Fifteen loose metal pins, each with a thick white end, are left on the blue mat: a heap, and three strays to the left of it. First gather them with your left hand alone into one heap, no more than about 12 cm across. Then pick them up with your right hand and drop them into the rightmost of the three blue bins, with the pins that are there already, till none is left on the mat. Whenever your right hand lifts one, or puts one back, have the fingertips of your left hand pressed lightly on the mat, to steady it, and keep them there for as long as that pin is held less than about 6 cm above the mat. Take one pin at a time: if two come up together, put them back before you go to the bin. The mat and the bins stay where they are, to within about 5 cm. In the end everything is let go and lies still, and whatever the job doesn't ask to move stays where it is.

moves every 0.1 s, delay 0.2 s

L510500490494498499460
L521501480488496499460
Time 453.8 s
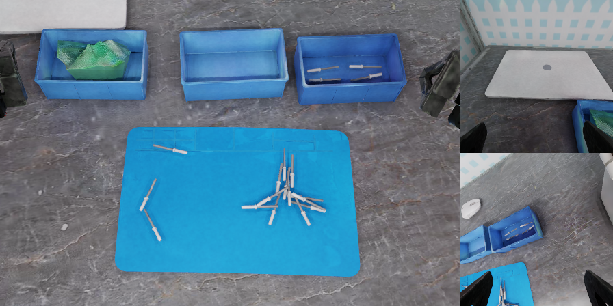C567 R569633326490572569591535478099 L425647347492533594599497510100

L529499472484494498460
L528499469481492498468
L517505472481490499477
L515509469479488499493
L516512465477487499500
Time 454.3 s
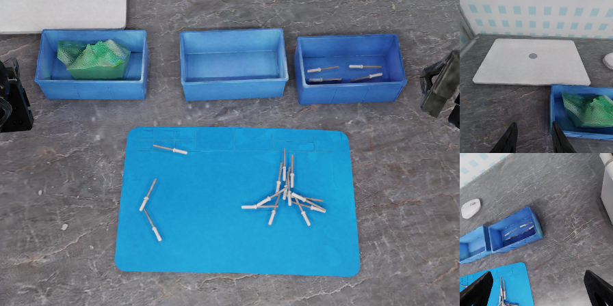C567 R569633326490572569591535478099 L438645339494547588599495510030

L515507468480488499500
L514504467481488499500
L514504464480487499500
L512503466482488499500
L516503465481488499500
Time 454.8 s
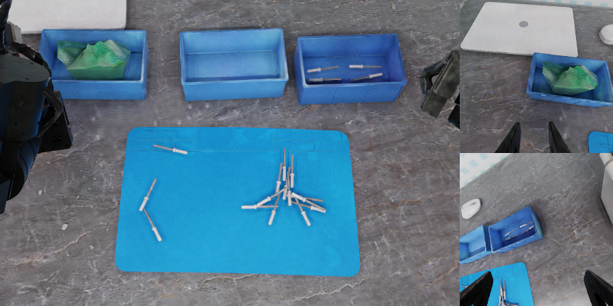C567 R569633326490572569591535478099 L449647329489567573598496518030

L515507463479488500500
L512506466481488500500
L515504465481489500500
L516504462480489499500
L517503465481490498500
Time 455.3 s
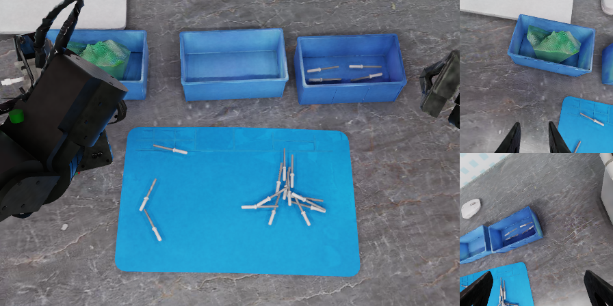C567 R569633326490572569591535478099 L460647319487581557596496527030

L518503463480490497500
L519503461479490497500
L518502464480491497500
L520506463480491497500
L520510461479491496500
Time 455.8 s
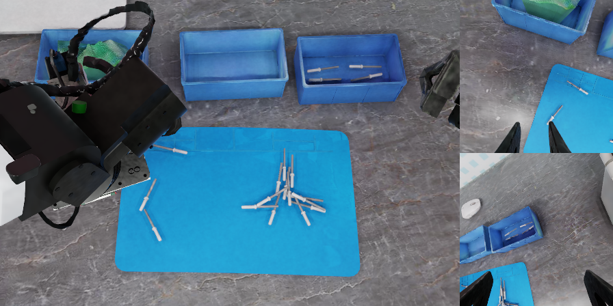C567 R569633326490572569591535478099 L472647308490592537594496535030

L518511464481492497500
L513516470482492497500
L508519477484493497500
L506520482485494497500
L505519484487495498500
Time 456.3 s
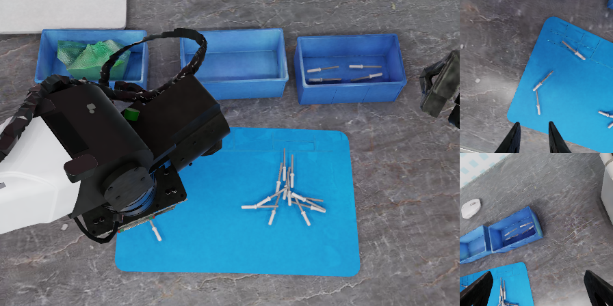C567 R569633326490572569591535478099 L480653299495598517590497543030

L502517487489496499500
L498516489491496500500
L495515492492497501500
L493514493493497501500
L493514494494497501500
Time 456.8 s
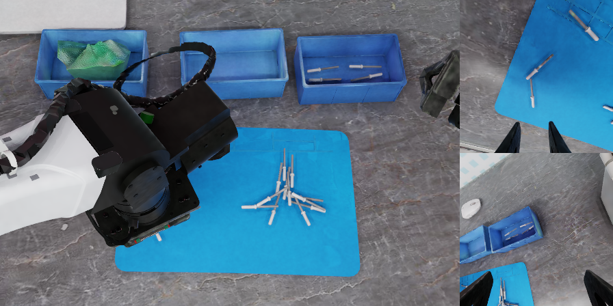C567 R569633326490572569591535478099 L483658296500600507589497545030

L493514494494497502500
L493514494494498502500
L493511495494498502500
L492508494495498503500
L492505495496499503500
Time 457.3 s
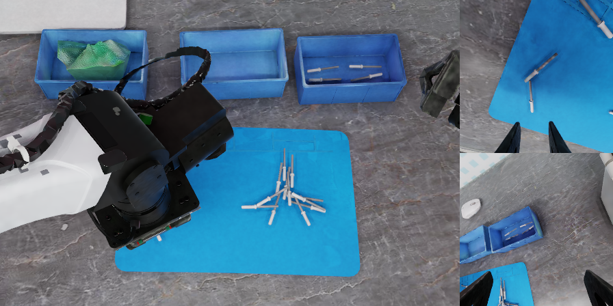C567 R569633326490572569591535478099 L484662295502600503588497547030

L492504494497499504500
L491504494497499504500
L491504494497499504500
L491504494497499504500
L491504494497499504500
L491504494496499504500
L491504494497499504500
L492503495497499503500
L493502496498499503500
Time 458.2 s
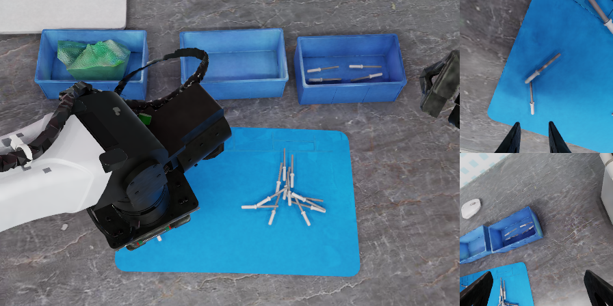C567 R569633326490572569591535478099 L483662295502600502588497548030

L494501497498499503500
L494501497498499502500
L494501497498499502500
L495501497498499502500
L495501497498499502500
L495501497
L495501497498500502500
L495501497498500502500
L495501497498500502500
L495501497498500502500
L495501497
L495501497
L496501498
L498501499
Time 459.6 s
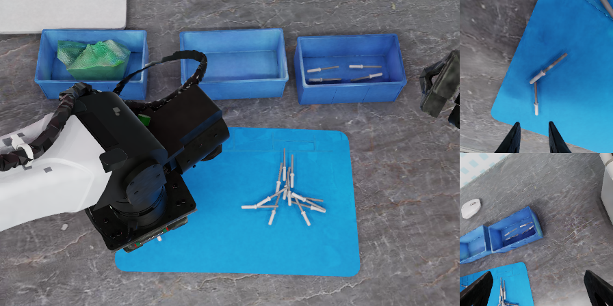C567 R569633326490572569591535478099 L482663295501600500588499548030

hold
hold
hold
hold
L503502501
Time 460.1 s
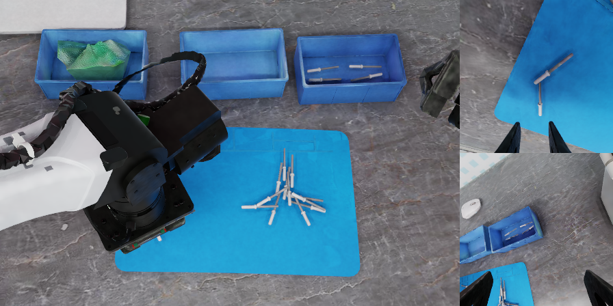C567 R569633326490572569591535478099 L482663294500600499587501549030

L505504502
L506507502
L507507503501499499500
L508508503
L507509503
L506507502
L505507501
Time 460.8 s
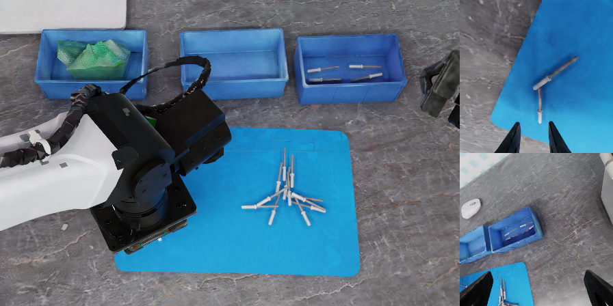C567 R569633326490572569591535478099 L482666294499600498587502549030

L505507501
L505508501
L504508501
L505508502
L505505502
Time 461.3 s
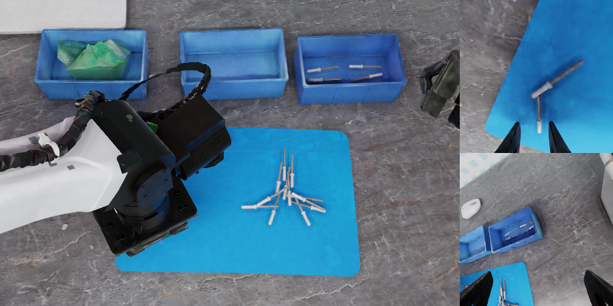C567 R569633326490572569591535478099 L482669294499600498587502549030

L505504501
L505504501
L505504502
L505504502
L505504502
L505504501
L505504502
L504504501
L503504501
L503504501501499499495
L503504501501499499495
L503504500501500500490
L503504500501500500490
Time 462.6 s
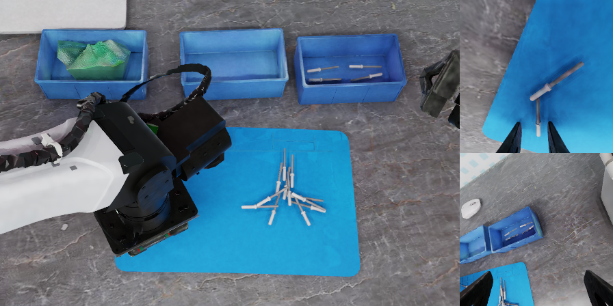C567 R569633326490572569591535478099 L483669295499600498587501549026

L501504500501499500490
L499504500501499501491
L499504500501499501492
L499504499500500501494
L499504500500500501495
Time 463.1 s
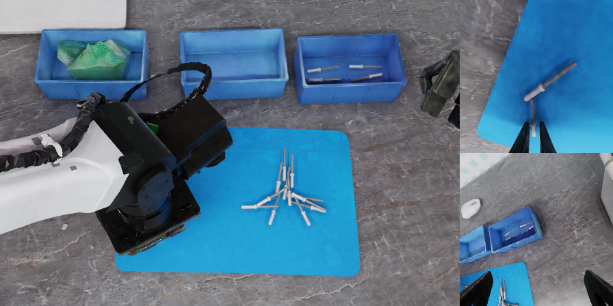C567 R569633326490572569591535478099 L483669295501600499587500549009

L499504499500500501495
L500504499500500501495
L500504499
L500504499500500501505
L501490500500503501500
L502476500500506501500
L515467507501514501500
L530460514501521500500
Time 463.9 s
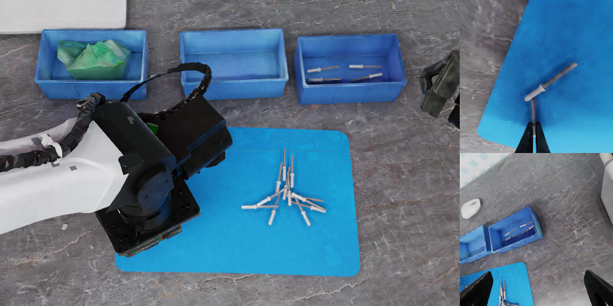C567 R569633326490572569591535478099 L483669295500600498588501548005

L539470518501524500500
L538484515500525502500
L527494509499521504500
L528496510499521503500
L532494513500522502500
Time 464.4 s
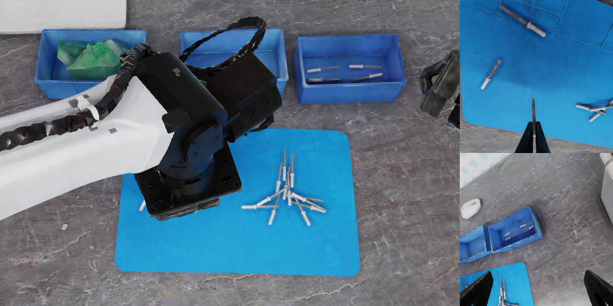C567 R569633326490572569591535478099 L497660302501600499596499527005

L532493514501520501500
L532497513501521500500
L528500510501520501500
L526501510501519501500
L520500507501515501500
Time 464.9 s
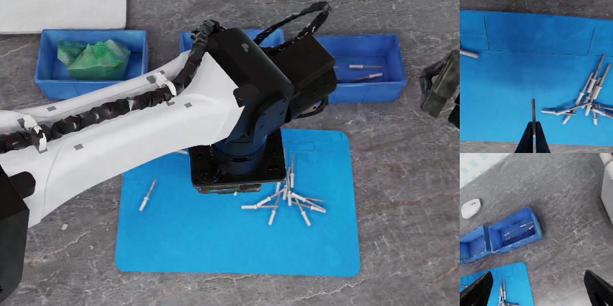C567 R569633326490572569591535478099 L510661308500600499600500504005

L513503504501513501500
L508505502501511501500
L507507502501509501500
L508507503501508500500
L510504503502507499500
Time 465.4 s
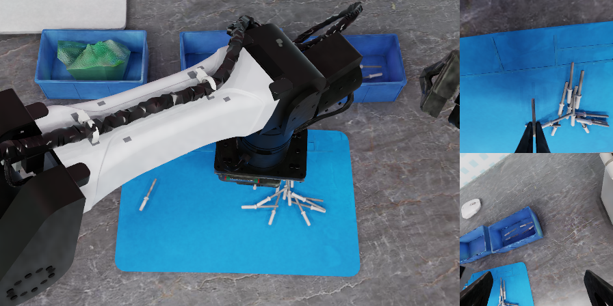C567 R569633326490572569591535478099 L515665310498600498600501490005

L510500504503506498500
L510500504503504497500
L510501504503503497500
L509504503503503498500
L507504501502503499500
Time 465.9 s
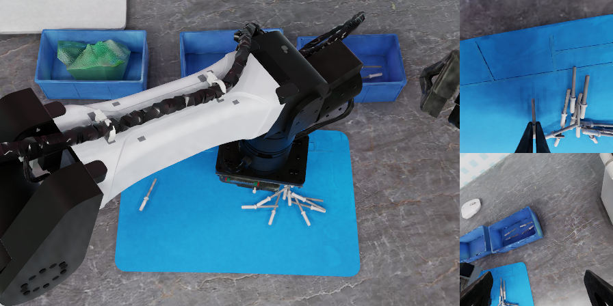C567 R569633326490572569591535478099 L515667311498600498599501486005

L505504500502502499500
L504502500
L504501500
L504498500
L504498500
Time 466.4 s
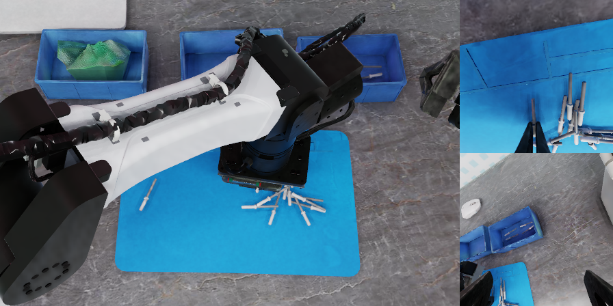C567 R569633326490572569591535478099 L516669311499600498599501486005

L504498500
L504498500
L504498500
L504498500
L504498500
L504498500
L504498500
L503498500
L503498501
L502498501
L502498501
L502498501
L502498501
L502498501
L501498501
L501498501
L501498502
L501498501
L501498501
L501498501
L500486501501501500526
L499475501501502500526
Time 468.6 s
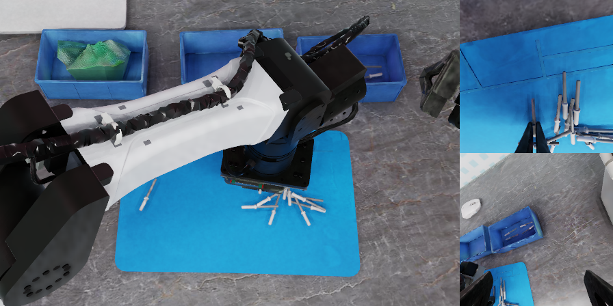C567 R569633326490572569591535478099 L517669310499600499599500484005

L486468499501504500517
L473465497501505500500
L465466495500505500500
L459471496501505499500
L456480498501506498500
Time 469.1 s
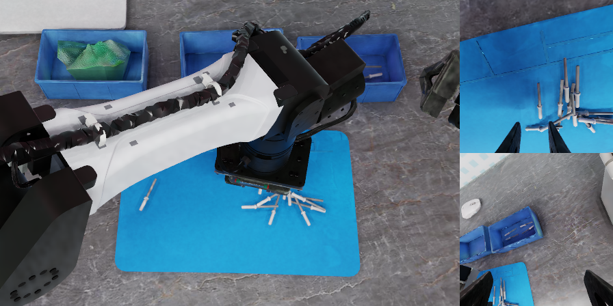C567 R569633326490572569591535478099 L512663308498600498598502479030

L456489496501506499500
L459492498502507498500
L461492500503507496500
L462492500503507496500
L463496501503507496500
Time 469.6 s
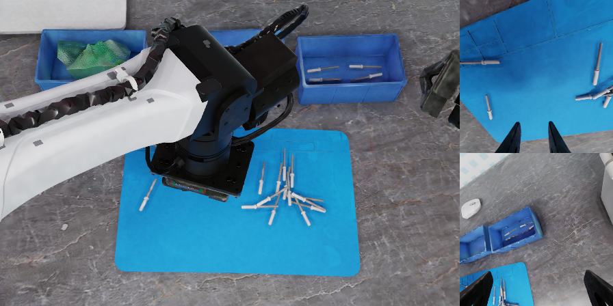C567 R569633326490572569591535478099 L494660305496600497596503473030

L467500501503507496500
L471502501503506497500
L481506502503505497500
L491508504504504496500
L497507505503503496500
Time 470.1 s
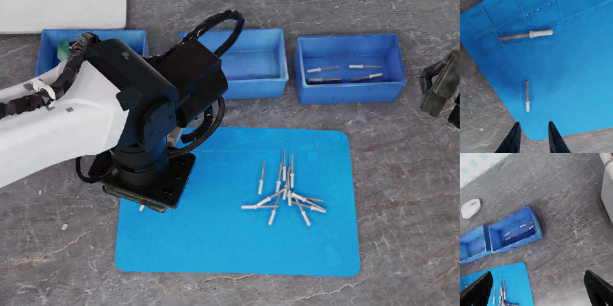C567 R569633326490572569591535478099 L480663303496600496594502467030

L498506507503502496500
L499504509503500496500
L499503507502500497500
L499504504
L499505503
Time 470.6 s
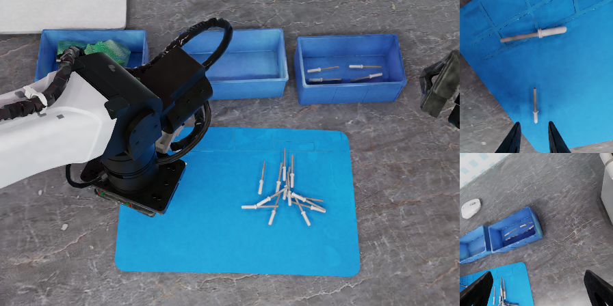C567 R569633326490572569591535478099 L478666304498600498593501464030

L498506502
L498506501
L498507502
L499508500
L499507499
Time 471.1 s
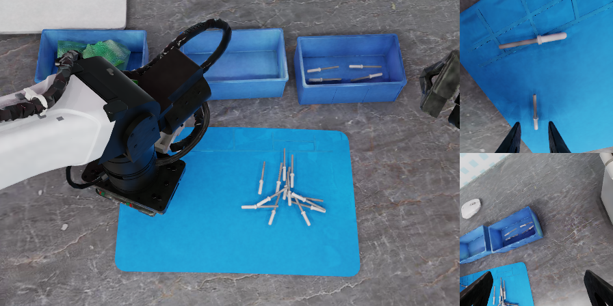C567 R569633326490572569591535478099 L479668305499600500593501463030

L499505499
L499503499
L499503499
L499503498
L499502498
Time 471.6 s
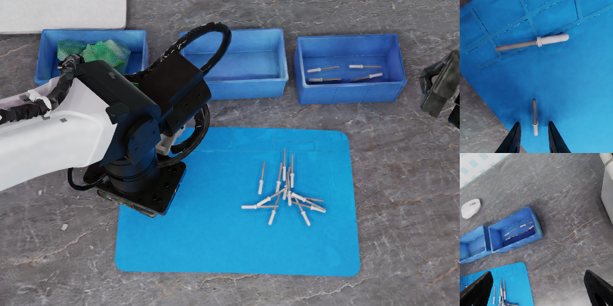C567 R569633326490572569591535478099 L479669305500600500593500463030

L499502498
L498502499
L498502499
L498502498
L499502498
L498502498
L499502498
L498502498
L499502498
L498502499
L499502499
L499502498
L499502499
L499502499
L499502499
L499502499
L499502499
L499502499
L499501499
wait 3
L499500499500499500495
L499501499500499500495
L499500499500499500490
L499500500500499500490
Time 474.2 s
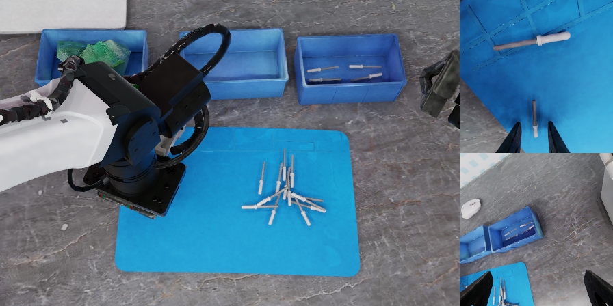C567 R569633326490572569591535478099 L479669305500600500593500463026

L499500499500499500490
L499500499500499500491
L499500499500499500492
L499500499500499500494
L499500500500499500495
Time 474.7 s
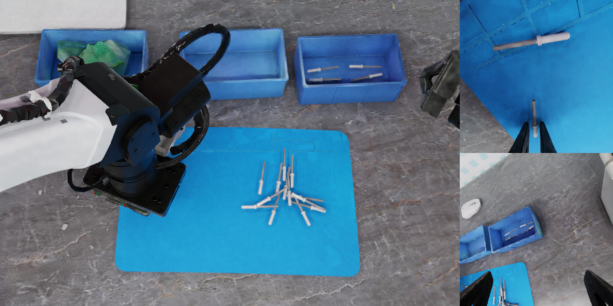C567 R569633326490572569591535478099 L479669305500600500593500463009

L499500499500499500495
L499500499500499500495
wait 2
L500486500500500500505
L502472500
L515465502500501500500
L530461506501502499500
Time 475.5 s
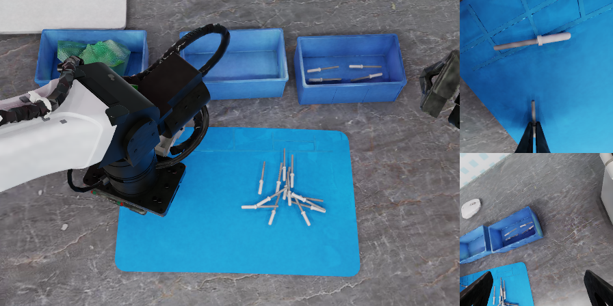C567 R569633326490572569591535478099 L478669304499600498593501464005

L539463507502503499500
L542478502499503501500
L540491499498503503500
L540497500498502503500
L528496500
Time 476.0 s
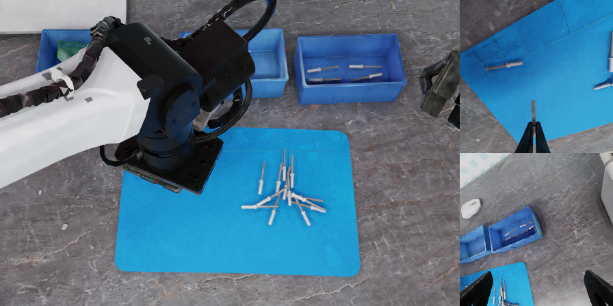C567 R569633326490572569591535478099 L493658308501600501592499461005

L530498502499501501500
L530500502
L534502504500502501500
L531503500
L521505498
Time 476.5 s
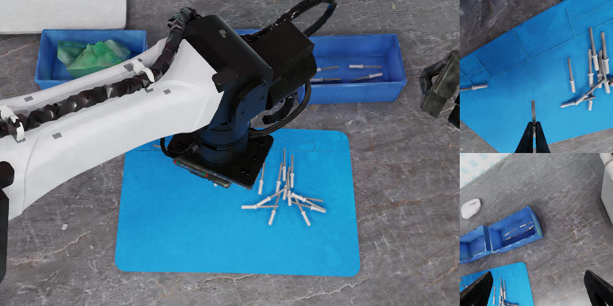C567 R569633326490572569591535478099 L506660310500600500591500459005

L513507499
L507508500500501500500
L508508501
L509507501
L508505500
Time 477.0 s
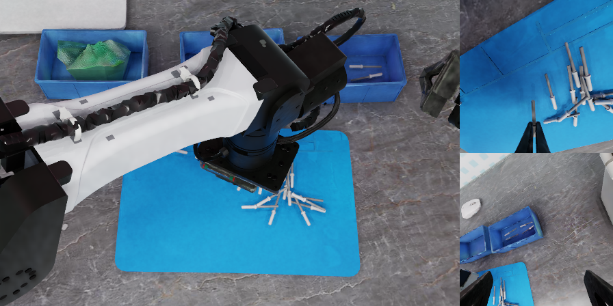C567 R569633326490572569591535478099 L511664310499600498591501458005

L507507499
L506508499
L505510498
L504509497
L503506497
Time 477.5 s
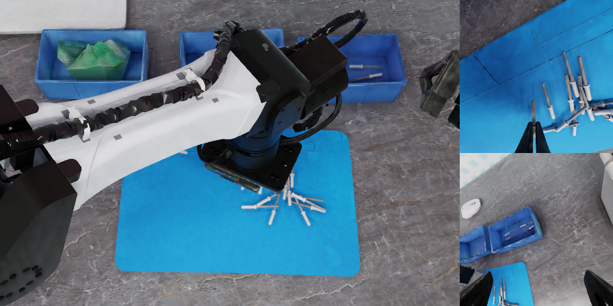C567 R569633326490572569591535478099 L512666311500600499591500458005

L504503498
L504501498
L504501498
L504501497
L504501497
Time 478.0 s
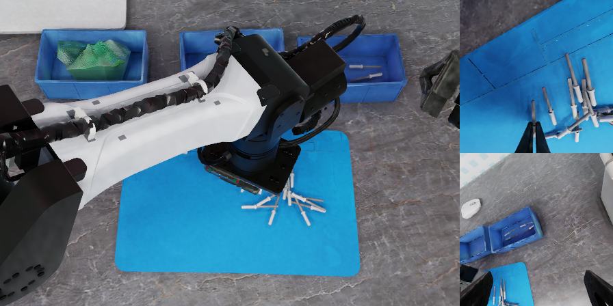C567 R569633326490572569591535478099 L512668310500600499591500458005

L504501497
L504501497
L504501497
L503501498
L502500499
L502499501
L501499501
L501498501
L501498501
L501498501
L501498501
L501498501
L501498501
L501498501
L501498501
L501498501
L501499501
L501498501
L501499501
L501489501501503500526
L501480502501506500526
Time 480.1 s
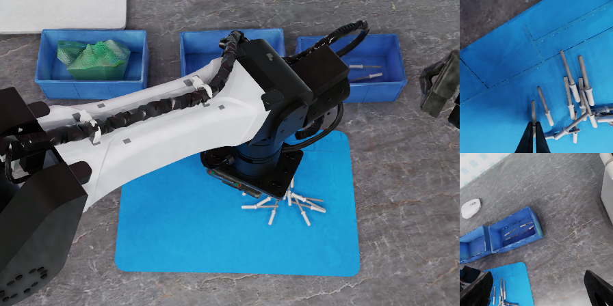C567 R569633326490572569591535478099 L512668309499600499590500457005

L498475503501514500517
L494475502500520500500
L486478503500525501500
L483478505500527501500
L480477509501528499500
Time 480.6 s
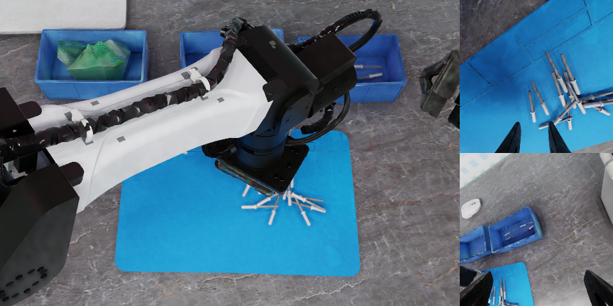C567 R569633326490572569591535478099 L513664310499600499583500445030

L479477512502529498500
L478479512502529498500
L477484510501530499500
L476489509501530500500
L475492509501530500500
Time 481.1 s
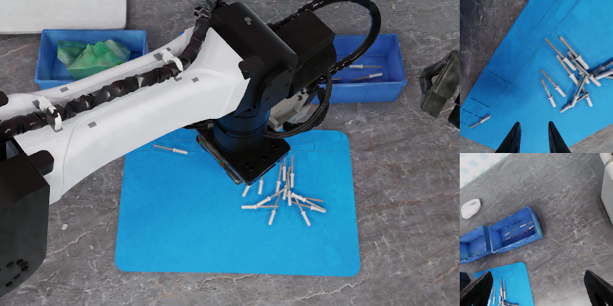C567 R569633326490572569591535478099 L507660313499600499561500421030

L476492510501530499500
L478491511502531498500
L480491512502531498500
L480492512502531498500
L480494512502530498500
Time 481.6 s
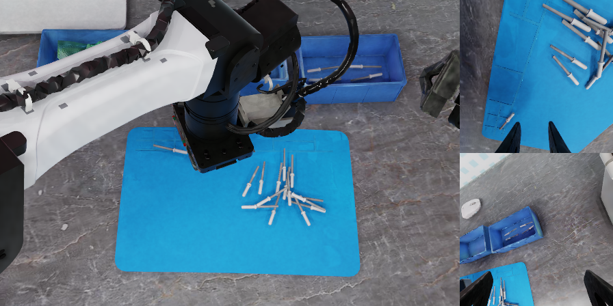C567 R569633326490572569591535478099 L498660316498600497532498405030

L479495512502530498500
L480498511502530498500
L482500510503530497500
L487504508503528497500
L491507506503525497500
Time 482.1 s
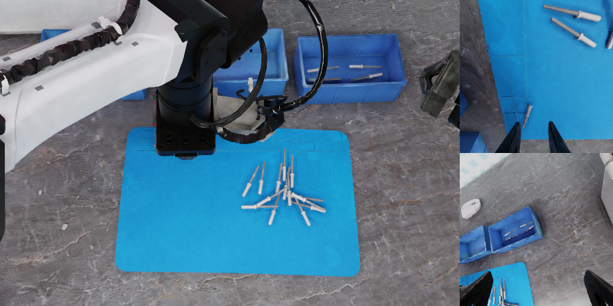C567 R569633326490572569591535478099 L490663320497600497499497400030

L497502506503517497500
L497502506503511498500
L495502507503506498500
L494503506502503499500
L493504504
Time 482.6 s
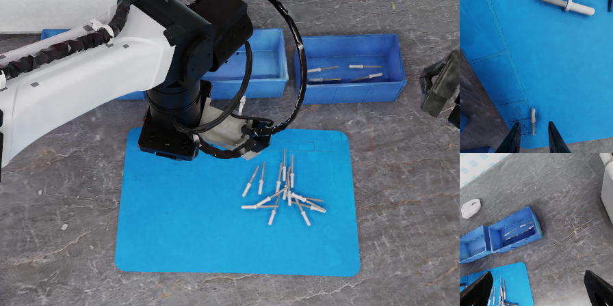C567 R569633326490572569591535478099 L489666322499600499479499402030

L495505503
L495505501
L495506500
L495507500
L496507499
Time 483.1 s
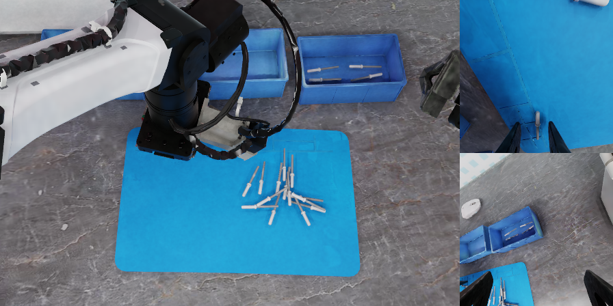C567 R569633326490572569591535478099 L488668323499600500478500402030

L497507498
L497505498
L497505497
L496504497
L496504497
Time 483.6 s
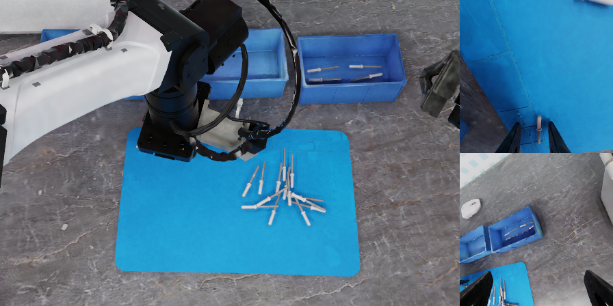C567 R569633326490572569591535478099 L488669323500600501478501402030

L496503497
L496504497
L496504497
L496504497
L496504497
L496504497
L496503498
L498501499
L498501499
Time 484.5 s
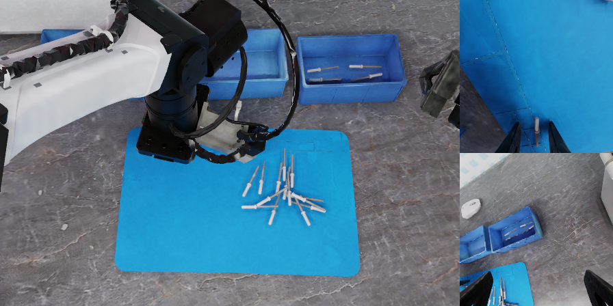C567 R569633326490572569591535478099 L488669322499600500478500402030

L498501499
L498501499
L498501499
L498501499
L498501499
L498501499500501500495
L498501499500501500495
L498501499500500500490
L499501500500500500490
L499501500500500501490
L499501500500500501491
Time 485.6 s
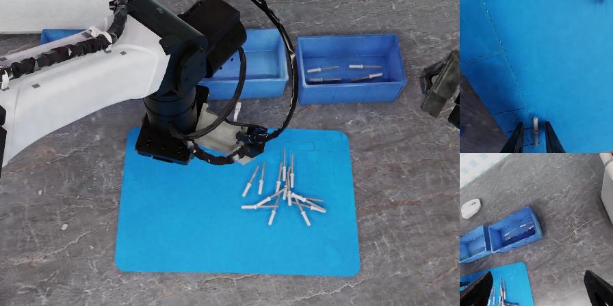C567 R569633326490572569591535478099 L488669322500600500477500403019

L499501500500500500492
L499501501500500500494
L500501501500499500495
L500501501500499500495
L500501501500499500495
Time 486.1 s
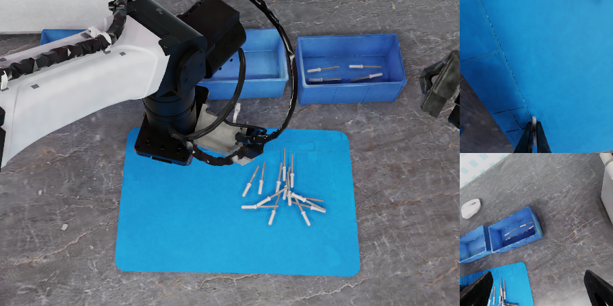C567 R569633326490572569591535478099 L488669322499600501477500403005

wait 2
L501487500500497500505
L502472499500495500500
L513465492500491500500
L525461487501488499500
L533462481501486499500
L537471474500485499500
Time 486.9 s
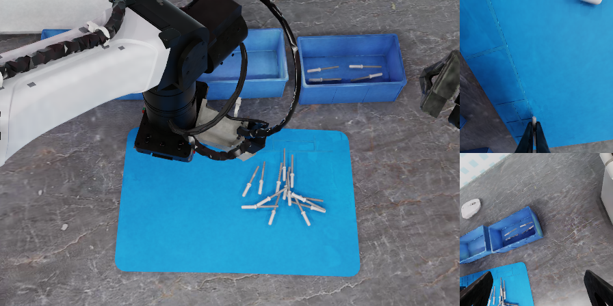C567 R569633326490572569591535478099 L490665321499600500483500402005

L537479474500483500500
L536489473499482500500
L526494481499485501500
L526496481499485501500
L530495481500484500500
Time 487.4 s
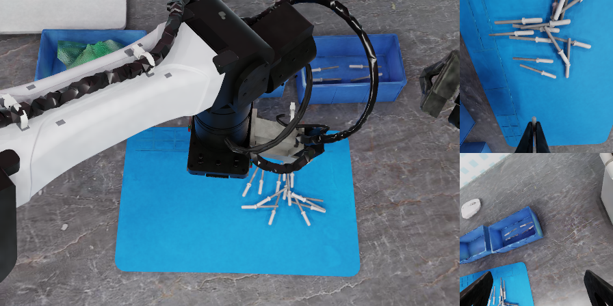C567 R569633326490572569591535478099 L505658311499600501496501400005

L537494479500483499500
L529494482500486499500
L529498481500486500500
L527501482500485500500
L529503483500485500500
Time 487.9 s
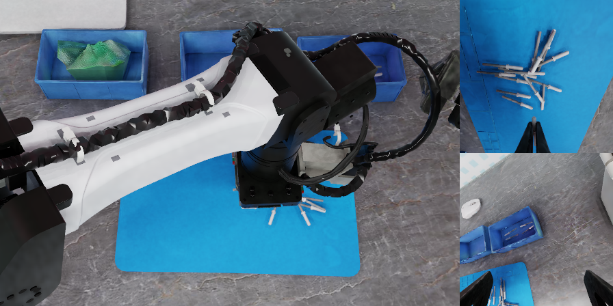C567 R569633326490572569591535478099 L516659303499600500509500400005

L526503483500487499500
L519505488500489499500
L512506494500491499500
L510507498501492499500
L510508499501494498500
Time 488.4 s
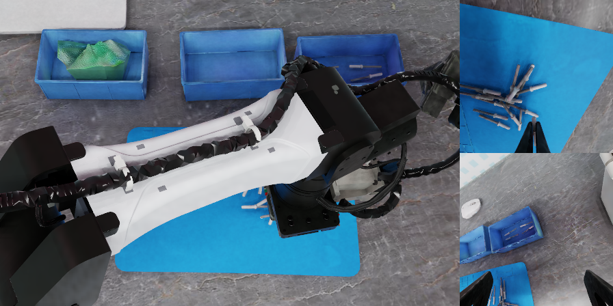C567 R569633326490572569591535478099 L524663297497600500522500402005

L509507500501495498500
L508506499501496498500
L506507498500497499500
L505509498
L504510498
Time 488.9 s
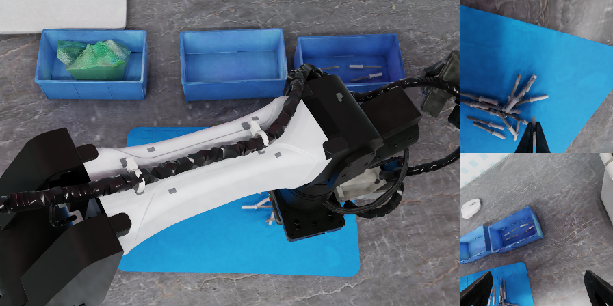C567 R569633326490572569591535478099 L525665298499600500527501404005

L504508497
L504505497
L505502498
L505501498
L504501498
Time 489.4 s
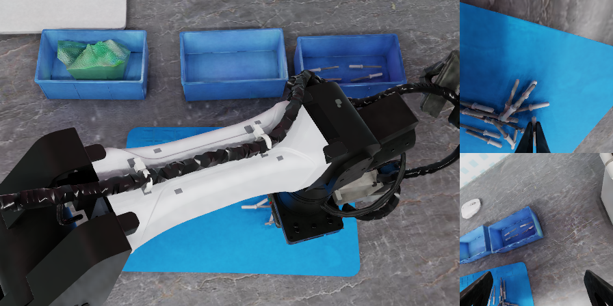C567 R569633326490572569591535478099 L525667298499600500528501404005

L504501497
L504501497
L504501497
L504501497
L504501497
L503500498
L503499499
L503498501
L502498501
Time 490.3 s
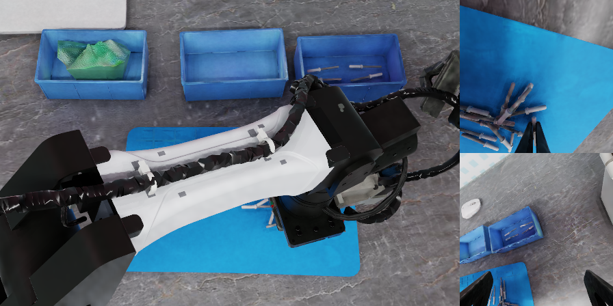C567 R569633326490572569591535478099 L526668297498600500528501404005

L502498501
L502497501
L502497501
L502497501
L502497501
L502497501
L502497501
L502497501
L502497501
L502498501
L502498501
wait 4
L499486500501500497514
L497473500502500494506
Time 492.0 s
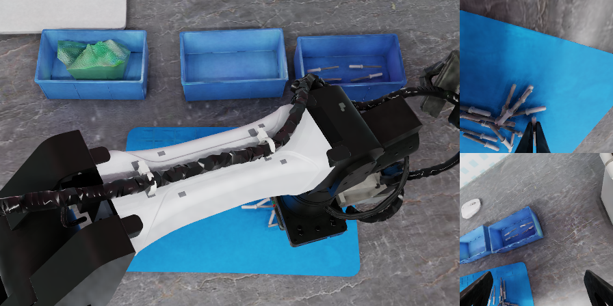C567 R569633326490572569591535478099 L526668298499600500528501404005

L484467501504500487500
L472461502506501479500
L477466505506501480500
L482473513508501476500
L484486514509503474500
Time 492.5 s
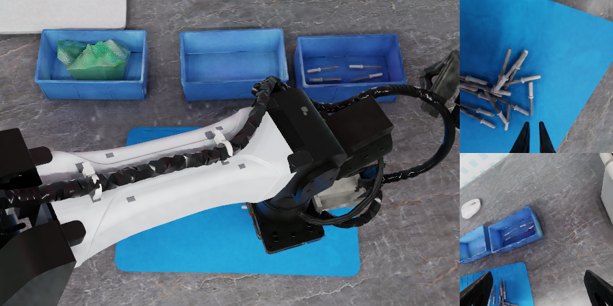C567 R569633326490572569591535478099 L515661295507600501530498404012

L480496507507503480500
L479491509509503477500
L484486513511504473500
L484488510510504477500
L483486512510504475500
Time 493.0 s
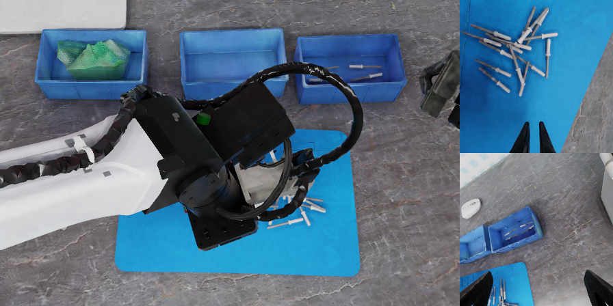C567 R569633326490572569591535478099 L503661296529595506530497405012

L482487511511505473500
L482490508509505477500
L480488508511505476500
L483486509512506474500
L483488505511506477500
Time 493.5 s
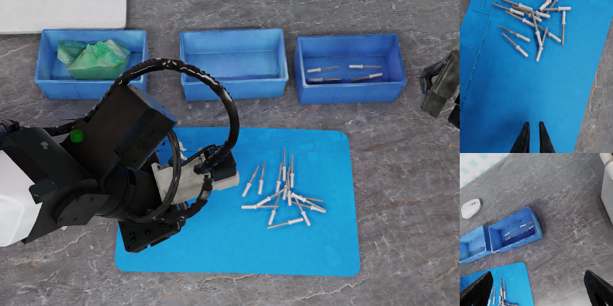C567 R569633326490572569591535478099 L491661299550586512531495405012

L485489506511506479500
L491490505512507480500
L488493503511506481500
L489493503510506483500
L495490503510506486500
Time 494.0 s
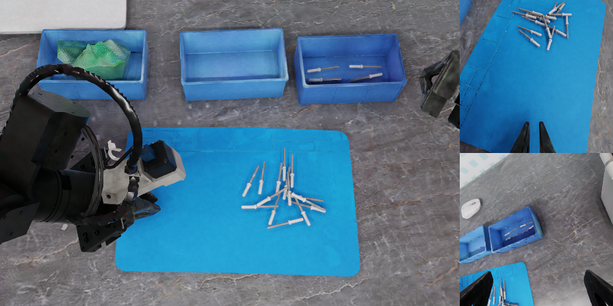C567 R569633326490572569591535478099 L480663300566573517531494405012

L500491502510506488500
L502495500509505490500
L501499499508504491500
L500502500507504492500
L499503501507503492500
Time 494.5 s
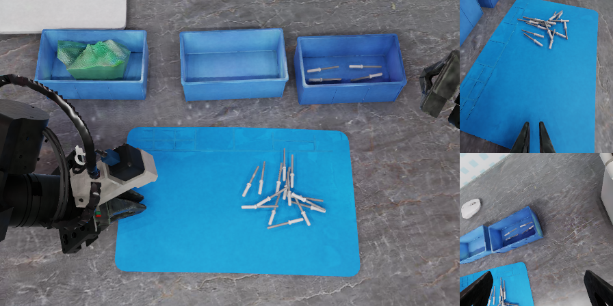C567 R569633326490572569591535478099 L478663300575564518528495404012

L499502501507503493500
L500499500506503494500
L501495500506503495500
L502495500506503496500
L501496499505502497500
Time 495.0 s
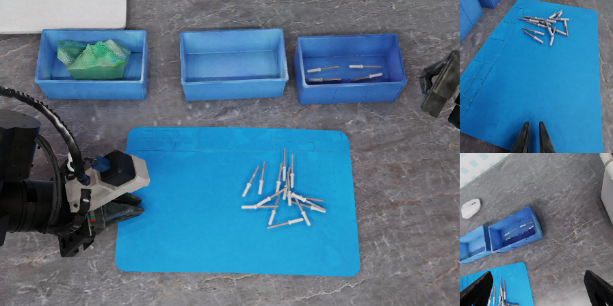C567 R569633326490572569591535478099 L477665301578560519527495404012

L500497498504502497500
L500498497504502498500
L500498497503502498500
L499498497503502498500
L500498497503502498500
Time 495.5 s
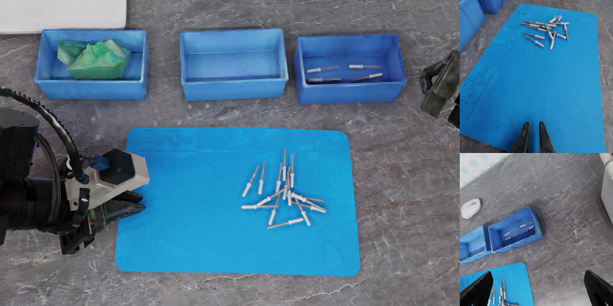C567 R569633326490572569591535478099 L478665301578559520527496404012

L500498497503502498500
L500498497503502498500
L499498497503502498500
L499498497503502498500
L499498498503502498500
L500498499503501498500
L500498499503501498500
L500498498503501499500
L500499498
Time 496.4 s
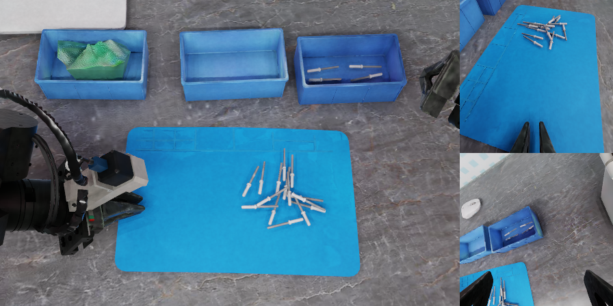C567 R569633326490572569591535478099 L478665301579558519526497404012

L500499498
L500499498
L500499498
L500499498
L500498499
L500497500
L501496501
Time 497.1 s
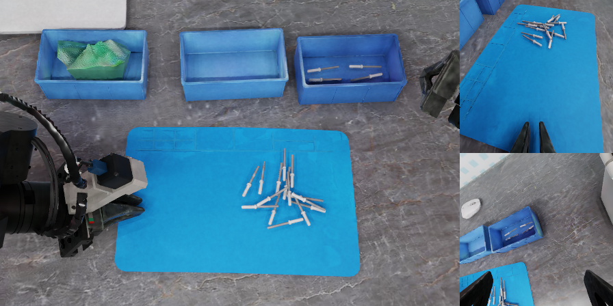C567 R569633326490572569591535478099 L477665300579558519526497403012

L501497500
R488503496496500499460 L501499500
R475506492492501498460 L500501500
R464509488488502498460 L501503500
R463509487486505497461 L501504500
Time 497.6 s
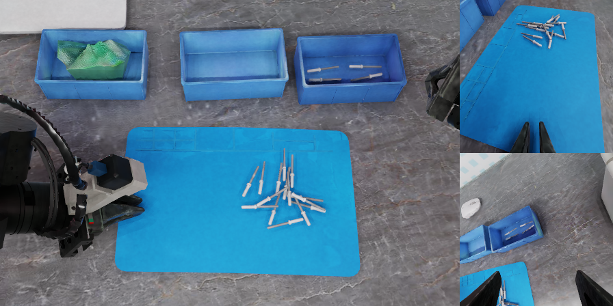C567 R566634325488574567592534479060 L477665301579558520526498403012

R469510487486508496470 L501505500
R470511486485509496489 L500505499
R471512484485509496500 L500505499
R471512484485509496500 L500505499
R471512484485509495500 L501505500
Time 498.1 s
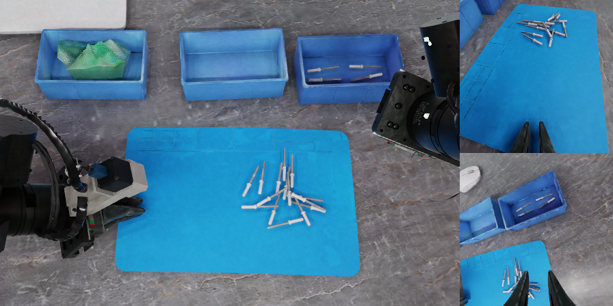C567 R547638321489584552593527475022 L477667301579557520526499403012

R470512484485509495500 L501505500
R470511483485509495500 L501505500
R470512482485508495500 L500505499
R471512482484508495500 L501504499
R471512482484507495500 L501504499
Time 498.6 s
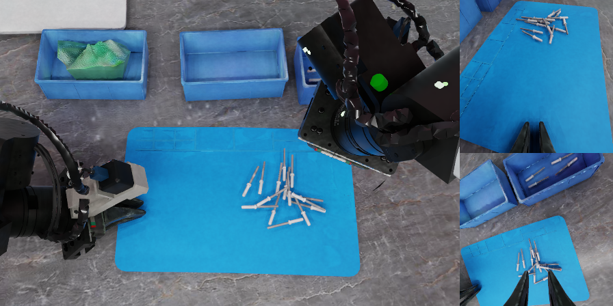C567 R530642316494593537593519468022 L477668301579557520526499403012

R471516481483507495500 L500504498
R470520479483506496500 L499504498
R472523478482506496500 L499504498
R481528480483505496500 L499504498
R489528484485505496500 L499504498
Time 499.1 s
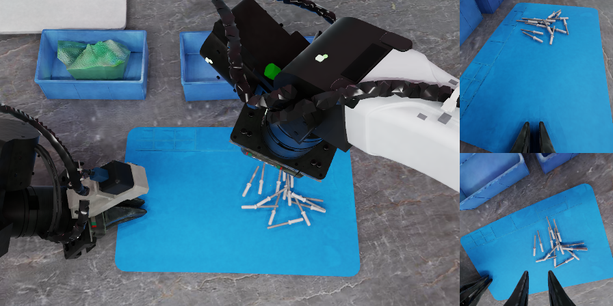C567 R514647312497598521592511462022 L478668301580556521525500403012

R496526487487504496500 L499504498
R497522489489503497500 L499504498
R497517491491502497500 L499504498
R499512492493502498500 L499504498
R500511494495501498500 L499504498
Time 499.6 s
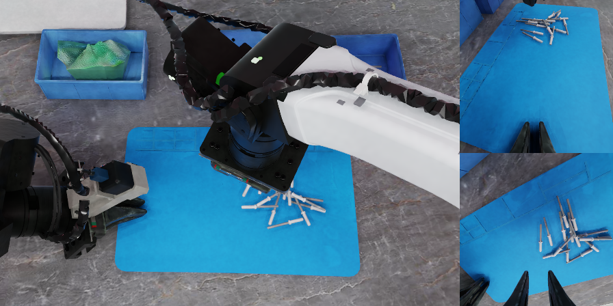C567 R510657309499600507591504458022 L478669301580556521525500403011

R502511495495501497500 L499504498
R503513495495501497500 L499504498
R504515495494501496500 L499504498
R504514495495501497500 L499504498
R505513494495501497500 L499504497
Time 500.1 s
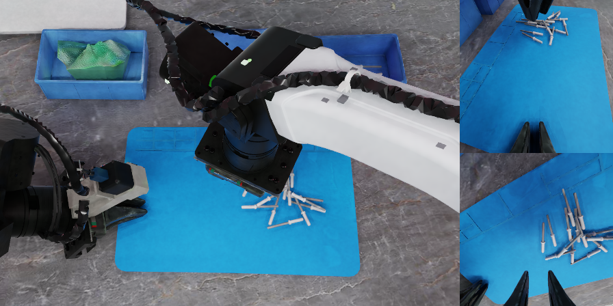C567 R509660309498600504590503457022 L478669301580556521525500403011

R505510494496501497500 L498504498
R507509494496501496500 L498504498
R508509493496501495500 L498504498
R509509493496501495500 L499504498
R509509493496501495500 L499504498
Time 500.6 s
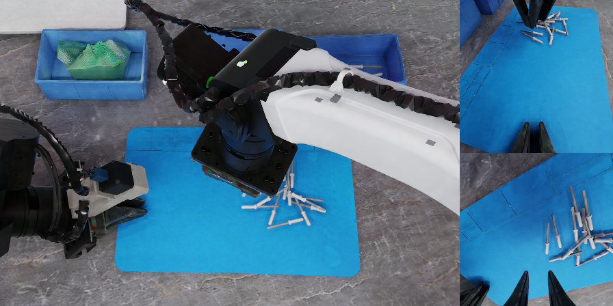C567 R508661309497600503590504457022 L478669301580556521525500403011

R509508493496501495500 L499504498
R509508493496501495500 L498504498
R509509493496501495500 L498504498
R509508493496501495500 L498504498
R509508493496501495500 L499504497
R509509493496501495500 L499504498
R509508493496501495500 L499504498
R509508493496501495500 L498504498
R509508493496501495500 L498504498
R509508493496501495500 L498504498
R509508493496501495500 L498504498
R508508493496501495500 L498504498
R507505494497501496500 L498504498
R506503496498500498500 L499504498
R504501497 L499504497
R504501497 L499504498
R503500498 L498504498
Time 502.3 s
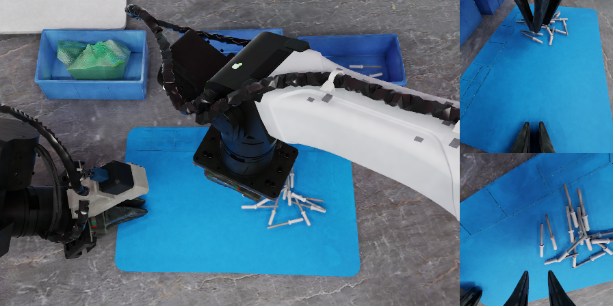C567 R509663308500600500590500457022 L478669301580556521525500403011

R503500499 L498504498
R502499499 L498504498
R502499499 L498504498
R503502500499500499492 L498504498
R504505501499500499491 L498504498
R504508501499500499495 L498504498
R503511501 L498504498
R503512501 L498504498
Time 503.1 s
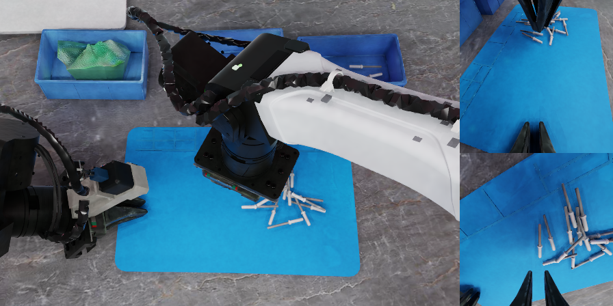C567 R509664308501600500590499456014 L478669301580556521525500403011

R502512502 L498504498
R502512503 L498504498
R501511503 L499504497
R500508502 L499504498
R500508502 L498504498
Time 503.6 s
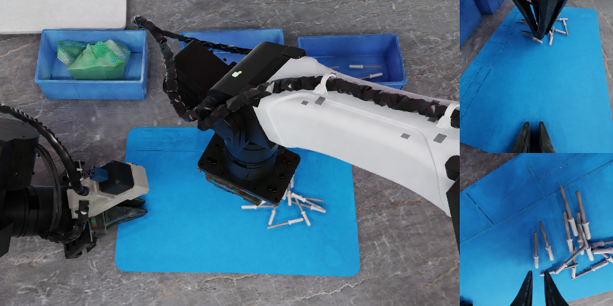C567 R510668308502600499590498456014 L478669301580556521525500403011

R500508502 L498504498
R500508501 L498504498
R500508500 L499504498
R500507500 L498504498
R500506500 L498504498
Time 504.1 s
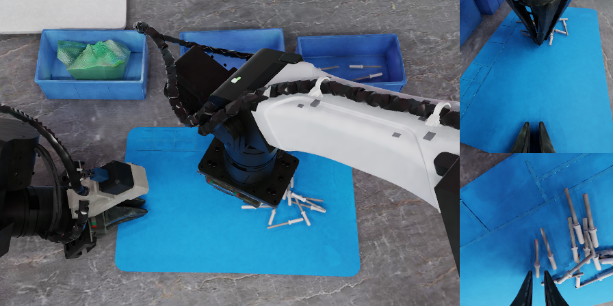C567 R510670308501600499590498456014 L478669301580556521525500403011

R500505500 L498504498
R500505500 L498504498
R500505500 L498504498
R500505500 L498504498
R500505500 L499504498
R500505500 L499504498
R501505499 L498504498
R501505499500499500495 L498504498
R501505499500499500495 L498504498
R502505499500499500494 L498504498
R502505499500499499495 L498504498
R503505499500499499495 L498504498
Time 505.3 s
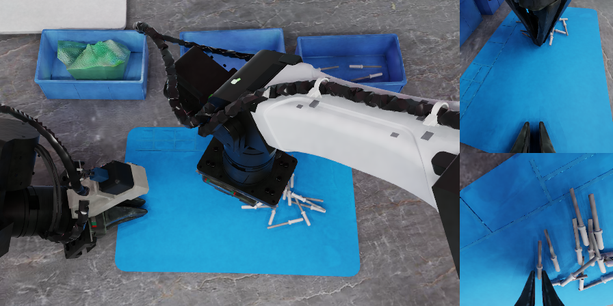C567 R509670308500600500590500456005 L478669301580556521525500403011

R503505499 L498504498
R503505499 L498504498
R503505499 L498504498
R503492498500499499505 L499504498
R503479498 L499504498
R507460504500498499500 L498504498
R510441510500497500500 L498504498
R517441522501496501500 L498504498
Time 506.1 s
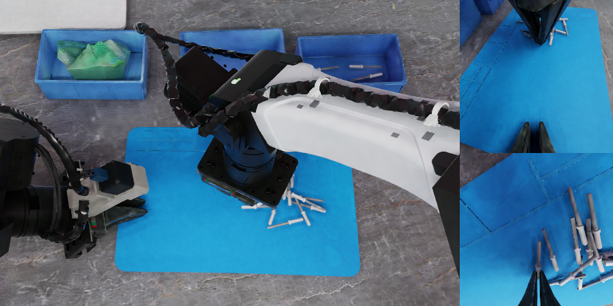C567 R510669307502600498590497456004 L478669301580556521525500403011

R527450527501495501500 L498504498
R532464524500494499500 L498504498
R533475524499493499500 L498504498
R530480527500492500500 L498504498
R529484529501492500500 L498504498
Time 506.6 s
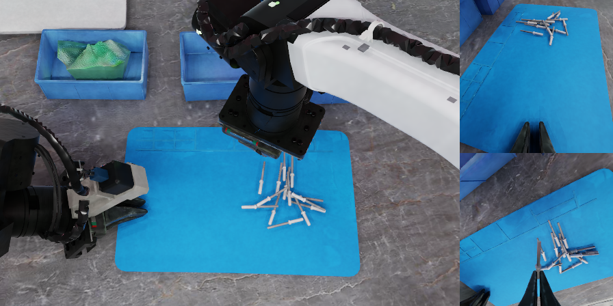C567 R518655319501600499590499457004 L478669301580556521525500403011

R529488531500493500500 L498504498
R528491531499492499500 L498504498
R527492531499492499500 L498504498
R528492531500492500500 L498504498
R529491531500492500500 L498504498
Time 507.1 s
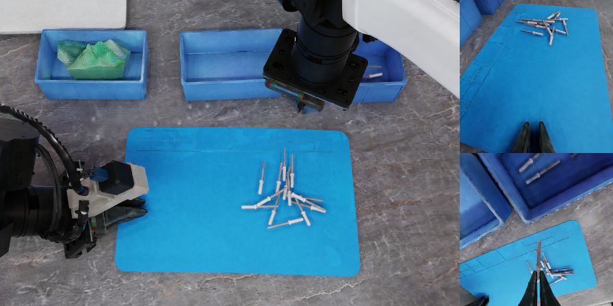C567 R530652333500600500592500460004 L478669301580556521525500403011

R528491530500492500500 L498504498
R525498528499492500500 L498504498
R521504523499493499500 L498504498
R517508518499493499500 L498504498
R514506514499494500500 L498504498
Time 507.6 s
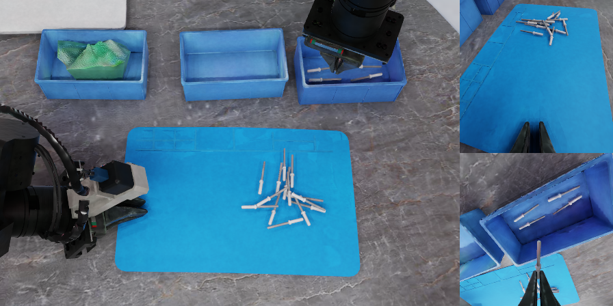C567 R541652346500600500593500464004 L478669301580556521525500403011

R510502512500495500500 L498504498
R507502510501496500500 L498504498
R503503506501496500500 L498504498
R501505504501497500500 L498504498
R501507504501497501500 L498504498
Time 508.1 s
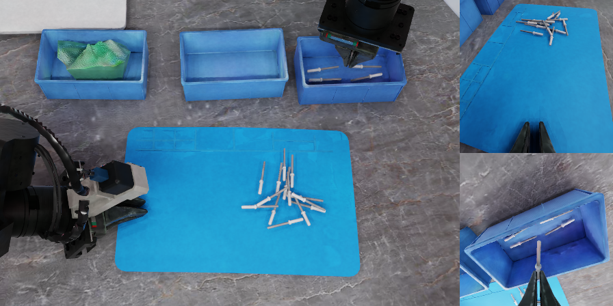C567 R545656349501600498595499467004 L478669301580556521525500403011

R502509503 L498504498
R502510503 L498504498
R502509503 L498504498
R501506503 L499504498
R501503502 L499504498
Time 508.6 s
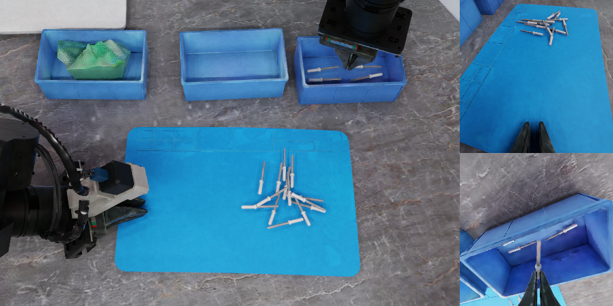C567 R545658350500600499595499469004 L478669301580556521525500403011

R500501502 L498504498
L498504498
L498504498
L498504498
L498504498
L498504498
R501488500500499500519 L498504498
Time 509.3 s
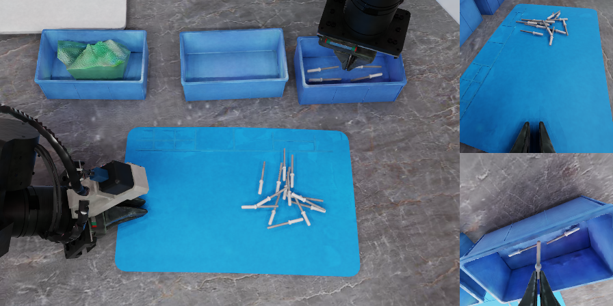C567 R545659350500600499595500469004 L478669301580556521525500403011

R501475500500499500519 L498504498
R492470489500498500512 L498504498
R483469478 L498504498
R480474470500497499500 L498504498
R474477464501497500500 L498504498
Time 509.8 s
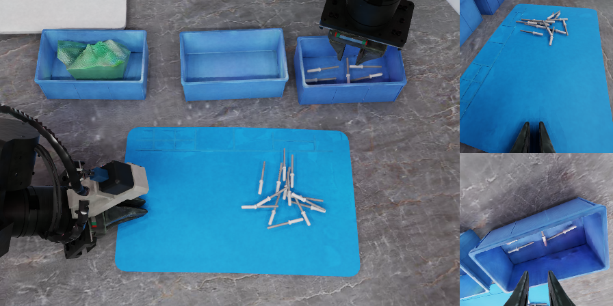C567 R545656350500600498596499471022 L478669301580556521525500403011

R472480465503498501500 L498504498
R474487465504499501500 L498504498
R472491469505500501500 L499504498
R470493470506500502500 L499504498
R470492473506500503500 L498504498
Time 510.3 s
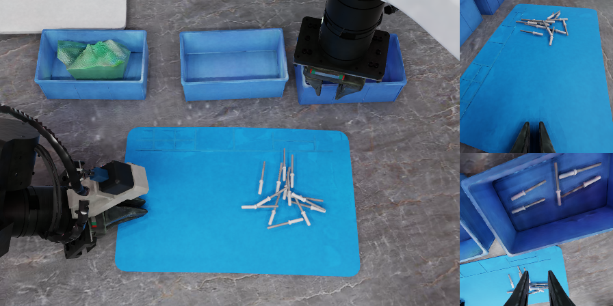C567 R535655334503600494597496478022 L478669301580556521525500403011

R471493473506500503500 L498504498
R470493473506501503500 L498504498
R470494473506501503500 L498504498
R471500473506501503500 L498504498
R474504477506501503500 L498504498
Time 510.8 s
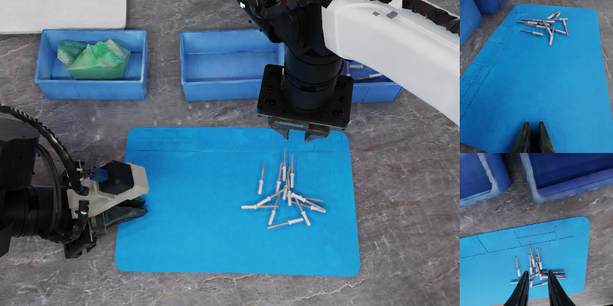C567 R524659320503600494598496483022 L478669301580556521525500403011

R479505482506501503500 L498504498
R484506492506502504500 L498504498
R489505499506502504500 L498504498
R492501503506502504500 L498504498
R491500503505502503500 L498504498
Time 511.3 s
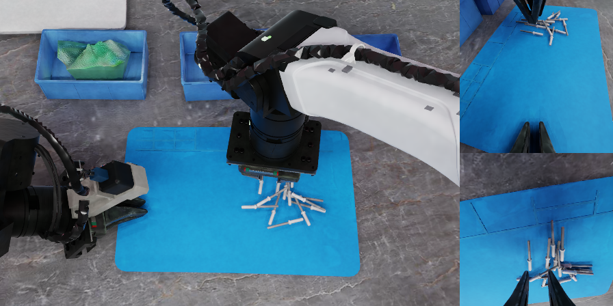C567 R518666311504600495599496486022 L478669301580556521525500403011

R492500502505502503500 L498504498
R493499500504502502500 L498504498
R495501499503501501500 L498504498
R495500501503501501500 L498504498
R496500501503501501500 L498504498
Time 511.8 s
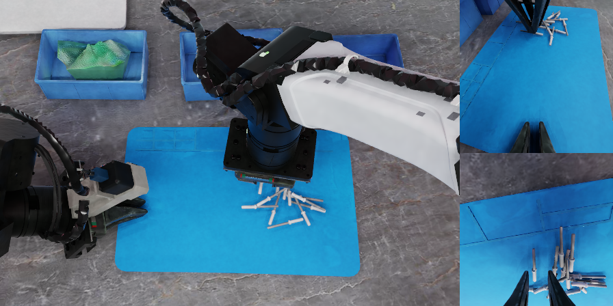C567 R516669312502600497599498485022 L478669301580556521525500403011

R497501500 L498504498
R497502500 L498504498
R498502501 L498504498
R499502501 L498504498
L498504498
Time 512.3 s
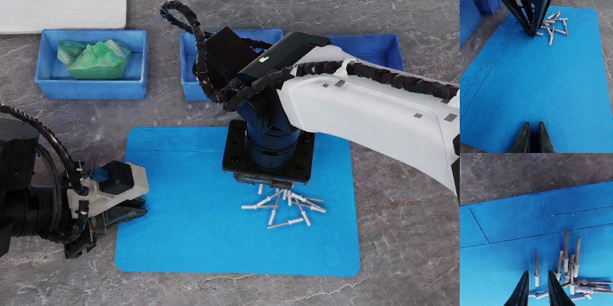C567 R516670312500600499599500485022 L478669301580556521525500403011

L498504498
L498504498
L498504498
L498504498
L498504498
L498504498
L498504498
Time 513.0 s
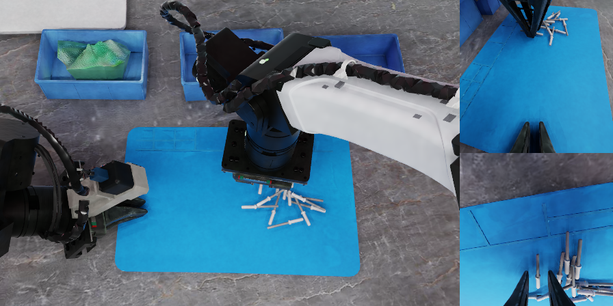C567 R516670312500600499599499484022 L478669301580556521525500403011

L498504498
L498504498
L498504498
R501500500499500500495 L498504498
R501500500499500500495 L498504498
R501500500500500500490 L498504498
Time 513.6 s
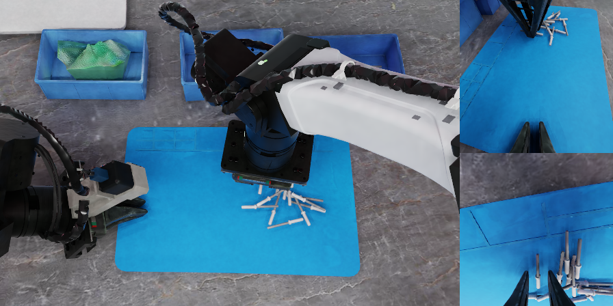C567 R516670312501600500599499484020 L478669301580556521525500403011

R502500500499500500491 L499504498
R502500500499500500493 L499504498
R502500499499500500495 L498504498
R501500499499500500495 L498504498
R501500499499500500495 L498504498
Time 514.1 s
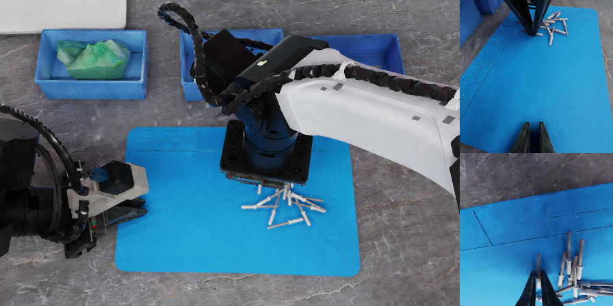C567 R515670313500600501599500484005 L478669301580556521525500403011

L498504498
L498504498
R502486500499500500505 L498504498
R502473499 L498504498
R505457503499493500500 L498504498
R506443509500485501500 L498504498
R514444519501479502500 L498504498
R524451525501476502500 L498504498
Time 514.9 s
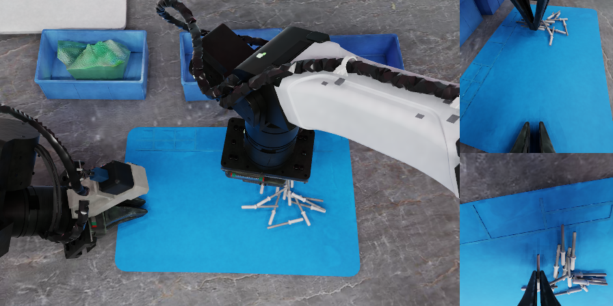C567 R516665313502600499599498488004 L478669301580556521525500403011

R524465520500479501500 L498504498
R526474521500478501500 L498504498
R525478524500476501500 L498504498
R520481522500478501500 L498504498
R522485527500477501500 L498504498
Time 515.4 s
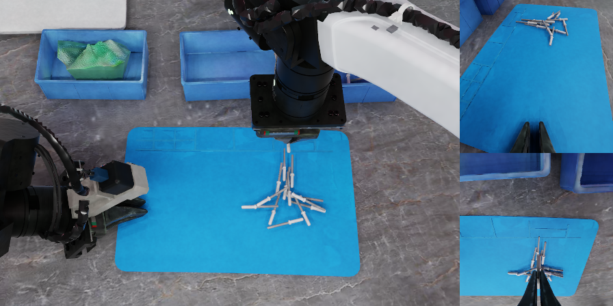C567 R525655323501600499600499509004 L478669301580556521525500403011

R524490527499475500500 L498504498
R521492523499478500500 L498504498
R524491526500477501500 L498504498
R524489528500475501500 L498504498
R520490525500478501500 L498504498
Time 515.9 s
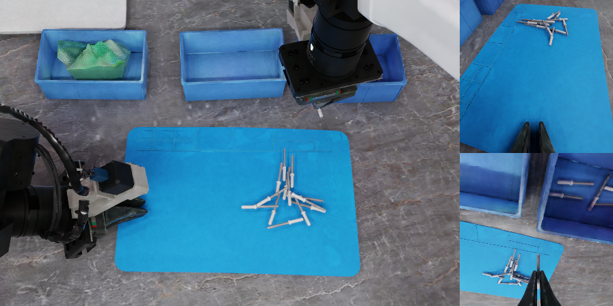C567 R534652333501600499595500531004 L478669301580556521525500403011

R523491527500477501500 L498504498
R524492526499476500500 L498504498
R521492524499478501500 L498504498
R520498522500479501500 L498504498
R518503516499480501500 L498504498
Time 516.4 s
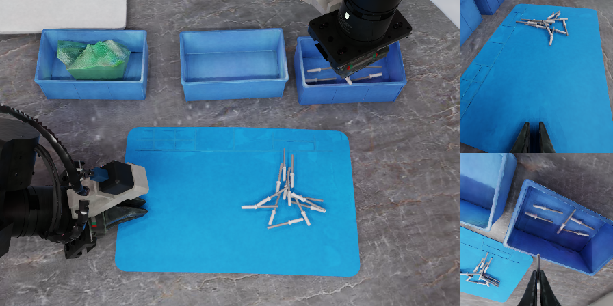C567 R543651345500600500586500552004 L478669301580556521525500403011

R515505515499481501500 L499504498
R512504516500483501500 L499504498
R508504512501486501500 L498504498
R504503508501489501500 L498504498
R501503506501491501500 L498504498
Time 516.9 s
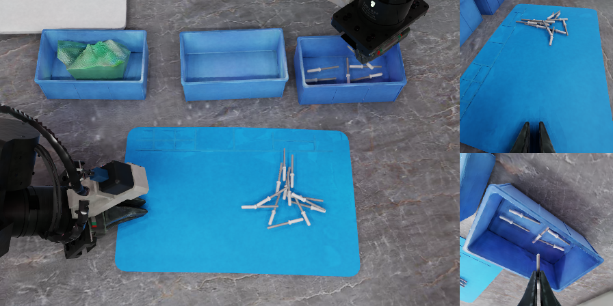C567 R550655350501600498575501566004 L478669301580556521525500403011

R501506505501493501500 L498504498
R501508504500494501500 L498504498
R501509503500494502500 L498504498
R501509503500495502500 L498504498
R502505503500496502500 L498504498
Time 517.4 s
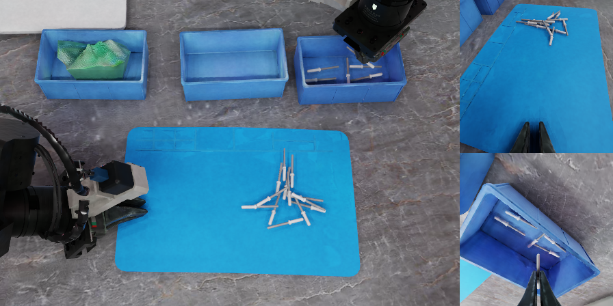C567 R550658352501600499570500571004 L478669301580556521525500403011

R501502503500497502500 L498504498
R500500503 L498504498
R500499502 L498504498
L498504498
L498504498
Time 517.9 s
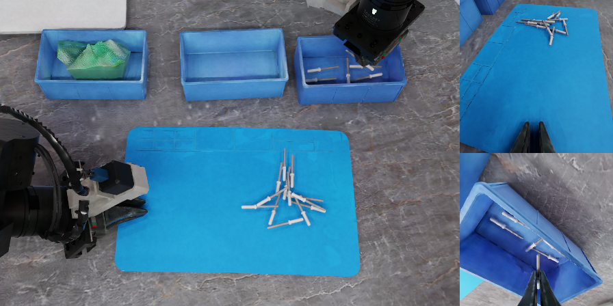C567 R550659352501600499569500573004 L478669301580556521525500403011

L498504498
L498504498
L499504498
R499498501 L498504498
R498498501 L498504498
R498497501 L498504498
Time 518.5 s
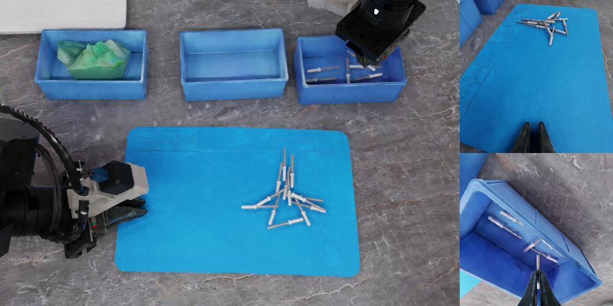C567 R551660352500600499568501574004 L478669301580556521525500403011

R498497501 L498504498
R498497501 L498504498
R498497501 L498504498
R499497501 L499504498
R499498501 L498504498
L498504498
L498504498
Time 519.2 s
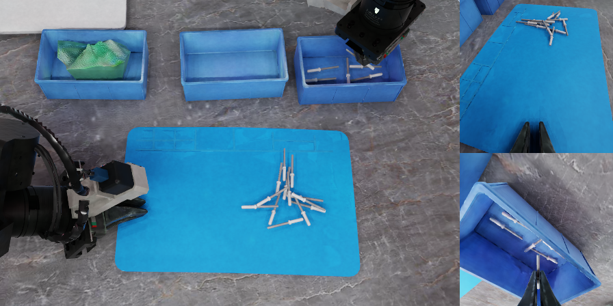C567 R550659352499600499567501574004 L478669301580556521525500403011

L498504498
R499486499500499500518 L498504498
R499473499500498500518 L498504498
R494468487500491500512 L499504498
R489471472499485499500 L498504498
R490481468498485499500 L498504498
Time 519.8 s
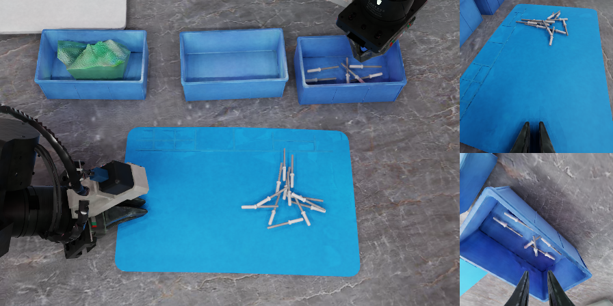C567 R550654354499600501566500575021 L478669301580556521525500403011

R485483463500483500500 L498504498
R483486462502481500500 L498504498
R485490467503483501500 L498504498
R482493469504482501500 L498504498
R481496470505481502500 L498504498
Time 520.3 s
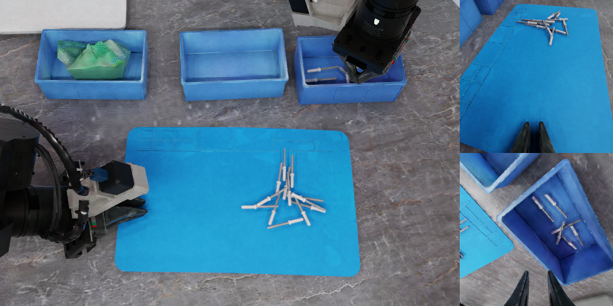C567 R545653339501600494549505587021 L478669301580556521525500403011

R484497473505483502500 L498504498
R482497471505482502500 L498504498
R481497471506481502500 L498504498
R484497473505484502500 L498504498
R482497471505482502500 L498504498
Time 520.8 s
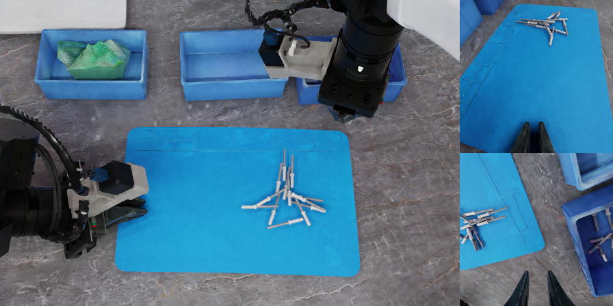C567 R539655326501600495529505595021 L478669301580556521525500403011

R482498470505482502500 L498504498
R486499472504484502500 L498504498
R484499469504482502500 L498504498
R484500470505482502500 L498504498
R485500471504484502500 L498504498
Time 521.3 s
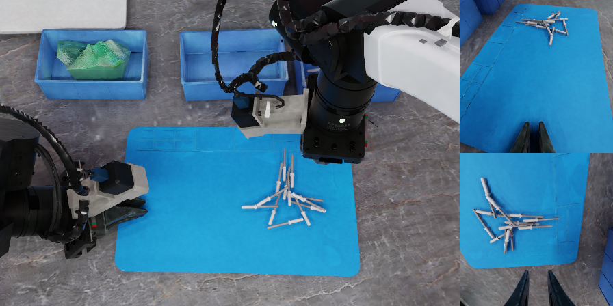C567 R532657314501600495507505600021 L478669301580556521525500403011

R486501474504485502500 L498504498
R489502480504487502500 L499504498
R491503481504489502500 L499504498
R492501484504490502500 L498504498
R493499487504492502500 L498504498
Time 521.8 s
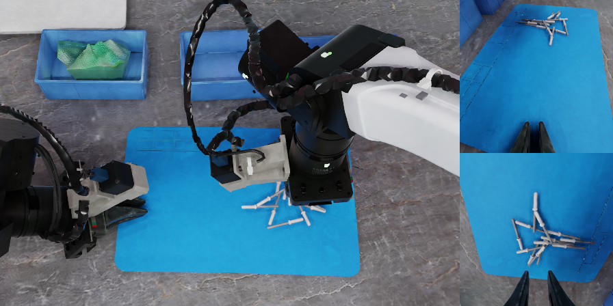C567 R527660303502600496488505599021 L478669301580556521525500403011

R496497492504494502500 L498504498
R498498494503495502500 L498504498
R499500495503496502500 L498504498
R499502494503496502500 L498504498
R498503493503495502500 L498504498
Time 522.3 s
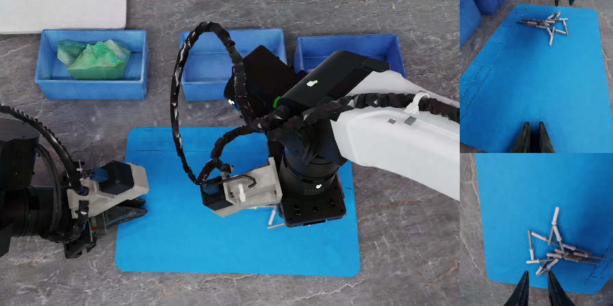C567 R526662300501600496481504598021 L478669301580556521525500403011

R498503494503495502500 L498504498
R498501496503496502500 L498504498
R499498497503497502500 L498504498
R499497498503498501500 L498504498
R500496497502498501500 L498504498
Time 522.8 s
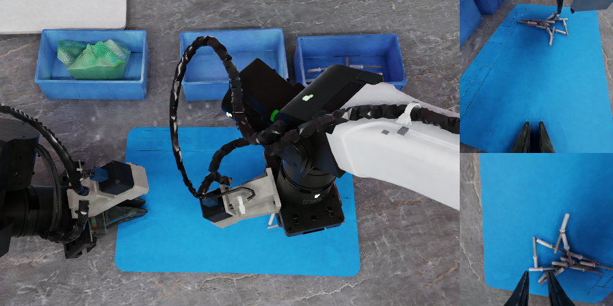C567 R525664299501600497477503597021 L478669301580556521525500403011

R501496497 L498504498
R501496497 L498504498
R501496497 L498504499
R501496497 L498504498
R501496497 L498504499
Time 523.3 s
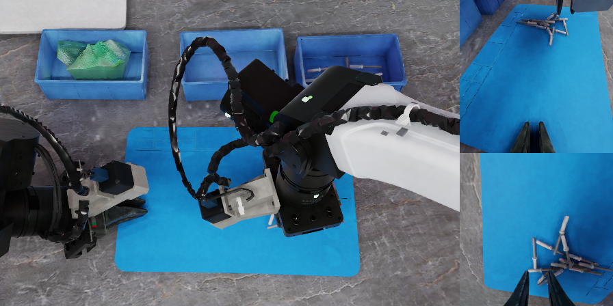C567 R525664299501600497477503597021 L478669301580556521525500403011

R501499496 L498504498
R500502496 L498504498
R500505495 L498504498
R500507495 L498504498
R500508495 L498504499
R500509496 L498504498
R500507497 L498504498
R500508497 L498504498
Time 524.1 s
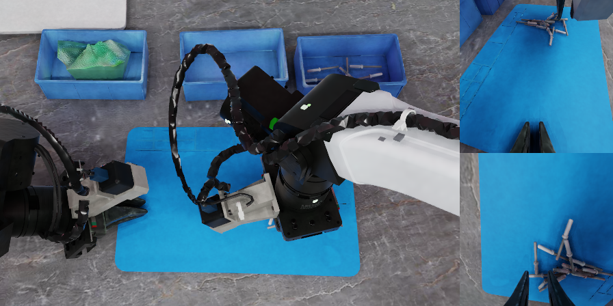C567 R524666298500600498476502597021 L478669301580556521525500403011

R501510497 L498504498
R502510496 L498504499
R503509496 L498504498
R502508496 L498504498
R502507496 L498504498
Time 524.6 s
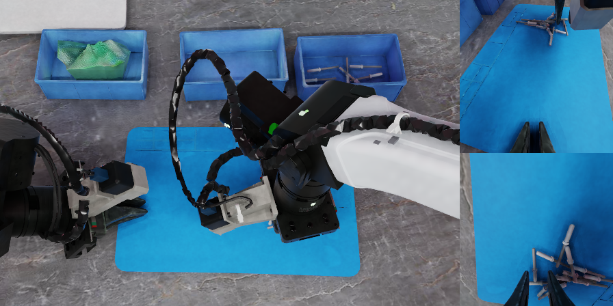C567 R524669298499600498476501597021 L478669301580556521525500403011

R503506496 L498504499
R503504496 L498504498
R503503496 L498504498
R503503496 L498504498
R503503496 L498504499
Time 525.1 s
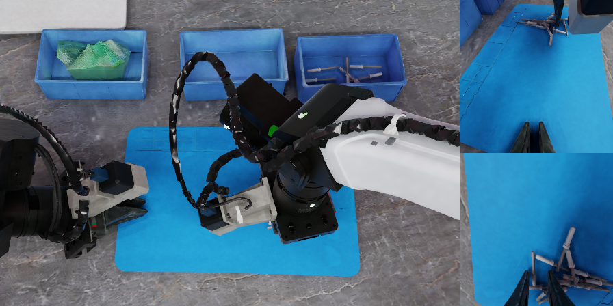C567 R524669298499600499476501597021 L478669301580556521525500403011

R503503496 L498504498
R503503496 L498504498
R503503496 L498504498
R503503496 L498504498
R501501498 L498504498
L498504499
L498504498
R501500498501500500495 L498504498
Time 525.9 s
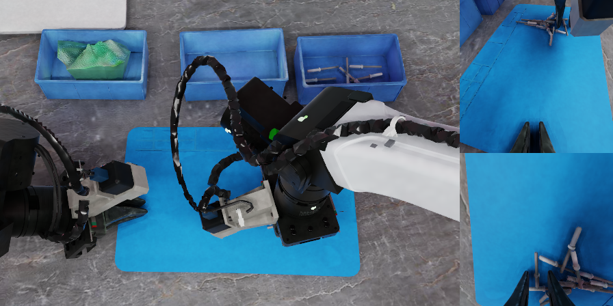C567 R525670298500600498476502597021 L478669301580556521525500403011

R501500498501500500495 L498504498
R501500498501500500490 L498504498
R501500497500500500491 L498504499
R502500495499500500493 L498504499
R502500496499500500495 L498504498
R502500496499500500495 L498504498
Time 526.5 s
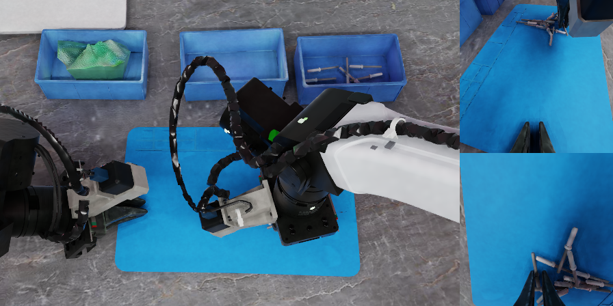C567 R524670298500600500475500597007 L478669301580556521525500403011

R502500496499500500495 L498504498
R502500496 L498504498
R501500496 L498504499
R502485496499500500505 L498504499
R502469496 L498504499
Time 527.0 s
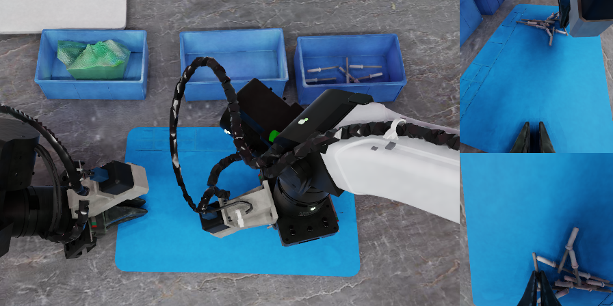C567 R524670298499600500475499597005 L478669301580556521525500403011

R504452506498509501500 L498504498
R503438519500517504500 L498504498
R507447531501522505500 L498504498
R516463536499524503500 L498504498
R519478533498521501500 L498504498
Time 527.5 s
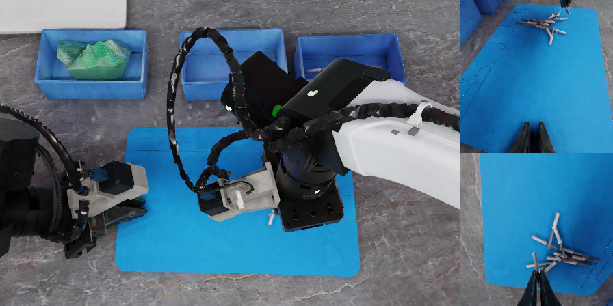C567 R524657303497600501485499599005 L478669301580556521525500403011

R516486535497520502500 L498504498
R514492537498519502500 L498504498
R513494538498519503500 L498504498
R512493541500519503500 L498504499
R512492543500519503500 L498504498
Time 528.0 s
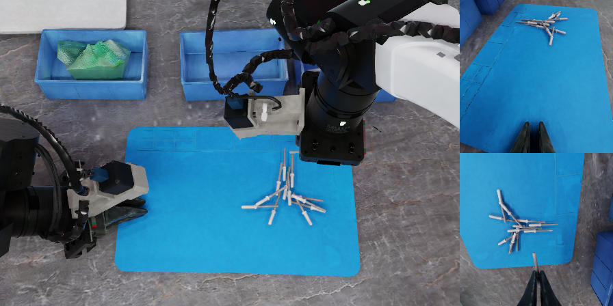C567 R532652318496600500511500599005 L478669301580556521525500403011

R512492542500519503500 L498504498
R513493543500520503500 L498504498
R513493542500520503500 L498504498
R513493541500519503500 L498504498
R513499539501519503500 L498504499
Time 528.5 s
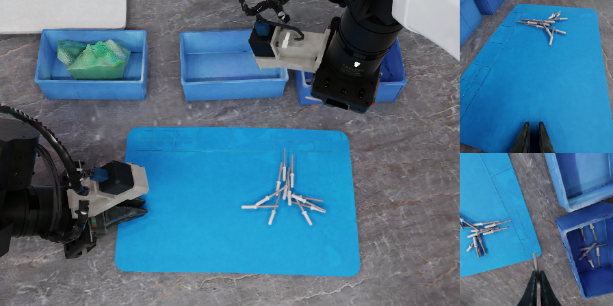C567 R537650335493600502534500594005 L478669301580556521525500403011

R512504534501518503500 L498504499
R510507530500517503500 L498504498
R508507528501515503500 L498504498
R505502523502511503500 L498504498
R503504516502509503500 L498504498
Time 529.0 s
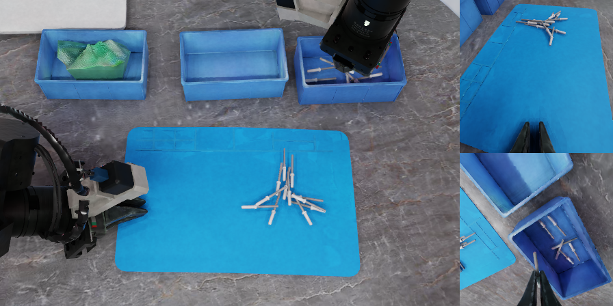C567 R542653347492600504552501585005 L478669301580556521525500403011

R500505513503507502500 L498504499
R500508513503506502500 L498504498
R501511511502506502500 L498504498
R501513509501506501500 L498504498
R502513508501506501500 L498504498
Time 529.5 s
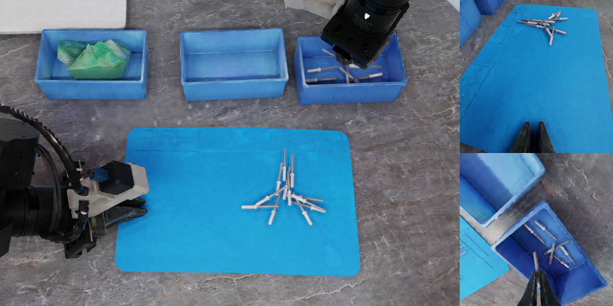C567 R542655349491599506558500582005 L478669301580556521525500403011

R502512509501506501500 L498504498
R502510509501505501500 L498504499
R502507509501504501500 L498504499
R503505507501503501500 L498504498
R503504506501503501500 L498504498
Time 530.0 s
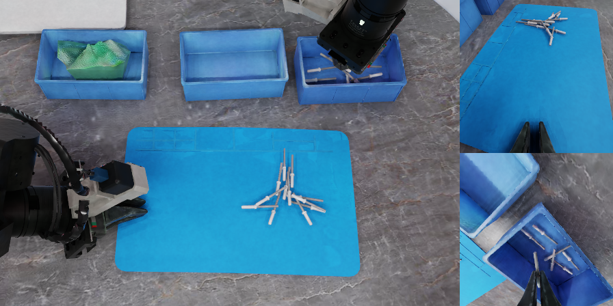C567 R542658350491599506561501580005 L478669301580556521525500403011

R503503506501503501500 L498504498
R503502506501503501500 L498504498
R502501507 L498504499
R502501506 L498504498
R503501506 L498504498
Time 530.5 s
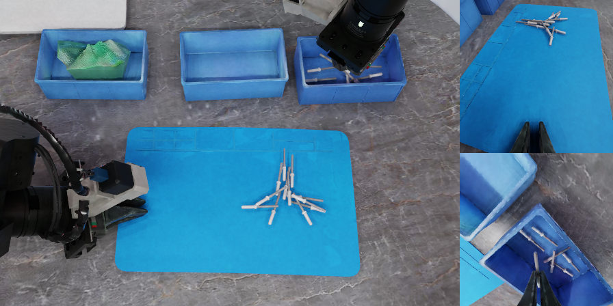C567 R542659350491599506561501579005 L478669301580556521525500403011

R503501506 L498504498
R503501506 L498504498
R502501506 L498504498
R502501506 L498504498
R502501506 L498504498
R501501505 L498504498
R501501505 L498504498
R501501505 L498504498
R500500504 L498504499
R500500504 L498504498
R500500504 L498504498
R500500504 L498504498
R500500504 L498504498
R500499504 L498504498
R500498503 L498504498
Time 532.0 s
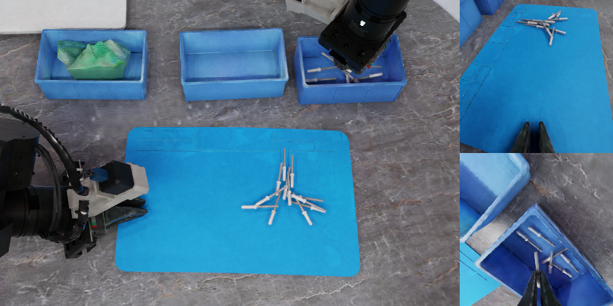C567 R543660350491599506562501578005 L478669301581556521525500403011

R499497503 L498504498
R499497502 L498504498
R499497502 L498504498
R499497502 L498504498
R499485501501501500518 L498504499
R499473500500502500518 L498504498
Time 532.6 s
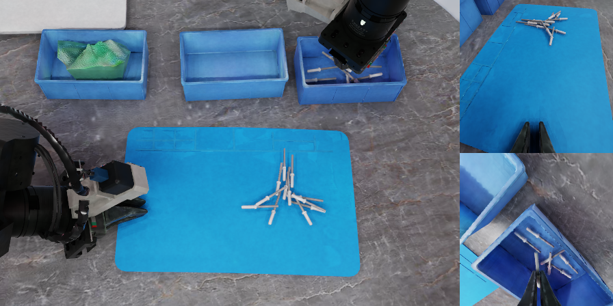C567 R543660351491599506563501578005 L478669301581556521525500403011

R494469492500510500512 L498504498
R490472480499517500500 L498504499
R486485466497523499500 L498504498
R481489460499525499500 L498504498
R480492461501527499500 L498504498
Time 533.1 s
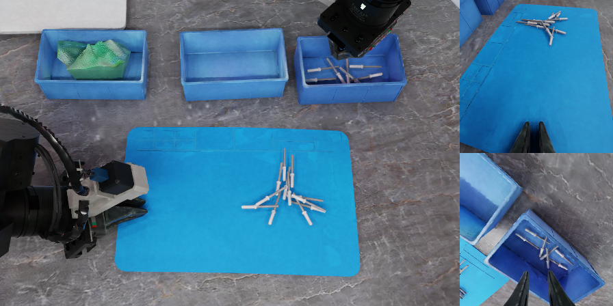C567 R541654350491599507573502568021 L478669301581556521525500403011

R481497467503529499500 L498504498
R482499473505530499500 L498504498
R482501474506530499500 L498504499
R482501475506530499500 L498504498
R483500476507530499500 L498504498
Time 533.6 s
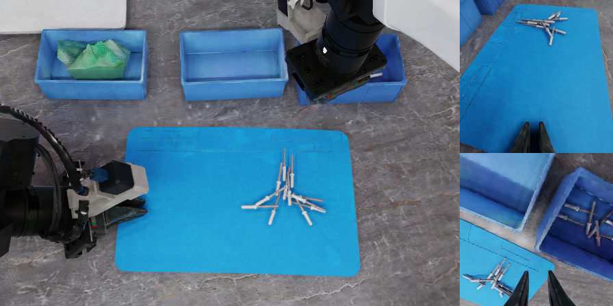C567 R532657334495600504590503543021 L478669301581556521525500403011

R489496486507523500500 L498504498
R492497488506521500500 L498504498
R494497491506519500500 L498504498
R495498489506517499500 L498504498
R495498489506514499500 L498504499
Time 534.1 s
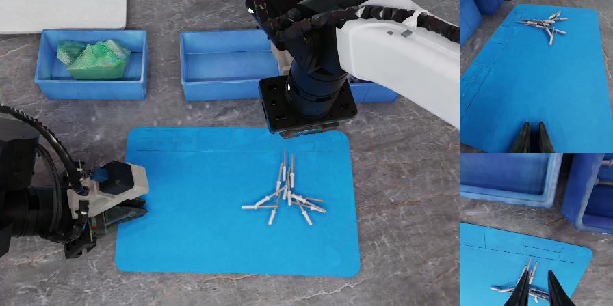C567 R526661326498600506599501516021 L478669301581556521525500403011

R496494494506510499500 L498504498
R499494498506508499500 L498504498
R501495500506507499500 L498504498
R501498498505506499500 L498504499
R500499496504506499500 L498504498
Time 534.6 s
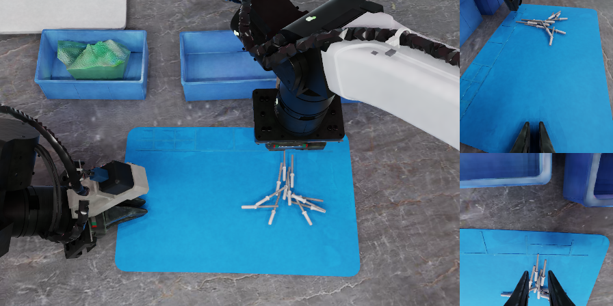C567 R524664323499600507600500503021 L478669301581556521525500403011

R500499496504506499500 L498504498
R500499497505505499500 L498504498
R502498498504503498500 L498504498
R502496499504501498500 L498504498
R503494500504500498500 L498504498
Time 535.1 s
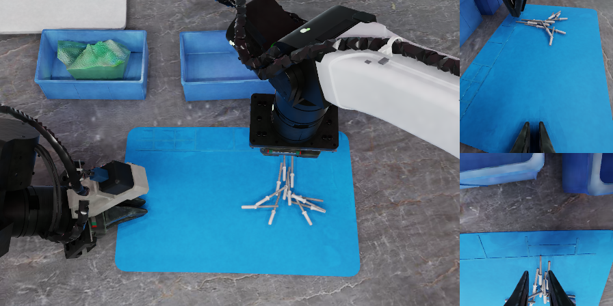C567 R523666321500600508600501496021 L478669301581556521525500403011

R503494500504500498500 L498504498
R503494500504499498500 L498504498
R503494500504499498500 L498504498
R503494499504499498500 L498504498
R504494499504499498500 L498504498
R504494499504499498500 L498504498
R504494499504499497500 L498504498
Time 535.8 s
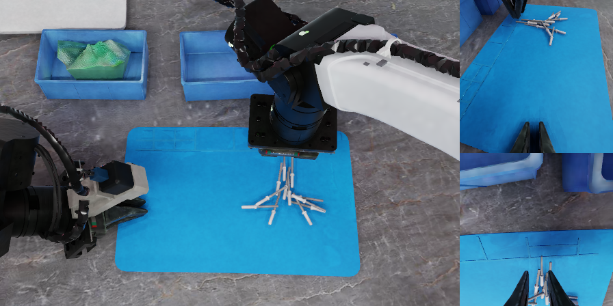C567 R522666322499600508600501495021 L478669301581556521525500403011

R504493499504499497500 L498504498
R503493499504499498500 L498504498
R503493499504499498500 L498504498
R503493499504499498500 L498504498
R503493499503499498500 L498504498
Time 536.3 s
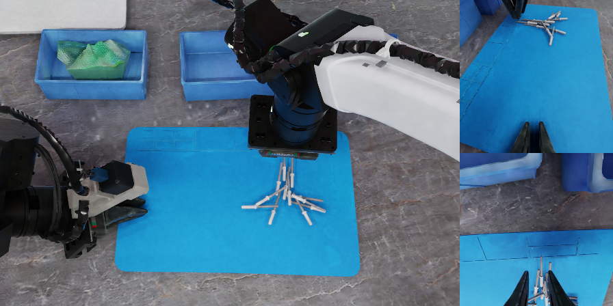C567 R523666321500600508600501495022 L478669301581556521525500403011

R503493499503499498500 L498504498
R503493499504499498500 L498504498
R503493500504499498500 L498504498
R503493500504499498500 L498504498
R503493499504499498500 L498504499
R503493499503499498500 L498504498
R504493499503499498500 L498504498
R503493499504499498500 L498504498
R503493500504499498500 L498504498
R503493500504499498500 L498504498
R503493499503499498500 L498504498
R503493499503499498500 L498504498
R503493499504499498500 L498504498
R503493500504499498500 L498504498
R503493500504499498500 L498504498
R503493499503499498500 L498504499
R503493499503499498500 L498504499
R503493499504499498500 L498504498
R503493500504499498500 L498504498
R503493500504499498500 L498504498
R503493499504499498500 L498504498
R503493499504499498500 L498504498
R503493499503499498500 L498504498
R504493499503499498500 L498504498
R503493499504499498500 L498504498
R503497500504499498487 L498504498
R504500500504499498487 L498504498
R504503499503499498493 L498504498
R504505499503499498500 L498504498
R504503500503499498500 L498504498
R504505500503499498500 L498504498
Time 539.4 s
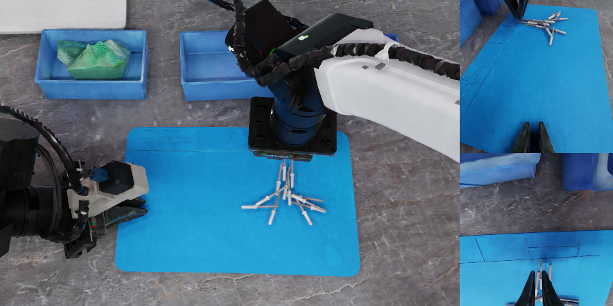C567 R523667321499600509600501495008 L478669301581556521525500403011

R504506500503499497500 L498504498
R504506499502499497500 L498504498
R504506499502499497500 L498504498
R505508499502499497500 L498504498
R505508498502499496500 L498504498
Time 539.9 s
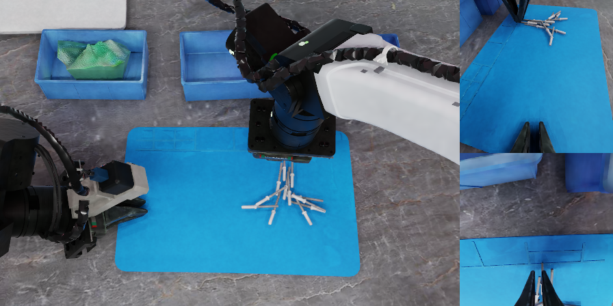C567 R522668322498599510600502495008 L478669301581556521525500403011

R505506498501499496500 L498504498
R505506498501499496500 L498504498
R505505498501499496500 L498504498
R505505498501499496500 L498504498
R505505498501499496500 L498504498
R505505498501499496500 L498504498
R505506498501499496500 L498504498
R505505498501499496500 L498504498
R505505498501499497500 L498504498
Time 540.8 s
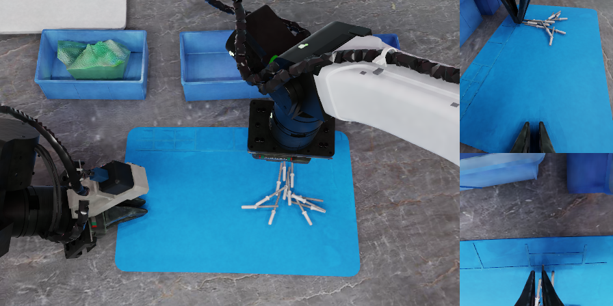C567 R522669322499599511600502495008 L478669301581556521525500403011

R505505498 L498504499
R505505498 L498504498
R505491498500500497514 L498504498
R505477498500500497514 L498504498
R506479499500500497508 L498504498
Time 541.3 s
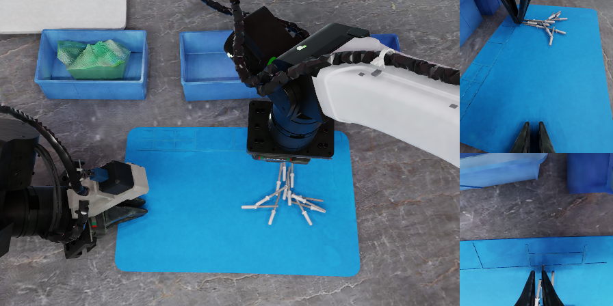C567 R522669322498599512600502496014 L478669301581556521525500403011

R505484499 L498504498
R503488500 L498503499
R503489500 L498504498
R502489501 L498504498
R502489501 L498503499
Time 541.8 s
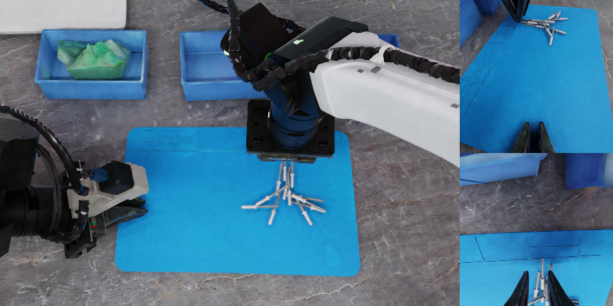C567 R522667321501600510600499496021 L478669301581556521525500403011

R502489502 L498504498
R502489501 L498503499
R502489501 L498504498
R502489502 L498504498
R502489502 L498504498
R501489501 L498504498
R501489502 L498503499
R501489502 L498503499
R502489502 L498504498
R502489502 L498504499
R501489502 L498503499
R501489502 L498504498
R501489502 L498504498
R501489502 L498504498
R501489502 L498503499
R501489502 L498504499
R500489503503500501500 L498504498
R499490503503500502500 L498504498
R499492502 L498504498
R499494502 L498503499
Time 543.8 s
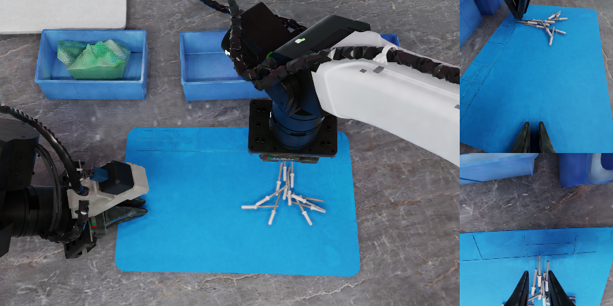C567 R523666321502599510600498496021 L478669301581556521525500403011

R499495502 L498503499
R499495502 L498503498
R499496502 L498504498
R501497502501500501487 L498504498
R502499502501500501487 L498504498
R502502502501500501493 L498504498
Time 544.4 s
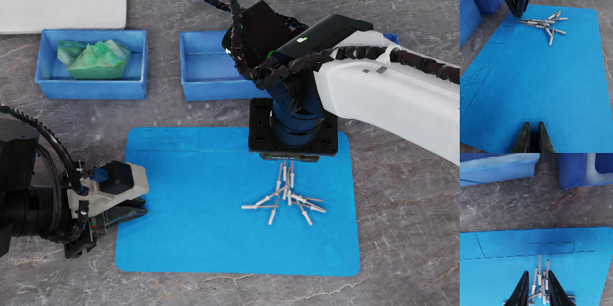C567 R523666321502599511600499496016 L478669301581556521525500403011

R502505502 L498504498
R502506501 L498504498
R502508500 L498504499
R502510500 L498503498
R502509500 L498504498
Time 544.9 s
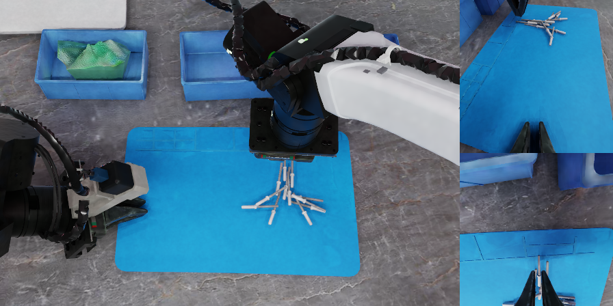C567 R523666321502599511600499496008 L478669301581556521525500403011

R502510500 L498504498
R501510500 L498503498
R502509500 L498503498
R502509499 L498504498
R502508499 L498503498
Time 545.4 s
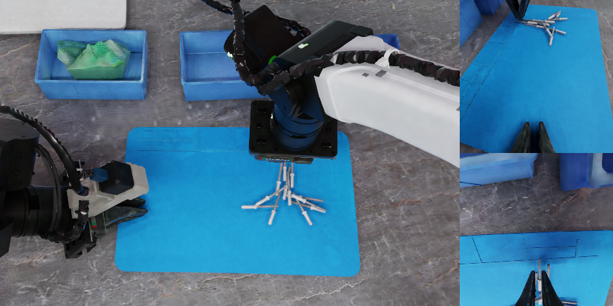C567 R523667321501599512600500496008 L478669301581556521525500403011

R503508498 L498504498
R503508498 L498504498
R503508498 L498504498
R503508498 L498504498
R502508498 L498503498
R502507499 L498504498
R501506500 L498504498
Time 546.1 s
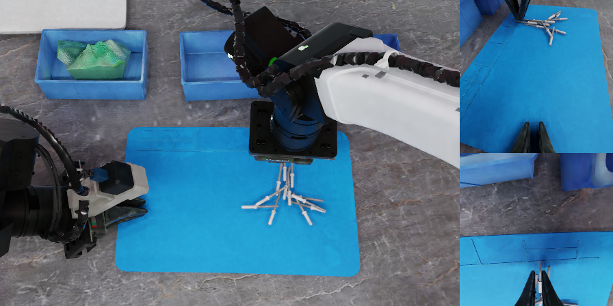C567 R523668321501599512600500496008 L478669301581556521525500403011

R502506499 L498504498
R502506499 L498504498
R502506499 L498503498
R502506499 L498504498
R502506499 L498504498
R502505499 L498504498
R501505499 L498503499
R502505499 L498503498
R502505499 L498503499
R502505499 L498504498
R501505499 L498504498
R501505499 L498504498
R501505499 L498504498
R501505499 L498503499
R501505499 L498504498
R501505499 L498503498
R501505499 L498504498
R501504499 L498504498
R501502499 L498504498
L498504498
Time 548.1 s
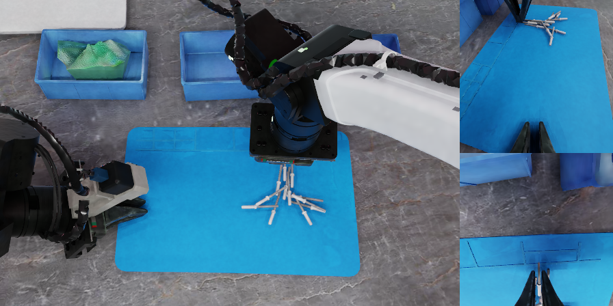C567 R524669321501599511600499495008 L478669301581556521525500403011

L498504498
L498504498
L498503498
L498504498
L498504498
L498503499
L498504499
L498504498
L498504498
L498503498
L498504498
L498503498
L498504498
L498503499
L498503498
R499501500 L498504498
R499502500 L498504498
R499503500 L498504498
R499503499 L498503499
R499503500 L498504498
R499502500 L498504498
L498504498
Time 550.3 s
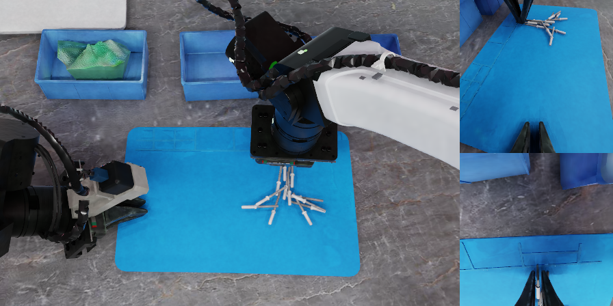C567 R524670321501599511600499496008 L478669301581556521525500403011

L498504498
L498504498
L498504498
L498503499
L498504499
L498504498
R500501499500500500495 L498504498
R500501500500500500495 L498504498
L498503498
L498504498
R501501499 L498504498
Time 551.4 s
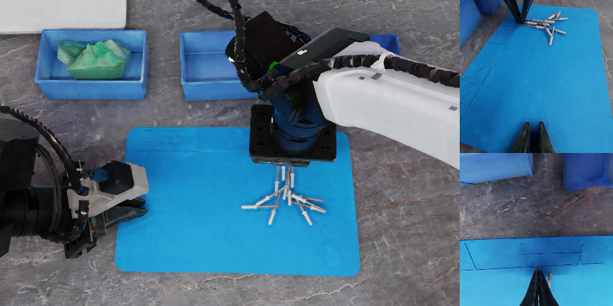C567 R523670321500599512600500496002 L478669301581556521525500403011

R501501499 L498503498
R501489499 L498504498
R501476499 L498504499
R504457504499505499500 L498504498
R507440511499510500500 L498503498
R516443520499513501500 L498503498
R527455523497515500500 L498504498
R531470520495514499500 L498504498
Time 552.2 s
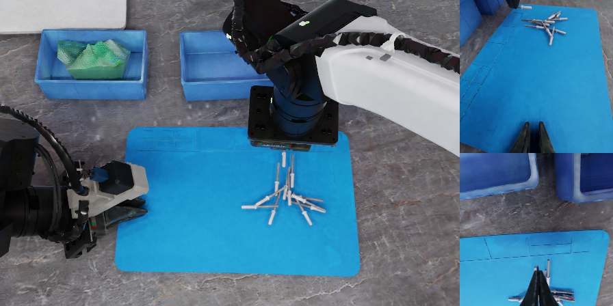C567 R523658326500599512600501490002 L478669301581556521525500403011

R531482521494513499500 L498504499
R528490523494512500500 L498504499
R527493524494511500500 L498504498
R527492527495511501500 L498503498
R526491528495511501500 L498504498
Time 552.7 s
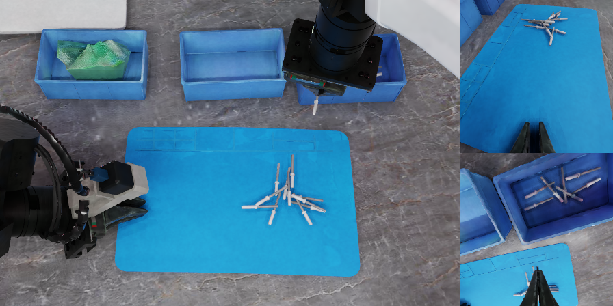C567 R535651339502600507596500472002 L478669301581556521525500403011

R525491527496510501500 L498504498
R524498523495510501500 L498504498
R521504517495509501500 L498503498
R517507513495507501500 L498504498
R513506511496506501500 L498503499
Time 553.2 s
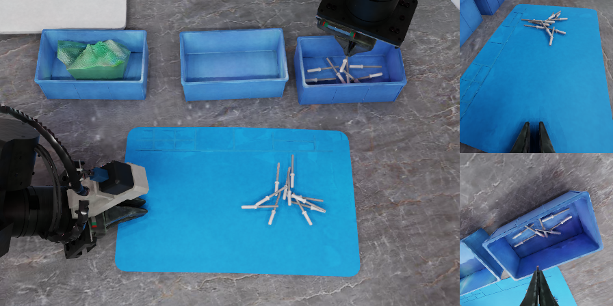C567 R545651352501600504591500459002 L478669301581556521525500403011

R508502508498505501500 L498504498
R505502504499504501500 L498503498
R502503501499504500500 L498503499
R501505500499504500500 L498504498
R501508501499504500500 L498504498
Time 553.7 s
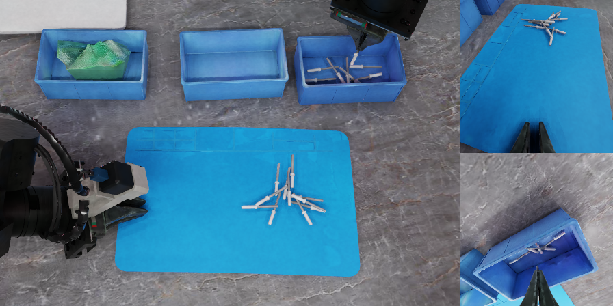C567 R549654355501600500589500454002 L478669301581556521525500403011

R502509501499504500500 L498504498
R502510500499504500500 L498504498
R502509500499503501500 L498503498
R502506500 L498504498
R502503501 L498504498
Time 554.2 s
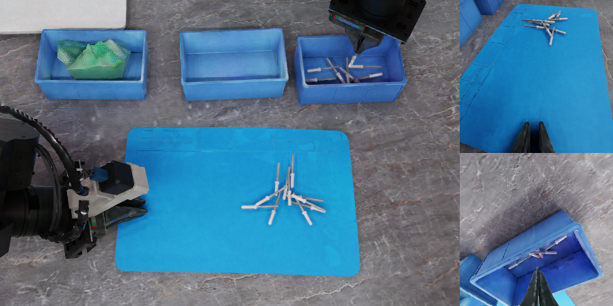C567 R549657355501600499588499452002 L478669301581556521525500403011

R502502500 L498504498
L498504498
R501501499 L498504498
L498503499
L498503499
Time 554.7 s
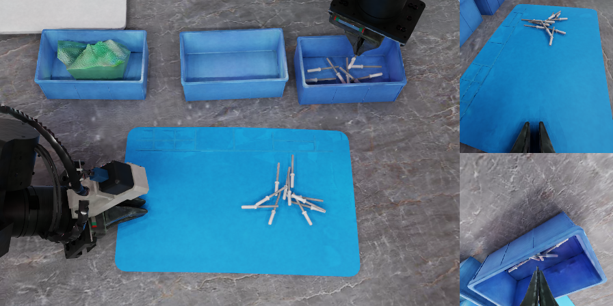C567 R549658356500600500588500452002 L478669301581556521525500403011

L498504498
L498504498
L498503498
L498504498
L498503498
L498504498
L498503498
L498504498
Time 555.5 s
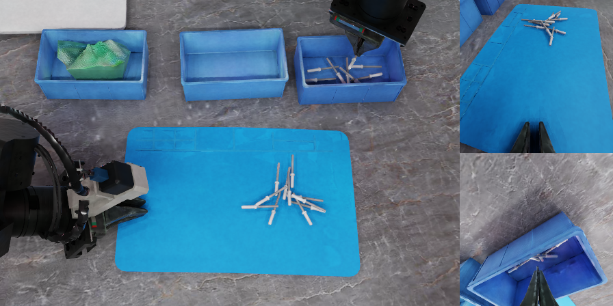C567 R549658356500600499587500451002 L478669301581556521525500403011

L498504498
L498504498
L498504498
L498504498
R499485500501501500521 L498503498
R499470499501502500521 L498504498
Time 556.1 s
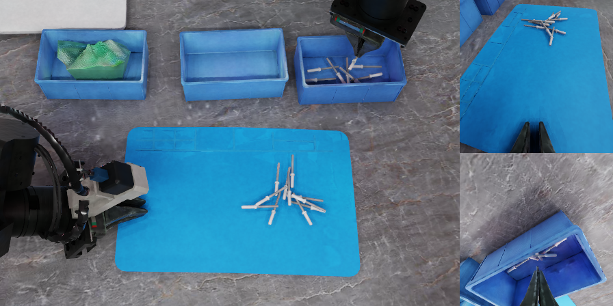C567 R549658355500600499587499451002 L478669301581556521525500403011

R491470487501505500514 L498504498
R483479472499508499500 L498503498
R478488457498510499500 L498504498
R480485467501507500500 L498504498
R479484473505508501500 L498504498
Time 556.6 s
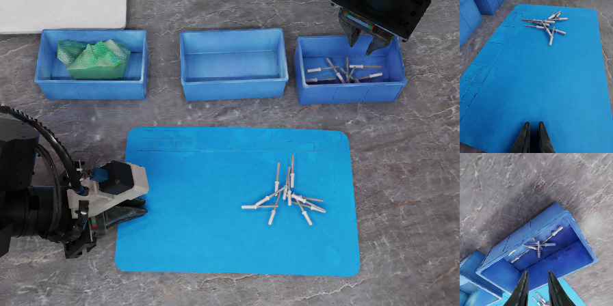C567 R547654350501600495583496445022 L478669301581556521525500403011

R479489476507510501500 L498503499
R478496469505511501500 L498504498
R480495477505509501500 L498504498
R477495478506509501500 L498503499
R477496476507510502500 L498504498
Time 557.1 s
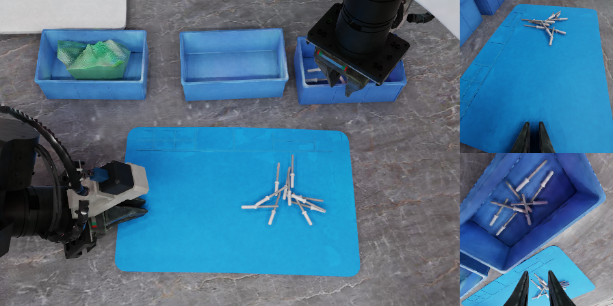C567 R539654336502600493578494438022 L478669301581556521525500403011

R476498468506512501500 L498504498
R480494476506509502500 L498504498
R479494478506510502500 L498504498
R479497476506511502500 L498503498
R477500468505512501500 L498503498
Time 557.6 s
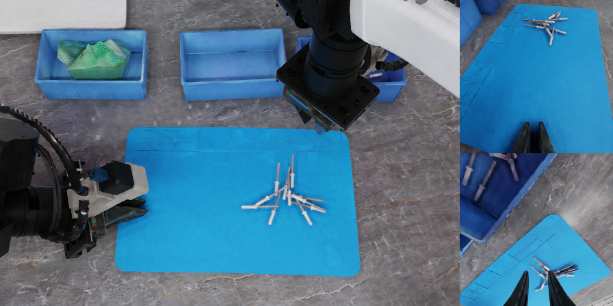C567 R531656325502600495572495430022 L478669301581556521525500403011

R480498474505509502500 L498504498
R481498478505509502500 L498504498
R485499482505510502500 L498504499
R486500481505510502500 L498504498
R487499481504508502500 L498503498
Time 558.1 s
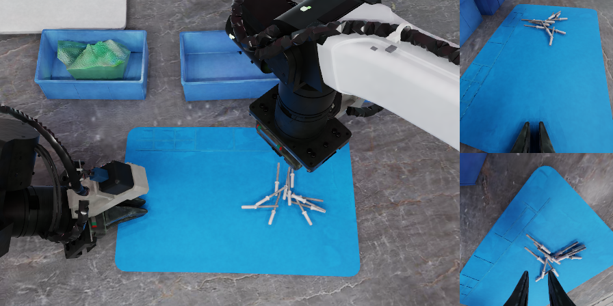C567 R524660315503600495563495423022 L478669301581556521525500403011

R488497485505506502500 L498503498
R492495490504505502500 L498504498
R495497493504504502500 L498503498
R496499494504503502500 L498504498
R497500494504503502500 L498504498
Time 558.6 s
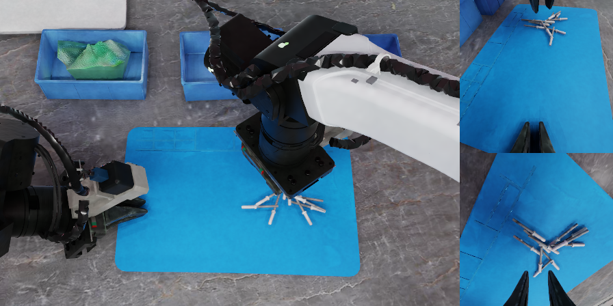C567 R520662309503600496558495418022 L478669301581556521525500403011

R496500494504502502500 L498504498
R496499495504502502500 L498504498
R496499496504502502500 L498503498
R498497497503501502500 L498504498
R499495498503500501500 L498504498
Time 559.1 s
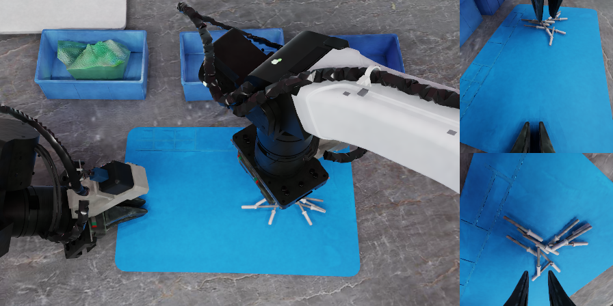C567 R519665307503600496555496416022 L478669301581556521525500403011

R499494498503499501500 L498504498
R500494498503499501500 L498503498
R500494498 L498503499
R500494498 L498504498
R500494497 L498504498
R500494497 L498503498
R500494498 L498504498
R501495499 L498504498
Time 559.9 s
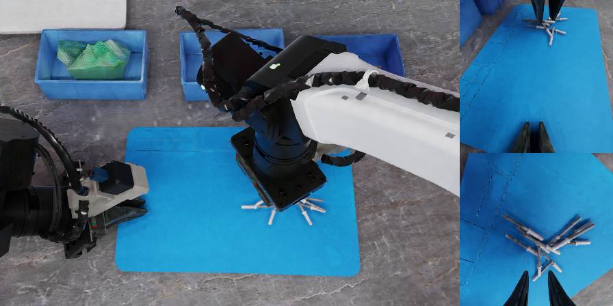C567 R518665307502600497554497416022 L478669301581556521525500403011

R501495499 L498504498
R501495499 L498504498
R501495499 L498504498
R501495499 L498503499
R501495499 L498504498
R501496500 L498504498
R501497501 L498503498
L498504498
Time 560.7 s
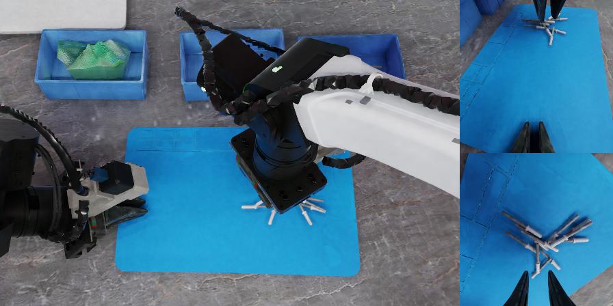C567 R518664306501600499555498416022 L478669301581556521525500403011

L498504498
L498504499
R501504500500500500487 L498503498
R501507500500500500487 L498503498
R500510500500500500493 L498504498
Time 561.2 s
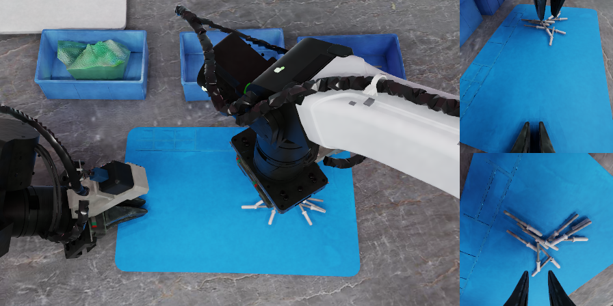C567 R518664307501600499555499416017 L478669301581556521525500403011

R500510501 L498504498
R499508501 L498504498
R499510501 L498503498
R500511500 L498503498
R500511500 L498504498
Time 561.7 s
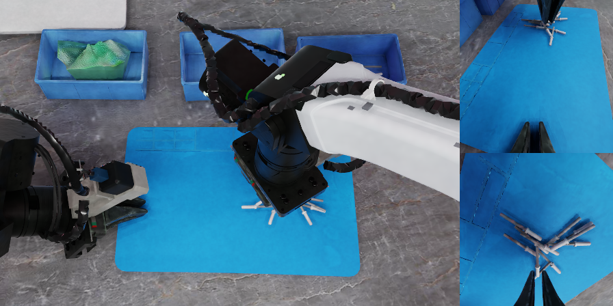C567 R518666307500600500555500416009 L478669301581556521525500403011

R501512500 L498504498
R500512500 L498504498
R501511500 L498503498
R501510499 L498504498
R501509499 L498504498
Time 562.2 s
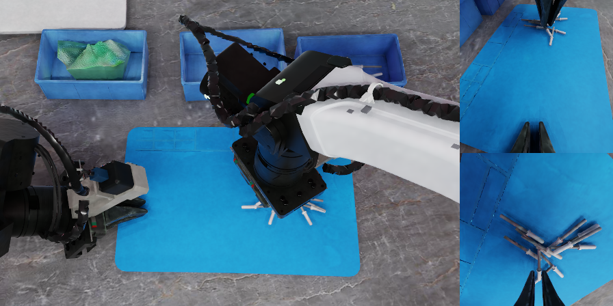C567 R518667307499600501555501416009 L478669301581556521525500403011

R501509499 L498504498
R502509499498500498500 L498503498
R502509499498500498500 L498504498
R502509499498500498500 L498504498
R502509498498500498500 L498504498
R502509498498500498500 L498504498
R502509498498500498500 L498504498
R501508499498500498500 L498504498
R501508499498500498500 L498504498
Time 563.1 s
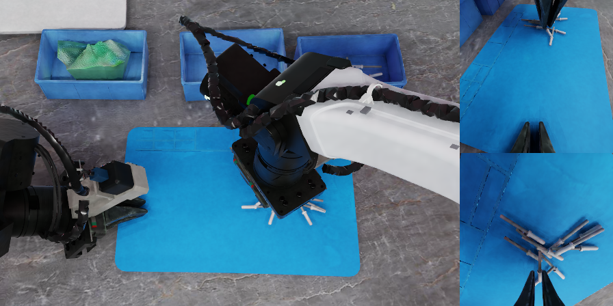C567 R518667307499600501555501416009 L478669301581556521525500403011

R501508499498500498500 L498503498
R501507499 L498503498
R501506499 L498504498
R501505499 L498504498
R501503500 L498504498
R500503500 L498504498
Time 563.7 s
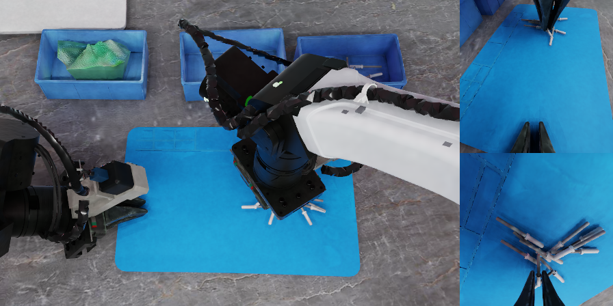C567 R518669307500600500555500416009 L478669301581556521525500403011

R501503500 L498503498
R500503500 L498504498
R501503500 L498504498
R501503500 L498503498
R501503500 L498504498
R500503500 L498504498
R500503500 L498503499
R500503500 L498504498
R500502500 L498504498
L498504498
L498504498
L498503498
L498503499
R500502500500500499495 L498504498
R500501500500500499495 L498504498
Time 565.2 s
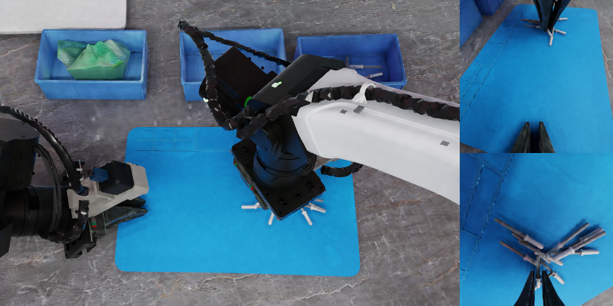C567 R518669306501600499555499416009 L478669301581556521525500403011

R500500500500500500495 L498503498
R500500500500500500495 L498504498
L498503498
R500486500500500500505 L498504498
R500472500 L498503498
R501460504500493500500 L498504498
R503453507500485500500 L498504498
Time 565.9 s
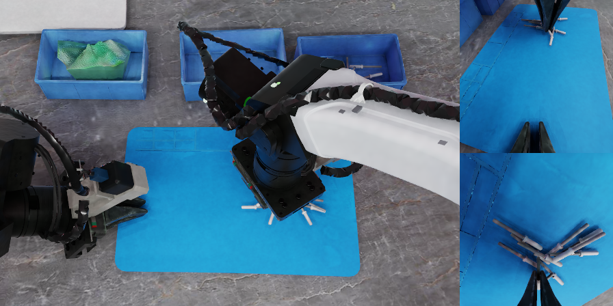C567 R518668306502600499555498416005 L478669301581556521525500403011

R510455514500478500500 L498504498
R517460519500474500500 L498504498
R523469526500472500500 L498503498
R524477528500470500500 L498504498
R522485529500469499500 L498504498
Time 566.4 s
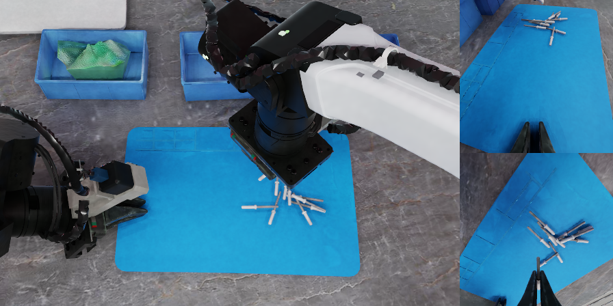C567 R520655314501600500570499429005 L478669301581556521525500403011

R521492530499468499500 L498504498
R520496531498467498500 L498504498
R520495533498467499500 L498504498
R519493534499467500500 L498503498
R519493533499468500500 L498504498
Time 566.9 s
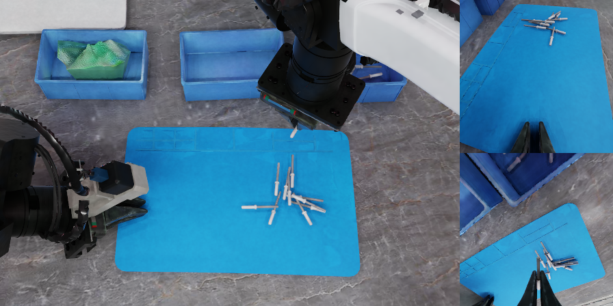C567 R528652327501600500589499455005 L478669301581556521525500403011

R519493532499468500500 L498504498
R519494532499468500500 L498504498
R519496531499467500500 L498504498
R519498530499468500500 L498504498
R513499519499475500500 L498504498
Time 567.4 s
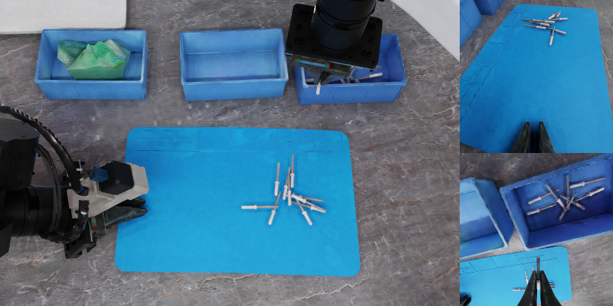C567 R535650342500600501599500488005 L478669301581556521525500403011

R511505515499478500500 L498503498
R508508512498479500500 L498504498
R507510515499480501500 L498504498
R507508514500485501500 L498503498
R505507509500488501500 L498503499
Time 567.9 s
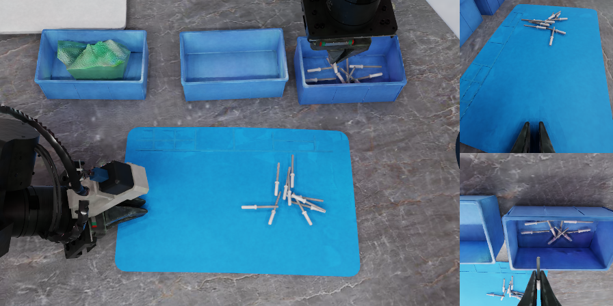C567 R539653350501600499599499514005 L478669301581556521525500403011

R501506507501490502500 L498503498
R499507507502492502500 L498504498
R499508506502493502500 L498504498
R500511505501494502500 L498504498
R500511504500494502500 L498504498
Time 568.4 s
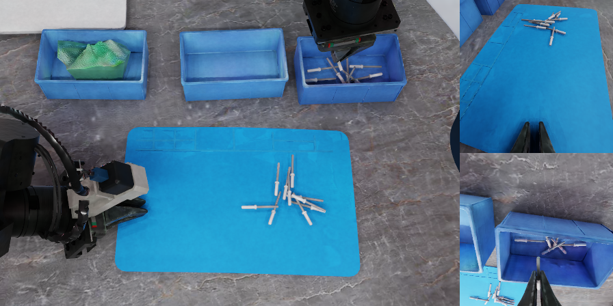C567 R540656351501600499597499524005 L478669301581556521525500403011

R500510504500495502500 L498504498
R501508503500496502500 L498503498
R501507502500497502500 L498503498
R501505502 L498503498
R500503502 L498503498
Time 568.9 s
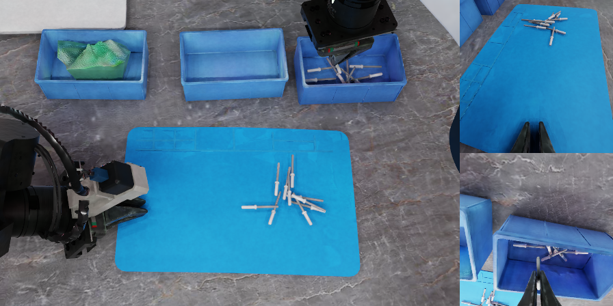C567 R540658352501600499596499528005 L478669301581556521525500403011

R500502502 L498503499
R500502502 L498503499
R500502502 L498503499
R500502502 L498503499
R500502502 L498503499
R500502502 L498503499
R500502501 L498503498
R500502501 L498503499
L498503499
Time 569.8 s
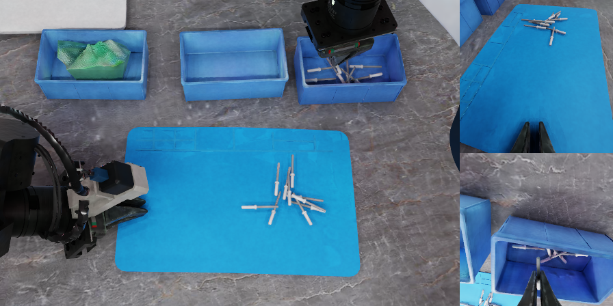C567 R541659352501600500596499529005 L478669301581556521525500403011

L498503499
L498503499
L499503499
L499503498
L498503499
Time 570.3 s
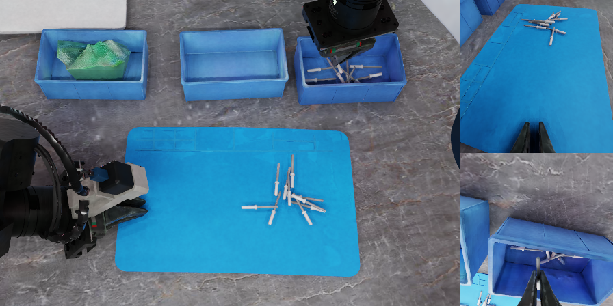C567 R541659352501600500595499530005 L478669301581556521525500403011

L498503499
L498503498
L498503498
L498503499
R500487500500499500518 L498503499
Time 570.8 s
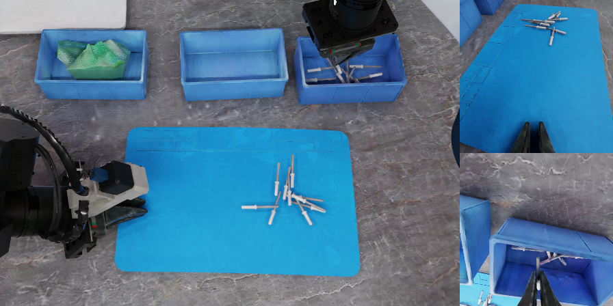C567 R541659352500600500595500530005 L478669301581556521525500403011

R500474500500498500518 L498503499
R496467492500491500512 L498503499
R491465483500484500500 L498503499
R486477469499478499500 L498503499
R482478462500475500500 L498503499
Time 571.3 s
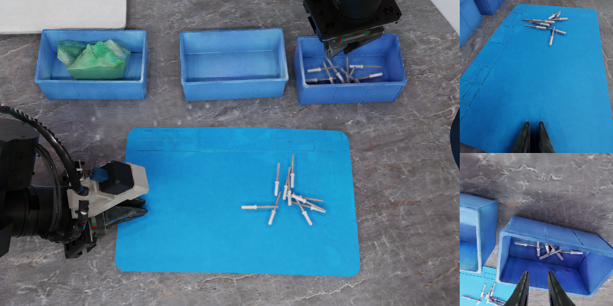C567 R541655352500600499594500535022 L478669301581556521525500403011

R477480459502473501500 L499503499
R476483466505472502500 L499503499
R477487470506473503500 L498503499
R477491471506473503500 L498503499
R477491472506473504500 L498503499
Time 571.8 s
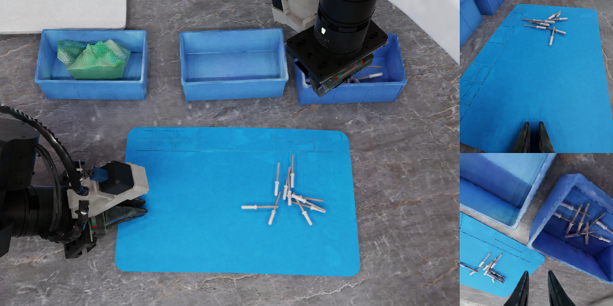C567 R534654335502600494578502563022 L478669301581556521525500403011

R476491472506473504500 L498503498
R476490472506473504500 L498503499
R476491471506473504500 L498503499
R476492470506474504500 L498503499
R477493470505474504500 L498503499
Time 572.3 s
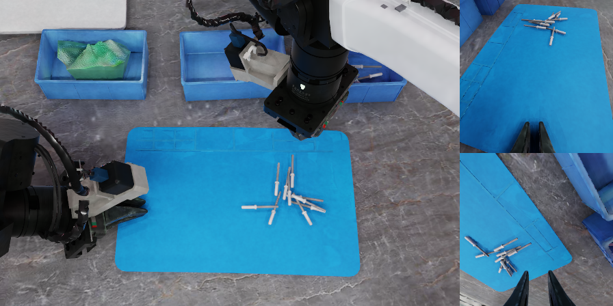C567 R526657321503600494553503585022 L478669301581556521525500403011

R477494471505474504500 L498503499
R477496472505474504500 L498503499
R478501473505474504500 L499503499
R480505476504475504500 L499503499
R485502486504481504500 L498503499
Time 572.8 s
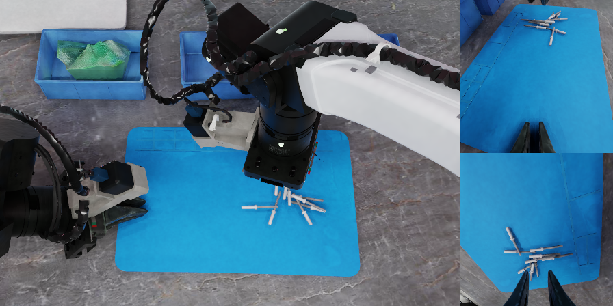C567 R519660307503600495522504597022 L478669301581556521525500403011

R489503494504485504500 L498503499
R491504500505488504500 L498503499
R493504500504491504500 L498503499
R493504500504494503500 L498503499
R492503499503496503500 L498503499
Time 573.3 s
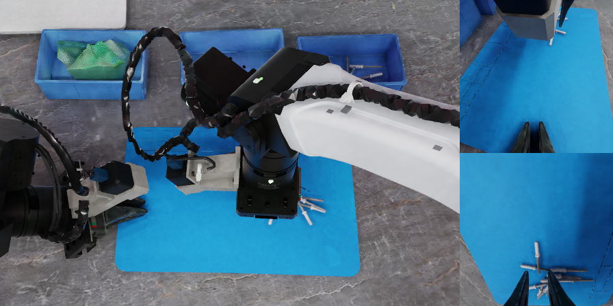C567 R516666302502600496503504600022 L478669301581556521525500403011

R493501499503497502500 L498503499
R494502499502498502500 L498503499
R496503500 L499503498
R497503499 L499503498
R497504499 L498503499
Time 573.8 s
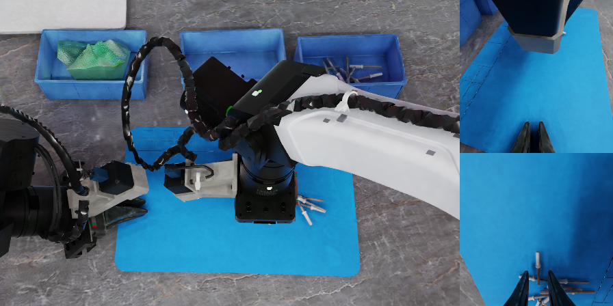C567 R515668303500600498501502600022 L478669301581556521525500403011

R497504499 L498503499
R498504499 L498503499
R499504500 L498503498
L498503499
L498503499
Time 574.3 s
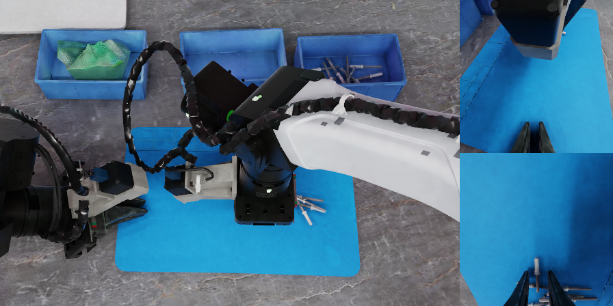C567 R515670303500600499501501600022 L478669301581556521525500403011

L498503499
R498500499 L498503499
L498503499
L498503499
L498503499
L498503499
R499500500501500500495 L499503498
R499500500501500500495 L499503498
R500500499500500500490 L498503499
R500500498500500500491 L498503499
R500500497499500500493 L498503499
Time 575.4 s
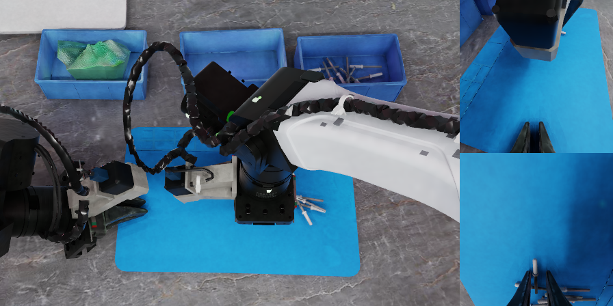C567 R515670303500600500500500600015 L478669301581556521525500403011

R500500496499500500495 L498503498
R501500496499500499495 L498503499
R501500496499500499495 L498503499
R501500496 L498503499
R501500497 L498503498
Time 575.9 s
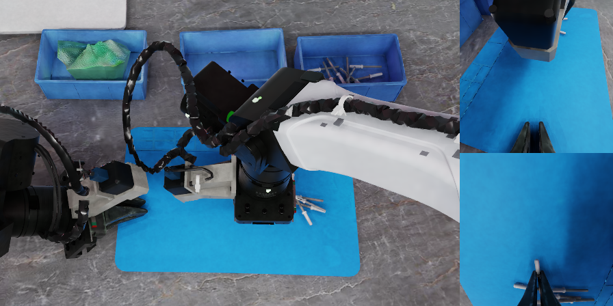C567 R514670303499600500500500600004 L478669301581556521525500403011

R501500497499500499505 L498503499
R501487497 L498503499
R501474497 L498503499
R504457502499507500500 L498503499
R506442510500514501500 L499503499
R514445521501519501500 L499503499
R523453528501522501500 L498503499
R526467526499520500500 L498503499
R527476526499520500500 L498503498
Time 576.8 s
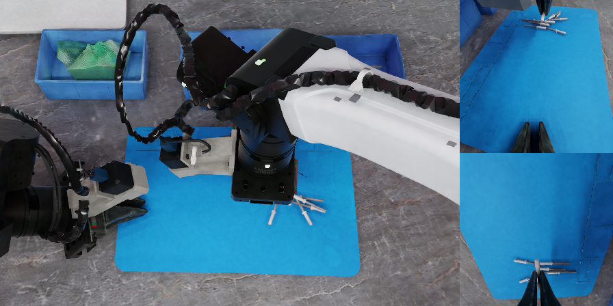C567 R516657309500600500512500599004 L478669301581556521525500403011

R525482529499519500500 L498503498
R522487528499518500500 L498503499
R523491531499519500500 L498503499
R523492531499519500500 L498503499
R521491530499518500500 L498503499
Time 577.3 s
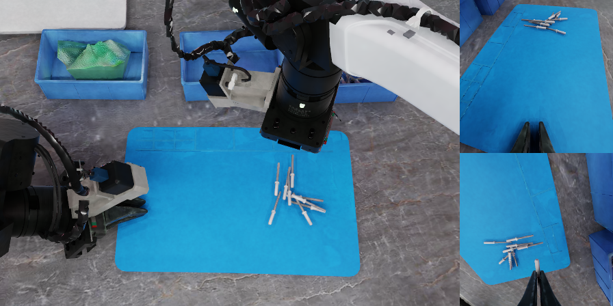C567 R525653322500600500534500594004 L478669301581556521525500403011

R522490532499518501500 L498503499
R523490532499519501500 L498503499
R521490529499518501500 L498503499
R523491530499519500500 L499503499
R523491531499519500500 L499503498
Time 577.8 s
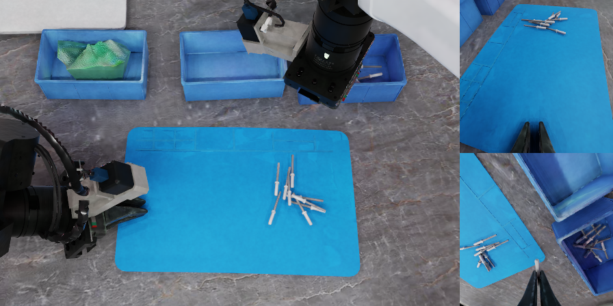C567 R534652336500600500554500584004 L478669301581556521525500403011

R521492528499518500500 L498503499
R521498525499518500500 L498503499
R519503520498517500500 L498503499
R516506517498515500500 L498503498
R514505515499514500500 L498503499
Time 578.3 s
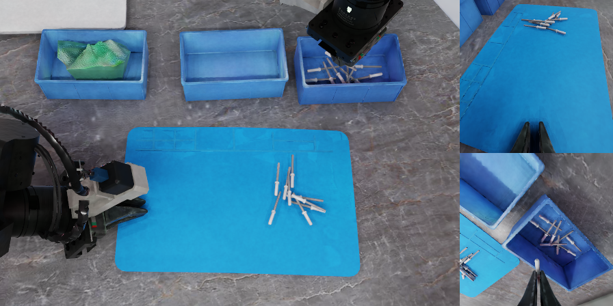C567 R541652348500600500569500572004 L478669301581556521525500403011

R510501511500511501500 L498503499
R506501507501509501500 L498503499
R504501505501507501500 L498503499
R503504504501507501500 L498503499
R503507503500506501500 L498503499
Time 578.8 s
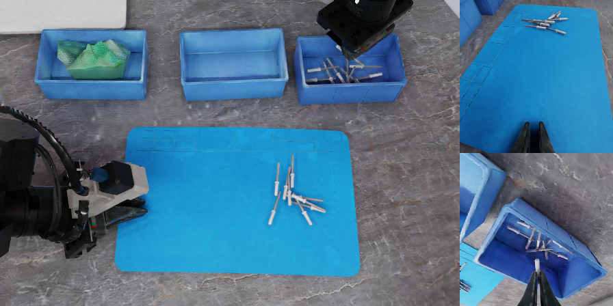C567 R545655352500600499576500565004 L478669301581556521525500403011

R504509502500506501500 L499503499
R504509503500506501500 L499503499
R504508503500506501500 L498503499
R503504504501505501500 L498503499
R503502503500505501500 L498503499
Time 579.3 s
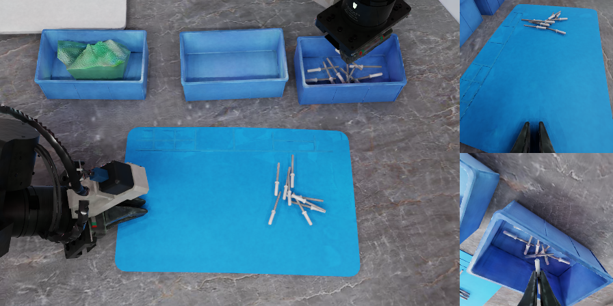C567 R545659352500600499578500562004 L478669301581556521525500403011

R503500502500504500500 L498503499
R503499501500504500500 L498503499
R503498502500504500500 L498503499
R503498502500503500500 L498503499
R503498502500503500500 L498503499
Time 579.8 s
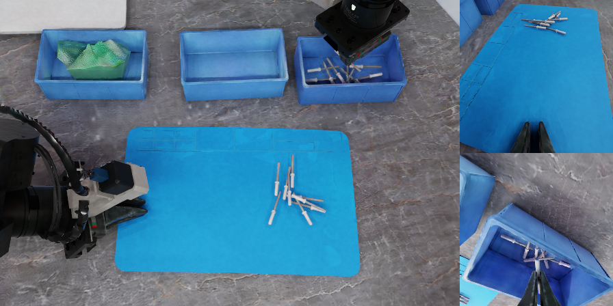C567 R545660353500600499579500561004 L478669301581556521525500403011

R503497502500503500500 L498503499
R503497502501503501500 L499503498
R503496502501503501500 L499503499
R503496502501503501500 L498503499
R503496501500503500500 L498503499
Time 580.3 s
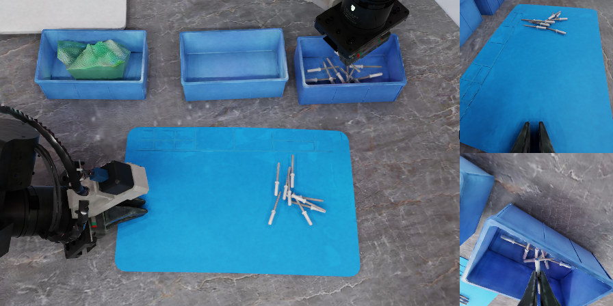C567 R545660353500600499579500561004 L478669301581556521525500403011

R503496501500503500500 L498503499
R503496501500503500500 L498503498
R503496501500503500500 L498503499
R503496501500503500500 L498503499
R503496501 L498503499
R502496502 L498503499
R502497501 L498503499
R501498501 L498503498
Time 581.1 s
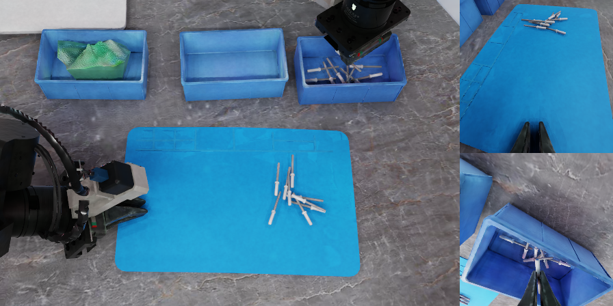C567 R545660353500600499580500560004 L478669301581556521525500403011

L499503498
L499503499
R500484500501502501518 L498503499
R500469499501504501518 L498503499
R493467487501510500512 L498503499
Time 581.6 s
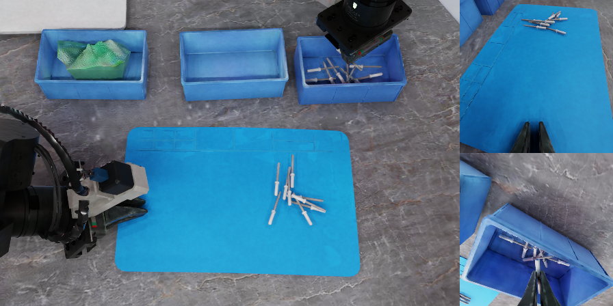C567 R545659353500600499581500559009 L478669301581556521525500403011

R487472472500515500500 L498503499
R485480463498517500500 L498503499
R480482459500518500500 L498503499
R478485461503520501500 L498503499
R480490463504520501500 L498503499
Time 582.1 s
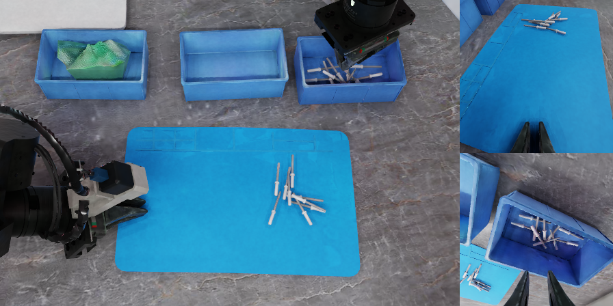C567 R542653345502600496589500546021 L478669301581556521525500403011

R478493466506521502500 L498503499
R477495468507522502500 L498503499
R477496470507521502500 L498503499
R476496470507522503500 L499503498
R476496469506523503500 L499503499
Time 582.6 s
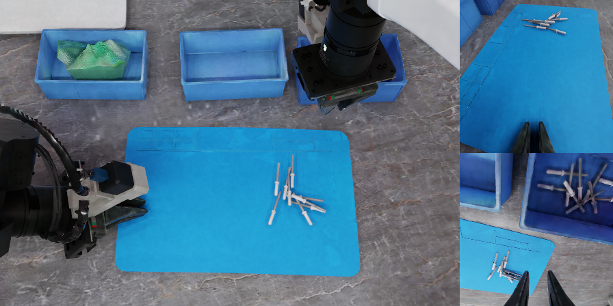C567 R535654328503600494597498525021 L478669301581556521525500403011

R478496470506522503500 L498503499
R478497469506522503500 L498503499
R478498467506523503500 L498503498
R479498468505522502500 L498503498
R479503469505523502500 L498503499
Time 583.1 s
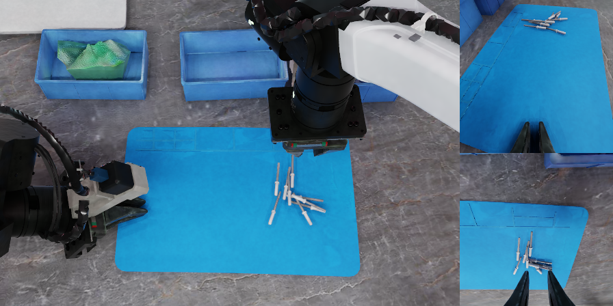C567 R527657314503600495600497501021 L478669301581556521525500403011

R480507472505523503500 L498503499
R483510473505522503500 L498503499
R487512483505519503500 L498503499
R490512492505515503500 L498503499
R493510499505512504500 L498503498
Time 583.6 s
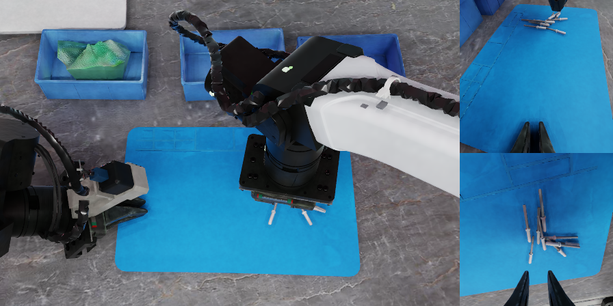C567 R520662301504600495597495478021 L478669301581556521525500403011

R494509500505507503500 L498503499
R494509500504504503500 L498503499
R495506500504502502500 L498503499
R496507499503501501500 L498503499
R498508499 L498503499
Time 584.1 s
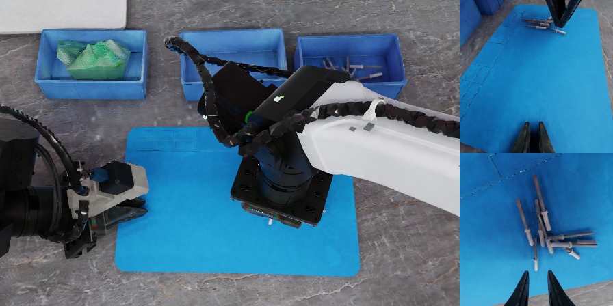C567 R519667300501600498595498468021 L478669301581556521525500403011

R500507499 L498503499
R501508498 L499503498
R501509499 L499503499
R502509499 L498503499
R503508500 L498503499
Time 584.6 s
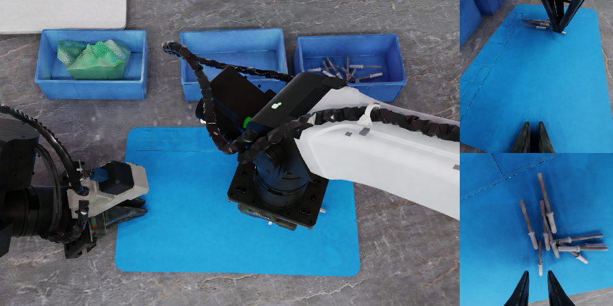C567 R518668300500600499594499466021 L478669301581556521525500403011

R502505500 L498503499
R502504500 L498503498
R502503499 L498503499
R502503499 L498503499
R502503498 L498503499
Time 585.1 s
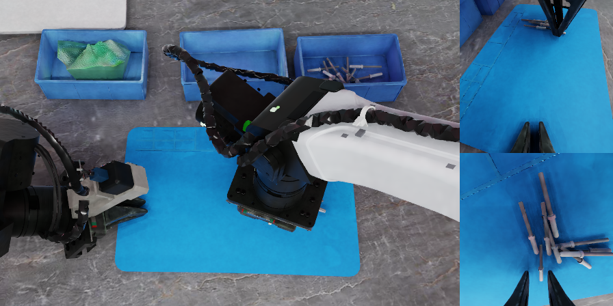C567 R518670300500600499594499466021 L478669301581556521525500403011

R503503499 L498503499
R503503499 L498503498
R503503499 L498503499
R502503498 L498503499
R502503498 L498503499
R503502499 L499503498
R502502500 L499503499
R503502500 L498503499
R502501500 L498503499
R502501500 L498503498
R502501499 L498503499
R502501500 L498503499
R503501500 L498503499
R503501500 L498503499
R502501499 L498503499
R502501499 L498503499
R502501499 L498503499
R503501500 L498503499
R502501500 L498503499
R502501500 L498503499
L498503499
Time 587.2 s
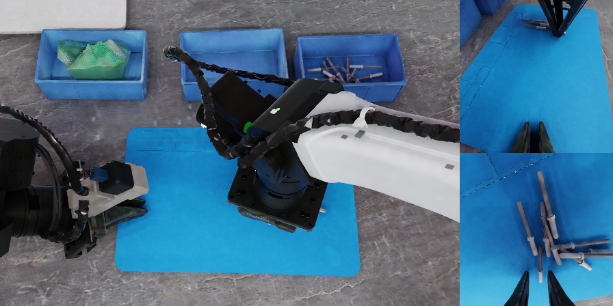C567 R518670300500600499594499466021 L478669301581556521525500403011

L499503498
R502500500501499500495 L499503499
R502501500501499499495 L498503499
R502500500501499499490 L498503499
R503500500501499499491 L498503498
R503500500501499499493 L498503498
R503500500501499499495 L498503499
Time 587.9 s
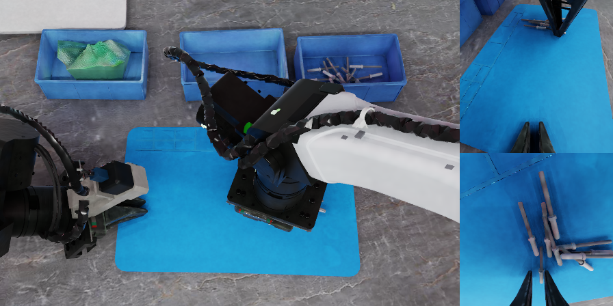C567 R518670300500600499594500467009 L478669301581556521525500403011

R503500500501499499495 L498503499
R503500500501499499495 L498503499
R502500500 L498503499
R502500500 L498503499
R502500500501499499505 L498503499
R502490500 L498503499
R502480500 L498503499
R501469500 L499503499
R499459501 L499503499
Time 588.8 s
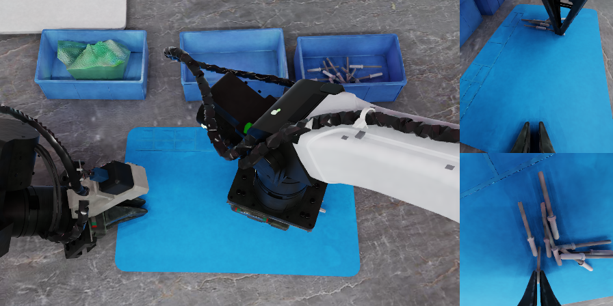C567 R519670300501600499594499467004 L478669301581556521525500403011

R497463502 L498503499
R498474500 L498503499
R501485498 L498503498
R500489499 L498503498
R498489501 L498503499
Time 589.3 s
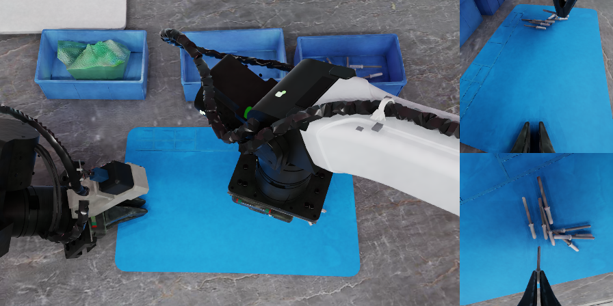C567 R519663300502600499594498467005 L478669301581556521525500403011

R497489502 L498503499
R497489502 L498503499
R497489502 L498503499
R497489502 L498503499
R497489502 L498503499
R497489502 L498503499
R497489502 L498503499
R496489503 L498503499
R496491503 L498503499
R498495502 L499503499
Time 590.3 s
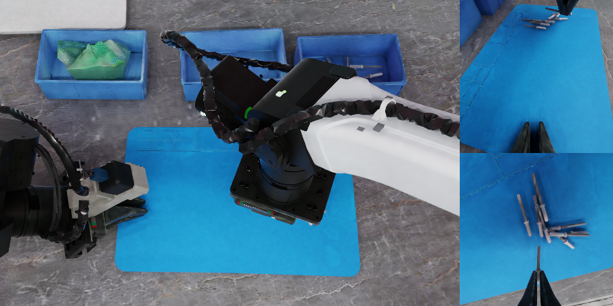C567 R519661300502600499594498467005 L478669301581556521525500403011

L499503498
L498503499
L498503499
R503488506 L498503498
R507476513500498500500 L498503498
R515474524 L498503499
R523480532500498500500 L498503499
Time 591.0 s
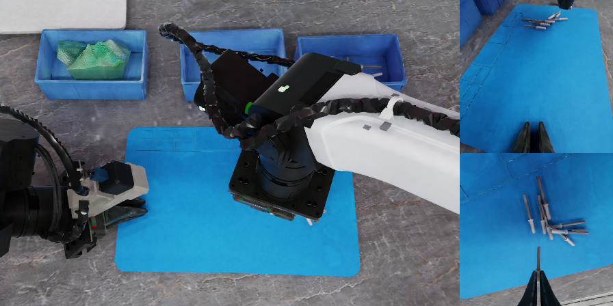C567 R518658301501600500595499468005 L478669301581556521525500403011

R530488534499497499500 L498503498
R522495522498496498500 L498503499
R519499523498495498500 L498503499
R520504526497495498500 L498503499
R524506533496496498500 L498503499
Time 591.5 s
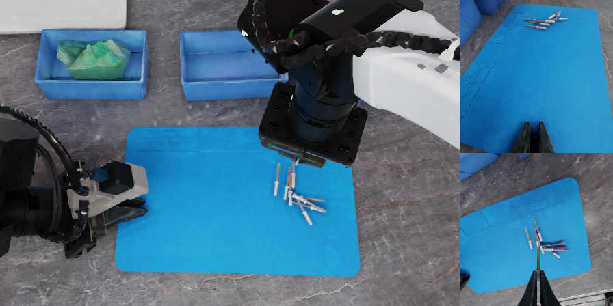C567 R526649314499600503595502469004 L478669301581556521525500403011

R520509527496497498500 L498503499
R519508526496496499500 L498503499
R519507527496495499500 L498503499
R522506534497496499500 L498503499
R519508526497497499500 L498503499
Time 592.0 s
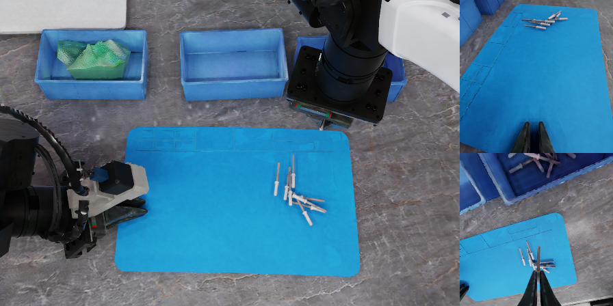C567 R534648325500600502596501472004 L478669301581556521525500403011

R519509525496497499500 L499503499
R520509526496496499500 L499503499
R522508534496496500500 L499503499
R520510525496497500500 L498503499
R519516522496497500500 L498503499
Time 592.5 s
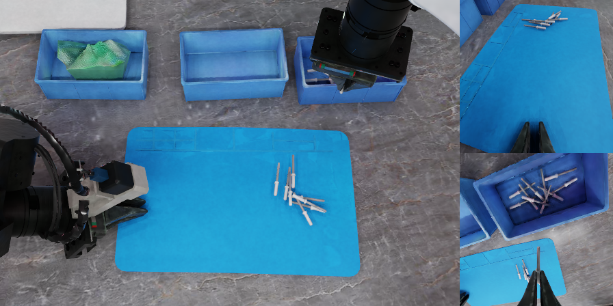C567 R542647339500600503597501474004 L478669301581556521525500403011

R515520519495496500500 L498503498
R514523522496497500500 L498503499
R514523522496498500500 L498503499
R512520516496499500500 L498503499
R507520511497499501500 L498503499
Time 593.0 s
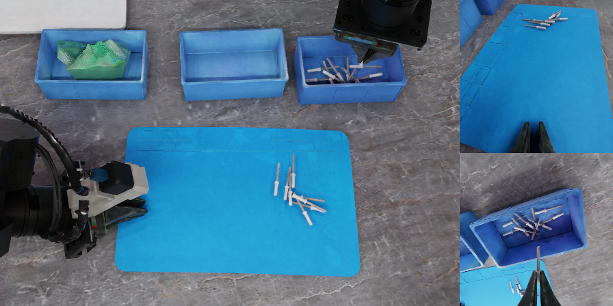C567 R548649348501600502597500477004 L478669301581556521525500403011

R503522505497498501500 L498503499
R502524503497499501500 L498503499
R502526503497500501500 L498503499
R503528502496500501500 L498503499
R503529503496500501500 L498503499
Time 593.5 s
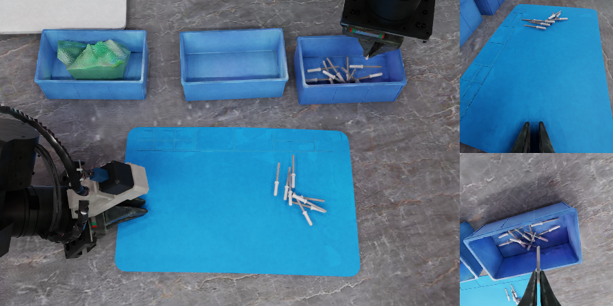C567 R550651350500600503598500479004 L478669301581556521525500403011

R503529503496501501500 L499503499
R502526502497501501500 L499503499
R501523501497501501500 L498503499
R501520501497501501500 L498503499
R501518501497501501500 L498503498
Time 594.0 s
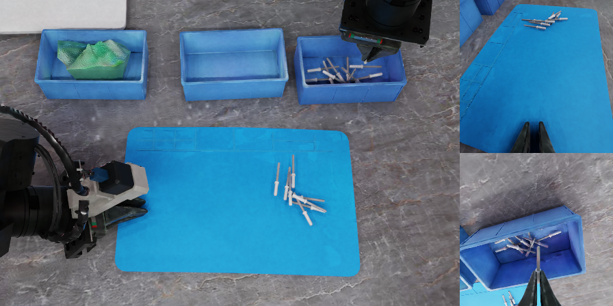C567 R550655351501600502598500479004 L478669301581556521525500403011

R501518500497501501500 L498503498
R502518500497501501500 L498503499
R502518500497501501500 L498503499
R502517500496501501500 L498503499
R502517500496501501500 L498503499
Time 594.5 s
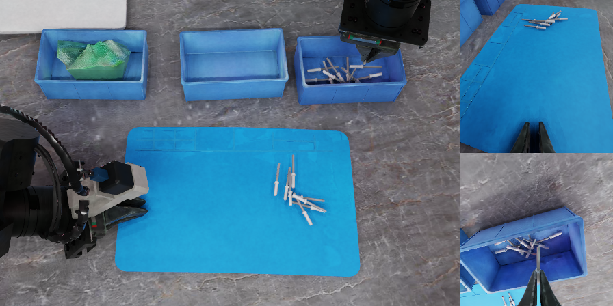C567 R550655351500600503598500479004 L478669301581556521525500403011

R502516500496501501500 L498503499
R502516500496501501500 L498503499
R502516500497501501500 L498503499
R502516500496501501500 L498503499
R502516500496501501500 L499503499
R501516500497501501500 L499503499
R502516500497501501500 L498503499
R502516499496501501500 L498503499
R502516500496501501500 L498503498
R502516499496501501500 L498503499
R502516499496501501500 L498503499
R502516500497501501500 L498503499
R502516500496501501500 L498503499
R502516499496501501500 L498503499
R502516499496501501500 L498503499
R501516500497502501500 L499503499
R501517499496501501500 L498503499
R502504499496501501518 L498503499
R501490499497501501518 L498503499
R493486489497501501512 L498503498
R484487477497500501500 L498503498
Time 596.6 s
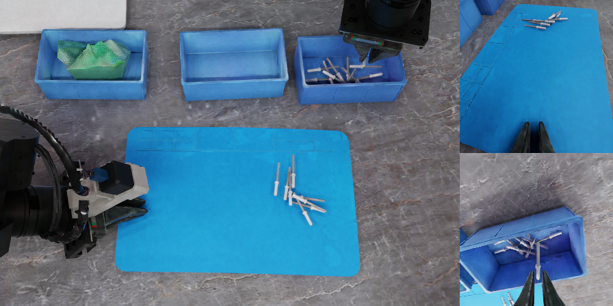C567 R550653351501600502598500480021 L478669301581556521525500403011

R482492469496500500500 L498503499
R476496464497500501500 L498503499
R474501465499501501500 L498503499
R476509466 L498503499
R474512469500502501500 L498503499
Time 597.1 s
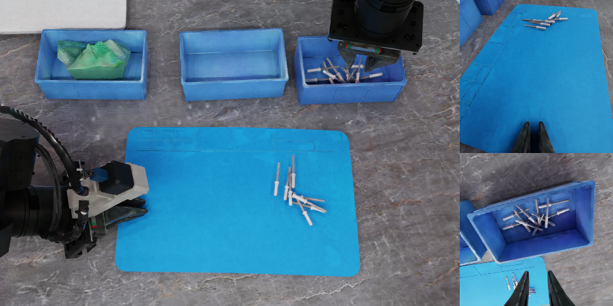C567 R544649341501600499599498484021 L478669301581556521525500403011

R473513471501502502500 L498503499
R472512472502502502500 L499503499
R472511471502503502500 L499503499
R471511471503503503500 L498503499
R473511472502503503500 L498503499
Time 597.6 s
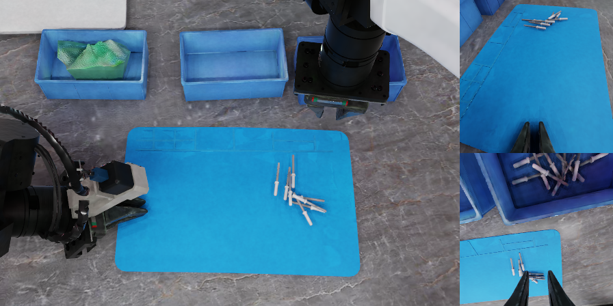C567 R533653326503600497599497488021 L478669301581556521525500403011

R482509483502504502500 L498503498
R484509487502504502500 L498503499
R485511487501504502500 L498503499
R487512484501504502500 L498503499
R486511486501503502500 L498503499
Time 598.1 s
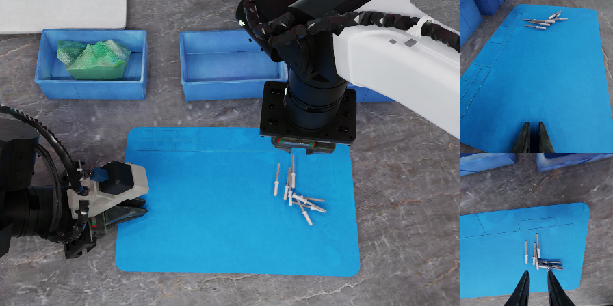C567 R526656317502600499599498489021 L478669301581556521525500403011

R488509489501503502500 L498503499
R491507494501504502500 L498503498
R494508495501504502500 L499503498
R496509496500503502500 L498503499
R497510496500503501500 L498503499
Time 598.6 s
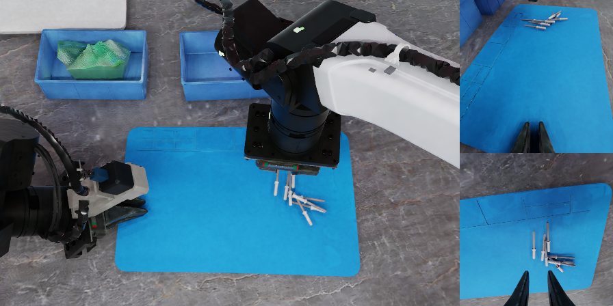C567 R522659312502600500599498489021 L478669301581556521525500403011

R496511496 L498503499
R496512496 L498503499
R497511496 L498503499
R498510498 L498503499
R499508499 L498503499
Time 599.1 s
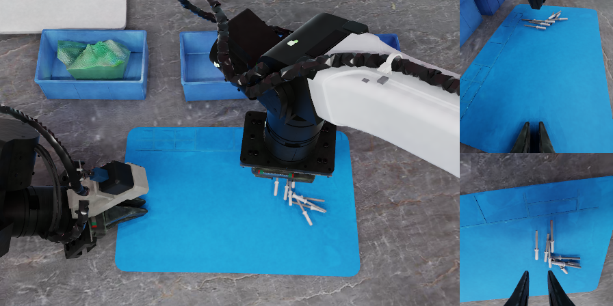C567 R521661311501600500599499488021 L478669301581556521525500403011

R499507499 L498503499
R500507498 L499503498
R500507498 L499503498
R500507498 L498503499
R500507498 L498503499
R500507498 L498503499
R500506498 L498503498
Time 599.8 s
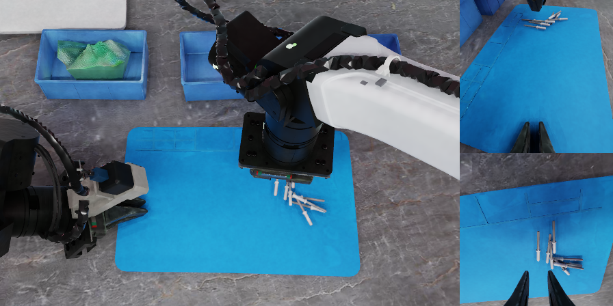C567 R520661311501600500599499488021 L478669301581556521525500403011

R500505498 L498503499
R499504499 L498503499
R499503499 L498503499
R499502499 L498503499
R500502499 L498503499
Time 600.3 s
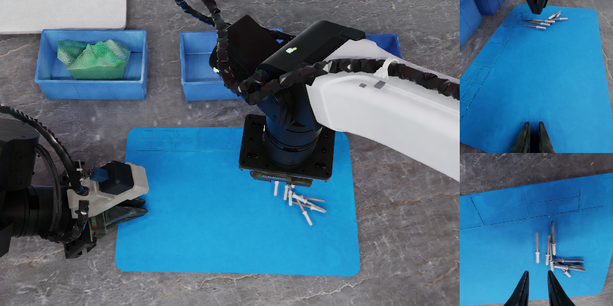C567 R520662311501600501599499486021 L478669301581556521525500403011

R500502499 L498503499
R500502499 L499503499
R500502499 L499503499
R500502499 L498503499
R500502499 L498503499
R500502499 L498503499
R500502499 L498503499
R500502499 L498503499
R500502499 L498503499
R500502499 L498503499
L498503499
L498503499
L499503499
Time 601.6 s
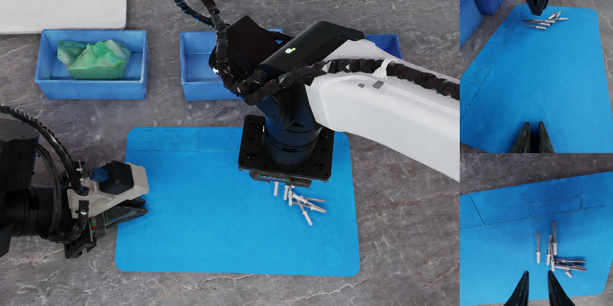C567 R520663310501600500599499486021 L478669301581556521525500403011

L499503499
R501503500500499500489 L498503499
R501507500500499500489 L498503499
R501510500500499500493 L498503499
R500511501 L498503498
R499510502 L498503499
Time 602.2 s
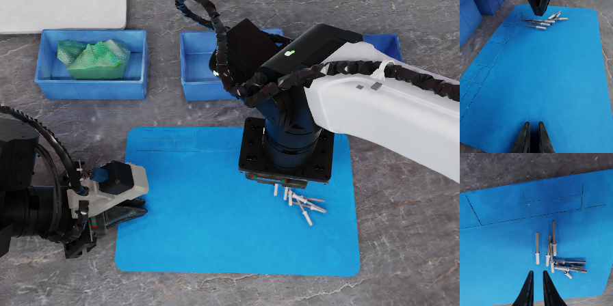C567 R521664310501600499599498486011 L478669301581556521525500403011

R498509503 L498503499
R498506503 L498503499
R498506503 L498503499
R499507502 L498503499
R499506502 L498503499
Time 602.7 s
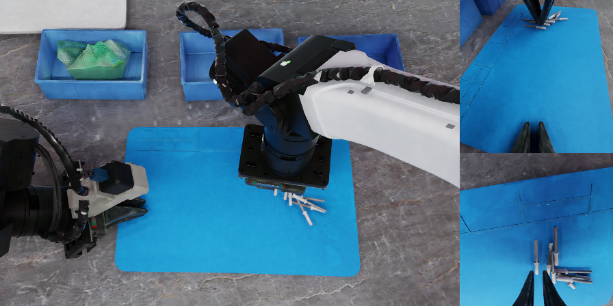C567 R521668310501600499599498486011 L478669301581556521525500403011

R500506501 L499503499
R499505502 L499503498
R499504502 L498503499
R499502502 L498503499
L498503498
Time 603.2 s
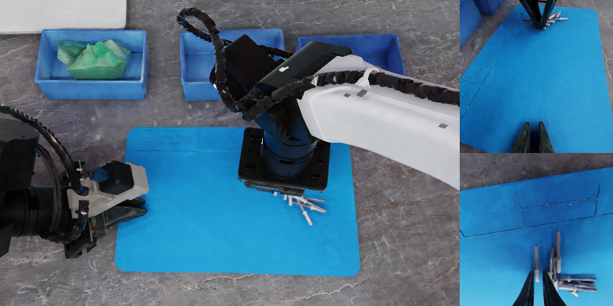C567 R521670310501600499599499486011 L478669301581556521525500403011

L498503498
L498503499
L498503499
L498503499
L498503499
R500501501501500501495 L498503499
R500501501500500501495 L498503498
R501501501501500500495 L498503499
R502500500500500499495 L498503499
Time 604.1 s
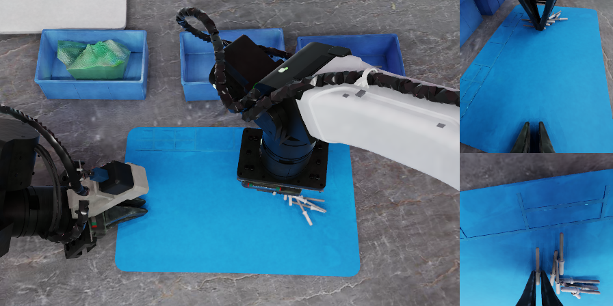C567 R520670310500600499599500487005 L478669301581556521525500403011

L498503499
R502500500 L499503499
R502501500500501500505 L499503499
R502487501 L498503499
R502474500 L498503499
R505455508500497500500 L498503499
R508438516501494500500 L498503499
R516442527502492501500 L498503499
R525455530501492500500 L498503499
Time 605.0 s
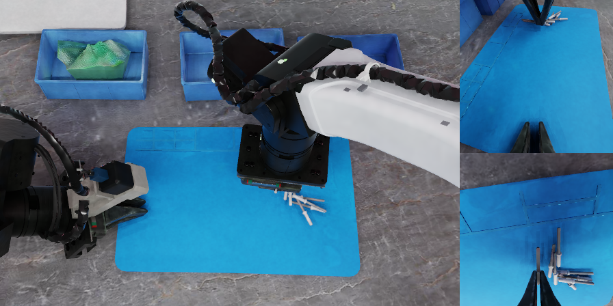C567 R519664312501600499599499489004 L478669301581556521525500403011

R531470528499492498500 L498503499
R530479530499491498500 L498503499
R527486532498490498500 L498503499
R526492533498489498500 L499503498
R526492534498489498500 L499503499
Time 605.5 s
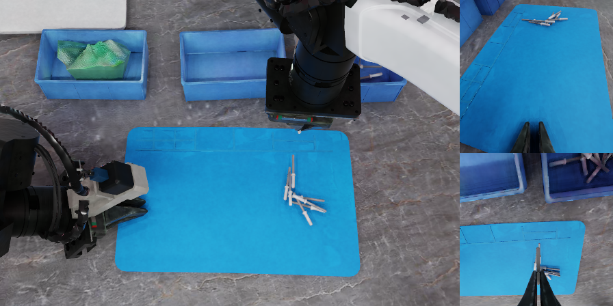C567 R528652327499600501600501497004 L478669301581556521525500403011

R526491534499489499500 L498503499
R525490534499489499500 L498503499
R524497531499490499500 L498503499
R521502526498491499500 L498503498
R518506520498492499500 L498503499
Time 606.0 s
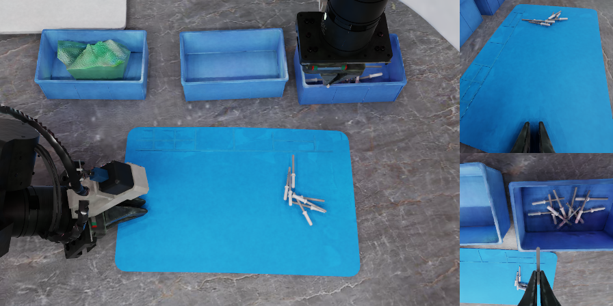C567 R537651343499600502600501507004 L478669301581556521525500403011

R514505516498493499500 L498503499
R511501512499494499500 L498503499
R507502508500496500500 L498503498
R505503504 L498503499
R504505503500498500500 L498503499
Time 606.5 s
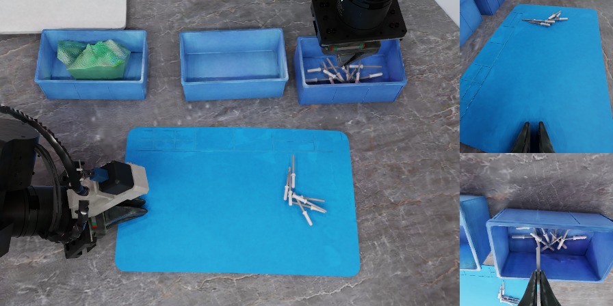C567 R542655349500600499599501515004 L478669301581556521525500403011

R504508502 L498503499
R505510502 L499503499
R505510502 L499503499
R504509502 L498503499
R504506502 L498503499
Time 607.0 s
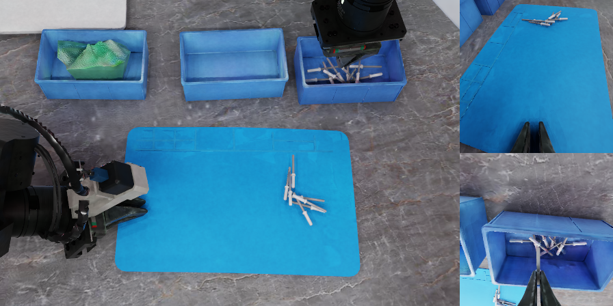C567 R542658350499600500598501518004 L478669301581556521525500403011

R503503501 L498503499
R503502501 L498503498
R504501500 L498503499
R504501500 L498503499
R504501500 L498503499
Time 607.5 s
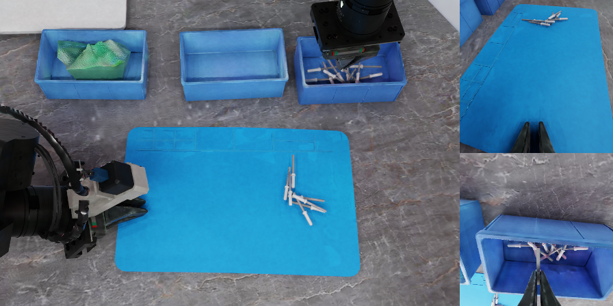C567 R542659351499600500598501518004 L478669301581556521525500403011

R504500500 L498503499
R504500500 L498503499
R504501500 L498503499
R504500500 L498503499
R504501500 L499503499
R504501500 L499503499
R504500500 L498503499
R504500500 L498503499
R503501500 L498503499
R504500500 L498503498
R504500500 L498503499
R504500500 L498503499
R503500500 L498503499
R503500500 L498503499
R503500499 L498503499
R503500499 L498503499
R503500499 L498503499
R503500499 L499503499
R502499499 L499503499
R502485499500498499518 L498503499
R502472499499497500518 L498503499
R498466486500489500512 L498503499
R495467472500482500500 L498503498
R493481455498477499500 L498503499
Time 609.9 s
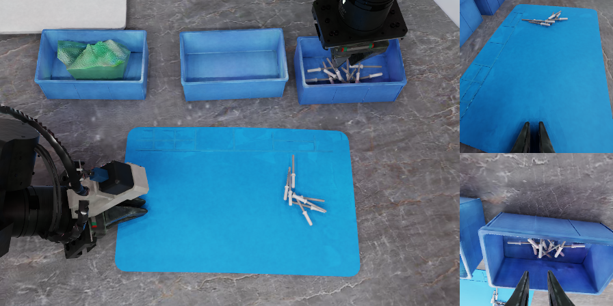C567 R543655351499600501598501521021 L478669301581556521525500403011

R489483451500474500500 L498503499
R488484467503479501500 L498503499
R488488473505480502500 L498503498
R488493473506479503500 L499503499
R491494476505483502500 L498503499
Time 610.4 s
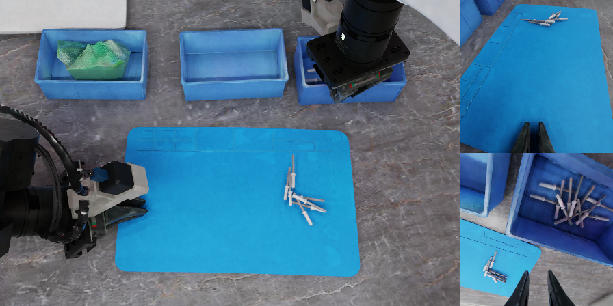C567 R540654334501600495589501546021 L478669301581556521525500403011

R489492474506481503500 L498503499
R486493474506479503500 L498503499
R490493476505483502500 L498503498
R488493475505481503500 L498503499
R488495474505480503500 L498503499
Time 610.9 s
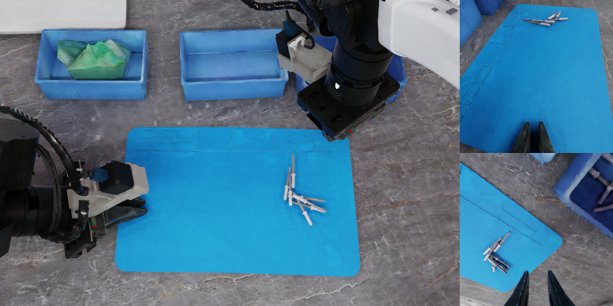C567 R537657320502600494575502566021 L478669301581556521525500403011

R491495476505483503500 L498503499
R490495478505483503500 L498503499
R491496483505486503500 L498503499
R492497483504487503500 L498503499
R492497485504488502500 L499503498
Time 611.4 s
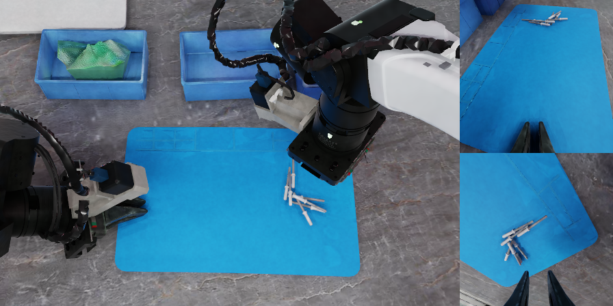C567 R534660310502600496559502581021 L478669301581556521525500403011

R493495490504491502500 L499503499
R494496494504493503500 L498503499
R496496497504494503500 L498503499
R497497497503494502500 L498503499
R496497497503494502500 L498503499
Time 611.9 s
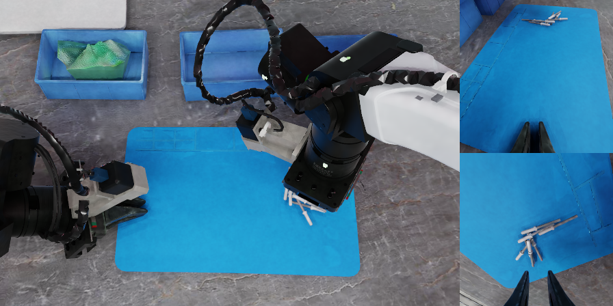C567 R533662305502600497549502587021 L478669301581556521525500403011

R495498497503495502500 L498503499
R497499496503495502500 L498503499
R497496498503497502500 L498503499
R497494499503498502500 L498503499
R497491501503499502500 L498503499
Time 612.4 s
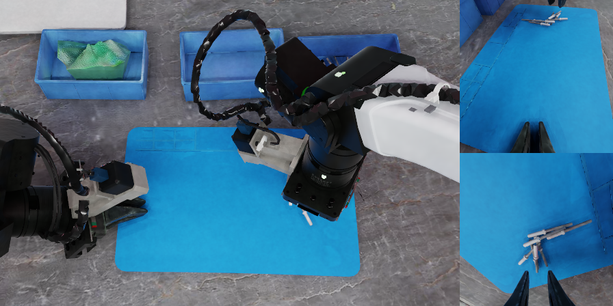C567 R532665303502600497544502590021 L478669301581556521525500403011

R498491501503499502500 L499503499
R498491500503499502500 L499503499
R498491500503499502500 L498503499
R499491500502499502500 L498503499
R499491500502499502500 L498503499
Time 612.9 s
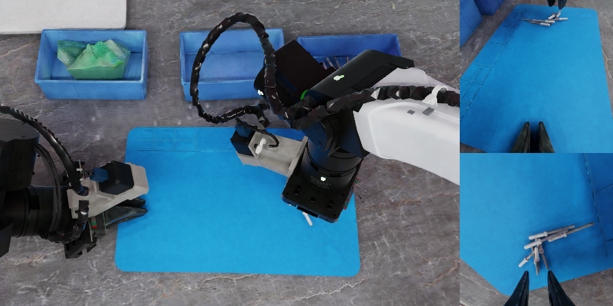C567 R532665303501600497544502590021 L478669301581556521525500403011

R499490500502499502500 L498503499
R499490500502500502500 L498503499
R498494500502500502487 L498503499
R498497500502500502487 L499503499
R498501500502500502493 L498503499
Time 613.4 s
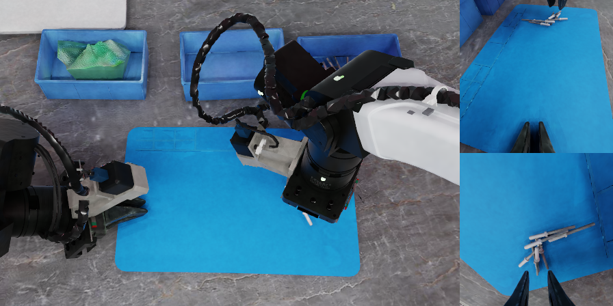C567 R532665303501600497543502590016 L478669301581556521525500403011

R498502500 L498503499
R498501500 L498503499
R498501500 L498503499
R498503500 L498503499
R498503500 L498503499
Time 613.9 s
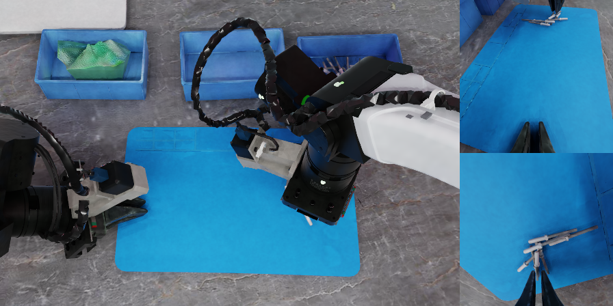C567 R532667304500600499543501590008 L478669301581556521525500403011

R498504500 L499503499
R499505499 L498503499
R499503498 L498503499
R499501499 L498503499
L499503498
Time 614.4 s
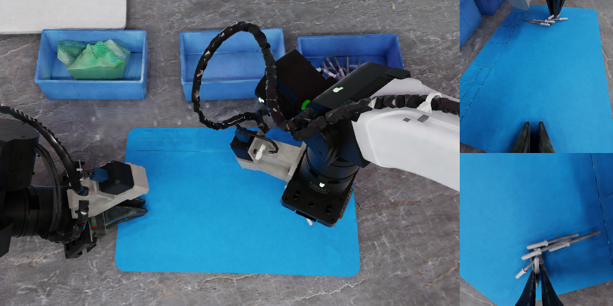C567 R532669304500600499543501590008 L478669301581555521525500403011

L498503499
L498503499
L498503499
L498503499
L498503499
R499500499500500500495 L498503499
R499500499500500500495 L498503499
L498503499
L498503498
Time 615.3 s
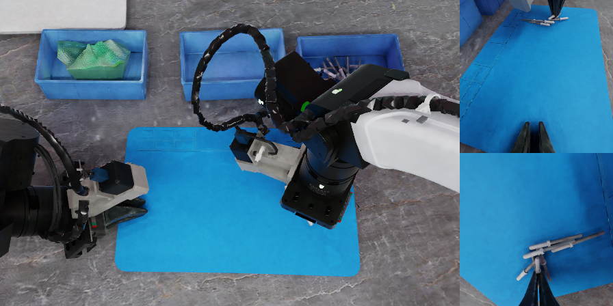C567 R531669303500600499543501590002 L478669301581555521525500403011

L499503498
R501500501501501500505 L499503499
R501491501 L498503499
R501482501 L498503499
R501473502 L498503498
R501464503 L498503499
R501468502 L498503499
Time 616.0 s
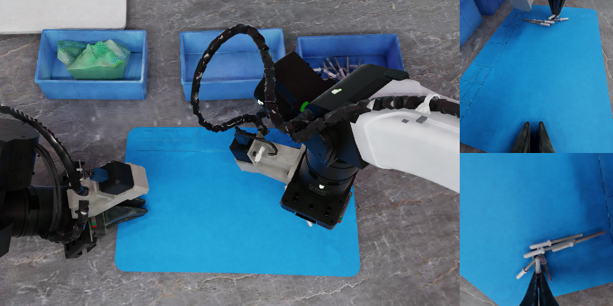C567 R531668303500600498543502590002 L478669301581555521525500403011

R502476500 L498503499
R504485498 L498503498
R503488499 L498503499
R502488501 L498503499
R501488502 L498503499
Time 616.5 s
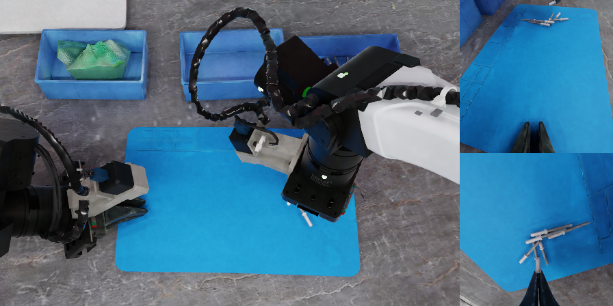C567 R531663303500600498543502590002 L478669301581555521525500403011

R500488502 L498503499
R500488502 L498503499
R500488503 L498503499
R500488503 L499503499
R503476510502503501500 L499503499
R506464518502505501500 L498503499
R510463530502507501500 L498503499
R517471537501508500500 L498503499
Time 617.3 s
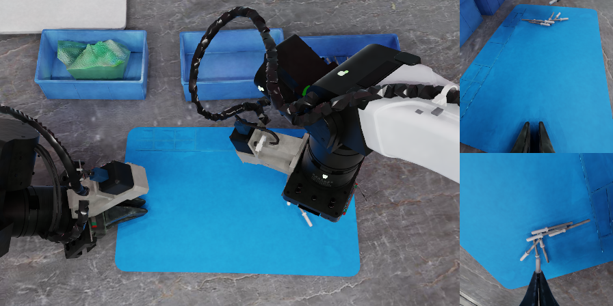C567 R531659305500600499543501590002 L478669301581555521525500403011

R522482536498508498500 L498503498
R518491524497504498500 L498503499
R516492525497503498500 L498503499
R516491528498504499500 L498503499
R518490538499505499500 L498503499
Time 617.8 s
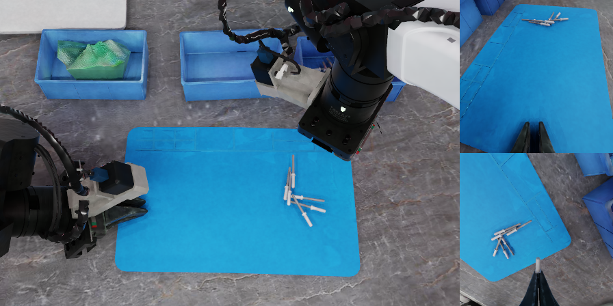C567 R536653319499600500553500585002 L478669301581555521525500403011

R517492530499505500500 L498503499
R516492528499504499500 L498503499
R516492529498504499500 L498503498
R517492536499505499500 L499503499
R517493528499505500500 L499503499
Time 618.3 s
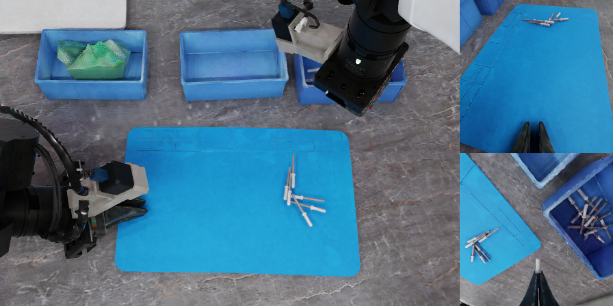C567 R541651334499600501559500580002 L478669301581555521525500403011

R518498525498505499500 L498503499
R516502523497504499500 L498503499
R514505526498504499500 L498503499
R514505522498504500500 L498503499
R512502514498503500500 L498503499
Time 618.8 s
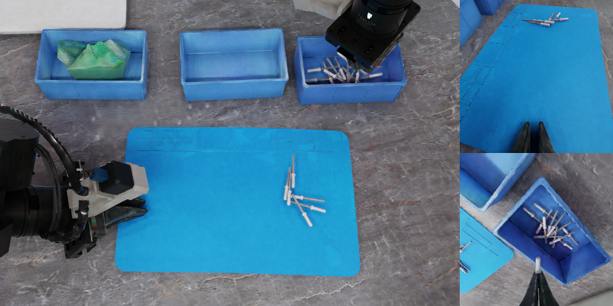C567 R546652348499600501566500576002 L478669301581555521525500403011

R508502508 L498503499
R506505503499501500500 L498503499
R504507501 L498503499
R504509502499501500500 L499503498
R504511501 L499503499
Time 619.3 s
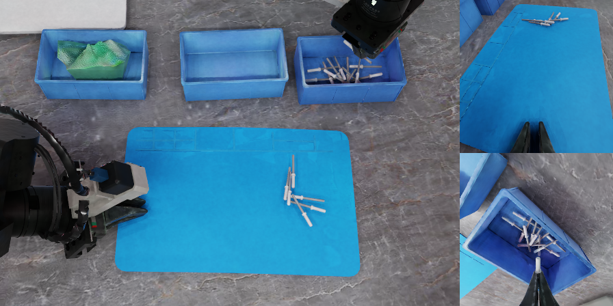C567 R548655352499600501568500574002 L478669301581555521525500403011

R505512501498502500500 L498503499
R505512501 L498503499
R505509502 L498503499
R505506501 L498503499
R504504500 L498503499
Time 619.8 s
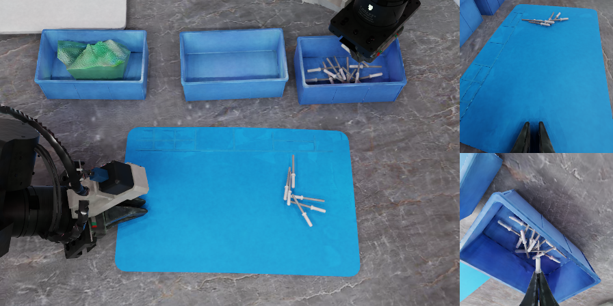C567 R548658352500600500568500574002 L478669301581555521525500403011

R504503499 L498503499
R504502499 L498503499
R504502499 L498503499
R504501499 L499503498
R504501499 L499503498
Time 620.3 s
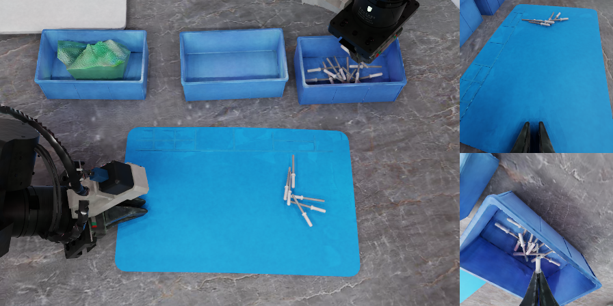C567 R548659353500600500568500573002 L478669301581555521525500403011

R504501499 L498503499
R504501499 L498503499
R504501499 L498503499
R504501499 L498503499
R503501498 L498503499
R503501498 L498503499
R502501498 L498503499
R502501498 L498503499
R501501498 L498503499
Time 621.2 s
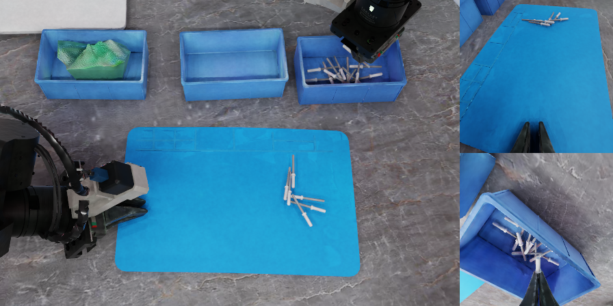C567 R549659353500600500569500573002 L478669301581555521525500403011

R501501498 L499503499
R501501498 L499503498
R502501498 L498503499
R501501498 L498503499
R501501498 L498503499
R501501498 L498503499
R501501498 L498503499
R501500498 L498503499
R501500498 L498503498
R501500498 L498503499
L498503499
L498503499
R499485498500501500515 L499503499
R499470497500502500515 L499503499
R493467485501504500510 L498503499
R488471473501505500500 L498503499
R485478458500506500500 L498503499
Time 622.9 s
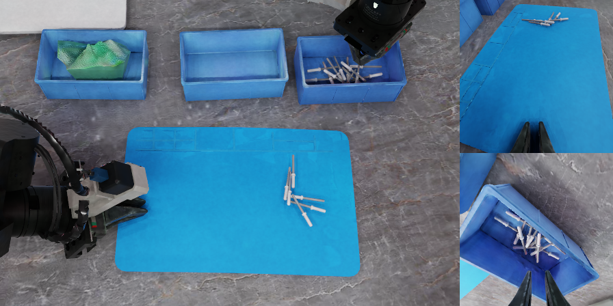C567 R550655352500600499570501572016 L478669301581555521525500403011

R486477469503505501500 L498503499
R484479473506505502500 L498503499
R484486473507506502500 L498503499
R483493465506507502500 L498503499
R484492476507506502500 L498503499
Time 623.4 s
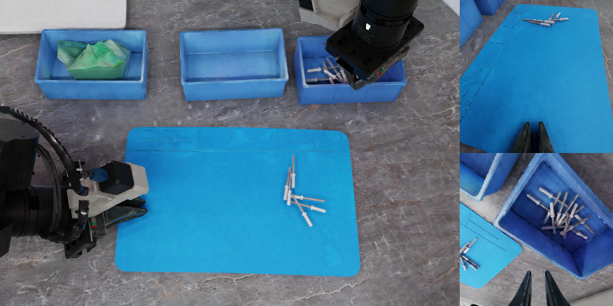C567 R546654337502600493574503567016 L478669301581555521525500403011

R481491478508506503500 L498503499
R481492478509507503500 L499503499
R481495469508508502500 L498503499
R483492477508506503500 L498503499
R482493478508507503500 L498503499
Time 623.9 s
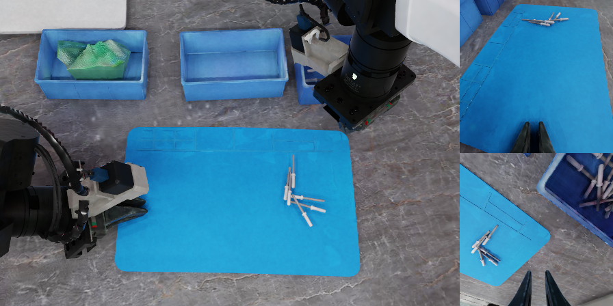C567 R541656321503600493578502563016 L478669301581555521525500403011

R483495477508508503500 L499503498
R482497469507508502500 L498503499
R483495476506506503500 L498503499
R483498478507507503500 L498503499
R484503478507508503500 L498503499
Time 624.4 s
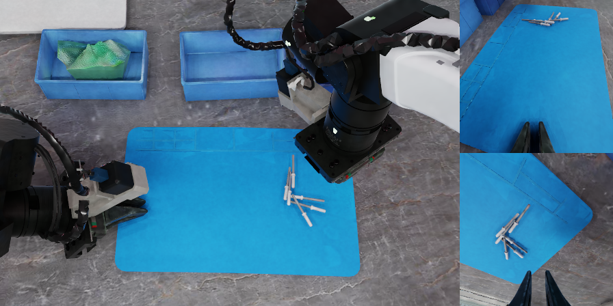C567 R536658307503600494581501559016 L478669301581555521525500403011

R485507474506509503500 L498503499
R485502483507507503500 L498503499
R488505494507507504500 L498503498
R490507502507506505500 L498503499
R492508503507504504500 L498503499
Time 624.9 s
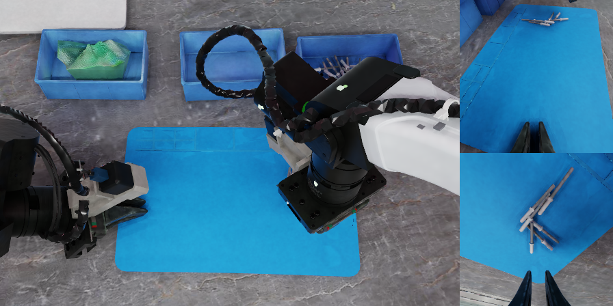C567 R532663297504600494585500553016 L478669301581555521525500403011

R491507504506503504500 L498503499
R489505505506501504500 L499503498
R490503504505500503500 L499503498
R492504504505500503500 L498503499
R494505504504500502500 L498503499
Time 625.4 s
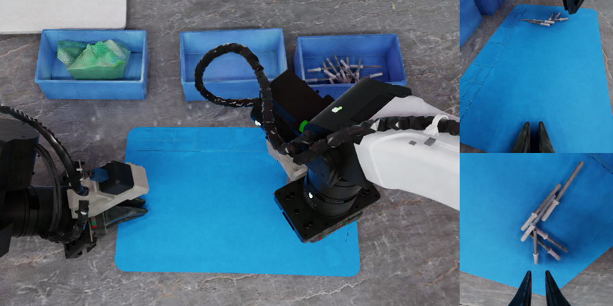C567 R532667297502600497587500550016 L478669301581555521525500403011

R495505503503500502500 L498503498
R495504504503500501500 L498503498
R495505503503500501500 L498503499
R496504503503500501500 L498503499
R498504504503500501500 L498503499
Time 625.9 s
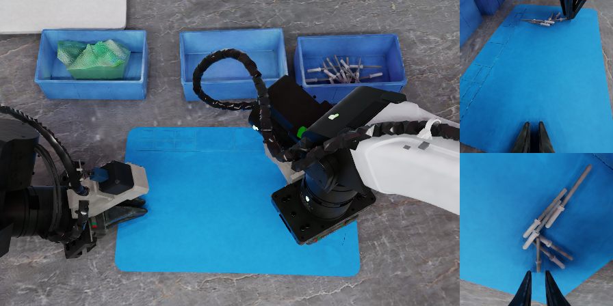C567 R531669297501600497587500549016 L478669301581555521525500403011

R497501504503499501500 L498503499
R497500504503499501500 L498503499
R497500504503499501500 L498503499
R497501504503499501500 L498503498
R497501504503499501500 L498503499
R496500504503499501500 L498503499
R497500503503499501500 L498503499
R497501503503499501500 L499503499
R497501504503499501500 L499503499
R497500504503499501500 L498503499
R497500504503499501500 L498503499
R497500503503499501500 L498503499
R497500504503499501500 L498503498
R497500504503499501500 L498503499
R497500504503499501500 L498503499
R496500504503499501500 L498503499
R496501504503499501500 L498503499
R497500503503499501500 L498503498
R498500503 L498503499
R498500503 L498503499
R497500503 L498503499
R497500503 L499503499
R497500503 L499503499
R497500503 L498503499
R497500503 L498503499
R497496503 L498503499
R497492503 L498503498
R497492503 L498503499
R497492503 L498503499
R497496503503500502500 L498503499
R496499504503500502500 L498503499
R497500503502500502500 L498503499
R497500503 L498503499
R497500503 L498503498
R498500502 L499503499
R497500503 L499503499
R497500503 L498503499
R497500503 L498503499
R497500503 L498503499
R498500503 L498503498
R498500503502500501495 L498503499
R498500502502500501495 L498503499
R497500502502500501493 L498503499
R498500502501500501494 L498503499
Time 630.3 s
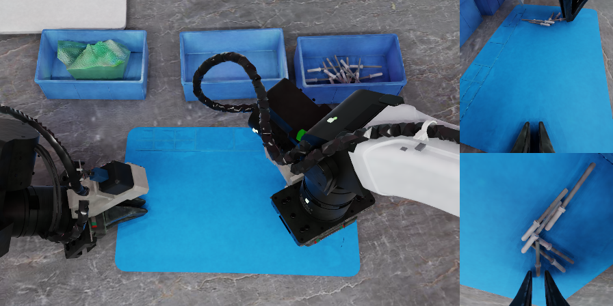C567 R531670297502600498587500549012 L478669301581555521525500403011

R498500501501500501495 L498503499
R499500500500500500495 L498503499
L498503499
L498503499
L498503499
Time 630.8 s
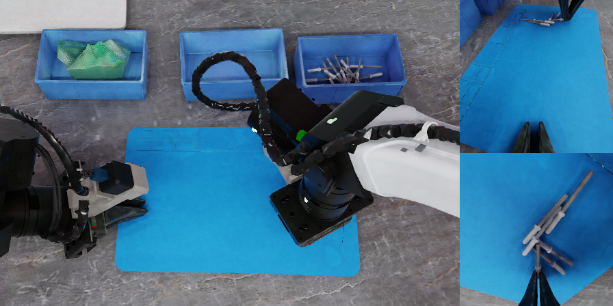C567 R531670297501600499587500550004 L478669301581555521525500403011

R500500500500500500505 L499503499
R500484500 L499503499
R500469500 L498503499
R503451513501496501500 L498503499
R507437524501492501500 L498503499
R514449532499489500500 L498503498
R521467533497489497500 L498503499
R524485529495488495500 L498503499
R520496517493489494500 L498503499
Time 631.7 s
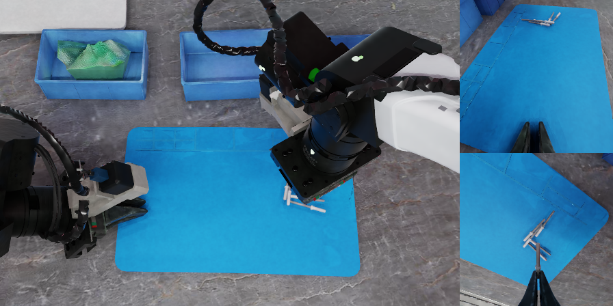C567 R530652310495600506584501554004 L478669301581555521525500403011

R518496521495489496500 L498503499
R517494526496488497500 L498503499
R517492536497489498500 L498503499
R515495528497490498500 L499503499
R515495526497490498500 L499503499
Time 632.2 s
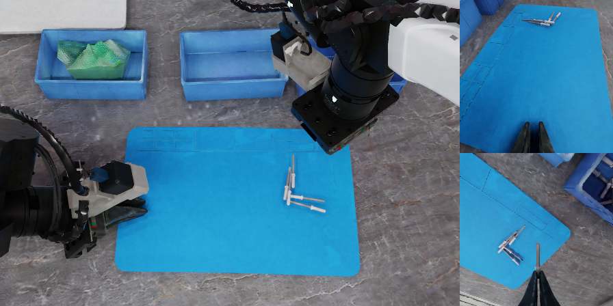C567 R536651323498600503578500562004 L478669301581555521525500403011

R516495526496489498500 L498503499
R517494534496489498500 L498503499
R516496526496491498500 L498503499
R515502522495491498500 L498503498
R514506519495490498500 L498503499
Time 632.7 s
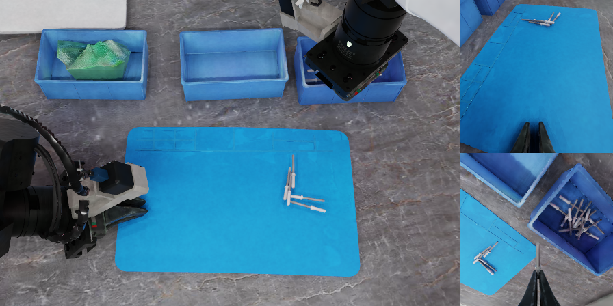C567 R540650339498600504572499569004 L478669301581555521525500403011

R514509522495491498500 L498503499
R514509519496492498500 L498503499
R512506512496494498500 L498503498
R509507504496494499500 L498503499
R507508500496495499500 L498503499
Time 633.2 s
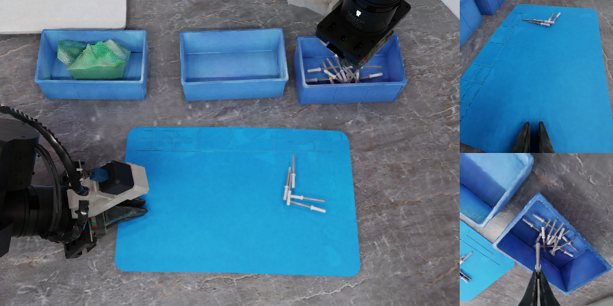C567 R543653349499600503566499575004 L478669301581555521525500403011

R507511498496497499500 L498503499
R506512498496498499500 L499503499
R506514498497498499500 L498503499
R506515497496498499500 L498503499
R507515497496498499500 L498503499
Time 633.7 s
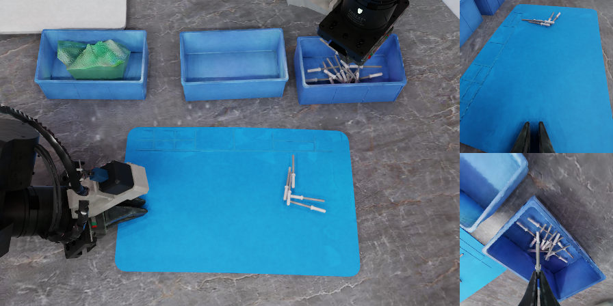C567 R543655350498600503563499578004 L478669301581555521525500403011

R506512498496499499500 L498503499
R506510497496499499500 L498503499
R506508496496499499500 L498503499
R506506495496499499500 L499503499
R506506495496500499500 L498503499
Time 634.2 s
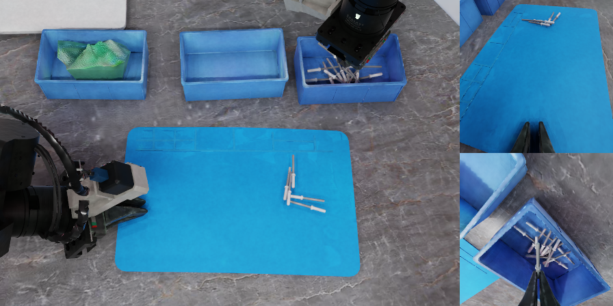C567 R543658351498600503562499579004 L478669301581555521525500403011

R507506494496500499500 L498503499
R507506494496500499500 L498503499
R507505494496500499500 L499503499
R506504495496500499500 L498503499
R506503495496500499500 L498503499
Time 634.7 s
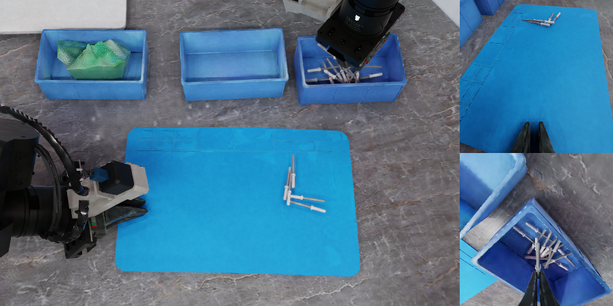C567 R544659350499600503562499579004 L478669301581555521525500403011

R506503495496500499500 L498503499
R506503495496500499500 L498503498
R506503495496500499500 L498503499
R506503495496500499500 L498503499
R505503495496500499500 L498503499
R503502496 L499503499
R501500498 L498503499
R500498499 L498503499
R499498500 L498503499
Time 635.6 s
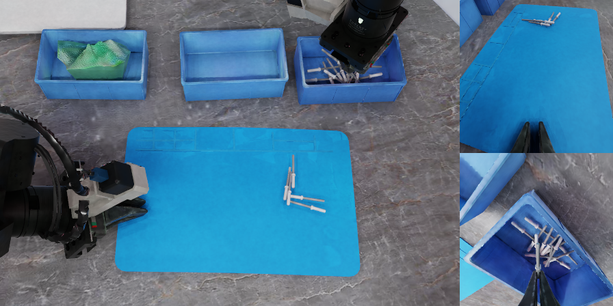C567 R545660349500600499562501579004 L478669301581555521525500403011

R499498500 L498503498
R499498501 L498503499
R499498501 L498503499
R499498501 L498503499
R499498501 L498503499
L498503499
L499503499
L499503499
L498503499
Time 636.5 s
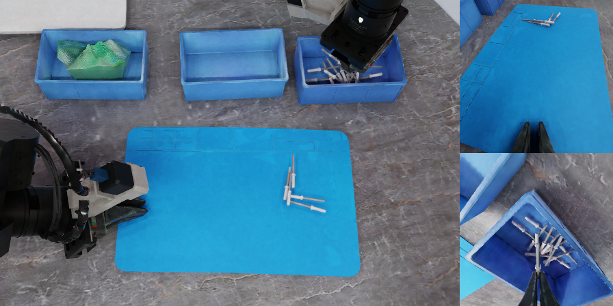C567 R545659349500600499562501579004 L478669301581555521525500403011

R499487500500501500519 L498503499
R500474499500502500519 L498503498
R495469489500510500513 L498503499
R491471476500517500500 L498503499
R486482461499523500500 L498503499
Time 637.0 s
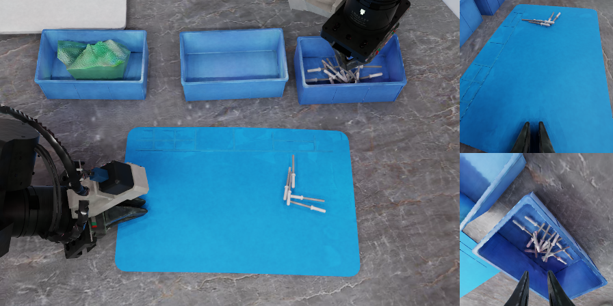C567 R545654351499600501563500578022 L478669301581555521525500403011

R481484454501526500500 L498503499
R478489455503528501500 L498503499
R478495461505530501500 L498503499
R485496478505524501500 L499503498
R484498479506524502500 L499503499
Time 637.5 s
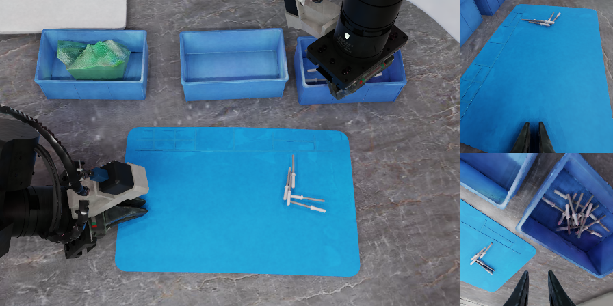C567 R539653333502600495581502559022 L478669301581555521525500403011

R483499476506526502500 L498503499
R481501465505529502500 L498503499
R477499464506530502500 L498503499
R482497478507523503500 L498503498
R483498479506524503500 L498503499
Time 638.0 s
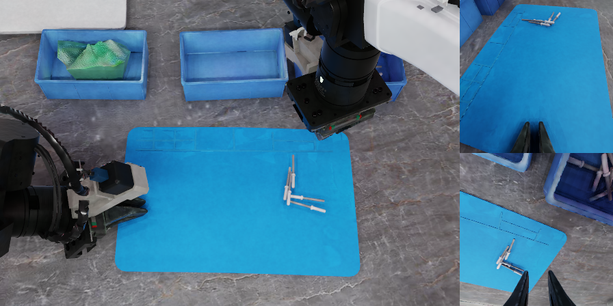C567 R533657320503600495594499535022 L478669301581555521525500403011

R484500478506524503500 L498503499
R487500480505521502500 L498503499
R487500480505519502500 L498503499
R488500485505519502500 L498503499
R490501485505518502500 L498503499
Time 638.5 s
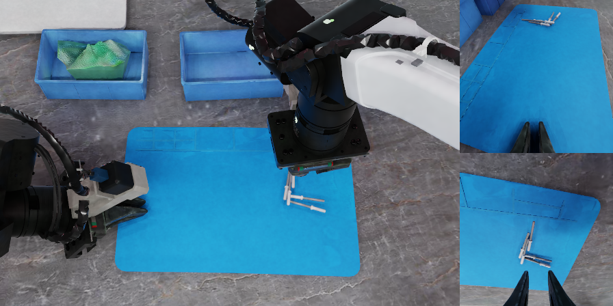C567 R528659311502600495599498514022 L478669301581555521525500403011

R490500487505516502500 L498503498
R492498490505513503500 L498503499
R495498494505511503500 L498503499
R496500496505509503500 L498503499
R496501497504508502500 L499503499
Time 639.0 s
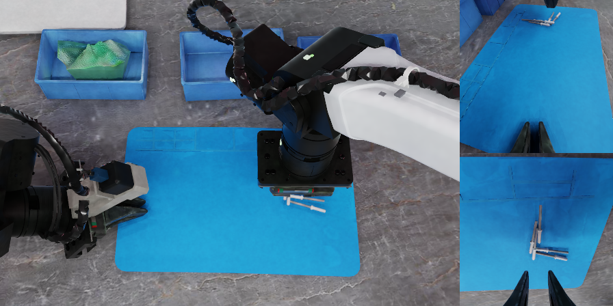C567 R525662305503600496600497498022 L478669301581555521525500403011

R496502496504507502500 L499503498
R496502496504507502500 L498503499
R497502496504506502500 L498503499
R498499498504504502500 L498503499
R498497500504503502500 L498503498
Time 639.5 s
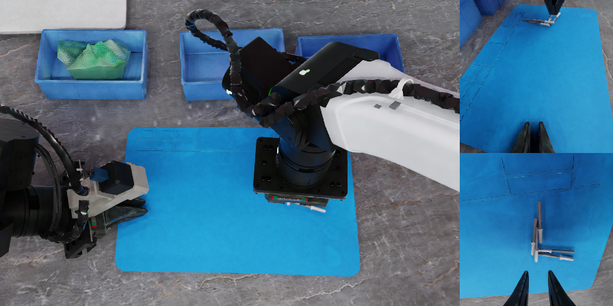C567 R524664304502600496600497491022 L478669301581555521525500403011

R499496500503502502500 L498503499
R499496499503502502500 L498503499
R499496499503502501500 L498503499
R500495499503502501500 L498503499
R500495499503502501500 L498503499
R500495499503501501500 L498503499
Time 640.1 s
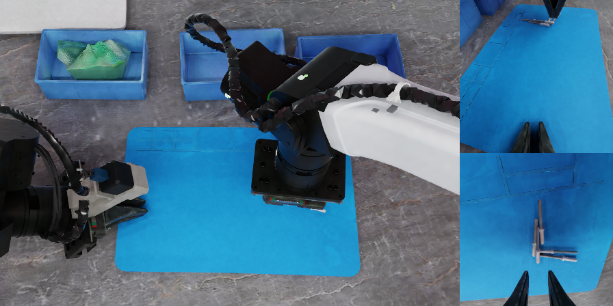C567 R524665304502600497599498489022 L478669301581555521525500403011

R500495499503501501500 L498503499
R500495499503501501500 L499503499
R500495499503501501500 L499503499
R500495499503501501500 L498503499
R500496499503501501500 L498503499
R500496501503501501500 L498503499
R500498502 L498503499
L498503499
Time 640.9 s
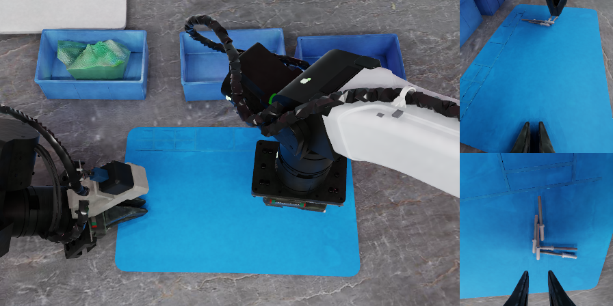C567 R524664303500600498599499489022 L478669301581555521525500403011

L498503499
L498503499
R501503501501500500487 L498503499
R501506500501500500487 L499503499
R501509500500500500492 L499503499
R500510501 L498503499
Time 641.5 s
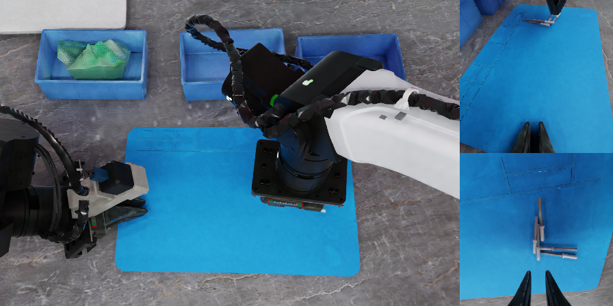C567 R524664303501600499599499488009 L478669301581555521525500403011

R499507502 L498503499
R499508502 L498503499
R500511501 L498503499
R501511500 L498503499
R501511500 L498503499
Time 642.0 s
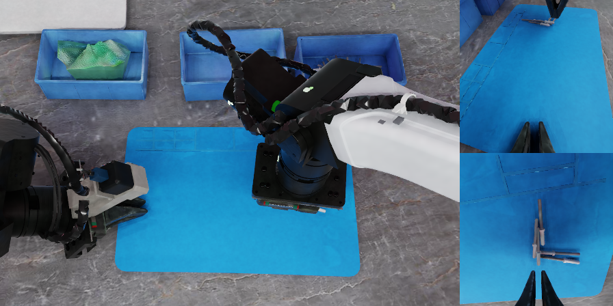C567 R524666304499600501599501488008 L478669301581555521525500403011

R500511500 L498503499
R500510500 L498503499
R501510499 L498503499
R502510499 L499503499
R502509499498500498500 L499503498
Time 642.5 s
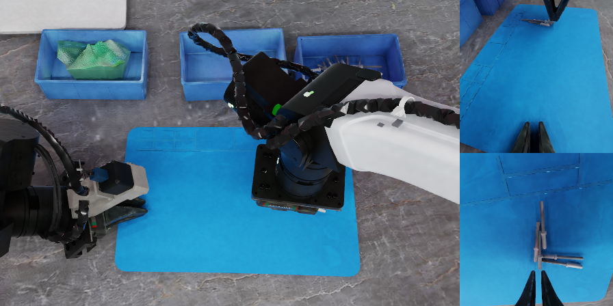C567 R523667304499600502599502488008 L478669301581555521525500403011

R502508498 L498503499
R502506499 L498503499
R502506499 L498503498
R502505499 L498503498
R501505499 L498503499
R501505499 L498503499
R501505499 L498503499
R501505499 L498503499
R501505499 L498503499
R501504500 L498503499
R501502500 L498503499
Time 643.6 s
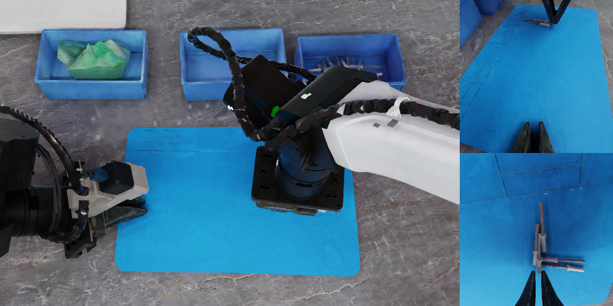C567 R524669303500600500599500488008 L478669301581555521525500403011

L498503499
L498503499
L499503499
R500500501500500500495 L499503499
R500500501500500500495 L498503499
L498503499
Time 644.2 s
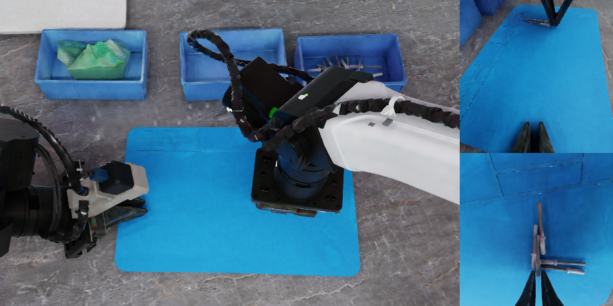C567 R524669303500600500599500488004 L478669301581555521525500403011

L498503499
L498503498
R500490501500500500505 L498503499
R500481500 L498503499
R500472500 L498503499
R499465501 L498503499
R500470500 L498503499
R501477499 L498503498
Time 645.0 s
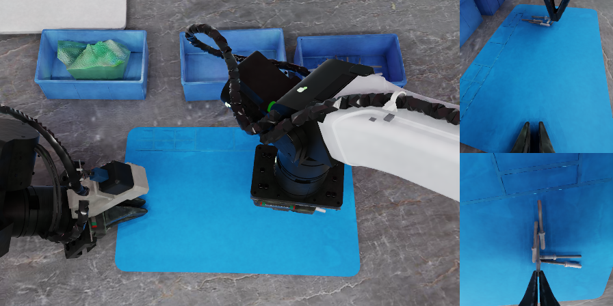C567 R524666304501600499599499488003 L478669301581555521525500403011

R503485498 L499503498
R502488498 L498503499
R500488500 L498503499
R499488501 L498503499
R499488501 L498503499
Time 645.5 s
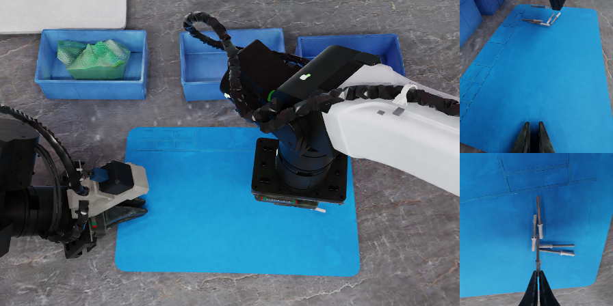C567 R524663303502600498599498488003 L478669301581555521525500403011

R499488501 L498503499
R499488501 L498503499
R499489502 L499503499
R499489502 L498503499
R499488502 L498503499
R499488501 L498503499
R499489501 L498503498
R499489501 L498503499
R499488501 L498503499
R499488501 L498503499
R499489502 L498503499
R499489502 L498503499
R499489501 L498503499
R499488501 L499503499
R499488501 L499503499
R499488502 L498503499
R499489501 L498503499
R499488502502500502500 L498503499
R503476508502495502500 L498503498
R506465515502490502500 L498503499
R512463527502485502500 L498503499
R520470534502482502500 L498503499
R526479534500480500500 L498503499
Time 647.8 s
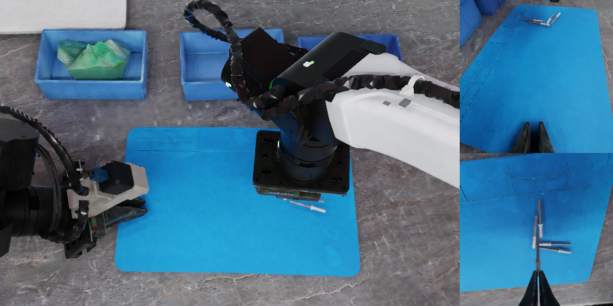C567 R524657308501600499600499494003 L478669301581555521525500403011

R521488523499483499500 L498503499
R518493523498481499500 L498503499
R518494526498480499500 L499503499
R520493534499479500500 L499503499
R517493528500483500500 L498503499
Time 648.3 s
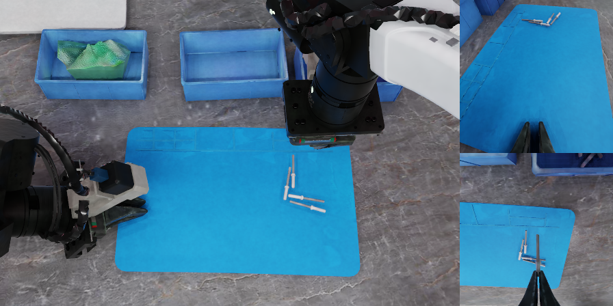C567 R532652320500600500599500511003 L478669301581555521525500403011

R518493527499482500500 L498503499
R518493527499481500500 L498503499
R520493534499480501500 L498503499
R518495526499484501500 L498503499
R517500525498483500500 L498503499
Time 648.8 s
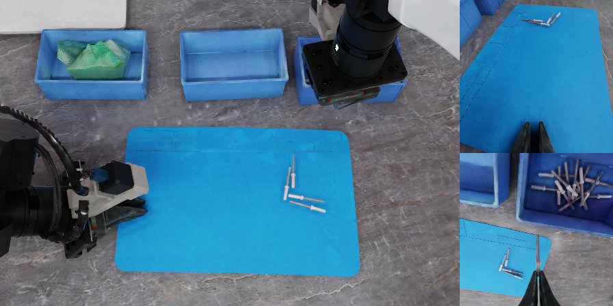C567 R540651334500600501596500528003 L478669301581555521525500403011

R514504522498482500500 L498503499
R513506524498483501500 L498503499
R513506520499485501500 L498503499
R511502515499488501500 L499503499
R505504509500489501500 L499503499
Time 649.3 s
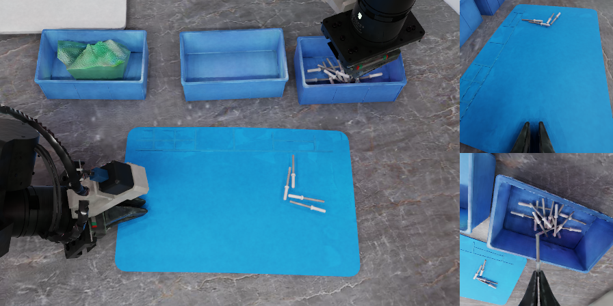C567 R547653345501600500590500543003 L478669301581555521525500403011

R501506505500491502500 L498503499
R500509503500493502500 L498503499
R501511503499495502500 L498503498
R501513501499496501500 L498503498
R501513502499496501500 L498503499
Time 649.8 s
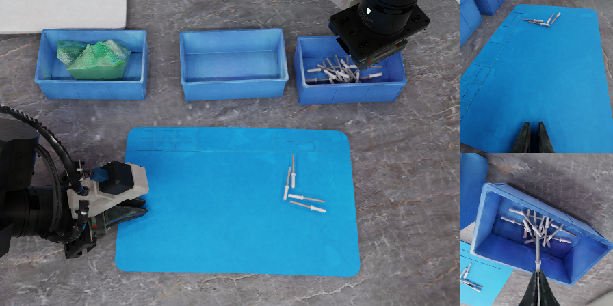C567 R548655347501600501586499551003 L478669301581555521525500403011

R501512501499496501500 L498503499
R501509502499496502500 L498503499
R501507501499497502500 L498503499
R501505500 L498503499
R500504499 L498503499
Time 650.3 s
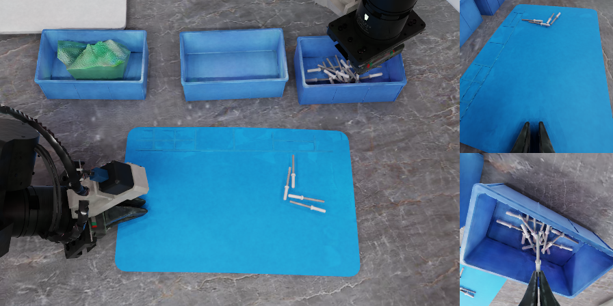C567 R548658348501600500584499554003 L478669301581555521525500403011

R500504499 L498503499
R500503499 L498503499
R500503499 L499503499
R501503499 L499503499
R500503498 L498503499
R500503499 L498503499
R500503498 L498503499
R500503499 L498503499
R501503499 L498503499
R501503499 L498503499
R500503499 L498503499
R500503498 L498503499
R501503499 L498503499
R500503498 L499503499
R500503499 L499503499
R500503499 L498503499
R501503499 L498503499
R500503499 L498503499
R500503499 L498503498
R500503499 L498503499
R500503499 L498503499
R500503499 L498503499
R501490498499499501519 L498503499
R500476498499498501519 L498503499
R495471485500492501513 L498503499
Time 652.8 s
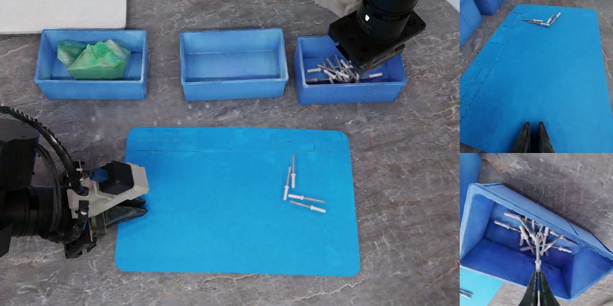C567 R549659348501600500584499555009 L478669301581555521525500403011

R489470473500486501500 L499503499
R488476465499485501500 L499503499
R485479461501483502500 L498503499
R483486461503482502500 L498503499
R484492462503483502500 L498503499
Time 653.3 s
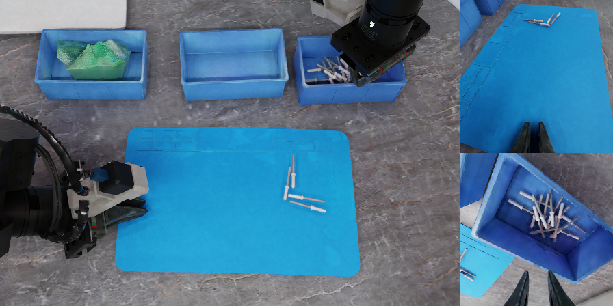C567 R547654340502600496576501565022 L478669301581555521525500403011

R482496465504482503500 L498503498
R481497467505482504500 L498503499
R482497469506483504500 L498503499
R481497469506483504500 L498503499
R481498468506482504500 L498503499
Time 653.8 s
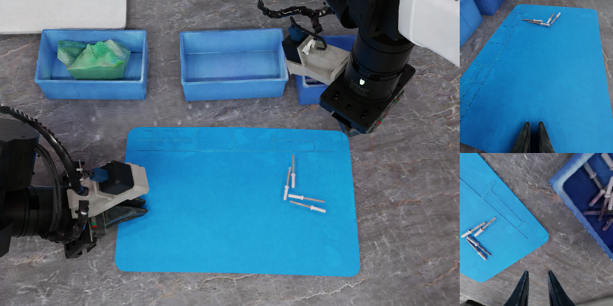C567 R543657322503600494560503580022 L478669301581555521525500403011

R482498469505483504500 L498503499
R484499472505485504500 L498503499
R485499479505487504500 L498503499
R487500482504489504500 L499503499
R488499486504491504500 L499503499
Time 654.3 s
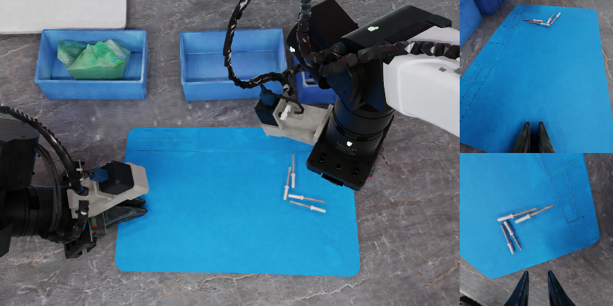C567 R538661308503600496543503590022 L478669301581555521525500403011

R490497489504492504500 L498503499
R491494493504494504500 L498503499
R492495496504495504500 L498503499
R493497497503496504500 L498503498
R494499496503496503500 L498503499
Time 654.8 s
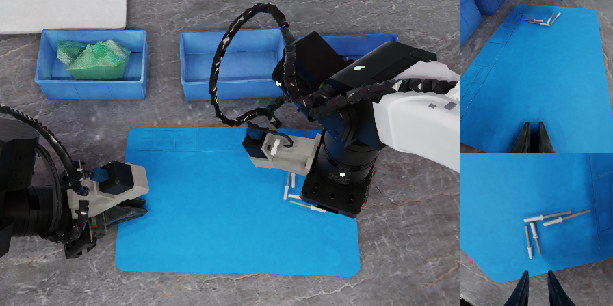C567 R536663304502600497534502594022 L478669301581555521525500403011

R494499495503496503500 L498503499
R493499495503495503500 L498503499
R494497497503496503500 L498503499
R494494499503497503500 L498503499
R495492501503498503500 L498503499
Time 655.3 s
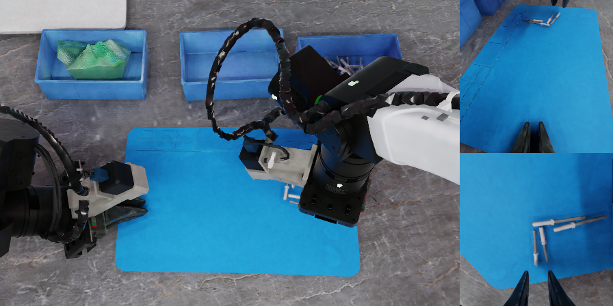C567 R535666302503600497530502595022 L478669301581555521525500403011

R495492500503499503500 L499503499
R496492500502499503500 L498503499
R496492499502499503500 L498503499
R496492499502499503500 L498503499
R496492499502499503500 L499503499
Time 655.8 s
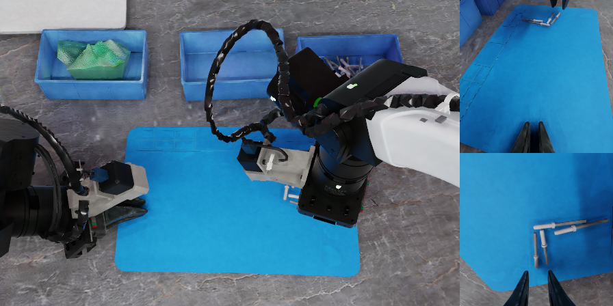C567 R535666302502600498530502595022 L478669301581555521525500403011

R496492499502499503500 L498503499
R496492499502499502500 L498503499
R497492498502499502500 L498503499
R497493498502499502500 L498503498
R497494499 L498503499
R497494499 L498503499
R497494499 L498503499
R497498499501499502487 L498503499
R497501499501500502487 L498503499
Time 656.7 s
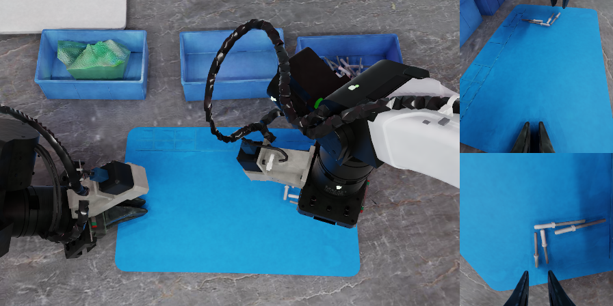C567 R535666302501600498530501596022 L478669301581555521525500403011

R498504499501500502493 L499503499
R497505499 L499503499
R497503500 L498503499
R497504500 L498503499
R497506500 L498503499
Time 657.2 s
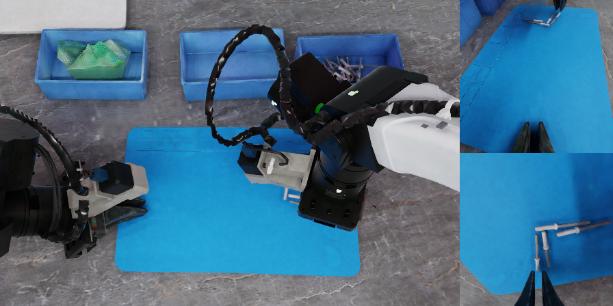C567 R535668302501600499530501596008 L478669301581555521525500403011

R498506499 L498503499
R497506499 L498503499
R498507499 L498503499
R498506499 L498503499
R498504498 L498503499
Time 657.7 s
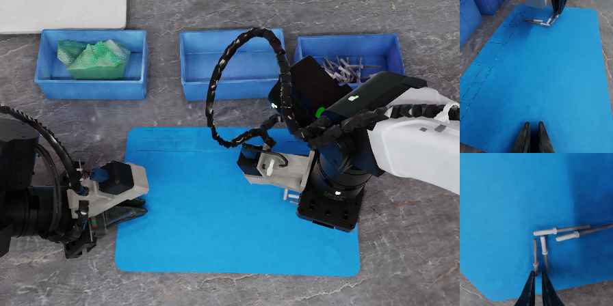C567 R535669302500600500530500596008 L478669301581555521525500403011

R498503499 L498503498
R498503499 L499503499
R498503499 L498503499
R498503499 L498503499
R498503499 L498503499
R498502499 L498503499
R499501498 L498503499
R499500498 L498503499
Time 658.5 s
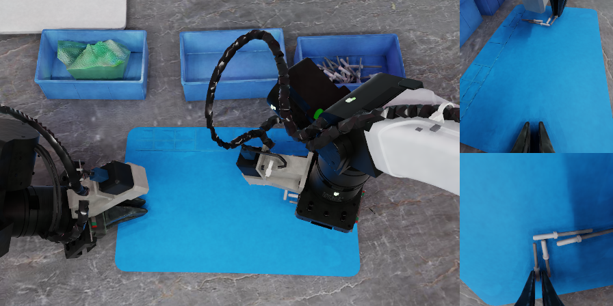C567 R534670302500600500530500596008 L478669301581555521525500403011

R499500498 L499503499
R499500498 L499503499
R499500498499500500495 L498503499
R499500498499500500495 L498503499
R499500497 L498503499
R499500497 L498503498
R499500497 L498503499
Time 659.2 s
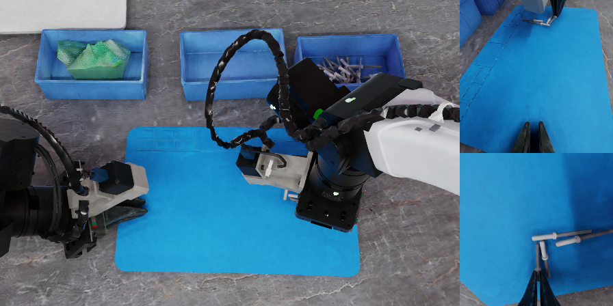C567 R534670303500600500530500596004 L478669301581555521525500403011

R499485497499499500505 L498503499
R499470497 L498503499
R504452510 L498503499
R509437525 L498503499
R515447536502498501500 L498503499
R523463537 L498503499
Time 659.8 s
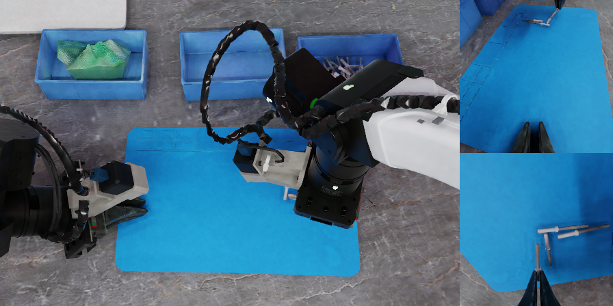C567 R533661305500600498528502596004 L478669301581555521525500403011

R526480534499496498500 L498503499
R520492523497496497500 L499503498
R518494526498495498500 L499503499
R518492531500495499500 L498503499
R520490540501496500500 L498503499
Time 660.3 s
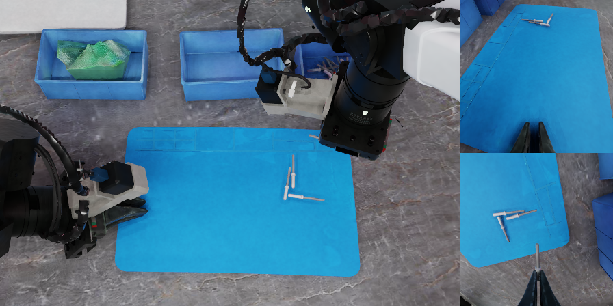C567 R540653319499600499528502596004 L478669301581555521525500403011

R518491533 L498503499
R517492531500497499500 L498503499
R517492532499496499500 L498503499
R519491539500496499500 L498503499
R519493530 L498503499
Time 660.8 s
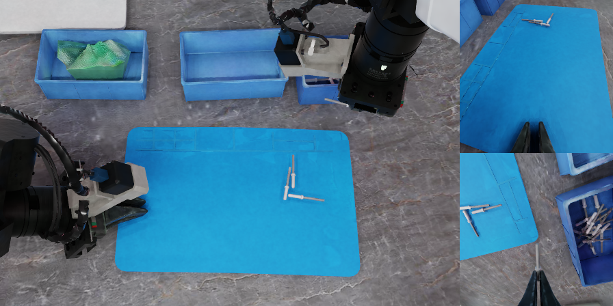C567 R545651333499600499526501597004 L478669301581555521525500403011

R519498526 L498503499
R517502524499497499500 L498503499
R516505527499497499500 L499503499
R517505525 L499503499
R514502517 L498503499
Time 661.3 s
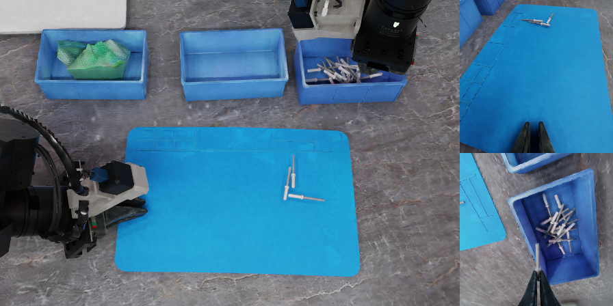C567 R550653346499600499524501597004 L478669301581555521525500403011

R510503510 L498503499
R507504505 L498503499
R506506504 L498503499
R506508505 L498503499
R507510505 L498503499
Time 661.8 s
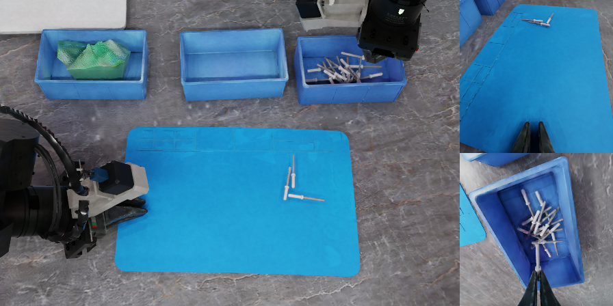C567 R552655350499600498523502597004 L478669301581555521525500403011

R507511504 L499503499
R508511503 L498503499
R507509504 L498503499
R507506503 L498503499
R506503503 L498503498
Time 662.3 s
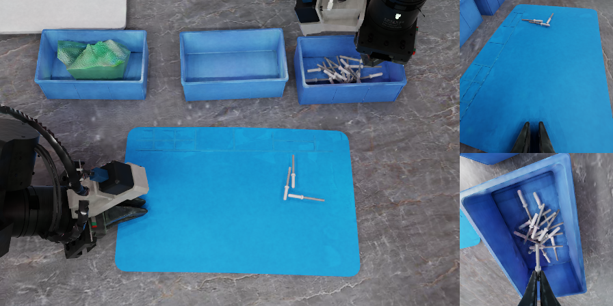C567 R552659351499600498522502597004 L478669301581555521525500403011

R507502502 L498503499
R506501502 L498503499
R507501502 L498503499
R507501502 L498503499
R507501502 L499503499
R506501502 L499503498
R506488501500500499518 L498503499
R506474501500499499518 L498503499
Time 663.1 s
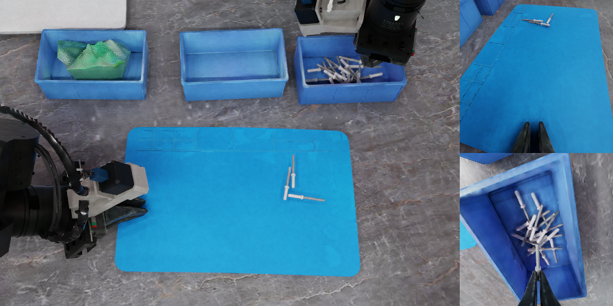C567 R552659351499600499522501597004 L478669301581555521525500403011

R499470489500499499512 L498503499
R493471476500498499500 L498503499
R490478465 L498503499
R485480461501498499500 L498503499
R483484463504499500500 L498503499
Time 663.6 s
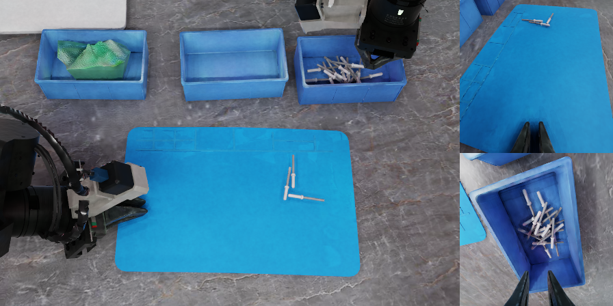C567 R551655346499600496520504598021 L478669301581555521525500403011

R484491464504500500500 L498503499
R483495468505501501500 L498503499
R481497471506501501500 L499503499
R481497471507501502500 L499503499
R480497471507501502500 L498503499
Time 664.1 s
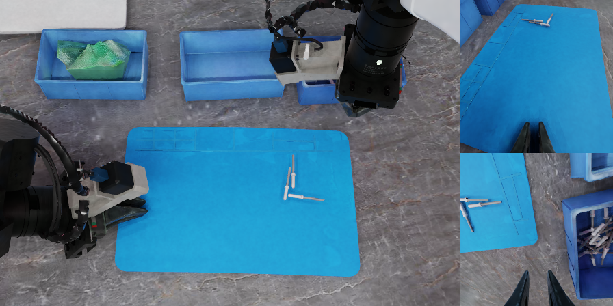C567 R543656328501600493515507599021 L478669301581555521525500403011

R480497472507502502500 L498503499
R479498472507502502500 L498503499
R480502473506502502500 L498503499
R482505475506503502500 L498503499
R484506480506503502500 L498503499
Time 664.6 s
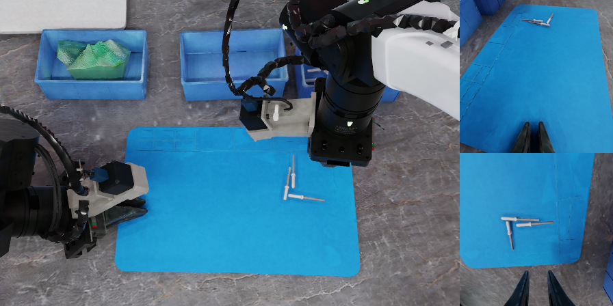C567 R534660312502600494511506599021 L478669301581555521525500403011

R489501491506504503500 L498503499
R493502499506504503500 L498503499
R495504504506503503500 L499503499
R497504504505503502500 L499503499
R497504504505502502500 L498503499
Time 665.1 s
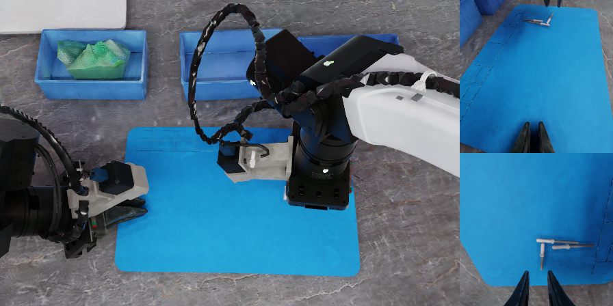C567 R530665305502600495511505599021 L478669301581555521525500403011

R496504505505502502500 L498503499
R497503504504502502500 L498503499
R498503505503502501500 L498503498
R499504505503502501500 L498503499
R500503504503502501500 L498503499
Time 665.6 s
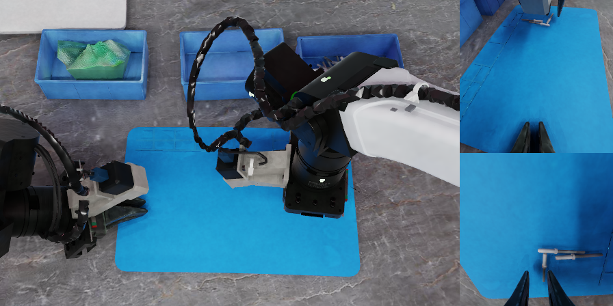C567 R529668305500600497512503599021 L478669301581555521525500403011

R501505503 L498503499
R500505503 L498503499
R501504505 L498503499
R502504505 L498503499
R502503504 L499503499
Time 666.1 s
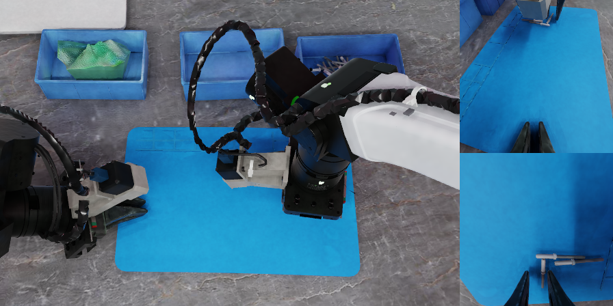C567 R529670305499600498512502599021 L478669301581555521525500403011

R502501504 L499503499
R502500503 L498503499
R503501503 L498503499
R503501503 L498503499
R503501503 L498503499
R502501503 L498503499
R502501503 L498503499
R502501503501501499495 L498503499
R502501503501501499495 L498503499
R502500503501501499490 L499503499
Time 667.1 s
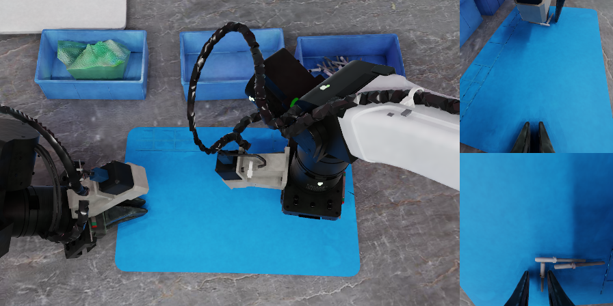C567 R529670305499600499512501599020 L478669301581555521525500403011

R502500502500501499491 L499503499
R503500501500501499493 L498503499
R503500500499501499495 L498503499
R503500499499501499495 L498503499
R503500499499501499495 L498503499
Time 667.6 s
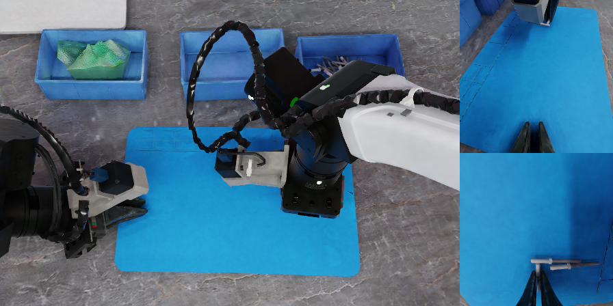C567 R529670306499600500512500599005 L478669301581555521525500403011

R502500498 L498503499
R502500498 L498503499
R503487499499501499505 L498503499
R503474499 L498502499
R505457505499508499500 L499503499
R504443514501514501500 L499503499
R507446525502519501500 L498503499
R514455532501522501500 L498503499
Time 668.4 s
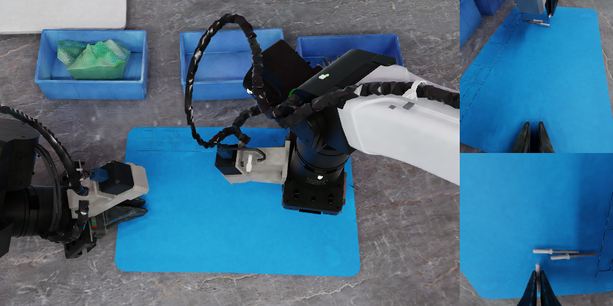C567 R528663307500600498516501599005 L478669301581555521525500403011

R517470527499519499500 L498503499
R517483529498519498500 L498503498
R516492531497518498500 L498503499
R515493531498517498500 L498503499
R515491536499518499500 L498503499
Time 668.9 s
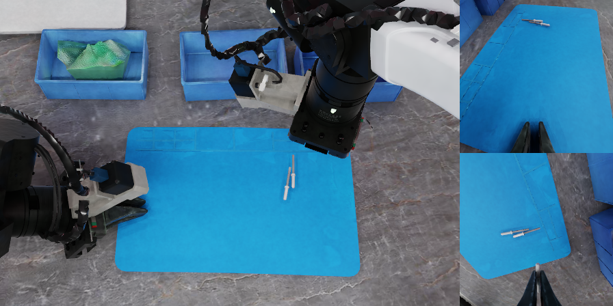C567 R532653321499600500538500592005 L478669301581555521525500403011

R515490537499519499500 L498503499
R513490535500517500500 L498503499
R515492535500518499500 L498503499
R515492535499519499500 L499503498
R513493533499517499500 L499503499
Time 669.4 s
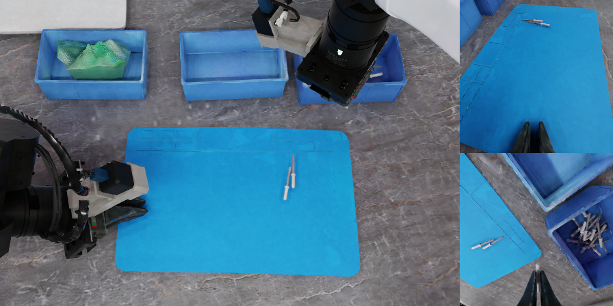C567 R537651336499600500557500582005 L478669301581555521525500403011

R514500530499517499500 L498503499
R514505523498516499500 L498503499
R512507520499515499500 L498503499
R510506519499513500500 L498503499
R508502514500510500500 L498503499
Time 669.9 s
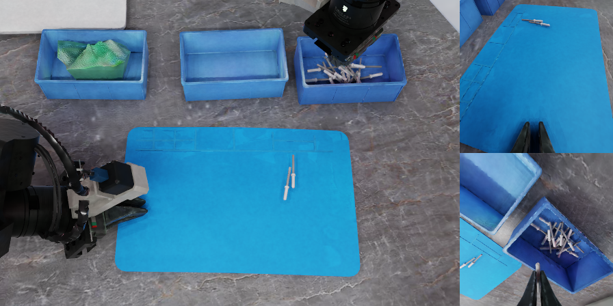C567 R540653349500600499572501570005 L478669301581555521525500403011

R506502510501508500500 L498502499
R505503505501507500500 L499503499
R504505504501506500500 L499502499
R505508504501505499500 L498502499
R505509504501505499500 L498503499
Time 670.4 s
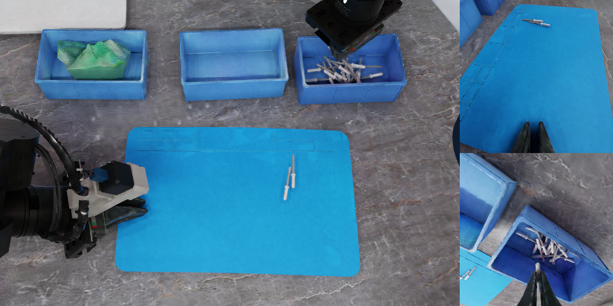C567 R541656352499600499577501563005 L478669301581555521525500403011

R505509505501505499500 L498502499
R505508505501505500500 L498502499
R505506505501504500500 L498502499
R505504505501503499500 L498502499
R505502505 L499502499
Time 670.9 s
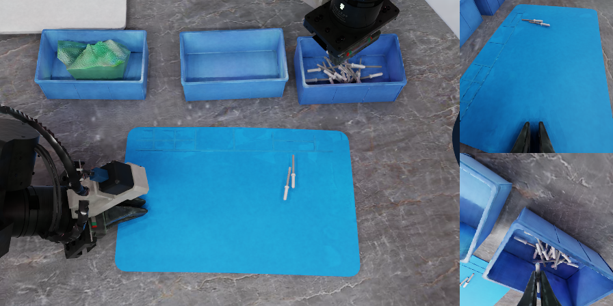C567 R541659352499600499579501561005 L478669301581555521525500403011

R505501504 L498502499
R505501504 L498502499
R505500504 L498502499
R505500504 L499502499
R505500504 L498502499
R505500504 L498502499
R505500504 L498502499
R505500504 L498502499
R505500504 L498502499
R504499504 L498502499
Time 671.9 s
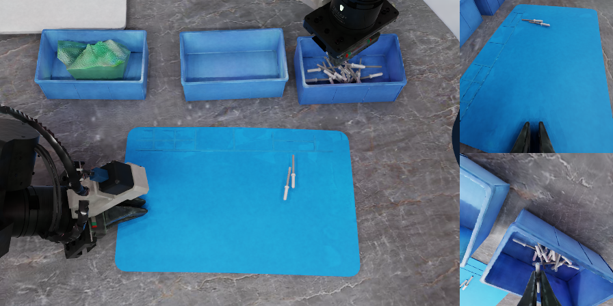C567 R541659352499600499580501560005 L478669301581555521525500403011

R503499503 L499502499
R502499503 L498502499
R502499503 L498502499
R502499503 L498502499
R503499503 L499502499
R503499503 L498503499
R503499503 L498502499
R503499503 L498502499
R503499503 L499502499
R503498503 L498502499
R502499503 L498502499
R501499502 L498502499
R501498502 L498502499
R501498502 L498502499
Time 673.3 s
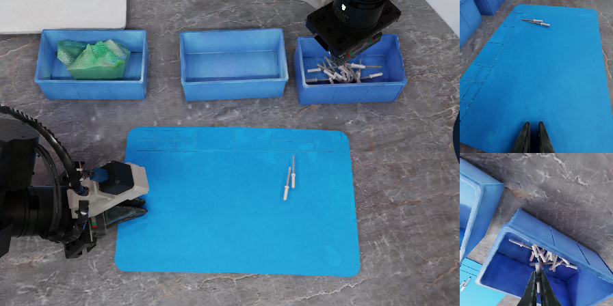C567 R542660352500600499581501559005 L478669301581555521525500403011

R501498502 L498502499
R500486502501501500514 L499502499
R500473502501502500512 L499503499
R495467489501508500507 L498502499
R491469473499515500500 L498502499
R493478469497514499500 L498502499
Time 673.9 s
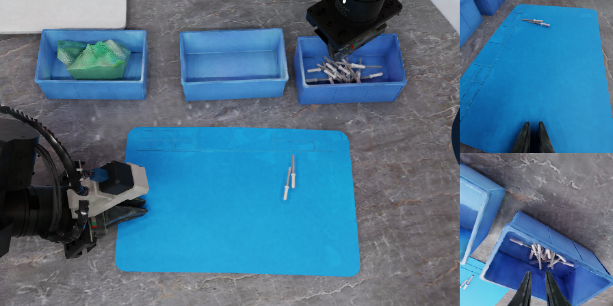C567 R541655354499600502582500557017 L478669301581555521525500403011

R488480464500516500500 L498502499
R484484462503517501500 L498502499
R486488465503516501500 L498502499
R482490469505518501500 L499502499
R480493472506520502500 L499502499
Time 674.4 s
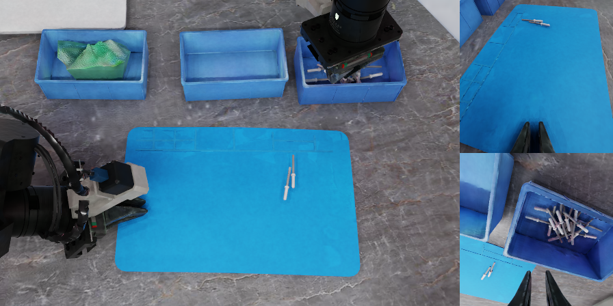C567 R539654339502600494591500541017 L478669301581555521525500403011

R484495473505518502500 L498502499
R482494472506519502500 L498502499
R481494471507520502500 L498502499
R483494474506518502500 L498502499
R481495471506519503500 L498502499
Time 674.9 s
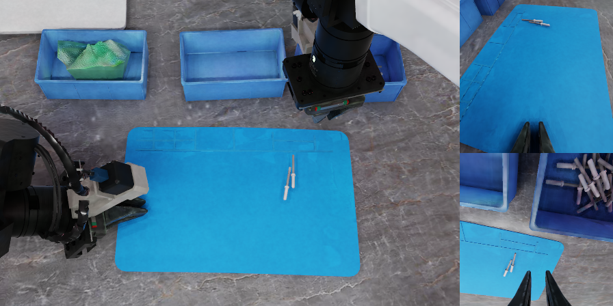C567 R533657326503600495598498521017 L478669301581555521525500403011

R481497471506521503500 L498502499
R485497473505519503500 L498502499
R483500473505519503500 L498502499
R484503476505519503500 L499502499
R486504477504518503500 L499502499
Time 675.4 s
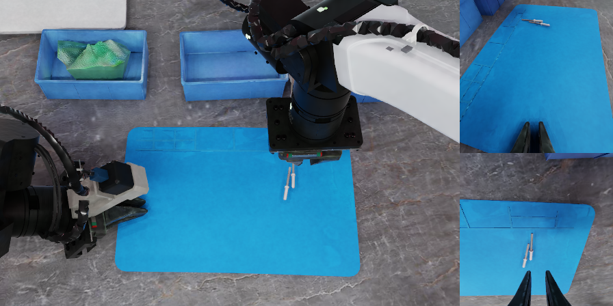C567 R527660314503600496600497501017 L478669301581555521525500403011

R488507485504515503500 L498502499
R491507493505512504500 L498502499
R494504498505509503500 L498502499
R493502499504505503500 L499502499
R492501500504502503500 L498502499
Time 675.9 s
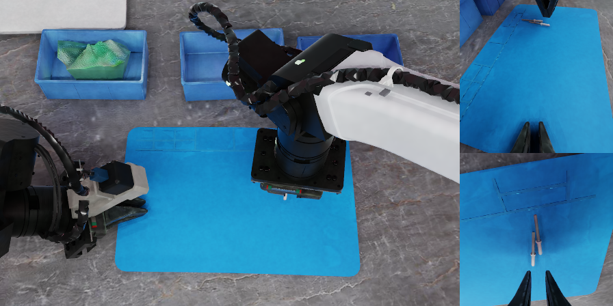C567 R525667307503600496599496483017 L478669301581555521525500403011

R494501499503501503500 L498502499
R496503498 L498502499
R497503498 L498502499
R497502498 L498502499
R498503498 L498502499
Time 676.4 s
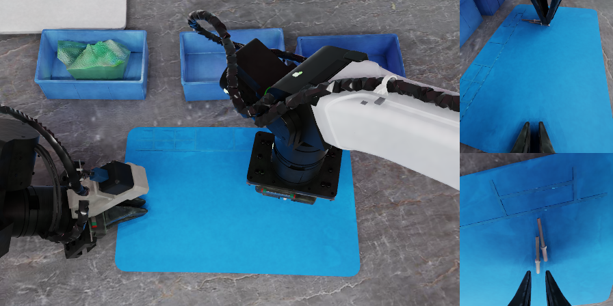C567 R523668307501600499598499480017 L478669301581555521525500403011

R498504497 L499502499
R500505497 L498502499
R501505498 L498502499
R501503498 L498502499
R500502498 L498502499
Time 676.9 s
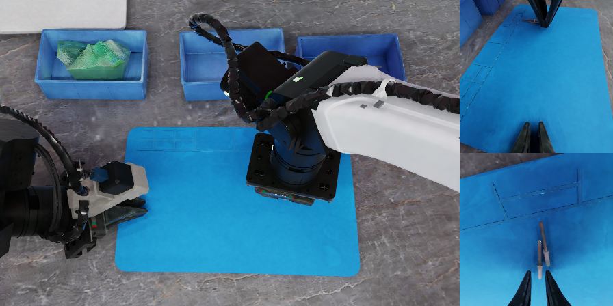C567 R523670307500600500598500480017 L478669301581555521525500403011

R500501497 L498502499
R500501497 L498502499
R501501497 L499503499
R501501497 L499502499
R501501497 L498502499
R501501496 L498503499
R501501496 L498502499
R501501497 L498502499
R500500498 L498502499
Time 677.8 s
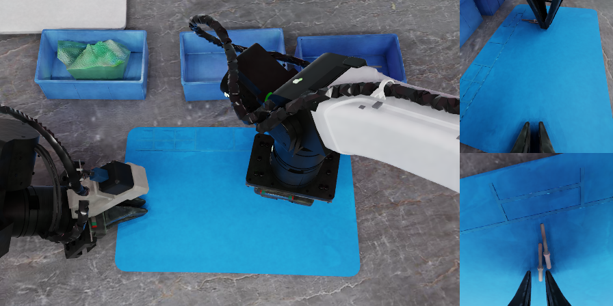C567 R523670307500600500598500480017 L478669301581555521525500403011

R500500498 L498502499
R500500498 L499502499
R501500498 L498502499
R501500498 L498502499
R501500498 L498502499
R501500498 L499502499
R501500498 L498502499
R501500498 L498502499
R501500498 L498502499
R501500498 L499502499
R501500498500499499495 L498502499
R501500498500499499495 L498502499
R500500498500499500493 L498502499
R500500498500499500494 L498502499
R500500498500499500495 L498502499
R500500499500499500495 L499502499
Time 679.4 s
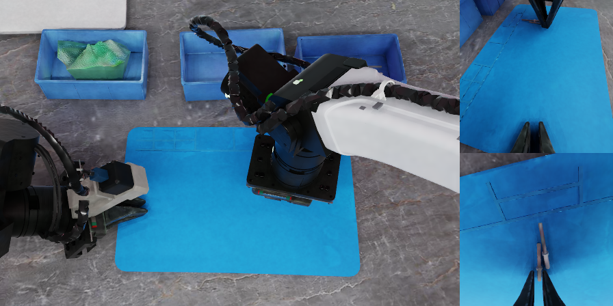C567 R523670307500600500598500480006 L478669301581555521525500403011

L499502499
L499502499
L498502499
R500500499500499500505 L499502499
R500486499 L499502499
R500472499 L499502498
R505453507 L498502499
R507436519503498501500 L499502499
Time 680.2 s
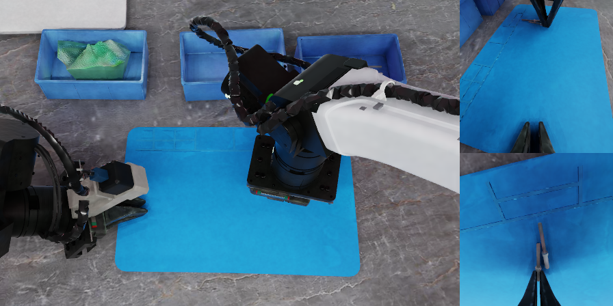C567 R524670306502600498598498481004 L478669301581555521525500403011

R513442531504498501500 L499502499
R523458535503498500500 L499502499
R530474535501498498500 L498502499
R523485523500497497500 L499502499
R520490526501497497500 L499502499
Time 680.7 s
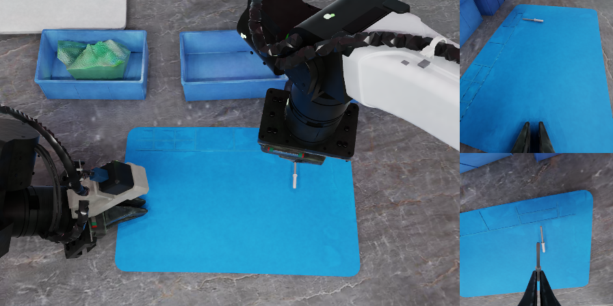C567 R528653317499600502598502482004 L478669301581555521525500403011

R520493530501496497500 L499502499
R523492539502497498500 L498502499
R519492533503498499500 L498502499
R520492532503497498500 L499502499
R520492533502496498500 L499502498
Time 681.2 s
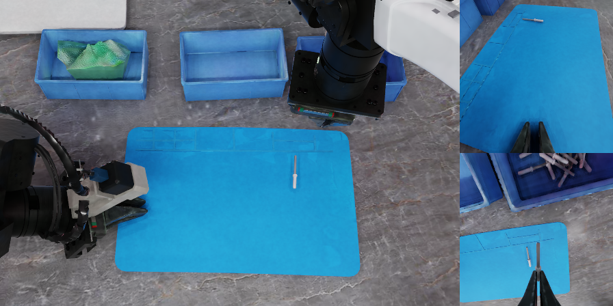C567 R536652328499600502599501483004 L478669301581555521525500403011

R522491542503496499500 L499502498
R520493533502498499500 L499502498
R520499528502498498500 L499502498
R516503524501497498500 L499502498
R515506527502497498500 L499502499
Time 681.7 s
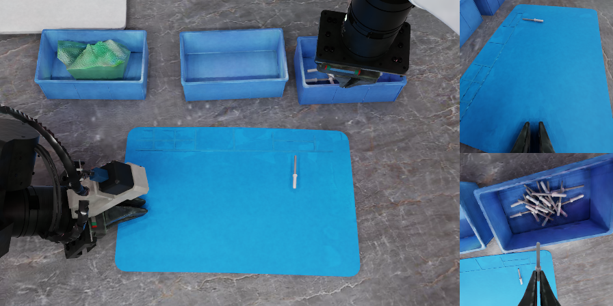C567 R543651340500600504599501485004 L478669301581555521525500403011

R515506527502498499500 L499502499
R514503524 L499502499
R509503519504499499500 L499502499
R505504515504499500500 L499502499
R503505512504500500500 L499502499
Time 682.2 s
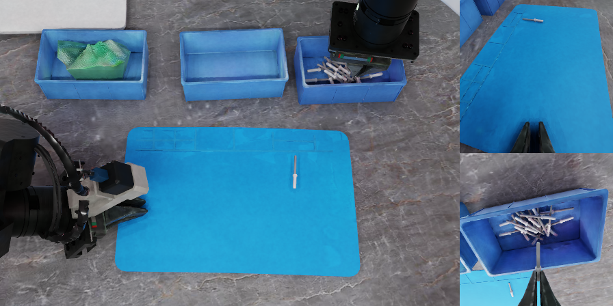C567 R547655346500600503599500488004 L478669301581555521525500403011

R504508509 L499502499
R505510508 L499502499
R505510508 L499502499
R505510509 L499502499
R505508509 L499502499
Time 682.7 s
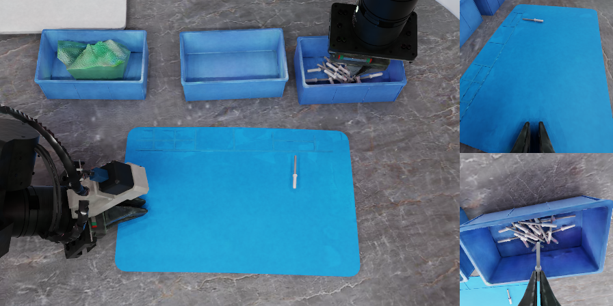C567 R546657347500600505599501489004 L478669301581555521525500403011

R505505508 L499502499
R505502507 L499502499
R505501506 L499502499
R505501506 L499502499
R505502505 L499502499
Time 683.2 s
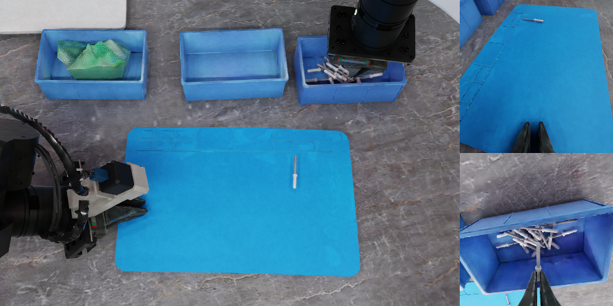C567 R547659348500600505599501489004 L478669301581555521525500403011

R505502505 L499502499
R505502505 L499502499
R504501506 L499502499
R504500506 L499502499
R504500505 L499502499
R503500505 L499502499
R503499505 L499502499
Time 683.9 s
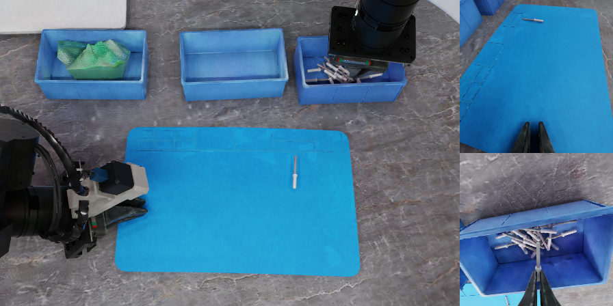C567 R547660348500600505599500489004 L478669301581555521525500403011

R503499505 L499502499
R503499505 L499502499
R503500505 L499502499
R503499505 L499502499
R503499505 L499502499
R502499505 L499502499
R502499505 L499502499
R502499505 L499502499
R502499505 L499502499
R502499505 L499502499
R501498505 L499502499
R500497504 L499502499
R499497503 L499502499
R499498502 L499502499
R499498502 L499502499
R499484501501499500519 L499502499
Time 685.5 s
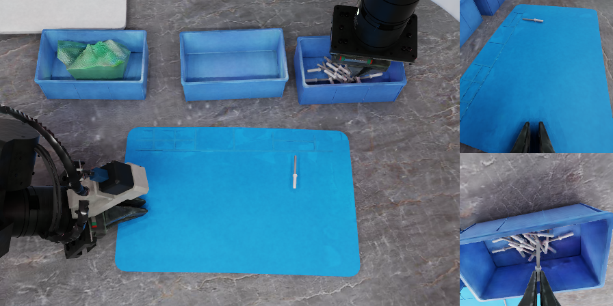C567 R548660348501600505599500488004 L478669301581555521525500403011

R499470501501499500519 L499502499
R492470487500499500512 L499502499
R486477470 L499502499
R483484457497499499500 L499502499
R477488452 L499502499
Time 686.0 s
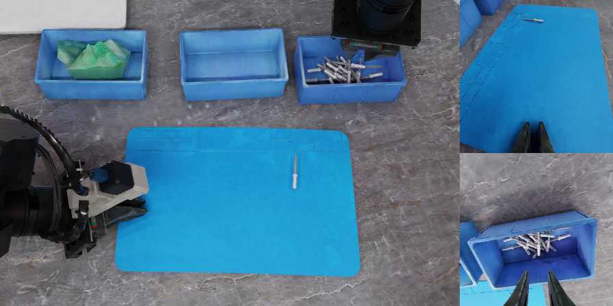C567 R547654349500600508599500489022 L478669301581555521525500403011

R476492455501500500500 L499502499
R478498457 L499502499
R485498473503502501500 L499502499
R485499475503503502500 L499502499
R483500473504503502500 L499502499
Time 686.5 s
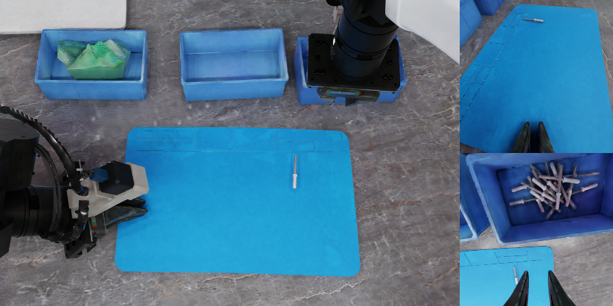C567 R538655331503600503600498494022 L478669301581555521525500403011

R479503465504502502500 L499502499
R482499472503501502500 L499502499
R482502475504502502500 L499502499
R484505476504503502500 L499502499
R485509472503503502500 L499502499
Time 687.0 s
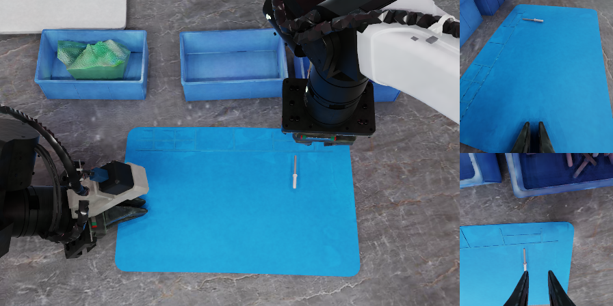C567 R531658321502600504600498496022 L478669301581555521525500403011

R487504478503502502500 L499502499
R490505488503503503500 L499502499
R495507494503503503500 L499502499
R497507494503503502500 L499502499
R497508494502502502500 L499502499
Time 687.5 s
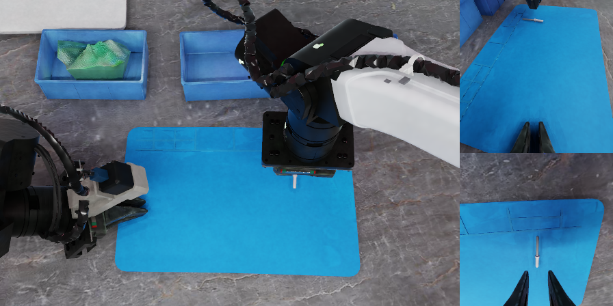C567 R527664314502600505600498495022 L478669301581555521525500403011

R496507495502502502500 L499502499
R496505495 L499502499
R498505495 L499502499
R499507495 L499502499
R500507494 L499502499
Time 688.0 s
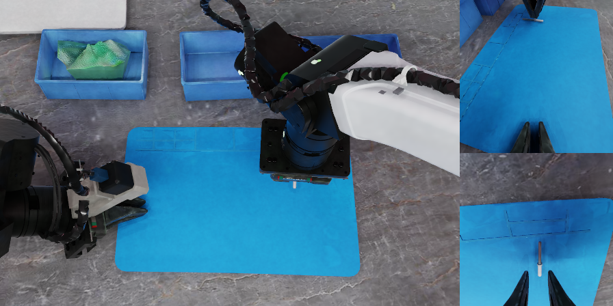C567 R526667314501600507600500494022 L478669301581555521525500403011

R501508494 L499502499
R501508494 L499502499
R502509494 L499502499
R503509494 L499502499
R503507494 L499502499
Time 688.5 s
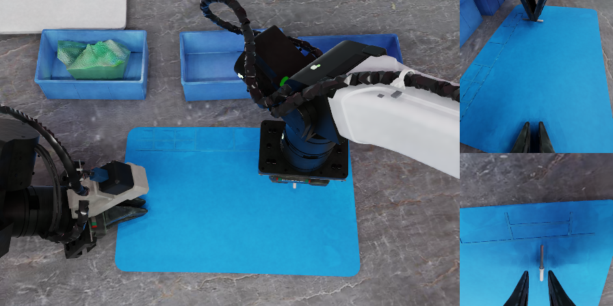C567 R526668314500600507600500494022 L478669301581555521525500403011

R503505494 L499502499
R503504494 L499502499
R503504493 L499502499
R503504493 L499502499
R503504493 L499502499
R503504493 L499502499
R503504493 L499502499
R503503494 L499502499
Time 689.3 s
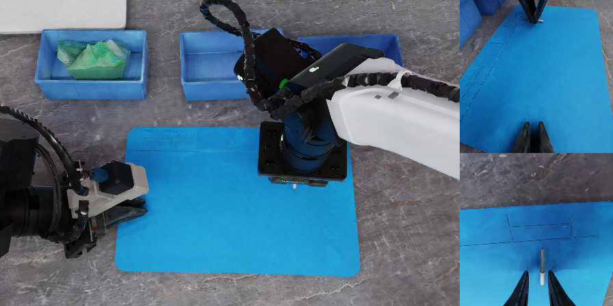C567 R526669314500600508600501494022 L478669301581555521525500403011

R502502496 L499502499
R500500498 L499502499
R500500498 L499502499
R500500498500500500495 L499502499
R500500498500500500495 L499502499
R500500497500500500490 L499502499
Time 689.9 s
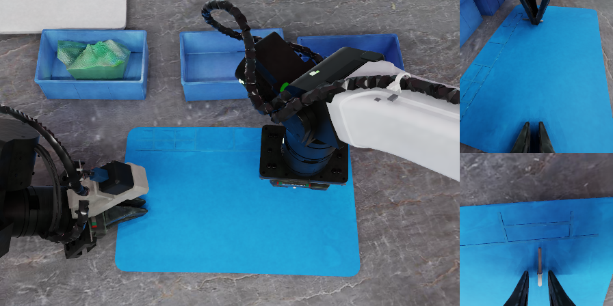C567 R526670313501600507600500493020 L478669301581555521525500403011

R500500497500500500491 L499502499
R500500497500500500493 L499502499
R500500497500500500495 L499502499
R500500497499500500495 L499502499
R500500497499500500495 L499502499
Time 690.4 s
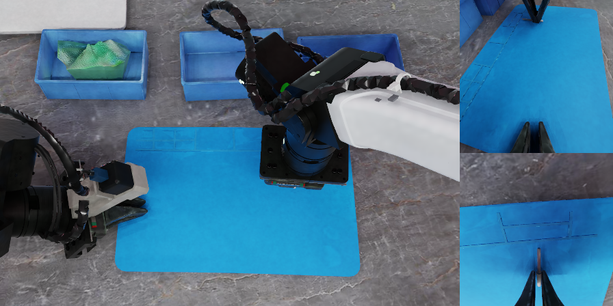C567 R526670313501600507600500493005 L478669301581555521525500403011

R500500497 L499502499
R500500497 L499502499
R500500497499500500505 L499502499
R500485498 L499502499
R500471498 L499502499
R504452508 L499502499
R506435523 L499502499
R511442536502500502500 L499502499
R519459539 L499502498
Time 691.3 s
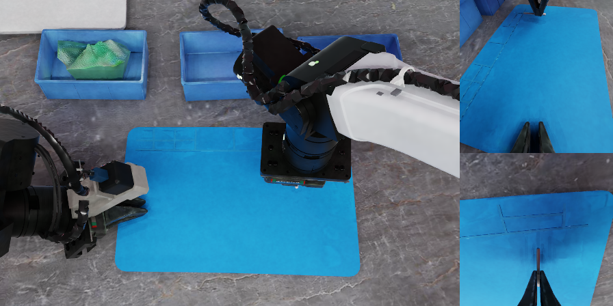C567 R526662315502600505600498493004 L478669301581555521525500403011

R523477536 L499502499
R517491523497496498500 L499502499
R514495526497496499500 L499502499
R514493531498496500500 L499502498
R515491542500497501500 L499502498
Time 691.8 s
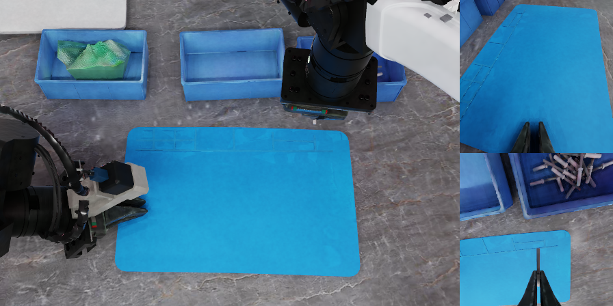C567 R532652328502600507600499491004 L478669301581555521525500403011

R514492535501497501500 L499502499
R514499530500496500500 L499502499
R512503527499496500500 L499502499
R511506531499496500500 L499502499
R511506529 L499502498
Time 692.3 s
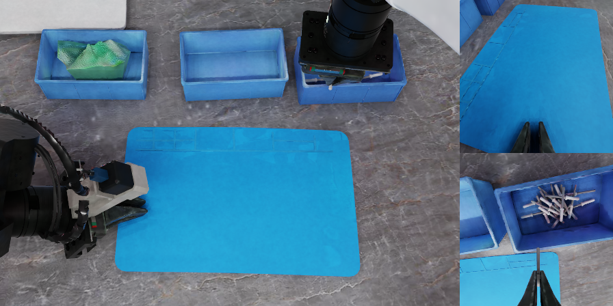C567 R537651341501600507600499491004 L478669301581555521525500403011

R510503522 L499502498
R506503514 L499502499
R503505509 L499502499
R502507508 L499502499
R502509509 L499502499
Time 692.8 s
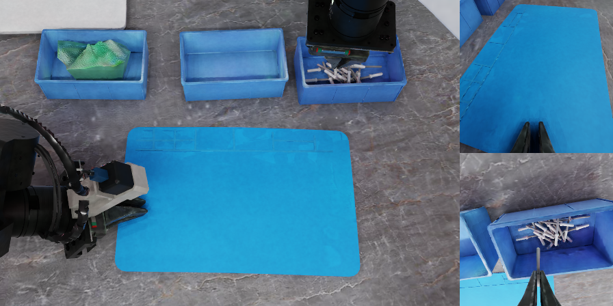C567 R540654348502600505600499492004 L478669301581555521525500403011

R502512508 L499502499
R503513507 L499502499
R503513507 L499502499
R503510507 L499502499
R503507507 L499502498
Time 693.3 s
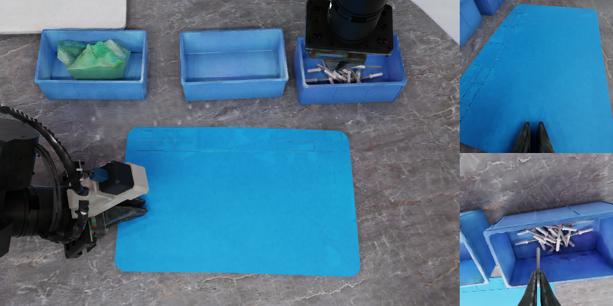C567 R540657348502600505600498493004 L478669301581555521525500403011

R503504507 L499502498
R503503506 L499502499
R503503506 L499502499
R503503506 L499502499
R503503505 L499502498
R503503505 L499502499
R503503505 L499502499
R503503505 L499502499
R503503505 L499502498
R502503505 L499502498
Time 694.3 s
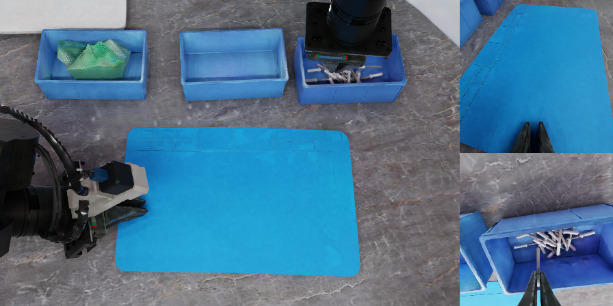C567 R540658349502600506600499493004 L478669301581555521525500403011

R501502503 L499502499
R499499502 L499502499
R498497502 L499502499
R499497502 L499502498
R499497502 L499502498
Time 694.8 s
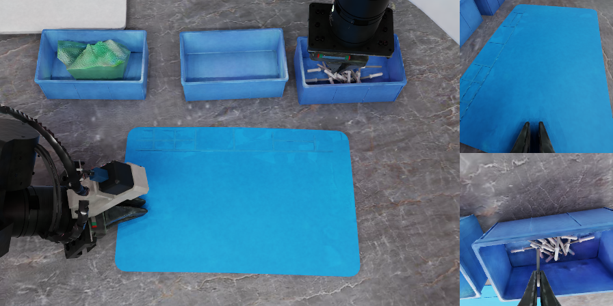C567 R541660350501600505600499494004 L478669301581555521525500403011

R499497502 L499502498
R498497502 L499502499
R499497502 L499502499
R499497502 L499502499
R499497502 L499502499
R499497502 L499502499
R499497502 L499502498
R499497502 L499502498
R499498502 L499502499
R499497502501500501516 L499502499
R499497502501500501516 L499502499
R499498502501500500511 L499502498
R499498502 L499502498
R500498502 L499502498
R500497502 L499502499
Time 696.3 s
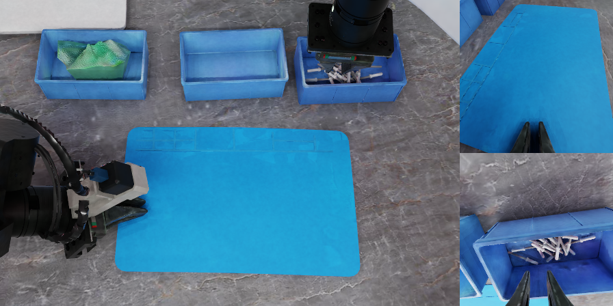C567 R541660350501600505600499494019 L478669301581555521525500403011

R499489502 L499502499
R499480502 L499502499
R500465502 L496487497
R501457498 L493473495
R502458494 L491458493
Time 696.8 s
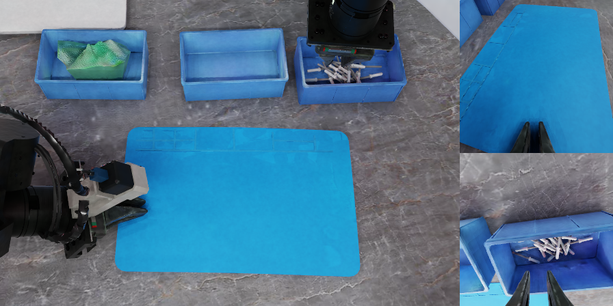C567 R540655352500600508600501494019 L478668301580556521525500403011

R504465490496501498500 L493446496502501498500
R505484487494501498500 L499453504505502496500
R505497487494501497500 L502467505506503495500
R504504489494500498500 L504480505505503495500
R503505492496501498500 L506480508507503494500
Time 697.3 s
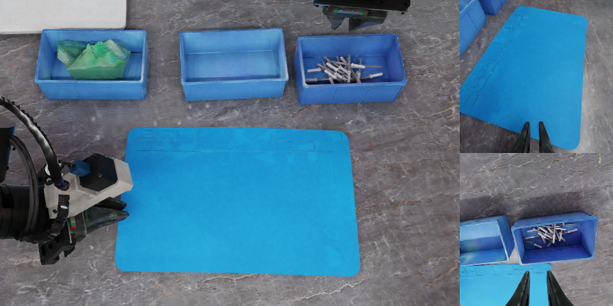C567 R540641353499599510600502494019 L473659296576562518528494404011

R502504495497501499500 L508477512510504494500
R502504496 L509476514511504493500
R502504496 L509475515512503493500
R502504496 L510474517512503492500
R502504496 L510473517513503492500
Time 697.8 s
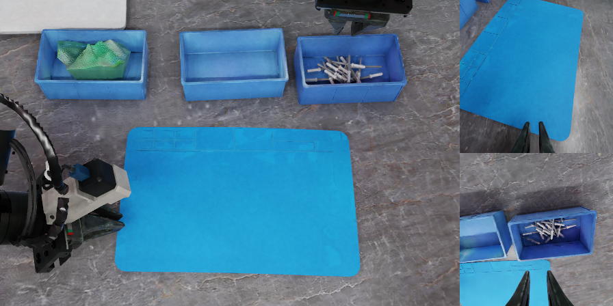C567 R540641352499600509600501494019 L472661294575564515528490405011

R502504496 L510473517513503492500
R502504496 L510473517513503492500
R502504496 L510473517513503492500
R502504496 L510473517513503492500
R502504496 L510474517512503492500
R502503496 L508478514511503493500
R501503497 L505485509508502496500
R501503497 L503491505505501497500
R501503497 L503492504504501498500
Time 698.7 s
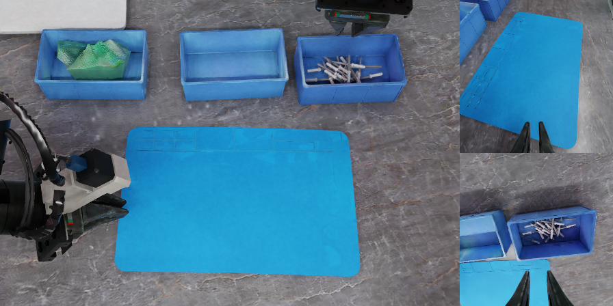C567 R540641351500600508600501494019 L474656297578559518526495404011

R501503497 L503493504504501498500
R501503497 L503493504504501498500
R501503497 L503493504504501498500
R501503497 L503493504504501498500
R501502498 L503493504504501498500
L503494504503501498500
L502495503
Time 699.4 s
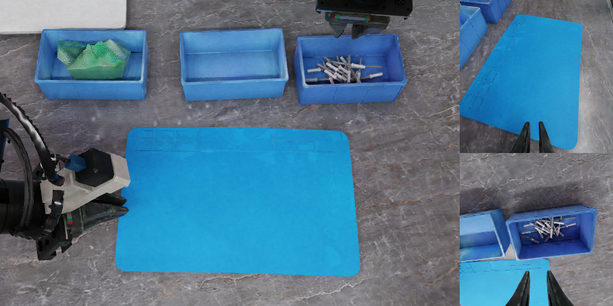C567 R540641351500600507600500494019 L474656298579558519526497403011

L501497502
hold
hold
hold
hold
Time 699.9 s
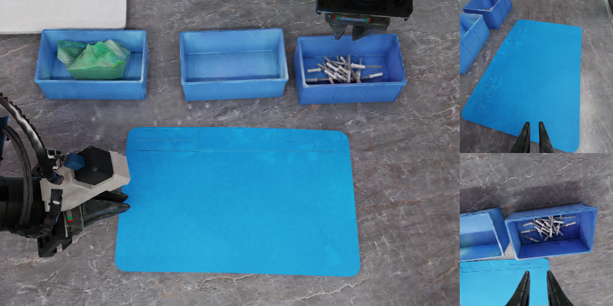C567 R540642351500600506600500494019 L475655298580557519525498403011

hold
hold
hold
hold
hold
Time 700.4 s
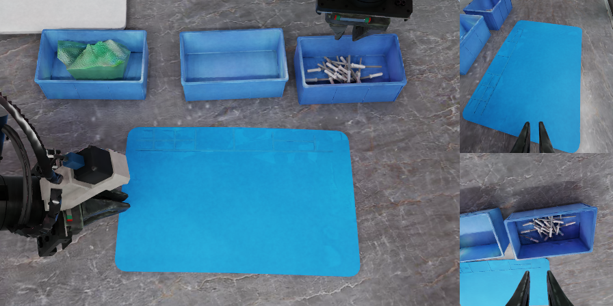C567 R540642351500600506600500493019 L475654298580557520525498403011

hold
hold
hold
hold
hold
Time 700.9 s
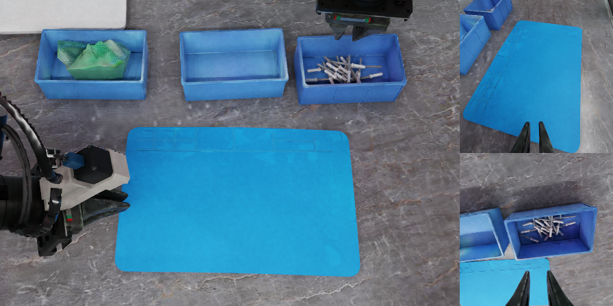C567 R540642351500600506600500493019 L475654299580557520525498403011

done
